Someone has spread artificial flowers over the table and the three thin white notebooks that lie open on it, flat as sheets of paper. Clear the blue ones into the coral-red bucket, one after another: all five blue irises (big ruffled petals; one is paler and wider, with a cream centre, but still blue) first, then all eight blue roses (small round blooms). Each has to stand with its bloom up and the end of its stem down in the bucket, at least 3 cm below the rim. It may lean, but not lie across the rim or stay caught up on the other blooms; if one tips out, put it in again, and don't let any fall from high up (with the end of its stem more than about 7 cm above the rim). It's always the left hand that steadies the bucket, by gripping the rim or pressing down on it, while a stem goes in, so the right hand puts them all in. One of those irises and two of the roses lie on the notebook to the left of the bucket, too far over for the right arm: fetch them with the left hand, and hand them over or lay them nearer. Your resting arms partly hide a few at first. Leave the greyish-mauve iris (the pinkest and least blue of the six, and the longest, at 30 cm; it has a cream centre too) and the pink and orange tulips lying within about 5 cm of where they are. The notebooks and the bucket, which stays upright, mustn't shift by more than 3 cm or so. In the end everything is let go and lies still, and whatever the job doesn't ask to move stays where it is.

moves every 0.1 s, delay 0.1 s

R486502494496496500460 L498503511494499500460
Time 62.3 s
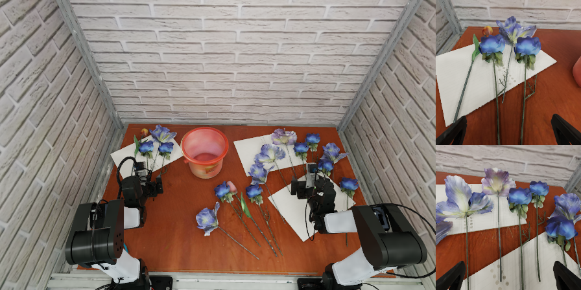C551 R590703378507539592599485499094 L431705380495544590600497507094

R472505489493492500460 L495506522488498499460
R460505484490488500460 L493505532484497499460
R457503482489487501479 L492506533481497498479
R463504482489489501488 L494511523480497498489
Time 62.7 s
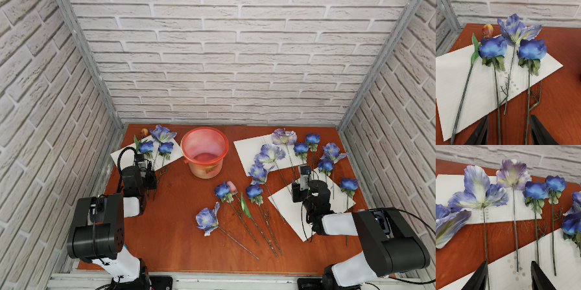C551 R582706375499546589598485509041 L430704388494551586600498508040

R463505482488489500500 L495516517478497498500
R461503483487489500500 L495517514476496498500
R464500485489490501500 L496514513478497498500
R464498483489490501500 L495509512478496498500
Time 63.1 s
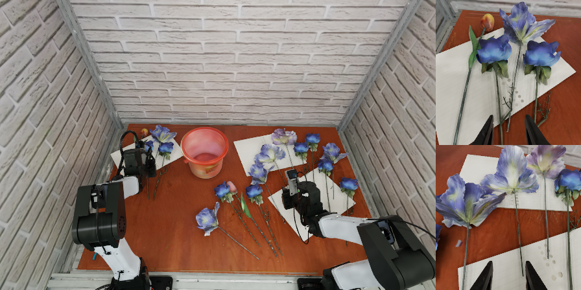C551 R569708368488557581596486524034 L428705397493565576599498511034

R464499480487490500500 L495509509477496498500
R465498481488491500500 L495508506478496498500
R464496481488491499500 L496508503478497498500
R464497478487491499500 L496508499476497497500
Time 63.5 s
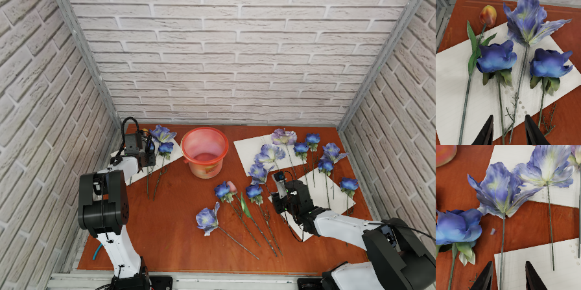C551 R558709363480567571592488537034 L426705404492577564599499514034

R467496479488492499500 L496507498478497497500
R467495478487492498500 L496505496477496497500
R467497476486491497500 L496505491476496497500
R469498477486492496500 L497504491477496498500
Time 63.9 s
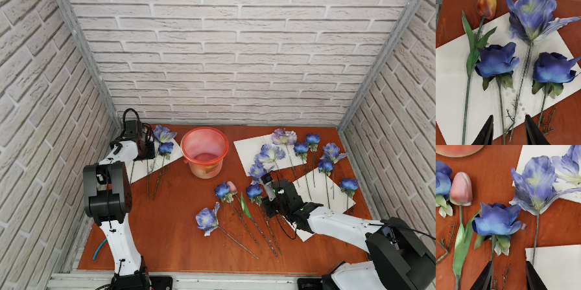C551 R547708356474575561587491549034 L425704408493587549599499515034

R469501474485491495500 L497504486477497498500
R469502471484491494500 L496504482475496497500
R471501472486492494500 L496504481477497497500
R470500471486492493500 L497505481482497498500
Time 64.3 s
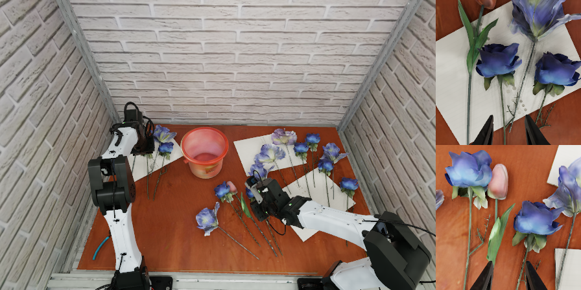C551 R535707349471583548580494559034 L424702410494594534599500517034

R471500469485492492500 L497507478486497499500
R473499471486492492500 L497506481490497499500
R474499469486492492500 L496504489493498500500
R476499468487492491500 L495502494496498500500
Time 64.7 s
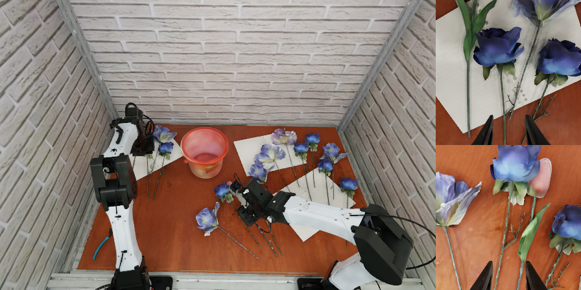C551 R525707342473590535573496568034 L425703407496597524598500518034

R477499468487493491500 L495502496497498500500
R486499476490495493500 L495502496497498500500
R491500479492497493500 L496502497
R493500481493497493500 L498501499
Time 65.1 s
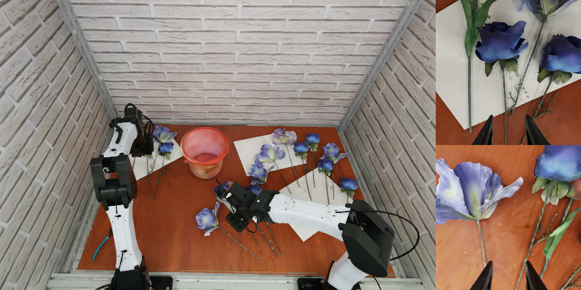C551 R517706334476594523567498575034 L424703406495598521598500519034

R490499481493496494500
R490498484494497495500
R494498486495498495500
R495498488495498496500
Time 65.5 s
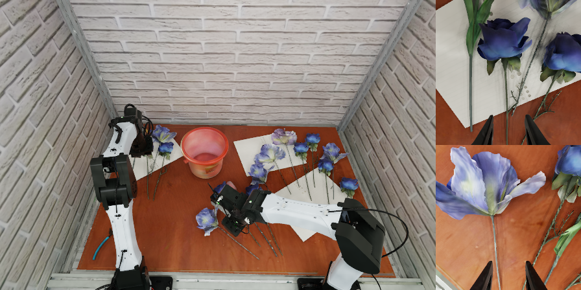C551 R513706330480596518563499577034 L423704405495598520598501520034

R495498488496498496500
R495498489496498496500
R494498489496498496500
R495498491496499497500
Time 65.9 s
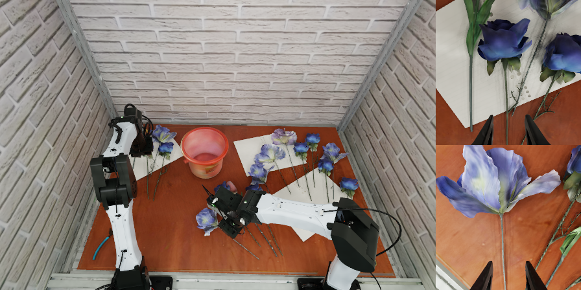C551 R511706328482597515561499579034 L423704405495598520598501520034

R498498493497500498500
R500499494498500498500
R500498495
R500498495
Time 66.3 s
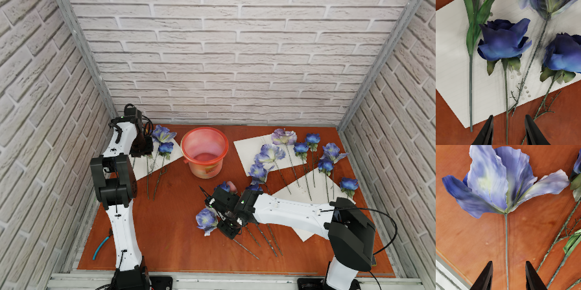C551 R510706327483598514561499580034 L423704405495598520598501520034

R500498496
R500498497
hold
hold
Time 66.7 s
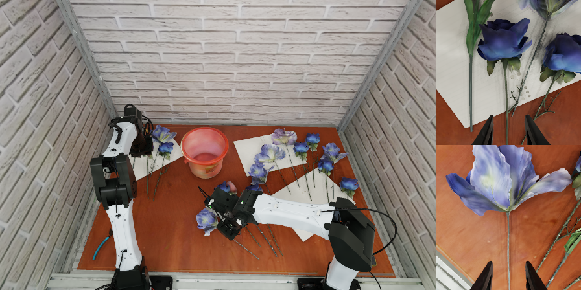C551 R510705326484598513560499580034 L423704405495598520598501520034

hold
hold
hold
hold
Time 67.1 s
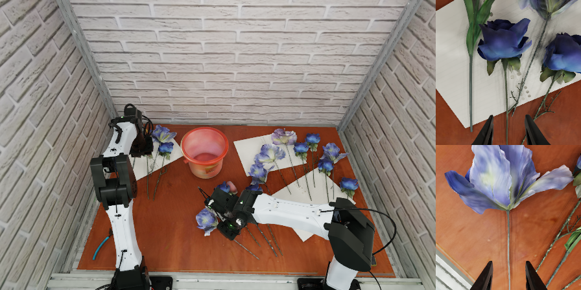C551 R511705325485598512561499580034 L423704405495598520598501520034

R498513502 L498513503
R497524503 L497524505501502500500
R497531503 L496532506
R499529502 L497531502
R498524503 L497527502
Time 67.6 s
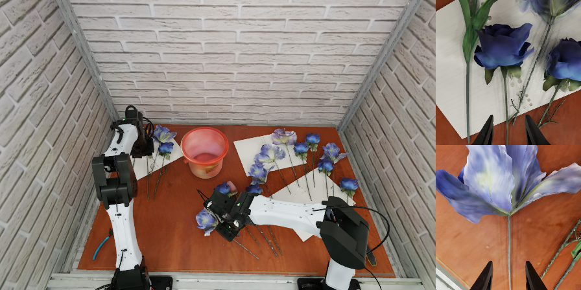C551 R510711326486598512561499580034 L423709407495598522598501520034

R497519504 L497521501
R497518504 L497519501
R500518503 L498518499
R500517503 L498518497
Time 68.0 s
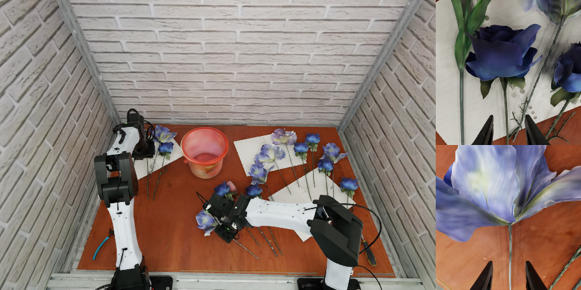C551 R509716326485598512561499580034 L423714409495597523598501519034

R501515503 L499518496
R502515503 L499517496
R502515503 L499517496
R503513502 L499515495
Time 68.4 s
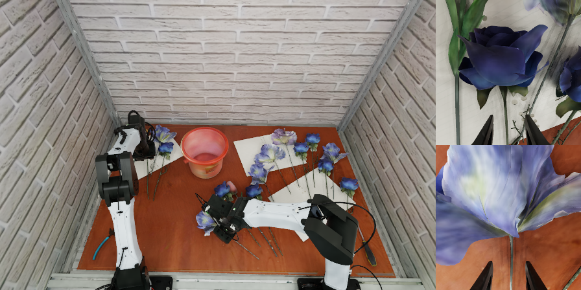C551 R507719327484598512561500580034 L422717410495597523598501519034

R504511502 L499512494
R505508501 L499509494
R505507501 L499509493497502500500
R505507501 L499509493497501500500
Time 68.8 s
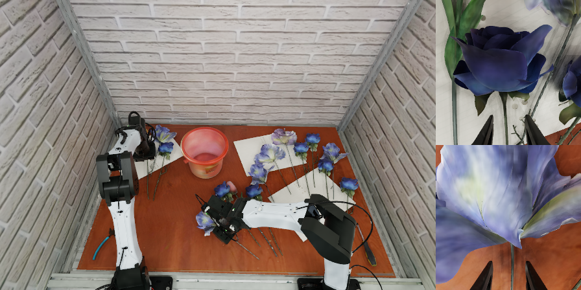C551 R507720327484598513561500580034 L422718410495597523598501519034

R506507501 L499508494
R505505500 L499505495
R503503500 L500502498
hold
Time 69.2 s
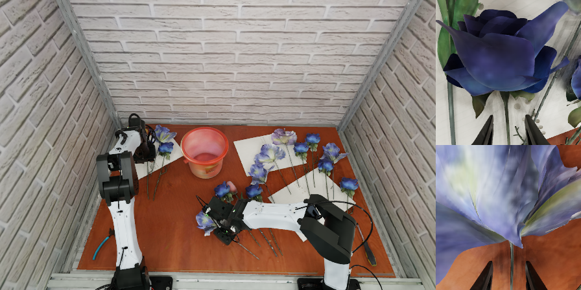C551 R508722326485598512560500580034 L422720409495598521598501519034

hold
hold
hold
hold
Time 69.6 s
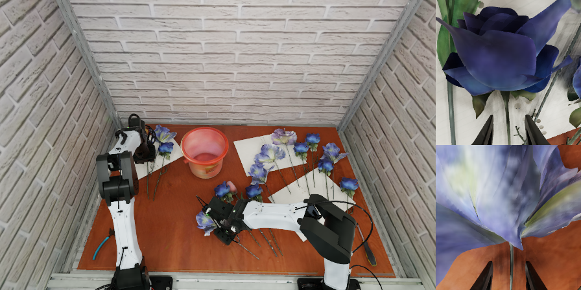C551 R508722327484598512560499580034 L422721409495598521598501519034

hold
R500500500499500500466 L500499500500500500466
R500500500500500500466 L500499500500500500466
R500500500500500500486 L500499500500500500487
hold
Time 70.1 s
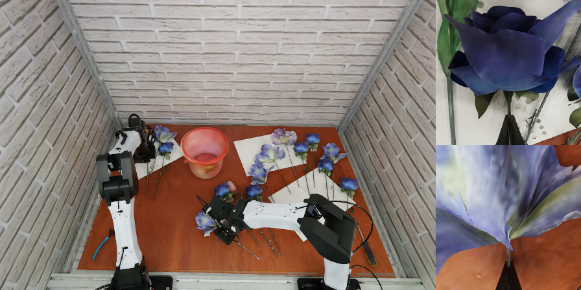C551 R508722327484598512560500580000 L422721409495598521598501519000

hold
hold
R500489499 L500484500
R500478499 L500469500
R501471502 L501457499
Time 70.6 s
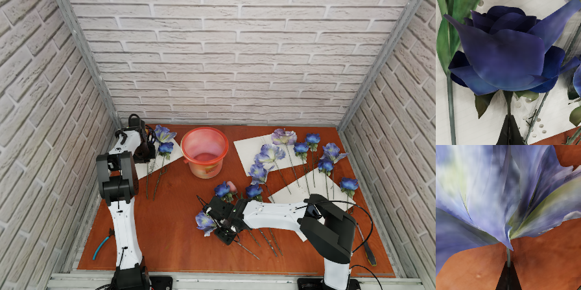C551 R508722327485598512560500580000 L422720408495598519598501519000

R500463505501501502500 L502449500
R499463508502501504500 L503459498
R498465509503502505500 L503469497
R498471509503501504500 L503477497
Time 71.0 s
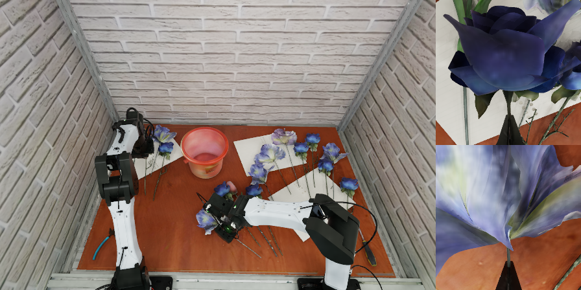C551 R509717327486598511561499580000 L422712409495598518598501518000

R498474508503501504500 L502479499503500500500
R497475509503501504500 L501478502504500500500
R497473510503501505500 L502478503505500500500
R496473510504501506500 L501479504505500500500
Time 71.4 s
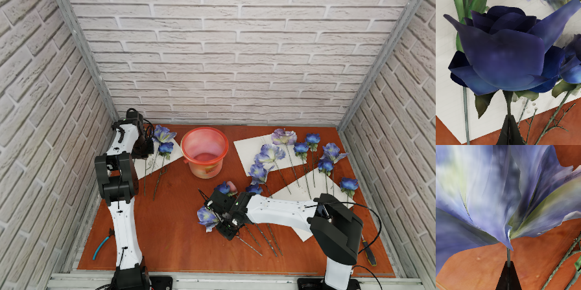C551 R510715329486598512561499579000 L422711407496599516598501518000

R495475508504501505500 L501482505505500500500
R495477506503500505500 L501490503
R495480505503500504500 L501498502
R495481504503500504500 L500503501
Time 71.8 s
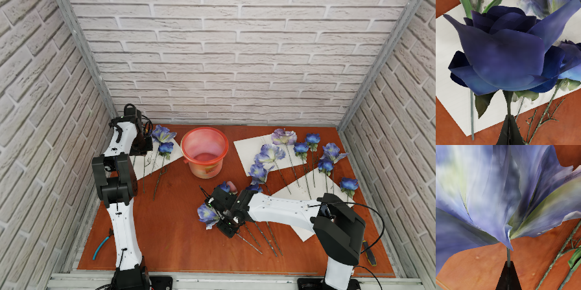C551 R510713330485598513562499579000 L422706408495598521598501519000

R495481504503500504500 L500504501
R495481504503500504500 L500504501
R495483504502500504500 L500503501
R496488503502500503500 L500503501
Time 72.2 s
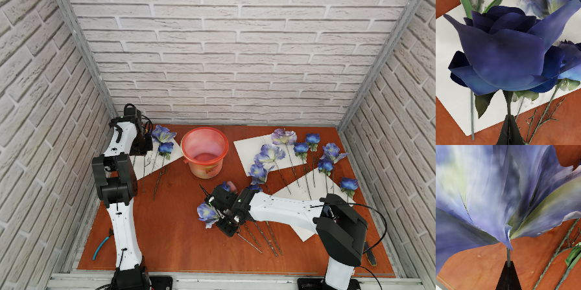C551 R509710330483598514562500579000 L422705408495598521598501519000

R499496501 L500503501
L500503501
R501502499 L500503501
R501502499 L500503501
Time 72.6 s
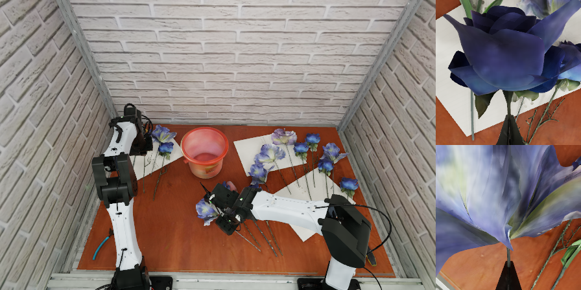C551 R509708331481597515562500579000 L422705408495598521598501519000

R501502499 L500503500
R501502499 L500503500
R501502500 L500503500
R501502499 L500503500
R501502499 L500503500
R501502500 L500503500
R501502500 L500503500
R503492511501502502500 L511497491498498500500
R505481522504503505500 L521492483498495500500
R504480522504503505500 L521491481498495500500
R502473526506503507500 L527486475498494499500
R499470528507503508500 L528477474501492500500
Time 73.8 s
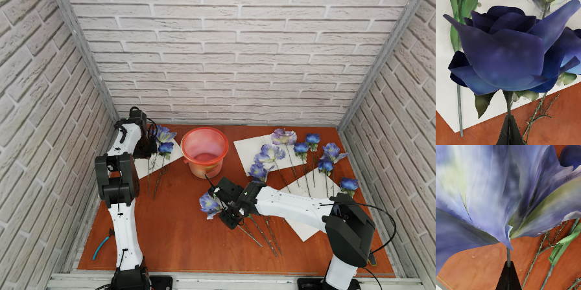C551 R512706336480596518565500576000 L428708405496599517598500520000

R499466533508503509500 L530475469501491500500
R497470528507502509500 L523478476502492501500
R497469530508502509500 L524482477502492501500
R496468531509502510500 L524488474501491501500
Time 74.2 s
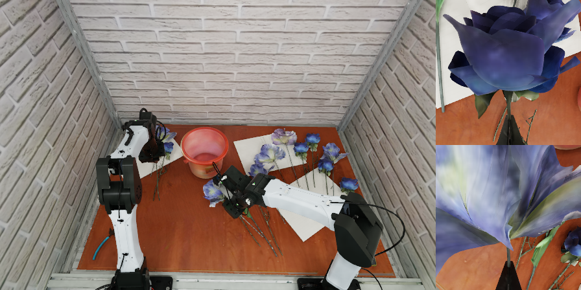C551 R514699344476594524568499573000 L438704397497599516597499525000

R496465535510503511500 L527490467499490501500
R495467531509502510500 L522488473500492501500
R494465532510502510500 L523487474502492501500
R494464532510502511500 L523489472502491501500
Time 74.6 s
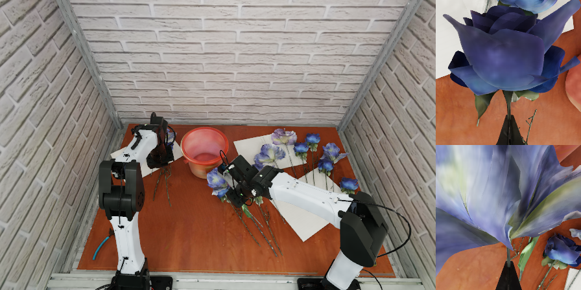C551 R515694353472591530571499570000 L447703389496599514595499530000

R495461536511503512500 L526491466501490502500
R495465531510502510500 L521490473501492502500
R495463532511502510500 L522491474501492501500
R495462532511502511500 L521493472501492501500
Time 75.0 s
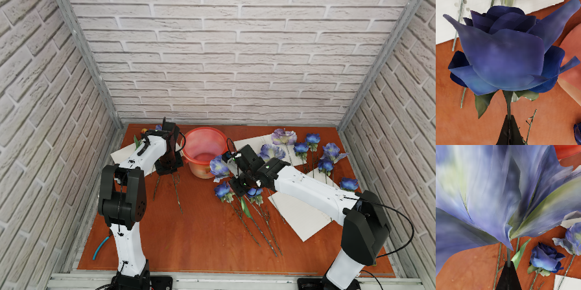C551 R517687361468587537574498567000 L457702381496599513594499535000

R496459536512502511500 L524496466501491502500
R496463531511502510500 L519495471501493502500
R495461532512502510500 L521495472502493502500
R495462532512502510500 L520496472503492502500
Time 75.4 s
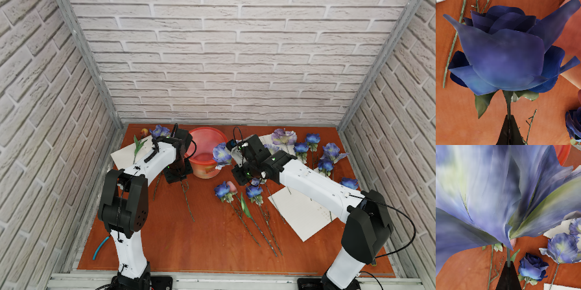C551 R518680370465582545577498564000 L466703373495599512592500539000

R497459537513503511500 L523498467502492502500
R497464533511502510500 L518497473502493502500
R497466533511502510500 L518497474503493502500
R496467534511502509500 L518499473503493503500
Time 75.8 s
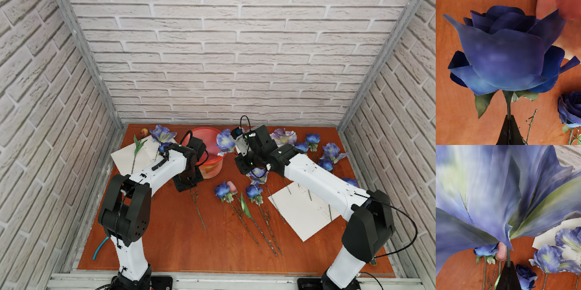C551 R520672378461576553579498561000 L476703365495599512591499542000

R496465538512503510500 L522500468502493503500
R495471534511502509500 L518498474502494503500
R496475535511502508500 L517499475503493502500
R496477536510502508500 L517500474503492503500
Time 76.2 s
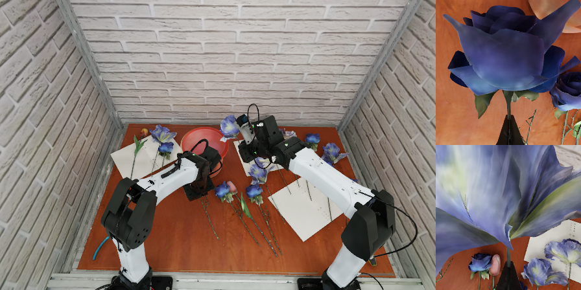C551 R522663386459568561582498558000 L485705357494599513590500544000

R497472541512503509500 L520501470503492503500
R497474536511503508500 L516499474503493503500
R497472535511503508500 L514502474502493503500
R497471536511502508500 L514504474502492504500
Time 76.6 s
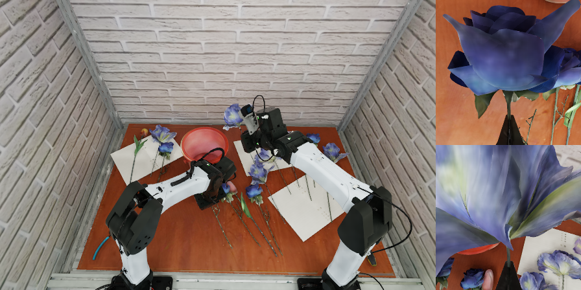C551 R524658394458561567584498554000 L495705350495599515589498546000

R499468541512503509500 L518507471502492505500
R499475535511503508500 L513507475502493505500
R499475534511503507500 L513512477501493505500
R497475533511502507500 L512513481502492505500
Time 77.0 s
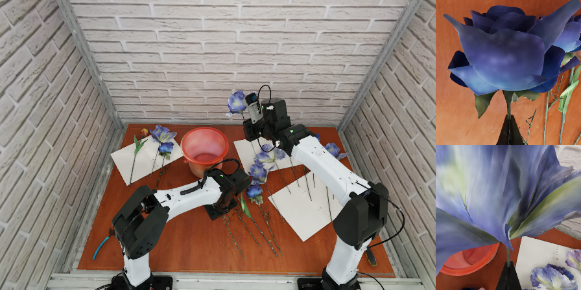C551 R526651403458553573586498550000 L504707342494598516587497549000

R497476531510502507500 L509512485502493505500
R497482523508501506500 L507514488502494505500
R496489515506500504500 L503515494502495504500
R493493511504499504500 L499512498502496504500
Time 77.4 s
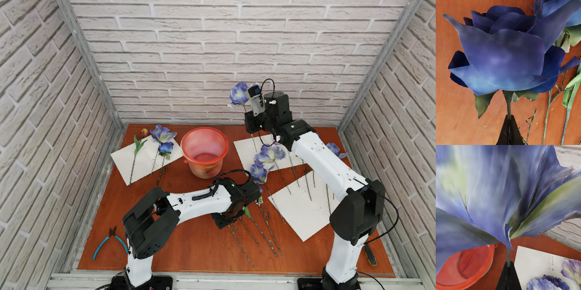C551 R527646409458548577588498548000 L509711336492598516585499553000

R492493511504499504500 L496513499502497504500
R493493511504499503500 L493513499502498504500
R493494511504500503500 L491514499502498504500
R495495509503500503500 L489515498501499505500
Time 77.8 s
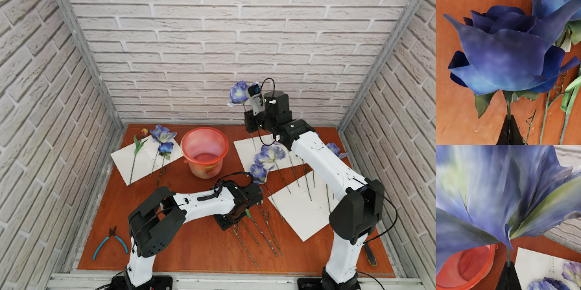C551 R526646410457546578587498549000 L512714337493598517584497555000

R497497505502500502500 L487516496500499506500
R498497502 L487516496500499506500
R499496501 L486516496500499506500
L486515496500499506500
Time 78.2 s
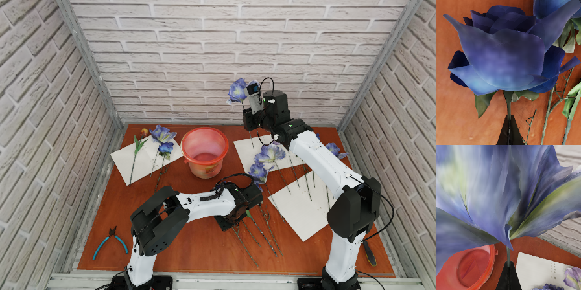C551 R525645412457544579587499549000 L512717337493598517583496555000

L486511496500500506500
R500502500 L486508496500500506500
R500503499 L486507495500500506500
R500504499 L485507495500500506500
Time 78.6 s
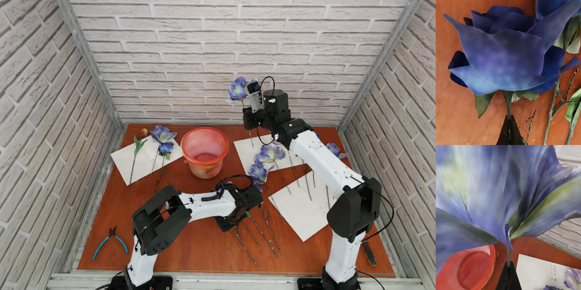C551 R525644412456543579587499549000 L513719337494598518583496555000

R500503499 L484506495500500506500
R500503499 L487505496500500506500
R500503500 L492501498500500504500
R501503500 L495500498
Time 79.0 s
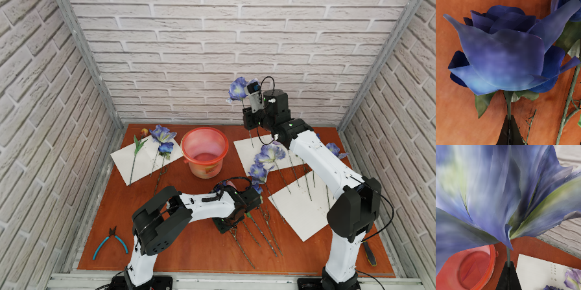C551 R525644412456543579587499549000 L510721337490598518583499555000

R501503500 L497500498
R500503499 L498500498
R500502499
R501502499
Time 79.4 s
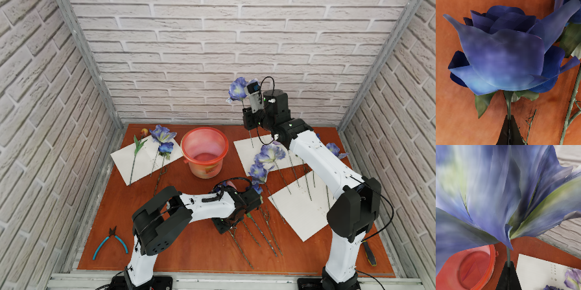C551 R525644412456543579587499549000 L509720336488598518584500555000

R501502500
R501502500
R500503499
R500502499 L501499500500500499534
R500502499 L501497500500500499534
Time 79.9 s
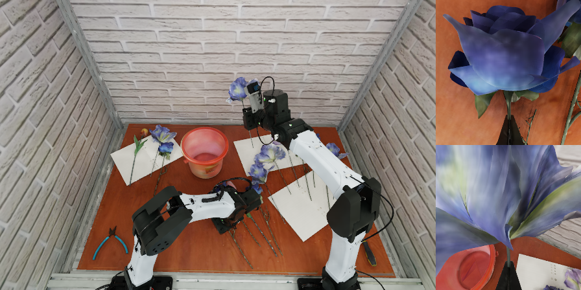C551 R525644412456543579587499549000 L509720336488598518583500555006

R501502500 L503483497500500499522
R500502500 L504468494
L505459495
L506453498502500497500
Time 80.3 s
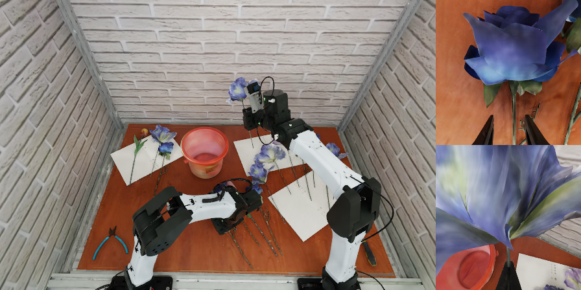C551 R525644412456543579587499549000 L508718334485598516584503555033

L497457506501501497500
L488463511501503497500
L478470520500505498500
L471473529500507497500
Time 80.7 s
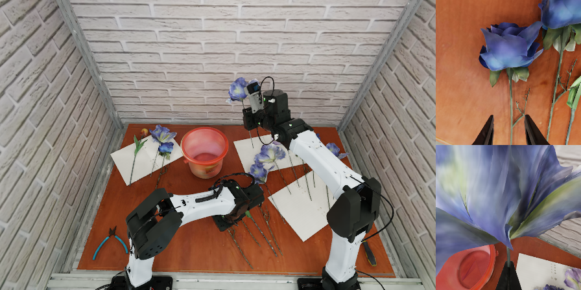C551 R525644412456543579587499549000 L508709335486598517584502554033

L468475533500509497500
L469478532500512497500
L469481529499513497500
L470484528499514496500
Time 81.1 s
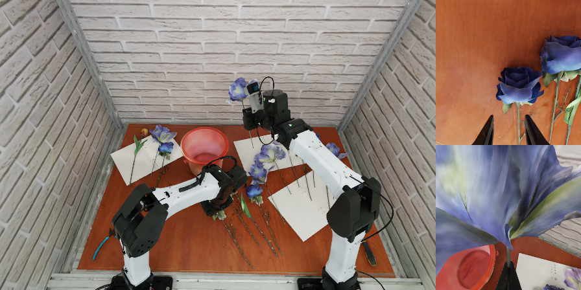C551 R525644412456544579587499549000 L497704346487598517586503551033

L478486520499512496500
L478486521499512496500
L478485523500513495500
L473484528500513495500
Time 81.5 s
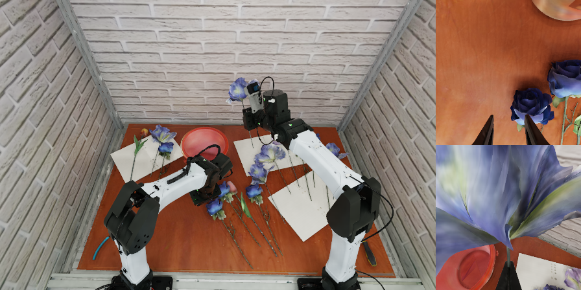C551 R525644412456544579587499549000 L488703353487598515590505544033

L479483525501511495500
L481481527502512494500
L482480529503513494500
L476481534503513494500
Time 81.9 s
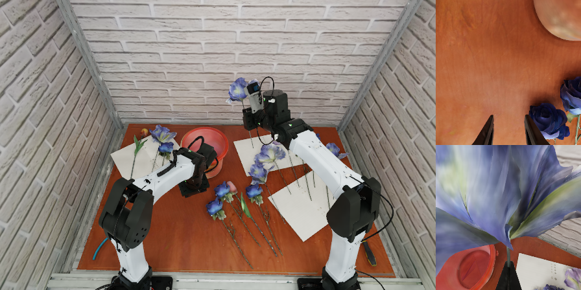C551 R525644412456544579587499549000 L478702360489598513593506537033

L480484529503511495500
L481489529502512495500
L480493530501514496500
L476495534500514496500
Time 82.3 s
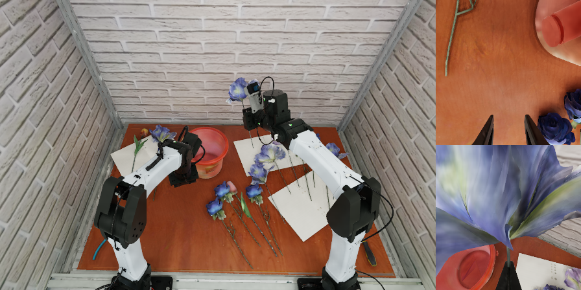C551 R525644412456544579587499549000 L469698368491599515595504530033

L479495530501512496500
L481495531502513496500
L481496532503514496500
L477497538503515497500
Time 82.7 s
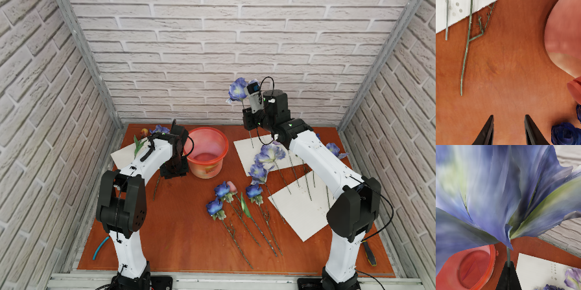C551 R525644412456544579587499549000 L460699376493599513598504522033

L481497533503512497500
L482498534504513497500
L482499536505514497500
L479500540506515497500
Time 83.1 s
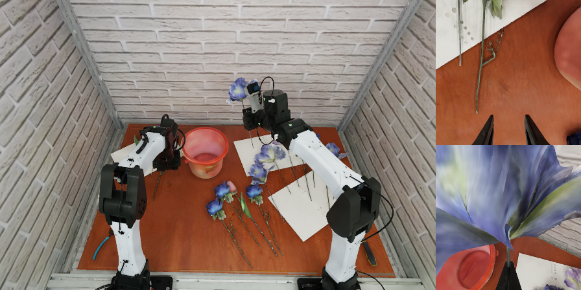C551 R525644412456544579587499549000 L453700385494599513599505513033

L481500536506513497500
L484500533506512497500
L489498531507511496500
L491497531507510496500
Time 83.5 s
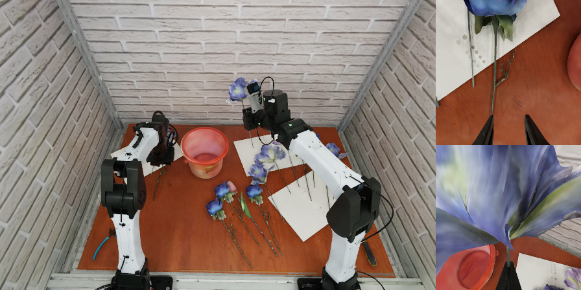C551 R525644412456544579587499549000 L446703392495599513600505503033

L491497528507509496500
L492496525507508497500
L494496522507507497500
L495495522507506496500
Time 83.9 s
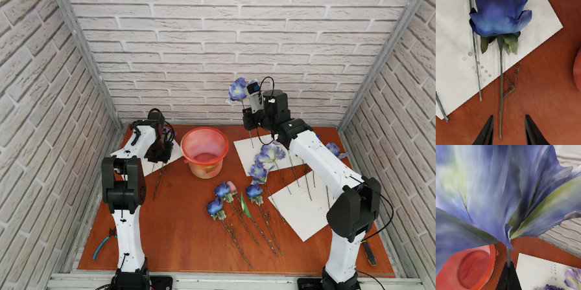C551 R525644412456544579587499549000 L443704397496599515600505497033

L496495522507505496500
L495495522507504496500
L495495521507504497500
L496495520507504497500
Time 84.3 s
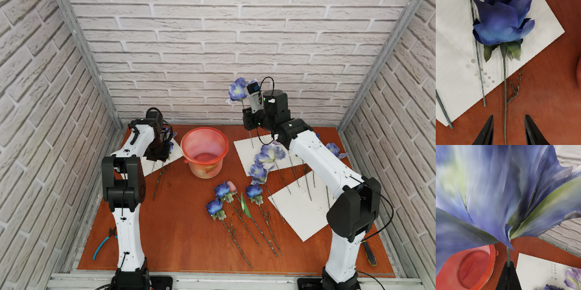C551 R525644412456544579587499549000 L441705399497599516600504493033

L498494518506503497500
L499494516506503496500
L499494515506502496500
L499494513506502496500
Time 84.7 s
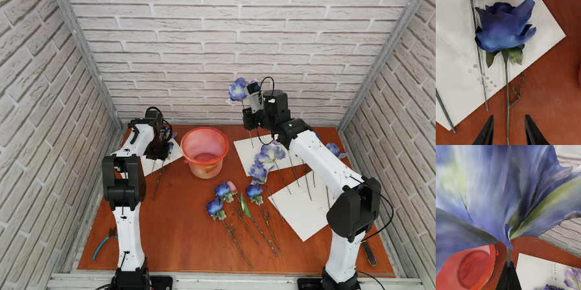C551 R525644412456544579587499549000 L440705401497599516600504492033

L499494513506501496500
L500494512505501497500
L501495509504501498500
L501497506
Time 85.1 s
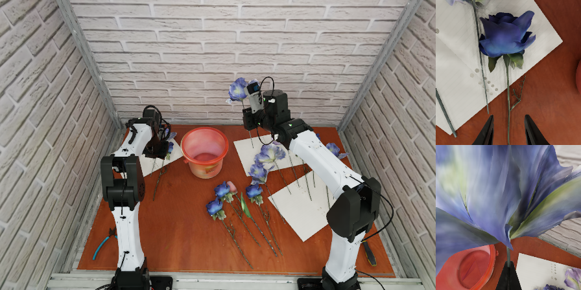C551 R525644412456544579587499549000 L440704403500598520600502491033

L501500502
hold
hold
hold
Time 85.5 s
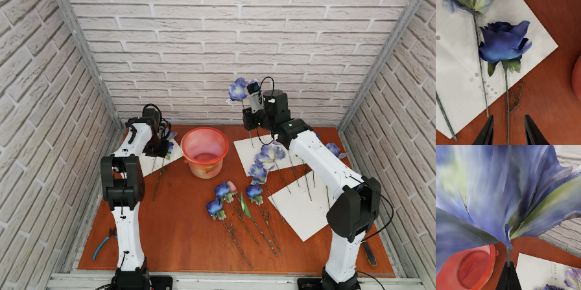C551 R525644412456544579587499549000 L440704404501598521600501490033

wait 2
L499514501
L499525502
L499533502
L499531499
L499527500
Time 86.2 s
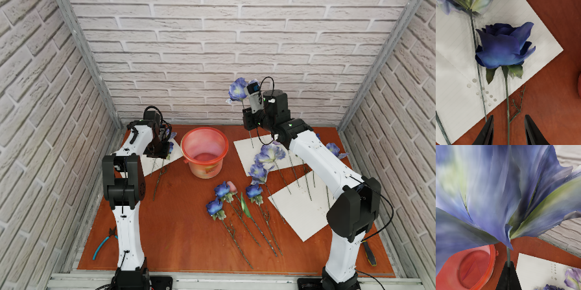C551 R525644412456544579587499549000 L440709406501598522600501490033

L499520501
L499518501
L499518499
L499518497
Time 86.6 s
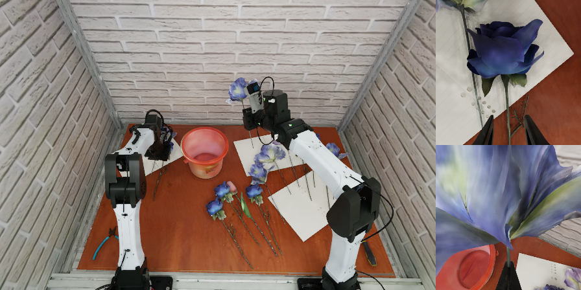C551 R525645412456544579587499549000 L440714407501597523600501490033

L500518496
L500517496
L500517496
L500515496
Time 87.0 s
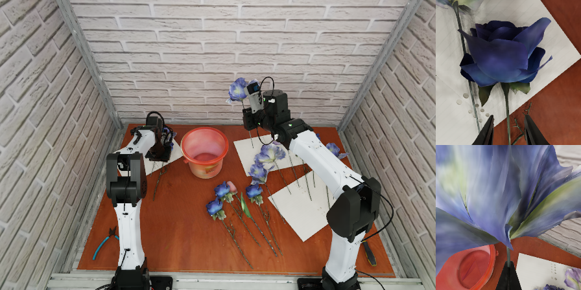C551 R525645412456544579587499549000 L440717408501597523600501490033

L500512495
L500509494
L500507493
L500507493
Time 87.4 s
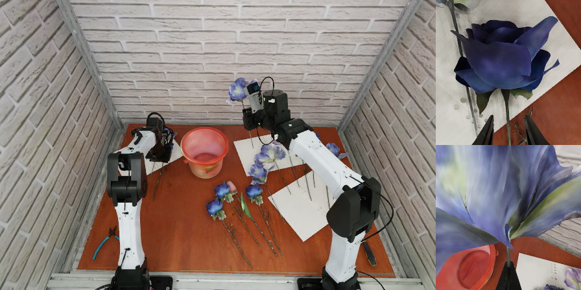C551 R525645412456544579587499549000 L440719408501597523600501490033

L500505494
L500502497
hold
hold
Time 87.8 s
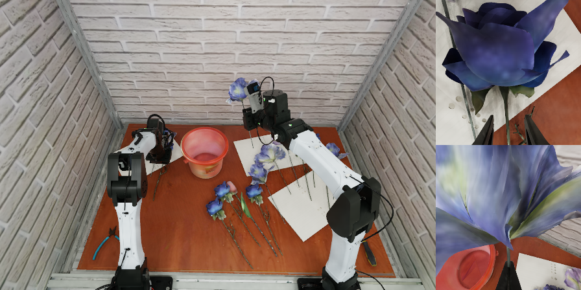C551 R525645412456544579587499549000 L440720407501598521600501490033

L499500499500500500466
L499500499500500500466
L499499500500500500487
hold
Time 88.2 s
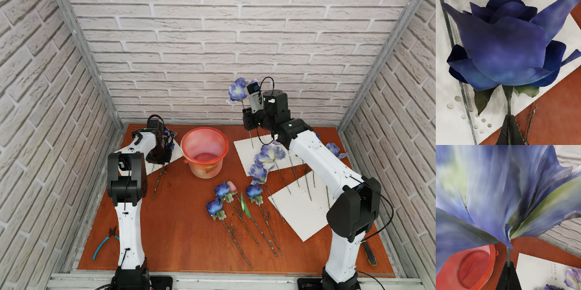C551 R525645412456544579587499549000 L440721407501598521600501490000

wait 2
L500483500
L500467500
L501454498500499500500
L501445499502498500500
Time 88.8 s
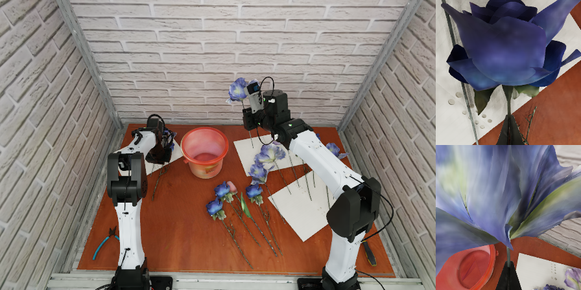C551 R525645412457544579587499549000 L440718406501598519600501490000

L501456497
L501465496
L502473498
L502478501503499500500
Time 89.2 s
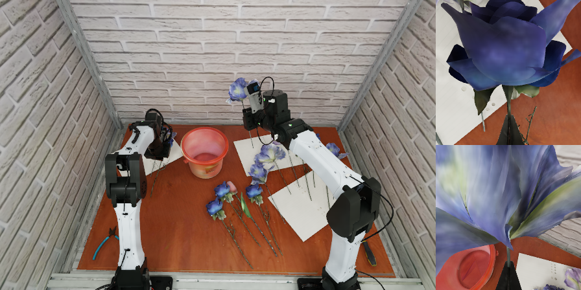C551 R525645412457544579587499549000 L440712405501598518600501491000

L501478503504499500500
L501477504505499500500
L502479505505499500500
L502483504504500500500
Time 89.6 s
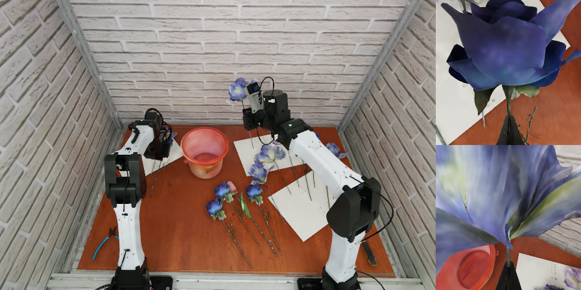C551 R525645412457544579587499549000 L440709405501598518600501491000

L501491503
hold
L501505498
L501506498
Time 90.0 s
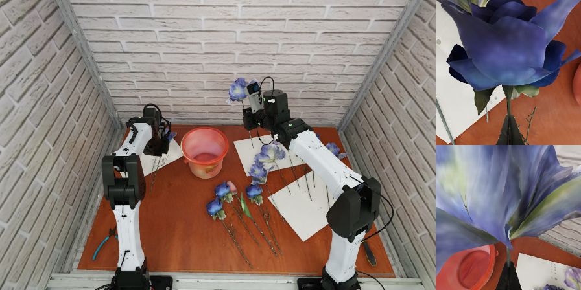C551 R525645412457544579587499549000 L440705406501598522600501492000

L501505499
L500505499
L500505499
L500505499
L500505499
L500505499
L500505499
L506500488499495500500
L512495478498490500500
L519491467499484500500
L523479466502481500500
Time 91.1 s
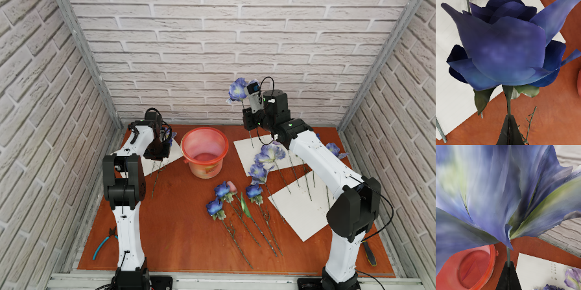C551 R525645412457544579587499549000 L442708401500599516600500496000

L520475472505481500500
L518478475506480500500
L517487473505479500500
L516493470503479501500
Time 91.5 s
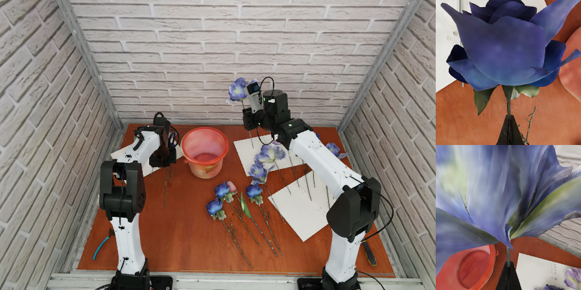C551 R525645412457544579587499549000 L450704389498599516599500512000

L518493468503480501500
L518492469504479501500
L517492467504479500500
L516493466504479500500
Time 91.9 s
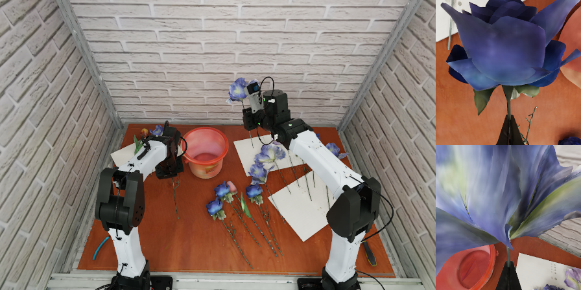C551 R525645412457544579587499549000 L457704377495599514596501528000

L515495465503479501500
L515497463503479501500
L513499462503479501500
L511500460503479501500
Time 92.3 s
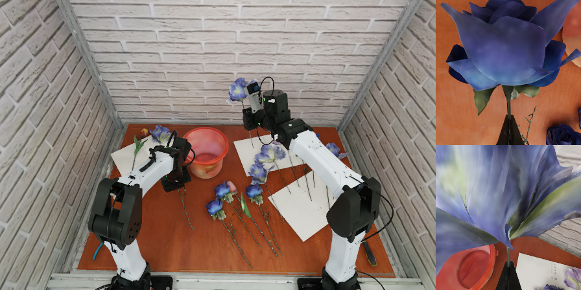C551 R525645412457544579587499549000 L464704364492599513590501543000

L509500461504479502500
L508501461504479502500
L507502461504479502500
L506503460504479502500
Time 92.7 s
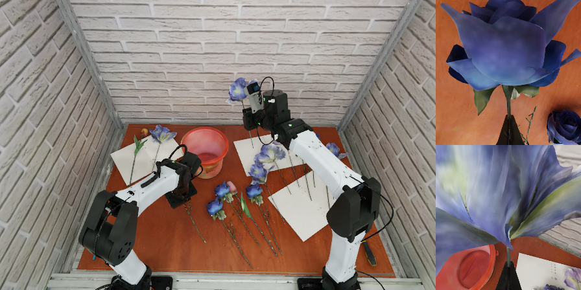C551 R525645412457544579587499549000 L469706350490599512582501557000

L505504460504479502500
L504505459504479502500
L502505461503479502500
L500508464503480503500
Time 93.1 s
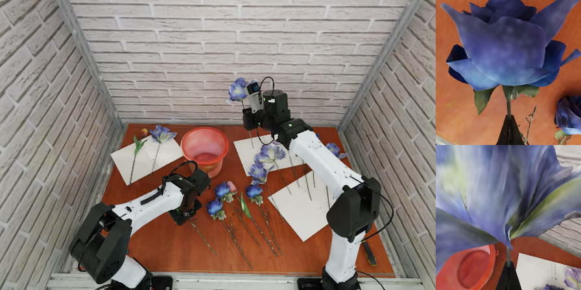C551 R525645412457544579587499549000 L473708337488598513573500569000

L498510467502482503500
L495508477502486503500
L494510486502488503500
L495512493503491502500
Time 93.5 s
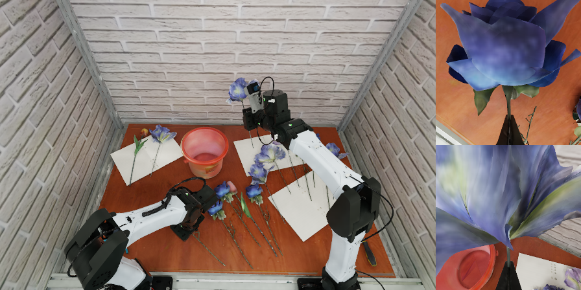C551 R525645412457544579587499549000 L475711327486598511563500577000

L495511495502494502500
L495513497502496502500
L495512499502497503500
L495514499501498503500
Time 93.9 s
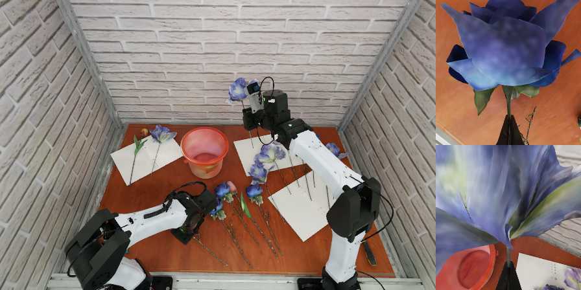C551 R525645412457544579587499549000 L475714326486598512559498581000

L494514499500499504500
L494513499500499504500
L494512499500500504500
L493512499500500503500
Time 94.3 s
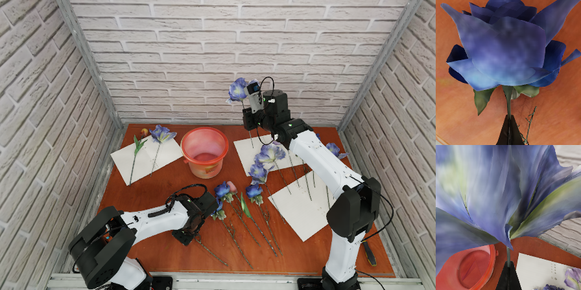C551 R525645412457544579587499549000 L475718326486598512558498581000

L493510499500500503500
L493508498500500504500
L494505498500500504500
L493504498500500504500
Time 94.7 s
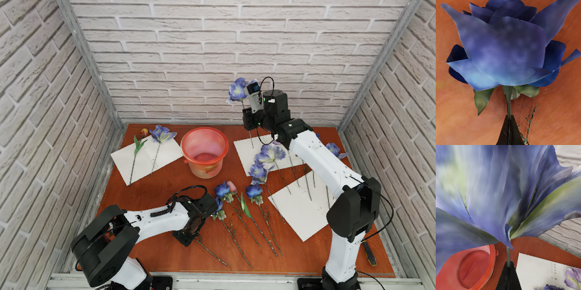C551 R525645412457544579587499549000 L475720326487598513558497581000

L492503497500500504500
L491503497499500504500
L492503497499500504500
L495502498499500503500
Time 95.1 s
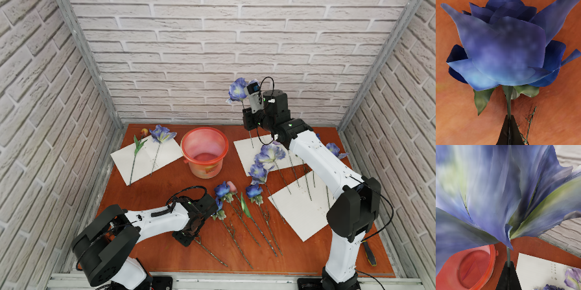C551 R525645412457544579587499549000 L475720326486598513558498581000

L496501498
L497500498
L497500498
L498500499
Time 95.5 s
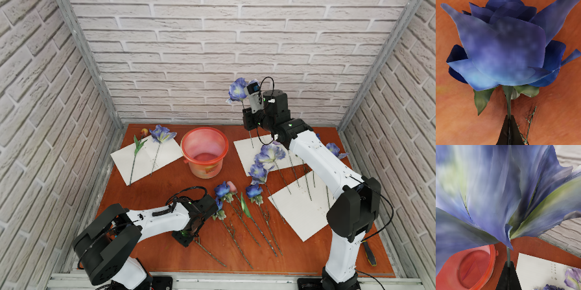C551 R525645412457544579587499549000 L474721326484598513558499581000

hold
hold
hold
L501498500500500500534
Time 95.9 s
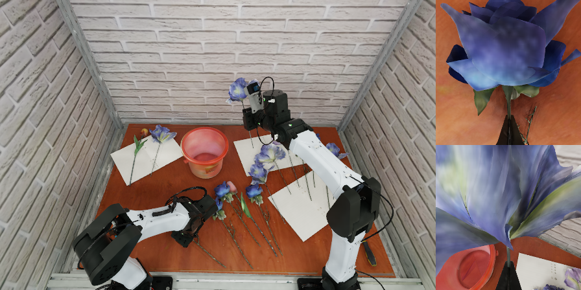C551 R525645412457544579587499549000 L473721326483598512558500581000

L502496500500500500534
L504483498500500500522
L507469497
L510460499
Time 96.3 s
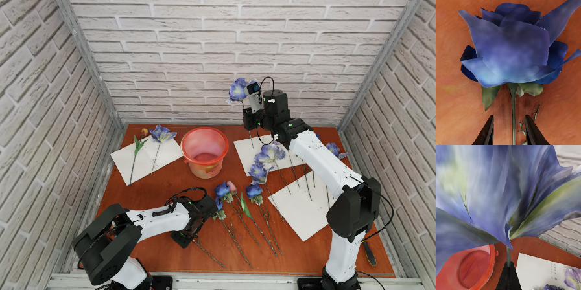C551 R525645412457544579587499549000 L473720325481598510559503581033

L509458501503499497500
L502467508502501499500
L497475515500503500500
L494480528500507500500
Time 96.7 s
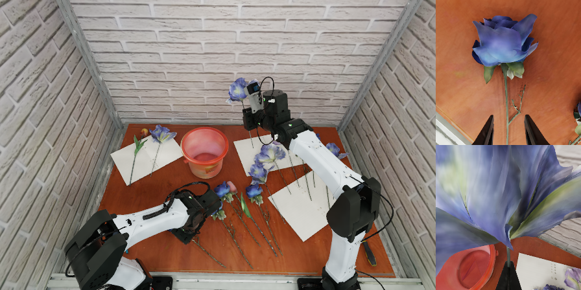C551 R525645412457544579587499549000 L475709325483598512559500581033

L492483540501510500500
L492487543501513500500
L492489545501515501500
L492490547502516500500
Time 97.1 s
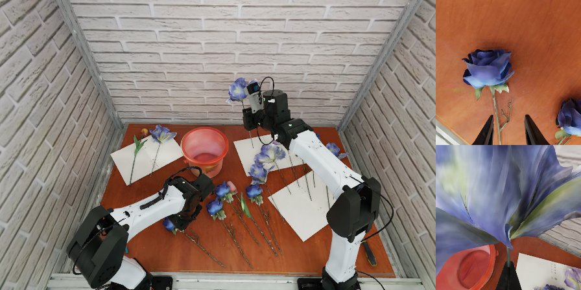C551 R525645412457544579587499549000 L472705336483598512563501578033

L493489551503517500500
L497491540503514499500
L497491542504515499500
L494491544504515499500
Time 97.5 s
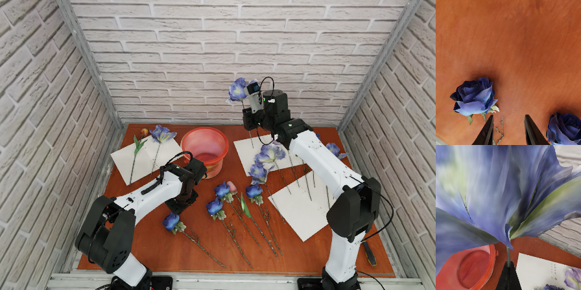C551 R525645412457544579587499549000 L468704347482598513572504570033

L491490552505515498500
L495491543505513498500
L496491543505514498500
L495491544504515498500
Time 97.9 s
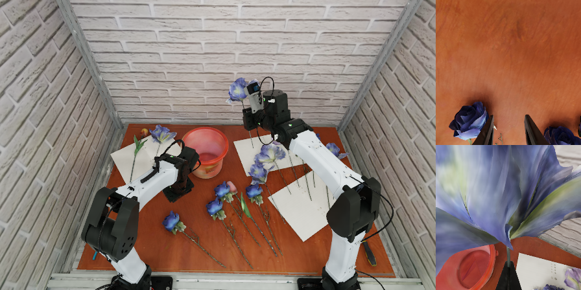C551 R525645412457544579587499549000 L464703358483597515579504562033

L491491552504516497500
L493492542504513497500
L493493541504514497500
L493493543505515497500
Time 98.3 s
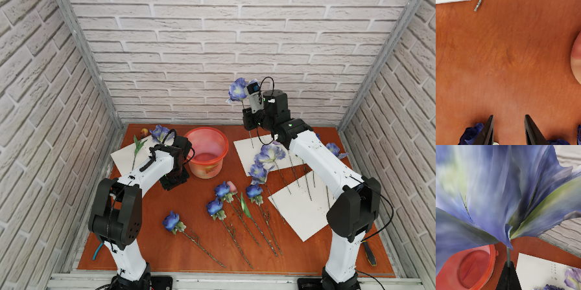C551 R525645412457544579587499549000 L459702369483597517585505553033

L489492551505516497500
L492493542505513497500
L492494542505515497500
L491494543506516497500
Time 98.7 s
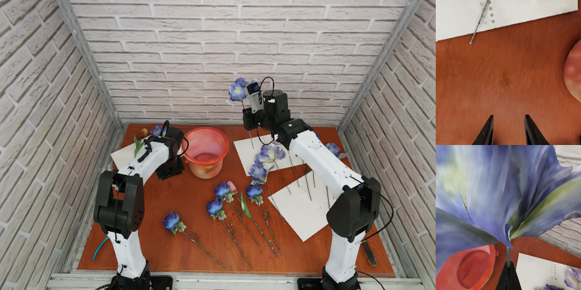C551 R525645412457544579587499549000 L454701379485597519590506543033

L487494551506517496500
L490495542506514497500
L490496543507515497500
L490496543507516497500
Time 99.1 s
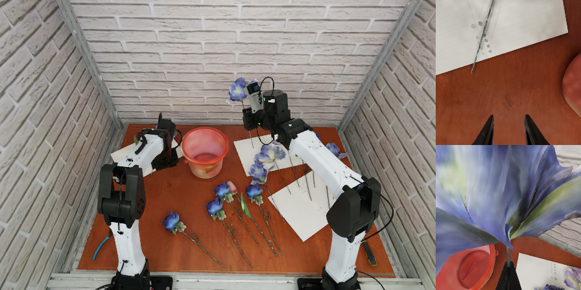C551 R525645412457544579587499549000 L449702389487597521595505532033

L485496551508517497500
L487496543507514497500
L487498542508515497500
L488498544508516497500
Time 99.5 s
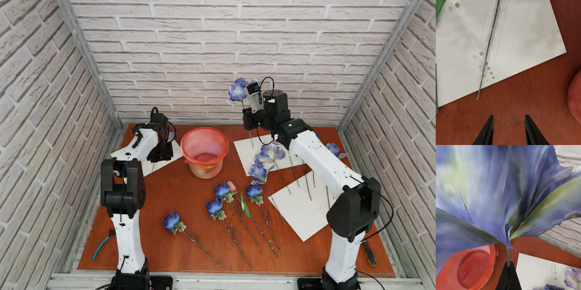C551 R525645412457544579587499549000 L443703399490597524598505521033

L486499549509517497500
L487499542509515497500
L488499535508514497500
L492497532508513497500
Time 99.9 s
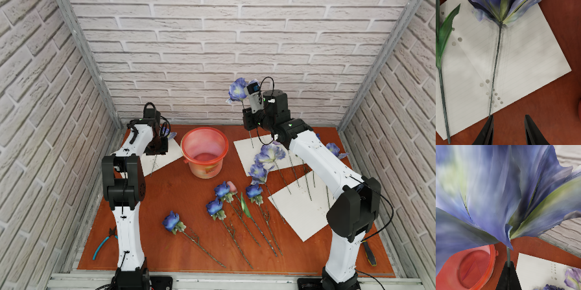C551 R525645412457544579587499549000 L437705409493596528600504509033

L493495534509512497500
L494496529509511497500
L495498525508509497500
L496497523507508497500
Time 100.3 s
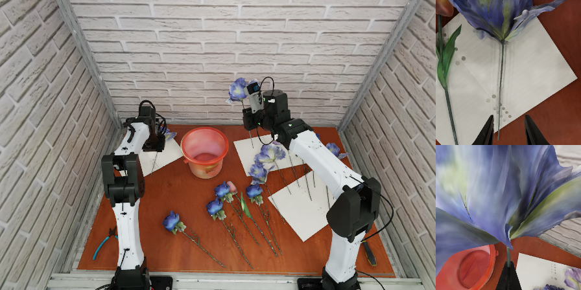C551 R525645412457544579587499549000 L434706414496595530600504500033

L497495525508507497500
L497494524508506497500
L497495522507506497500
L496495522507506497500
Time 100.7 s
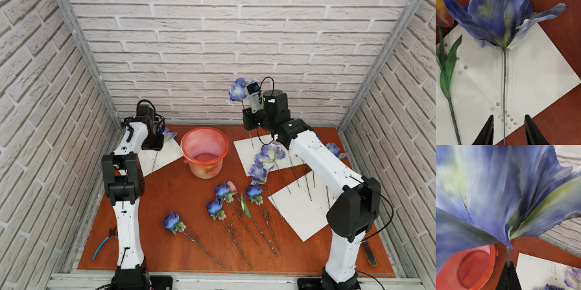C551 R525645412457544579587499549000 L432707417498595532600504495033

L498496519507505497500
L499496515506504497500
L501495514506503496500
L501495514506502496500
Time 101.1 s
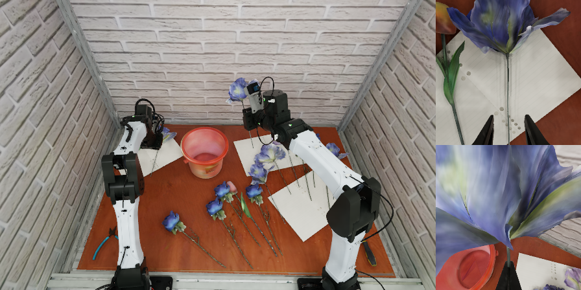C551 R525645412457544579587499549000 L431707419499594533600504492033

L501495514506502496500
L501495514506502497500
L500495513506502498500
L501495511505501498500
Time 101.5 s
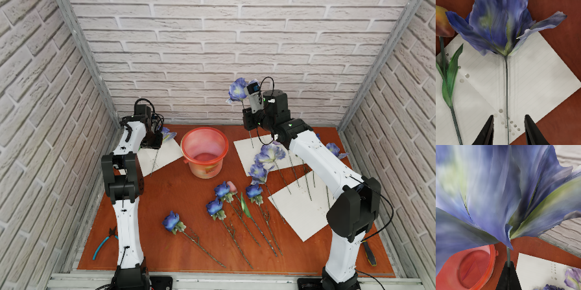C551 R525645412457544579587499549000 L431707420501594534600502491033

L501496508504501499500
L501497505
hold
hold
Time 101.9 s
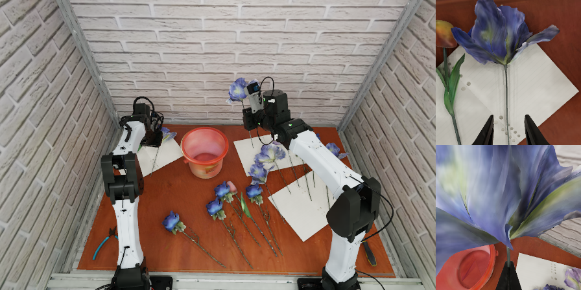C551 R525645412457544579587499549000 L432706423503592538600501490033

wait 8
L499510500497499500500
L498519501496499501500
L498527504496500501500
L498530504496500501500
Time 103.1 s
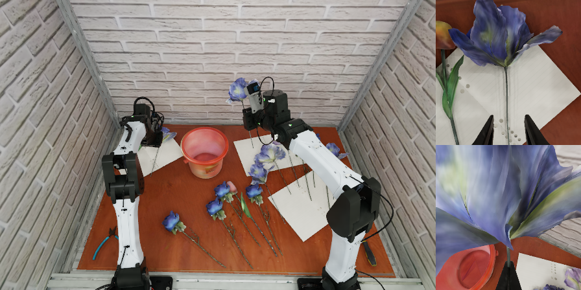C551 R525645412457544579587499549000 L432708423503593537600501490033

L499524507
L499513509
L499507511
L499504510503499501500
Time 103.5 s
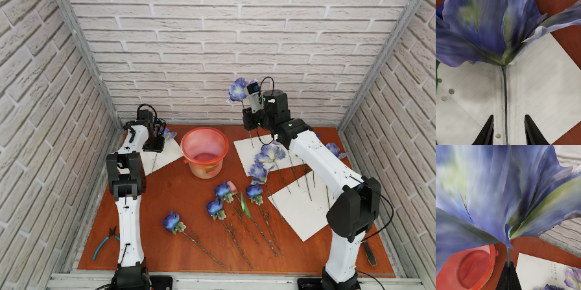C551 R525645412457544579587499549000 L432717423503595532600500490033

L499505510
L500507508
L500508508
L500508507
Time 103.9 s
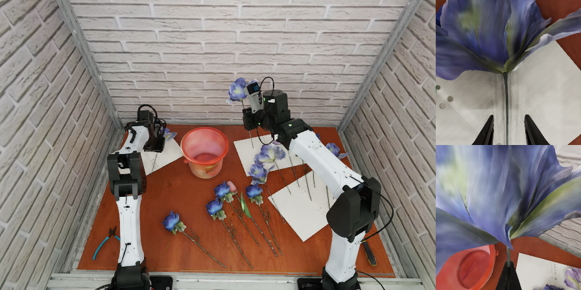C551 R525645412457544579587499549000 L432719425503594533600500490033

L500506507
L500503506
L500501506
L500499505
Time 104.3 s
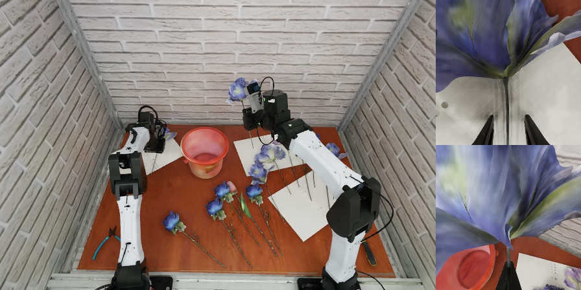C551 R525645412457544579587499549000 L432722426503594533600500490033

L500499505
L500499504
L500499504
L501500502
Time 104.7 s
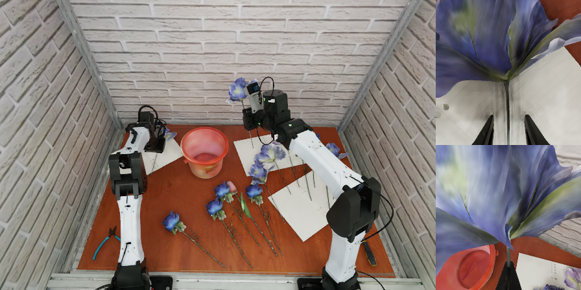C551 R525645412457544579587499549000 L432721427503594534600500490033

hold
hold
hold
hold
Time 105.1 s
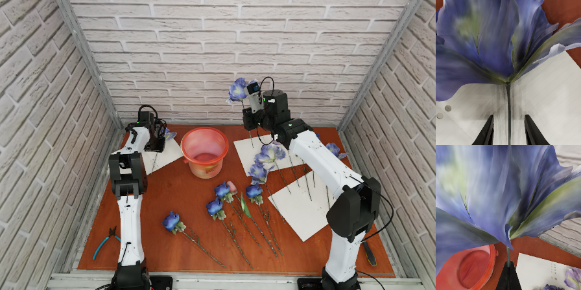C551 R525645412457544579587499549000 L431721427503594535600501491033

hold
L500501499499500500466
L500501499499500500466
L500501499499501500487
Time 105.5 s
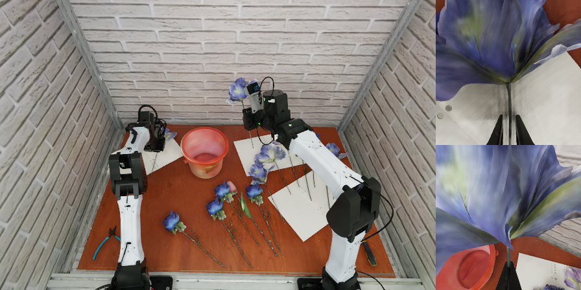C551 R525645412457544579587499549000 L431721427502594535600501491007

hold
hold
hold
L501484498
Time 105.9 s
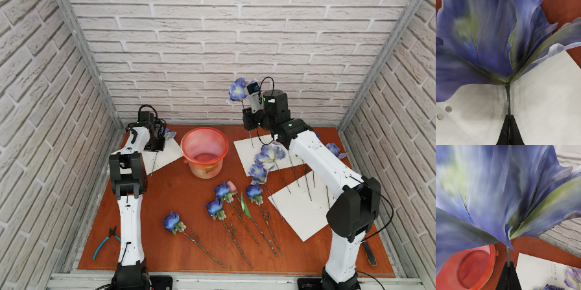C551 R525645412457544579587499549000 L431721427502594535600501491000

L501468498
L502457497500500500500
L502453494500499500500
L503470490
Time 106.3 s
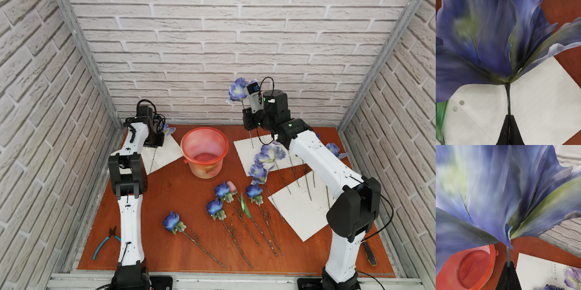C551 R525645412457544579587499549000 L431713428502593536600501491000

L502480491
L502486494
L502485497
L502485500
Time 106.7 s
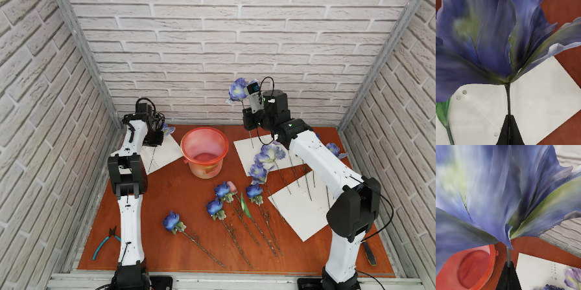C551 R525645412457544579587499549000 L431711426502595532600500491000

L502485501
L502486501
L501486501
L501486501
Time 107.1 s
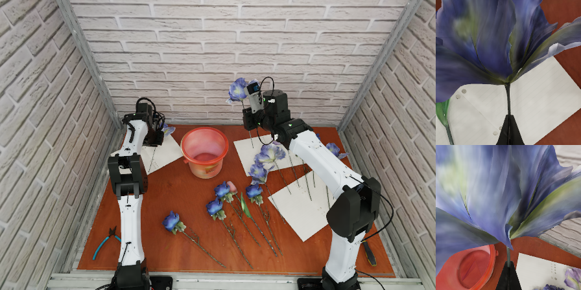C551 R525645412457544579587499549000 L432711426502595532600500492000

L500488501
L500492500
hold
L500504499
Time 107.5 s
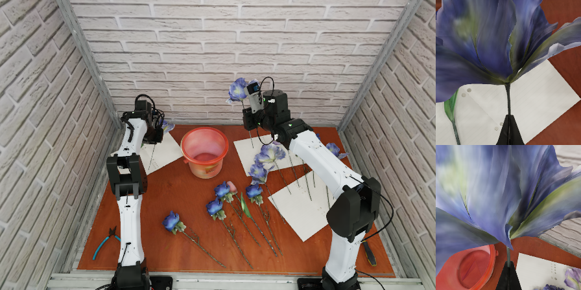C551 R525645412457544579587499549000 L432706426502594535600501492000

L500505499
L500505499
L500505499
L500505499
L500505499
L500504499
L500504500
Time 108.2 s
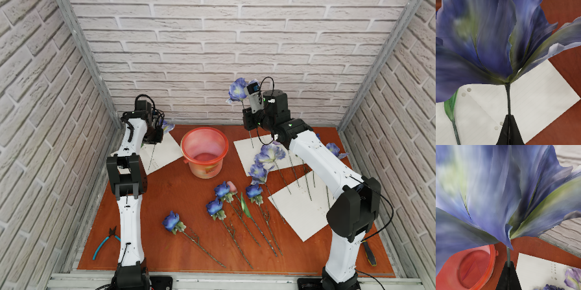C551 R525645412457544579587499549000 L432706426502594534600501492000

L500503500
L500502501
L500502501
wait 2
L507496489498495500500
L514491477497491499500
L514489477497491499500
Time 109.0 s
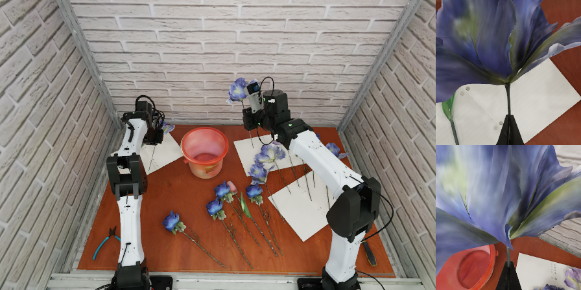C551 R525645412457544579587499549000 L432709424501595531600501494000

L516476477501489499500
L515469478504486500500
L516473468501483500500
L512478480502487500500
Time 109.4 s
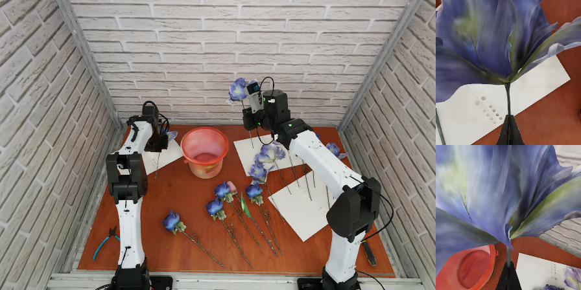C551 R525645412457544579587499549000 L439707413499597525600500503000

L512483480502486500500
L511488474501485500500
L514490463499483499500
L511486475501486500500
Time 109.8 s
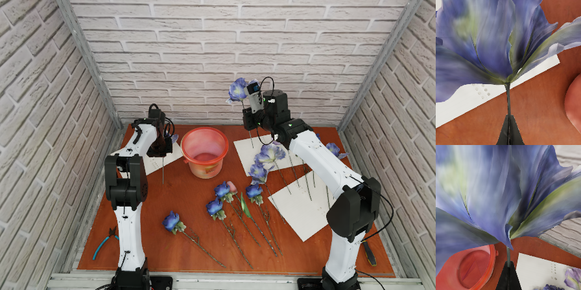C551 R525645412457544579587499549000 L444705404496598522599500515000

L512485478503486500500
L511488474503485500500
L513494462501483500500
L509492473502487500500
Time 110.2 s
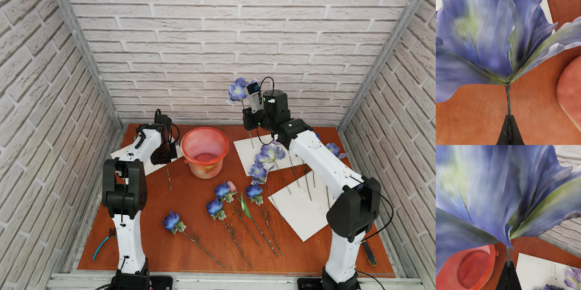C551 R525645412457544579587499549000 L449704394494598519596501527000

L510491476504487500500
L510494475504486500500
L513498465503485501500
L510496474503489501500
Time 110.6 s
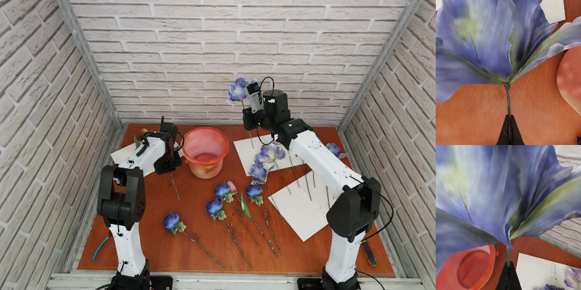C551 R525645412457544579587499549000 L454704383492598518593501538000

L512496476505489501500
L511499475505488501500
L513502466505487502500
L510499476504490501500
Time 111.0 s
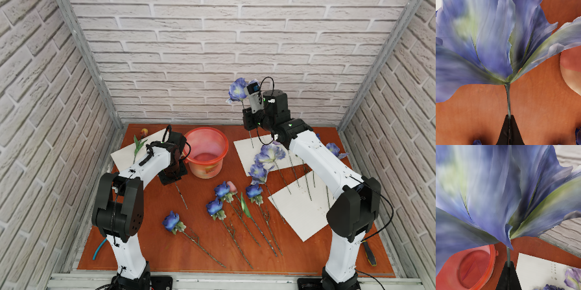C551 R525645412457544579587499549000 L459705373490598518589501546000

L512499477505491502500
L513501477506490502500
L515505468506490503500
L512502475505492503500
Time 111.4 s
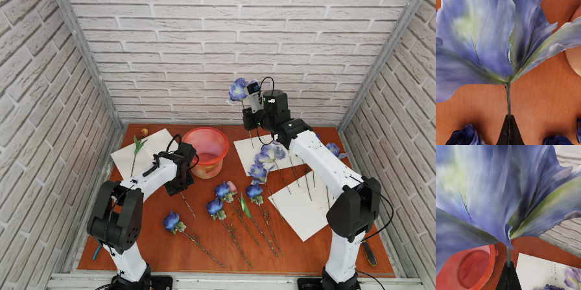C551 R525645412457544579587499549000 L465706364487597520586501551000

L511501478506492503500
L512503478506491503500
L515506470506491504500
L519509468505493504500
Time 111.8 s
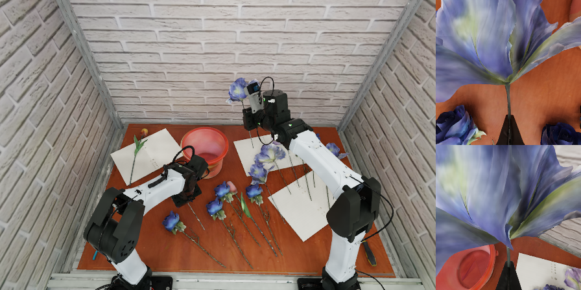C551 R525645412457544579587499549000 L472709355485596523584500554000

L516509473506492504500
L507506483505492503500
L501509490505493503500
L498513494504494503500
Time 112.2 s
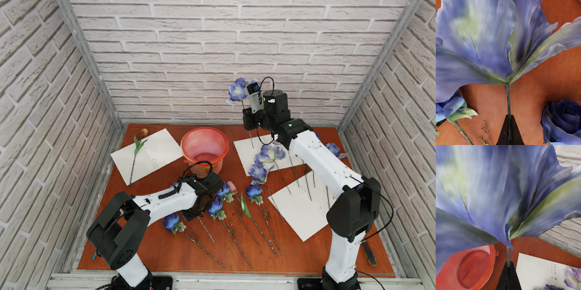C551 R525645412457544579587499549000 L480712346483595526583500556000

L495512496503496503500
L495514498501497503500
L493515500501498504500
L492517499500498504500
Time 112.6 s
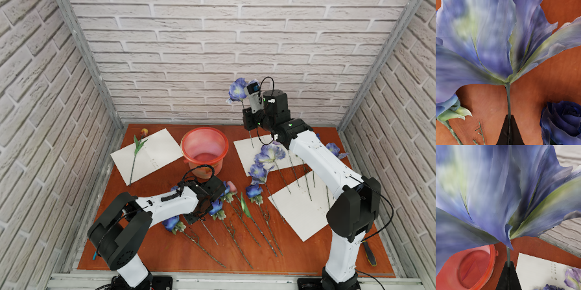C551 R525645412457544579587499549000 L481714345483594528581497559000

L492517498500499504500
L492515498500499504500
L493514499500499504500
L493514499500499504500
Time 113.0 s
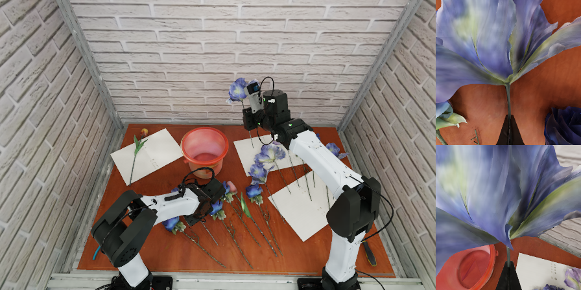C551 R525645412457544579587499549000 L481718345483594529581497559000

L492513498499499504500
L492510498499499504500
L492507498499499505500
L491506497499499505500
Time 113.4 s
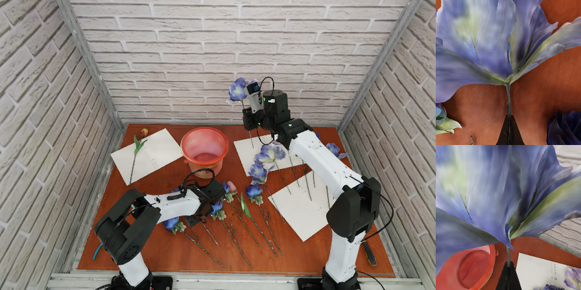C551 R525645412457544579587499549000 L481720346483594529581496559000

L491506497499499505500
L491505497499499504500
L492504497499500504500
L494503497
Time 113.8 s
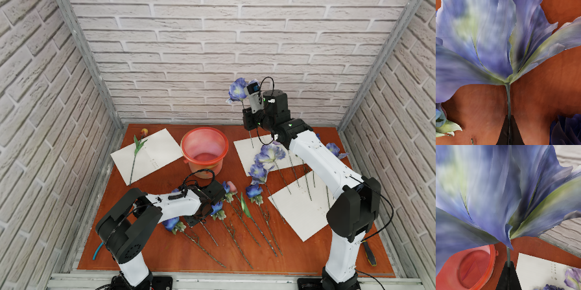C551 R525645412457544579587499549000 L480721346481594529580498560000

L496502499
L497501498
L498501498
hold
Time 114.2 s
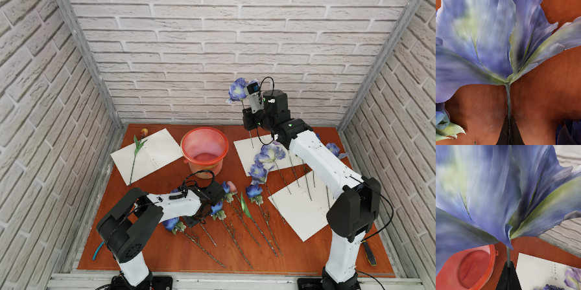C551 R525645412457544579587499549000 L479722345480594529580499560000

hold
hold
hold
L500498500500500500540
L501497499500500500540
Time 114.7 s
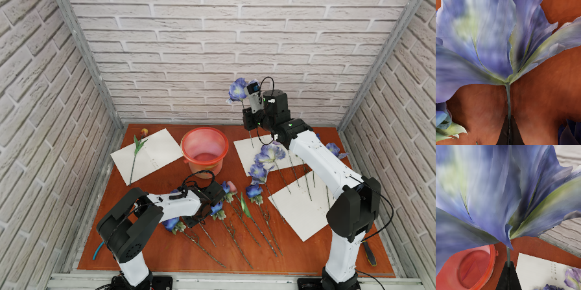C551 R525645412457544579587499549000 L479722345479594528580500560007

L504483495500500500529
L507471492500500499505
L510461493
L512455497503499497500
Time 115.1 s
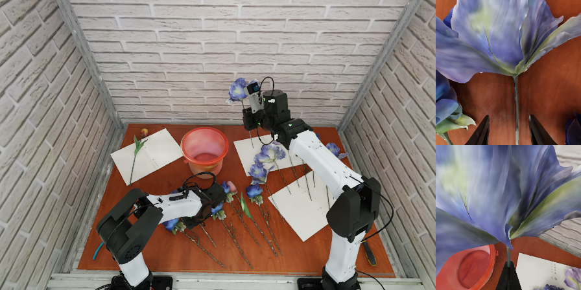C551 R525645412457544579587499549000 L479719342477594526581504559043

L507458504503501497500
L501464508503503498500
L493462523504507499500
L490457537506511498500
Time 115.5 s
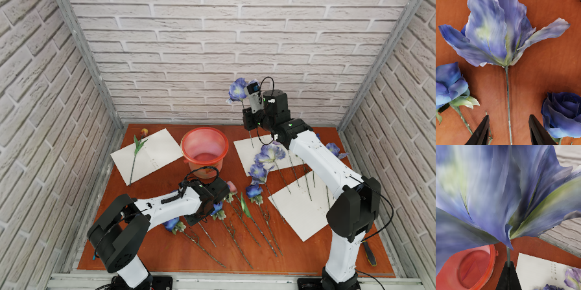C551 R525645412457544579587499549000 L481710343479594528582501557043

L487450551509514497500
L487446556511518497500
L488444556512521496500
L490443557513522495500
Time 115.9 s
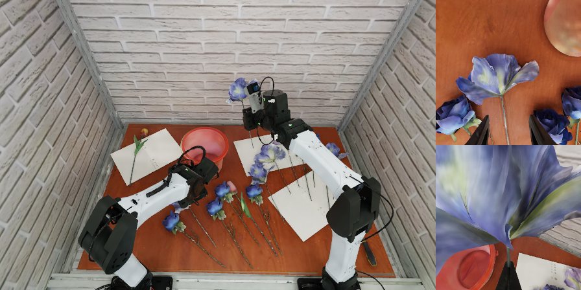C551 R525645412457544579587499549000 L475698357482592535586498550043

L491446558513523493500
L494447562515524491500
L498455560514524490500
L502463557514523491500
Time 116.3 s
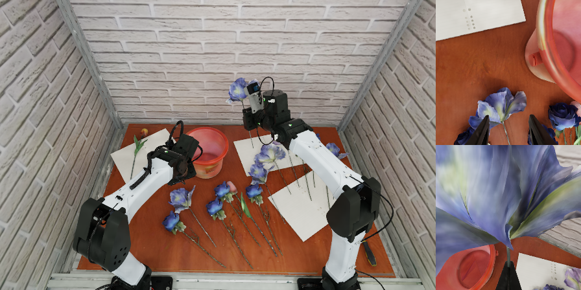C551 R525645412457544579587499549000 L467685373491589545593491536043

L506473552512522492500
L509480540510518493500
L509480536510516493500
L509478534511514492500
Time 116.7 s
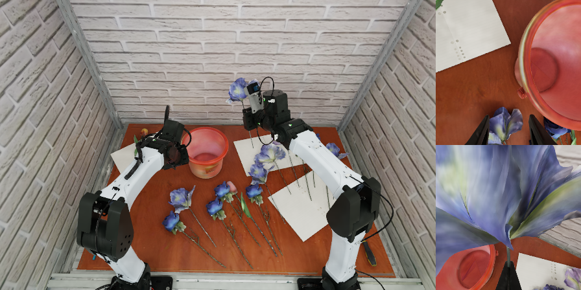C551 R525645412457544579587499549000 L465682384502587549597486522043

L507477535512512492500
L506478534511510492500
L507479530511509493500
L508479528511508494500
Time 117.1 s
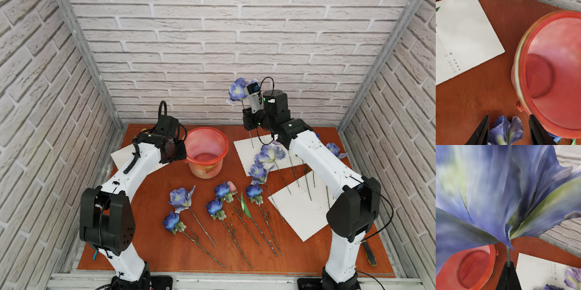C551 R525645412457544579587499549000 L463681390508586551597483514043

L507479526510508494500
L506478526510507494500
L505478526510506494500
L505479524510506494500
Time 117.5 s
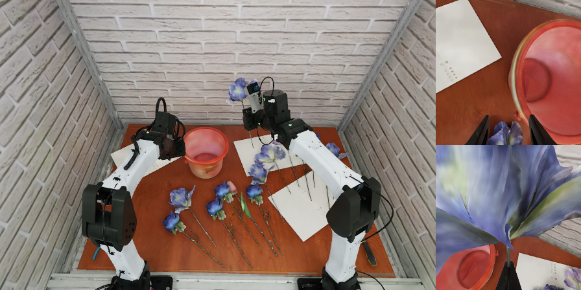C551 R525645412457544579587499549000 L463680394511585552598481510043

L507480521510506495500
L507480519510505495500
L507480517509504495500
L507481517509504495500
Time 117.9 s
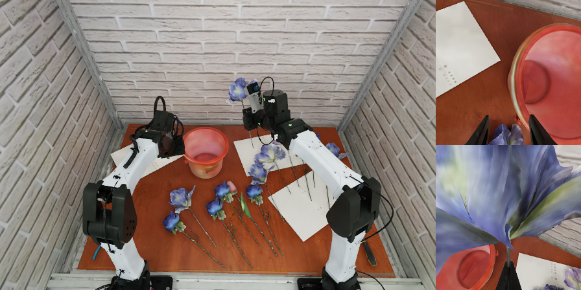C551 R525645412457544579587499549000 L463680395513584552598480508043

L506481517509503495500
L506481517509503496500
L505483515508503496500
L504488510506502497500
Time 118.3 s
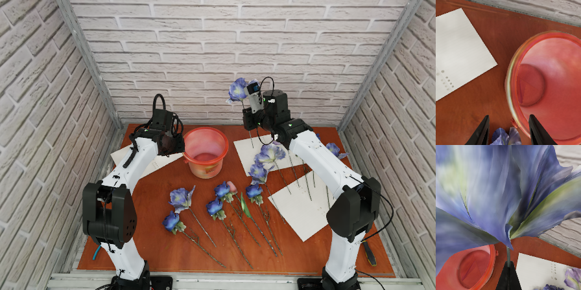C551 R525645412457544579587499549000 L464677397516582555597477505043

L502495505503501499500
hold
hold
hold
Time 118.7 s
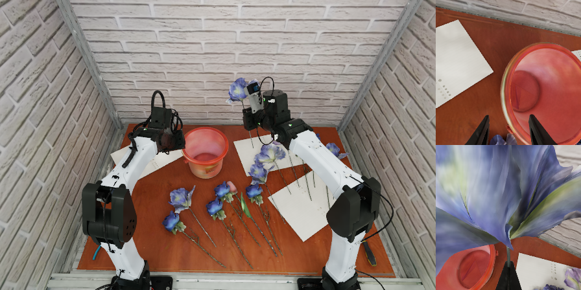C551 R525645412457544579587499549000 L465675400519579559597475503043

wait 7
L503512507
L505520513
L507525518
L506522517
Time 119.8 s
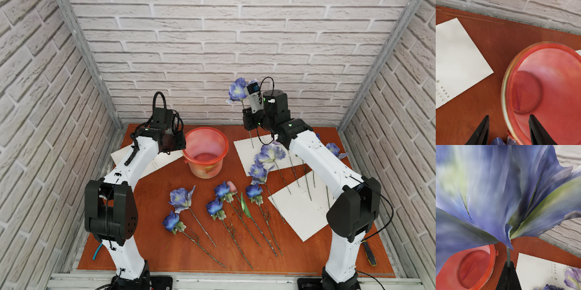C551 R525645412457544579587499549000 L465679401518580557597475503043

L506514515
L506507513503500499500
L506505512503500499500
L505505510
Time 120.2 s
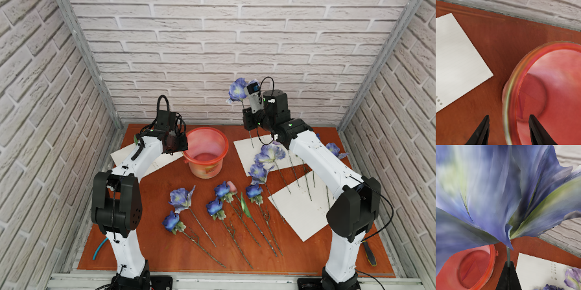C551 R525645412457544579587499549000 L466685405518580557597475504043

L505505509
L506504509
L506503509
L506503509
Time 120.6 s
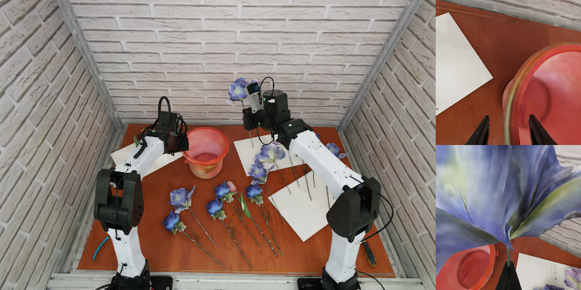C551 R525645412457544579587499549000 L466688407518580557597475503043

L505500507
L504497506
L504495505
L504495504
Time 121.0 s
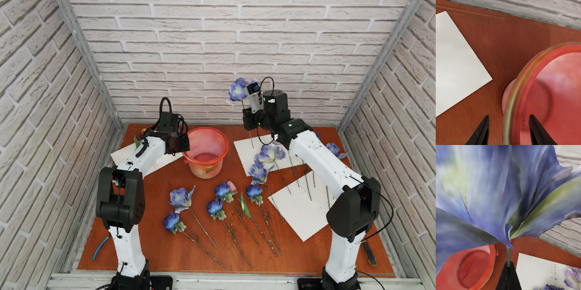C551 R525645412457544579587499549000 L467690408519580557597475503043

L504495504
L504495503
L503496503
L502498502
hold
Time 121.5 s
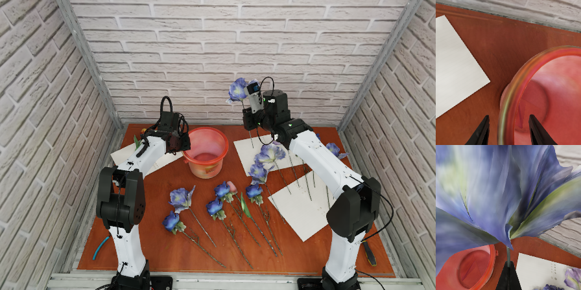C551 R525645412457544579587499549000 L468689409519579558597475502043

hold
hold
hold
hold
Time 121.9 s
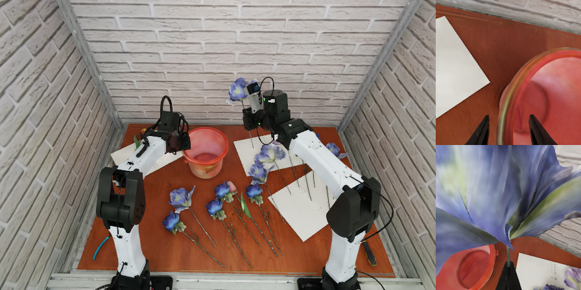C551 R525645412457544579587499549000 L468689409519579558597475503043

hold
L500500500500500500495
L500500500500500500495
L500500500500500500495
L500500500500500500495
L500500500500500500495
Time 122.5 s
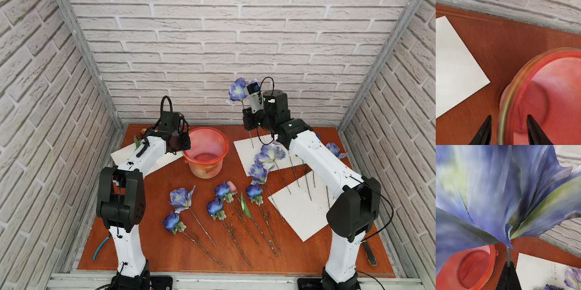C551 R525645412457544579587499549000 L468689409519579558597475503037

L500500500500500500495
L500500500500500500495
L500500500500500500495
L500500500500500500495
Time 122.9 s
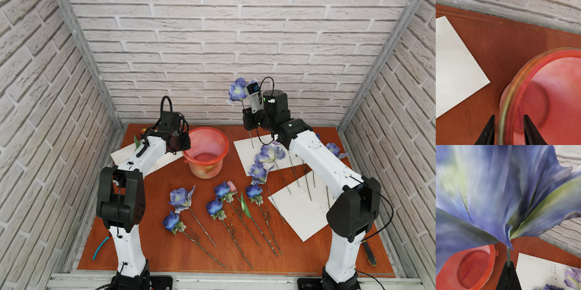C551 R525645412457544579587499549000 L468689409519579558597475503030

L500500500500500500495
L500500499500500500495
L500500500500500500495
L500500499500500500495
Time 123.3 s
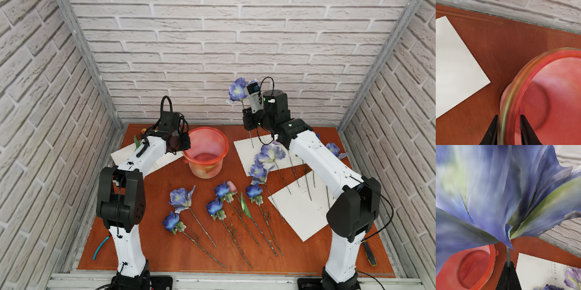C551 R525645412457544579587499549000 L468689409519579558597475503023

L500500499500500500495
L500500499500500500495
L500500499500500500495
L500500499500500500508
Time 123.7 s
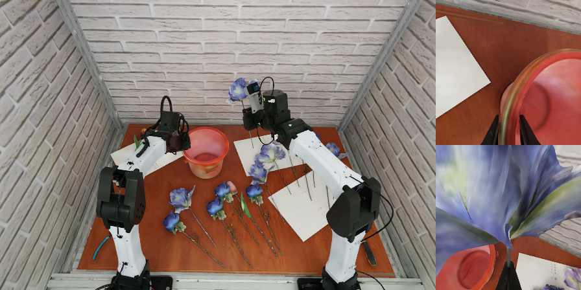C551 R525645412457544579587499549000 L468689409519579558597475504021

hold
hold
hold
R490499489501497501500
R479498478502494501500
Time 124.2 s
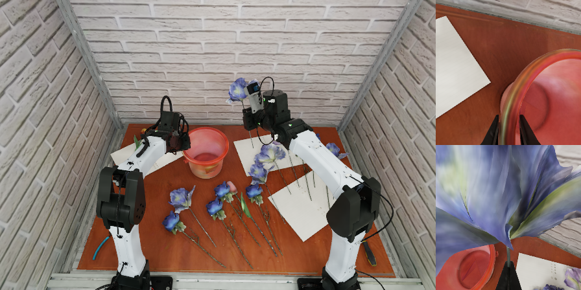C551 R525645412457544579587499549000 L468689409518579558597475504021

R477497475502494502500
R470487468505492503500
R469476467508492505500
R469473466509492506500
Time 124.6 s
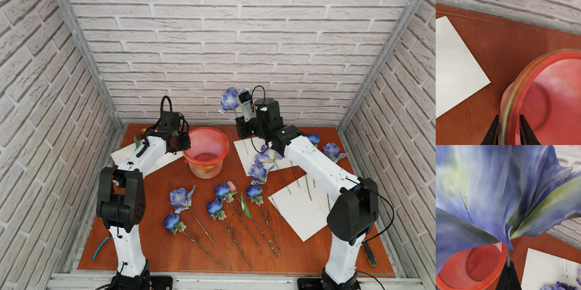C551 R517650405452546575584499554000 L468689409518579558597475504021

R471474468508493506500
R473478471508493506500
R477481484506496505500
R480482495506498505500
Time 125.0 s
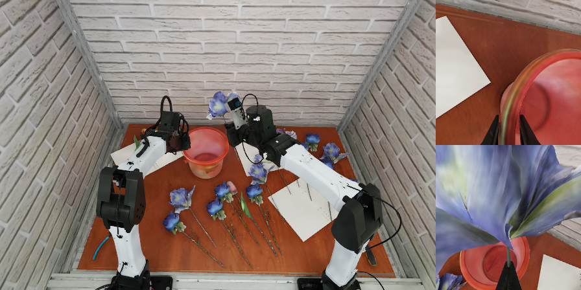C551 R507648396444541572578499562000 L468689409518579558597475504021

R477480510507499506500
R470480523509499508500
R469486526508499507500
R467497527507499507500
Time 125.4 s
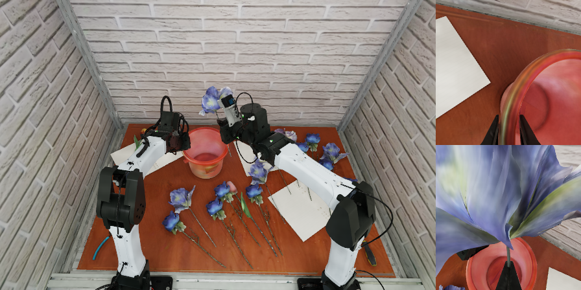C551 R500643399441534573577498564000 L468689409518579558597475504021

R467501526507498507500
R470502523508498507500
R475506518507498507500
R482513511505499505500
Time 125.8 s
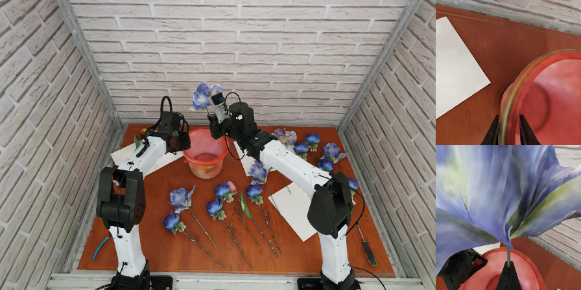C551 R492648408439528574577498564000 L468689410518579559597475504021

R485518507503499503500
R485528507499499500500
R485541508495499497500
R484550510492499494500
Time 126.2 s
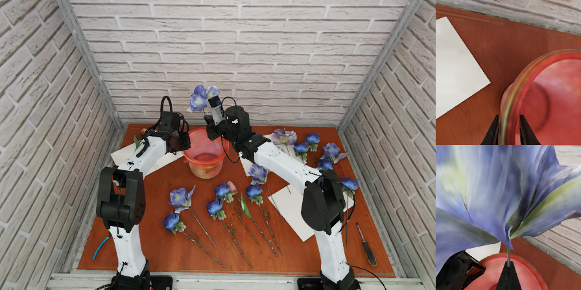C551 R489653411438526574576498564000 L468689410518579559597475503021

R485550510491499493500
R486543508492499493500
R488536505493499494500
R490532503494499494500
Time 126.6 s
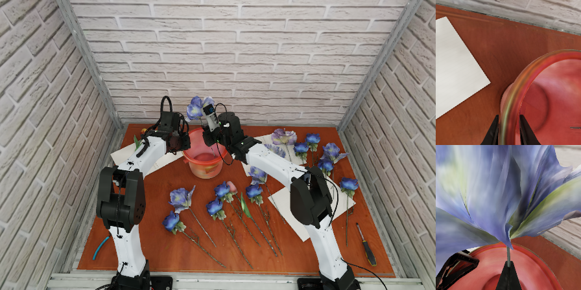C551 R486668414440536572576498565000 L468689410518579559597475503021

R492525501495499495500
R492522500495499496500
R492520500496499496500
R492519500496499496500
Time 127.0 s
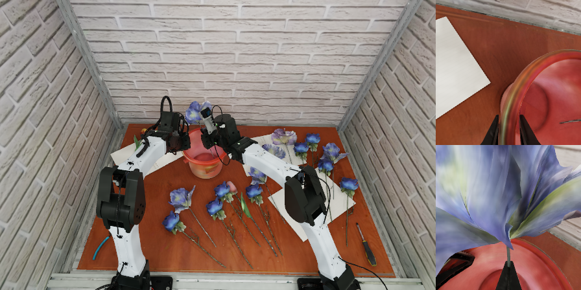C551 R484674416441541570576499565000 L468689410518579559597475503021

R493519499496499496500
R494519499496499496500
R494518499497499497500
R494517499497499497500
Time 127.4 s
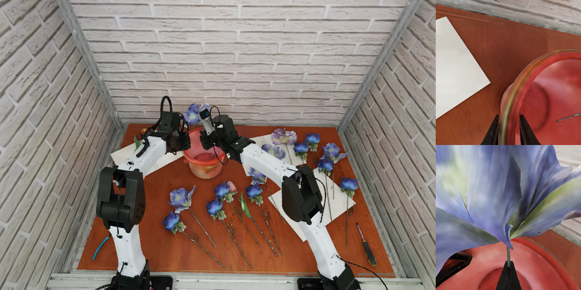C551 R484678416442544568576499565000 L468689409518579559597475503021

R494517500497499497500
R494514499498499497500
R495511498
R495508498
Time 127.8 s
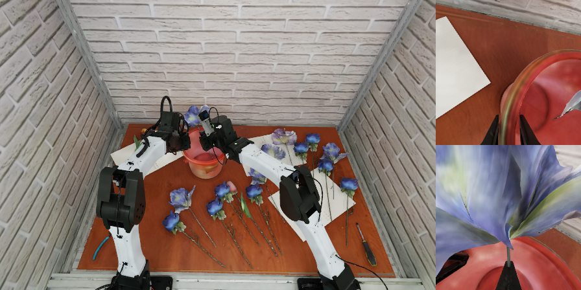C551 R483681417443546568576499565000 L468689409518579559597475503021

R495507498
R495507498
R495508498
R496508498
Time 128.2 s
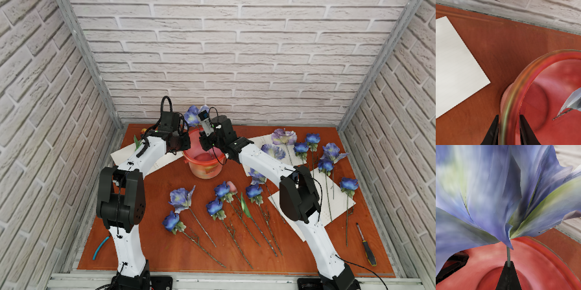C551 R483681416443546568576499565000 L468689409518579559597475504021

R498506498
R500502500
hold
R501498501
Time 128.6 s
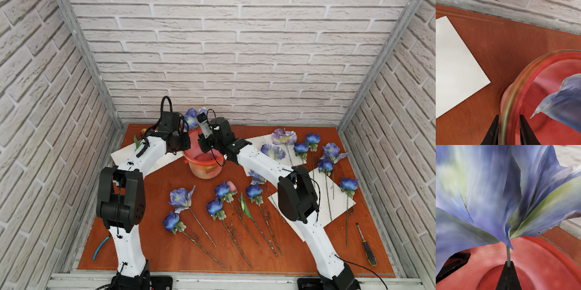C551 R482683416443548566575498566000 L468689409518579558597475504021

hold
hold
hold
R501499501500500501540
R501499501500500501540
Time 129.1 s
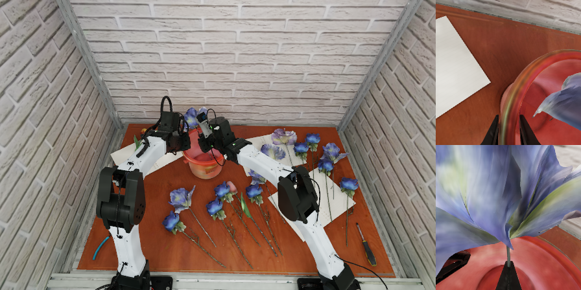C551 R482683416443548567575498566007 L468689409518579558597475504021

R501500501500500501540
R501499501500500501523
R501500500500500500516
R500500500500500500505
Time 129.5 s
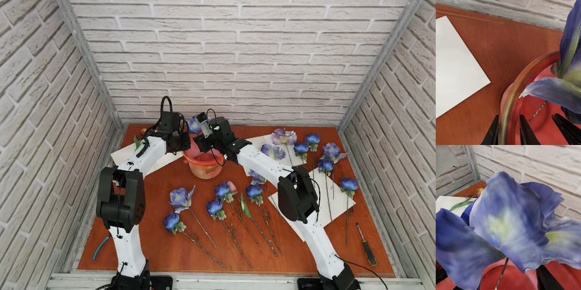C551 R482683416443548567575498566059 L468689409518579558597475504021

hold
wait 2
R504496495
R508493491
R517486480
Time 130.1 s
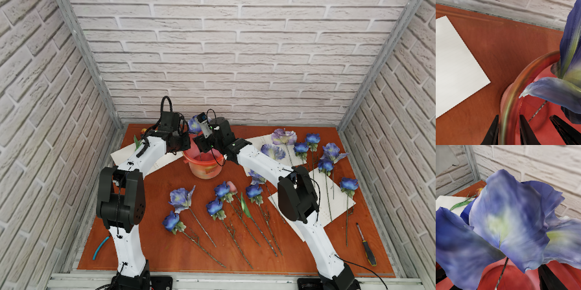C551 R482685415443549566575498566061 L468689409518579558597475504021

R524467473
R518451480505500504500
R517449482505501505500 L498500502
R520457482504502504500 L497500503
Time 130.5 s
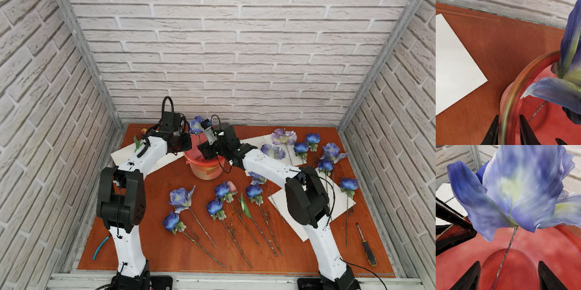C551 R487684408443552564574498567061 L469689408520579557597474502022

R531472481500503501500 L497500503
R537475484497504500500 L497500503
R544477490495506499500 L497500503
R549483491493508497500 L497500503
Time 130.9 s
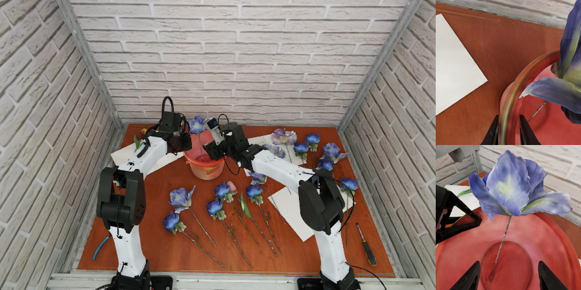C551 R495679403445552565576498565061 L469689408520579557597474502022

R548490490491508496500 L497500503
R548499487489507495500 L498500503
R548504486488507494500 L498500503
R550507485487508494500 L498500502
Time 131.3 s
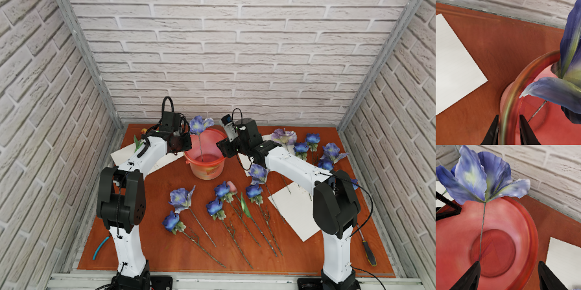C551 R509677403452559565580500559061 L469689408520579557597474502022

R537503486490506496500 L498500502
R536504485491506496500 L498500502
R538506485491506496500 L498500502
R544509484489506495500
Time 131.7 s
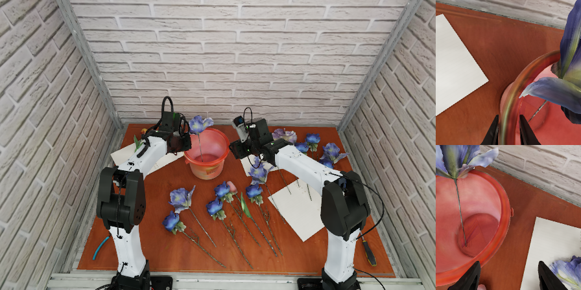C551 R521681401460567562584501554061 L469689409519579558597475503022

R535504487492505496500
R536506487492505496500 L502500501
R535508485491505496500 L503500501
R540513484489505495500 L503500501
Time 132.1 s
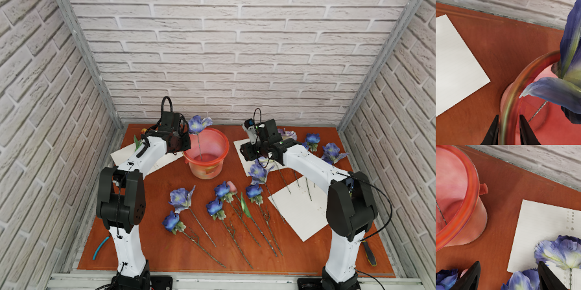C551 R532686400467574559588501548061 L468689409518579558597475504022

R531507486491504496500 L502500501
R534509486491504495500 L502500501
R534511485490503495500 L502500501
R539516484489504494500 L502500501
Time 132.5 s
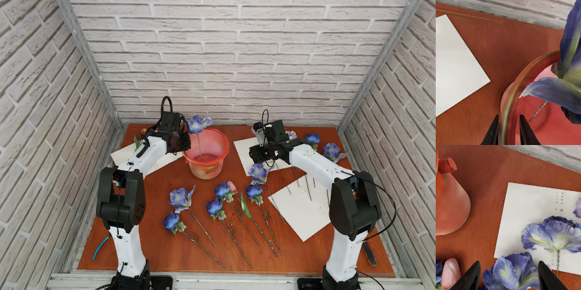C551 R542691399474580554591501542061 L468689409518579558597475504022

R531511485491503495500 L502500501
R532513485490503495500 L502500501
R533516484489503495500 L502500501
R537520484487504495500 L502500501
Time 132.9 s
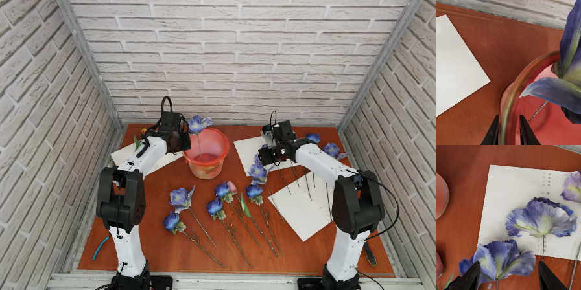C551 R552695398480585549593500537061 L468689409518579558597475504022

R531519484488503495500 L502500501
R527521484488503496500 L502500501
R521522484488501496500
R520523484488501496500
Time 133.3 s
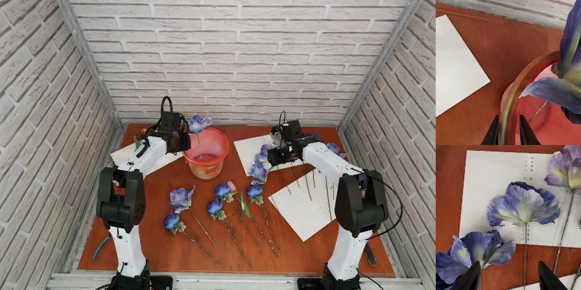C551 R562698397485588545595500532061 L468689409518579558597475504022

R517522484488501496500
R517518485490501497500
R514514486491501497500
R512513487492500498500
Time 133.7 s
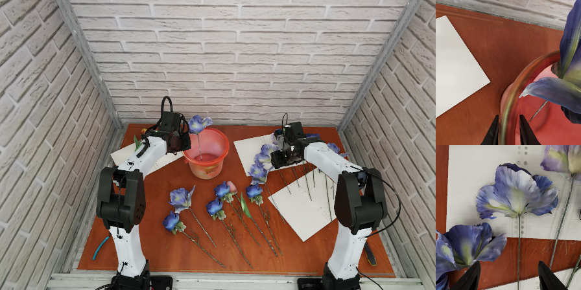C551 R567702396488591540595500530061 L468689409518579558597475504022

R511513487492500498500
R511514487491500498500
R511514487491501498500
R508512487492500498500
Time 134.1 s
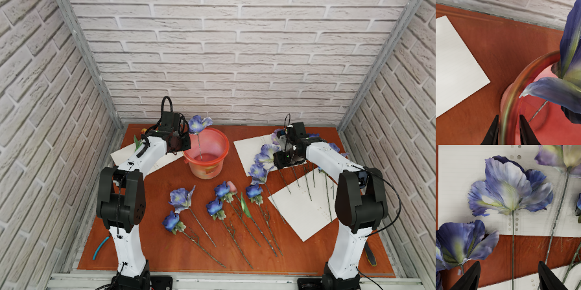C551 R569703395489592538596499529061 L468689409518579558597475504021

R505509489493500498500
R503506490494499499500
R503506490495499499500
R503505490495499499500
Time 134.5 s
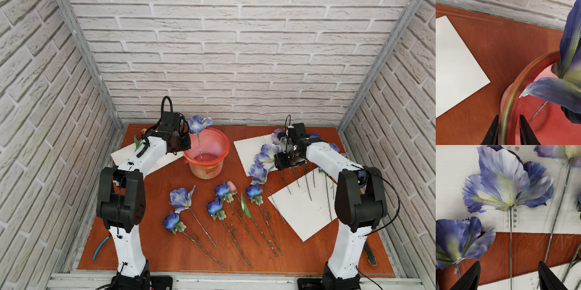C551 R570705394490593536596499529061 L468689409518579558597475504021

R502504491495500499500
R502504492496500499500
R501503494497500499500
R501502497
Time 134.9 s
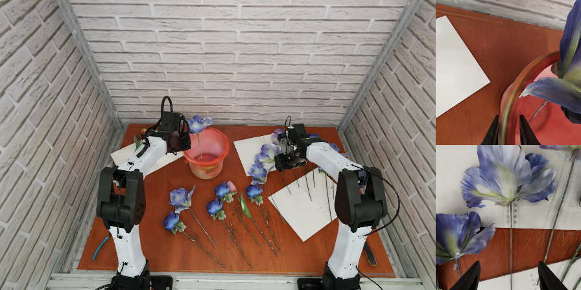C551 R571706393490594533596500529061 L468689409518579558597475504021

hold
hold
hold
hold
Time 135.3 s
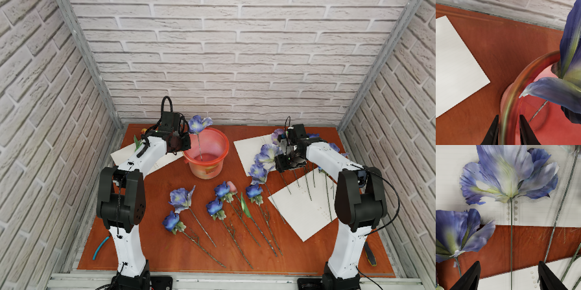C551 R571706392491594531596500529061 L468689409518579558597475504021

hold
R500505505500501500472
R501511509500501500472
R500520514501502501485
R499522517
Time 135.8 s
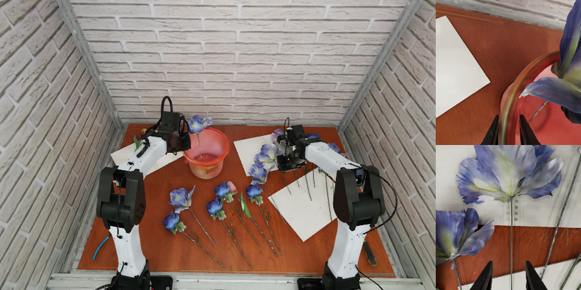C551 R571709392491595529596500529034 L468689409518579558597475504021

R498519518504502501500
R498513516504501501500
R498509514504501501500
R498507513504501501500
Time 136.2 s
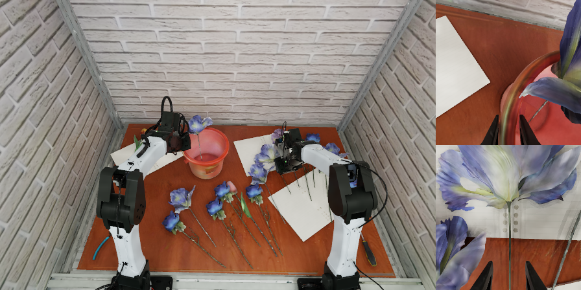C551 R571717395491595528596500529034 L468689409518579558597475504021

R498506512504501501500
R498506511504501501500
R498505511503501501500
R498505510503501501500
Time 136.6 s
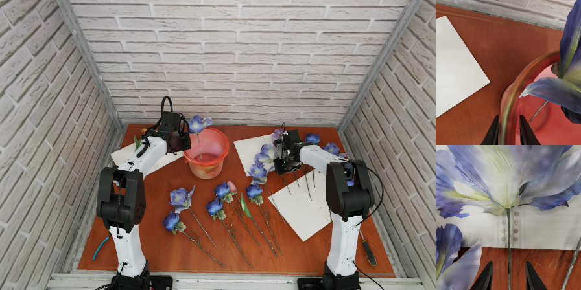C551 R571720396491595529596500529034 L468689409518579558597475504021

R498506510
R498503510503501501500
R498499509503501501500
R499496509504501501500
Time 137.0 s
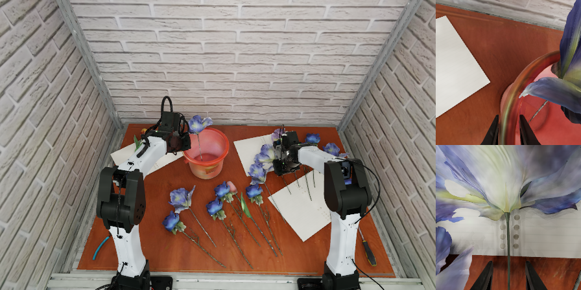C551 R571723397491595529596500529034 L468689409518579558597475504021

R498495508504501501500
R499495508504501501500
R499496507503501501500
R499496505
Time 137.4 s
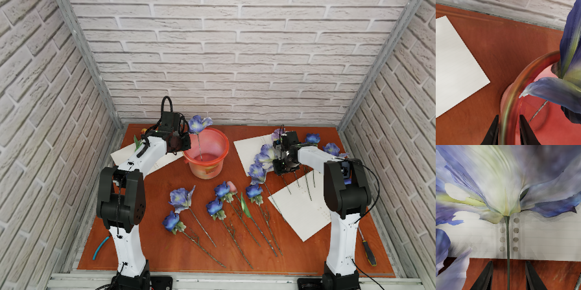C551 R571723398491595530596500529034 L468689409518579558597475504021

R499497504
R499497503
R500497502
R500498501
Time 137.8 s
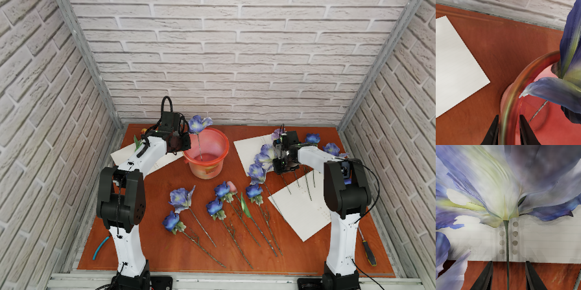C551 R570722399491595531596500528034 L468689409518579558597475504021

hold
hold
R500499500500500500466
R500499500500500500466
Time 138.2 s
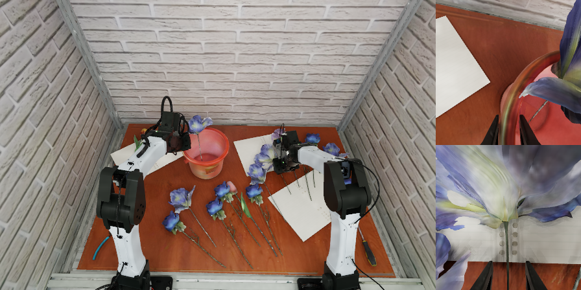C551 R570722399491594532596500528024 L468689409518579558597475504021

R500499500500500500486
hold
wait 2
R500487499
R500475499
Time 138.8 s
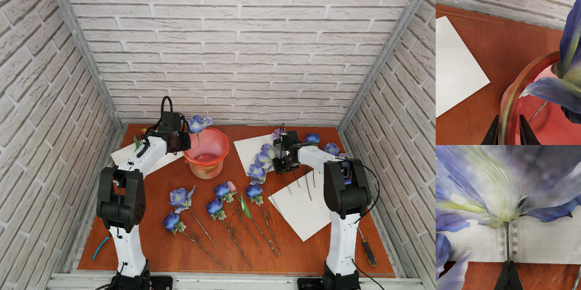C551 R570722399491594532596500528002 L468689409518579558597475504021

R495465498502500500498
R491460496503501501498
R481454494507501502498
R472449495511501503498
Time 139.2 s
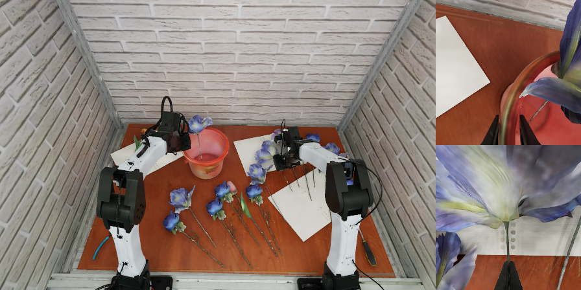C551 R570716400491594533596500526002 L468689409518579558597475504021

R474461495509500502498
R484476495506500502498
R496492496
R501499496
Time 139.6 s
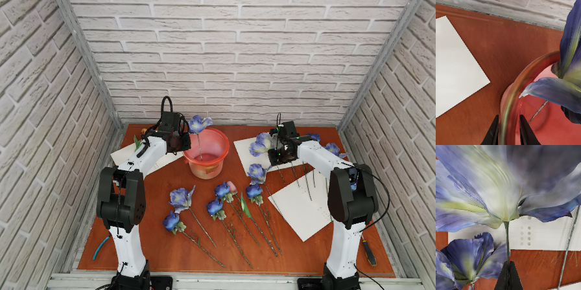C551 R562704400488591541596500528002 L468689409518579558597475504021

R502499496
R502499496
R501498497
R500494499
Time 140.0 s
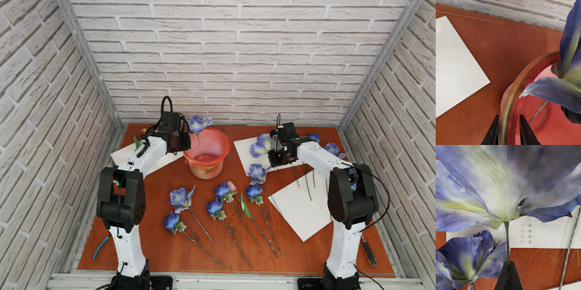C551 R562706399489591540596500527002 L468689409518579558597475504021

R500493501
R500495501
hold
R500502499
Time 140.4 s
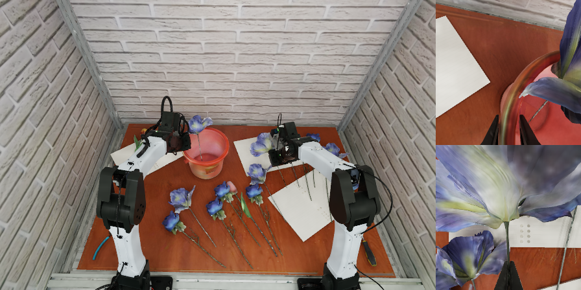C551 R562704399489590542596500527002 L468689409518579558597475504021

R500503499
R500502500
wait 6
R488489499504501501498
R476477498508501502498
R464461497514502503498
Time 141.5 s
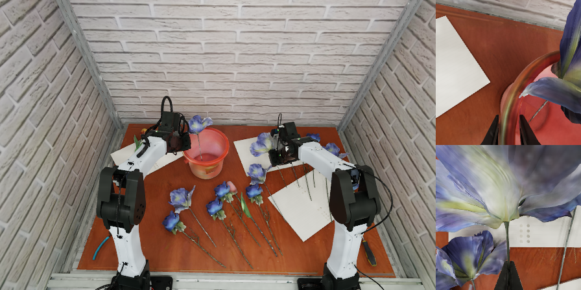C551 R562704399489590542597500526002 L468689409518579558597475504021

R451446496519502505498
R448438498523503506498
R451438501523504507498
R455442501523505506498
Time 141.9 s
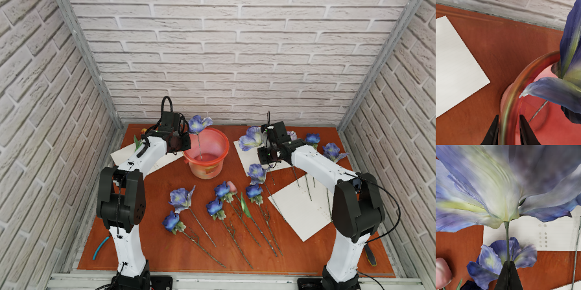C551 R547690397486581556596498527002 L468689409518579558597475504021

R456444502523506506498
R455441501524506507498
R455435502525506508498
R455429502527507509498
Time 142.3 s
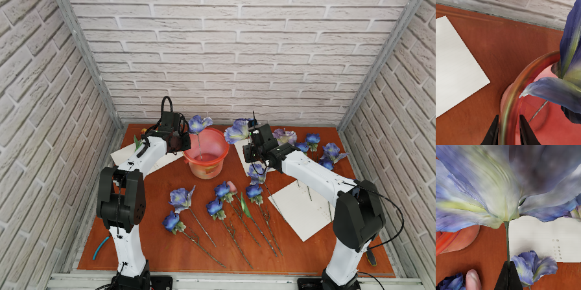C551 R531678395484569570597496526002 L468689409518579558597475504021

R454423503529507510498
R458428504527506510498
R463436505524506509498
R471451511519506508498
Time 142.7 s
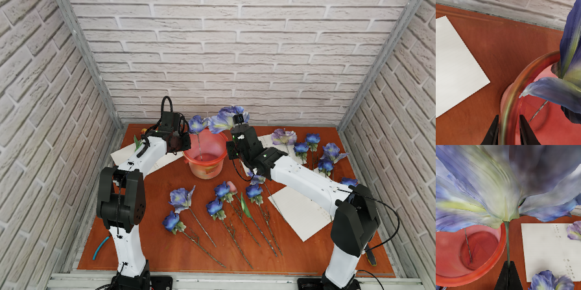C551 R516661394482550584597496524002 L468689409518579558597475504021

R473468516514505506498
R469485524510505504498
R464496528508504503498
R465498526507503503498
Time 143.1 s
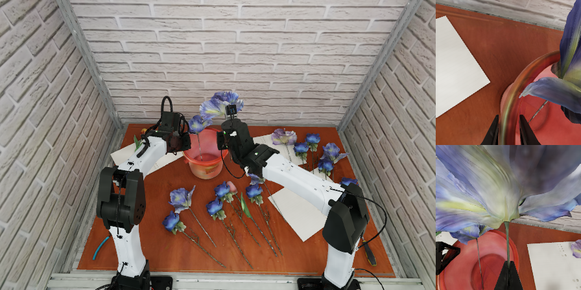C551 R508651399483537591598499519002 L468689409518579558597475504021

R465500525508502503498
R464500525509502504498
R467503523508502505498
R472510518507502504498
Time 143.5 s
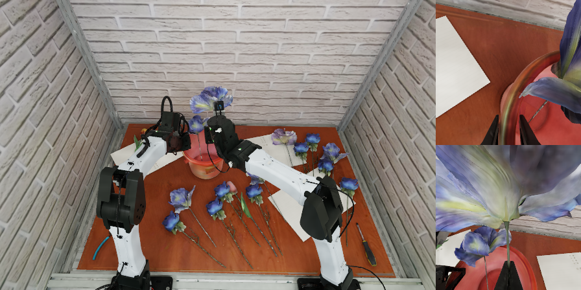C551 R498652407484531593599501517002 L468689409518579558597475504021

R481520511504502503498
R487525508504502504498
R492531508501501504498
R494539507499501504498
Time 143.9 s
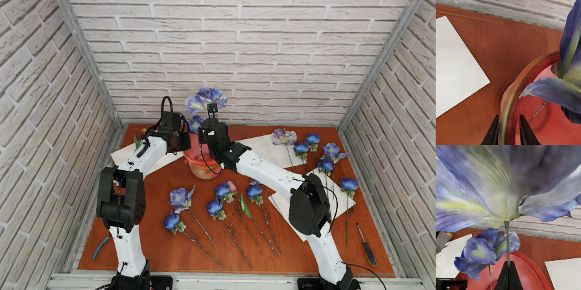C551 R494657411484529595599502516002 L468689409518579558597475504021

R495542508497501504498
R495540507497501504498
R494530505498500503498
R495525505498500503498
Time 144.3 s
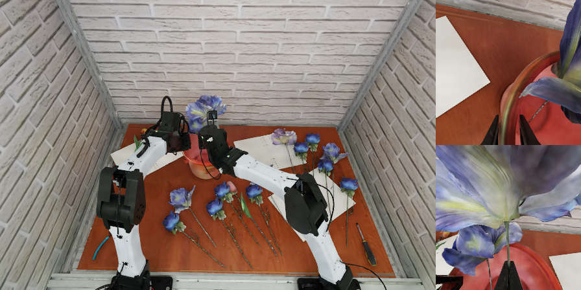C551 R493667411485531594599504515002 L468689409518579558597475504021

R496523505499500503498
R496524506498500503498
R497527506
R496527505
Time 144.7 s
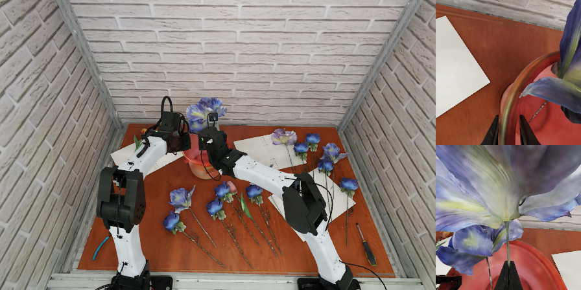C551 R493669412484531594599507514002 L468689409518579558597475504021

R496526504498500501498
R496524504
R496523504498500501498
R497521504
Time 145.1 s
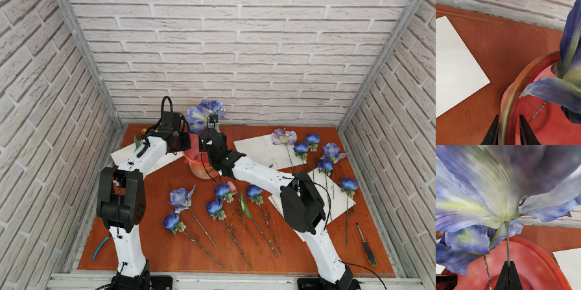C551 R493672412485532593599508514002 L468689409518579558597475504021

R497519503
R497517503
R497517503
R496517503
R497517503
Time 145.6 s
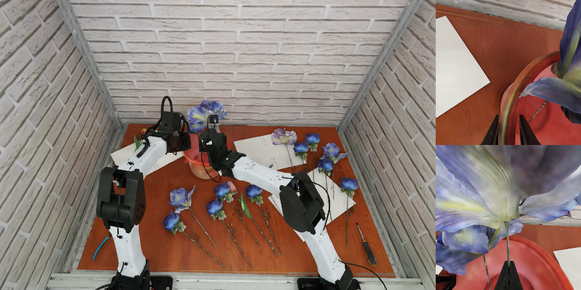C551 R493673413485533593599508513002 L468689409518579558597475504021

R497515502
R498509501
hold
R500497500
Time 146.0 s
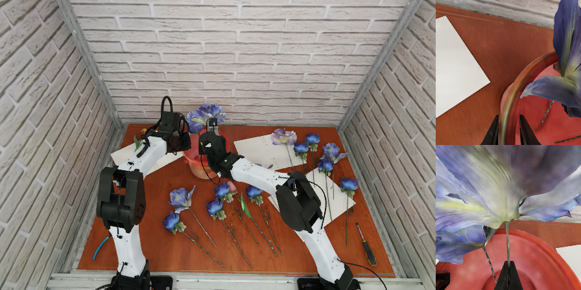C551 R492678413485534593599508514002 L468689409518579558597475504021

R500497500
R500498500
hold
hold
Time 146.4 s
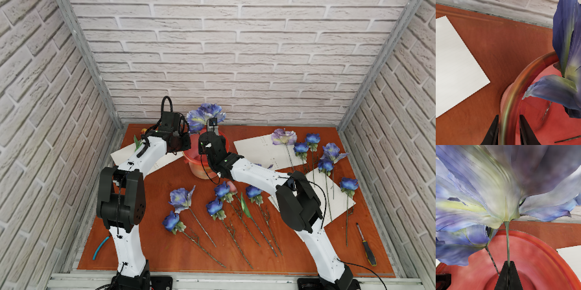C551 R492678413484534593599509514002 L468689409518579558597475504021

R501499500500500500540
R500499500500500500540
R500499500500500500540
R500499500500500500522
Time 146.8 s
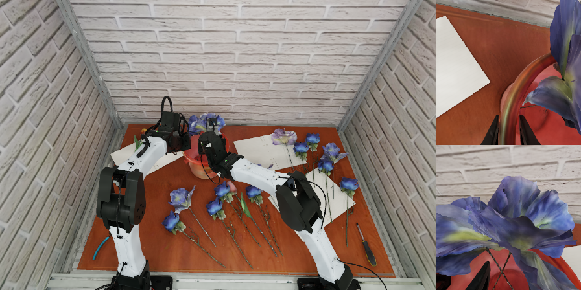C551 R492678413484534593599509514044 L468689409518579558597475504021

R500499500500500500515
hold
hold
hold
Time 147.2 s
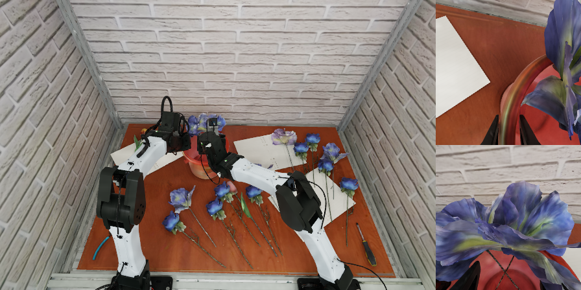C551 R492678413484534593599509514062 L468689409518579558597475504021

hold
R501496494
R503493488
R505486475
R508472466
R508461462502501503500
R505457463503501504500
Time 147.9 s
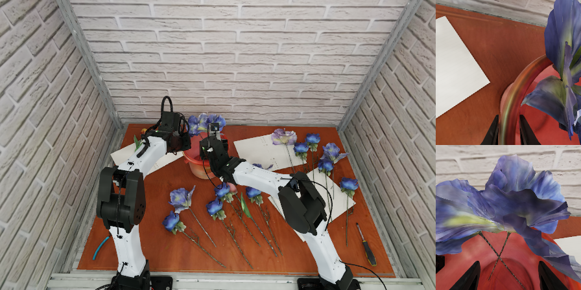C551 R495680408485537592599506513062 L468689409518579558597475503022

R512466473502501503500
R521478481499502501500
R534490489495504499500
R542495491493504498500
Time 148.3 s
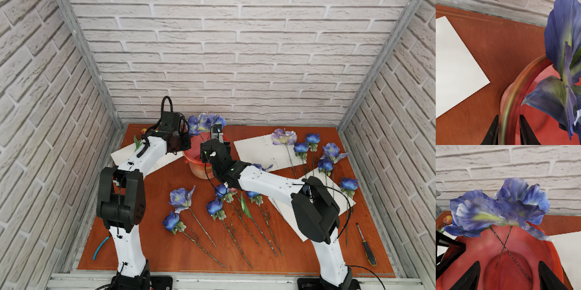C551 R496673399484536592599509514062 L468689409518579558597475503022

R536494495494503499500
R538495496493503499500
R537497495492502500500
R543502493490502499500
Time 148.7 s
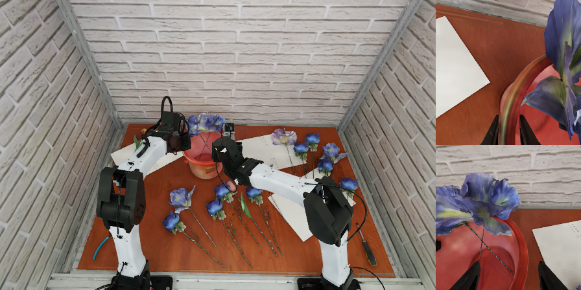C551 R508675400489543590599508509062 L468689409518579558597475503022

R545503493490502499500
R547502494490502499500
R545503493490501499500
R530500492492500499500
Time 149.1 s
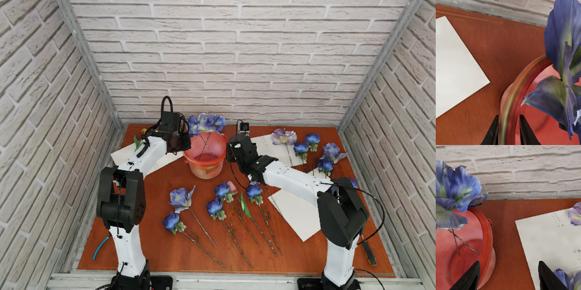C551 R523678400493552585600507504062 L468689409518579558597475503022

R529501492492500499500
R532503492491500499500
R540505490490500498500
R533501491493500499500
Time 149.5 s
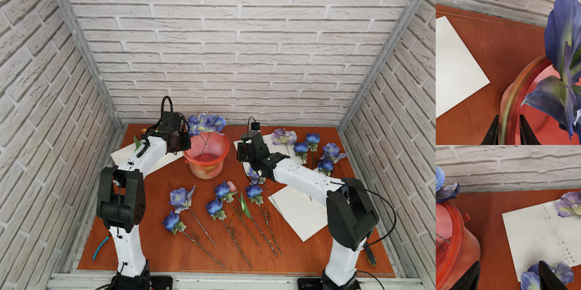C551 R533681399495559580600507501062 L468689409518579558597475503022

R533500491493500499500
R533501490492499498500
R538504489490499498500
R530502490492499498500
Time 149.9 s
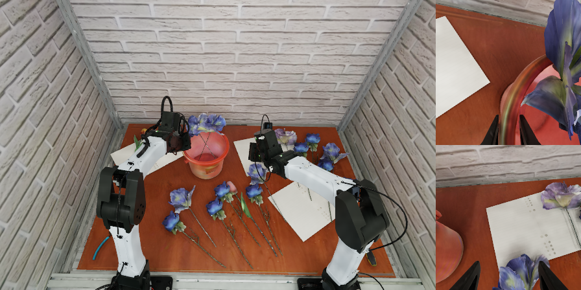C551 R545684399498566575600507497062 L468689409518579558597475503022

R532503490492499498500
R532504488491499497500
R538506487490499497500
R530502488492499498500
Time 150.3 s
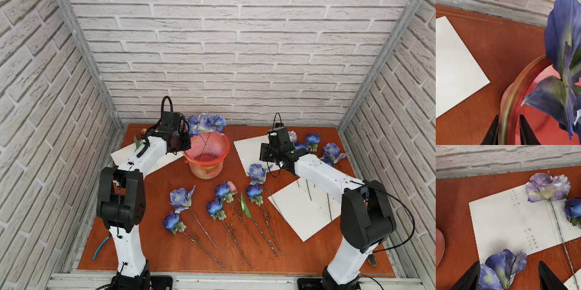C551 R556687399500572570600506494062 L468689409518579558597475503022

R531502488492499498500
R531503488491498498500
R537505487490498498500
R529502488492498498500
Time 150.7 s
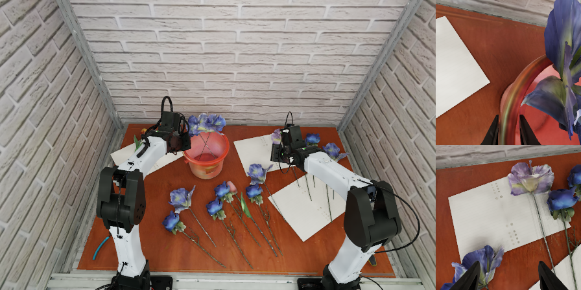C551 R568690398503577563599504490062 L468689409518579558597475503022

R530502488492499499500
R530503489491498499500
R535504489490498499500
R527501491492498499500
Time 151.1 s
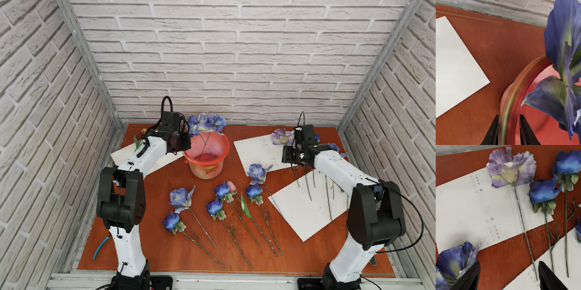C551 R579693396504583556599503487062 L468689409518579558597475503022

R527502493492498499500
R528505494491498499500
R533509494489498500500
R527510494490499500500
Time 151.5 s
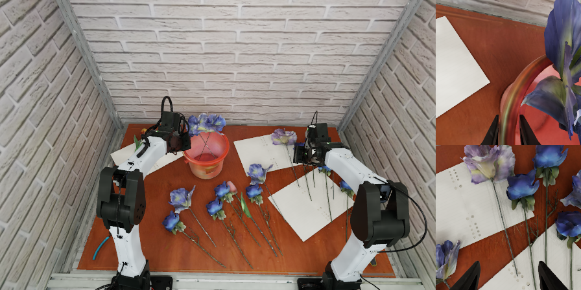C551 R590694395506586551599503485062 L468689409518579558597475503022

R527511492490498500500
R527511491489498500500
R533511492489498500500
R526509493490498500500
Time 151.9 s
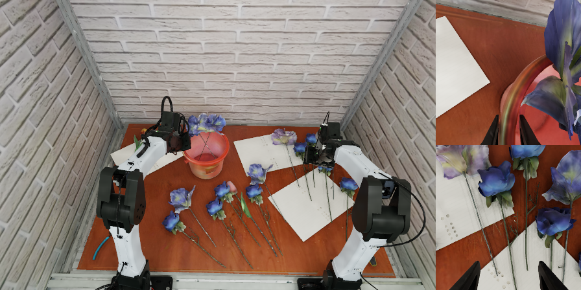C551 R602697394507590544598501481062 L468689409518579558597475503022

R527511490490498501500
R527511490489498501500
R530512490489498502500
R525510491490498501500
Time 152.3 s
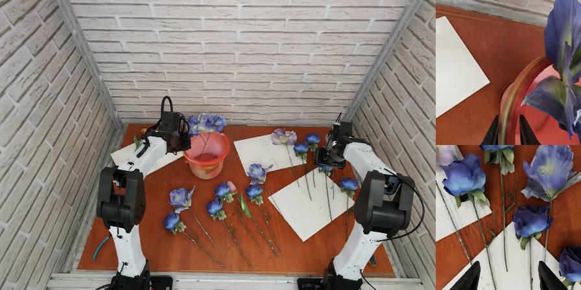C551 R613700393508593537598500478062 L468689409518579558597475503022

R521509489490498502500
R515507490491497502500
R513506492492497502500
R510507491493497502500
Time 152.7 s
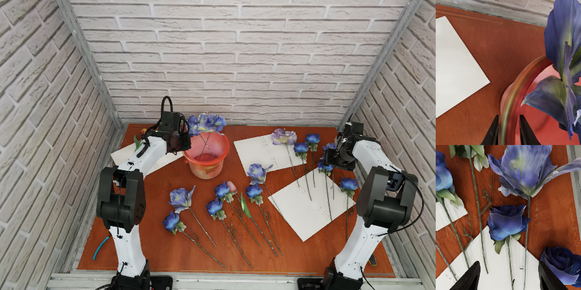C551 R622703392508595531597499476062 L468689409518579558597475503022

R509506491493498502500
R507505492494498502500
R505504494494498502500
R504504494495498502500
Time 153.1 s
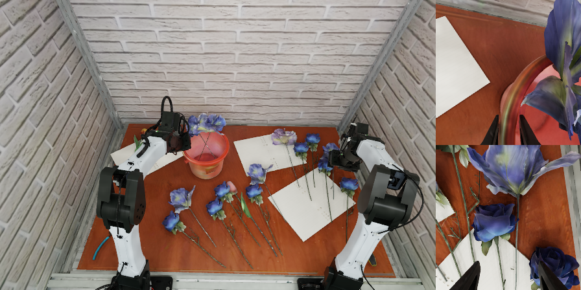C551 R626704390508596527597499476062 L468689409518579558597475503022

R504504493495498502500
R504504493495498502500
R502503494495497502500
R499502495496497502500
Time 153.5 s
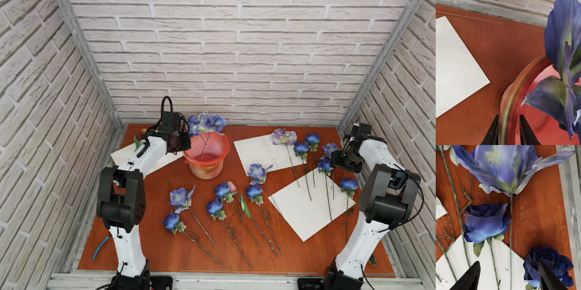C551 R629705390508596526597499475062 L468689409518579558597475503022

R496501495496497502500
R495501495496497502500
R496501495496498502500
R496501496497498501500
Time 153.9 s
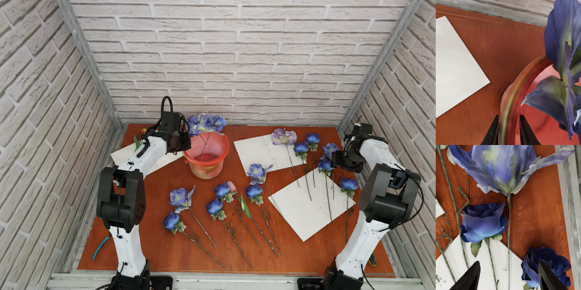C551 R630705390507597525597499475062 L468689409518579558597475503021

R496501496497498501500
R497501496498498501500
R498501498
hold
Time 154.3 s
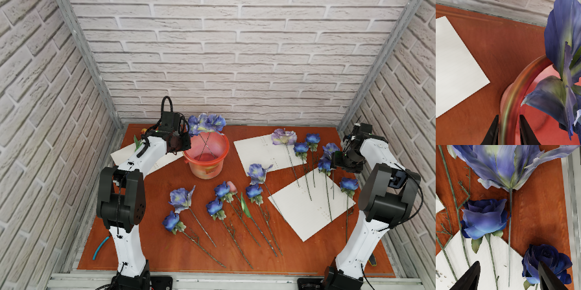C551 R629705389506597523597500477062 L468689409518579558597475503021

hold
hold
hold
R500499499499501500460
R500498497498501500460
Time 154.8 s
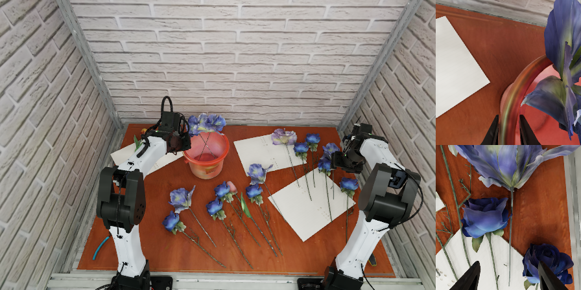C551 R629706388505597522597500478053 L468689409518579558597475503021

R500498493495502501473
R500499489493503501494
R500508489493503501500
R500518490493503501500
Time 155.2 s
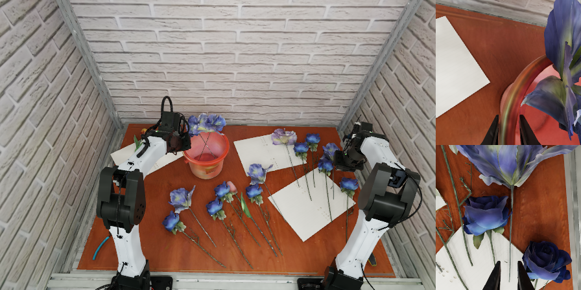C551 R628705388504598519597500477017 L468689409518579558597475503021

R501527494495503501500
R502531496496503500500
R502531498497503500500
R503522499499503499500
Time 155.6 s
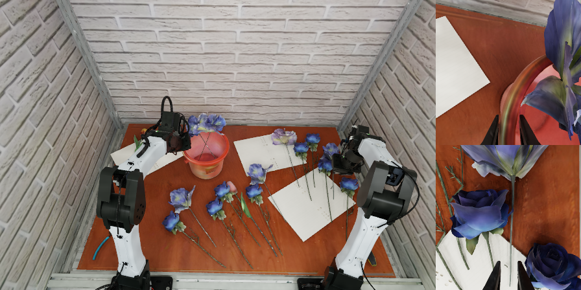C551 R628711387502599515597501477017 L468689409518579558597475503021

R503518501
R503516500
R503516500
R502518499
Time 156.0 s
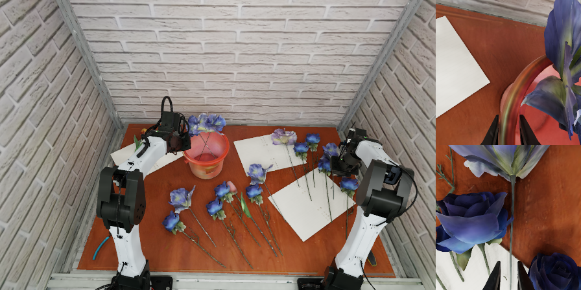C551 R628715388503599515597501477017 L468689409518579558597475503021

R502517498
R502516498
R502516497
R502514497
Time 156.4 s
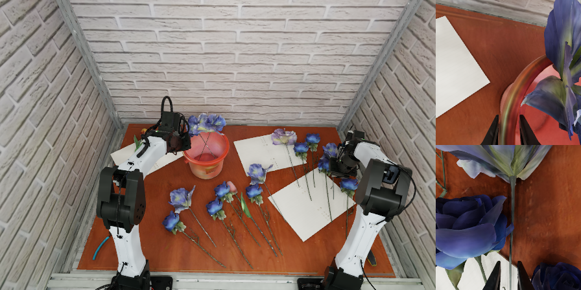C551 R629718388503599515597501477017 L468689409518579558597475503021

R501512497
R501509496
R501508496
R501507495
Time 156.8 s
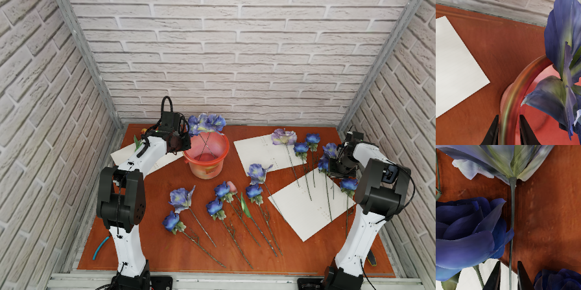C551 R629720389503599516597501476017 L468689409518579558597475503021

R501507495
R501506495
R501503498
hold
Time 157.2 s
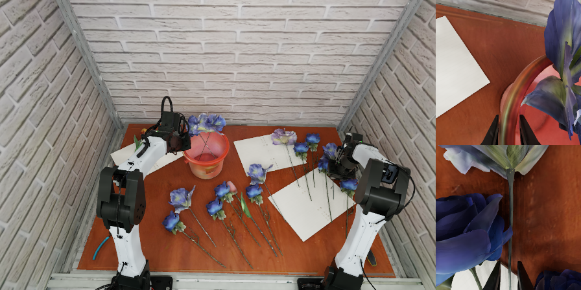C551 R629722388503599514597501475017 L468689409518579558597475503021

hold
hold
hold
hold
R500500499499500500483
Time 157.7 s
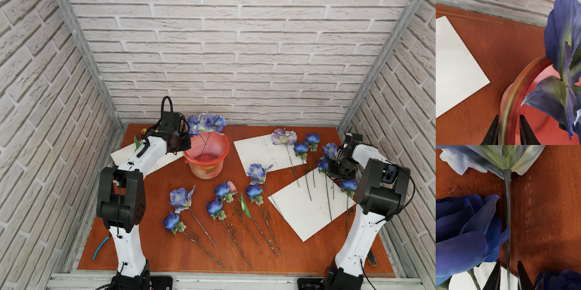C551 R629722388504599515597500474017 L468689409518579558597475503021

R500500499499500500483
R500500499499500500495
hold
hold
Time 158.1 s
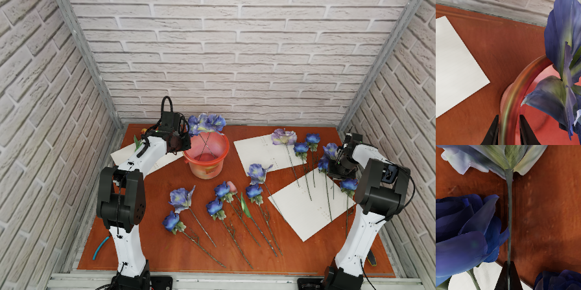C551 R629722388504599515597500474002 L468689409518579558597475503021

hold
R502488498
R505477497
R505465498
R506457500
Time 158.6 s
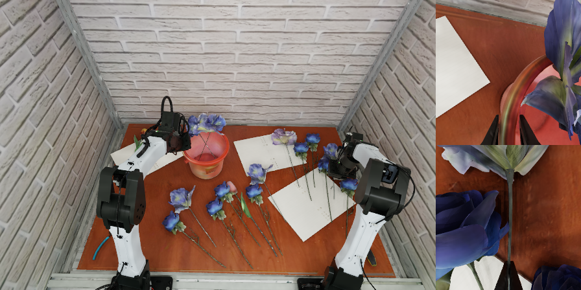C551 R629720387503599512597500474002 L468689409518579558597475503021

R502456500503499500499
R497456499504498499499
R496464499504498499499
R497467502505498499499
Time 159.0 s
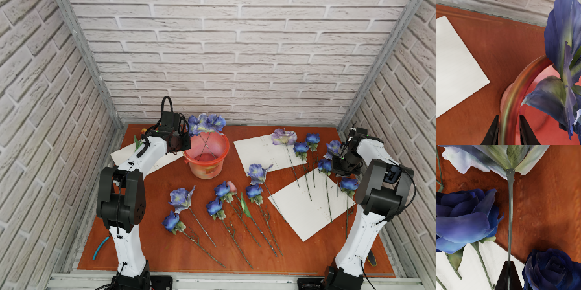C551 R630714386503599510596500473002 L468689409518579558597475503021

R500470505506499498499
R501473505506499498499
R501474506506499498499
R502474507507499498499
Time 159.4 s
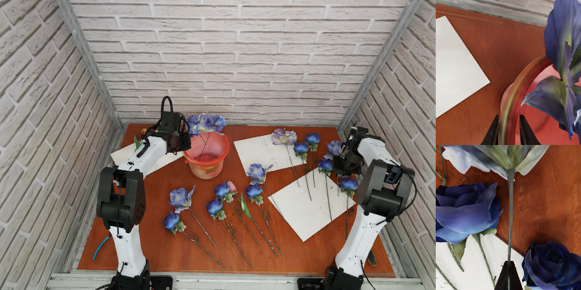C551 R629712385502600509596500473002 L468689409518579558597475503021

R501476507507499498499
R501483505505499499499
R500494503
R500502501
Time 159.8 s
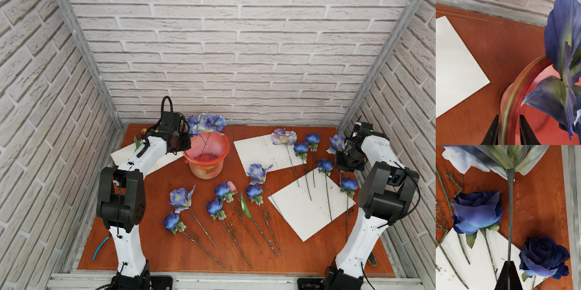C551 R630705387504599515596500474002 L468689409518579558597475503021

R499506499
R499506499
R499506499
R499505499
R499505499
R499505499
R499505499
R499505499
R499505499
R484495501502498500499
R469484502504497499499
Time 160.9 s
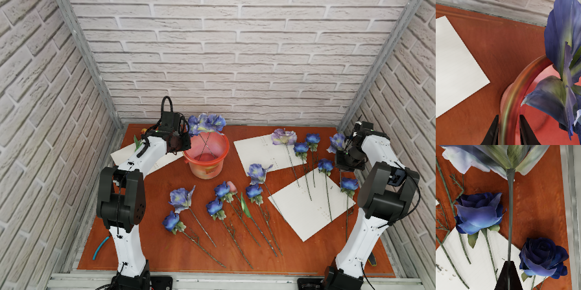C551 R630705387504599515597500474002 L468689409518579558597475503021

R458476503507496498499
R454464507512496497499
R459458508515497496499
R475466507513500497499
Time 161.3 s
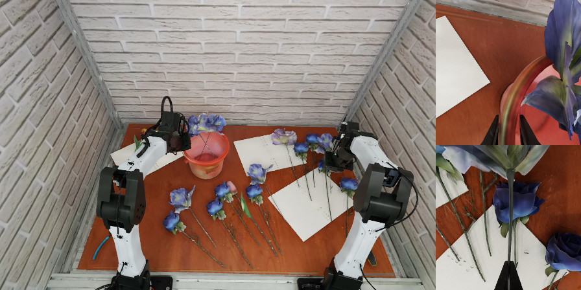C551 R616703386503598518598501482002 L468689409518579558597475503021

R475471507512501497499
R472474506511500498499
R465472505512499497499
R471472506511500498499
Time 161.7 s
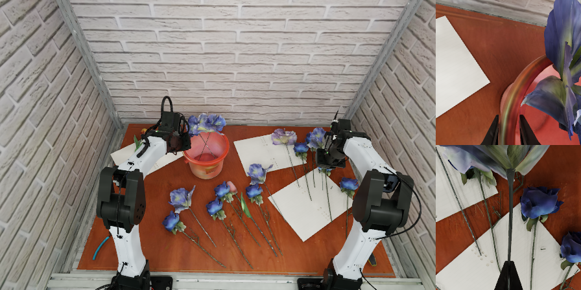C551 R606698387503597526599501486002 L468689409518579558597475503021

R472470506513500498499
R472470506513501498499
R467470504514500497499
R472471505513500498499
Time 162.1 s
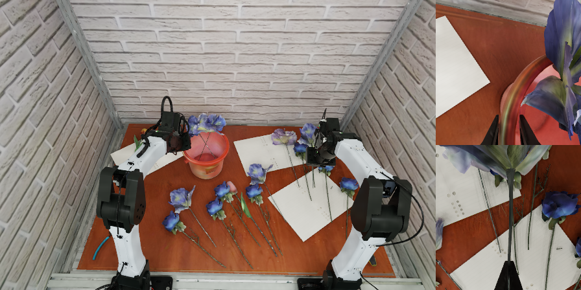C551 R595693388502594533599501490002 L468689409518579558597475503021

R472470506514500498499
R473469506514501499499
R468468506515501499499
R473471505513501499499
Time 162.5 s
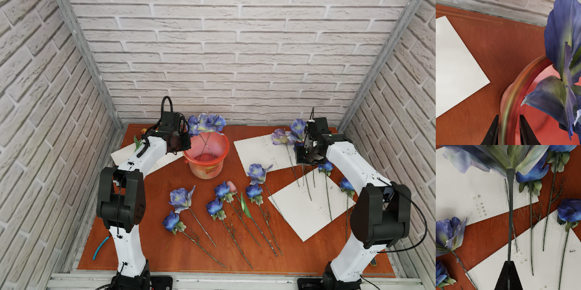C551 R584688388502591541600500495002 L468689409518579558597475503021

R472469506514501499499
R473469506515501500499
R467467505516501500499
R473469504515501500499
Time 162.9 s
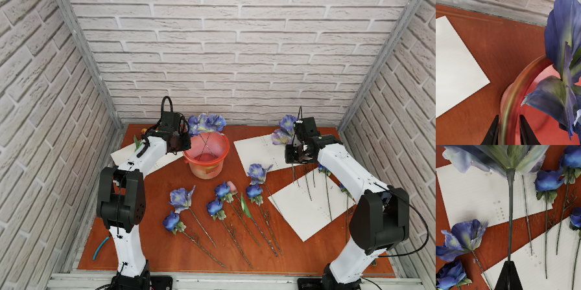C551 R573684388501588548600500499002 L468689409518579558597475503021

R473467505515501501499
R473467506516501501499
R468465505517501501499
R473468505515501502499
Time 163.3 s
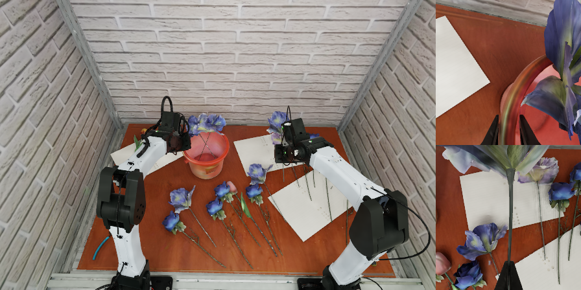C551 R562679388499583556600499504002 L468689409518579558597475503021

R473466505516501502499
R473464505517502503499
R467461505518501503499
R472463504516501503499
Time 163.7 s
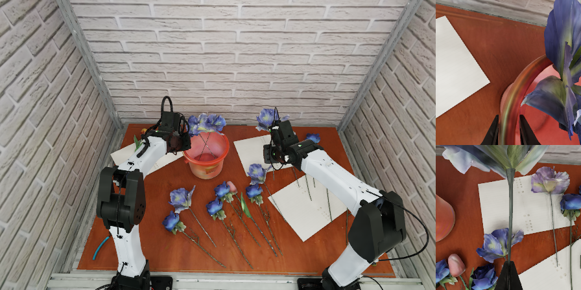C551 R551676388496578563600498508002 L468689409518579558597475503021

R472461505517501504499
R471459507518502505499
R464455507520501505499
R470458507518501505499
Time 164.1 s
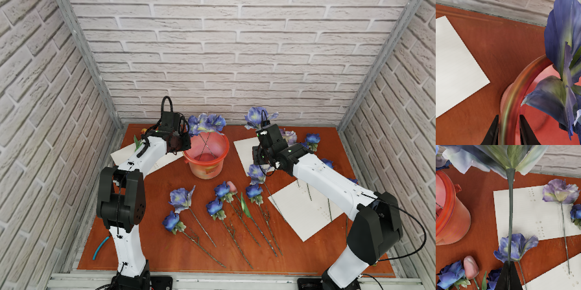C551 R540673387493572569599497513002 L468689409518579558597475503021

R469458509518501506499
R469459510518502506499
R462459509518501506499
R467465509516501505499
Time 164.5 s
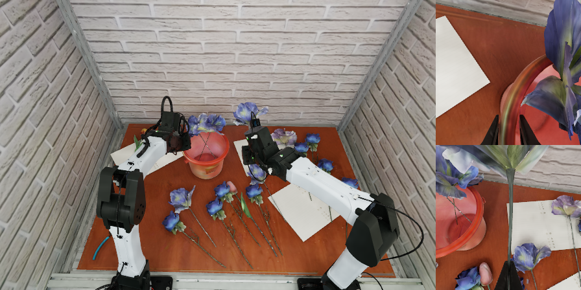C551 R530666386489564576598497517002 L468689409518579558597475503021

R467468511515501505499
R467469513515501505499
R467468513514501505499
R466470516513501505499
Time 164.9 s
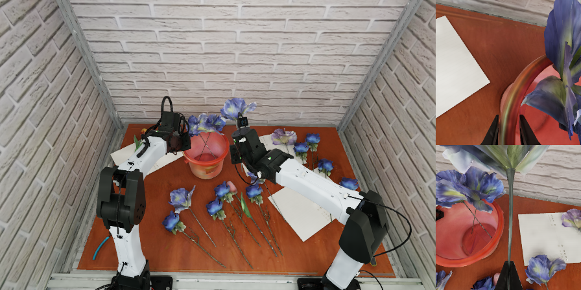C551 R519662387485556581598497520002 L468689409518579558597475503021

R468471522513501505499
R467474530513500505499
R466478533514499504499
R469480530513499504499
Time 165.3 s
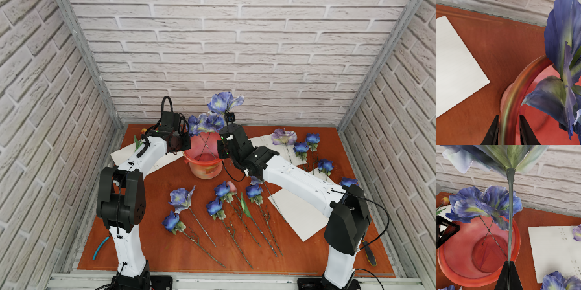C551 R508659393481550585597497523002 L468689409518579558597475503021

R469482528513498504499
R468482528513497505499
R471485525513497505499
R474489522511497505499
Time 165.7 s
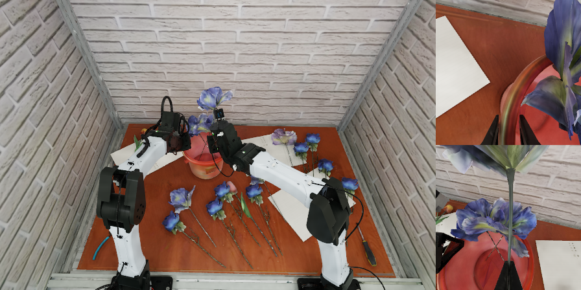C551 R500661401479544587596495526002 L468689409518579558597475503021

R481495516509498505499
R484497513509499505499
R488503511506500505499
R490512510503500503499
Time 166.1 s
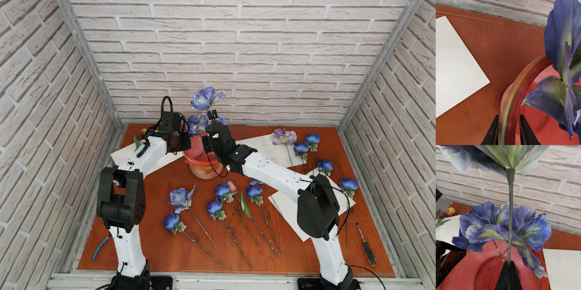C551 R495664405476540588596494529002 L468689409518579558597475503021

R490524510498500501499
R491529510496500500499
R492525510496500500499
R494511508498501501499
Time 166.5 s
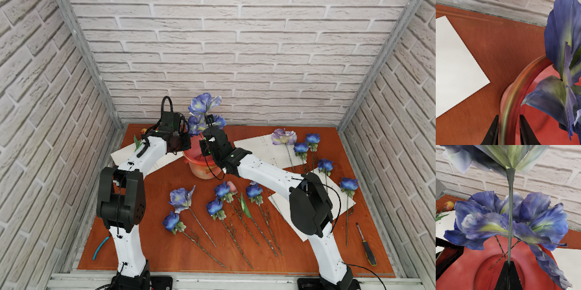C551 R492674407476544586595493531002 L468689409518579558597475503021

R495502507499501503499
R496498507499502503499
R496500507499502503499
R496503507499502503499
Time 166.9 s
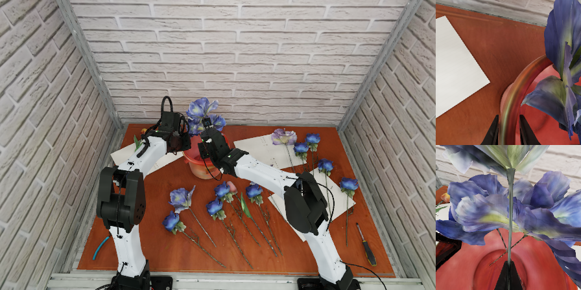C551 R491678407475548584594492532002 L468689409518579558597475503021

R497505506499502502499
R497504507499502502499
R497502507499502502499
R497500507500502503499
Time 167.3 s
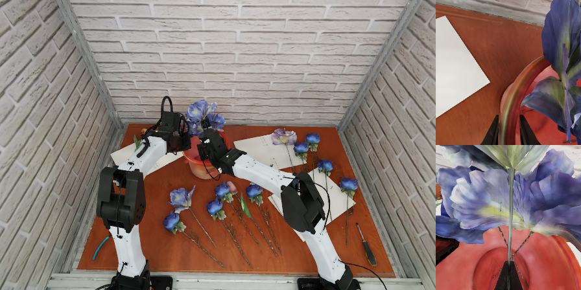C551 R490682407476551583594492532002 L468689409518579558597475503021

R499498506500502503499
R499496506501502503499
R500494507501503503499
R500494507502503503499
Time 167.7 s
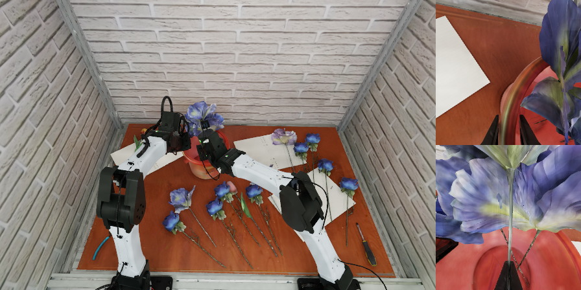C551 R489683407476552582594492533002 L468689409518579558597475503021

R500494507502503504499
R500494507502503503499
R500494506502502503499
R500494505502502502499
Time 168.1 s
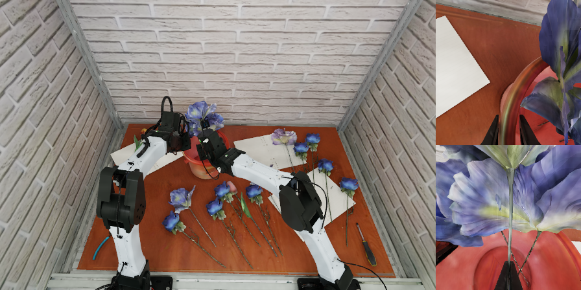C551 R489683408476552582594493532002 L468689409518579558597475503021

R501495503
R500495502
R500497502
R500498501
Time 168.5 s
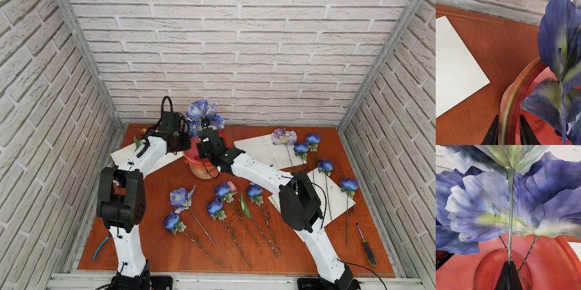C551 R489682409476551583595494531002 L468689409518579558597475503021

hold
hold
hold
hold
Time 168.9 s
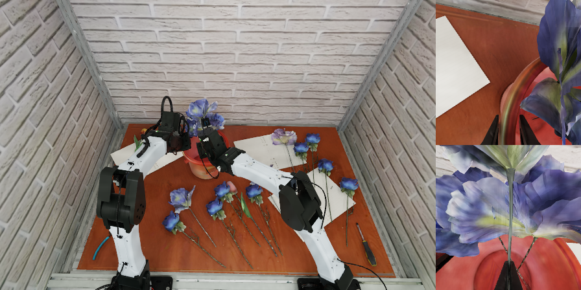C551 R489682409476550583595494530002 L468689409518579558597475503021

hold
R500500500500500500540
R499501500500500500540
R499501499500500500540
R500501499500500500522
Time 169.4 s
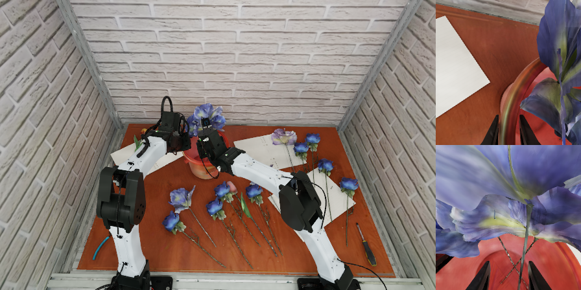C551 R489681409476550583595494530043 L468689409518579558597475503021

R500501499500500500515
hold
hold
R500502499
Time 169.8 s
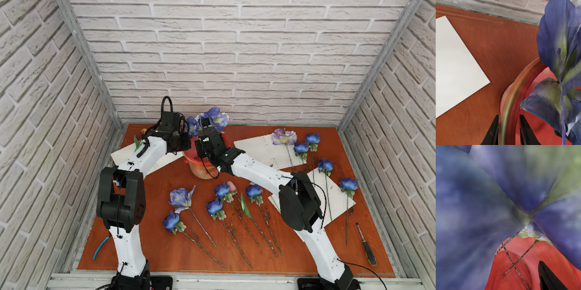C551 R489681409476549584595494530061 L468689409518579558597475503021

hold
R503498493
R504495487
R509488476
R512474466
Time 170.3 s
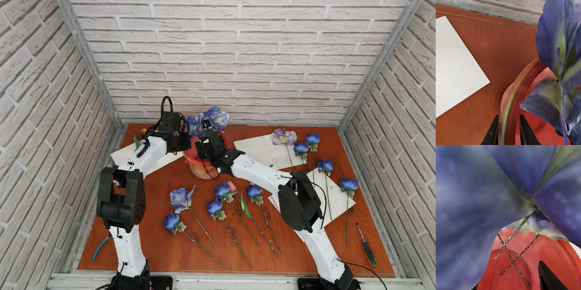C551 R491685408478551583595493530061 L468689409519579558597475503022

R508461470502499503500
R503460464501497503500
R502464461500496503500
R515476462496498500500
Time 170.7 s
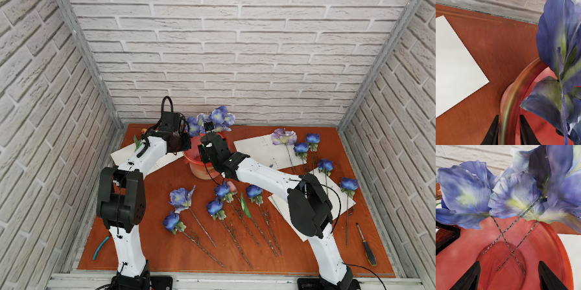C551 R493679401478550584595493529061 L469689409519579558597475502022

R523480466494499499500
R533488471490499499500
R539496472487499498500
R534500476487498498500
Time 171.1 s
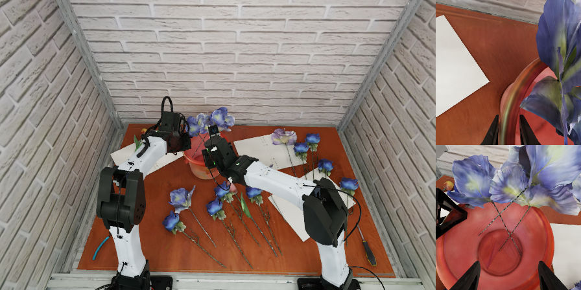C551 R499676392478555581595494530061 L469689409519579558597475503022

R537506479485498497500
R539511479483498497500
R543515476481497496500
R532508479486498497500
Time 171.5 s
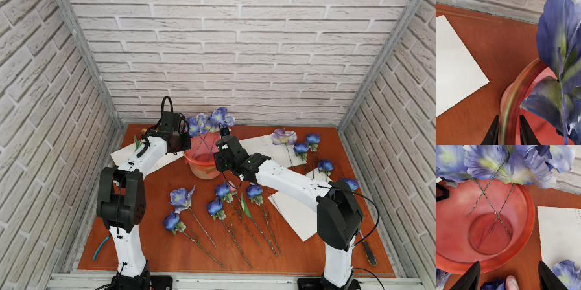C551 R510680388480566573595495531061 L469689409519579558597475503022

R531508479486497498500
R532511479485497498500
R538517476483496497500
R531511480486497497500
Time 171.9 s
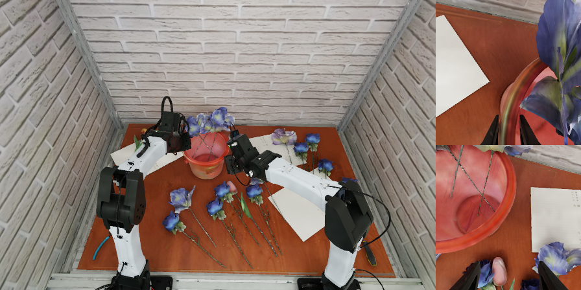C551 R519685385483576563595497531061 L469689409519579558597475503022

R531512479486496497500
R530513478485495497500
R536518475483495496500
R529512478486496497500
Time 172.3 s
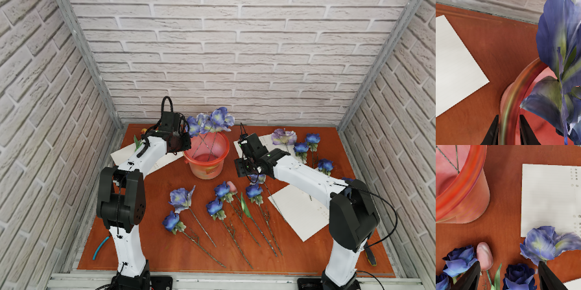C551 R529691382485584552595498530061 L469689409519579558597475503022

R530512478486496496500
R530513476485495496500
R533517475484495496500
R528515476486495497500
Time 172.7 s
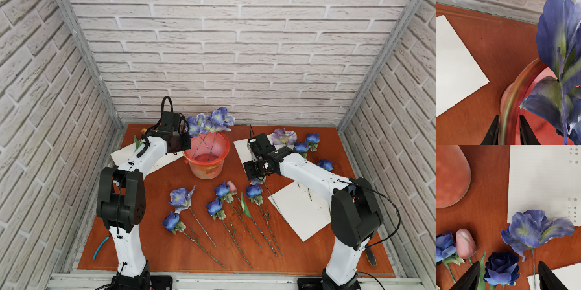C551 R539697380489590542595498530061 L469689409519579558597475503022

R526513477486496497500
R520510478487495497500
R518510479488496498500
R516510479488496498500
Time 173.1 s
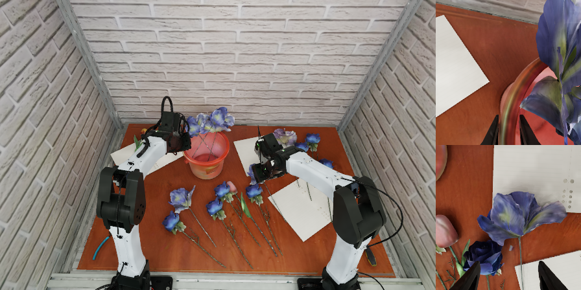C551 R547701378491594533595498531061 L468689409519579558597475503022

R515511480489496498500
R513511480489496498500
R511512480489496498500
R510512481490497498500
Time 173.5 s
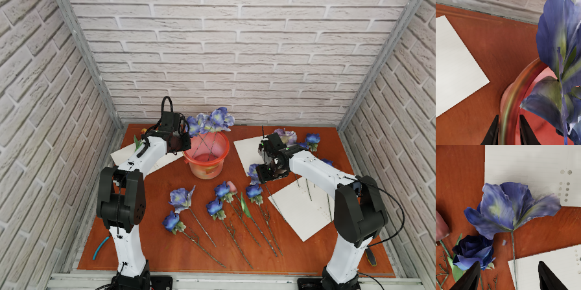C551 R551702377492595529595499531061 L468689409519579558597475503022

R510513481489497498500
R510513481489497498500
R508512481490497498500
R506509483492497498500
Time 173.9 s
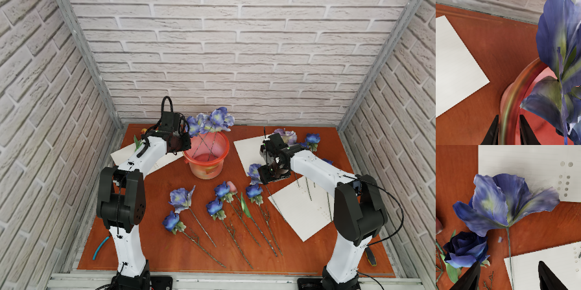C551 R553704376493596526595498532061 L468689409519579558597475503022

R503506483493497499500
R503506483493498499500
R503506484493498499500
R503506484493498499500
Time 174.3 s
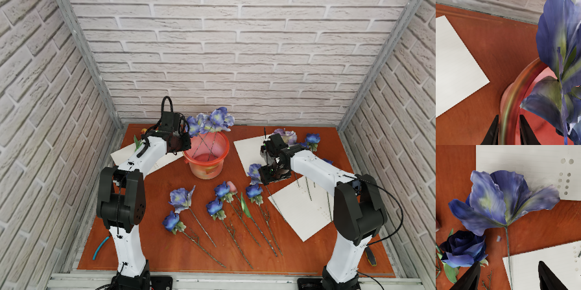C551 R554704375493597524595498532061 L468689409519579558597475503022

R502505486494498499500
R501503490495498500500
R500501494
R500499498
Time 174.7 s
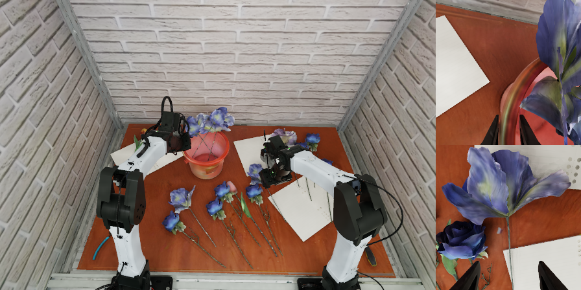C551 R554706372494598519594499534061 L468689409519579558597475503022

hold
R500499502
R500498503
R500498503
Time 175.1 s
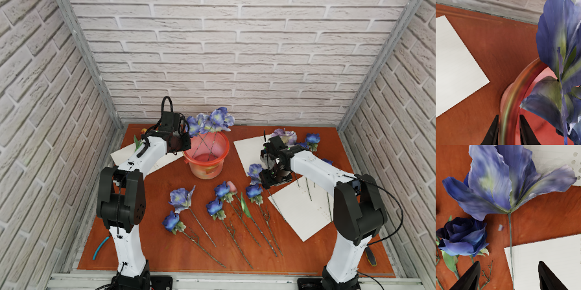C551 R554706371494598517594500534061 L468689409519579558597475503022

R500498503
R500499502
R499498502
R499498502
R499499502
R501505500501498500466
R503512497501496500466
R502523498501496500481
R502528499501496500500
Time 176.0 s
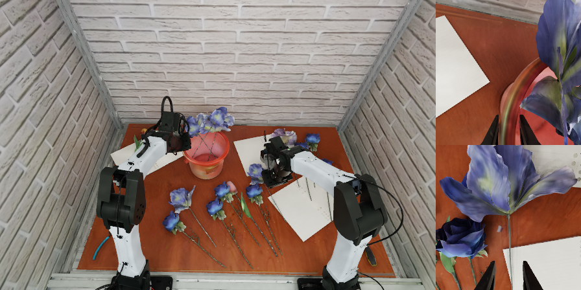C551 R555708371493598517593500536028 L468689409519579558597475503021

R499525503502497501500
R498524506
R498522505
R498520504
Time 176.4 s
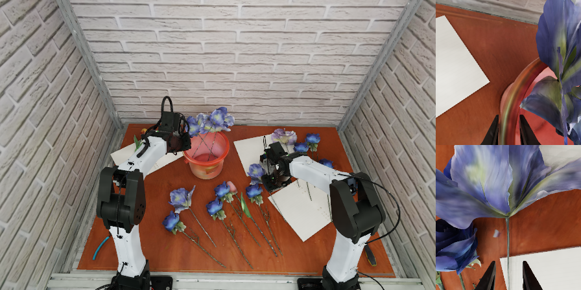C551 R555714371493598518592500538028 L468689409519579558597475503021

R498517502
R498516502
R499515501
R499516500
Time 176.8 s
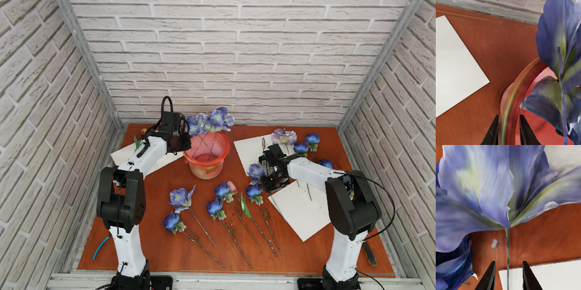C551 R555718372492598519592500538028 L468689409519579558597475503021

R500516499
R500513498
R500510497
R501508497
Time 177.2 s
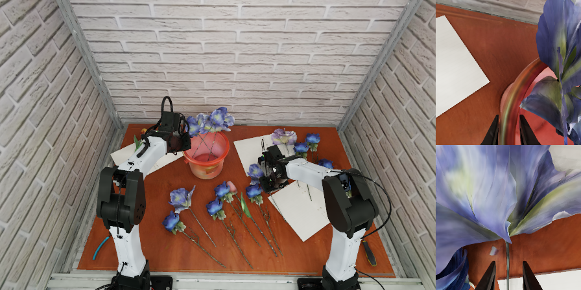C551 R554720373492598519592500539028 L468689409519579558597475503021

R501508496
R501508496
R501508496
R501506497
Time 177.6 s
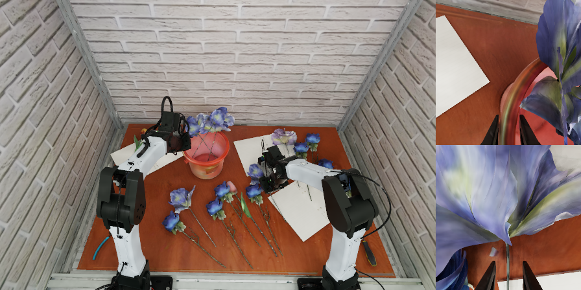C551 R554721373492598519592500539028 L468689409519579558597475503021

R500504498
hold
hold
hold
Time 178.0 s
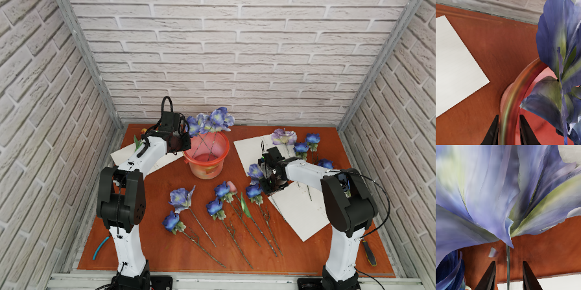C551 R554722372492598519592500539028 L468689409519579558597475503021

hold
R500500500499500499472
R500500499499500499472
R500499500500500500489
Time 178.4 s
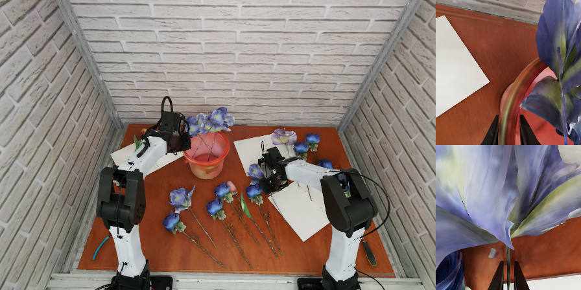C551 R554722372492598519592500539006 L468689409519579558597475503021

hold
hold
hold
R500485500
R500471500
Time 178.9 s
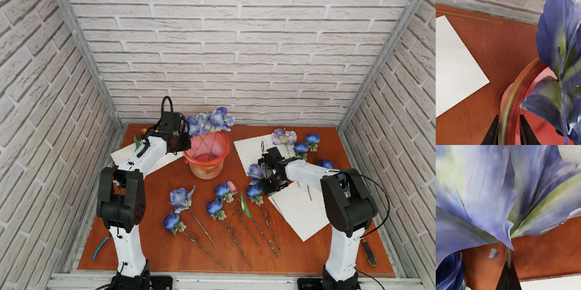C551 R554722372492598518592500539000 L468689409519579558597475503021

R495458502504502501500
R489447507509504503500
R481436511517507506500
R473429515522509507500
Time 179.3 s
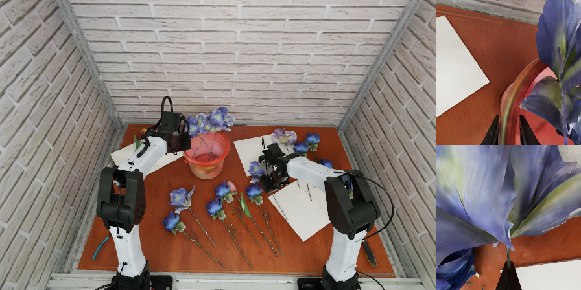C551 R554715372492598519593500537000 L468689409519579558597475503021

R469427516526511508500
R469426520528513508500
R471425523530515508500
R472422526531516508500
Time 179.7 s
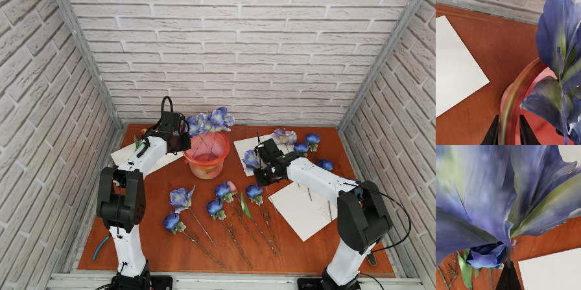C551 R544700374490592538595497532000 L468689409519579558597475503021

R473421526531515508500
R475421526531515508500
R485437520524512508500
R494453515518510507500
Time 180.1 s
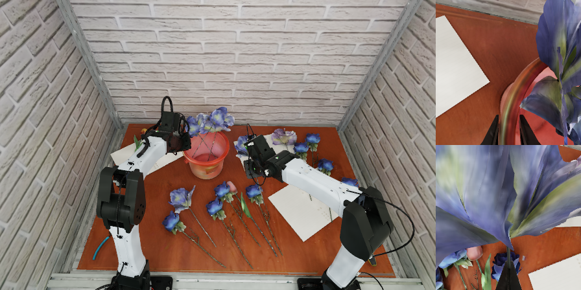C551 R535685380492581558597493522000 L468689409519579558597475503021

R501465511512508506500
R502469509510506506500
R500470508510504506500
R499470507509503506500
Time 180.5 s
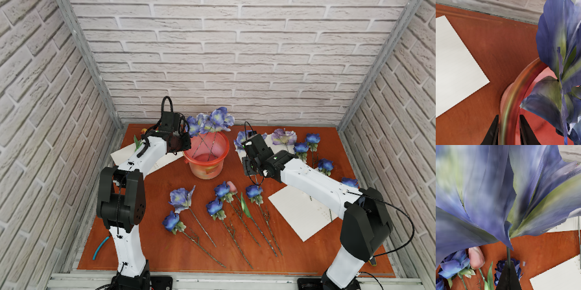C551 R534682381495577563598492517000 L468689409519579558597475503021

R499473506508503505500
R498479505506502504500
R498490503504501502500
hold
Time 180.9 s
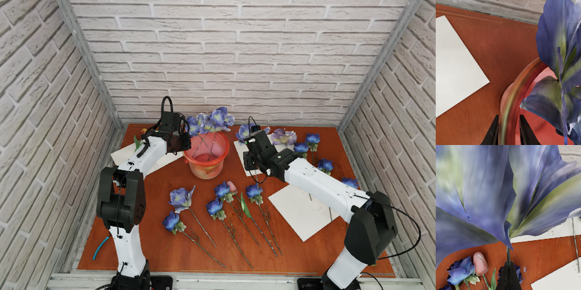C551 R534674383493572569599496514000 L468689409519579558597475503021

R499504499
R499505498
R500506498
R500505498
R500505498
R500505498
R501505498
R501505498
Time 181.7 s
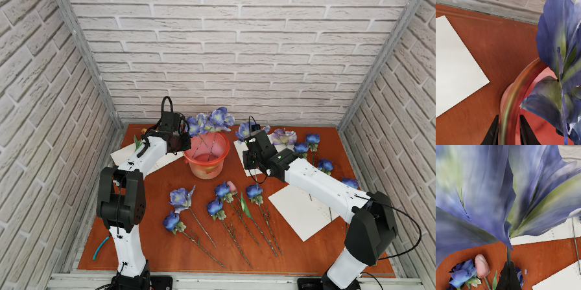C551 R534674384493571570599496514000 L468689409519579558597475503021

R501503499
hold
hold
hold
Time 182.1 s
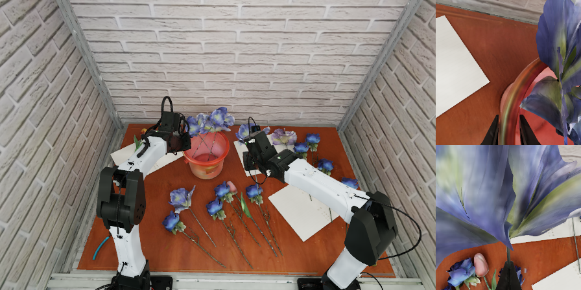C551 R534675383494571570599496514000 L468689409519579558597475503021

R493486504505502501500
R485473507511505501500
R477456511518508502500
R472444516523511504500
R474443520525513504500
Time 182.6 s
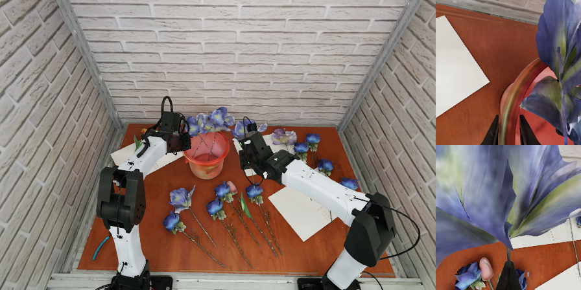C551 R529667383494564576599495512000 L468689409519579558597475503021

R477448521525515504500
R480454519523515503500
R480454518523515503500
R481461517520512503500
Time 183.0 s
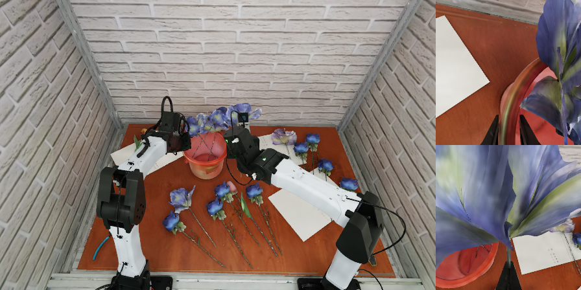C551 R520651388500544590600496502000 L468689409519579558597475503021

R482467516516510502500
R476479519513510502500
R467487522511509502500
R473496518508507502500
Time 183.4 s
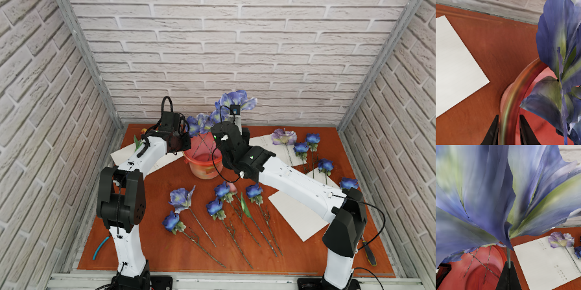C551 R512640393507528596600500493000 L468689409519579558597475503021

R471503517507507502500
R470502519507508503500
R471498518508507504500
R471505516507506503500
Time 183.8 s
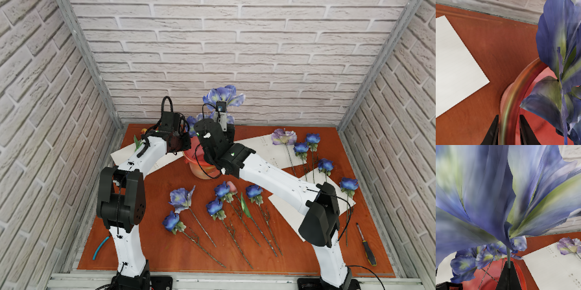C551 R502639398512521597599505487000 L468689409519579558597475503021

R474511515506506503500
R476512515506506504500
R479517513505505503500
R486523508504504502500
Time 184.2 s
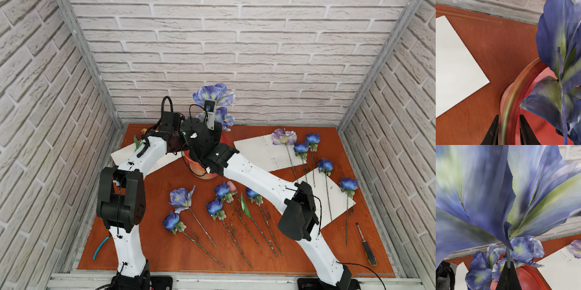C551 R494641403515515598598510483000 L468689409519579558597475503021

R491524506503503503500
R497528506502503505500
R500535506500502505500
R505544508497502508500
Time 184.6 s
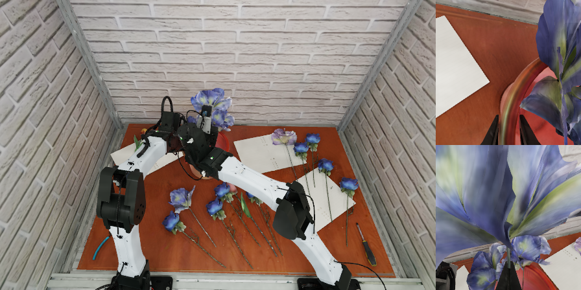C551 R492647404517513598597513481000 L468689409519579558597475503021

R510545510495502511500
R509528509497502511500
R510524509497502512500
R510524509497501511500
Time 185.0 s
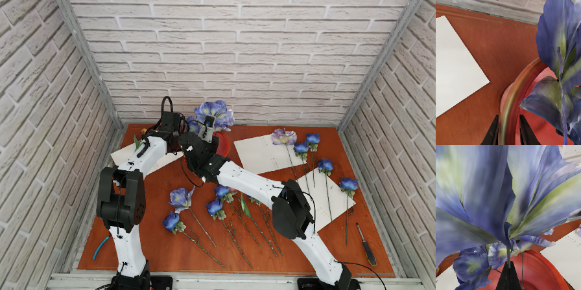C551 R493659405518518597596519479000 L468689409519579558597475503021

R509529508495501509500
R507522506496500507500
R506514506497500507500
R505516505497500505500
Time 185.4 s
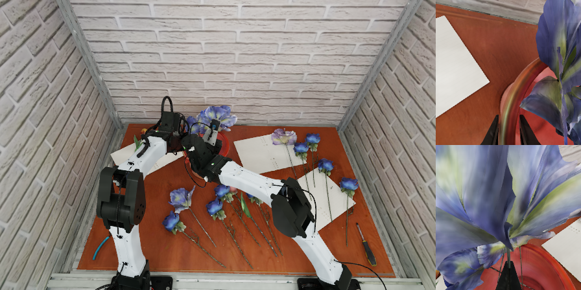C551 R495666406518522596594526477000 L468689409519579558597475503021

R506515504497501505500
R506513504497501504500
R506514504497501503500
R506515505497500502500
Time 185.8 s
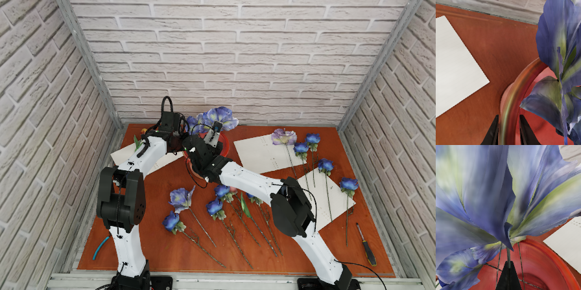C551 R496668407517524596592530476000 L468689409519579558597475503021

R507516505496500502500
R506514505497501502500
R505509504
R504508503
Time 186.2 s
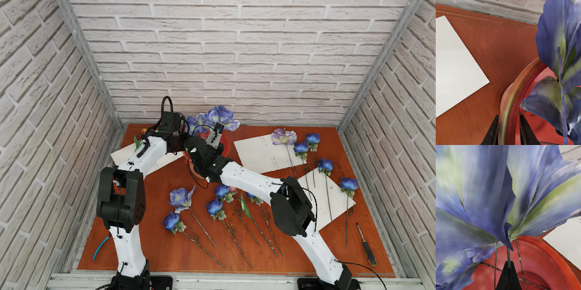C551 R496671407517526595592532475000 L468689409519579558597475503021

R504508503
R504508503
R504507503
R504507502
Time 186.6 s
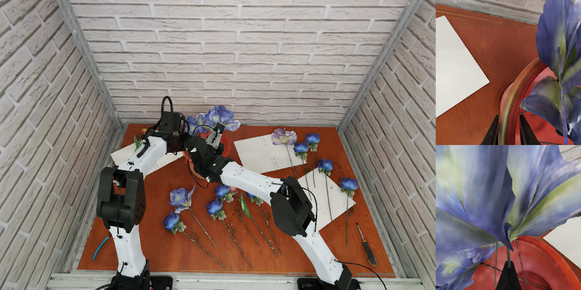C551 R497671407517526595591533475000 L468689409519579558597475503021

R503507502
R502506502
R501505501
R500504500
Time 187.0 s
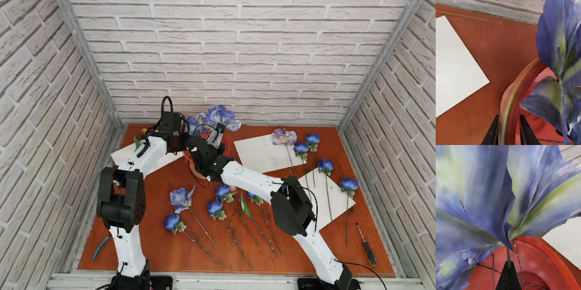C551 R498672408517527595591532474000 L468689409519579558597475503021

R499503500
R499503500
R499503500
R499503500
R499502500
R499502500
R499502500
R499502500
R499502500
R499502500
R500502501
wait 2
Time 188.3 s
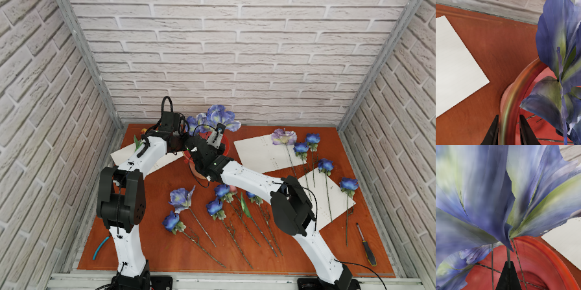C551 R498673408517528595591532474000 L468689409519579558597475503021

hold
hold
hold
R500499500500500500540
R500499500500500500540
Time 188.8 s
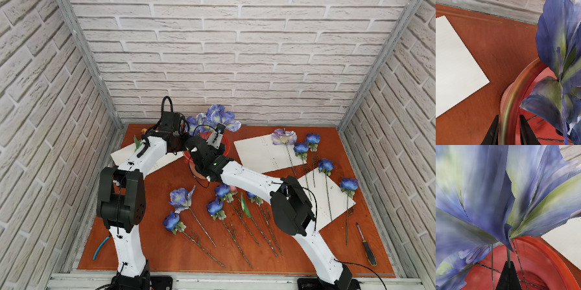C551 R498673408517528595591531474007 L468689409519579558597475503021

R500499500500500500540
R500499500500500500523
R500499500500499500516
R499499500500499500505
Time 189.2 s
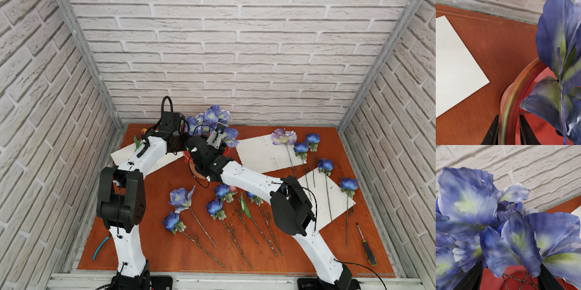C551 R498673408517528595591531474059 L468689409519579558597475503021

hold
hold
hold
R499495493
R498492487
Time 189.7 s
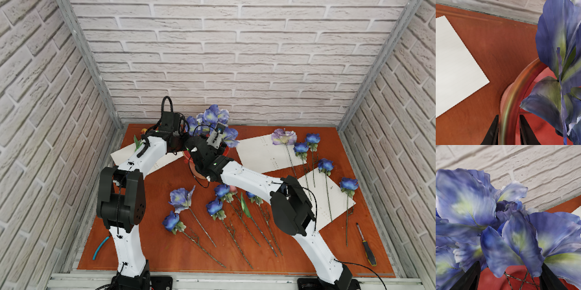C551 R497673408517528595591532474061 L468689409519579558597475503021

R497485475
R496475464
R497469466
R499461465502501503500
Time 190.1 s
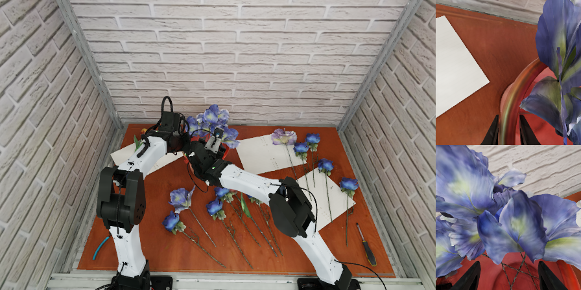C551 R496676403516530594593528475061 L468689409519579558597475503021

R503460467502502503500
R505472468498499501500
R503482468495496499500
R499493468490491496500
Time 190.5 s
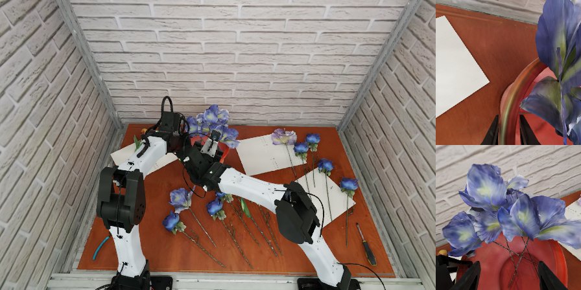C551 R493670394514531594593528477061 L468689409519579558597475503021

R496500469486487495500
R493506468484484495500
R492508467482482494500
R490510466481481494500
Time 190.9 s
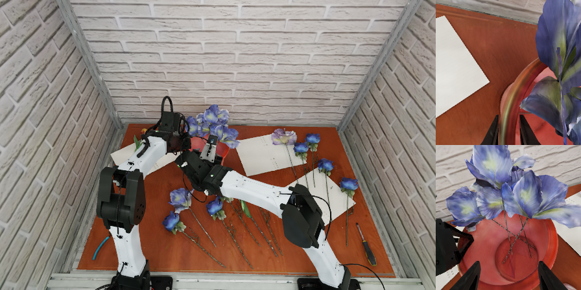C551 R491674386505543590597520485061 L468689409519579558597475503021

R488510465481481494500
R488511464481480493500
R488511463481480492500
R488509462481480492500
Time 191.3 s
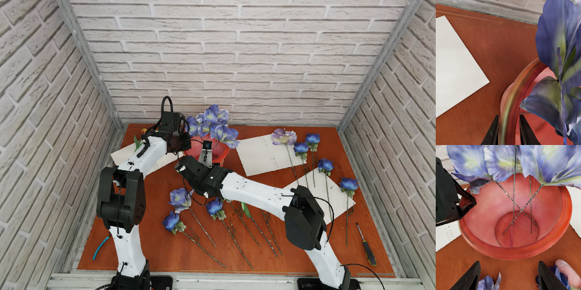C551 R487682378494560580599511499061 L468689409519579558597475503021

R488507462481480493500
R486506463481480493500
R486510462481480493500
R488516462481479491500
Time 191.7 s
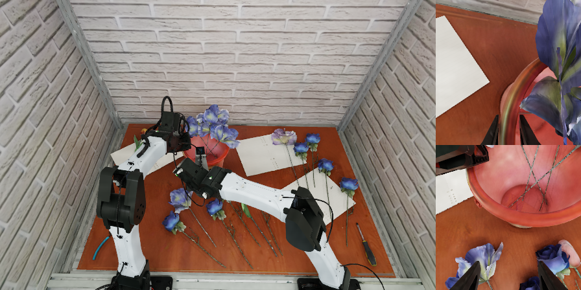C551 R483686368485575565599506515061 L468689409519579558597475503021

R489526461480479489500
R491533461479479487500
R492533460480479486500
R495529461481479487500
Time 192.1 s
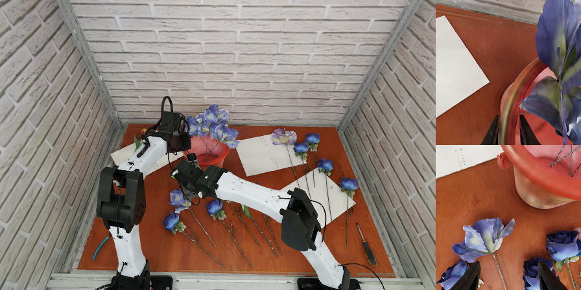C551 R480693359481586547595503533061 L468689409519579558597475503021

R497524463483481488500
R499519468486484490500
R501515473488487491500
R502512476490489492500
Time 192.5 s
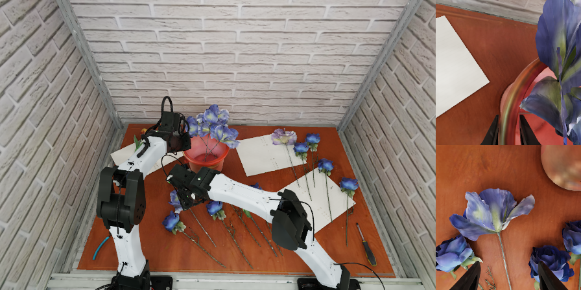C551 R478700351483594530588501547061 L468689409519579558597475503021

R502509479492491494500
R502508481493492494500
R502507483494493495500
R502508485495493495500
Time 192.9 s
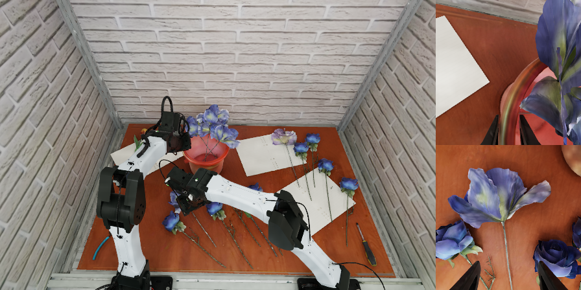C551 R478703347485596522584501554061 L468689409519579558597475503021

R502508485495493495500
R502506486495494495500
R501505488496496496500
R502502490497497497500
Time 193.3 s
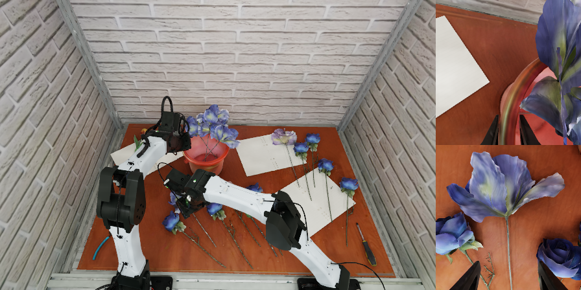C551 R478705345487597518582501558061 L468689409519579558597475503021

R502500491498498497500
R502500492498498498500
R502499492498498498500
R501500494
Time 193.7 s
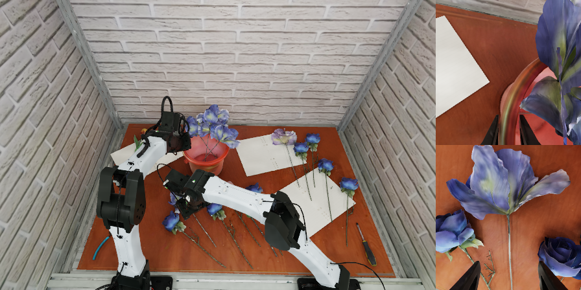C551 R478705344487598517581500559061 L468689409519579558597475503021

R501500496
hold
hold
hold
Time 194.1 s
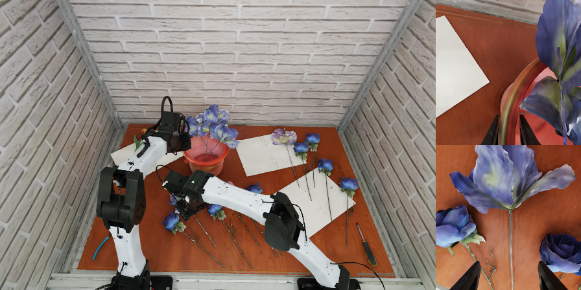C551 R478705342488598515580500560061 L468689409519579558597475503021

hold
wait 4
R500507503501499500473
R500513505501499500473
R499524507501499500484
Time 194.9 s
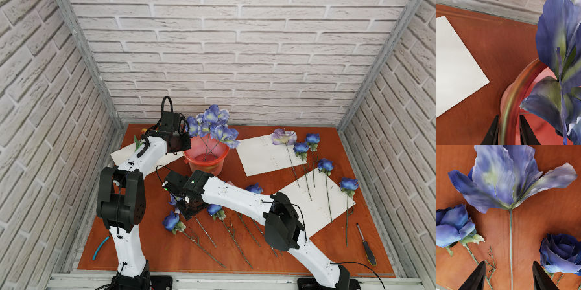C551 R478706342488598515580500560042 L468689409519579558597475503021

R499530508
R498531509
R497525508
R497519508
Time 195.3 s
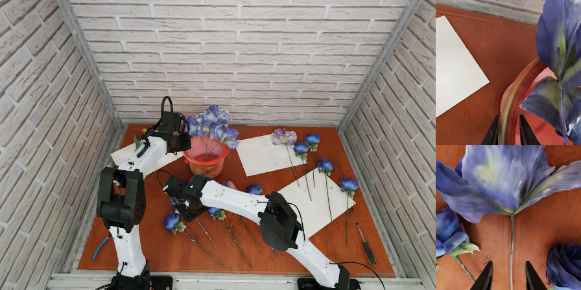C551 R478714342489598515579499561034 L468689409519579558597475503021

R497515508
R499514507
R500515507
R502515506
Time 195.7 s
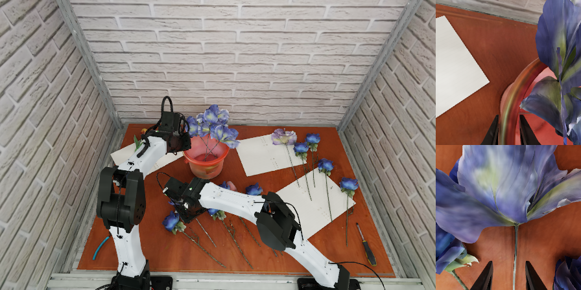C551 R476717343488598515579500562034 L468689409519579558597475503021

R502515506
R502515507
R502512506
R503510505
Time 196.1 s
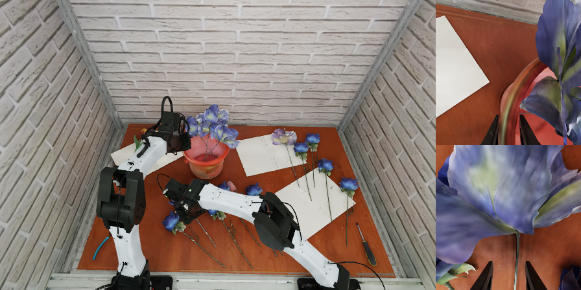C551 R476720344488598515579500562034 L468689409519579558597475503021

R504506505
R504505505
R504505505
R504505504
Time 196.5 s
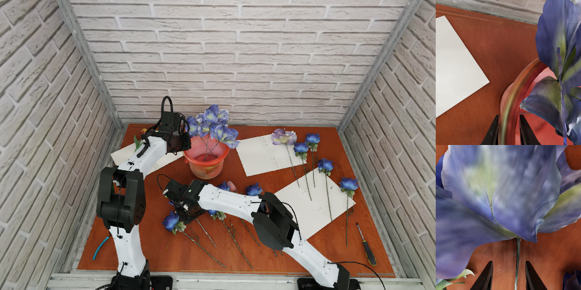C551 R476721344488598516579500562034 L468689409519579558597475503021

R504503504
R502502502
hold
hold
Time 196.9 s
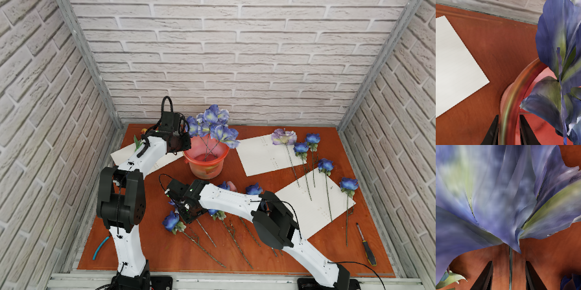C551 R477722345489598515579500561034 L468689409519579558597475503021

hold
hold
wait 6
R500498501500500500466
R500498500500500500466
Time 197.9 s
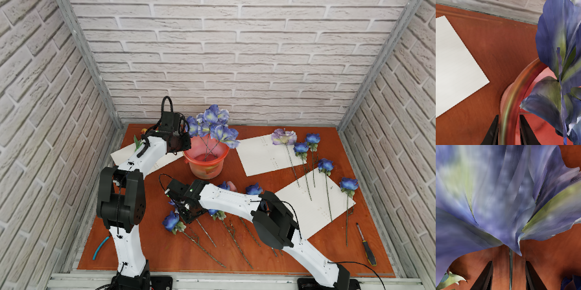C551 R477723345488598515579500561024 L468689409519579558597475503021

R500498500500499500486
hold
hold
hold
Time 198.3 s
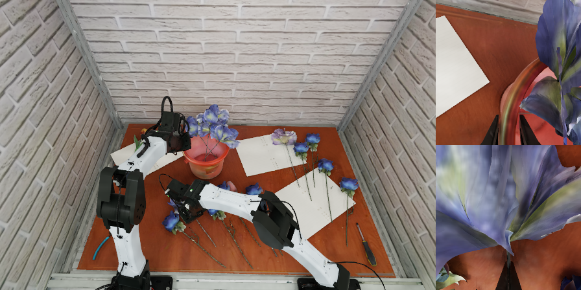C551 R477723345488598516579500561000 L468689409519579558597475503021

R500483500
R500468499
R501451498503500503500
R502440498507500506500
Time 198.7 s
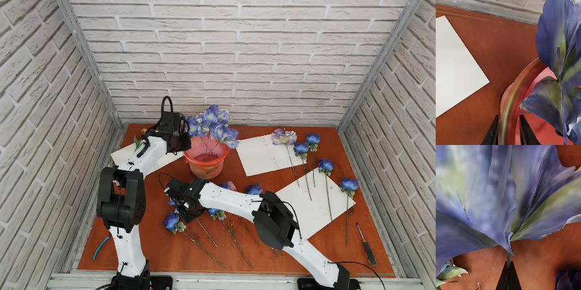C551 R477719345489598515579499562000 L468689409519579558597475503021

R509434500512501509500
R511427504516501512500
R510426512520501514500
R507428520522501516500
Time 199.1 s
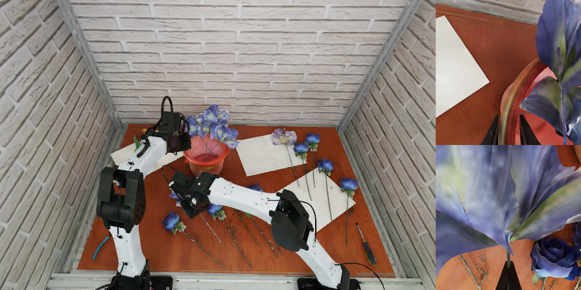C551 R481703345484596523579498561000 L468689409519579558597475503021

R508436529523502516500
R511441535522503516500
R505457529517502512500
R500469522512502509500
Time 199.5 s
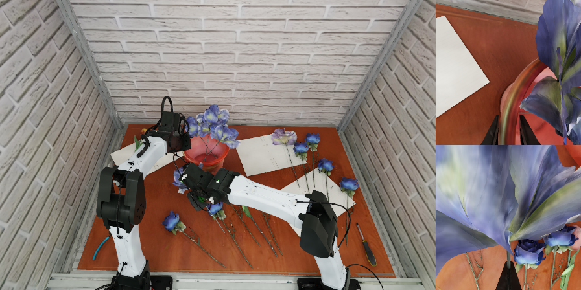C551 R485687350473588540579497561000 L468689409519579558597475503021

R495480512508501506500
R495487506505500505500
R495488504504500504500
R495488503504500504500
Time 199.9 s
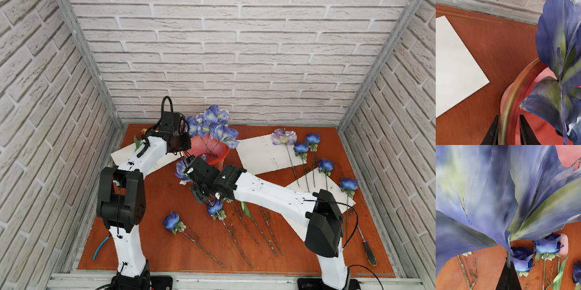C551 R486684354471585545580496559000 L468689409519579558597475503021

R496488502504501504500
R497489502503501503500
R498491500502500502500
R499495499
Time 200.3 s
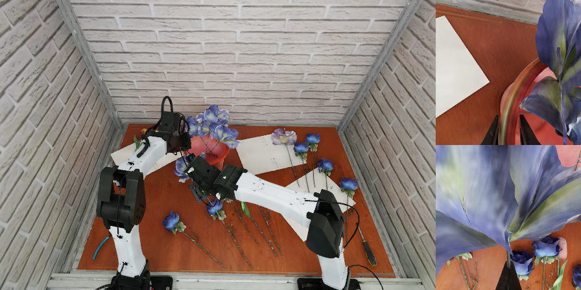C551 R485682355469582547581496559000 L468689409519579558597475503021

R499498499
hold
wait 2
R506488511504501503500
R512476522509502506500
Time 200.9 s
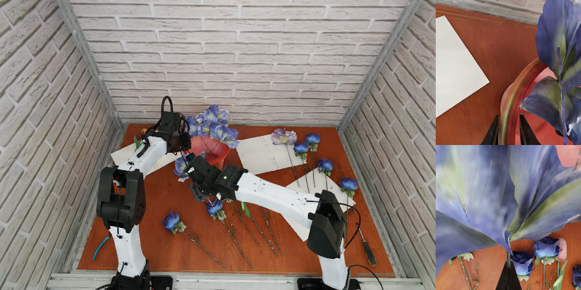C551 R485681355468582548581497559000 L468689409519579558597475503021

R521462536514504510500
R526453547518506512500
R527449554520507513500
R525450554520506513500
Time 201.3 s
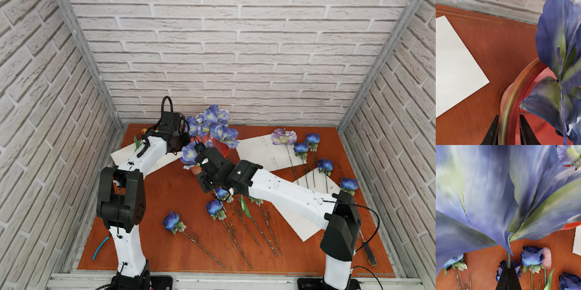C551 R491670364463572559583497556000 L468689409519579558597475503021

R523452551520505512500
R523453550520504512500
R521454547518504511500
R518454545517503511500
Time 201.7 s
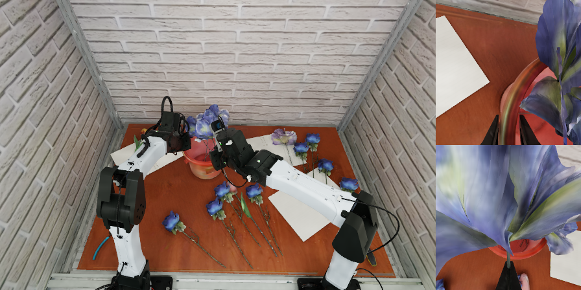C551 R500655380460554574587497549000 L468689409519579558597475503021

R508462537513501509500
R501466531511500508500
R487473528510499507500
R477486530508499504500
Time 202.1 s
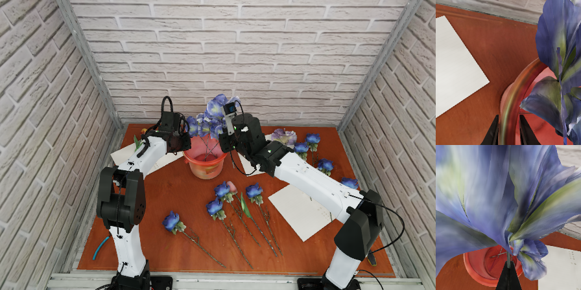C551 R506643391461540583590498544000 L468689409519579558597475503021

R466502534507499502500
R461513537506499500500
R467515530505499500500
R470514525506500500500
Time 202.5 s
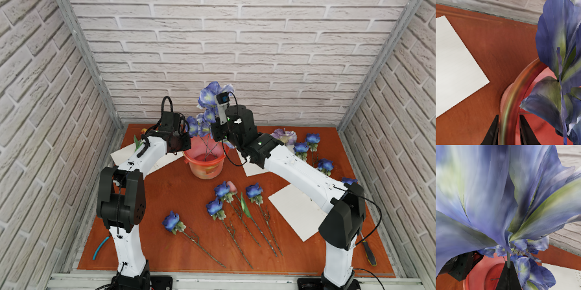C551 R498640399459532585590498544000 L468689409519579558597475503021

R473511523507500501500
R475512523507500501500
R477518521506500501500
R481526517504500500500
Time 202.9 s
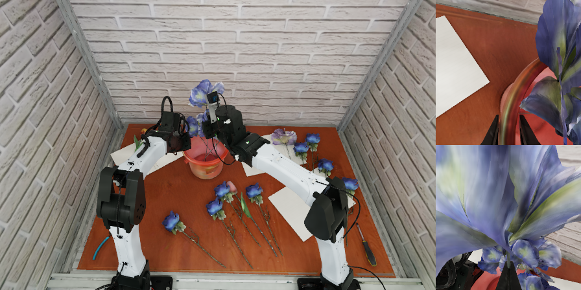C551 R491641405459527587590495544000 L468689409519579558597475503021

R484530514503500500500
R486539511503500498500
R488552509502499497500
R489550508500499496500
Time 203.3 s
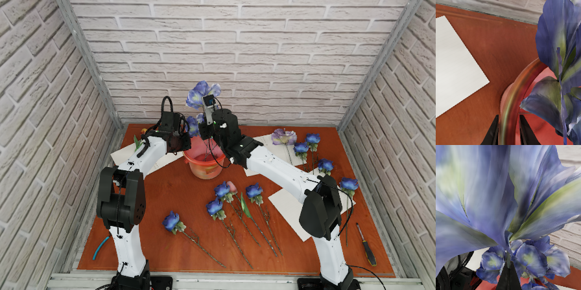C551 R489645407459523588590494543000 L468689409519579558597475503021

R490550507499499496500
R492544507500499496500
R493542506500499497500
R493539506500499497500
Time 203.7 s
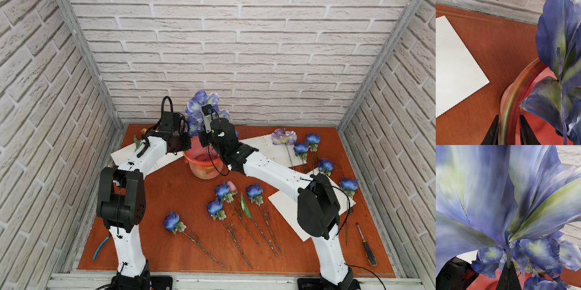C551 R488655407460524588590491544000 L468689409519579558597475503021

R493538506500499497500
R494537505500499497500
R495536505499499497500
R495536505499499497500
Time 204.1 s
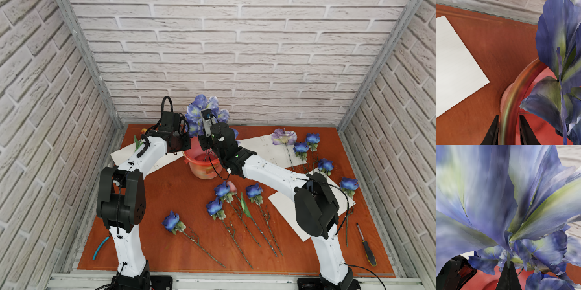C551 R488659407460523588589489544000 L468689409519579558597475503021

R495535505498499497500
R495536505498499497500
R495537505498499496500
R495536505498499496500
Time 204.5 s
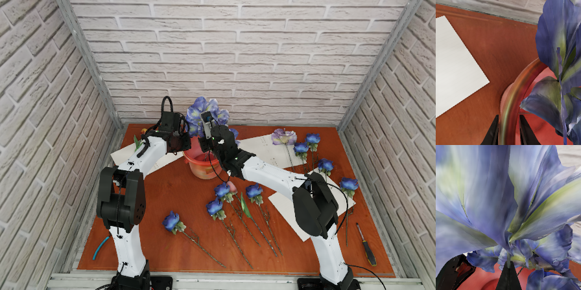C551 R488662407459523588589488544000 L468689409519579558597475503021

R496533505498499497500
R496530505498499497500
R496528505498499498500
R496528505497499498500
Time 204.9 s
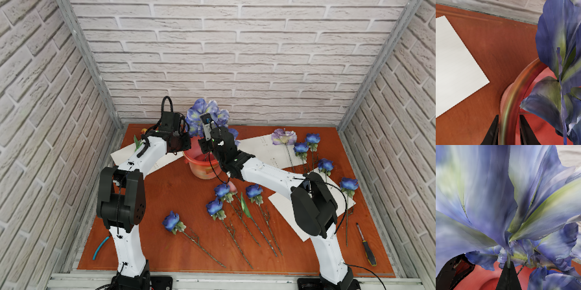C551 R488663408460523588589487544000 L468689409519579558597475503021

R496528505497499498500
R497526504497499497500
R499517502
R500505501
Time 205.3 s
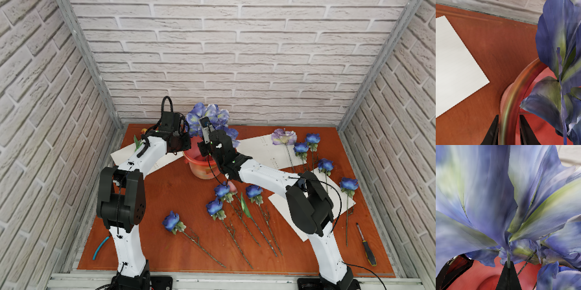C551 R487670408460526588588486544000 L468689409519579558597475503021

R500496500
R500495500
R500496500
R500496500
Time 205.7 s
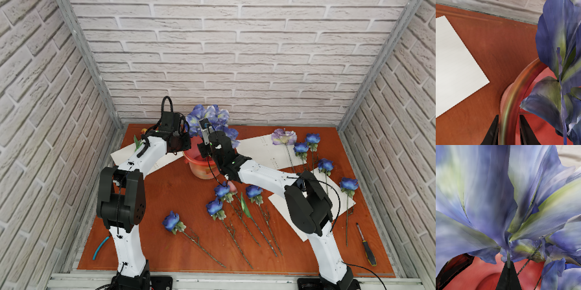C551 R487671408459527587588486545000 L468689409519579558597475503021

R500496500
R500497500
R500497500
R500496500
R501497500
R500497500
R500497500500500501540
R500497500500500501540
R500497500500500501540
R500497500500500501523
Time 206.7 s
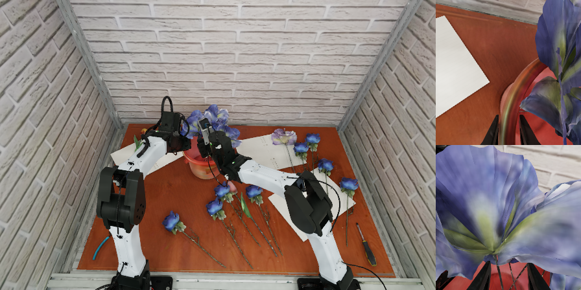C551 R487671408459527587588486545042 L468689409519579558597475503021

R500497500500500501516
R500497500500500500505
R500497500
R500497500
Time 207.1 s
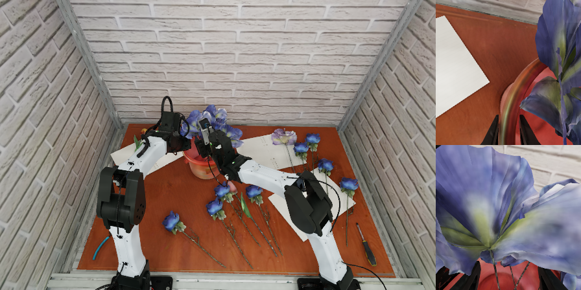C551 R486671408459527587588486545061 L468689409519579558597475503021

R500497500
R503494495
R506491489
R511485478
R518479468
R517476464
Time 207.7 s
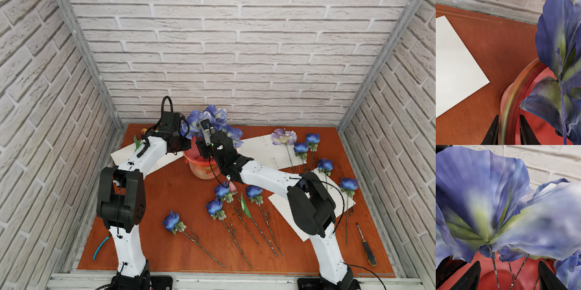C551 R489670406459527587588486546061 L468689409519579558597475503021

R515477464
R513491470497501499500
R514506474493502497500
R515521475487502494500
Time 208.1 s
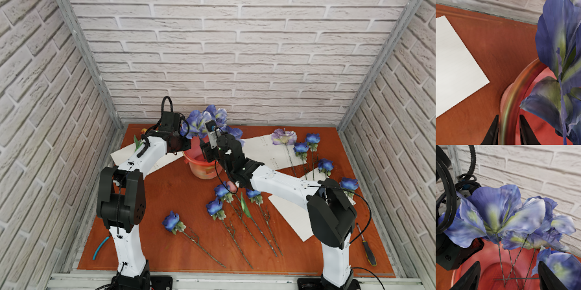C551 R492661396458525587587486547061 L468689409519579558597475503021

R517532473482501492500
R519539469478500490500
R521544465476500489500
R517538471480500491500
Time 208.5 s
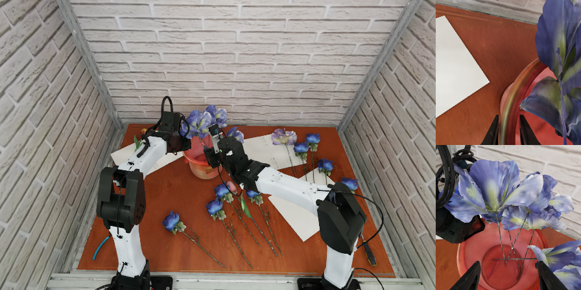C551 R497666390460539583587488547061 L468689409519579558597475503021

R517541468479499491500
R518543466478499490500
R516537469481499491500
R518537466480499491500
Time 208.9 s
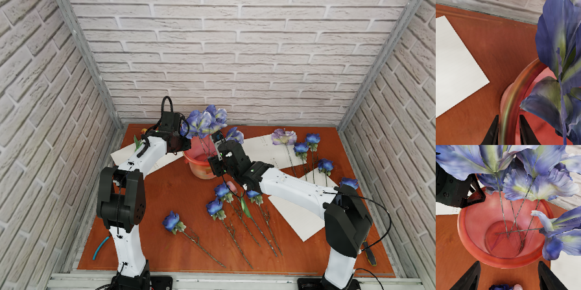C551 R501675383463556574586491550061 L468689409519579558597475503021

R519538463478499490500
R517533467481499491500
R518535465480500490500
R520536462478500490500
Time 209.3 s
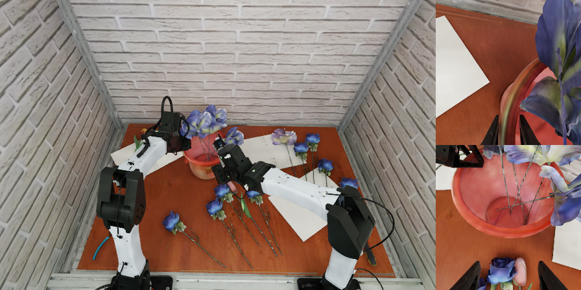C551 R505683375467570563586494551061 L468689409519579558597475503021

R517529468482500492500
R518531466480500490500
R519533464478499489500
R521535461477500488500
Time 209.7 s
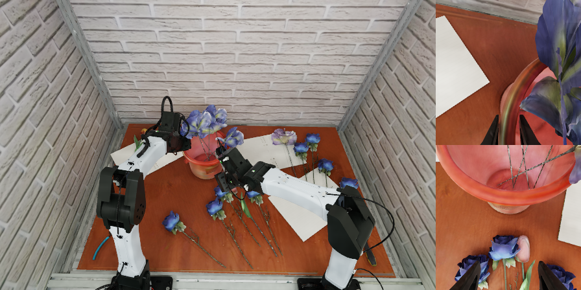C551 R509690368472582551585497552061 L468689409519579558597475503021

R520534463478500488500
R518533467479500489500
R513527475484500490500
R512526478486500491500
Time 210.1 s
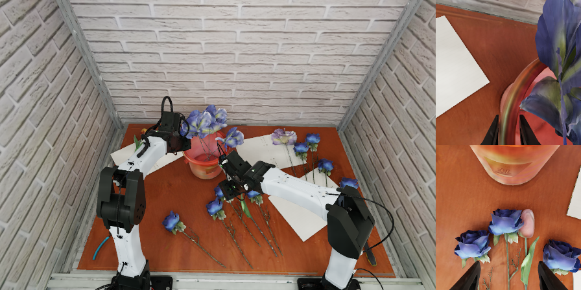C551 R513695360478591536585500553061 L468689409519579558597475503021

R512524479487500491500
R512524479488500491500
R511523481488500491500
R510522482489500492500
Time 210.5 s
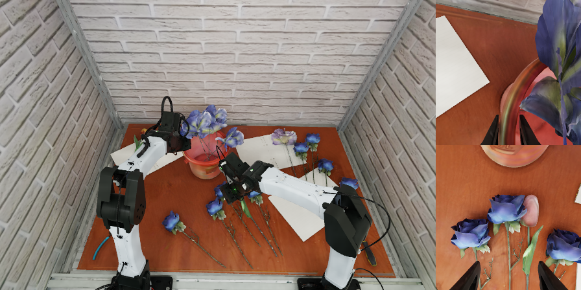C551 R515698356482594529585501552061 L468689409519579558597475503021

R509520483490500492500
R510519483490500492500
R510519483490500492500
R509518485491499493500
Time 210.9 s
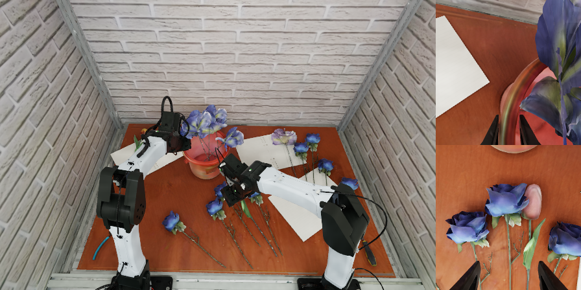C551 R516700354485596524585501552061 L468689409519579558597475503021

R508516487493499494500
R507514489494500494500
R507514490494500494500
R507514490494500494500
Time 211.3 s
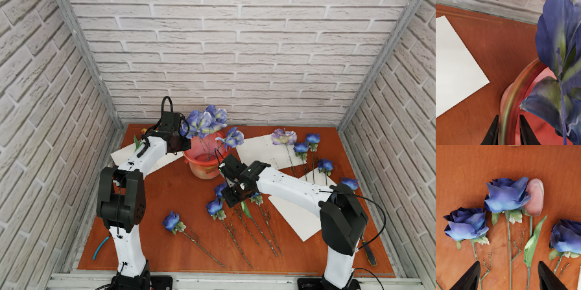C551 R516701353485597522585501552061 L468689409519579558597475503021

R507513490495500494500
R506511491496500495500
R504507493497500497500
R502504496
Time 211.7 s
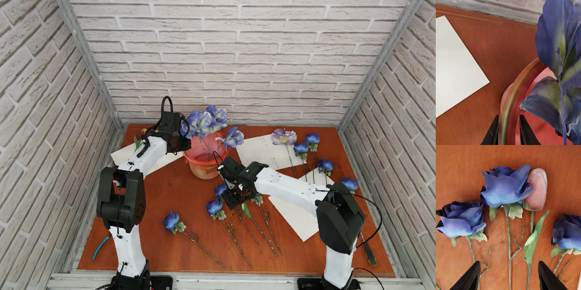C551 R518703351489598518585500552061 L468689409519579558597475503021

R502503498
R501502499
hold
hold
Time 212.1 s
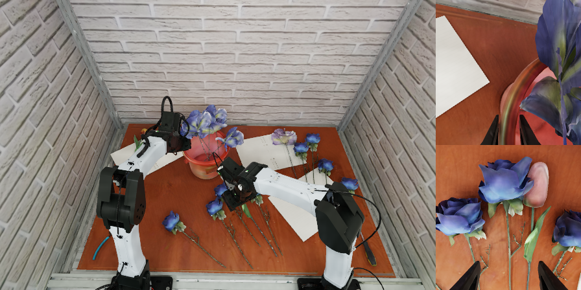C551 R518704350490598517585500552061 L468689409519579558597475503021

hold
R499507501500498500473
R498514503500496500473
R497524505500496500484
R496530506501497500500
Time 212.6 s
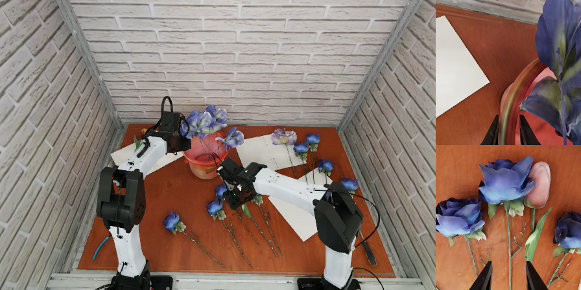C551 R518706350490598516585500553035 L468689409519579558597475503021

R496529507
R496521508502498501500
R495516509502498502500
R496513508502498502500
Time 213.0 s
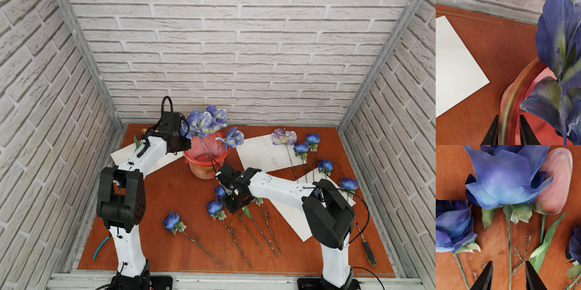C551 R517714351491599515584499554034 L468689409519579558597475503021

R498513506502498502500
R499513505
R499512505
R498511506
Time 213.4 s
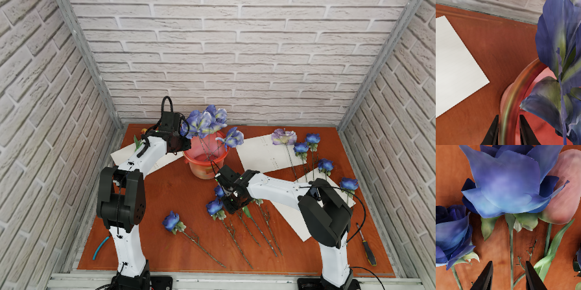C551 R516718352490598516584500555034 L468689409519579558597475503021

R499512505
R500509504
R501507503
R501504503
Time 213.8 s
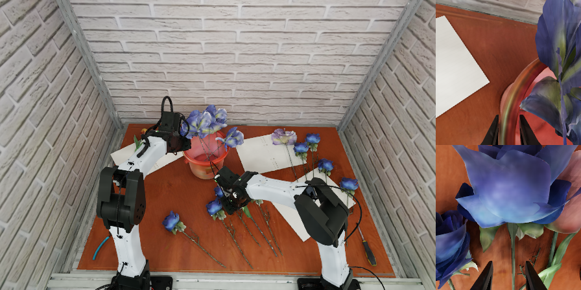C551 R515720352490598516584500555034 L468689409519579558597475503021

R501504503
R501504502
R502504502
R502503502
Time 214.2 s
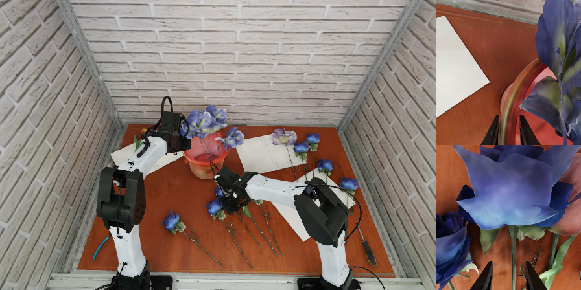C551 R515720352489598516583500555034 L468689409519579558597475503021

R502502502
hold
hold
hold
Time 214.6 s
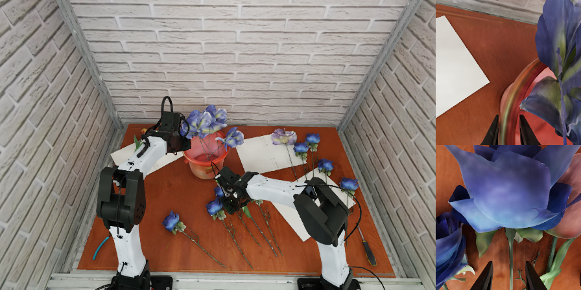C551 R516721353489598517583500556034 L468689409519579558597475503021

hold
R500500499500500500466
R500500499500500500466
R500500500500500500486
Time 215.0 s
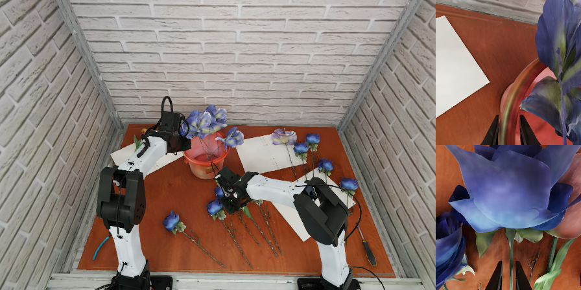C551 R516721353489598517583500556007 L468689409519579558597475503021

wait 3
R500485499
R501469499
R503452499504503502500
R504436501509506506500
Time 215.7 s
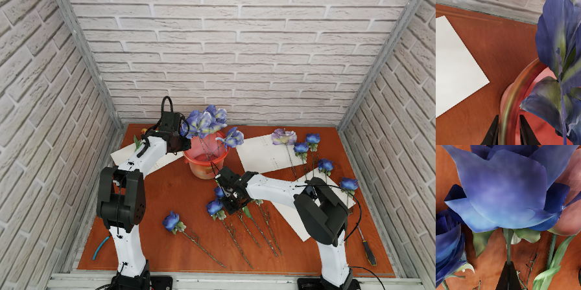C551 R516720352490598515583499556000 L468689409519579558597475503021

R504425505516510510500
R506422510521513512500
R508430512523514511500
R506437515523515510500
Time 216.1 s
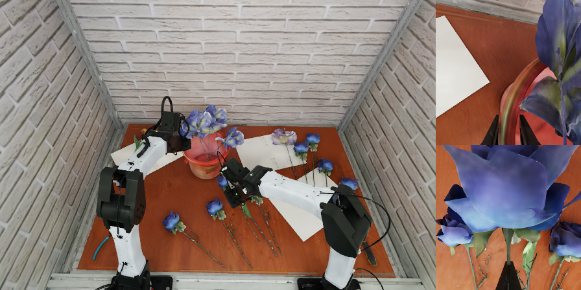C551 R518701354484594529587500550000 L468689409519579558597475503021

R502438522524515509500
R500435527526515509500
R498433530527515509500
R495427533528514510500
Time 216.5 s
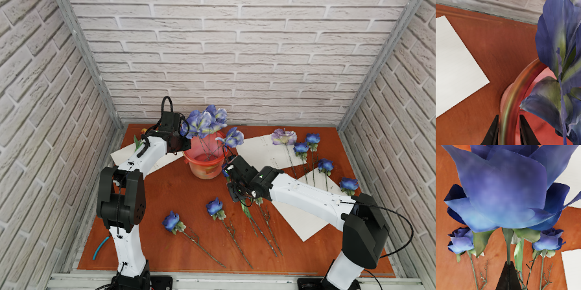C551 R519689358485587547592495539000 L468689409519579558597475503021

R494437527523511510500
R496449519517508509500
R498462510511505508500
R497467506509504507500
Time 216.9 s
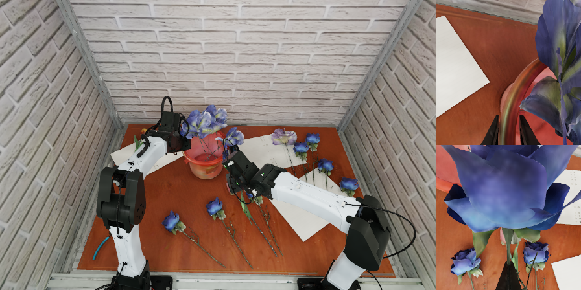C551 R519681365487578561595492531000 L468689409519579558597475503021

R496468506508503507500
R496468505508503507500
R496471504507502507500
R498480503505502505500
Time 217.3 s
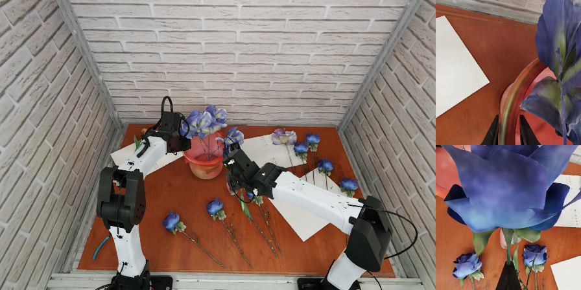C551 R518676366486575564595493529000 L468689409519579558597475503021

R499492502503501502500
hold
R499505499
R500506499
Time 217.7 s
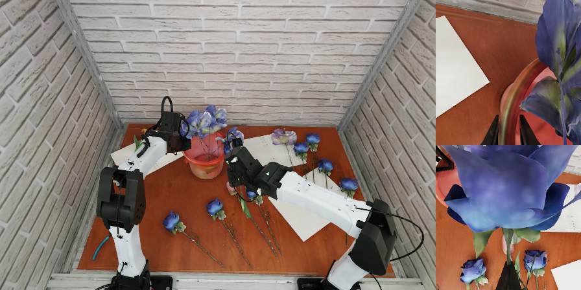C551 R518671367484571568596496527000 L468689409519579558597475503021

R500506499
R500506499
R500505500
R500505500
R500505499
R501505500
R500505499
R499492507504502500500
R498480515509505501500
R496464525515509503500
R493450532520511505500
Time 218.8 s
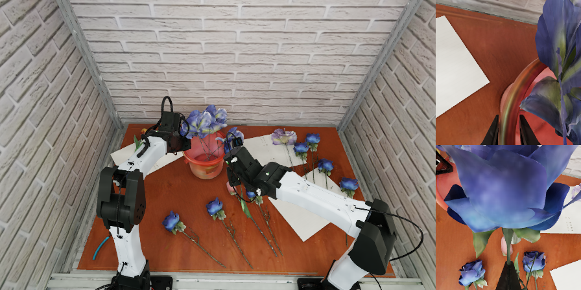C551 R518670368486569571597494525000 L468689409519579558597475503021

R493442535523513506500
R496440535524514505500
R497442533524515505500
R498443532524515504500
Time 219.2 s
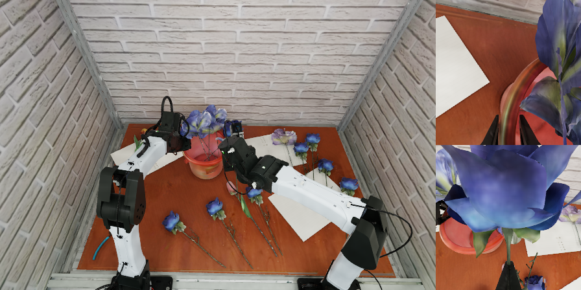C551 R515655378491553585599495513000 L468689409519579558597475503021

R497446530523514503500
R496448527522513503500
R493457523517510503500
R491464520514508502500
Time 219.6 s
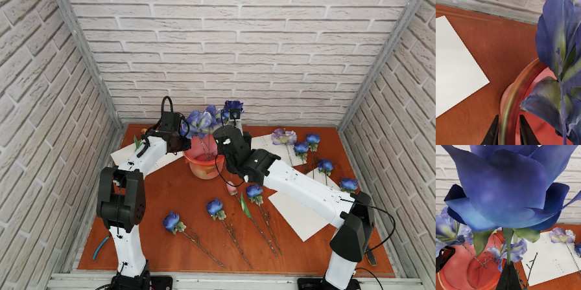C551 R513642388501533594600497500000 L468689409519579558597475503021

R480474520512508502500
R471481521512508502500
R476489515509506501500
R474495515508507500500
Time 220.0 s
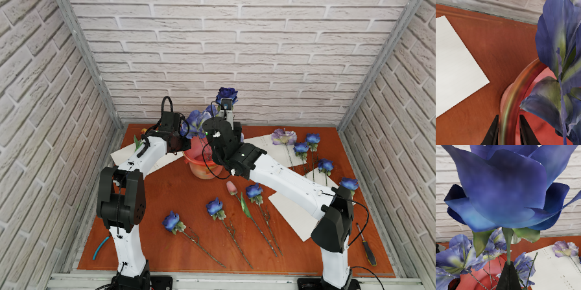C551 R506635394507522597600500492000 L468689409519579558597475503021

R474493517510508501500
R479488514509507503500
R482497510508506502500
R485500509506505501500
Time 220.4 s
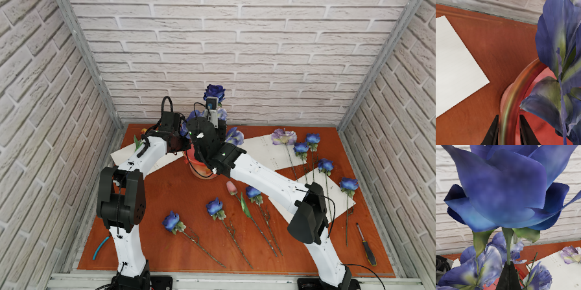C551 R497636399513514598599501487000 L468689409519579558597475503021

R486500509507505502500
R487505508506504502500
R492513505504503501500
R495516503503502502500
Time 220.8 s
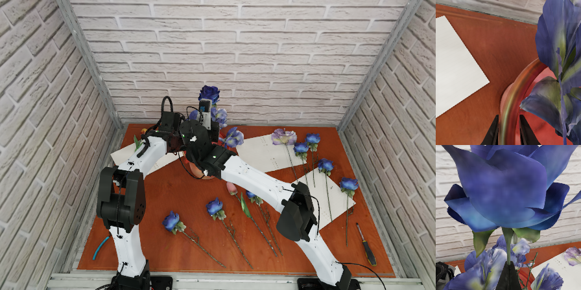C551 R493639402517509598598503482000 L468689409519579558597475503021

R500524505501501503500
R503534507499500504500
R505539508497500505500
R508536510497500508500
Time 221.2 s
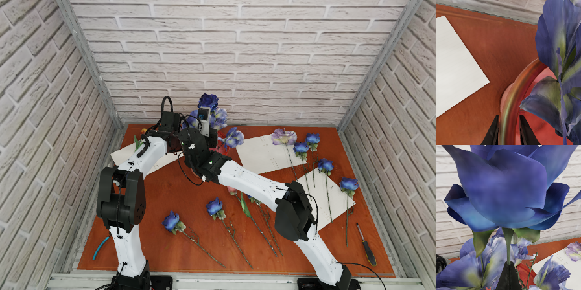C551 R492649403519510598598502481000 L468689409519579558597475503021

R506520508499499508500
R507519509499500508500
R506517509499499508500
R505518508498499507500
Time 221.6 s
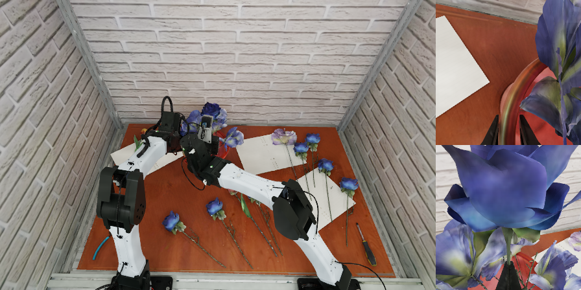C551 R494658404519514597598506480000 L468689409519579558597475503021

R504516507498499505500
R504514507499499505500
R504515506498499503500
R503515506498499503500
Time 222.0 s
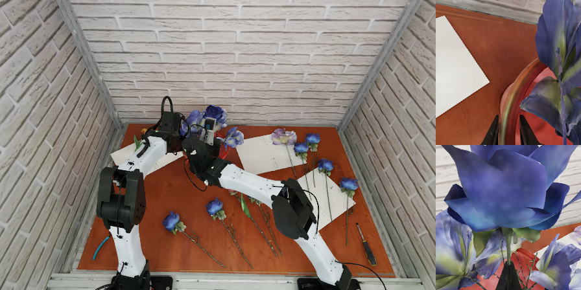C551 R495663405518516597597510480000 L468689409519579558597475503021

R503512506498499503500
R503513506
R503515506
R503516506498500501500
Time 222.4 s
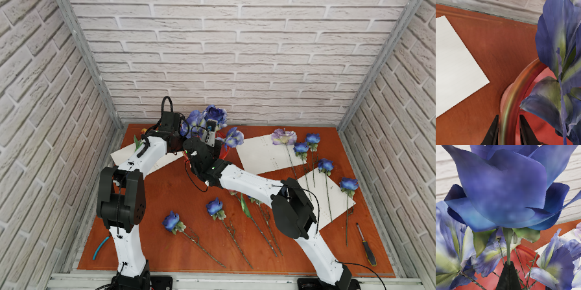C551 R495665405518517597597512480000 L468689409519579558597475503021

R503513506
R502511506
R502511506
R502511505
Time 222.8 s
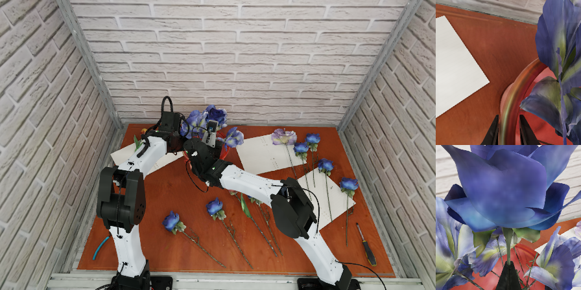C551 R496666405518518597597513479000 L468689409519579558597475503021

R501511505
R501511505
R501510505
R501507503
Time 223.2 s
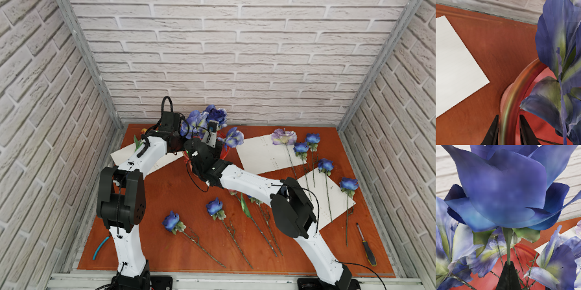C551 R496667406518518597597513479000 L468689409519579558597475503021

R500503501
hold
hold
hold
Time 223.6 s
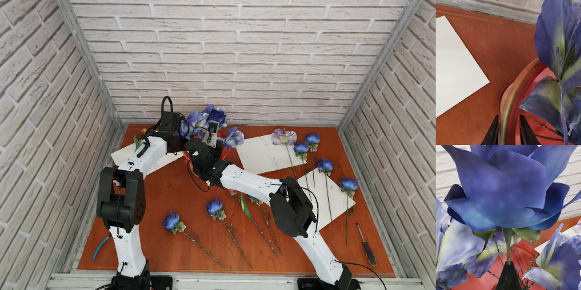C551 R496669407518519596597513479000 L468689409519579558597475503021

R499499499500499500540
R499499500500499500540
R500499500500500500536
R500498500500500500511
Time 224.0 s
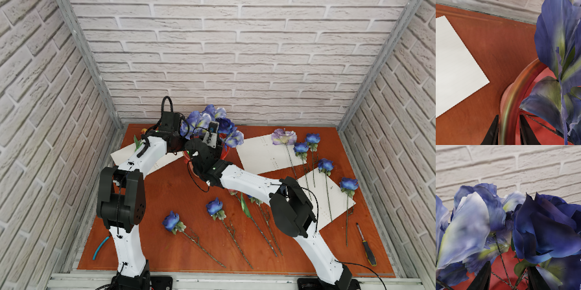C551 R496670407517519597597512480041 L468689409519579558597475503021

R500497500500500500506
R501498500
R501498500
R500498500
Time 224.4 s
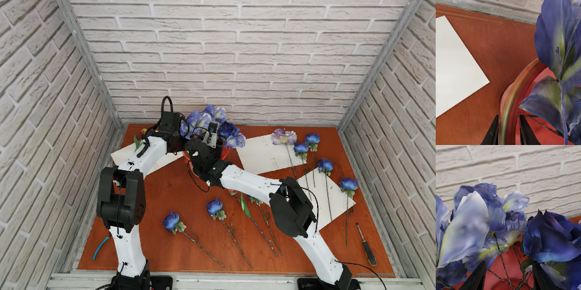C551 R496670407517519597597512480049 L468689409519579558597475503021

R499495493
R498491487
R498485476
R497478464
R496469457
R498461457502501503500
R505467464499500503500
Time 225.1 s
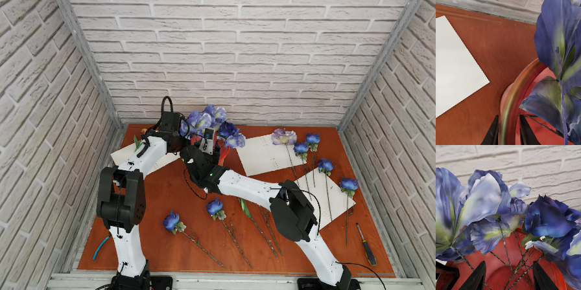C551 R493670398516521596598510482049 L468689409519579558597475503021

R511480471495498500500
R513496473490495498500
R512507471486491496500
R508514466483487495500
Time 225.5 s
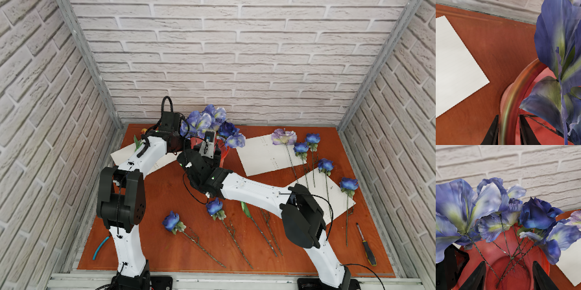C551 R494666390513526596598508484049 L468689409519579558597475503021

R506516463481485496500
R506516461480484496500
R507517460479484496500
R508518458478484496500
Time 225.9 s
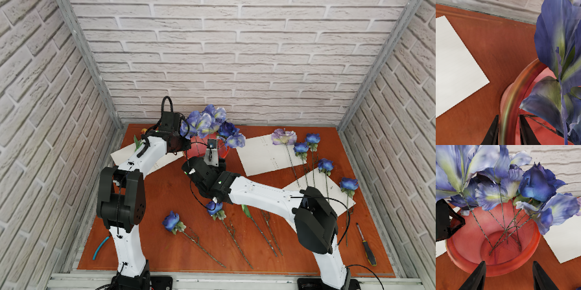C551 R496674380502544590600501497049 L468689409519579558597475503021

R508519457478484496500
R508520455477484496500
R509521454477484496500
R510521454478484495500
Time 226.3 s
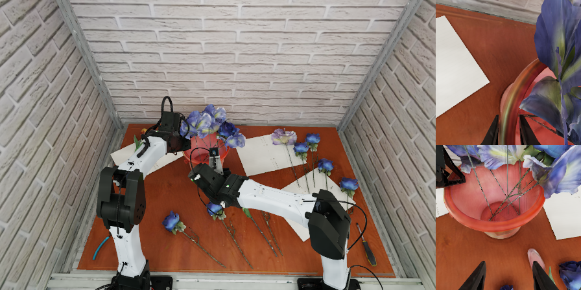C551 R498682369493563577599497512049 L468689409519579558597475503021

R511521454478484495500
R511521455478483494500
R511520455478483494500
R512520455478483493500
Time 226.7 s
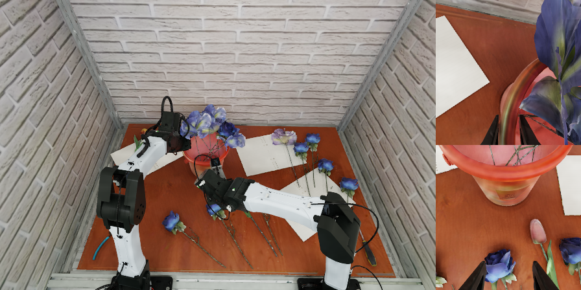C551 R501691357486579560596497526049 L468689409519579558597475503021

R514520455478482493500
R514518457480483493500
R514514460482485493500
R512509466485488494500
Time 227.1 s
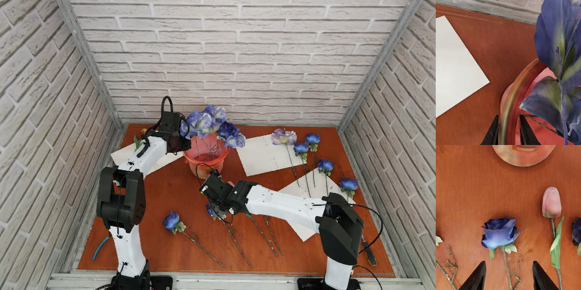C551 R504699345485591539591498541049 L468689409519579558597475503021

R510503475489491496500
R510503478491492496500
R510503480492493495500
R510504481493493495500
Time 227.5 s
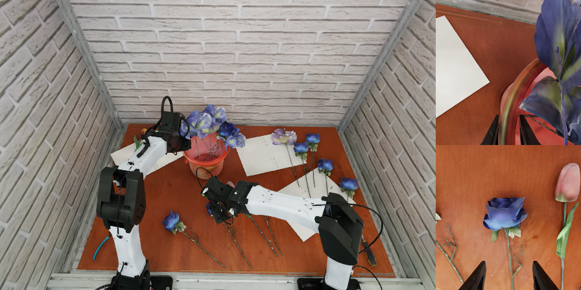C551 R505702339485595528588500547049 L468689409519579558597475503021

R509503482494494495500
R509504483494494496500
R509505483494494495500
R509506483494494495500
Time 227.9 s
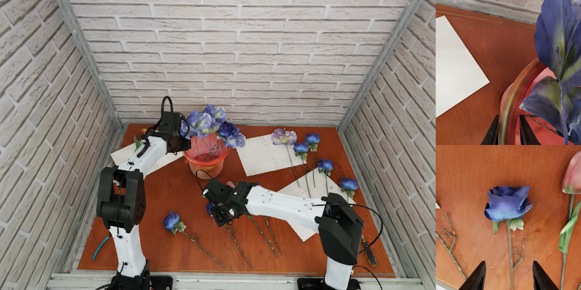C551 R506703336486596523586501551049 L468689409519579558597475503021

R509505484494494495500
R508505486495495495500
R508504488496496496500
R507504490497497496500
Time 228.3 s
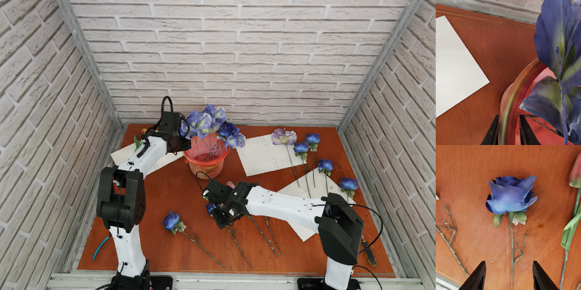C551 R507704334487597519585501553049 L468689409519579558597475503021

R507503491498497496500
R507503491498498496500
R507503491498498496500
R506503493498498497500
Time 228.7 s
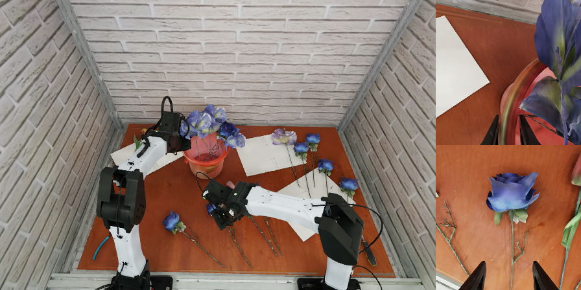C551 R507704333487598518584501554049 L468689409519579558597475503021

R505502496
R502500498
hold
hold
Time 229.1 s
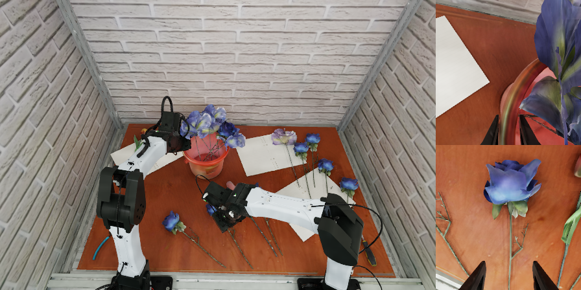C551 R509705332490598516583500555049 L468689409519579558597475503021

R499498501
R499498501
R499498501
R499498501
R499498501
R499498501
R499498501
R499505503501500501484
R499512505501500501484
R498522507501500501491
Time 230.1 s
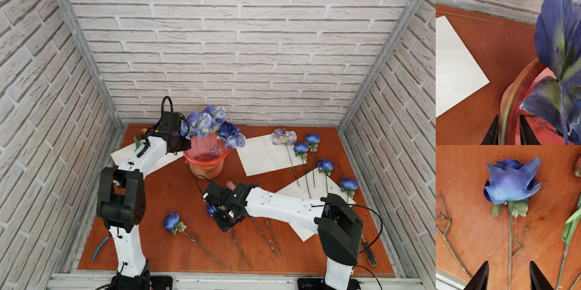C551 R509705332490598516583500555039 L468689409519579558597475503021

R497528508
R494530508
R495528508
R496525508
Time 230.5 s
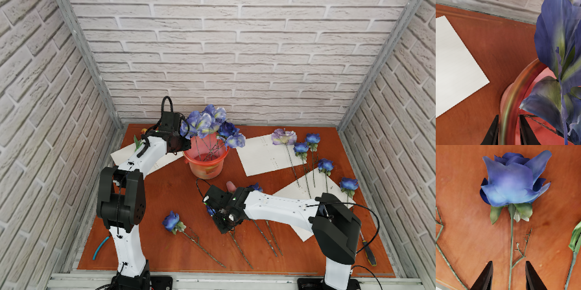C551 R508711332489598516583500556034 L468689409519579558597475503021

R496521508
R497519507
R497519506
R499519505
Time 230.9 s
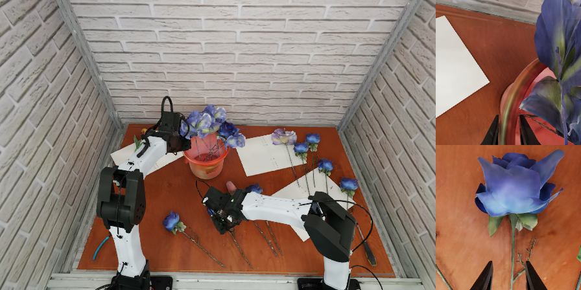C551 R507715333488598517583500556034 L468689409519579558597475503021

R499520505
R500520505
R500517504
R501514504
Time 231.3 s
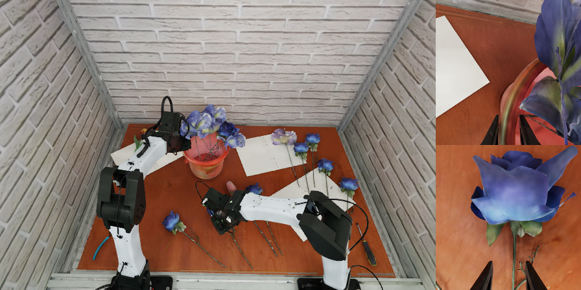C551 R507718334488598517583501556034 L468689409519579558597475503021

R501512503
R502511503
R502511502
R503511502
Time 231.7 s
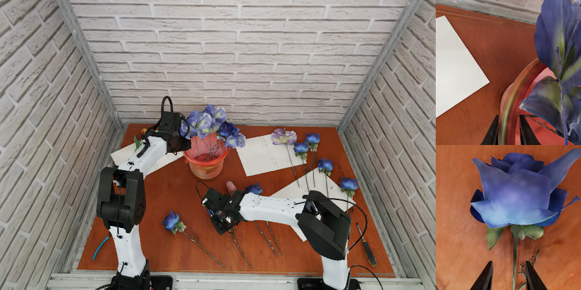C551 R506718334487598517583501556034 L468689409519579558597475503021

R503510501
R502506501
hold
hold
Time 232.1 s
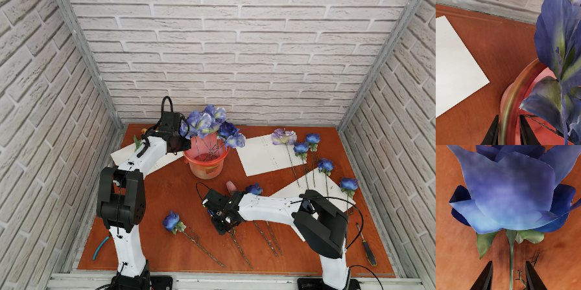C551 R507721335489598516583500556034 L468689409519579558597475503021

hold
hold
hold
R500500500500500499466
R500499500500500500466
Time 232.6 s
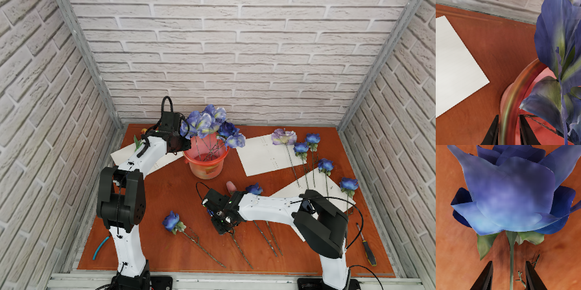C551 R507721335489598516583500556024 L468689409519579558597475503021

R500500500500500500486
hold
hold
hold
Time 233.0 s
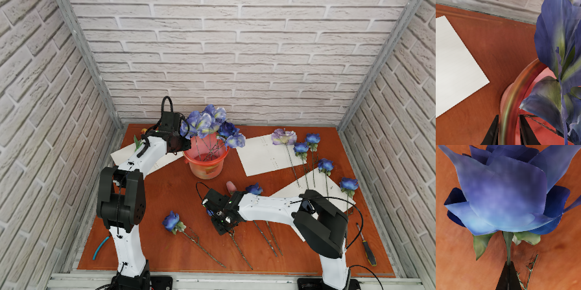C551 R507721335489598516583500556000 L468689409519579558597475503021

R500486500
R500472500
R498459505503500502500
R495448510506499505500
R493436519512498509500
R491428527517497512500
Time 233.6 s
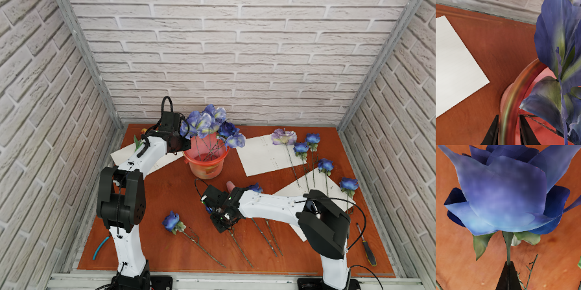C551 R506715336488598517582500557000 L468689409519579558597475503021

R489425533521497515500
R488425536523496516500
R485424538524496517500
R482421540525496519500
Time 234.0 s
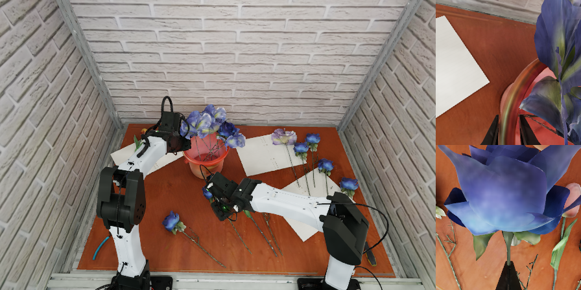C551 R504698344477592531580500559000 L468689409519579558597475503021

R485437530520497515500
R485436528519497516500
R485434528519497516500
R487442524516498514500
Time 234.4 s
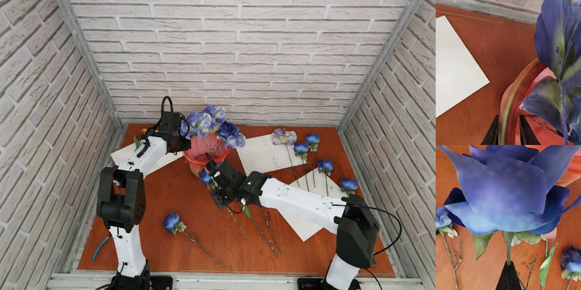C551 R501686352466584543578500563000 L468689409519579558597475503021

R490449517513499512500
R492460509510499510500
R494467506508500508500
R495469505507500508500
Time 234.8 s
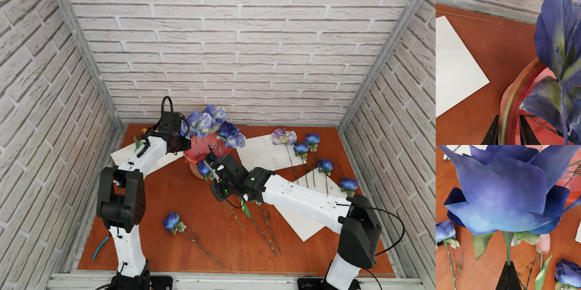C551 R500681356461579548577499564000 L468689409519579558597475503021

R495469505507500508500
R496472504506500507500
R496479503505501505500
R497490503503501503500
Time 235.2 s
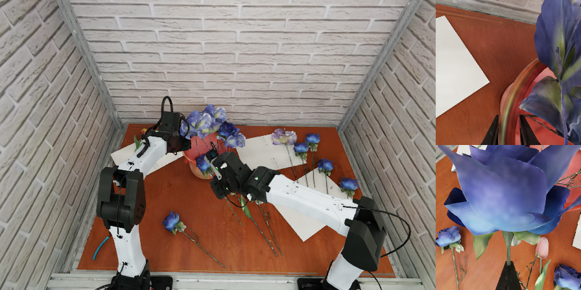C551 R499674357457574551577500564000 L468689409519579558597475503021

hold
R501504500
R501505499
R501505499
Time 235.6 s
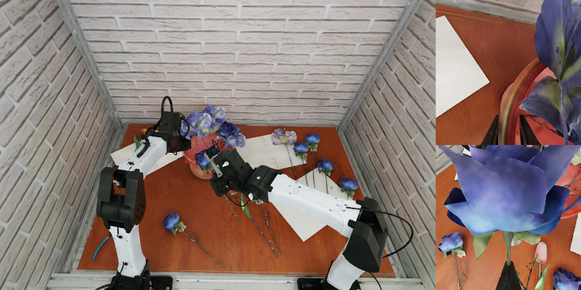C551 R498672358456572553577500563000 L468689409519579558597475503021

R501505499
R501505499
R501505499
R501505499
R501505499
R501505499
R501504499
R501503499
R500502500
hold
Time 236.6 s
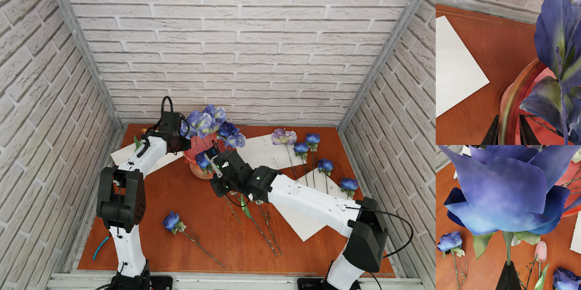C551 R498673358456573553577500563000 L468689409519579558597475503021

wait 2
R497486508504499503500
R494471517508498507500
R489452526514496512500
R485435533519495516500
R482424535522493519500
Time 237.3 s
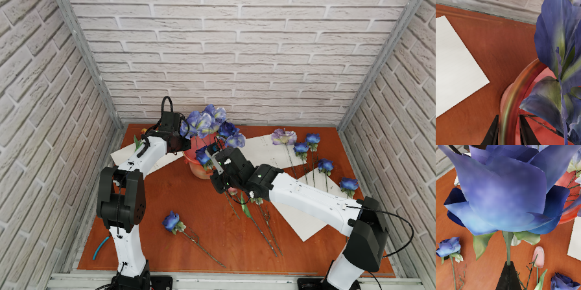C551 R498669362453568557577500563000 L468689409519579558597475503021

R480421533523492520500
R481424532523491519500
R481427531523492518500
R482439530520492515500
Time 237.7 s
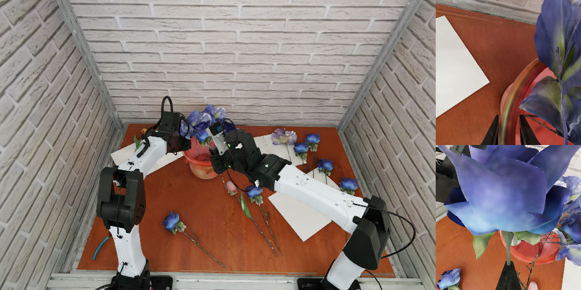C551 R495650373441547566575501566000 L468689409519579558597475503021

R482452528516493512500
R483469533514493508500
R483479537513493506500
R484487540514493506500
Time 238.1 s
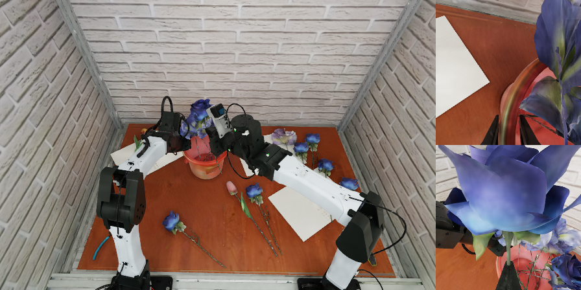C551 R491637383435529570573500569000 L468689409519579558597475503021

R484490539515493506500
R485493531514493505500
R485492524514493505500
R487494516513493504500
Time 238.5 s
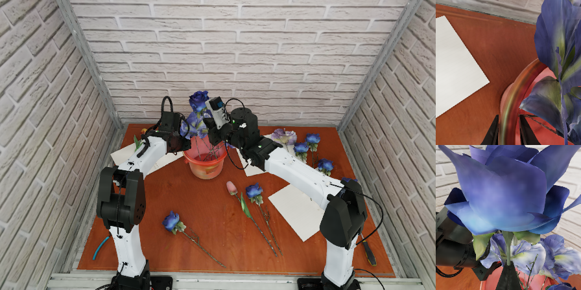C551 R489640396432521570571496570000 L468689409519579558597475503021

R488496512512494503500
R490505507511495502500
R491516503509496501500
R492532498508497499500
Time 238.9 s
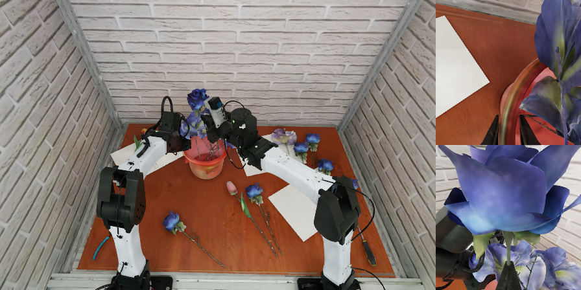C551 R487640399429513569569492572000 L468689409519579558597475503021

R492541495508497498500
R492543494510498499500
R493540495511498500500
R492524496510498501500
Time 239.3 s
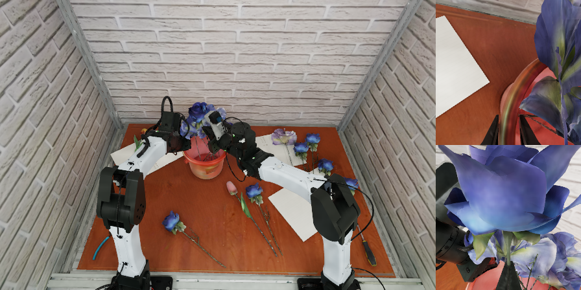C551 R488654398429513569568487572000 L468689409519579558597475503021

R491518495510498501500
R492513495510498501500
R493517494509498501500
R493519496507499500500
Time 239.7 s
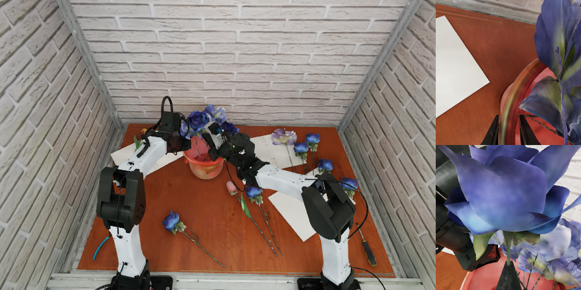C551 R487661396428508569567483572000 L468689409519579558597475503021

R493519496506499499500
R493516496505499500500
R494513496505499500500
R495514497504499499500
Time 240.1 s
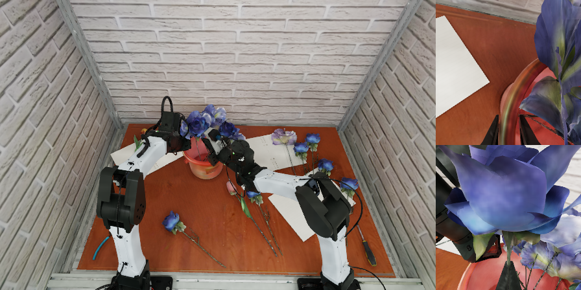C551 R487666395428505569567480572000 L468689409519579558597475503021

R495515497504499499500
R494516497504499499500
R494517496503499499500
R494516496503499498500
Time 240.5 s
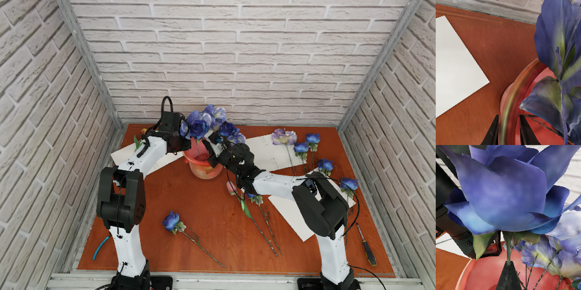C551 R487668395428503569567479571000 L468689409519579558597475503021

R494512497502499498500
R495509498
R495508498
R495508498
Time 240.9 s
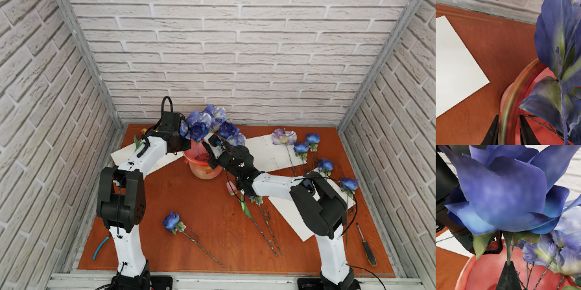C551 R487669395428502569567478571000 L468689409519579558597475503021

R495509498
R495509498
R495509498
R497506499
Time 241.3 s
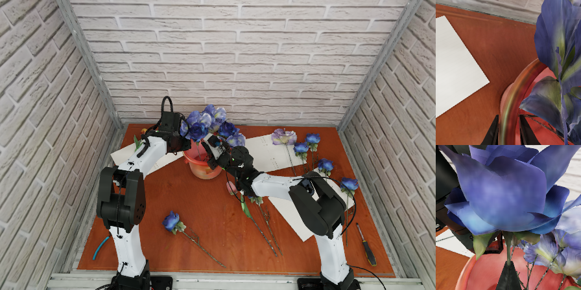C551 R486670394428502569567477571000 L468689409519579558597475503021

R498502499
hold
hold
hold
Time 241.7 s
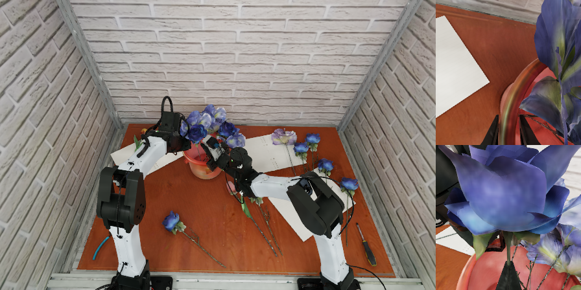C551 R486672394427503569566476571000 L468689409519579558597475503021

hold
hold
R500500500500499501540
R500500500500499501540
R500500500500500500536
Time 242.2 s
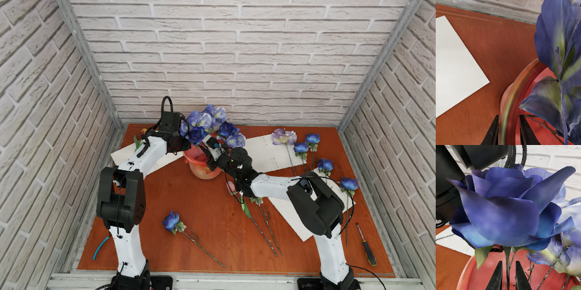C551 R485671394427502569566476571026 L468689409519579558597475503021

R501502501499500500511
R501502501499500500506
R501502501
R500502500
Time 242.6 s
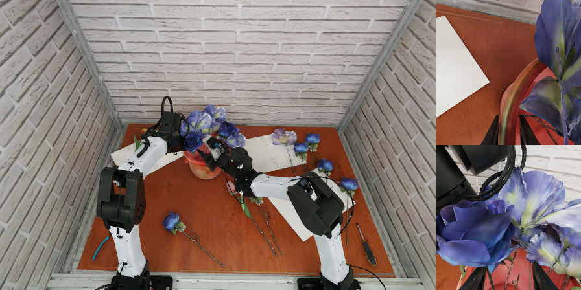C551 R485671394427502569566476571049 L468689409519579558597475503021

hold
R505499496
R510495492
R519487483
R527470477
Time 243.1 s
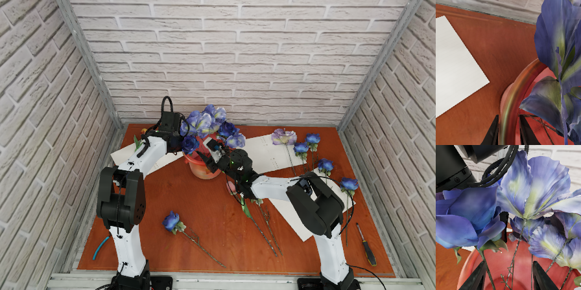C551 R487676393428506569566476572049 L468689409519579558597475503021

R522457480504500504500
R521451482505500505500
R521460482503500503500
R524479481497502499500
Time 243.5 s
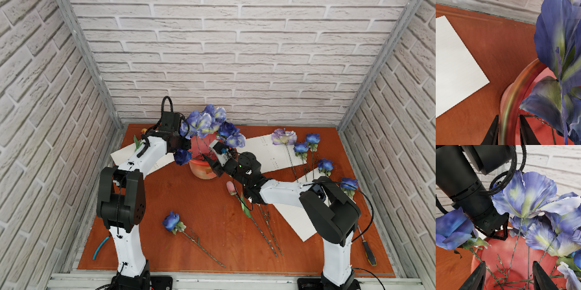C551 R492670386427505568566476572049 L468689409519579558597475503021

R524487484493504498500
R526497486488507495500
R528507486484509493500
R531517484480511491500
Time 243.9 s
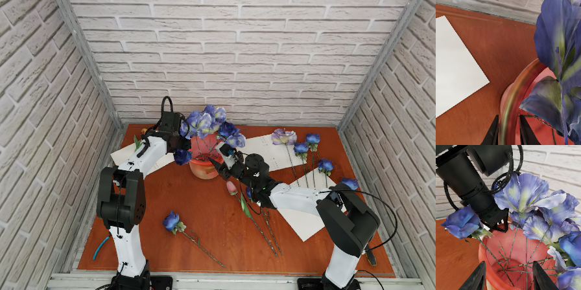C551 R498668381429512569566479572049 L468689409519579558597475503021

R534523484478512490500
R536527482477513490500
R536530479476514489500
R537531477476514489500
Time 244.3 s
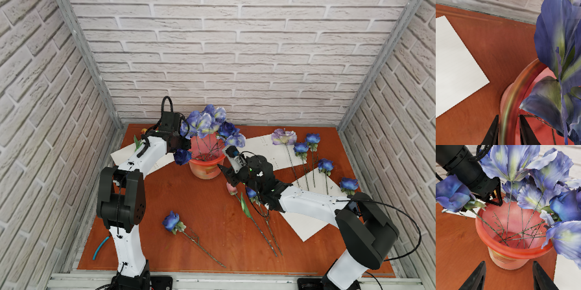C551 R507675376439533572572487568049 L468689409519579558597475503021

R537530475476514489500
R538530474476514489500
R539529473476514488500
R539528472476513488500
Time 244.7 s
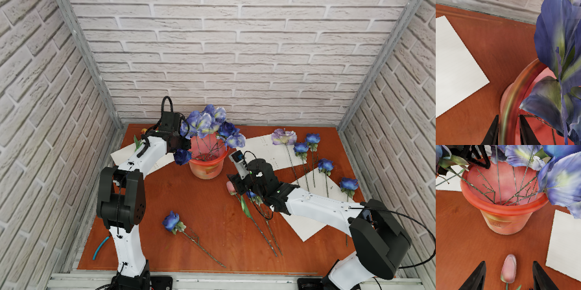C551 R517685370452555568579494561049 L468689409519579558597475503021

R538525472476513488500
R537520473477513489500
R536515475477513490500
R536510476478513490500
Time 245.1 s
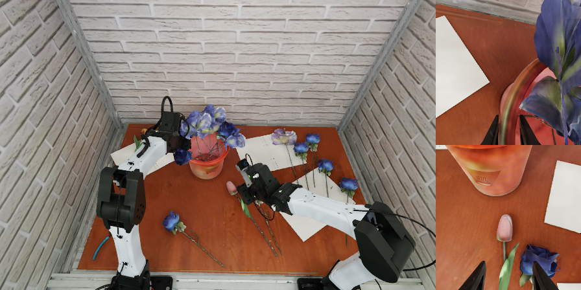C551 R526697362467576556585498553049 L468689409519579558597475503021

R536509476478513490500
R528505482484510493500
R526506481484509493500
R523507481484507493500
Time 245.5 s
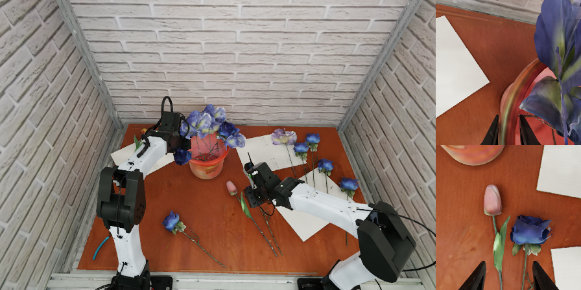C551 R534700356479588543590500543049 L468689409519579558597475503021

R522506482484507493500
R518504486488505495500
R516503486489504495500
R514501487490504496500
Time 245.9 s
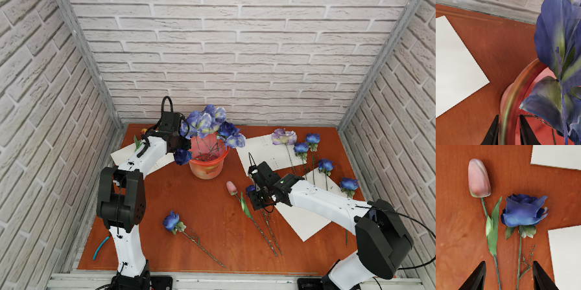C551 R539703352486593533592500538049 L468689409519579558597475503021

R513500489491504496500
R513499490491503497500
R512498490492503497500
R512498491492503497500
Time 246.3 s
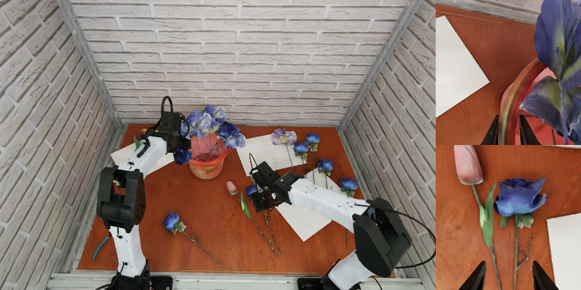C551 R542705350490596526593500536049 L468689409519579558597475503021

R511498490492503497500
R510497492493502497500
R508496494495502497500
R506495495497501498500
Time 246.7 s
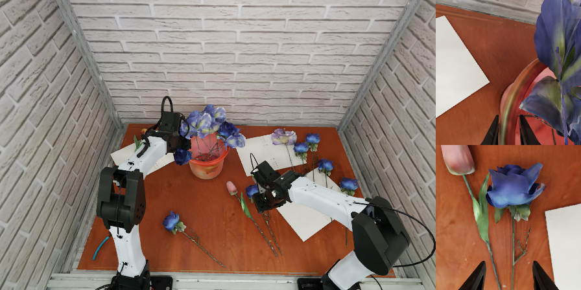C551 R544706348492597521594501534049 L468689409519579558597475503021

R505494496
R504494497
R504494496
R504494497
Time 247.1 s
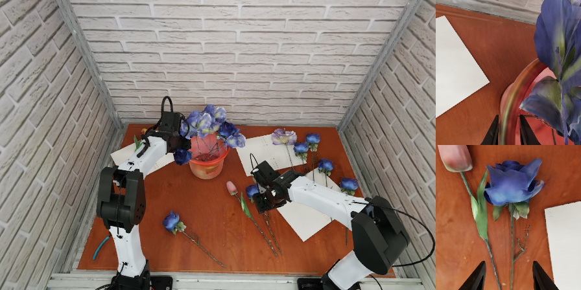C551 R544706347493598520594500533049 L468689409519579558597475503021

R503495498
R502496499
R500496500
R499497501
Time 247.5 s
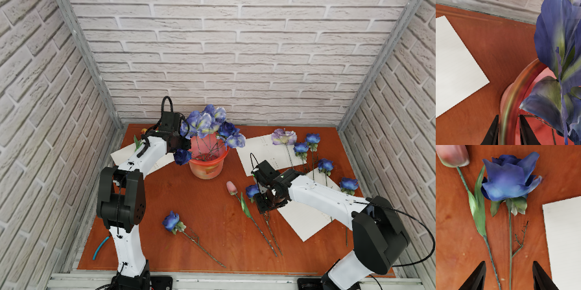C551 R545705346494598518594500533049 L468689409519579558597475503021

R499497502
R499497502
R499497501
R499497501
R499498501
hold
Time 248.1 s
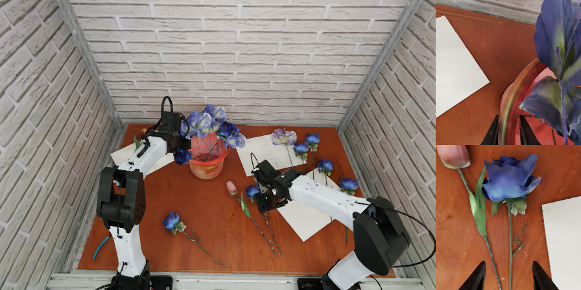C551 R545705347494598518594500533049 L468689409519579558597475503021

hold
hold
R500508503500499500484
R501515504500499500484
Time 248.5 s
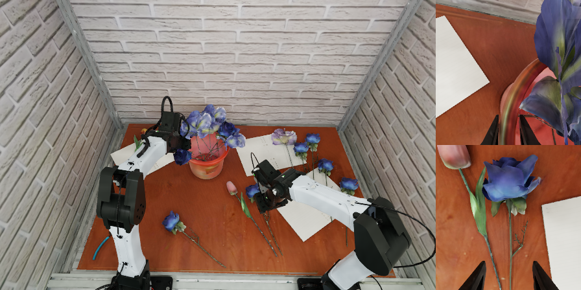C551 R545704347494598518594500533046 L468689409519579558597475503021

R500525507500499500491
R501534505
R501539503497497498500
R501535501497497498500
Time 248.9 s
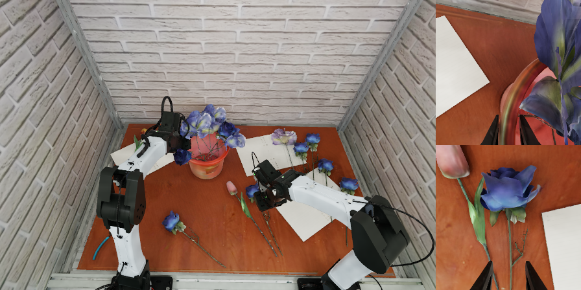C551 R545708349492597521595501532034 L468689409519579558597475503021

R500530501498497498500
R500526500499498498500
R501526499498498498500
R502526498497498497500
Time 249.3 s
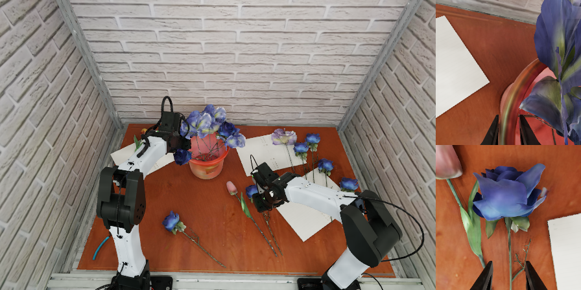C551 R544713351492597521595501533034 L468689409519579558597475503021

R503525497497498497500
R503525496497498497500
R504525496497498497500
R504523495497498497500
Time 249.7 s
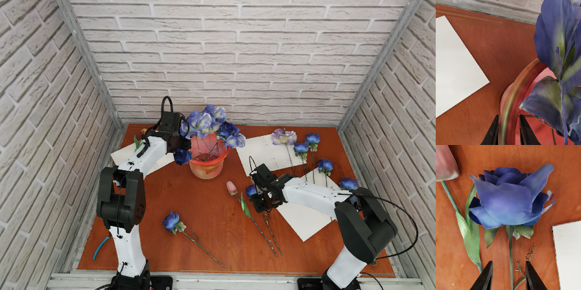C551 R543716352491597521594501533034 L468689409519579558597475503021

R505520495497498497500
R505517494497499497500
R505516493496499497500
R506516493496499497500
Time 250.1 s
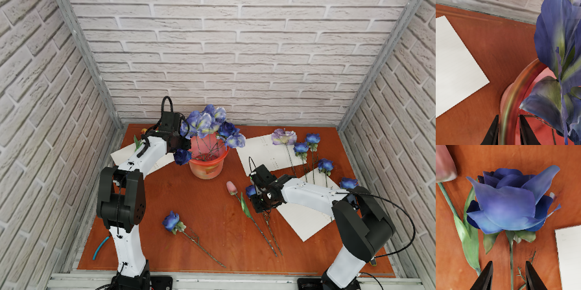C551 R543717352491597522594501533034 L468689409519579558597475503021

R506517493496499497500
R506515493496499497500
R503509495498499498500
R501502499
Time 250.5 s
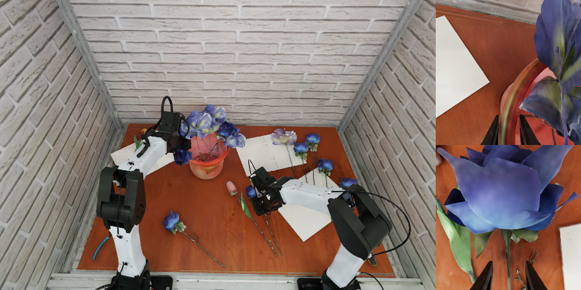C551 R544721351493598519594500533034 L468689409519579558597475503021

hold
hold
hold
hold
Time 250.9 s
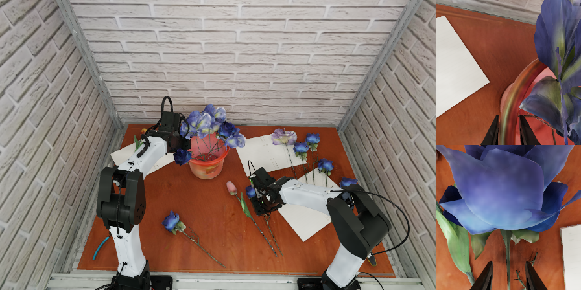C551 R544721351494598519594500534034 L468689409519579558597475503021

R500500500500500500466
R500500500500500500466
R500500500500500500486
hold
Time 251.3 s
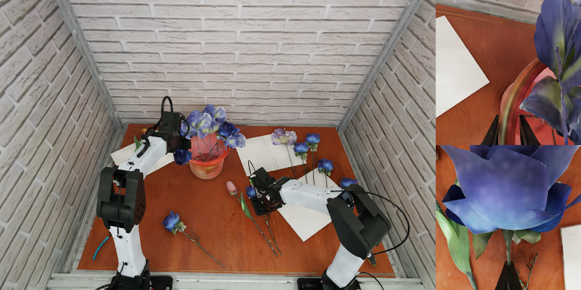C551 R544721351494598519594500534000 L468689409519579558597475503021

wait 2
R500487499
R500474499
R498463502503501501500
R494453507506501503500
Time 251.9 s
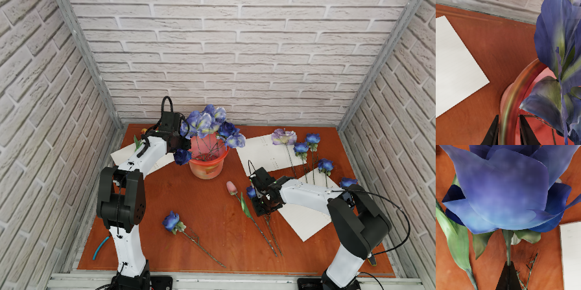C551 R545720350494598517594499534000 L468689409519579558597475503021

R489446515513503505500
R486443521517505506500
R484442523521506506500
R482441525523507506500
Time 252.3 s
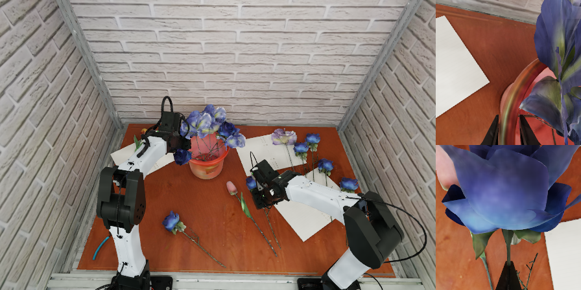C551 R542707354491596528595500533000 L468689409519579558597475503021

R482439528525508507500
R481437532527509508500
R480433535528509508500
R479430535529509508500
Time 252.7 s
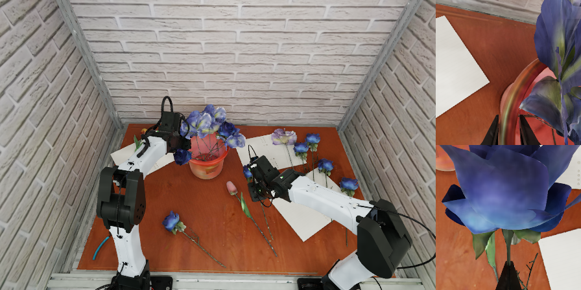C551 R537695360489588546596497529000 L468689409519579558597475503021

R479429534529509508500
R481430532528509508500
R488444524521508508500
R493458517515506507500
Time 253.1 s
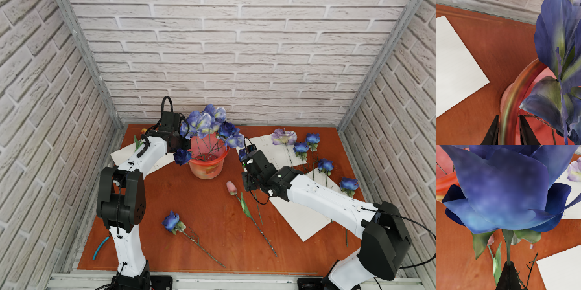C551 R531681368489576564597494524000 L468689409519579558597475503021

R497471511510505506500
R498475508508504505500
R497476507507503505500
R496476506507503505500
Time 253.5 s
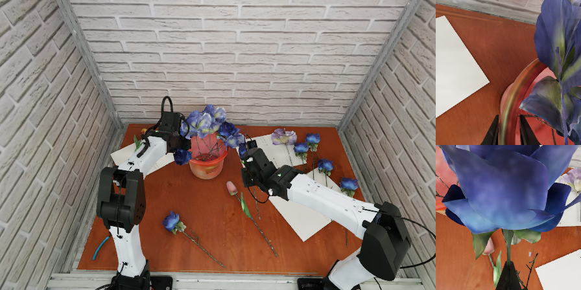C551 R531678370490572568598493521000 L468689409519579558597475503021

R496478505506502505500
R497483504505501504500
R499489502503501503500
R499496501
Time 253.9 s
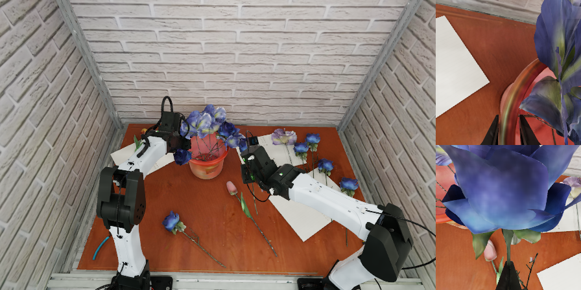C551 R530673372489568572598496519000 L468689409519579558597475503021

hold
R500502499
R500502499
R500502499
R500502499
R500502499
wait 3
R500502499
R495488506505501500500
R490474513511503501500
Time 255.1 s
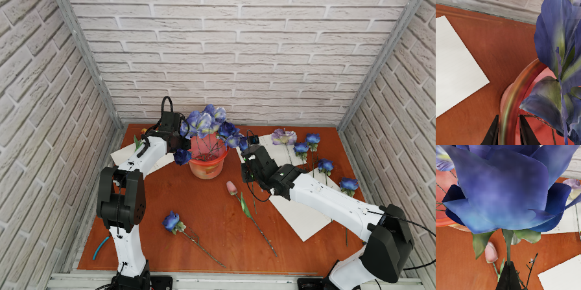C551 R530672372489567573598497518000 L468689409519579558597475503021

R484456521518505502500
R480446528523507503500
R480447531525509502500
R481451532524510501500
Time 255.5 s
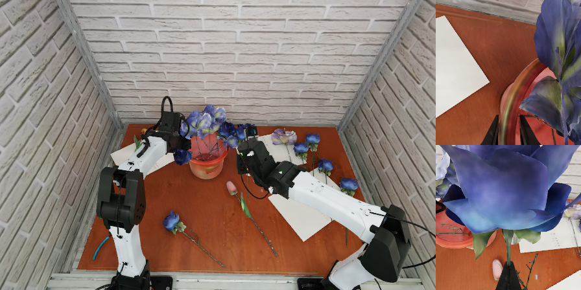C551 R525658377488553584599499514000 L468689409519579558597475503021

R482452530524510500500
R482450529524510500500
R482456525521509500500
R482463523518508500500
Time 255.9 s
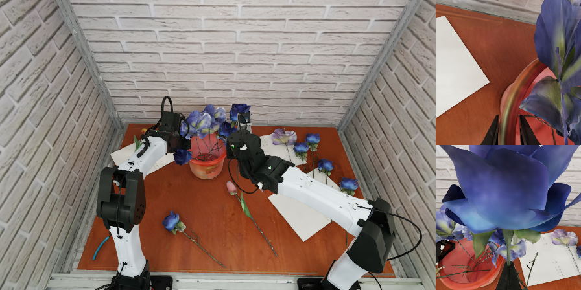C551 R518642385494531595600499507000 L468689409519579558597475503021

R478477521514507500500
R473488520511506499500
R465498520510506500500
R459504521510506500500
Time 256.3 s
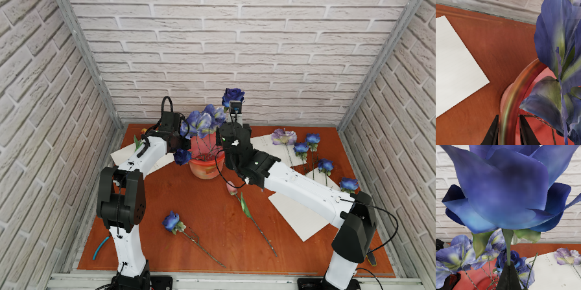C551 R511632391499515599600502501000 L468689409519579558597475503021

R467507518509505500500
R472509516508505500500
R477509514508505500500
R479510513508504501500
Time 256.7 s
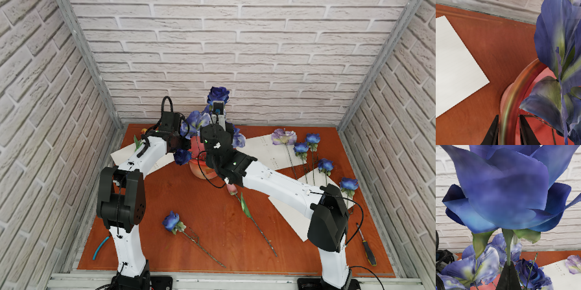C551 R500634396503507600600503497000 L468689409519579558597475503021

R480516511506503501500
R486524509504502500500
R490527508503502500500
R495534508500501501500
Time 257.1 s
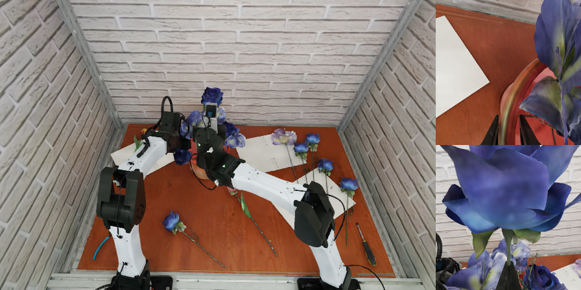C551 R495636398506500600600506494000 L468689409519579558597475503021

R498545510497500501500
R499559513494500500500
R501566516492500501500
R499555514493499500500
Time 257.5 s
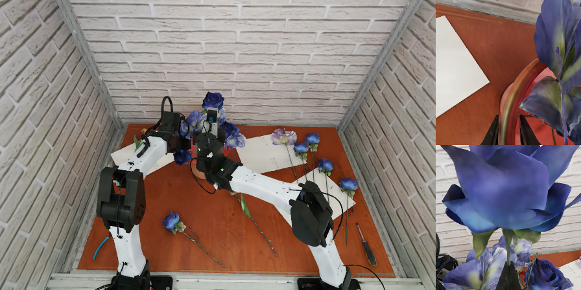C551 R495642399507501600599510493000 L468689409519579558597475503021

R501553515493499500500
R501549514493499500500
R501550513493499500500
R500549511493499498500
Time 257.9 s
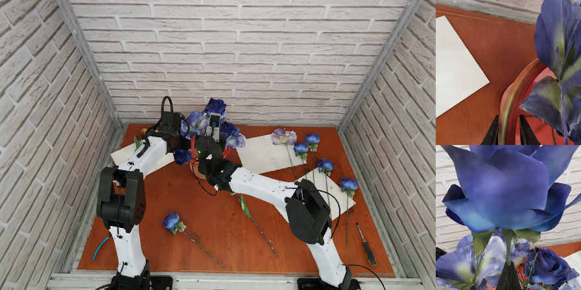C551 R496650401507504600599514492000 L468689409519579558597475503021

R500548511493499497500
R500545510493498497500
R500543509493498497500
R500543509493499496500
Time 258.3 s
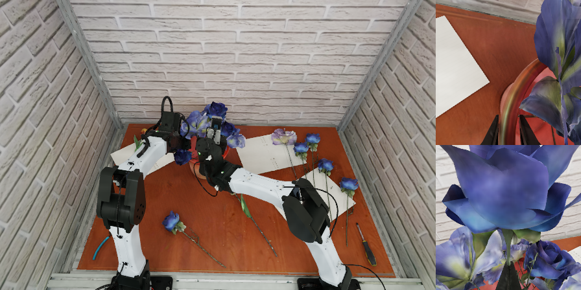C551 R497655402507507600598517492000 L468689409519579558597475503021

R500542509493499496500
R500543509493499495500
R500542509493499495500
R501540508494499495500
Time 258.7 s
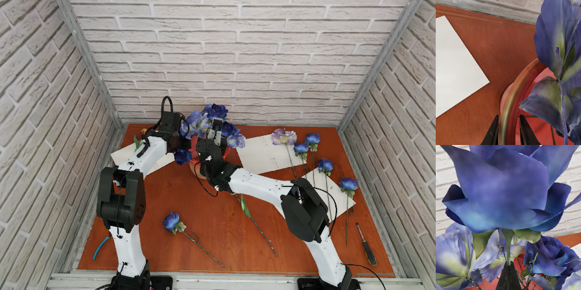C551 R497658403507509599598518492000 L468689409519579558597475503021

R501538507494499495500
R501535506494499495500
R500533506495499495500
R500532506495499494500
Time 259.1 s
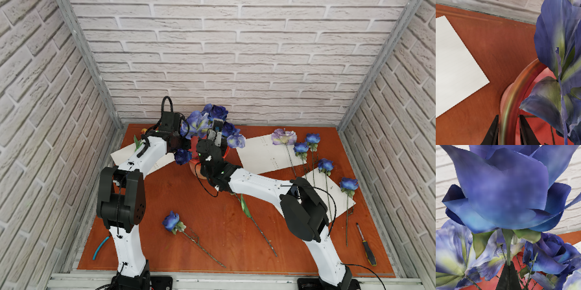C551 R497660404506509599598519492000 L468689409519579558597475503021

R501532506495499494500
R501529505495499495500
R501518503497500496500
R500505501
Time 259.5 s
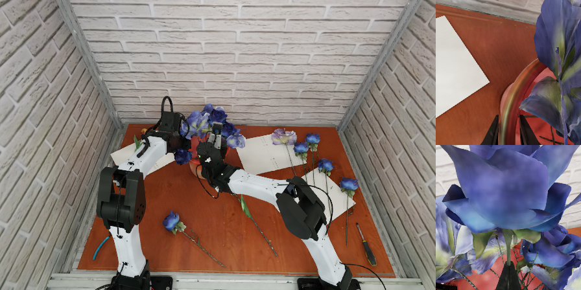C551 R497667405506513599599514492000 L468689409519579558597475503021

R499498499
R499496499
R499496499
R500496500
R500496500
R501497500
R500497500
R500497500
R501497500
R501497500
R501497500501500501540
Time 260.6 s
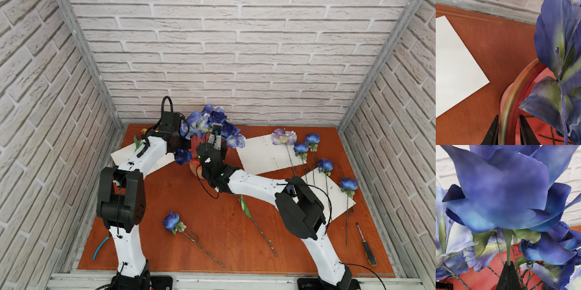C551 R498669405506514599599513492000 L468689409519579558597475503021

R500497500500500501540
R500497500500500501536
R500497500501500501511
R500497500500500501506
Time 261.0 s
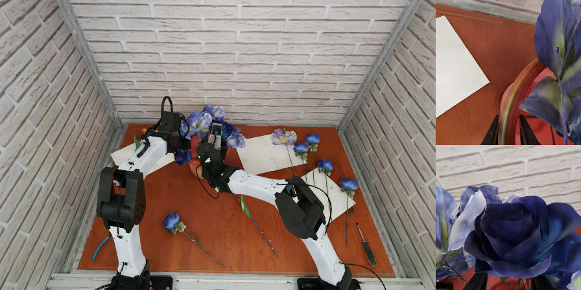C551 R498669405506514599599513492046 L468689409519579558597475503021

R500497500
R500497500
R500497500
R500494494
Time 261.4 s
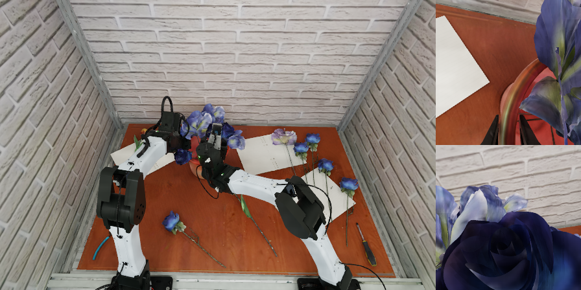C551 R498669405506514599599513492049 L468689409519579558597475503021

R500491487
R500484475
R500477463
R499478466
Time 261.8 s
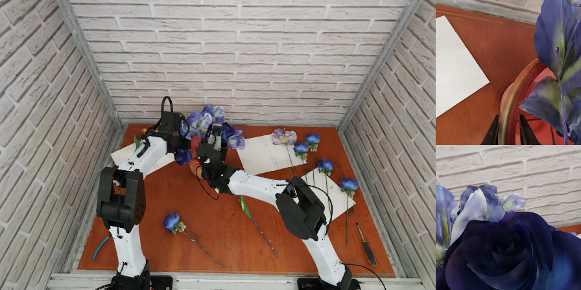C551 R498668403507515599599512492049 L468689409519579558597475503021

R500478466
R503483468499500500500
R504495467495497497500
R501500465492493496500
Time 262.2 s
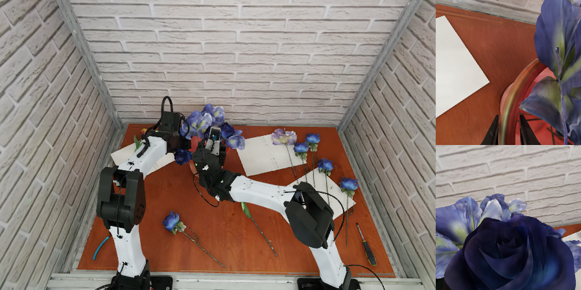C551 R496662393505514599599514493049 L468689409519579558597475503021

R498508464489489495500
R495515463486486494500
R491524462483483492500
R488529461481481491500
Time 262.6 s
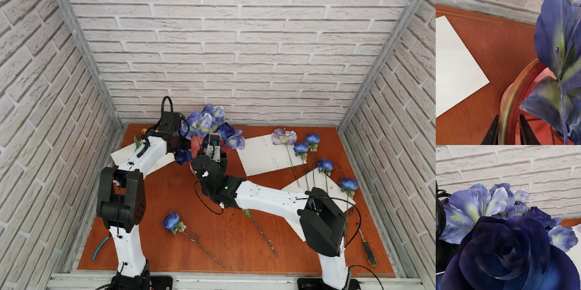C551 R495662383497523597600510501050 L468689409519579558597475503021

R487532460479480490500
R487533459479479489500
R487533458479479489500
R486533457479480489500
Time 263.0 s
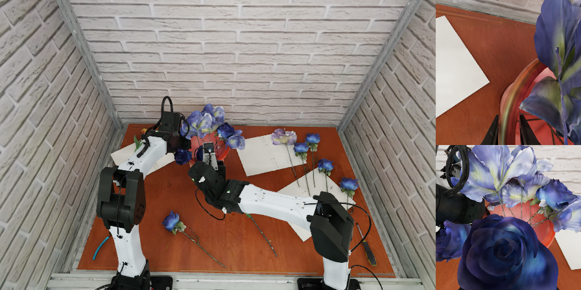C551 R490669373482541590598503518050 L468689409519579558597475503021

R486532456478480489500
R485530455478481489500
R483525456478481490500
R482526456479481490500
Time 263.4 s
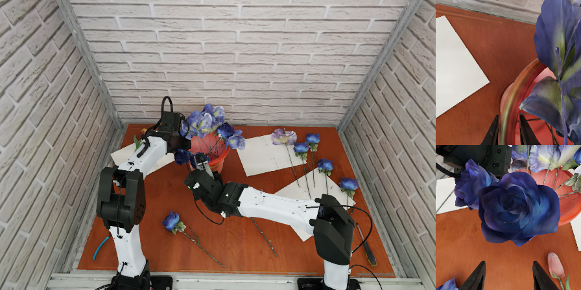C551 R486678361472560575593498536050 L468689409519579558597475503021

R484533455478481488500
R485542455478481485500
R487547454478481482500
R488547453478480482500
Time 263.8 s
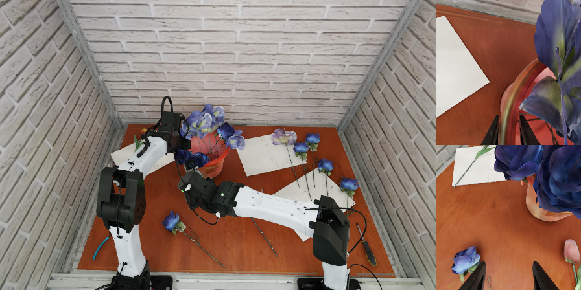C551 R480682350466574558586500550050 L468689409519579558597475503021

R491544453479480481500
R493542453480479481500
R496540454481480482500
R500538457483482482500
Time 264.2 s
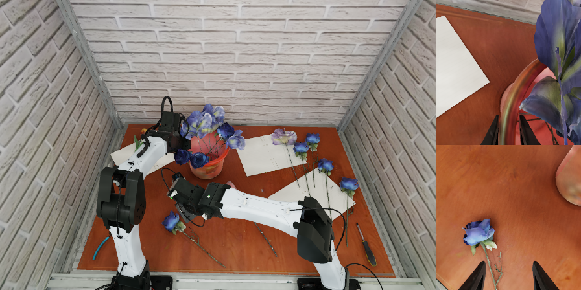C551 R475691339468587538576500565050 L468689409519579558597475503021

R503535462485484484500
R505526472489489487500
R506523476491490489500
R506520478492491490500
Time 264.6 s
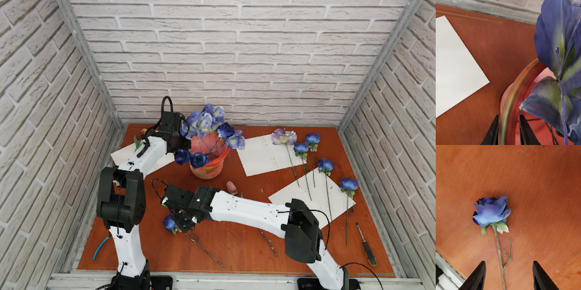C551 R474697331474593524568500573050 L468689409519579558597475503021

R504520479493492490500
R504521479493492491500
R504521481494493491500
R506520482494493491500
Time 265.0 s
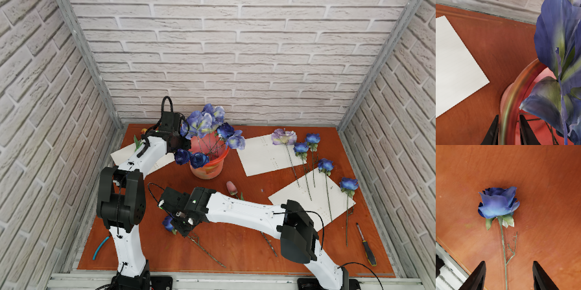C551 R473699328477595519564500577050 L468689409519579558597475503021

R505519483494493491500
R504518483494493492500
R505517484495494493500
R506515486495496493500
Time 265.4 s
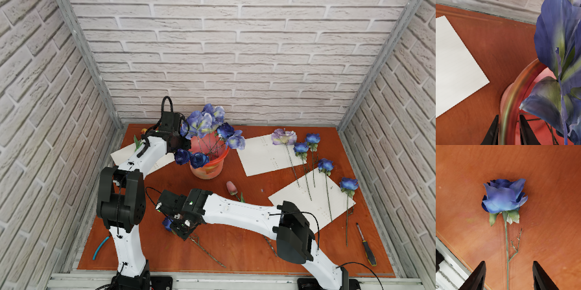C551 R473701325479597516561500579050 L468689409519579558597475503021

R506513489496497494500
R506513490496497494500
R506513491497497495500
R505513491497497495500
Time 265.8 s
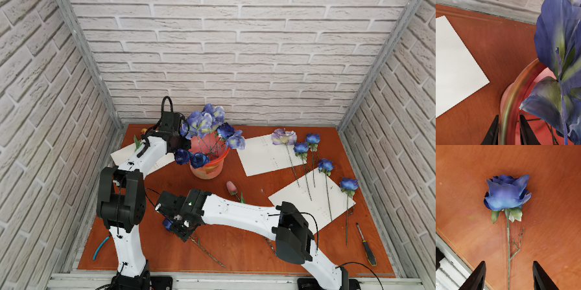C551 R473701324481597514560500580050 L468689409519579558597475503021

R504512492497498496500
R504510494498498496500
R503506497
R502501499
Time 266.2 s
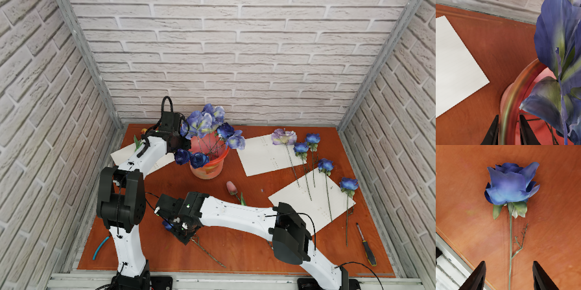C551 R474704322484598511558500581050 L468689409519579558597475503021

hold
hold
hold
R499506503500501501484
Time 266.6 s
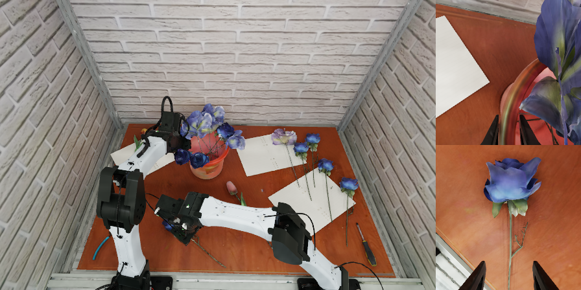C551 R475705322485598511558500582050 L468689409519579558597475503021

R499513505500502501484
R497523506500502501491
R496529508
R494530509
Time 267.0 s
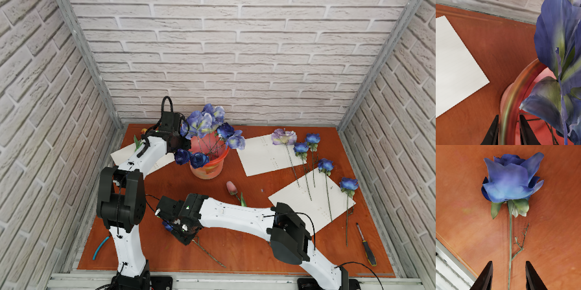C551 R475708322485598511558500582034 L468689409519579558597475503021

R494525508
R494520507
R494515507
R495514507
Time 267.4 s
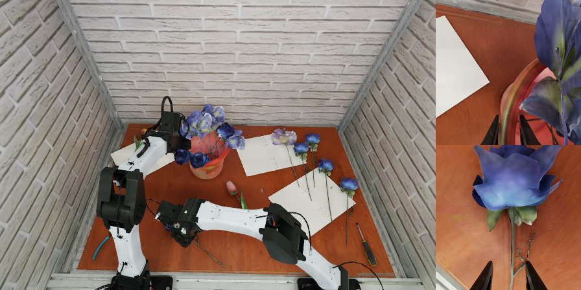C551 R473715322485598511558500582034 L468689409519579558597475503021

R497515506
R498516506
R499516506
R498515507
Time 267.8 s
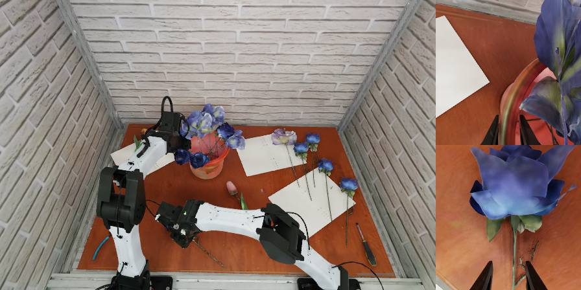C551 R472717323484598511558500582034 L468689409519579558597475503021

R499512506
R500509506
R501506506
R501505506
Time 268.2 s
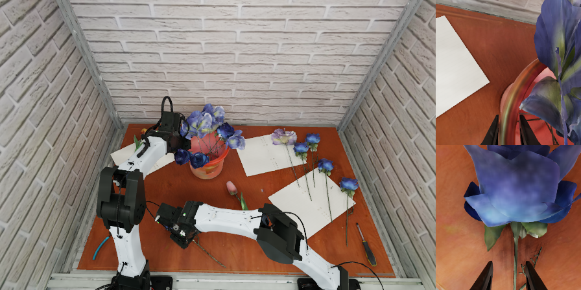C551 R472720323484598511558500582034 L468689409519579558597475503021

R501505506
R501505506
R501505505
R501504503
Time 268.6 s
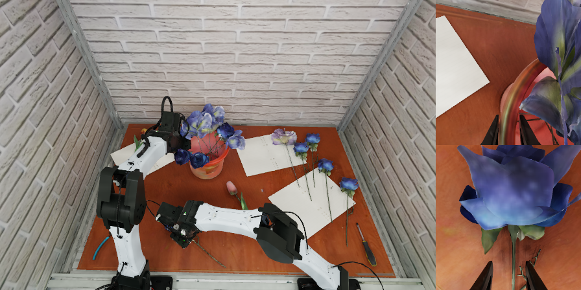C551 R472720324484598511558500581034 L468689409519579558597475503021

R501503500
hold
hold
hold
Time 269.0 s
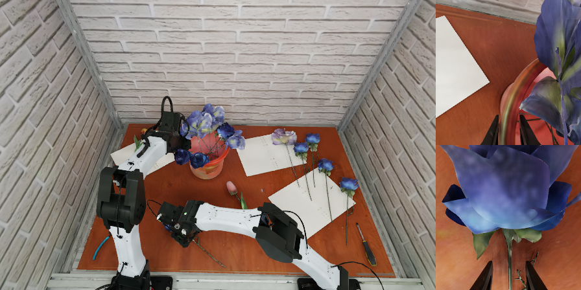C551 R472721324484598511559500581034 L468689409519579558597475503021

hold
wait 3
R500499500500500500466
R499499500500500500466
R499499500500500500486
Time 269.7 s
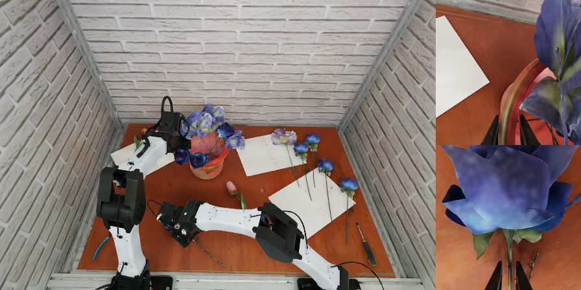C551 R472721324484598511559500581008 L468689409519579558597475503021

hold
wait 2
R500484501
R500470501
R503457505502499503500
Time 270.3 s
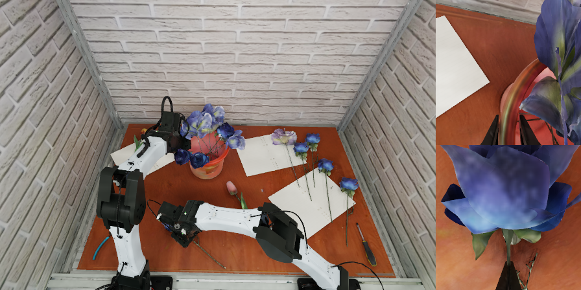C551 R472720324484598511559500581000 L468689409519579558597475503021

R506450508504498505500
R514441516508496510500
R518427524512494516500
R518421532515493521500
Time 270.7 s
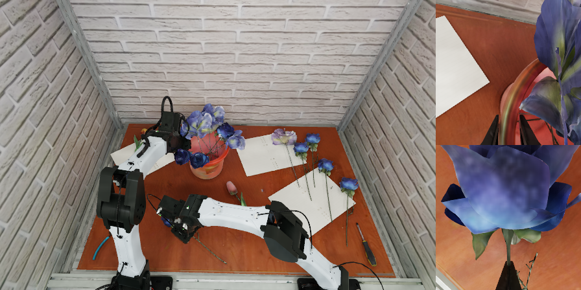C551 R474711326482597513557500582000 L468689409519579558597475503021

R512420538517492526500
R508425539517491527500
R508431537517490527500
R506433534516489526500
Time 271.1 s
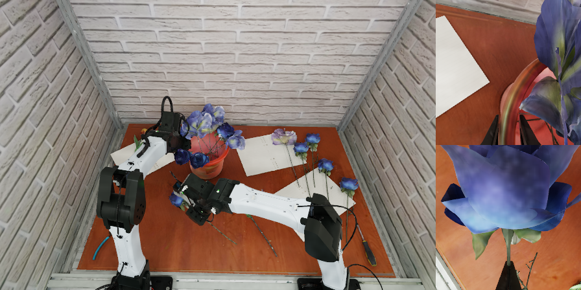C551 R482692337463590523553500585000 L468689409519579558597475503021

R505433530515489526500
R498446519512491520500
R494461508509493515500
R492475501506495510500
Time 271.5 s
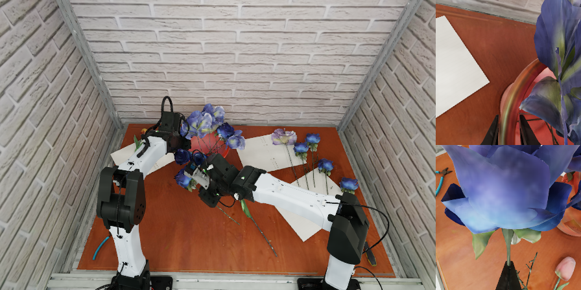C551 R487679348446579530548500588000 L468689409519579558597475503021

R493482495504496507500
R495482496503497506500
R496481497503498506500
R496482497503498506500
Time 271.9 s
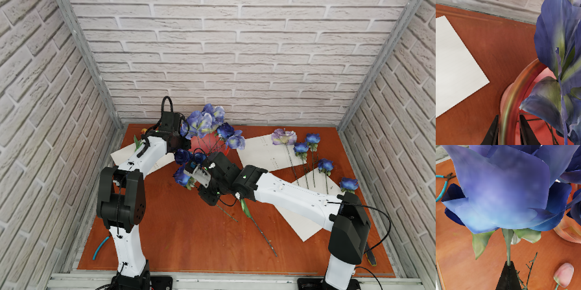C551 R486678348443577529545500589000 L468689409519579558597475503021

R497485498503499505500
R498491498502499503500
hold
R500503500
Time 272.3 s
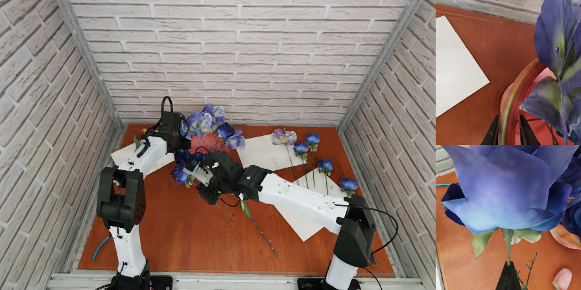C551 R484672348438572531544499590000 L468689409519579558597475503021

R501504500
R501504501
R501504501
R501504500
R501503500
R501503501
R500502501
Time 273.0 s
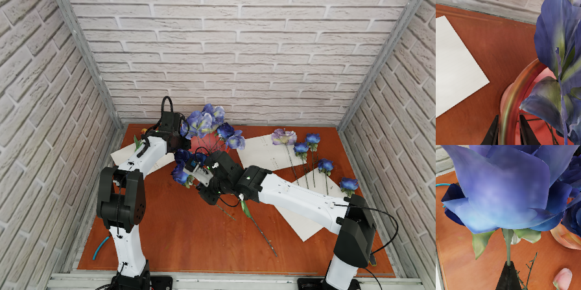C551 R485673347438573531544499590000 L468689409519579558597475503021

R500502501
R505488509502499505500
R510473518505497510500
R515456526508495517500
R519437534511494523500
R517426533513493527500
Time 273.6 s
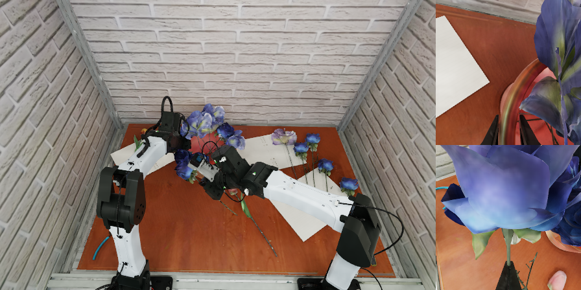C551 R488669353433568531542501591000 L468689409519579558597475503021

R513423529514491528500
R510428526513489528500
R509431526512489527500
R506435527511489525500
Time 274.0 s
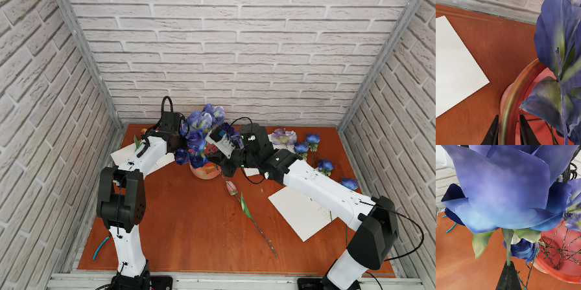C551 R495651365418545534539501592000 L468689409519579558597475503021

R502437527511490523500
R493447527510492519500
R488465529507493514500
R484482535505493512500
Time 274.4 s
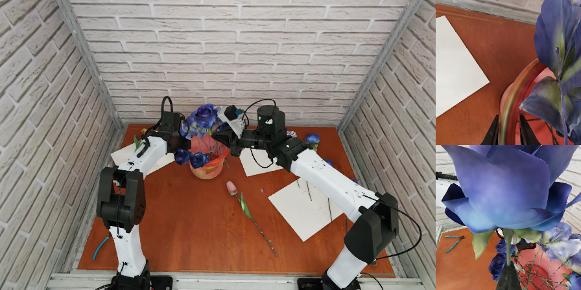C551 R497634374408524532533498595000 L468689409519579558597475503021

R483490540506493512500
R488493535505495510500
R490495530506496510500
R490492526507496510500
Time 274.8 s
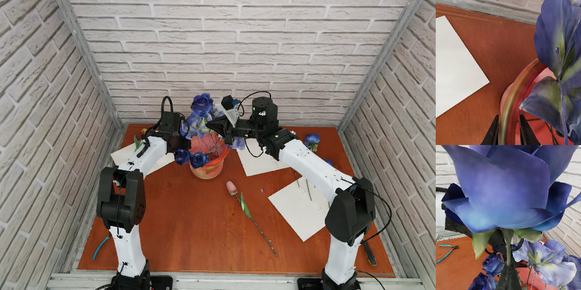C551 R492635386405515528528497596000 L468689409519579558597475503021

R491494524508496510500
R492500523507497509500
R495509517505498507500
R496513513505498506500
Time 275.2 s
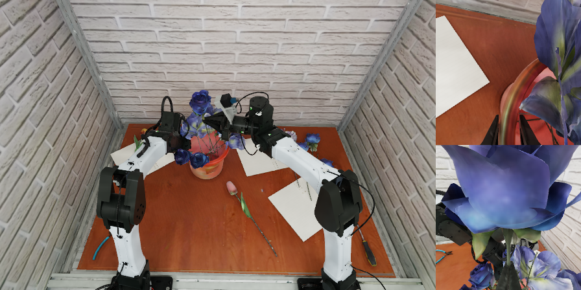C551 R489637392403507525524493597000 L468689409519579558597475503021

R497521507505499503500
R497534503505500500500
R497543502504500497500
R497541502505501496500
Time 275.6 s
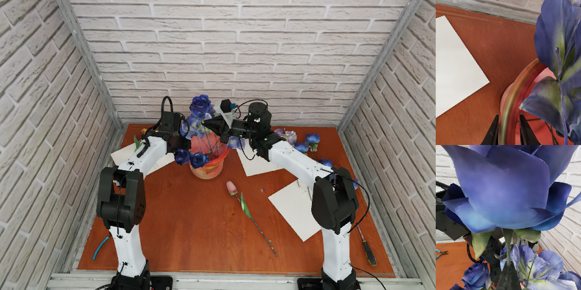C551 R488642392403503523523490597000 L468689409519579558597475503021

R498534504506501496500
R498525504505501497500
R498522505505501498500
R499523504503501498500
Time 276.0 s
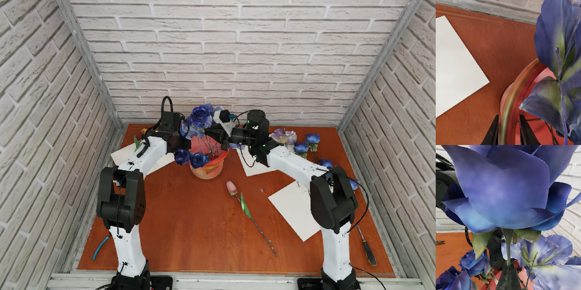C551 R489650392403506523522484596000 L468689409519579558597475503021

R499524504502501497500
R499524505501501497500
R498522505501501498500
R499522505501501498500
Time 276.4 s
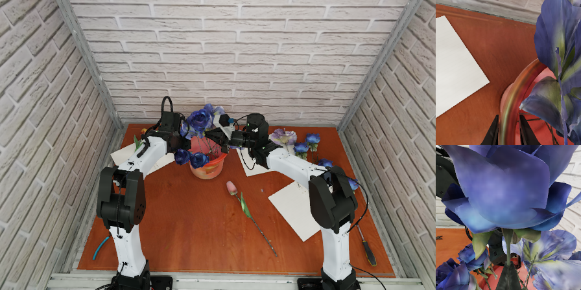C551 R489654391403507523522481596000 L468689409519579558597475503021

R499522504
R499521504500502498500
R499517505
R498514505
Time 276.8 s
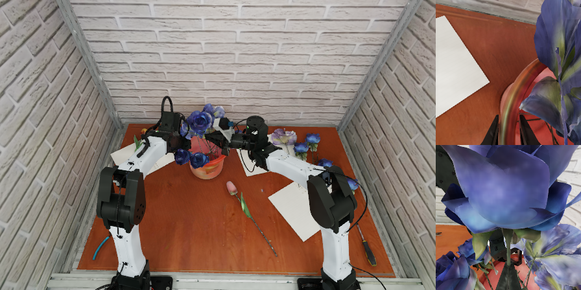C551 R489657391403508523521479596000 L468689409519579558597475503021

R498512505
R498512505
R498512505
R498512505
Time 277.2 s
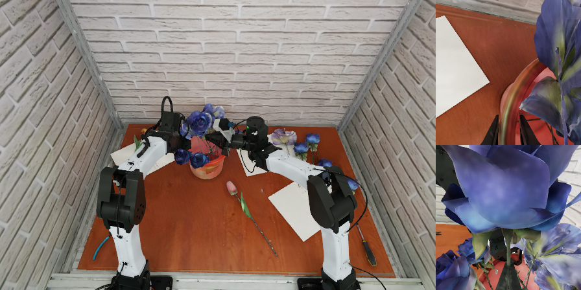C551 R489657391403508523521479595000 L468689409519579558597475503021

R498511504
R498508502
R499503501
hold
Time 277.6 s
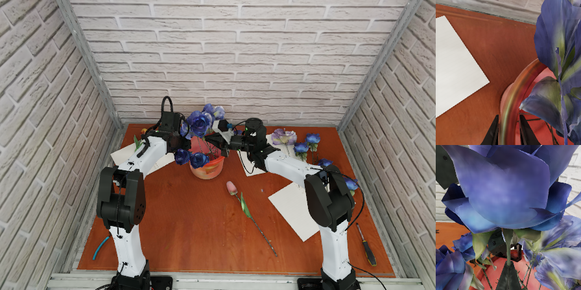C551 R489660392404509525523480595000 L468689409519579558597475503021

hold
hold
hold
R500499499500499500540
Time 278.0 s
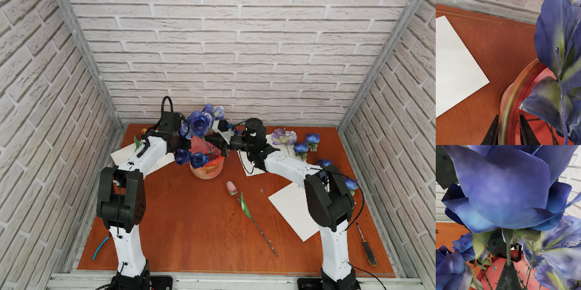C551 R489660392404509525523480595000 L468689409519579558597475503021

R500499500501499500540
R500499500500499500540
R500499500500500500540
R500499500500500500538
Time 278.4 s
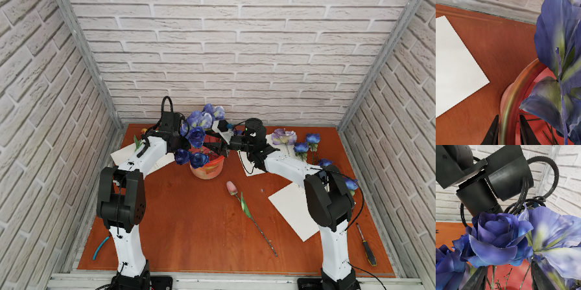C551 R489661392404509525523479595055 L468689409519579558597475503021

R500499500500500500519
hold
hold
hold
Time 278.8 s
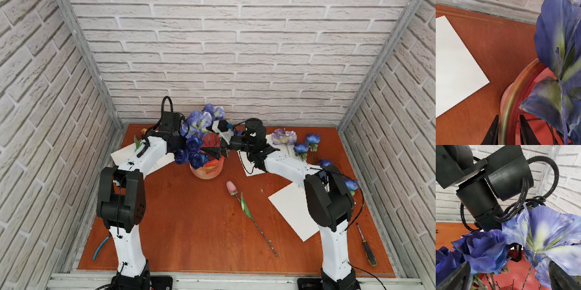C551 R489661392404509525523479595083 L468689409519579558597475503021

hold
R506495498
R513492497
R526486494
R536478489
R533472490
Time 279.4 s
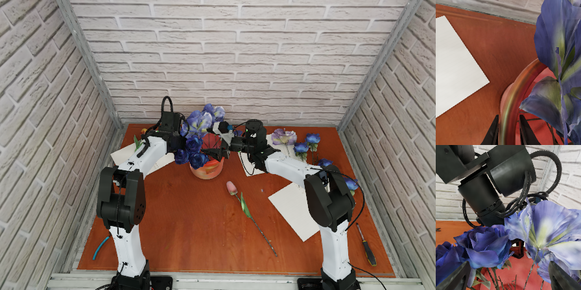C551 R491663391404511524522481596083 L468689409519579558597475503021

R533465490503500501500
R531469487
R534484489498503497500
R535493491495506495500
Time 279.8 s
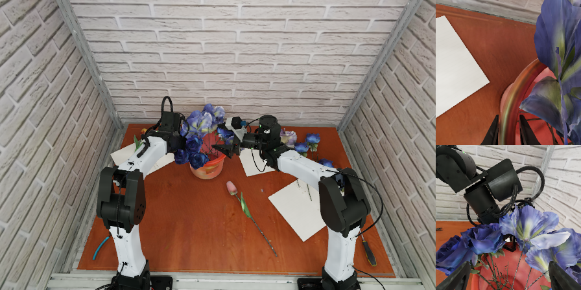C551 R500656391404509526524480595083 L468689409519579558597475503021

R540502499491511493500
R544508503489515491500
R546514507487518489500
R547517508486520488500
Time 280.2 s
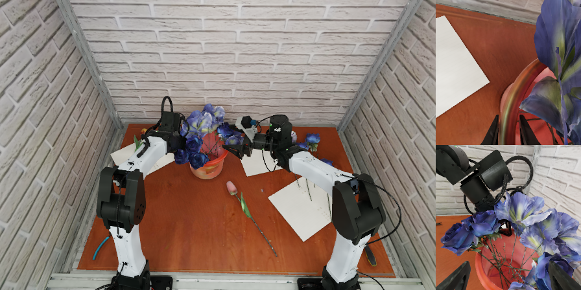C551 R511657391408518534532485594083 L468689409519579558597475503021

R535512504489515491500
R535514503489515491500
R538516504488517490500
R533512502490514492500
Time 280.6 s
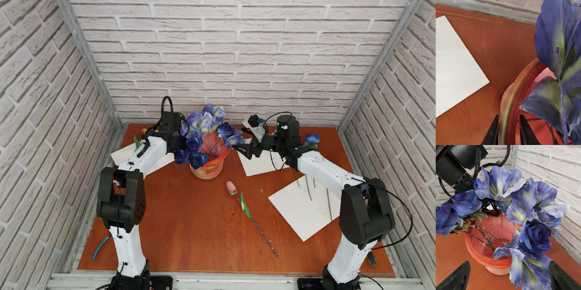C551 R521662394416531545545492589083 L468689409519579558597475503021

R538511503490515492500
R540513503489517491500
R534509501491514493500
R538510502490515492500
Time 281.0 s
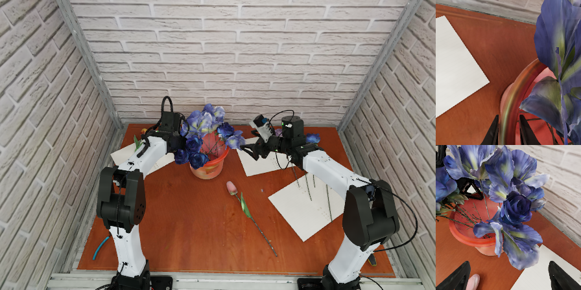C551 R530668397426543552557497582083 L468689409519579558597475503021

R541511503488517492500
R535506501490514494500
R538504503490516494500
R539502505490517493500
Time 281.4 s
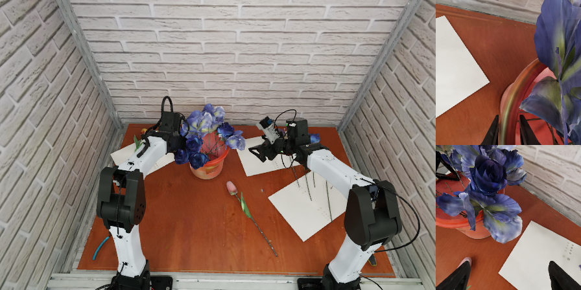C551 R540675398438555556567501574083 L468689409519579558597475503021

R534498505492514494500
R537503505491516494500
R540510504488517493500
R534511502489515494500
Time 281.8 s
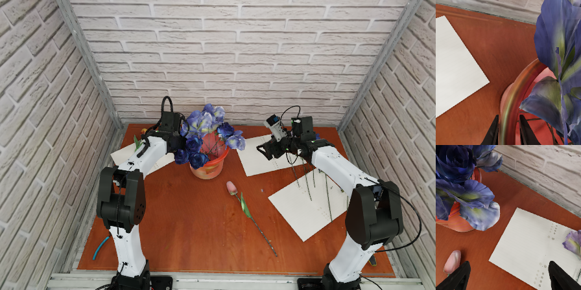C551 R549677400449563559576501564083 L468689409519579558597475503021

R538515504487516493500
R540520503486517493500
R534518502487515494500
R538520501486516494500
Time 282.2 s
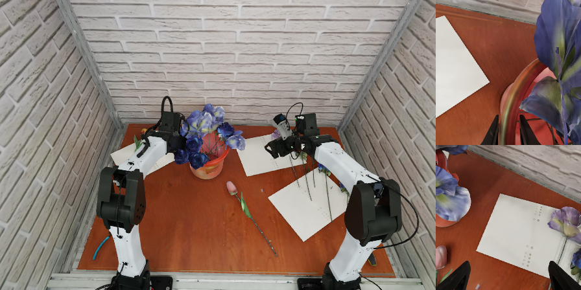C551 R559681402462572558585502553083 L468689409519579558597475503021

R540520501485517494500
R534515500488515495500
R538518499486516495500
R539520497484517494500
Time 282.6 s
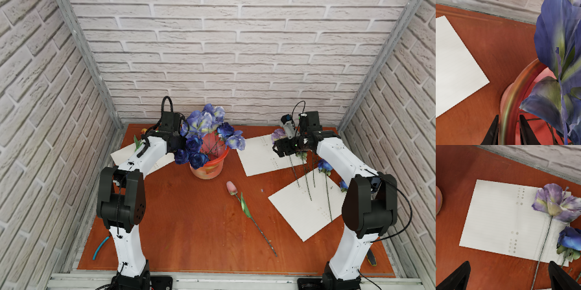C551 R569686404475581554591502541083 L468689409519579558597475503021

R532516498487515496500
R537519495485516496500
R539522492483517496500
R533517495486515496500
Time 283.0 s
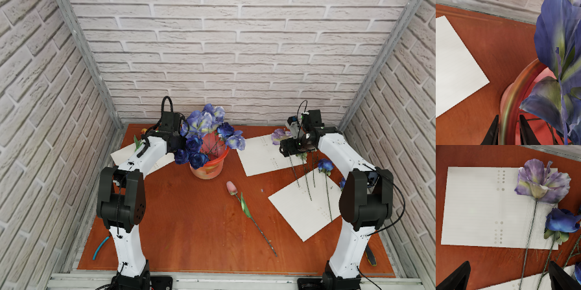C551 R578691405485587546596502528083 L468689409519579558597475503021

R535519493485515496500
R533519489485515497500
R532517491486514498500
R526513490489511498500
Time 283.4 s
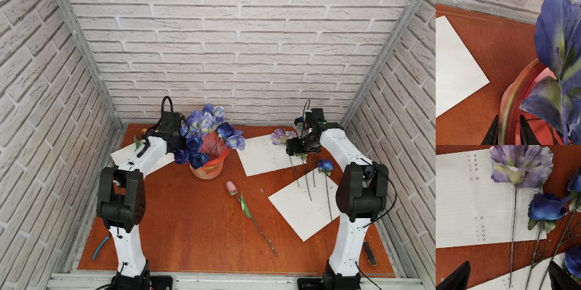C551 R587697406493593537599501515083 L468689409519579558597475503021

R522511489489510499500
R518509490490509499500
R518508492491509499500
R518508491491508499500
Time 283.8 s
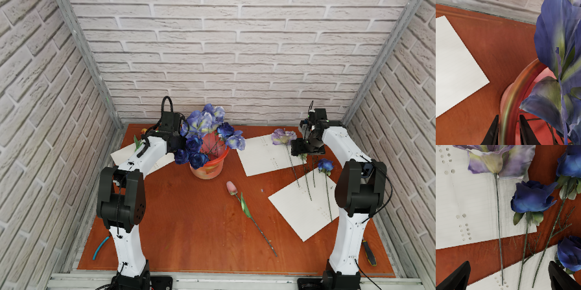C551 R592700405497595530600501507083 L468689409519579558597475503021

R517508490492507500500
R515507490492507500500
R514506491493506500500
R513506492493506499500
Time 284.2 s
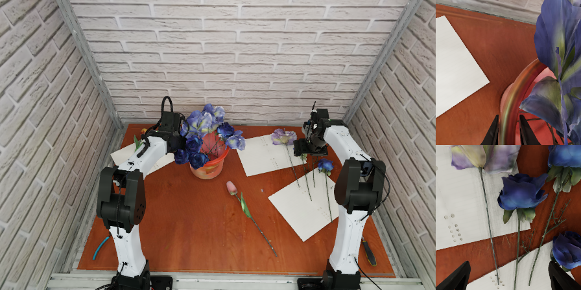C551 R596702405499597526600501502083 L468689409519579558597475503021

R512506492493506499500
R510504491494505500500
R508503491495504500500
R507501491496503500500
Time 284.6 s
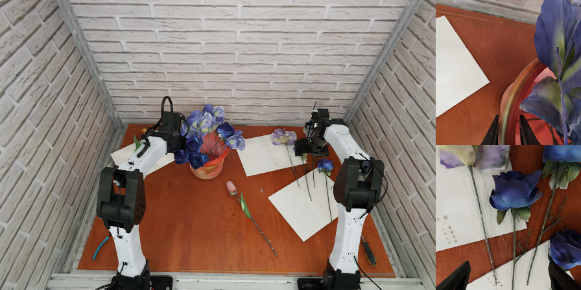C551 R597703405500597523600500499083 L468689409519579558597475503021

R506501492496503500500
R505501492496503500500
R505501492496503500500
R505501494497502500500
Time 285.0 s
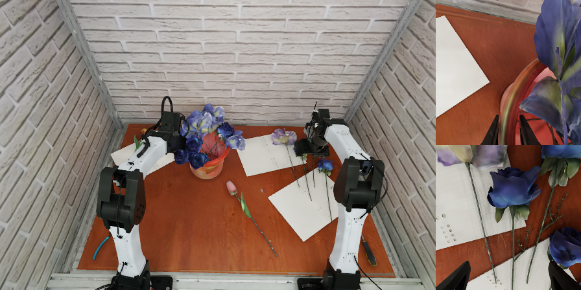C551 R598703404500598522600501498083 L468689409519579558597475503021

R504501496
R502501498
hold
hold
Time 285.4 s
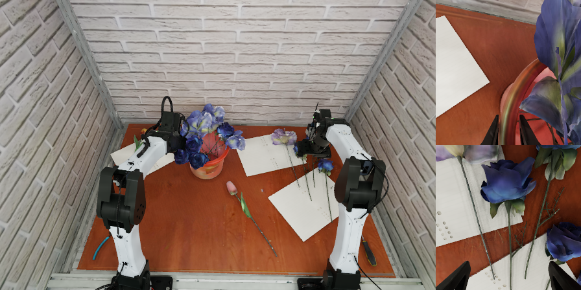C551 R599703403500598519600501496083 L468689409519579558597475503021

hold
hold
R501506502500499500460
R502513504500498500460
R502523506500498500468
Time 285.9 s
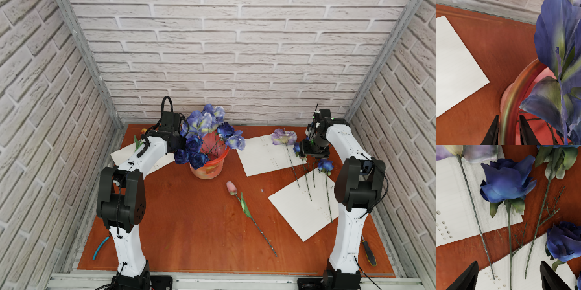C551 R599704403500598519600501496055 L468689409519579558597475503021

R502528508501498500489
R502529508501498500494
R501525506
R501521505
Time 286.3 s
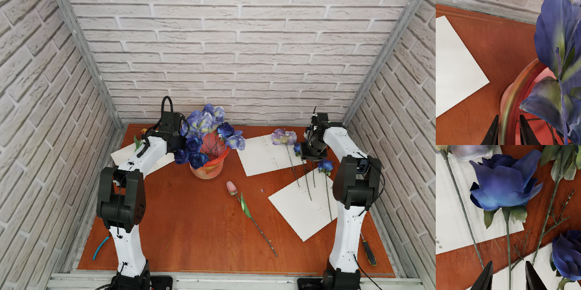C551 R600711404500598518600500496034 L468689409519579558597475503021

R501518504
R501516503
R500516502
R500516501
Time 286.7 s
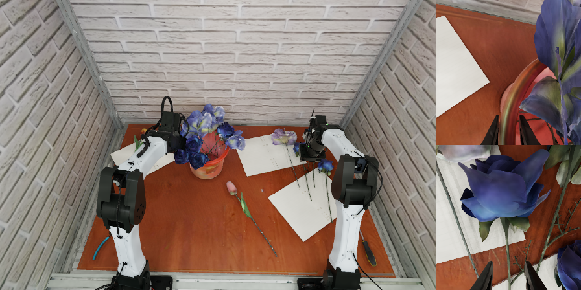C551 R600715406500598519600500497034 L468689409519579558597475503021

R500516501
R500516501
R500514500
R500511499
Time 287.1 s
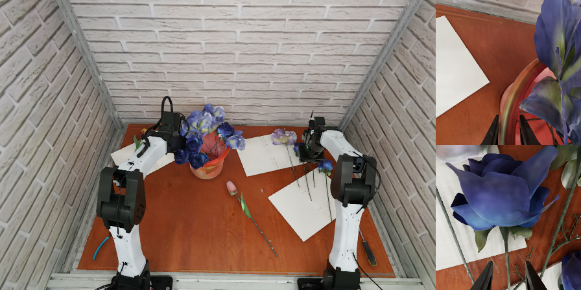C551 R600718407500598519600500497034 L468689409519579558597475503021

R500508498
R500507498
R500507497
R500505498
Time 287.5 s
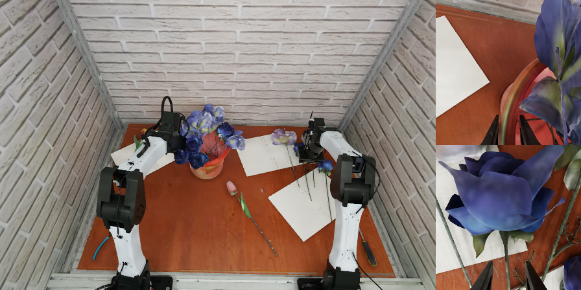C551 R600719407500598519600500497034 L468689409519579558597475503021

R500503499
hold
hold
hold
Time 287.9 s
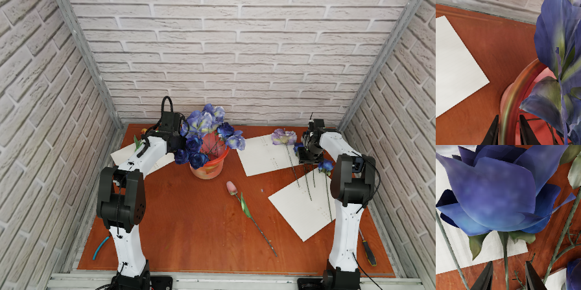C551 R600720407500598519600500498034 L468689409519579558597475503021

hold
hold
R500499499500500500466
R500500499500500500466
R500499500500500500486
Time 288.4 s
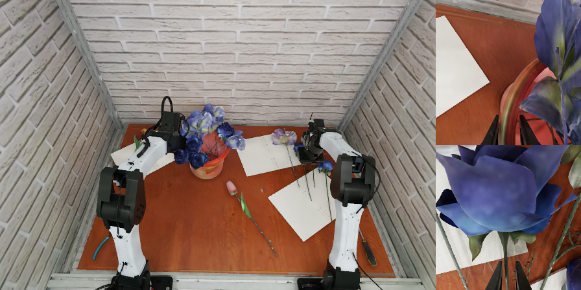C551 R600720406500598519600500498007 L468689409519579558597475503021

hold
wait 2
R499484500
R499469499
R492456498503499500500
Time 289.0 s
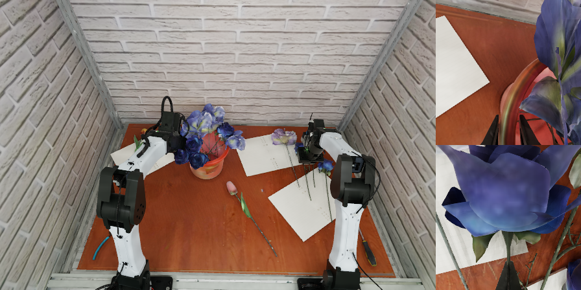C551 R600720406500598519600500498000 L468689409519579558597475503021

R486446498507498500500
R474438495511497500500
R464430494516495500500
R468444496514496500500
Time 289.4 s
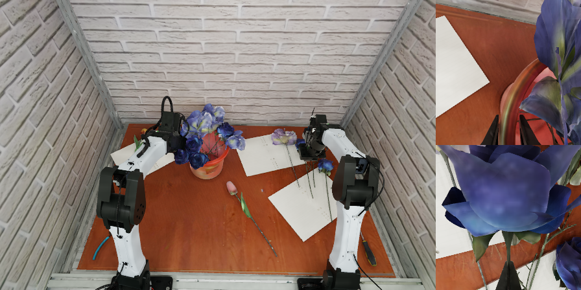C551 R598710405500598522600500500000 L468689409519579558597475503021

R480462501510498500500
R494480506507501500500
R500489504504502500500
R501489504504502500500
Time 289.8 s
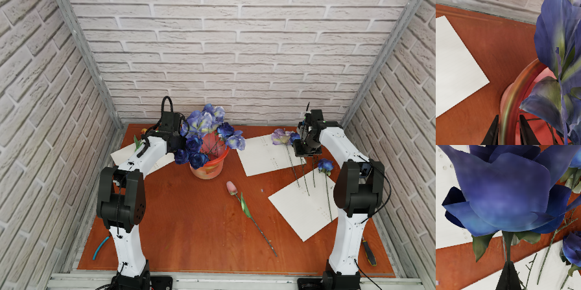C551 R590701404499596529600500505000 L468689409519579558597475503021

R501489504504502500500
R501490503503502500500
R501490502503502500500
R501491502
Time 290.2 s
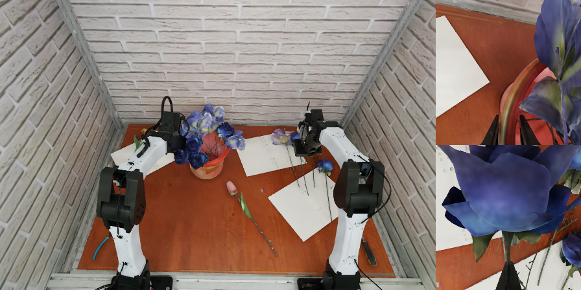C551 R590701404499596530600500504000 L468689409519579558597475503021

R500491502
R500493501
R500497500
hold
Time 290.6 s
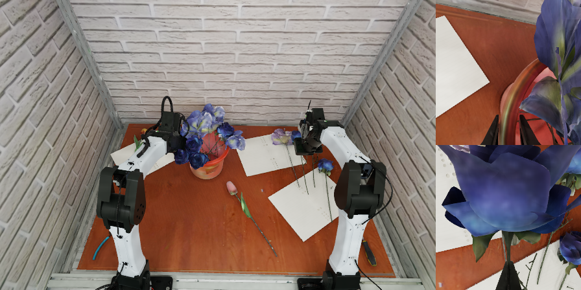C551 R590698405499595532600500503000 L468689409519579558597475503021

hold
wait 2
R487488497504497501500
R473475495509496501500
R458459493515494502500
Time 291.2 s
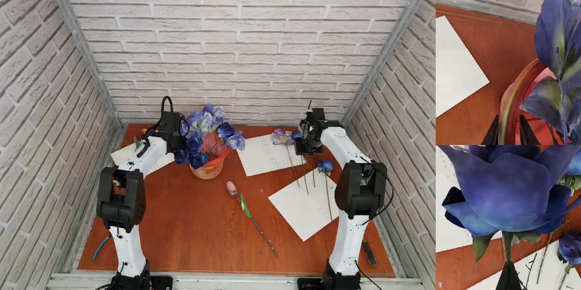C551 R590697404499594533600500503000 L468689409519579558597475503021

R445447495521492502500
R440444497523492503500
R443447498523493504500
R446451499522494504500
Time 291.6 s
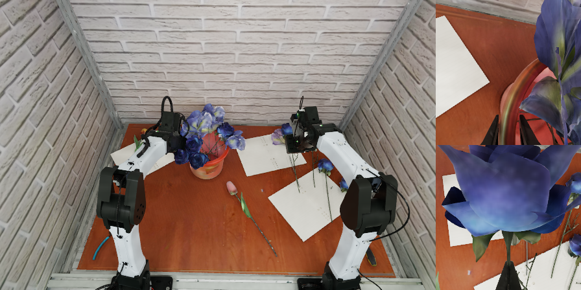C551 R573681400494586550599500512000 L468689409519579558597475503021

R447453498522494505500
R446452497522494505500
R445449496523494506500
R446446495523495507500
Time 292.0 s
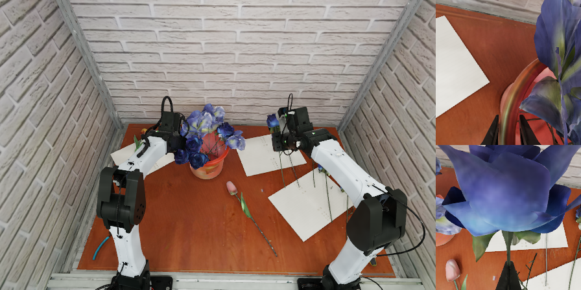C551 R556667397485574566598501521000 L468689409519579558597475503021

R446446494523495507500
R447446493524495507500
R447447492524495508500
R447447491524495508500
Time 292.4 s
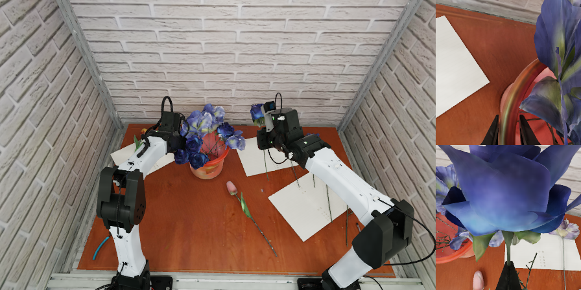C551 R538651393475556579595501530000 L468689409519579558597475503021

R447444491524495509500
R447444491524495509500
R448442492525495509500
R455446498522496508500
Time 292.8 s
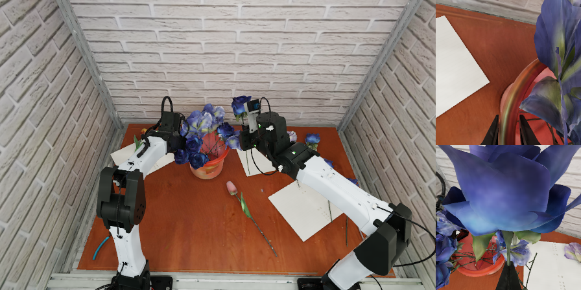C551 R520638388465538586592500538000 L468689409519579558597475503021

R461451505519497507500
R468464517515498507500
R470481525512498505500
R470496531511497505500
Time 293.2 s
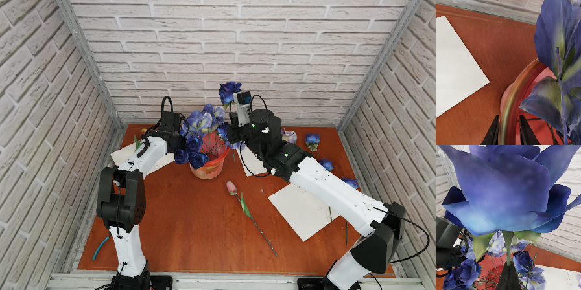C551 R510624387459519589591501542000 L468689409519579558597475503021

R469502534511495507500
R472505532511494508500
R476504529511494509500
R480506524510495509500
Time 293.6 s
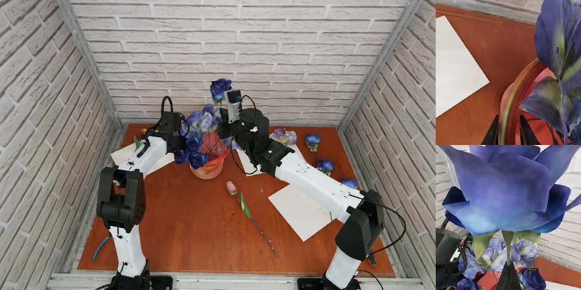C551 R503627396456512589590502544000 L468689409519579558597475503021

R482513519509495508500
R484528516506495506500
R486542515504496505500
R489545514502497504500
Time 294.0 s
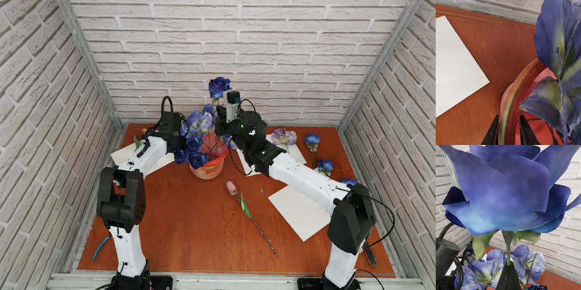C551 R501630400453502588588505547000 L468689409519579558597475503021

R491541512501498504500
R493535514498498504500
R495530516496498504500
R495530517494498504500
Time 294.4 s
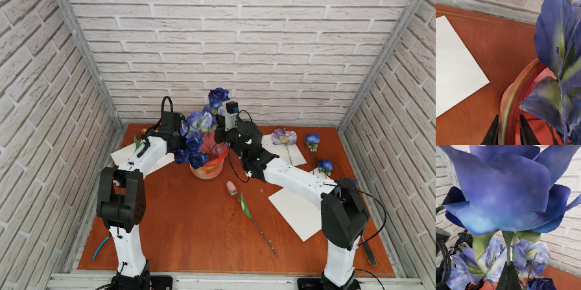C551 R500641403452503588588508548000 L468689409519579558597475503021

R494527514495498503500
R492526512495498502500
R492524511495498502500
R492523511495498501500
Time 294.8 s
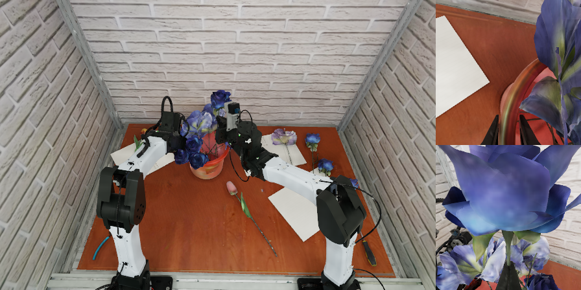C551 R501646406452506588587512547000 L468689409519579558597475503021

R493522512496498501500
R493522511496498500500
R493520511496498500500
R493519511496499500500
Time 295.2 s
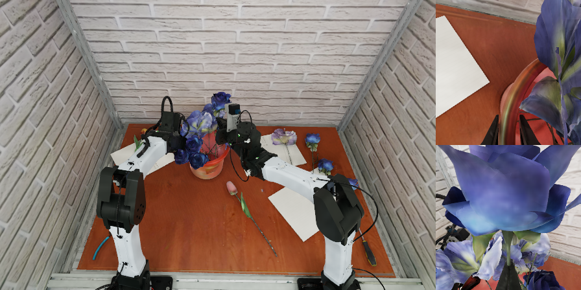C551 R501649407452508587587515547000 L468689409519579558597475503021

R493519510496499501500
R493517509497499500500
R493516508497498500500
R493514507
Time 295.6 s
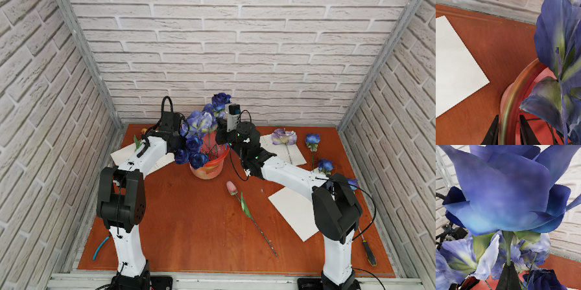C551 R501651408452509587587517546000 L468689409519579558597475503021

R493513507
R492513507
R492512507
R494512505
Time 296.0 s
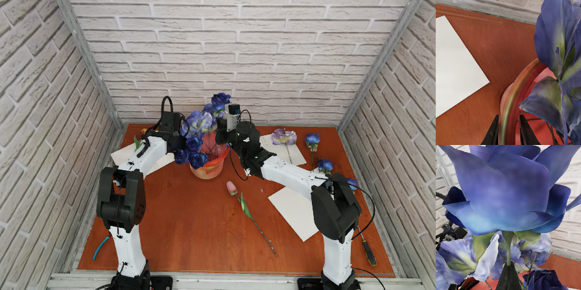C551 R501652409451510587587517547000 L468689409519579558597475503021

R497508503
R499501501
R500497501
R500497501
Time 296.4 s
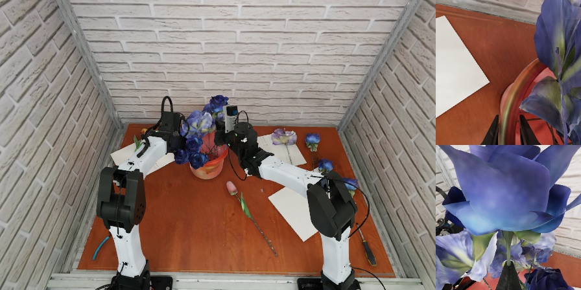C551 R499655410450512586586517547000 L468689409519579558597475503021

hold
hold
hold
hold
R500501500500501500540
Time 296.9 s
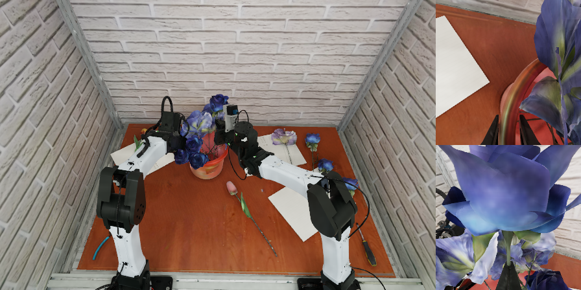C551 R499654410450511586586518547000 L468689409519579558597475503021

R500501500500501500540
R500501500500501500540
R499501500500500500540
R499500499500500500538
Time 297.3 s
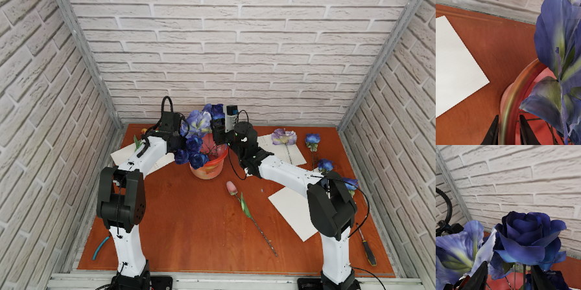C551 R499654410450511586586518547055 L468689409519579558597475503021

R500500499501500500519
hold
hold
hold
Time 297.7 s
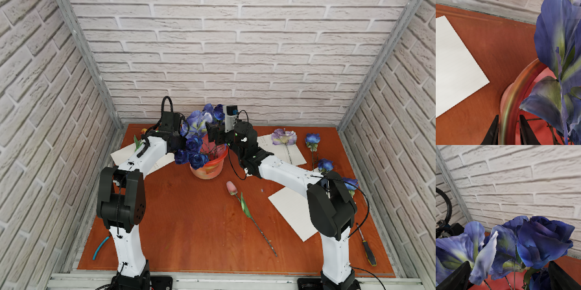C551 R499655410450511586586518547083 L468689409519579558597475503021

hold
R504497495
R507495489
R513489478
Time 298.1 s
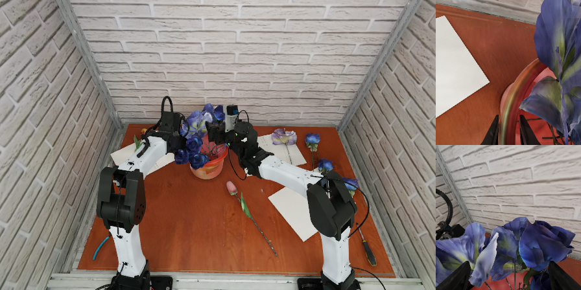C551 R499655410450511586586518548083 L468689409519579558597475503021

R519477469
R523463466
R522459466503501502500
R522473472499501500500
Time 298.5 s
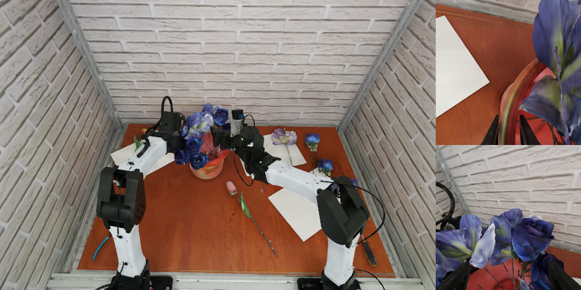C551 R505653403451512586587517547083 L468689409519579558597475503021

R523491477495502498500
R531509483491503495500
R539519487487504494500
R534515490489504495500
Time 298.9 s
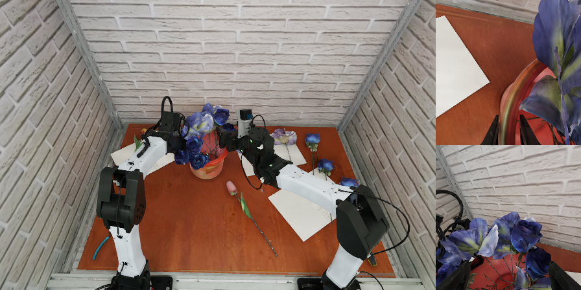C551 R511649397452514587588517545083 L468689409519579558597475503021

R537514492489504495500
R537515490488504495500
R541520489486504495500
R544522489485505495500
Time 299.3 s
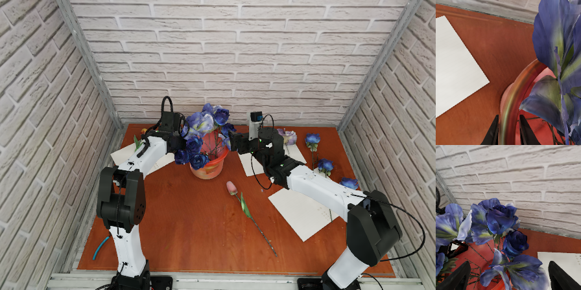C551 R522654397459525588591517538083 L468689409519579558597475503021

R544523488485505495500
R543524486484504495500
R529518487487502496500
R529518486487502496500
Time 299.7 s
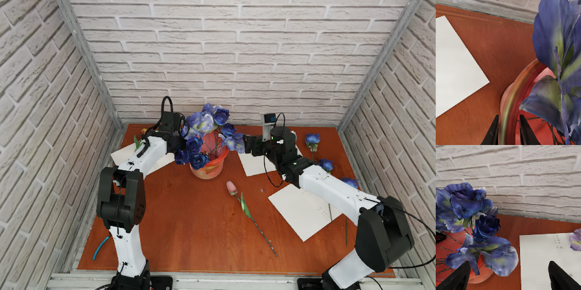C551 R536661397467538586594516528083 L468689409519579558597475503021

R532519485487502496500
R539521484486503495500
R531514485489502497500
R530515485488502496500
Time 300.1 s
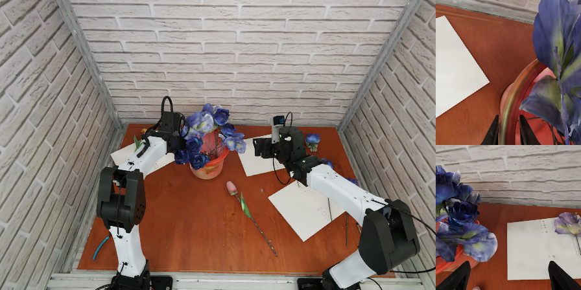C551 R546666396473549583596516522083 L468689409519579558597475503021

R531518484487502496500
R537521483485503495500
R530514484489502496500
R530513483489502495500
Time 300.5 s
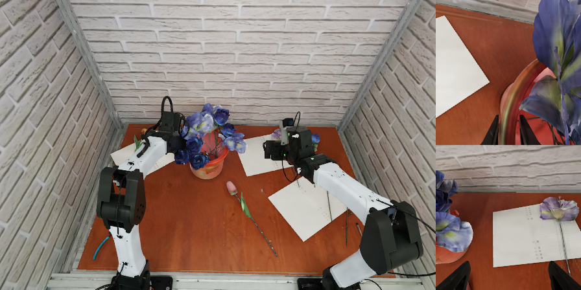C551 R557673395480559578598515514083 L468689409519579558597475503021

R530513483488501495500
R536516482486502495500
R529510485489501496500
R528510485489501496500
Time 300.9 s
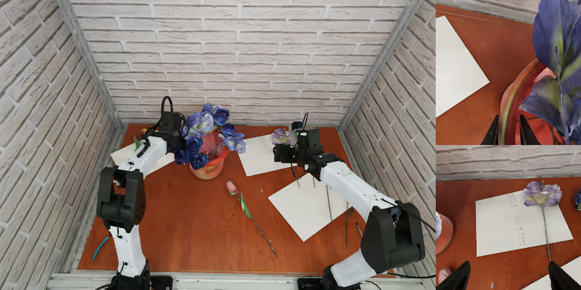C551 R568678392486568572599512508083 L468689409519579558597475503021

R528511486488501496500
R534514487486502496500
R526511489488501497500
R527516488486501497500
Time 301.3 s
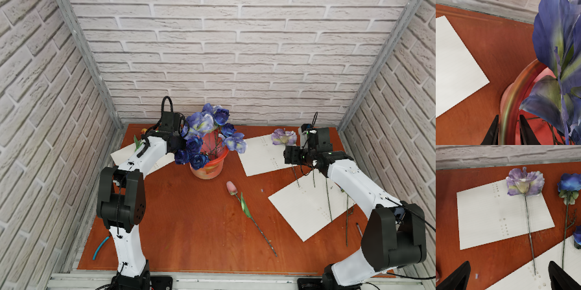C551 R578681391492575566600509502083 L468689409519579558597475503021

R527520486485501497500
R533522485483501497500
R526517486486501498500
R526517485486501498500
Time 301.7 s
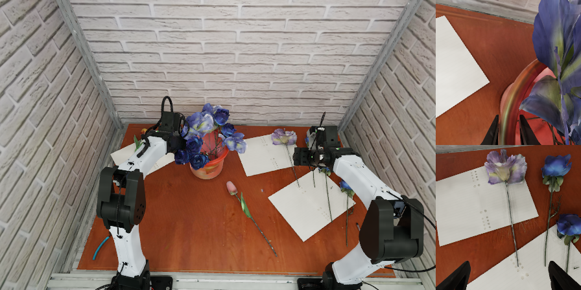C551 R589687389498582557600506496083 L468689409519579558597475503021

R526517485485500499500
R532519485484501499500
R525516486486501499500
R525517483486501500500
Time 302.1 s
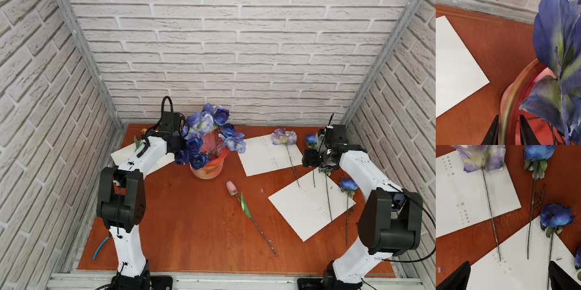C551 R599692388502588547600503491083 L468689409519579558597475503021

R525517482485500500500
R529518483484501500500
R525515483486501501500
R519514482487500501500
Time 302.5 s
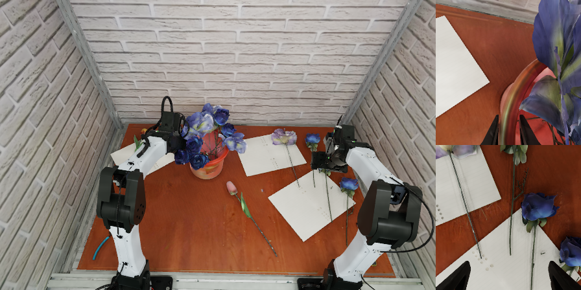C551 R609697386504593537599501487083 L468689409519579558597475503021

R514511482488499501500
R513510485489499502500
R512509485490500502500
R510508485490500502500
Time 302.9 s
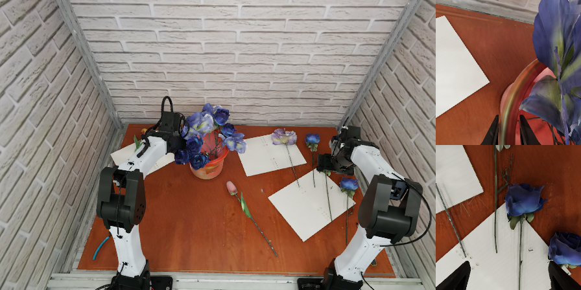C551 R615700384505595530599500485083 L468689409519579558597475503021

R506506486491499502500
R505505487492499502500
R504505487492499502500
R504505486492500502500
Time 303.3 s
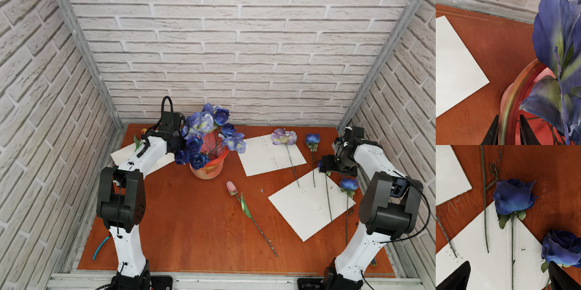C551 R619702383505596526599499484083 L468689409519579558597475503021

R505505487492500502500
R502503487493499502500
R500502488494499502500
R498501489494499502500
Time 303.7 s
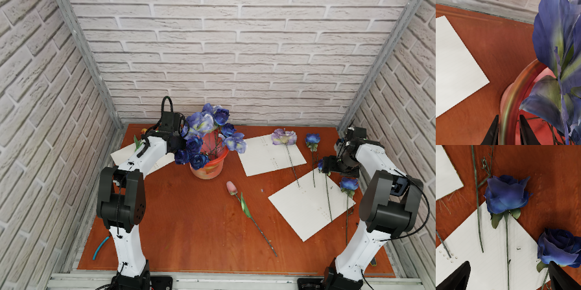C551 R621703382505597524599499483083 L468689409519579558597475503021

R497501490495499501500
R497501490495499501500
R497501489495499502500
R497501490495499502500
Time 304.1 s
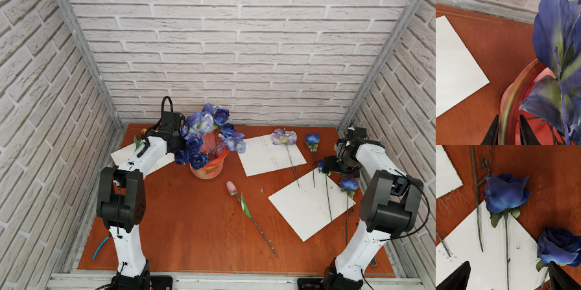C551 R621704382505597523599499483083 L468689409519579558597475503021

R498500493497499501500
R499500496
R499500498
hold
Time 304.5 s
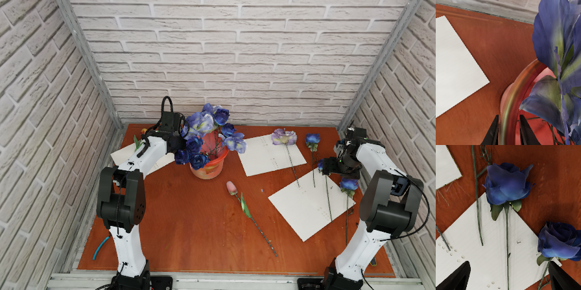C551 R620704380504598520599500484083 L468689409519579558597475503021

hold
hold
hold
R500507502500499500460
R499514504500499500460
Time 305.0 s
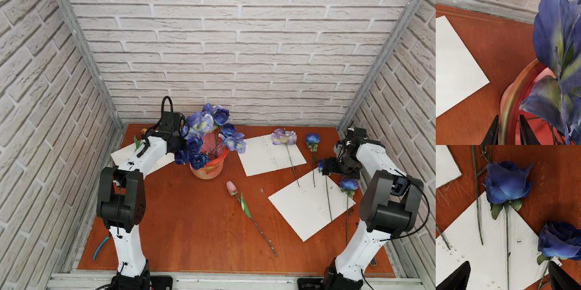C551 R620704380503598519599500484074 L468689409519579558597475503021

R499524506500498500468
R500531507500499500489
R499533506500499500495
R499527507
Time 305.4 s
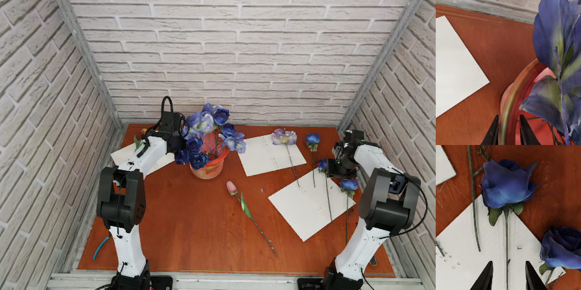C551 R620709380503598519599500485034 L468689409519579558597475503021

R499521508
R499517508
R499517506
R499517503
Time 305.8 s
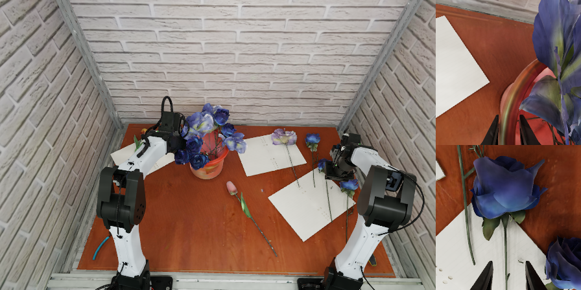C551 R621714382504598520599499485034 L468689409519579558597475503021

R499517502
R498516502
R498516503
R498514501
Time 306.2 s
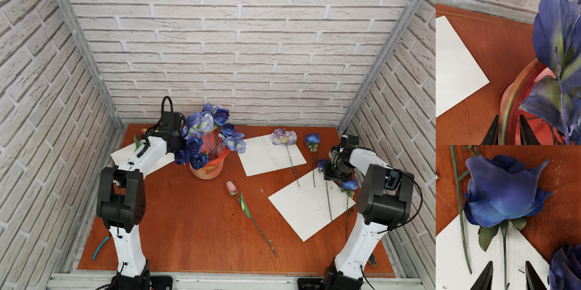C551 R621717383504598520599499485034 L468689409519579558597475503021

R498511500
R497509499
R497508500
R497508499
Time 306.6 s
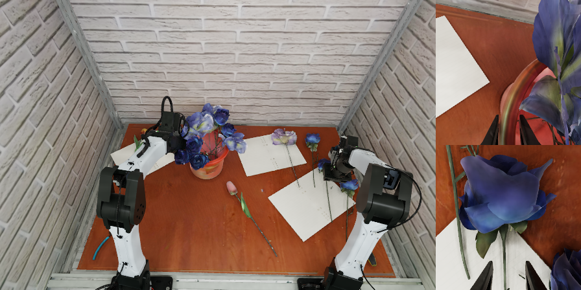C551 R621718383504598520599499485034 L468689409519579558597475503021

R498508499
R498507499
R499505500
R499502500
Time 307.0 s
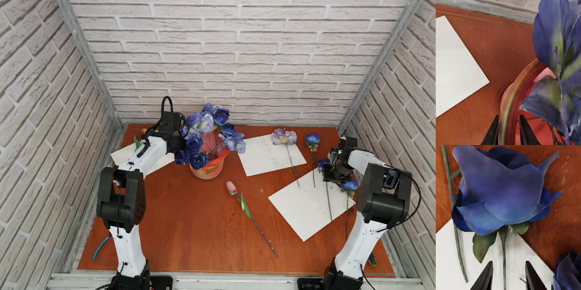C551 R621720383504598520599499485034 L468689409519579558597475503021

hold
hold
hold
hold
R499499500500500500466
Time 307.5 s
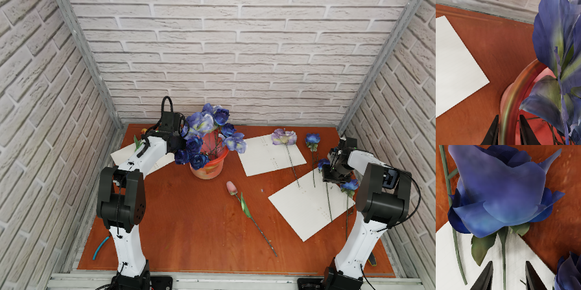C551 R621720383504598520599499485034 L468689409519579558597475503021

R499499500500500501466
R499499500500500500486
hold
hold
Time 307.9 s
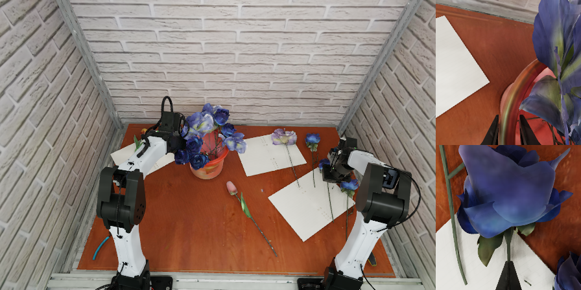C551 R621720383504598520599499485000 L468689409519579558597475503021

hold
R500487500
R500475499
R496465500501499500500
R493457502503498500500
R484449504507496499500
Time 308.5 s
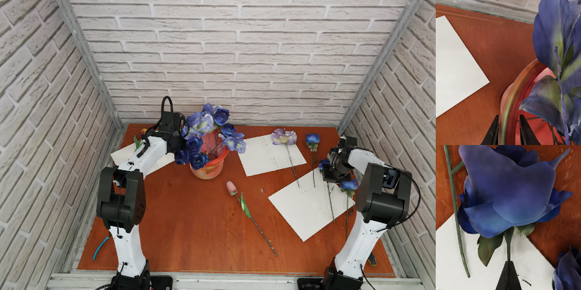C551 R620718382503599517599500486000 L468689409519579558597475503021

R477444505511495499500
R481454505510496499500
R490469503507498500500
R498485499
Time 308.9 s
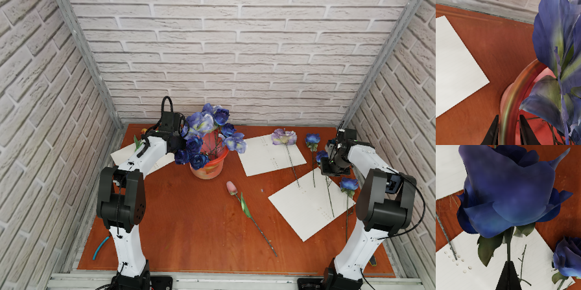C551 R614706384503597525600499491000 L468689409519579558597475503021

R501492498
R501492498
R501492499
R501492500
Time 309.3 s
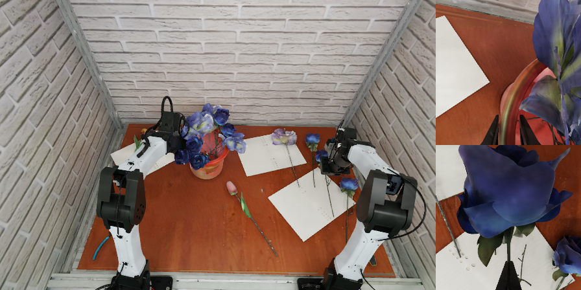C551 R613705384502597525600500492000 L468689409519579558597475503021

R501491500
R501492501
R501493502
R501496502
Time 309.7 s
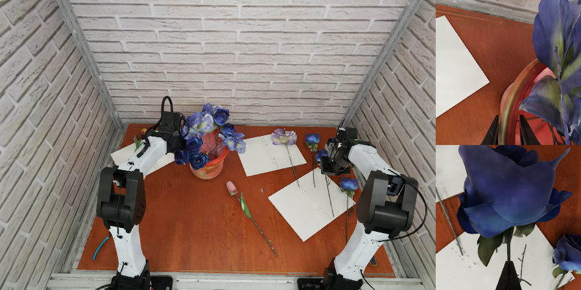C551 R613704383502597526600500491000 L468689409519579558597475503021

R501498501
hold
hold
R501499501
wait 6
R487487502504497500500
R474474503508494500500
R458460502514491500500
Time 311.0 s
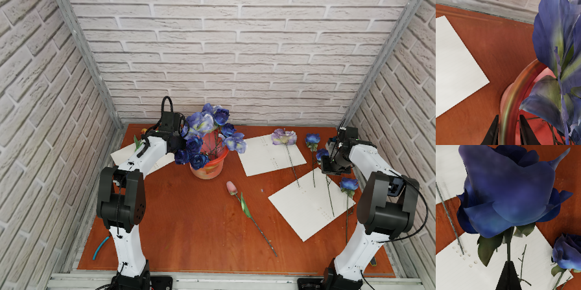C551 R613702384502596528600500491000 L468689409519579558597475503021

R445455501516488501500
R440458499517486502500
R442462500517487503500
R444465500516488505500
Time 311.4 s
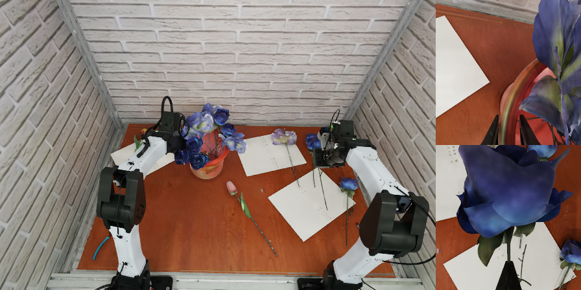C551 R597684384498589545600500504000 L468689409519579558597475503021

R443464501517488505500
R443462502517488506500
R443460502518488507500
R443459503517488508500
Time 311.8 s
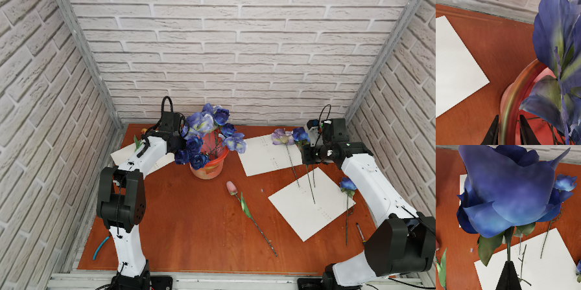C551 R579670383487579560598502518000 L468689409519579558597475503021

R443458504518487508500
R442456505518487509500
R442450506519487509500
R441444507521487510500
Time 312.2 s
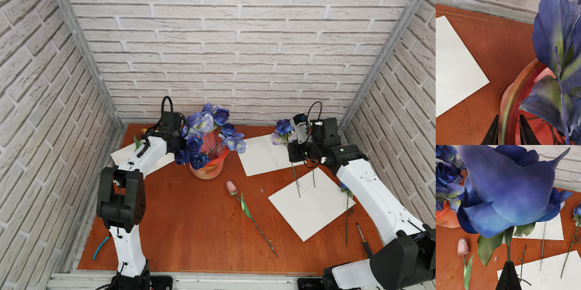C551 R562658382473568568594505533000 L468689409519579558597475503021

R440441507522487511500
R440441505522487511500
R439441504522486511500
R439441503523486512500
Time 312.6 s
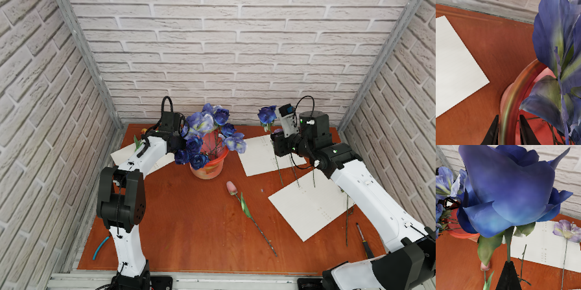C551 R544643381457552573588506547000 L468689409519579558597475503021

R438444504522486512500
R436448505521486512500
R435451506521486511500
R438456507519488510500
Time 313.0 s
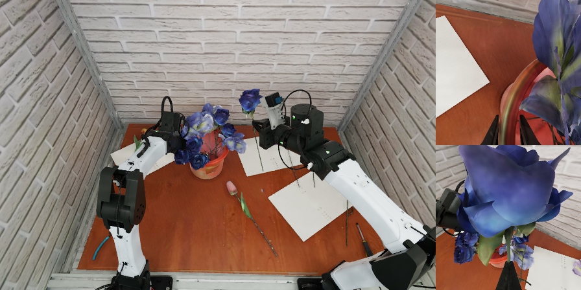C551 R526625380441532574579504561000 L468689409519579558597475503021

R442459508518489510500
R452468513515492508500
R459477517513494506500
R465490523512493506500
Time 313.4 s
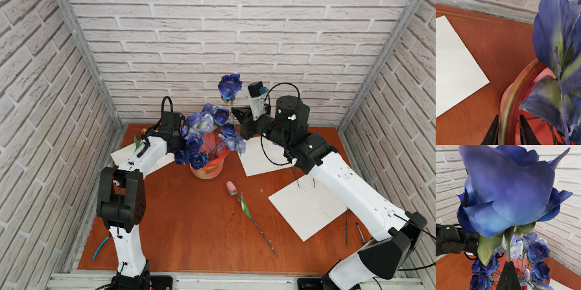C551 R511613381431515570572502570000 L468689409519579558597475503021

R465498527513491506500
R467507527513490506500
R469510526513489506500
R475513523513491507500
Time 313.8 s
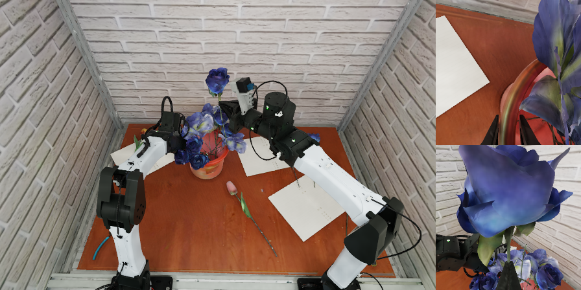C551 R502614387424507565565500576000 L468689409519579558597475503021

R479516521513492507500
R481527517512493506500
R482540516510494504500
R485551514508495502500
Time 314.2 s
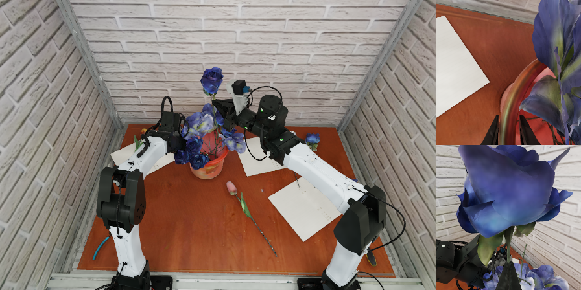C551 R497617392420496559559496580000 L468689409519579558597475503021

R487554512507497502500
R491539508506498502500
R493537506506499501500
R494539505506500501500
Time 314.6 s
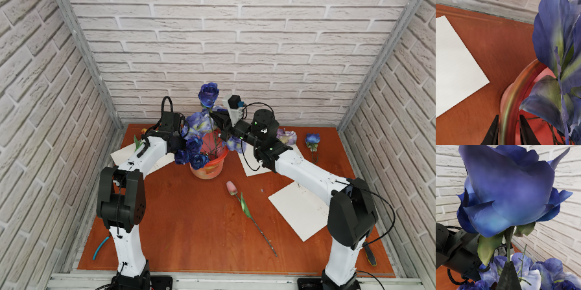C551 R495631394418494556557495582000 L468689409519579558597475503021

R495536505505500501500
R493547505504500499500
R493551503505501498500
R494543502505501498500
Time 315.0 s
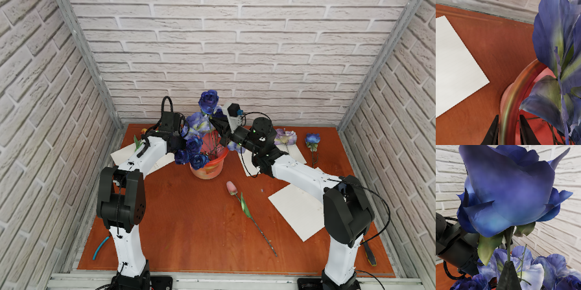C551 R494638394417491556556493582000 L468689409519579558597475503021

R494547501505501498500
R494548501506501498500
R495541500505501498500
R495544500504501498500
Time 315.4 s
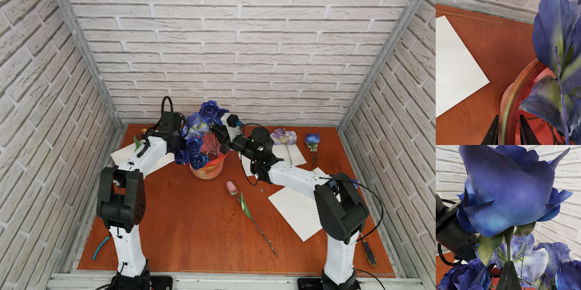C551 R494648394417491556556489582000 L468689409519579558597475503021

R495541499505501498500
R495540497505501498500
R494538498504501498500
R494535497503501498500
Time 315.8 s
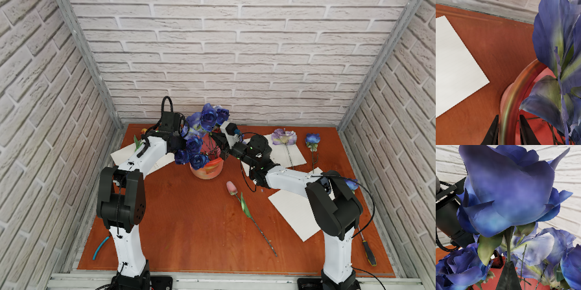C551 R494656394417491556556486581000 L468689409519579558597475503021

R495530497503501499500
R496530497502501498500
R496531498
R496532498
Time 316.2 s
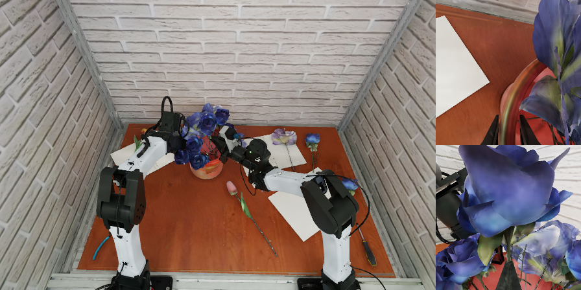C551 R494660393417490555556484581000 L468689409519579558597475503021

R495532498501501498500
R495533498
R495531498
R496528497
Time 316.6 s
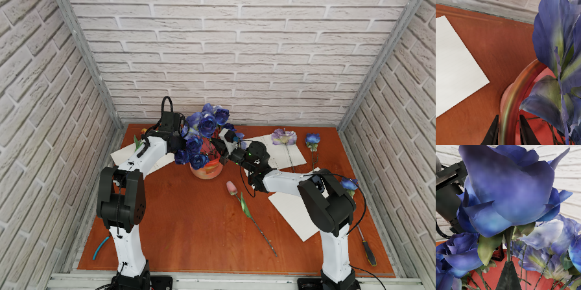C551 R494663393417490555556483581000 L468689409519579558597475503021

R497525497
R497523497
R496523498
R496523498
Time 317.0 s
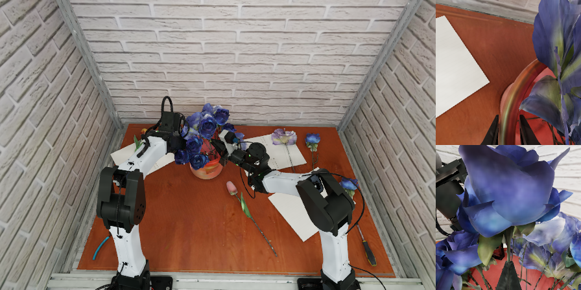C551 R494663393417490555556482581000 L468689409519579558597475503021

R496523498
R497521498
R499513500
R500502501
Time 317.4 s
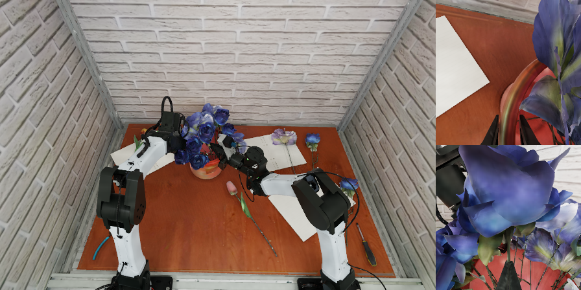C551 R493669392417492555556482581000 L468689409519579558597475503021

R501496501
R500497500
hold
hold
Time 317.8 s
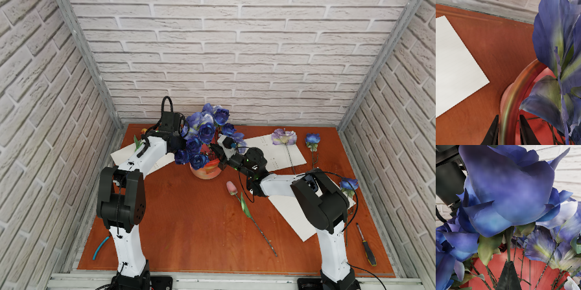C551 R493669392418491556557482580000 L468689409519579558597475503021

hold
hold
R500500500500500500540
R500500500500500500540
R500500500500500500536
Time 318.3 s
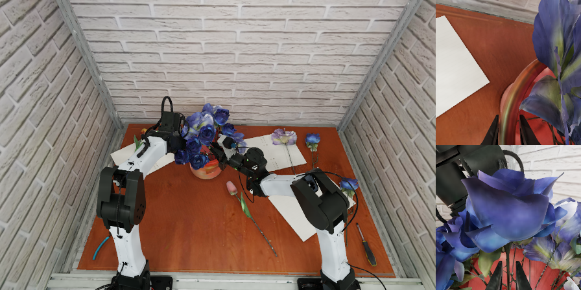C551 R493669392418491556557482580026 L468689409519579558597475503021

R500500500500500500511
R500500500500500500506
hold
hold
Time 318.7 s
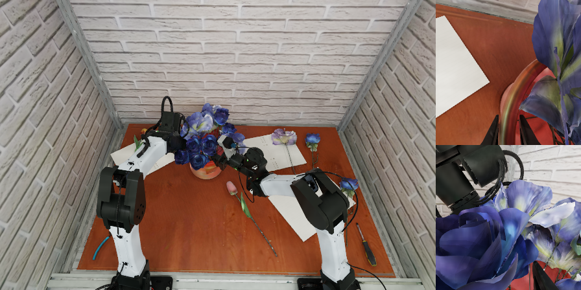C551 R493669392418491556557482580049 L468689409519579558597475503021

hold
R505497497
R510494493
R521487486
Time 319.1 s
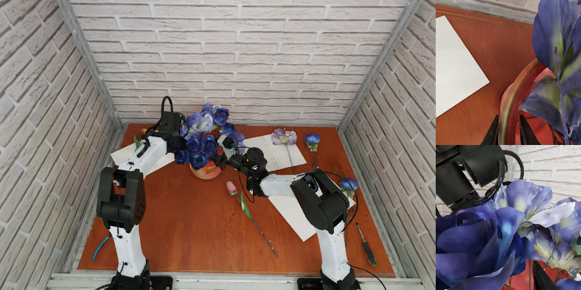C551 R493670392418492556557482580049 L468689409519579558597475503021

R531474480
R525465483504500502500
R526460486505500503500
R526469487503500501500
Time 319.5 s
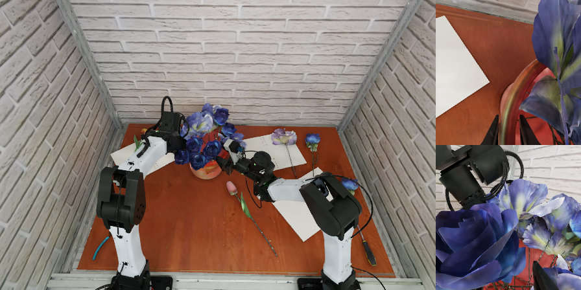C551 R499668387418493557557482580049 L468689409519579558597475503021

R532481489498501498500
R536483494496503497500
R540489503492507495500
R543498508488509493500
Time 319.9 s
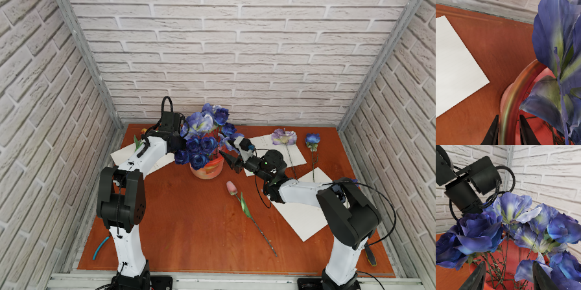C551 R508662385420494559559482578049 L468689409519579558597475503021

R532504507488507494500
R533510509486508493500
R536514512484510493500
R534512511485510493500
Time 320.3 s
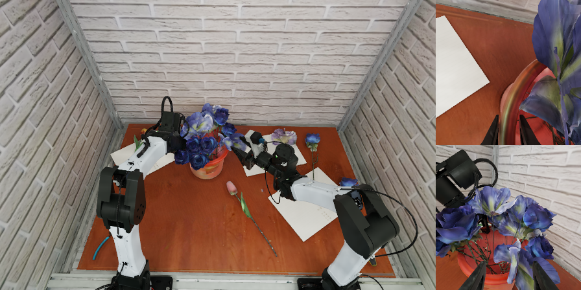C551 R518662388425504566565486575049 L468689409519579558597475503021

R539509515486511494500
R539506516485512494500
R534502515488510495500
R536499516488511495500
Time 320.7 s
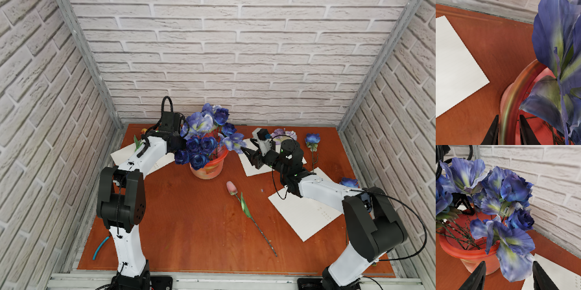C551 R529669393434520572572493569049 L468689409519579558597475503021

R537500516487512495500
R534499514488511496500
R536501515487512496500
R538505515486512495500
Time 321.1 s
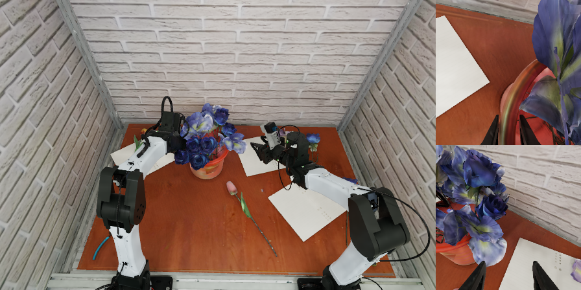C551 R540671399444532576580496560049 L468689409519579558597475503021

R534505514487511496500
R536511515485512496500
R537520515482512495500
R534522513483511495500
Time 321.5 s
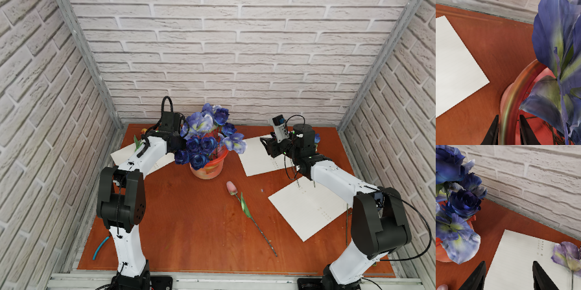C551 R549671404454542578586498551049 L468689409519579558597475503021

R537522512482512495500
R539522511482512495500
R534518510484511496500
R537519509483512496500
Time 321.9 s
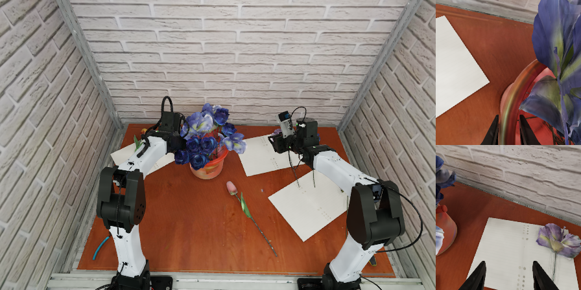C551 R560677410466555576591499541049 L468689409519579558597475503021

R539522507481513496500
R534518506483511497500
R538520504482512497500
R540523502481513497500
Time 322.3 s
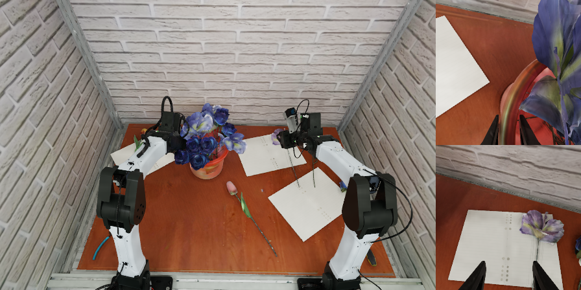C551 R570681414477567571595500531049 L468689409519579558597475503021

R535520501483512498500
R538522499482513498500
R539523496481513498500
R535519497483512499500
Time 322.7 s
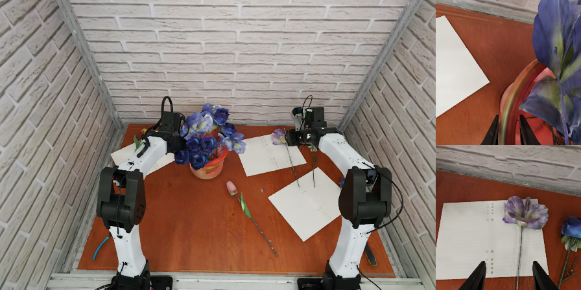C551 R581687417487577563598500520049 L468689409519579558597475503021

R538521494482513499500
R540524491481514499500
R535521491483513500500
R538524488482514500500
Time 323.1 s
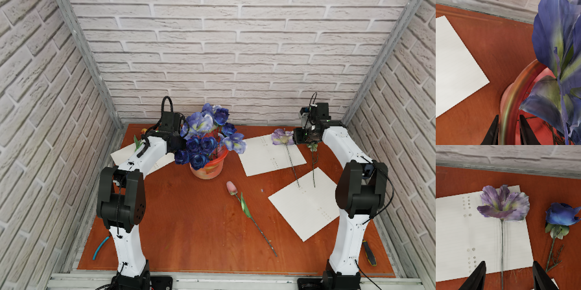C551 R591692419496584553600500509049 L468689409519579558597475503021

R537524486482513501500
R536522487483513501500
R525517486486510501500
R520515484487509502500
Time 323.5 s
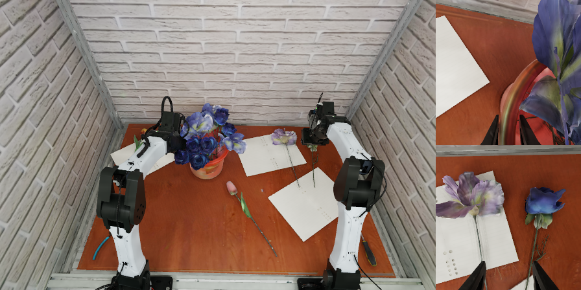C551 R602698420502590543600500497049 L468689409519579558597475503021

R517513484489508502500
R518511486490508502500
R516512487490507502500
R516511488491507502500
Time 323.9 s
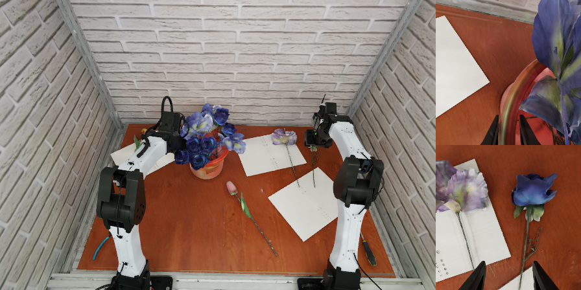C551 R606701418504593536600500491049 L468689409519579558597475503021

R515509488492506502500
R512508488492505502500
R511507489493505502500
R511507489493505501500
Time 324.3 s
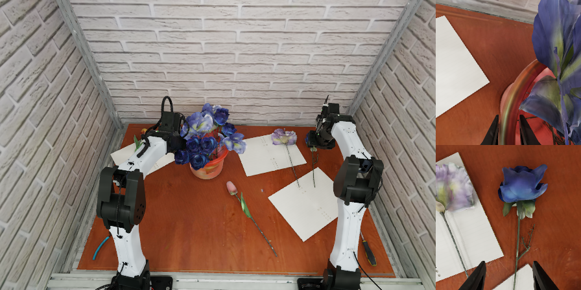C551 R610703417504595532599500487049 L468689409519579558597475503021

R510508488493505501500
R508506489494504501500
R506504491495503502500
R505503491495503502500
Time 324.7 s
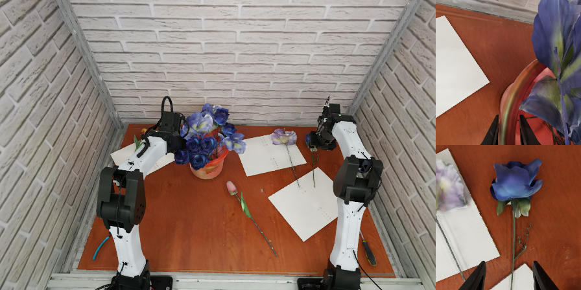C551 R611704416505595530599499485049 L468689409519579558597475503021

R504502492496503502500
R504503491496503502500
R503503492496502501500
R502502495497501501500
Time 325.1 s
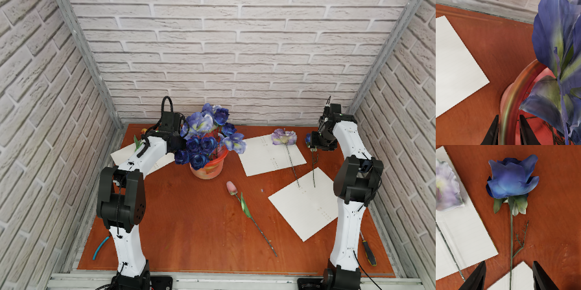C551 R613704415505596528599500483049 L468689409519579558597475503021

R500502497
hold
hold
hold
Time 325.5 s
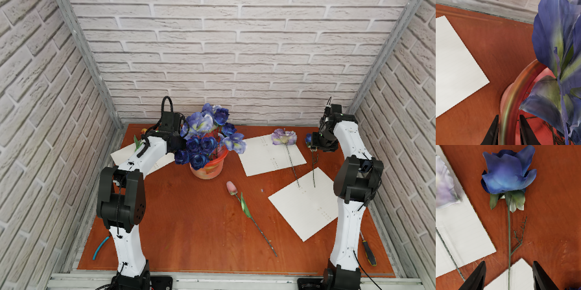C551 R613705414505597526598500483049 L468689409519579558597475503021

hold
R501507502500499500484
R502513504500498500484
R502524507500498500491
R503531509
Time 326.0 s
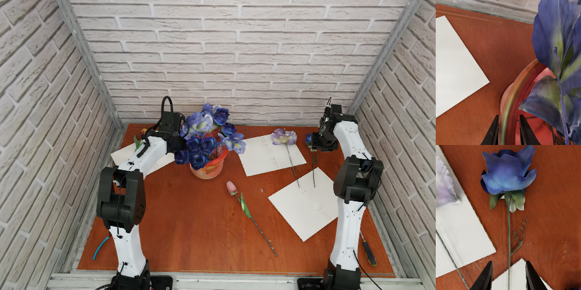C551 R613706415505597526598500482034 L468689409519579558597475503021

R502533510
R501526509
R501519509502498500500
R501514508502498500500
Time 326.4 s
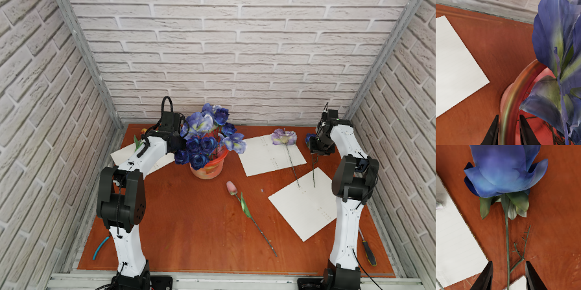C551 R614714416505597524598500482034 L468689409519579558597475503021

R501513508502498500500
R501515507
R500514507
R500513507
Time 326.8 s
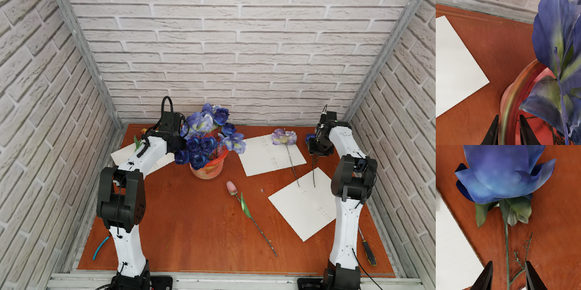C551 R614718417505597524598500482034 L468689409519579558597475503021

R500511507502498500500
R500508507502498500500
R500505506502498500500
R500504505
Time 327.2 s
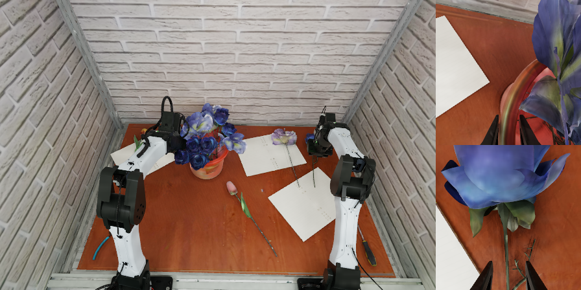C551 R614720418505597524598500482034 L468689409519579558597475503021

R500503504
R500502504502498500500
R500502505502498500500
R500502504
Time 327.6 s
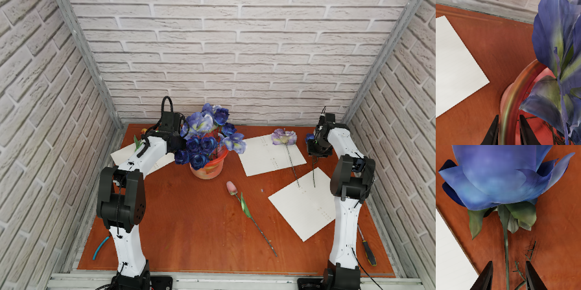C551 R614721418505597525598500483034 L468689409519579558597475503021

R499502502
R499502500
hold
hold
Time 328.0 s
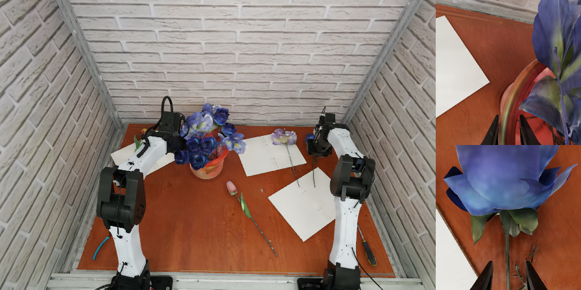C551 R614721419504596526599500484034 L468689409519579558597475503021

R500501499
R500501498
R500501498500500500466
R500501499500500500466
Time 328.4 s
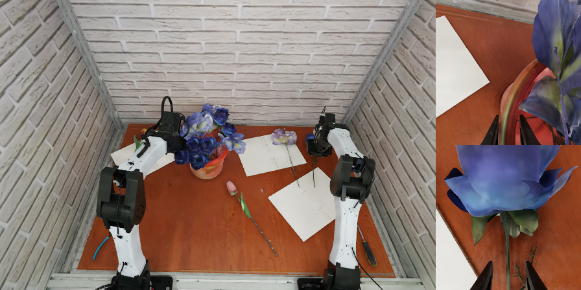C551 R614721419504596526599500484024 L468689409519579558597475503021

R500498500500500500486
R500496501
R500497501
R500497501
R500482500
R499468500
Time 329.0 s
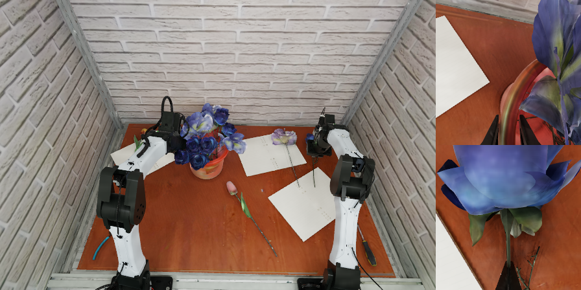C551 R614722419504597525599500484000 L468689409519579558597475503021

R493455501504497499500
R486450499506495499500
R473444495510491499500
R463429496516487499500
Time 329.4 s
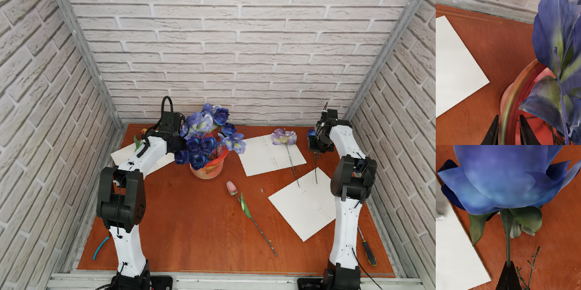C551 R614714419504596527599500485000 L468689409519579558597475503021

R466436502517489500500
R463432510522487501500
R462436510524487502500
R458437504524485503500
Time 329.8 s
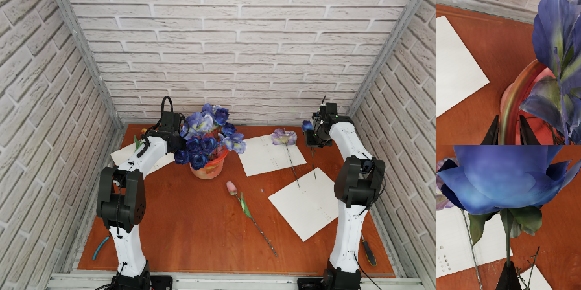C551 R604699417500592539600501497000 L468689409519579558597475503021

R453430504527484504500
R464439508524488503500
R465440507523489504500
R466443505523489505500
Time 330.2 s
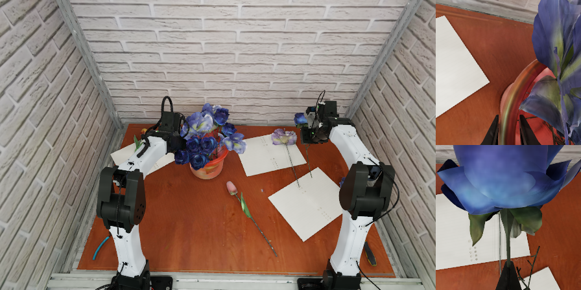C551 R592686416491584553599504510000 L468689409519579558597475503021

R473457502517491504500
R480463503514493503500
R489469505511496502500
R494476504509498501500
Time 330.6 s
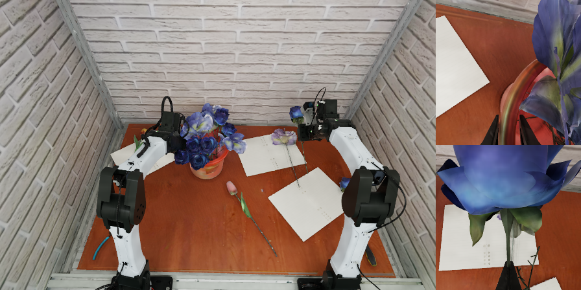C551 R586679416484578561598506518000 L468689409519579558597475503021

R495478502507499501500
R495479502507499500500
R495480501506499500500
R496485501505499500500
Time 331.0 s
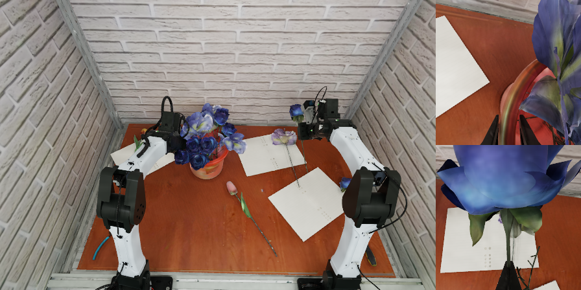C551 R586677417483575564598506519000 L468689409519579558597475503021

R497493500
hold
R500505500
R500504500
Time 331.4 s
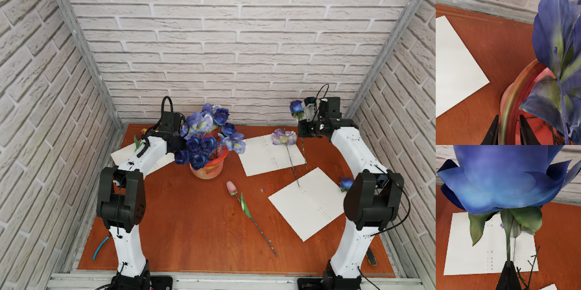C551 R585673417483572567598505520000 L468689409519579558597475503021

R500503500
R500503500
R500503500
R500503500
R500503500
R500503500
R500503500
R489491497504497502500
R478478495509493504500
R465463490515489507500
R458443488521487509500
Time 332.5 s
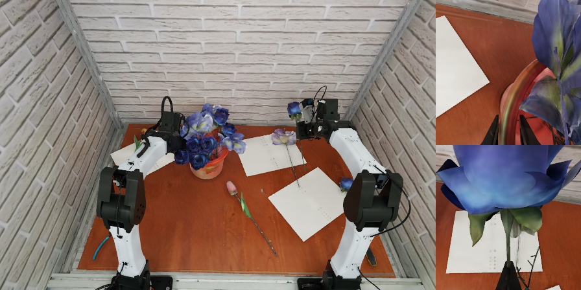C551 R581674416479572566597507523000 L468689409519579558597475503021

R455431487525486511500
R454428488527485512500
R455433486526485513500
R455439485524485513500
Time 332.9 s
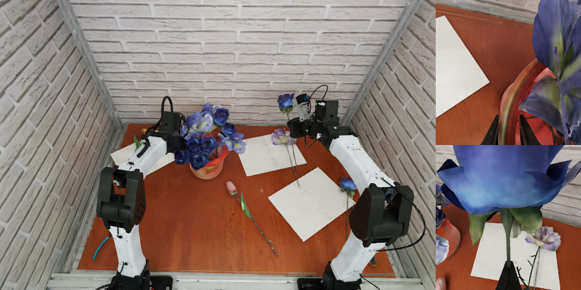C551 R567658411463555575592508539000 L468689409519579558597475503021

R456440483523485513500
R456439482524485514500
R457437480524485514500
R458436479524485515500
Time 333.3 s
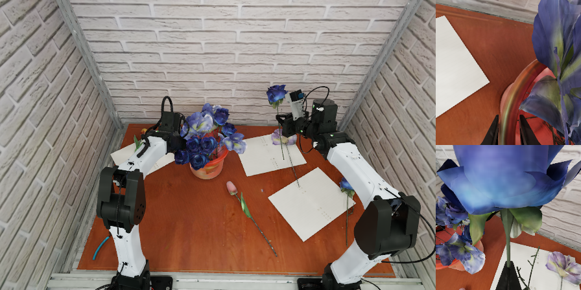C551 R553645406446535577583509555000 L468689409519579558597475503021

R459435478524485515500
R460435477524485515500
R460436476524485516500
R459437476523486516500
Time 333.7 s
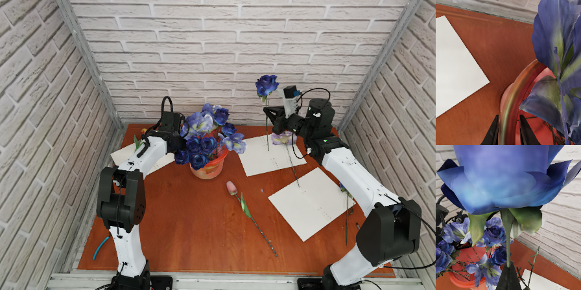C551 R539631401431512572572505569000 L468689409519579558597475503021

R462444479520488514500
R465452483517490513500
R467465493513492511500
R467475502511493511500
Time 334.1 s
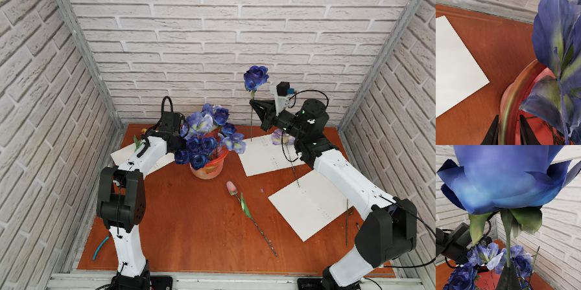C551 R525617394422491561562500579000 L468689409519579558597475503021

R465489508510492511500
R464498511509491511500
R467503510509492511500
R471503508509492512500
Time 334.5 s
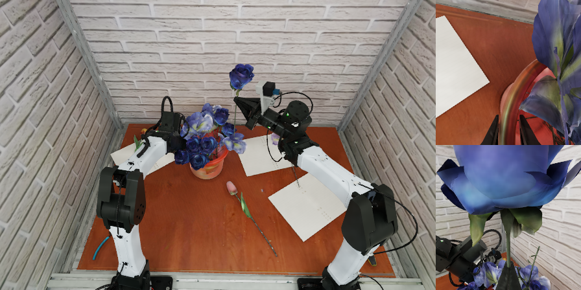C551 R513617396417481553554498584000 L468689409519579558597475503021

R478505505510493511500
R482507504510494511500
R487515503508496510500
R489522502507496508500
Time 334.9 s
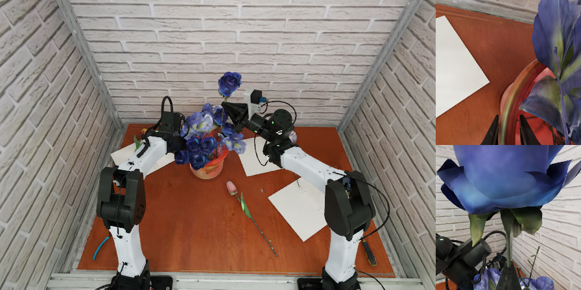C551 R504624398415472545548496588000 L468689409519579558597475503021

R492531501506497507500
R495541501504498505500
R497533502501499503500
R499532501
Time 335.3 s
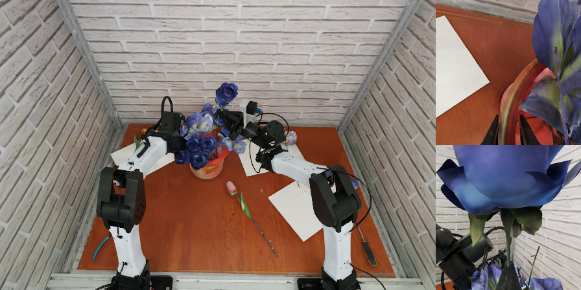C551 R501634398415466540545493589000 L468689409519579558597475503021

R500528500501500503500
R500524500
R499529499500501501500
R498528497500502499500
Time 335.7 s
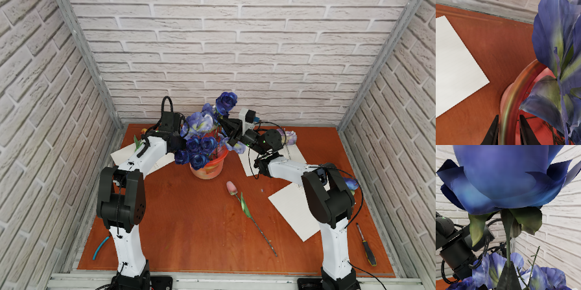C551 R501640398415464539545491589000 L468689409519579558597475503021

R499521497
R500519497501503499500
R501518498501503499500
R502519498501503499500
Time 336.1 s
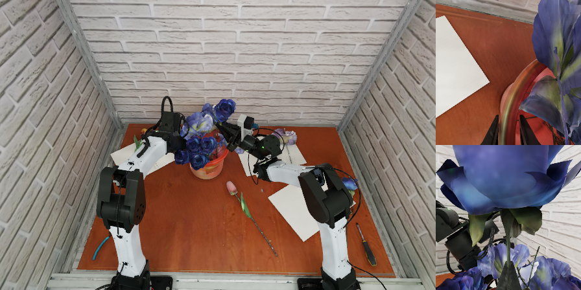C551 R500645395415464538544489589000 L468689409519579558597475503021

R502516498501503499500
R501515498501503499500
R501515498501503499500
R501513498501503499500
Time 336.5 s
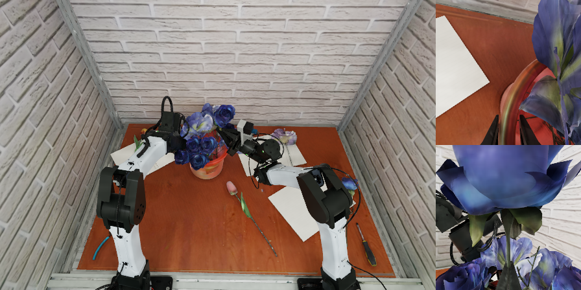C551 R501648393414465538545487589000 L468689409519579558597475503021

R502511499500503500500
R502508501500503500500
R502506503499503501500
R503504504499503501500
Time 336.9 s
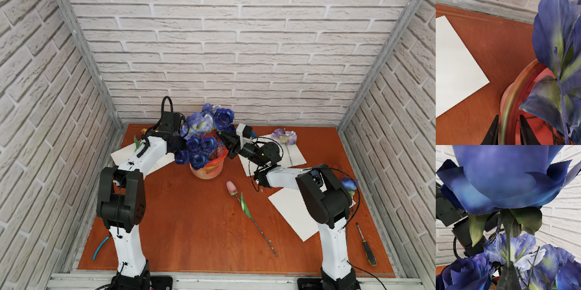C551 R500651392414466538545485588000 L468689409519579558597475503021

R503505504499503501500
R502505504499503501500
R502505504
R501505503
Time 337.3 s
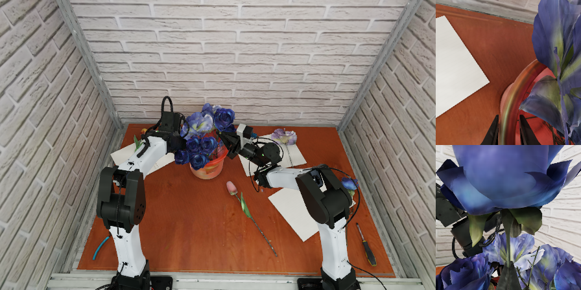C551 R501650392415465539546485587000 L468689409519579558597475503021

R500505503
R500506502
R499505501
R499502500
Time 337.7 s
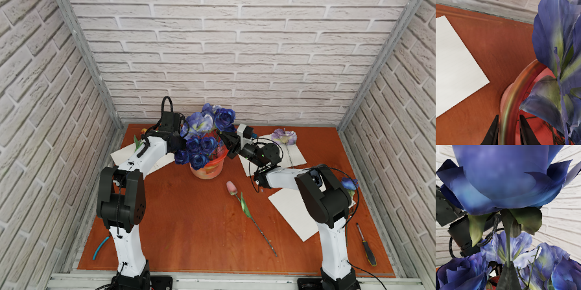C551 R501651393416465540547486587000 L468689409519579558597475503021

hold
hold
hold
R500500500500500500540
R500500500500500500540
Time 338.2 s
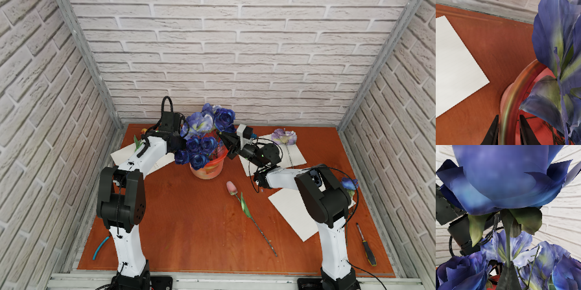C551 R501652393416465540547486587007 L468689409519579558597475503021

R500500500500500500540
R500500500500500500540
R500500500500500500538
R500500500500500500519
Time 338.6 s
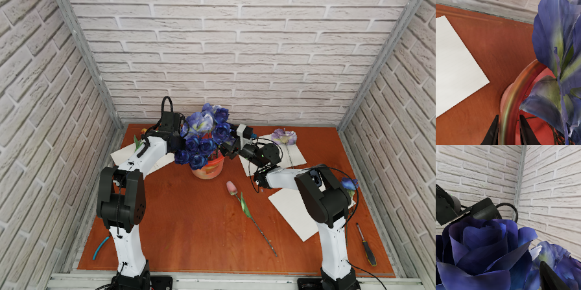C551 R501652393416465541548486587072 L468689409519579558597475503021

hold
hold
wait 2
R506496497
R512493494
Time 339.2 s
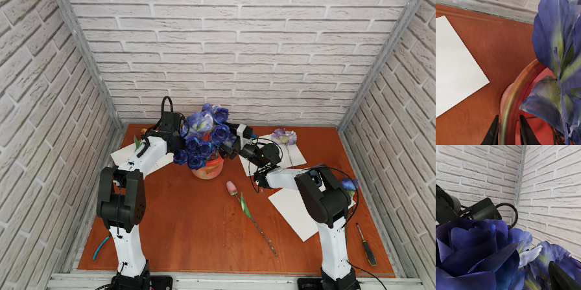C551 R501652393416465541548486587083 L468689409519579558597475503021

R523486488
R533473483
R530464484504499502500
R531459485504499502500
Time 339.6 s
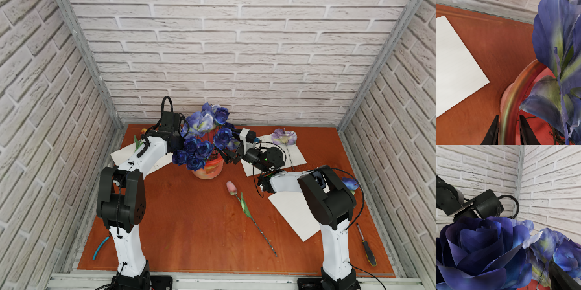C551 R505655390415469542548488587083 L468689409519579558597475503021

R529465485503499502500
R532480486498501499500
R535487490495504497500
R538497494490507494500
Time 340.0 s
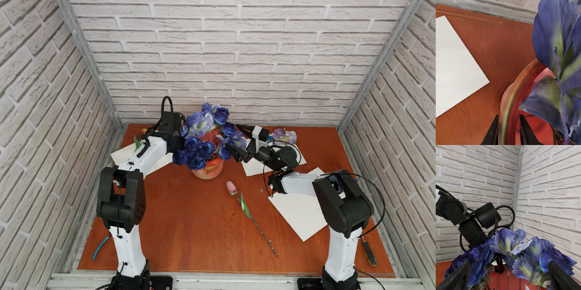C551 R514648386416468543549487586083 L468689409519579558597475503021

R541505496487510492500
R530504498489507493500
R530510500488509493500
R532516502486511493500
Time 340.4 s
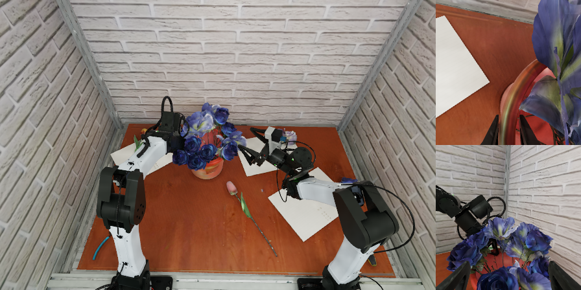C551 R525650385418479553555493583083 L468689409519579558597475503021

R530516500487510493500
R535514501487512494500
R537514500487513494500
R533514499488512494500
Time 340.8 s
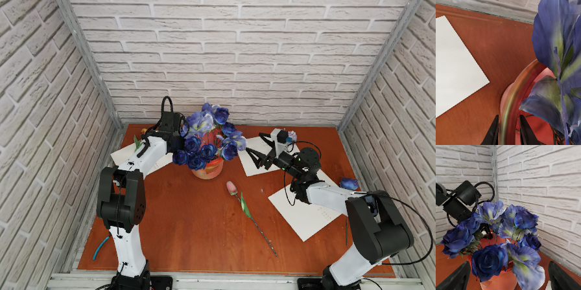C551 R534656385423492563563501578083 L468689409519579558597475503021

R536516498487513494500
R537518497486513494500
R534517497488512495500
R536517496487513495500
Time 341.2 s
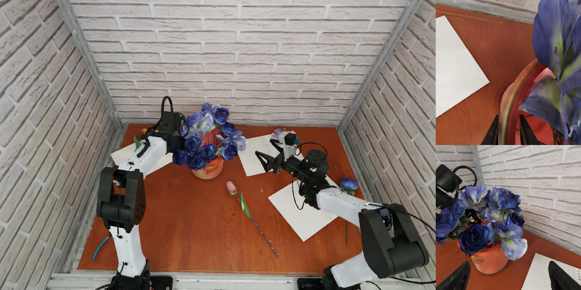C551 R544662384431506572572507569083 L468689409519579558597475503021

R538519495486513494500
R535517494488512495500
R538517492488512495500
R538520491486513495500
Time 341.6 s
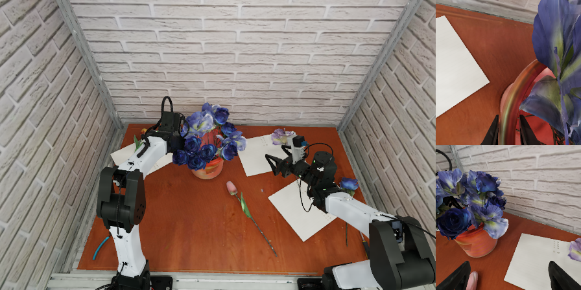C551 R554668383441519579581511558083 L468689409519579558597475503021

R536517491487512495500
R537517490487512495500
R538519488486512494500
R535517489487511495500
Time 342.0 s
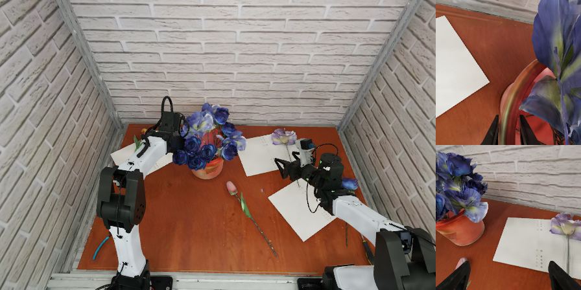C551 R565675382453532582588514545083 L468689409519579558597475503021

R536517487486512494500
R538517486486512494500
R534512488488511495500
R536509488488511495500
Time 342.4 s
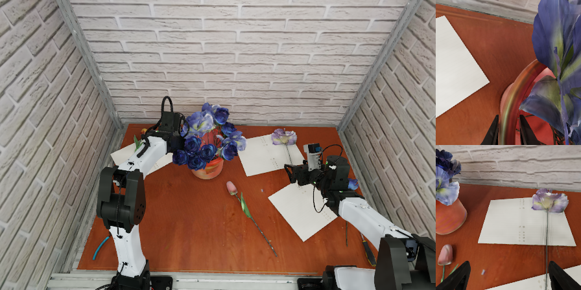C551 R576683379465548581594515532083 L468689409519579558597475503021

R537508487487512494500
R533501490490510495500
R535500490490511495500
R537501488488511495500
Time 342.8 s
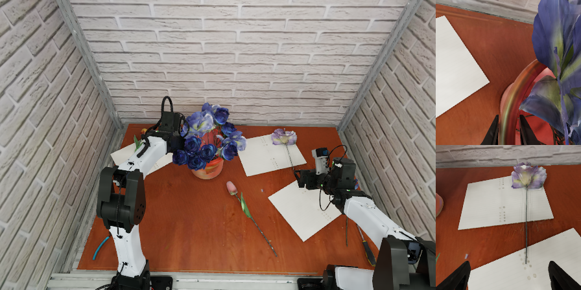C551 R586689375477561576597514518083 L468689409519579558597475503021

R533499490490510495500
R534502488488510495500
R535507486485511495500
R532507487487509496500
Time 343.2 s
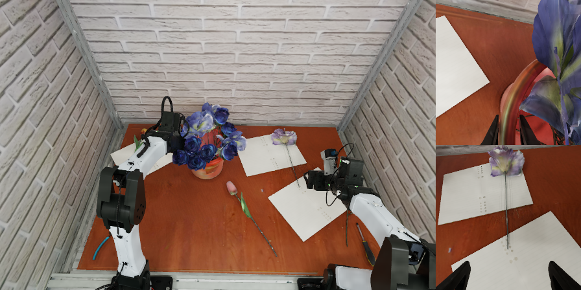C551 R596692372488571570599511506083 L468689409519579558597475503021

R534508485485510497500
R536509483484510497500
R531505486486509498500
R532506484485509498500
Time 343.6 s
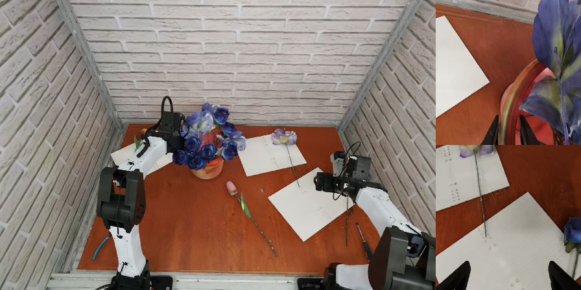C551 R607696368498581559599507493083 L468689409519579558597475503021

R534508481483510498500
R531505484485509499500
R532506481485509500500
R529505480485508500500
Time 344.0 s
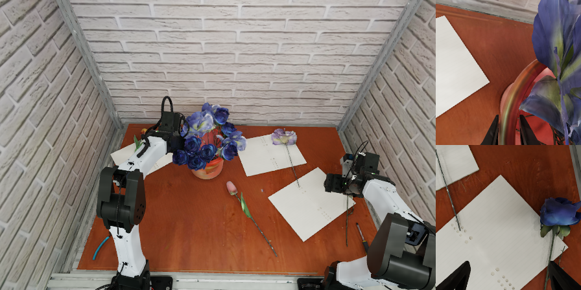C551 R617700365505589545598504482083 L468689409519579558597475503021

R530505480485508501500
R520501485489505501500
R515500486491504501500
R513499487492503502500
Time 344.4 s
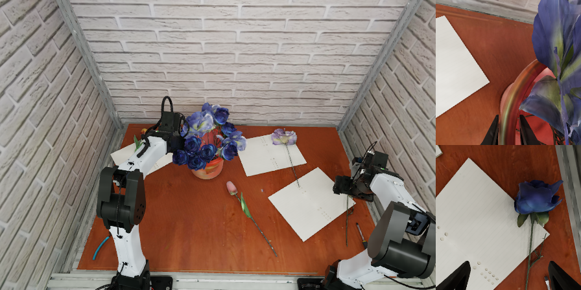C551 R625703360508594533597501474083 L468689409519579558597475503021

R514499489492504502500
R514498490493504502500
R511497490494503502500
R509496491495503502500
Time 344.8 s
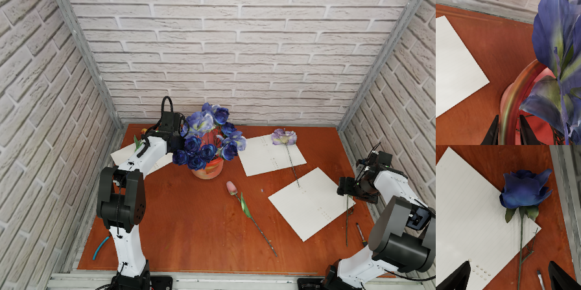C551 R629704358508596526596500471083 L468689409519579558597475503021

R509497491495503502500
R509497492495503502500
R508497492495502501500
R506495493496502501500
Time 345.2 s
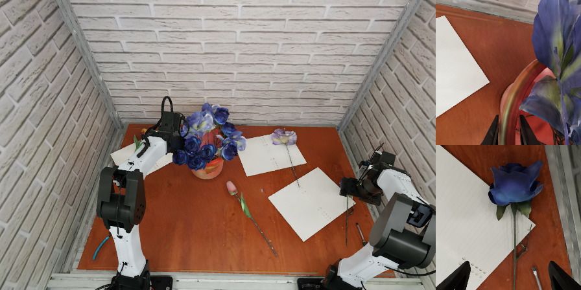C551 R631705357507597522595500468083 L468689409519579558597475503021

R503494495
R502494496
R502494496
R502494496
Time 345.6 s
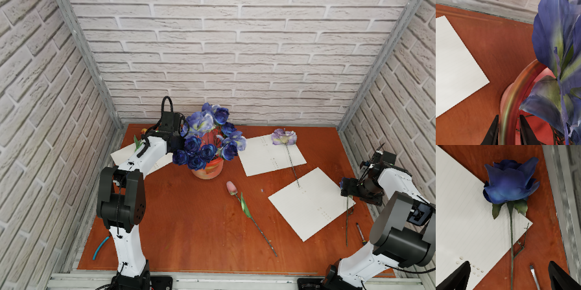C551 R632705356507598519595499468083 L468689409519579558597475503021

R502495497
R500497498
R499499499
hold
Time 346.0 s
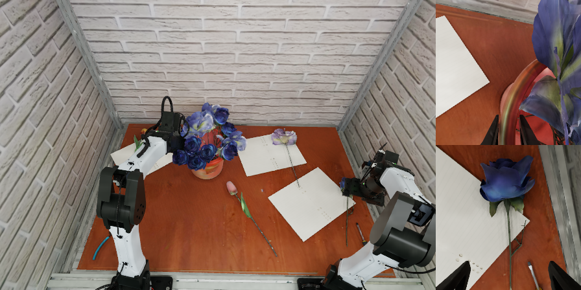C551 R633704355507598518594499467083 L468689409519579558597475503021

hold
hold
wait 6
R502506502501499500460
R503513504501498500460
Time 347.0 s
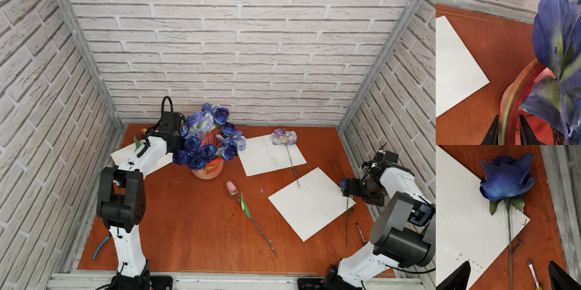C551 R633704355507598518594499467074 L468689409519579558597475503021

R504523505501498500468
R503531505500499501489
R501535503499499501495
R500529502
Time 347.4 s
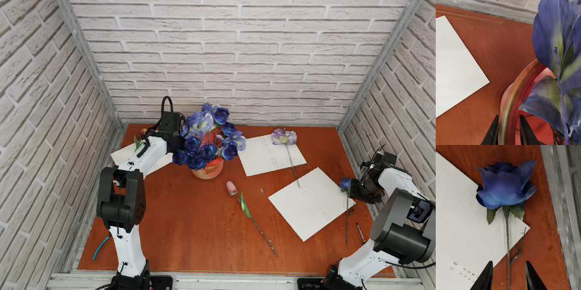C551 R634708357507598519595499468034 L468689409519579558597475503021

R500524502
R500520502
R499519501
R498519499
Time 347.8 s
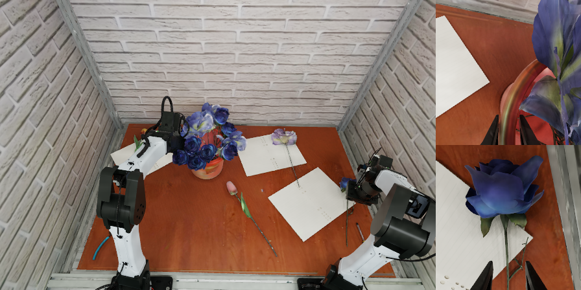C551 R635714358508598520595499469034 L468689409519579558597475503021

R497519498
R497519497
R497519497
R497517497
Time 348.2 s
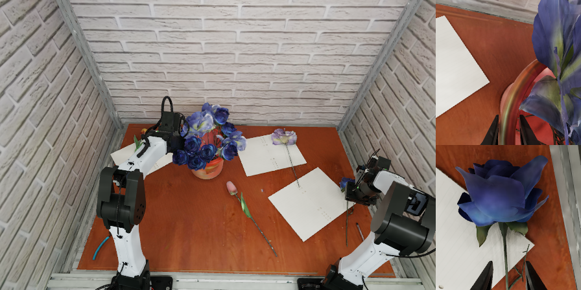C551 R635716359508598520595499469034 L468689409519579558597475503021

R496514496
R496511495
R496510495
R496510494
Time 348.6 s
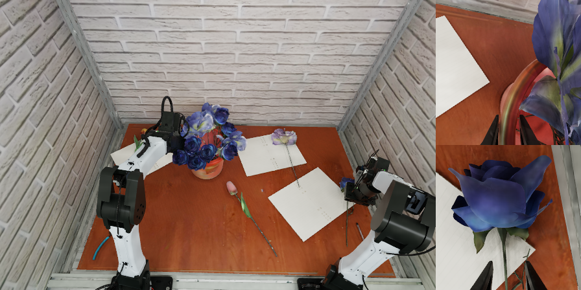C551 R636718360508598520595499469034 L468689409519579558597475503021

R495510494
R496509495
R497506497
R499502499
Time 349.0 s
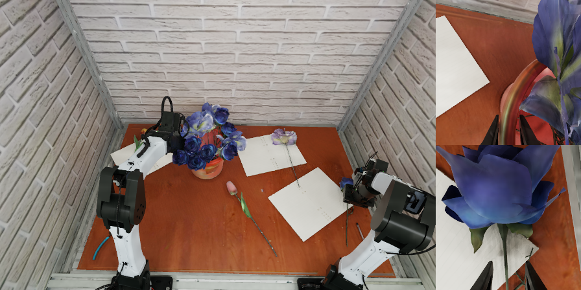C551 R635720358507598519595499469034 L468689409519579558597475503021

hold
hold
hold
R500500500500500500466
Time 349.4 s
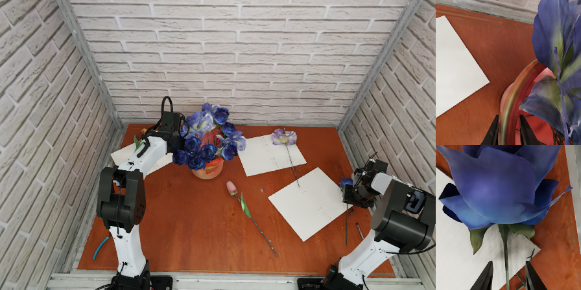C551 R635720358507598519595499469034 L468689409519579558597475503021

R500500500500500500466
R500500500500500500486
hold
hold
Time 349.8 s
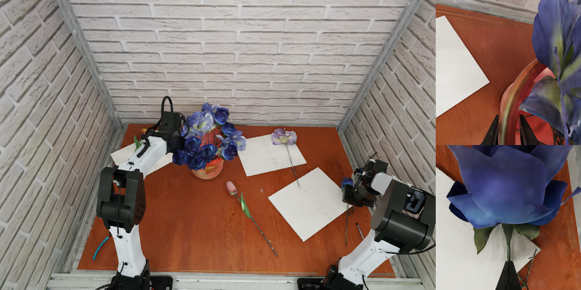C551 R635720358507598519595499469000 L468689409519579558597475503021

hold
R499488500
R499476499
R496466501501499500500
R494458503503498499500
R486451508507494498500
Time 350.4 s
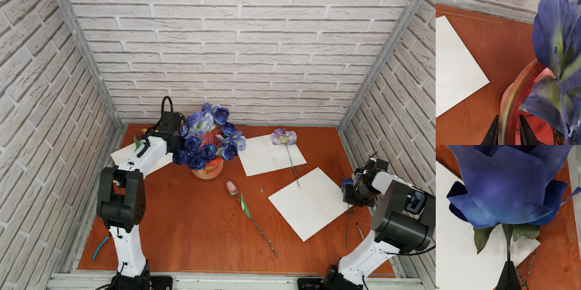C551 R634718357506598517595500469000 L468689409519579558597475503021

R478450510510491497500
R481462508508492498500
R489474505505495499500
R497487501
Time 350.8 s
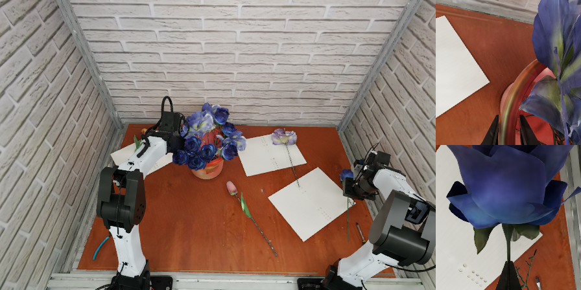C551 R629707360506597525597500475000 L468689409519579558597475503021

R499490501
R500490502
R501490503
R501490503
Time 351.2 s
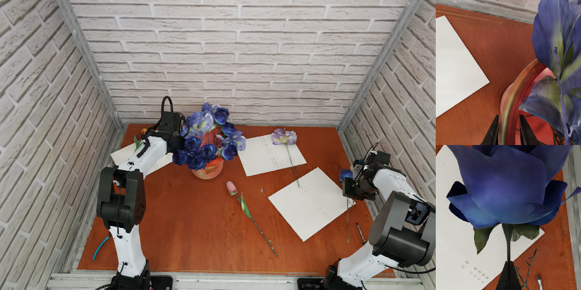C551 R628706359505597524597501476000 L468689409519579558597475503021

R501491503
R501493502
R500495501
R500497501
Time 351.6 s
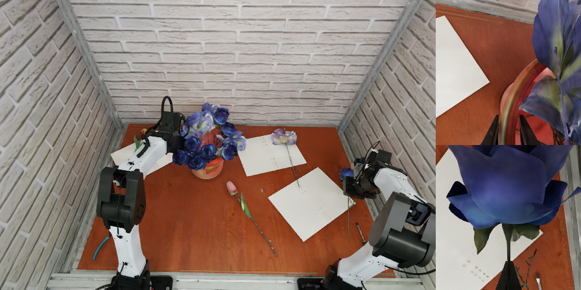C551 R629704360506597525597500476000 L468689409519579558597475503021

hold
hold
hold
R488488504505495499500
R477477508509491499500
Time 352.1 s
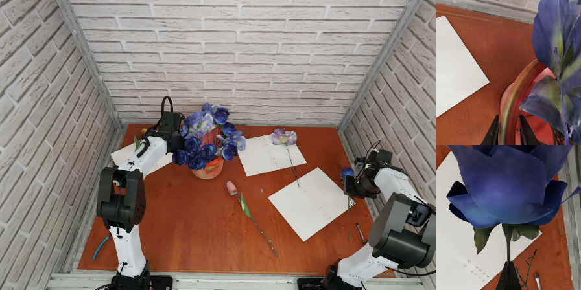C551 R629704360506596526597500477000 L468689409519579558597475503021

R463465512513486499500
R454464512515483501500
R450468510514482503500
R450471509514481504500
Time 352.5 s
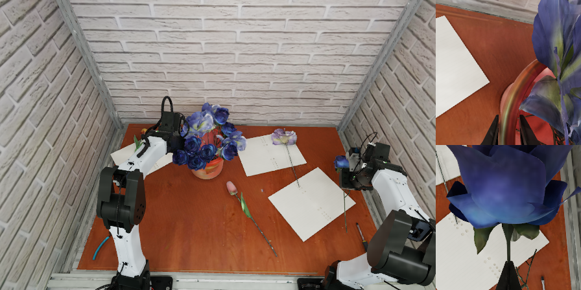C551 R618690365504590542600500491000 L468689409519579558597475503021

R450472510514481505500
R449471512514481506500
R449469514515481507500
R449465516516481508500
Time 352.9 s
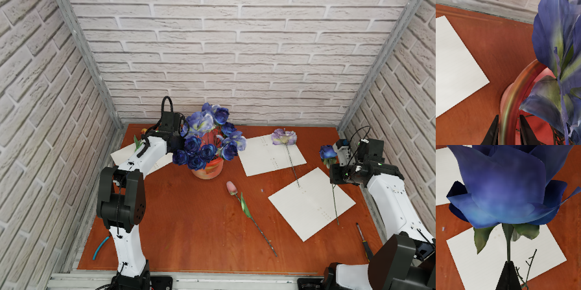C551 R602679367491583555599504511000 L468689409519579558597475503021

R449459518518481509500
R448453520519481509500
R447449521520481510500
R447449521519481511500
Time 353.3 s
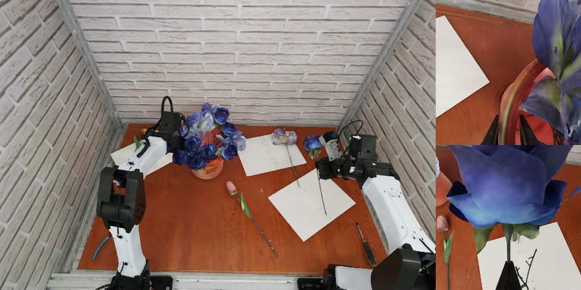C551 R586668371472573562595509531000 L468689409519579558597475503021

R447449520519481512500
R447450519518481513500
R447451518517481513500
R447454518515481513500
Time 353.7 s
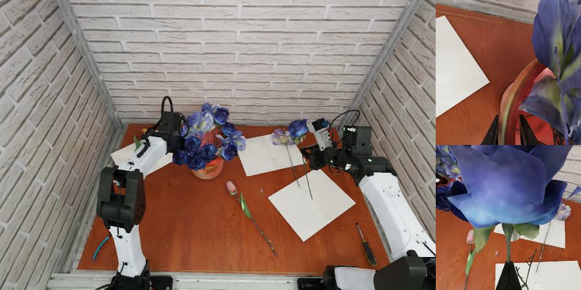C551 R570653374453558567585510552000 L468689409519579558597475503021

R447457519514480513500
R447458518514480513500
R447458517514480514500
R447457515515480514500
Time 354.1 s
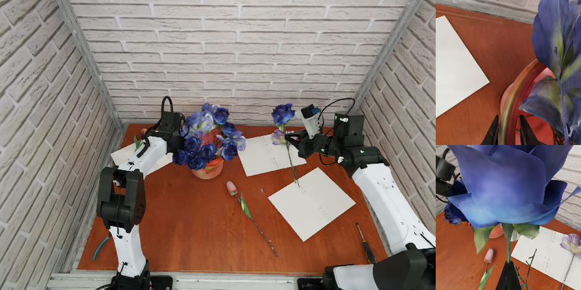C551 R555639378434542562571510569000 L468689409519579558597475503021

R448456515515480514500
R448456514515480514500
R447456514515480514500
R446457513515480514500
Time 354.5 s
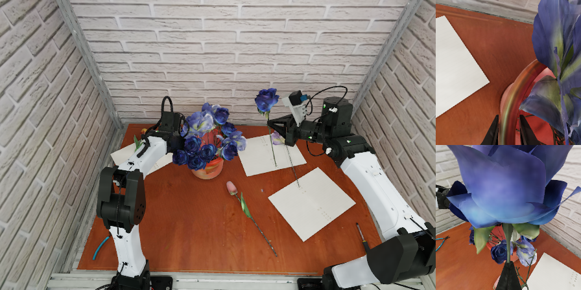C551 R539626381418525551554507584000 L468689409519579558597475503021

R445460515514481514500
R446463516512483513500
R452474518509487511500
R458484519506490509500
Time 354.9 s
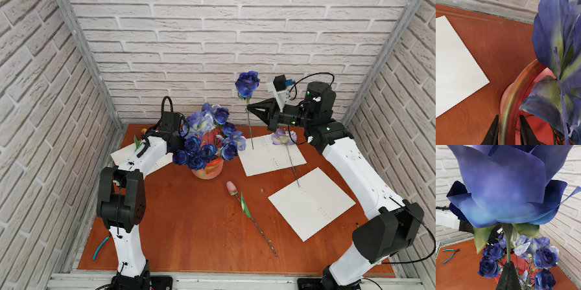C551 R522614384407509536536501593000 L468689409519579558597475503021

R463495522505489509500
R464502526505486511500
R467511527505485511500
R469517525504485511500
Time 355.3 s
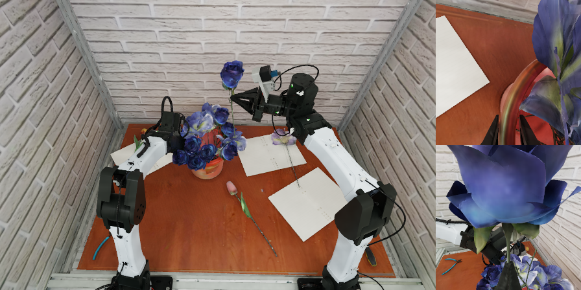C551 R510610390403498524524497597000 L468689409519579558597475503021

R473520520504486510500
R477519515505488510500
R481523512505490509500
R484529511505491508500
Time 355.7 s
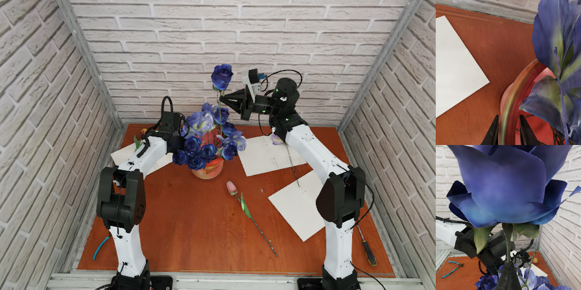C551 R503617396401490511511497599000 L468689409519579558597475503021

R486538510504493507500
R489545509503495505500
R491551507502497504500
R493556505501498503500
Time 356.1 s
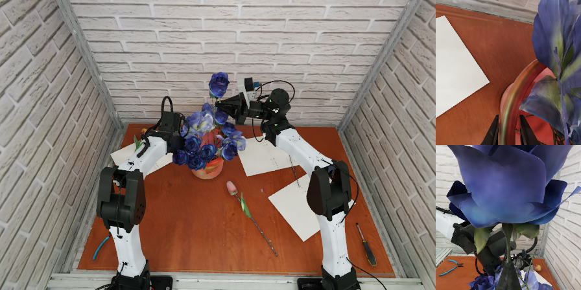C551 R500626398401484503505492600000 L468689409519579558597475503021

R494546506
R494542505
R495537504499501500500
R491539500500501497500
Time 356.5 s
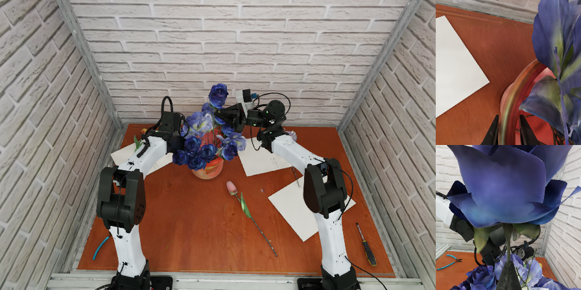C551 R499635398402483501503490599000 L468689409519579558597475503021

R487540498501502494500
R486535497502502493500
R488530497502502493500
R492521497502502494500
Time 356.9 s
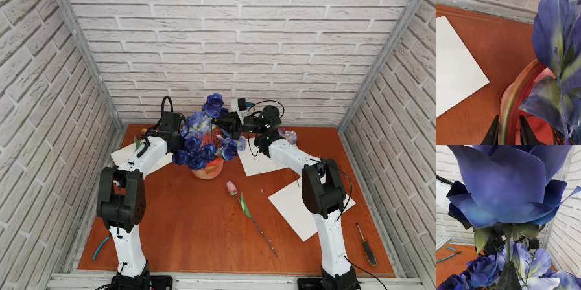C551 R496644396401487500502488599000 L468689409519579558597475503021

R495516497502502495500
R496512496502502496500
R496510495503502496500
R495510494503502496500
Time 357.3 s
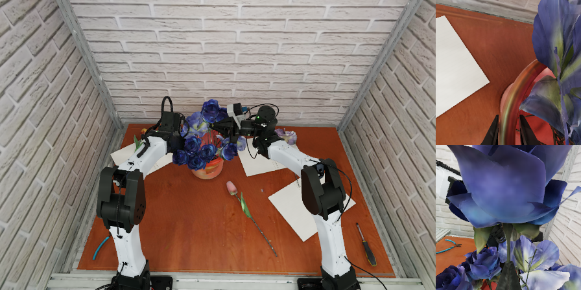C551 R495648396400492500502485599000 L468689409519579558597475503021

R495510495502502496500
R496508497501502498500
R498506499
R499505500
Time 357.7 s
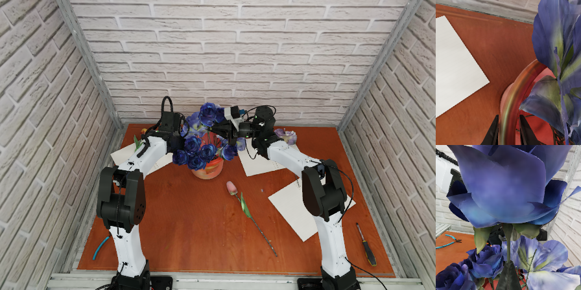C551 R493650394400495500500482598000 L468689409519579558597475503021

R500504501499503499500
R500504501499503500500
R500503501499503500500
hold
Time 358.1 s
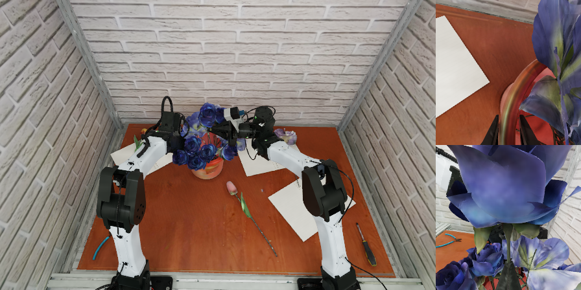C551 R493651394400496501501483599000 L468689409519579558597475503021

hold
R500497500
R500497499
R500498499
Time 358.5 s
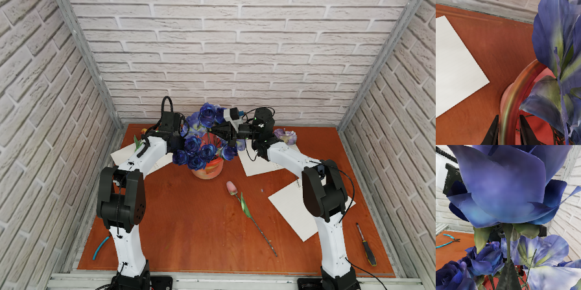C551 R493651394400496502503484599000 L468689409519579558597475503021

hold
hold
hold
hold
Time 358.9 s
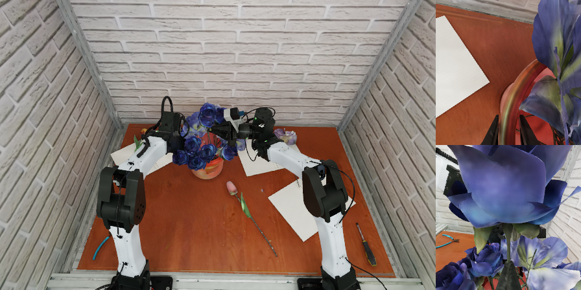C551 R493651394400496503503482598000 L468689409519579558597475503021

hold
R500501500499500500540
R500501500499499500540
R500501500499500500540
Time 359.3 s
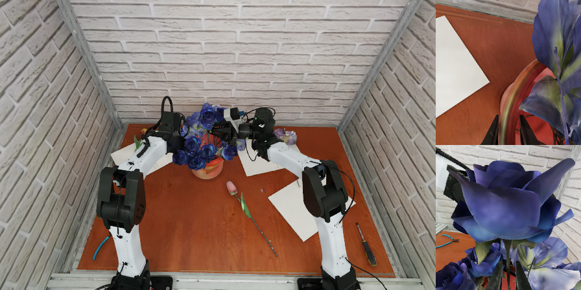C551 R493651394400496503503482598026 L468689409519579558597475503021

R500500500499500500540
R500501500499500499538
R500501500499499499519
hold
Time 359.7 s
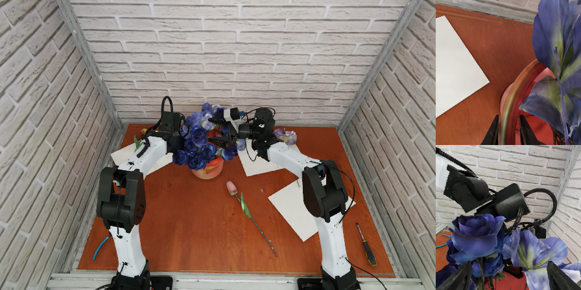C551 R493651394400496503503482598082 L468689409519579558597475503021

hold
hold
hold
R506496500
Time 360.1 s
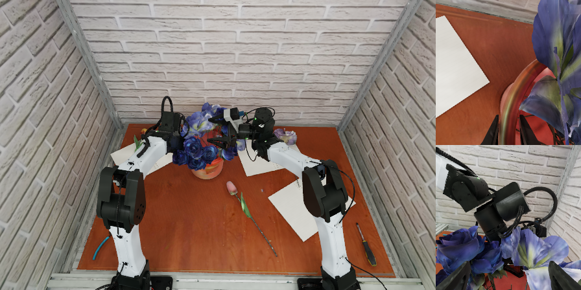C551 R493651394400496503503484599083 L468689409519579558597475503021

R512492500
R524485500
R533479499
R542478500501502500500
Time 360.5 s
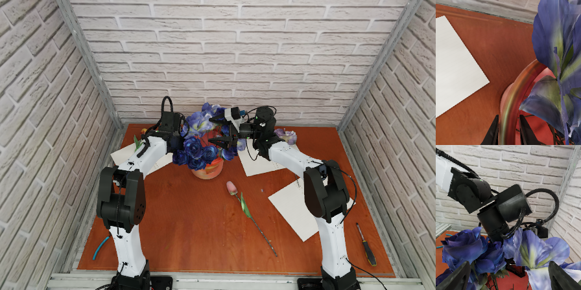C551 R495649393400496501502483599083 L468689409519579558597475503021

R544481500
R536492497496505498500
R528500495493509496500
R523509494490514494500
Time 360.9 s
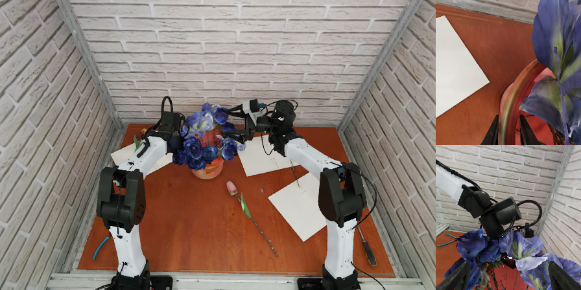C551 R509641393400496505506481598083 L468689409519579558597475503021

R521511495490518492500
R522514496491522491500
R524517498490524490500
R526521497489525489500
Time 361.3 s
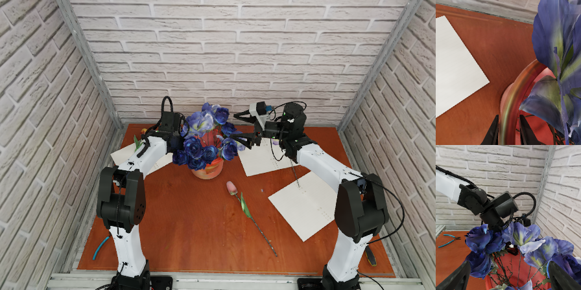C551 R515640388402503520520489597083 L468689409519579558597475503021

R528523497489525489500
R530525495489525488500
R531525493489525488500
R532526491488525488500
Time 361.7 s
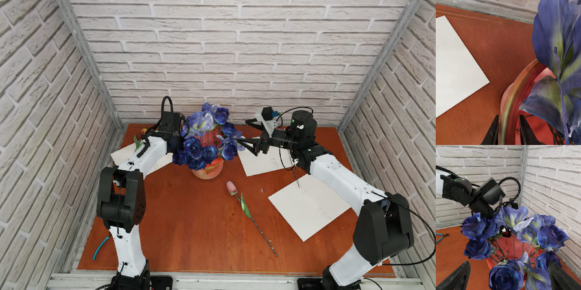C551 R523642384410515541541495591083 L468689409519579558597475503021

R531527488488525489500
R529527488488523489500
R527527490489521490500
R524525493490519492500
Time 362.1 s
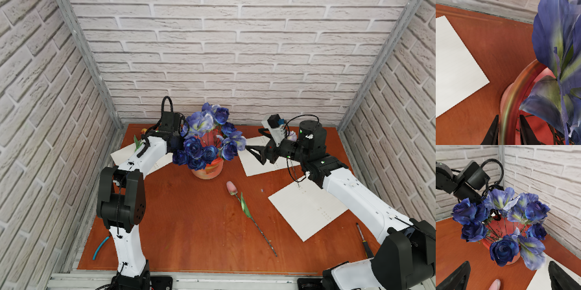C551 R531645378423528558559497581083 L468689409519579558597475503021

R520525495490516493500
R517522496491513495500
R514519497493511496500
R512517497494509497500
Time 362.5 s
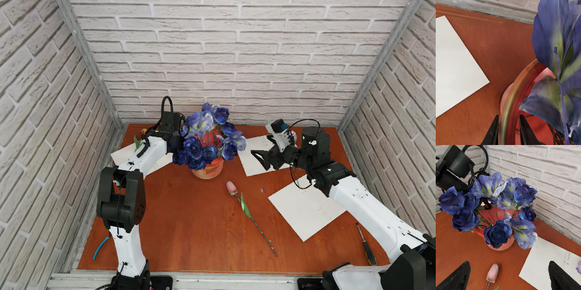C551 R537648375434536566570498572083 L468689409519579558597475503021

R510515497495508497500
R509514497495508497500
R509513497495507498500
R507513498496506498500
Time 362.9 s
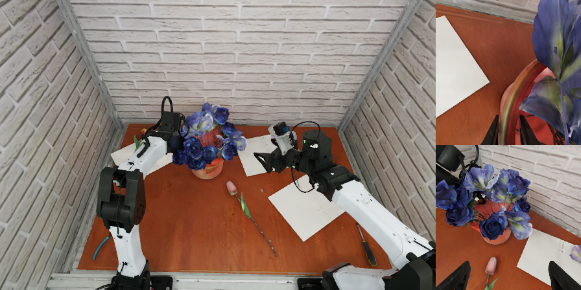C551 R539650373439540569574498567083 L468689409519579558597475503021

R505512500496505499500
R503511501497503499500
R501510502498502499500
R501509502
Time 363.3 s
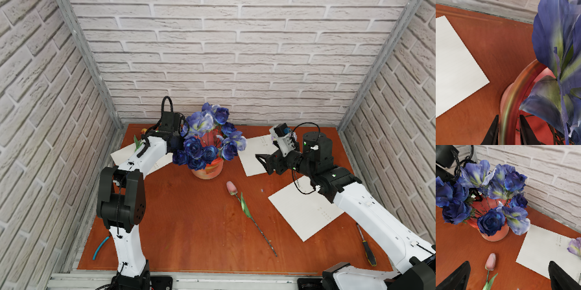C551 R541651372442542570577498564083 L468689409519579558597475503021

R500508502
R500506502
R499503502
R499501503
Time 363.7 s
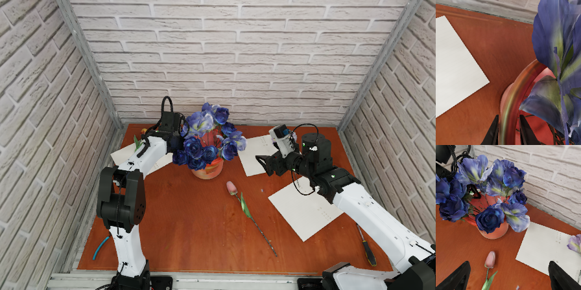C551 R541653372443544570577499564083 L468689409519579558597475503021

R499500503
R499500502
R499500502
R499501502
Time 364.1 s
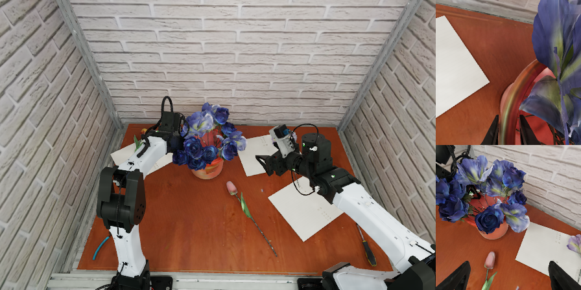C551 R541652372443543570577498563083 L468689409519579558597475503021

R499501501
R499502501
R500502501
hold
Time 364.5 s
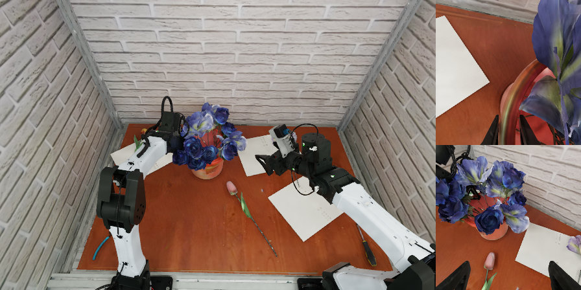C551 R541653372443543570577498563083 L468689409519579558597475503021

hold
hold
hold
L500500500500500500514
L500500500500500500513
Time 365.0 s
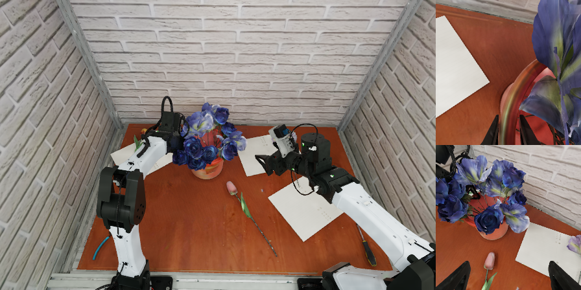C551 R541653372443543570577498563083 L468689409519579558597475503024

L500500500500500500507
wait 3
L500499500500500498500
L500499500500500495500
L500497500500500492500
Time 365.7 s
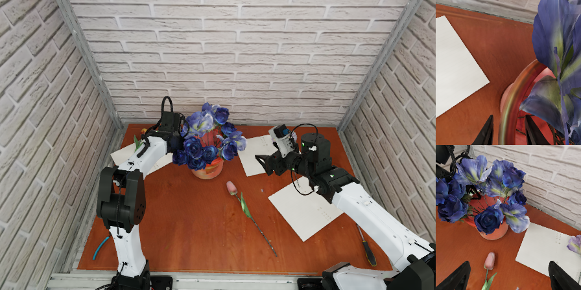C551 R541653372443543570577498563083 L469689409519579558597475503034

L499495500501500489500
L498490500501500485500
L498484500502500482500
L492473498503501482500
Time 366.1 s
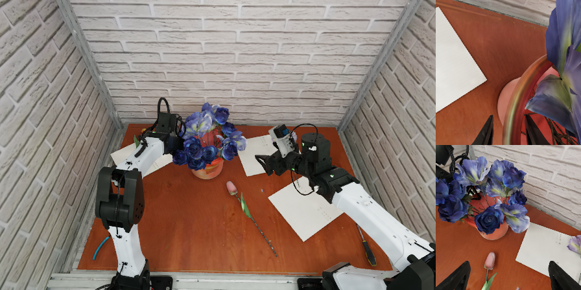C551 R541653372443543570577499563083 L468690409525578556594466505034

L485464496503501484500
L474457491504501492500
L466453485505500499500
L465452479505501506500
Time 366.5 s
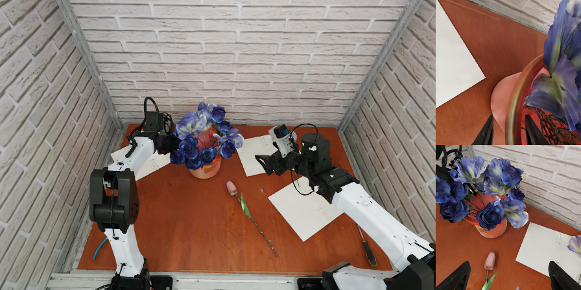C551 R541653372443543570577499564083 L462686407535576556589454507034

L466453476505502511500
L470458474505503513500
L470459465503503518500
L468458456502502522500
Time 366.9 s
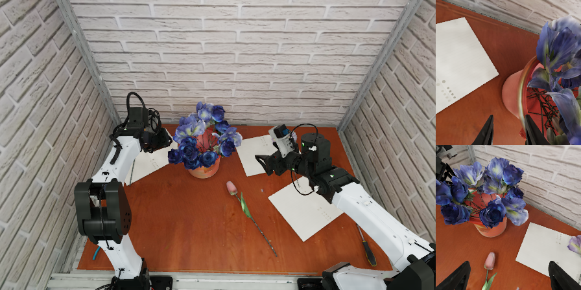C551 R541653372443543570577499564083 L452675401529576558592461506034

L471456448501502524500
L475455444500501525500
L482469459499501519500
L489484475499501513500
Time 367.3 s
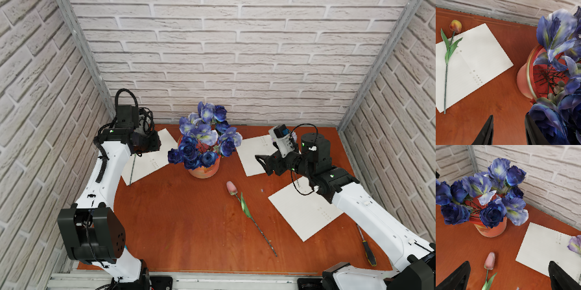C551 R541653372443543570577499564083 L445663388514579559598480504034

L494494489498501507500
L497498494499501504500
L499496496500501503500
L499495498501501503500
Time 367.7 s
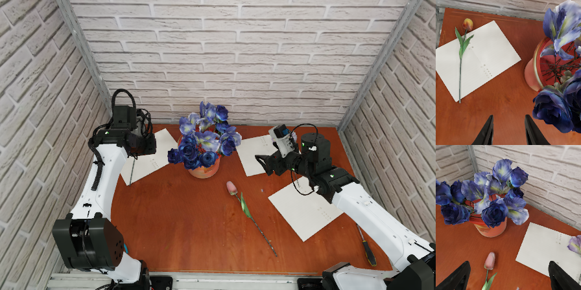C551 R541653372443543570577499564083 L442661384509581558599486505034

L500495499
L500494499
L500494500
L500494500
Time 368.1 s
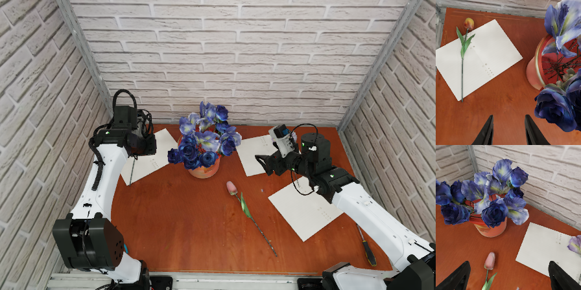C551 R541653372443543570577499564083 L442662383507582557599488504034

L501494500
L501495500
L500497500
hold
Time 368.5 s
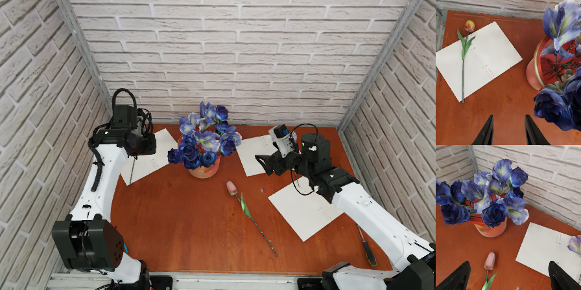C551 R541653372443543570577499564083 L442660383507581558599489503034

hold
hold
hold
hold
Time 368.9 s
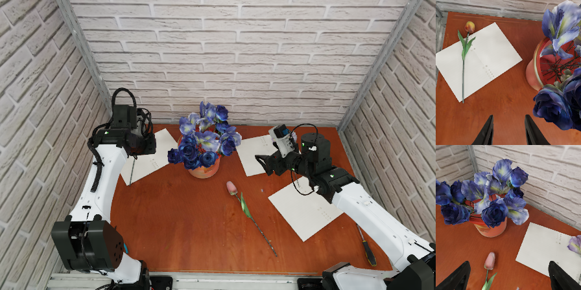C551 R541653372443543570577499564083 L442660383507581559599489503034

hold
hold
hold
hold
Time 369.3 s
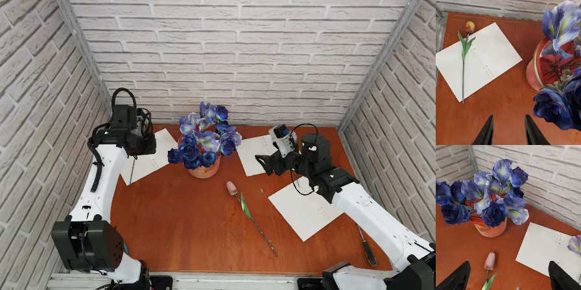C551 R541653372443543570577499564083 L442660383507581559599489503034

hold
hold
hold
hold
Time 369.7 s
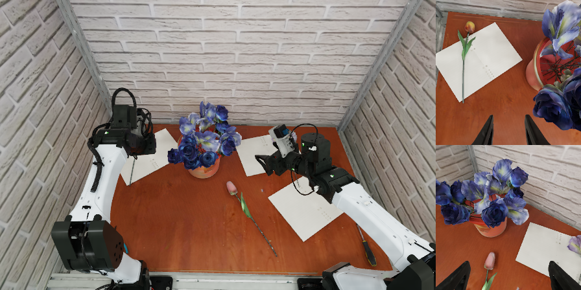C551 R541653372443543570577499564083 L442660383507581559599489503034

done
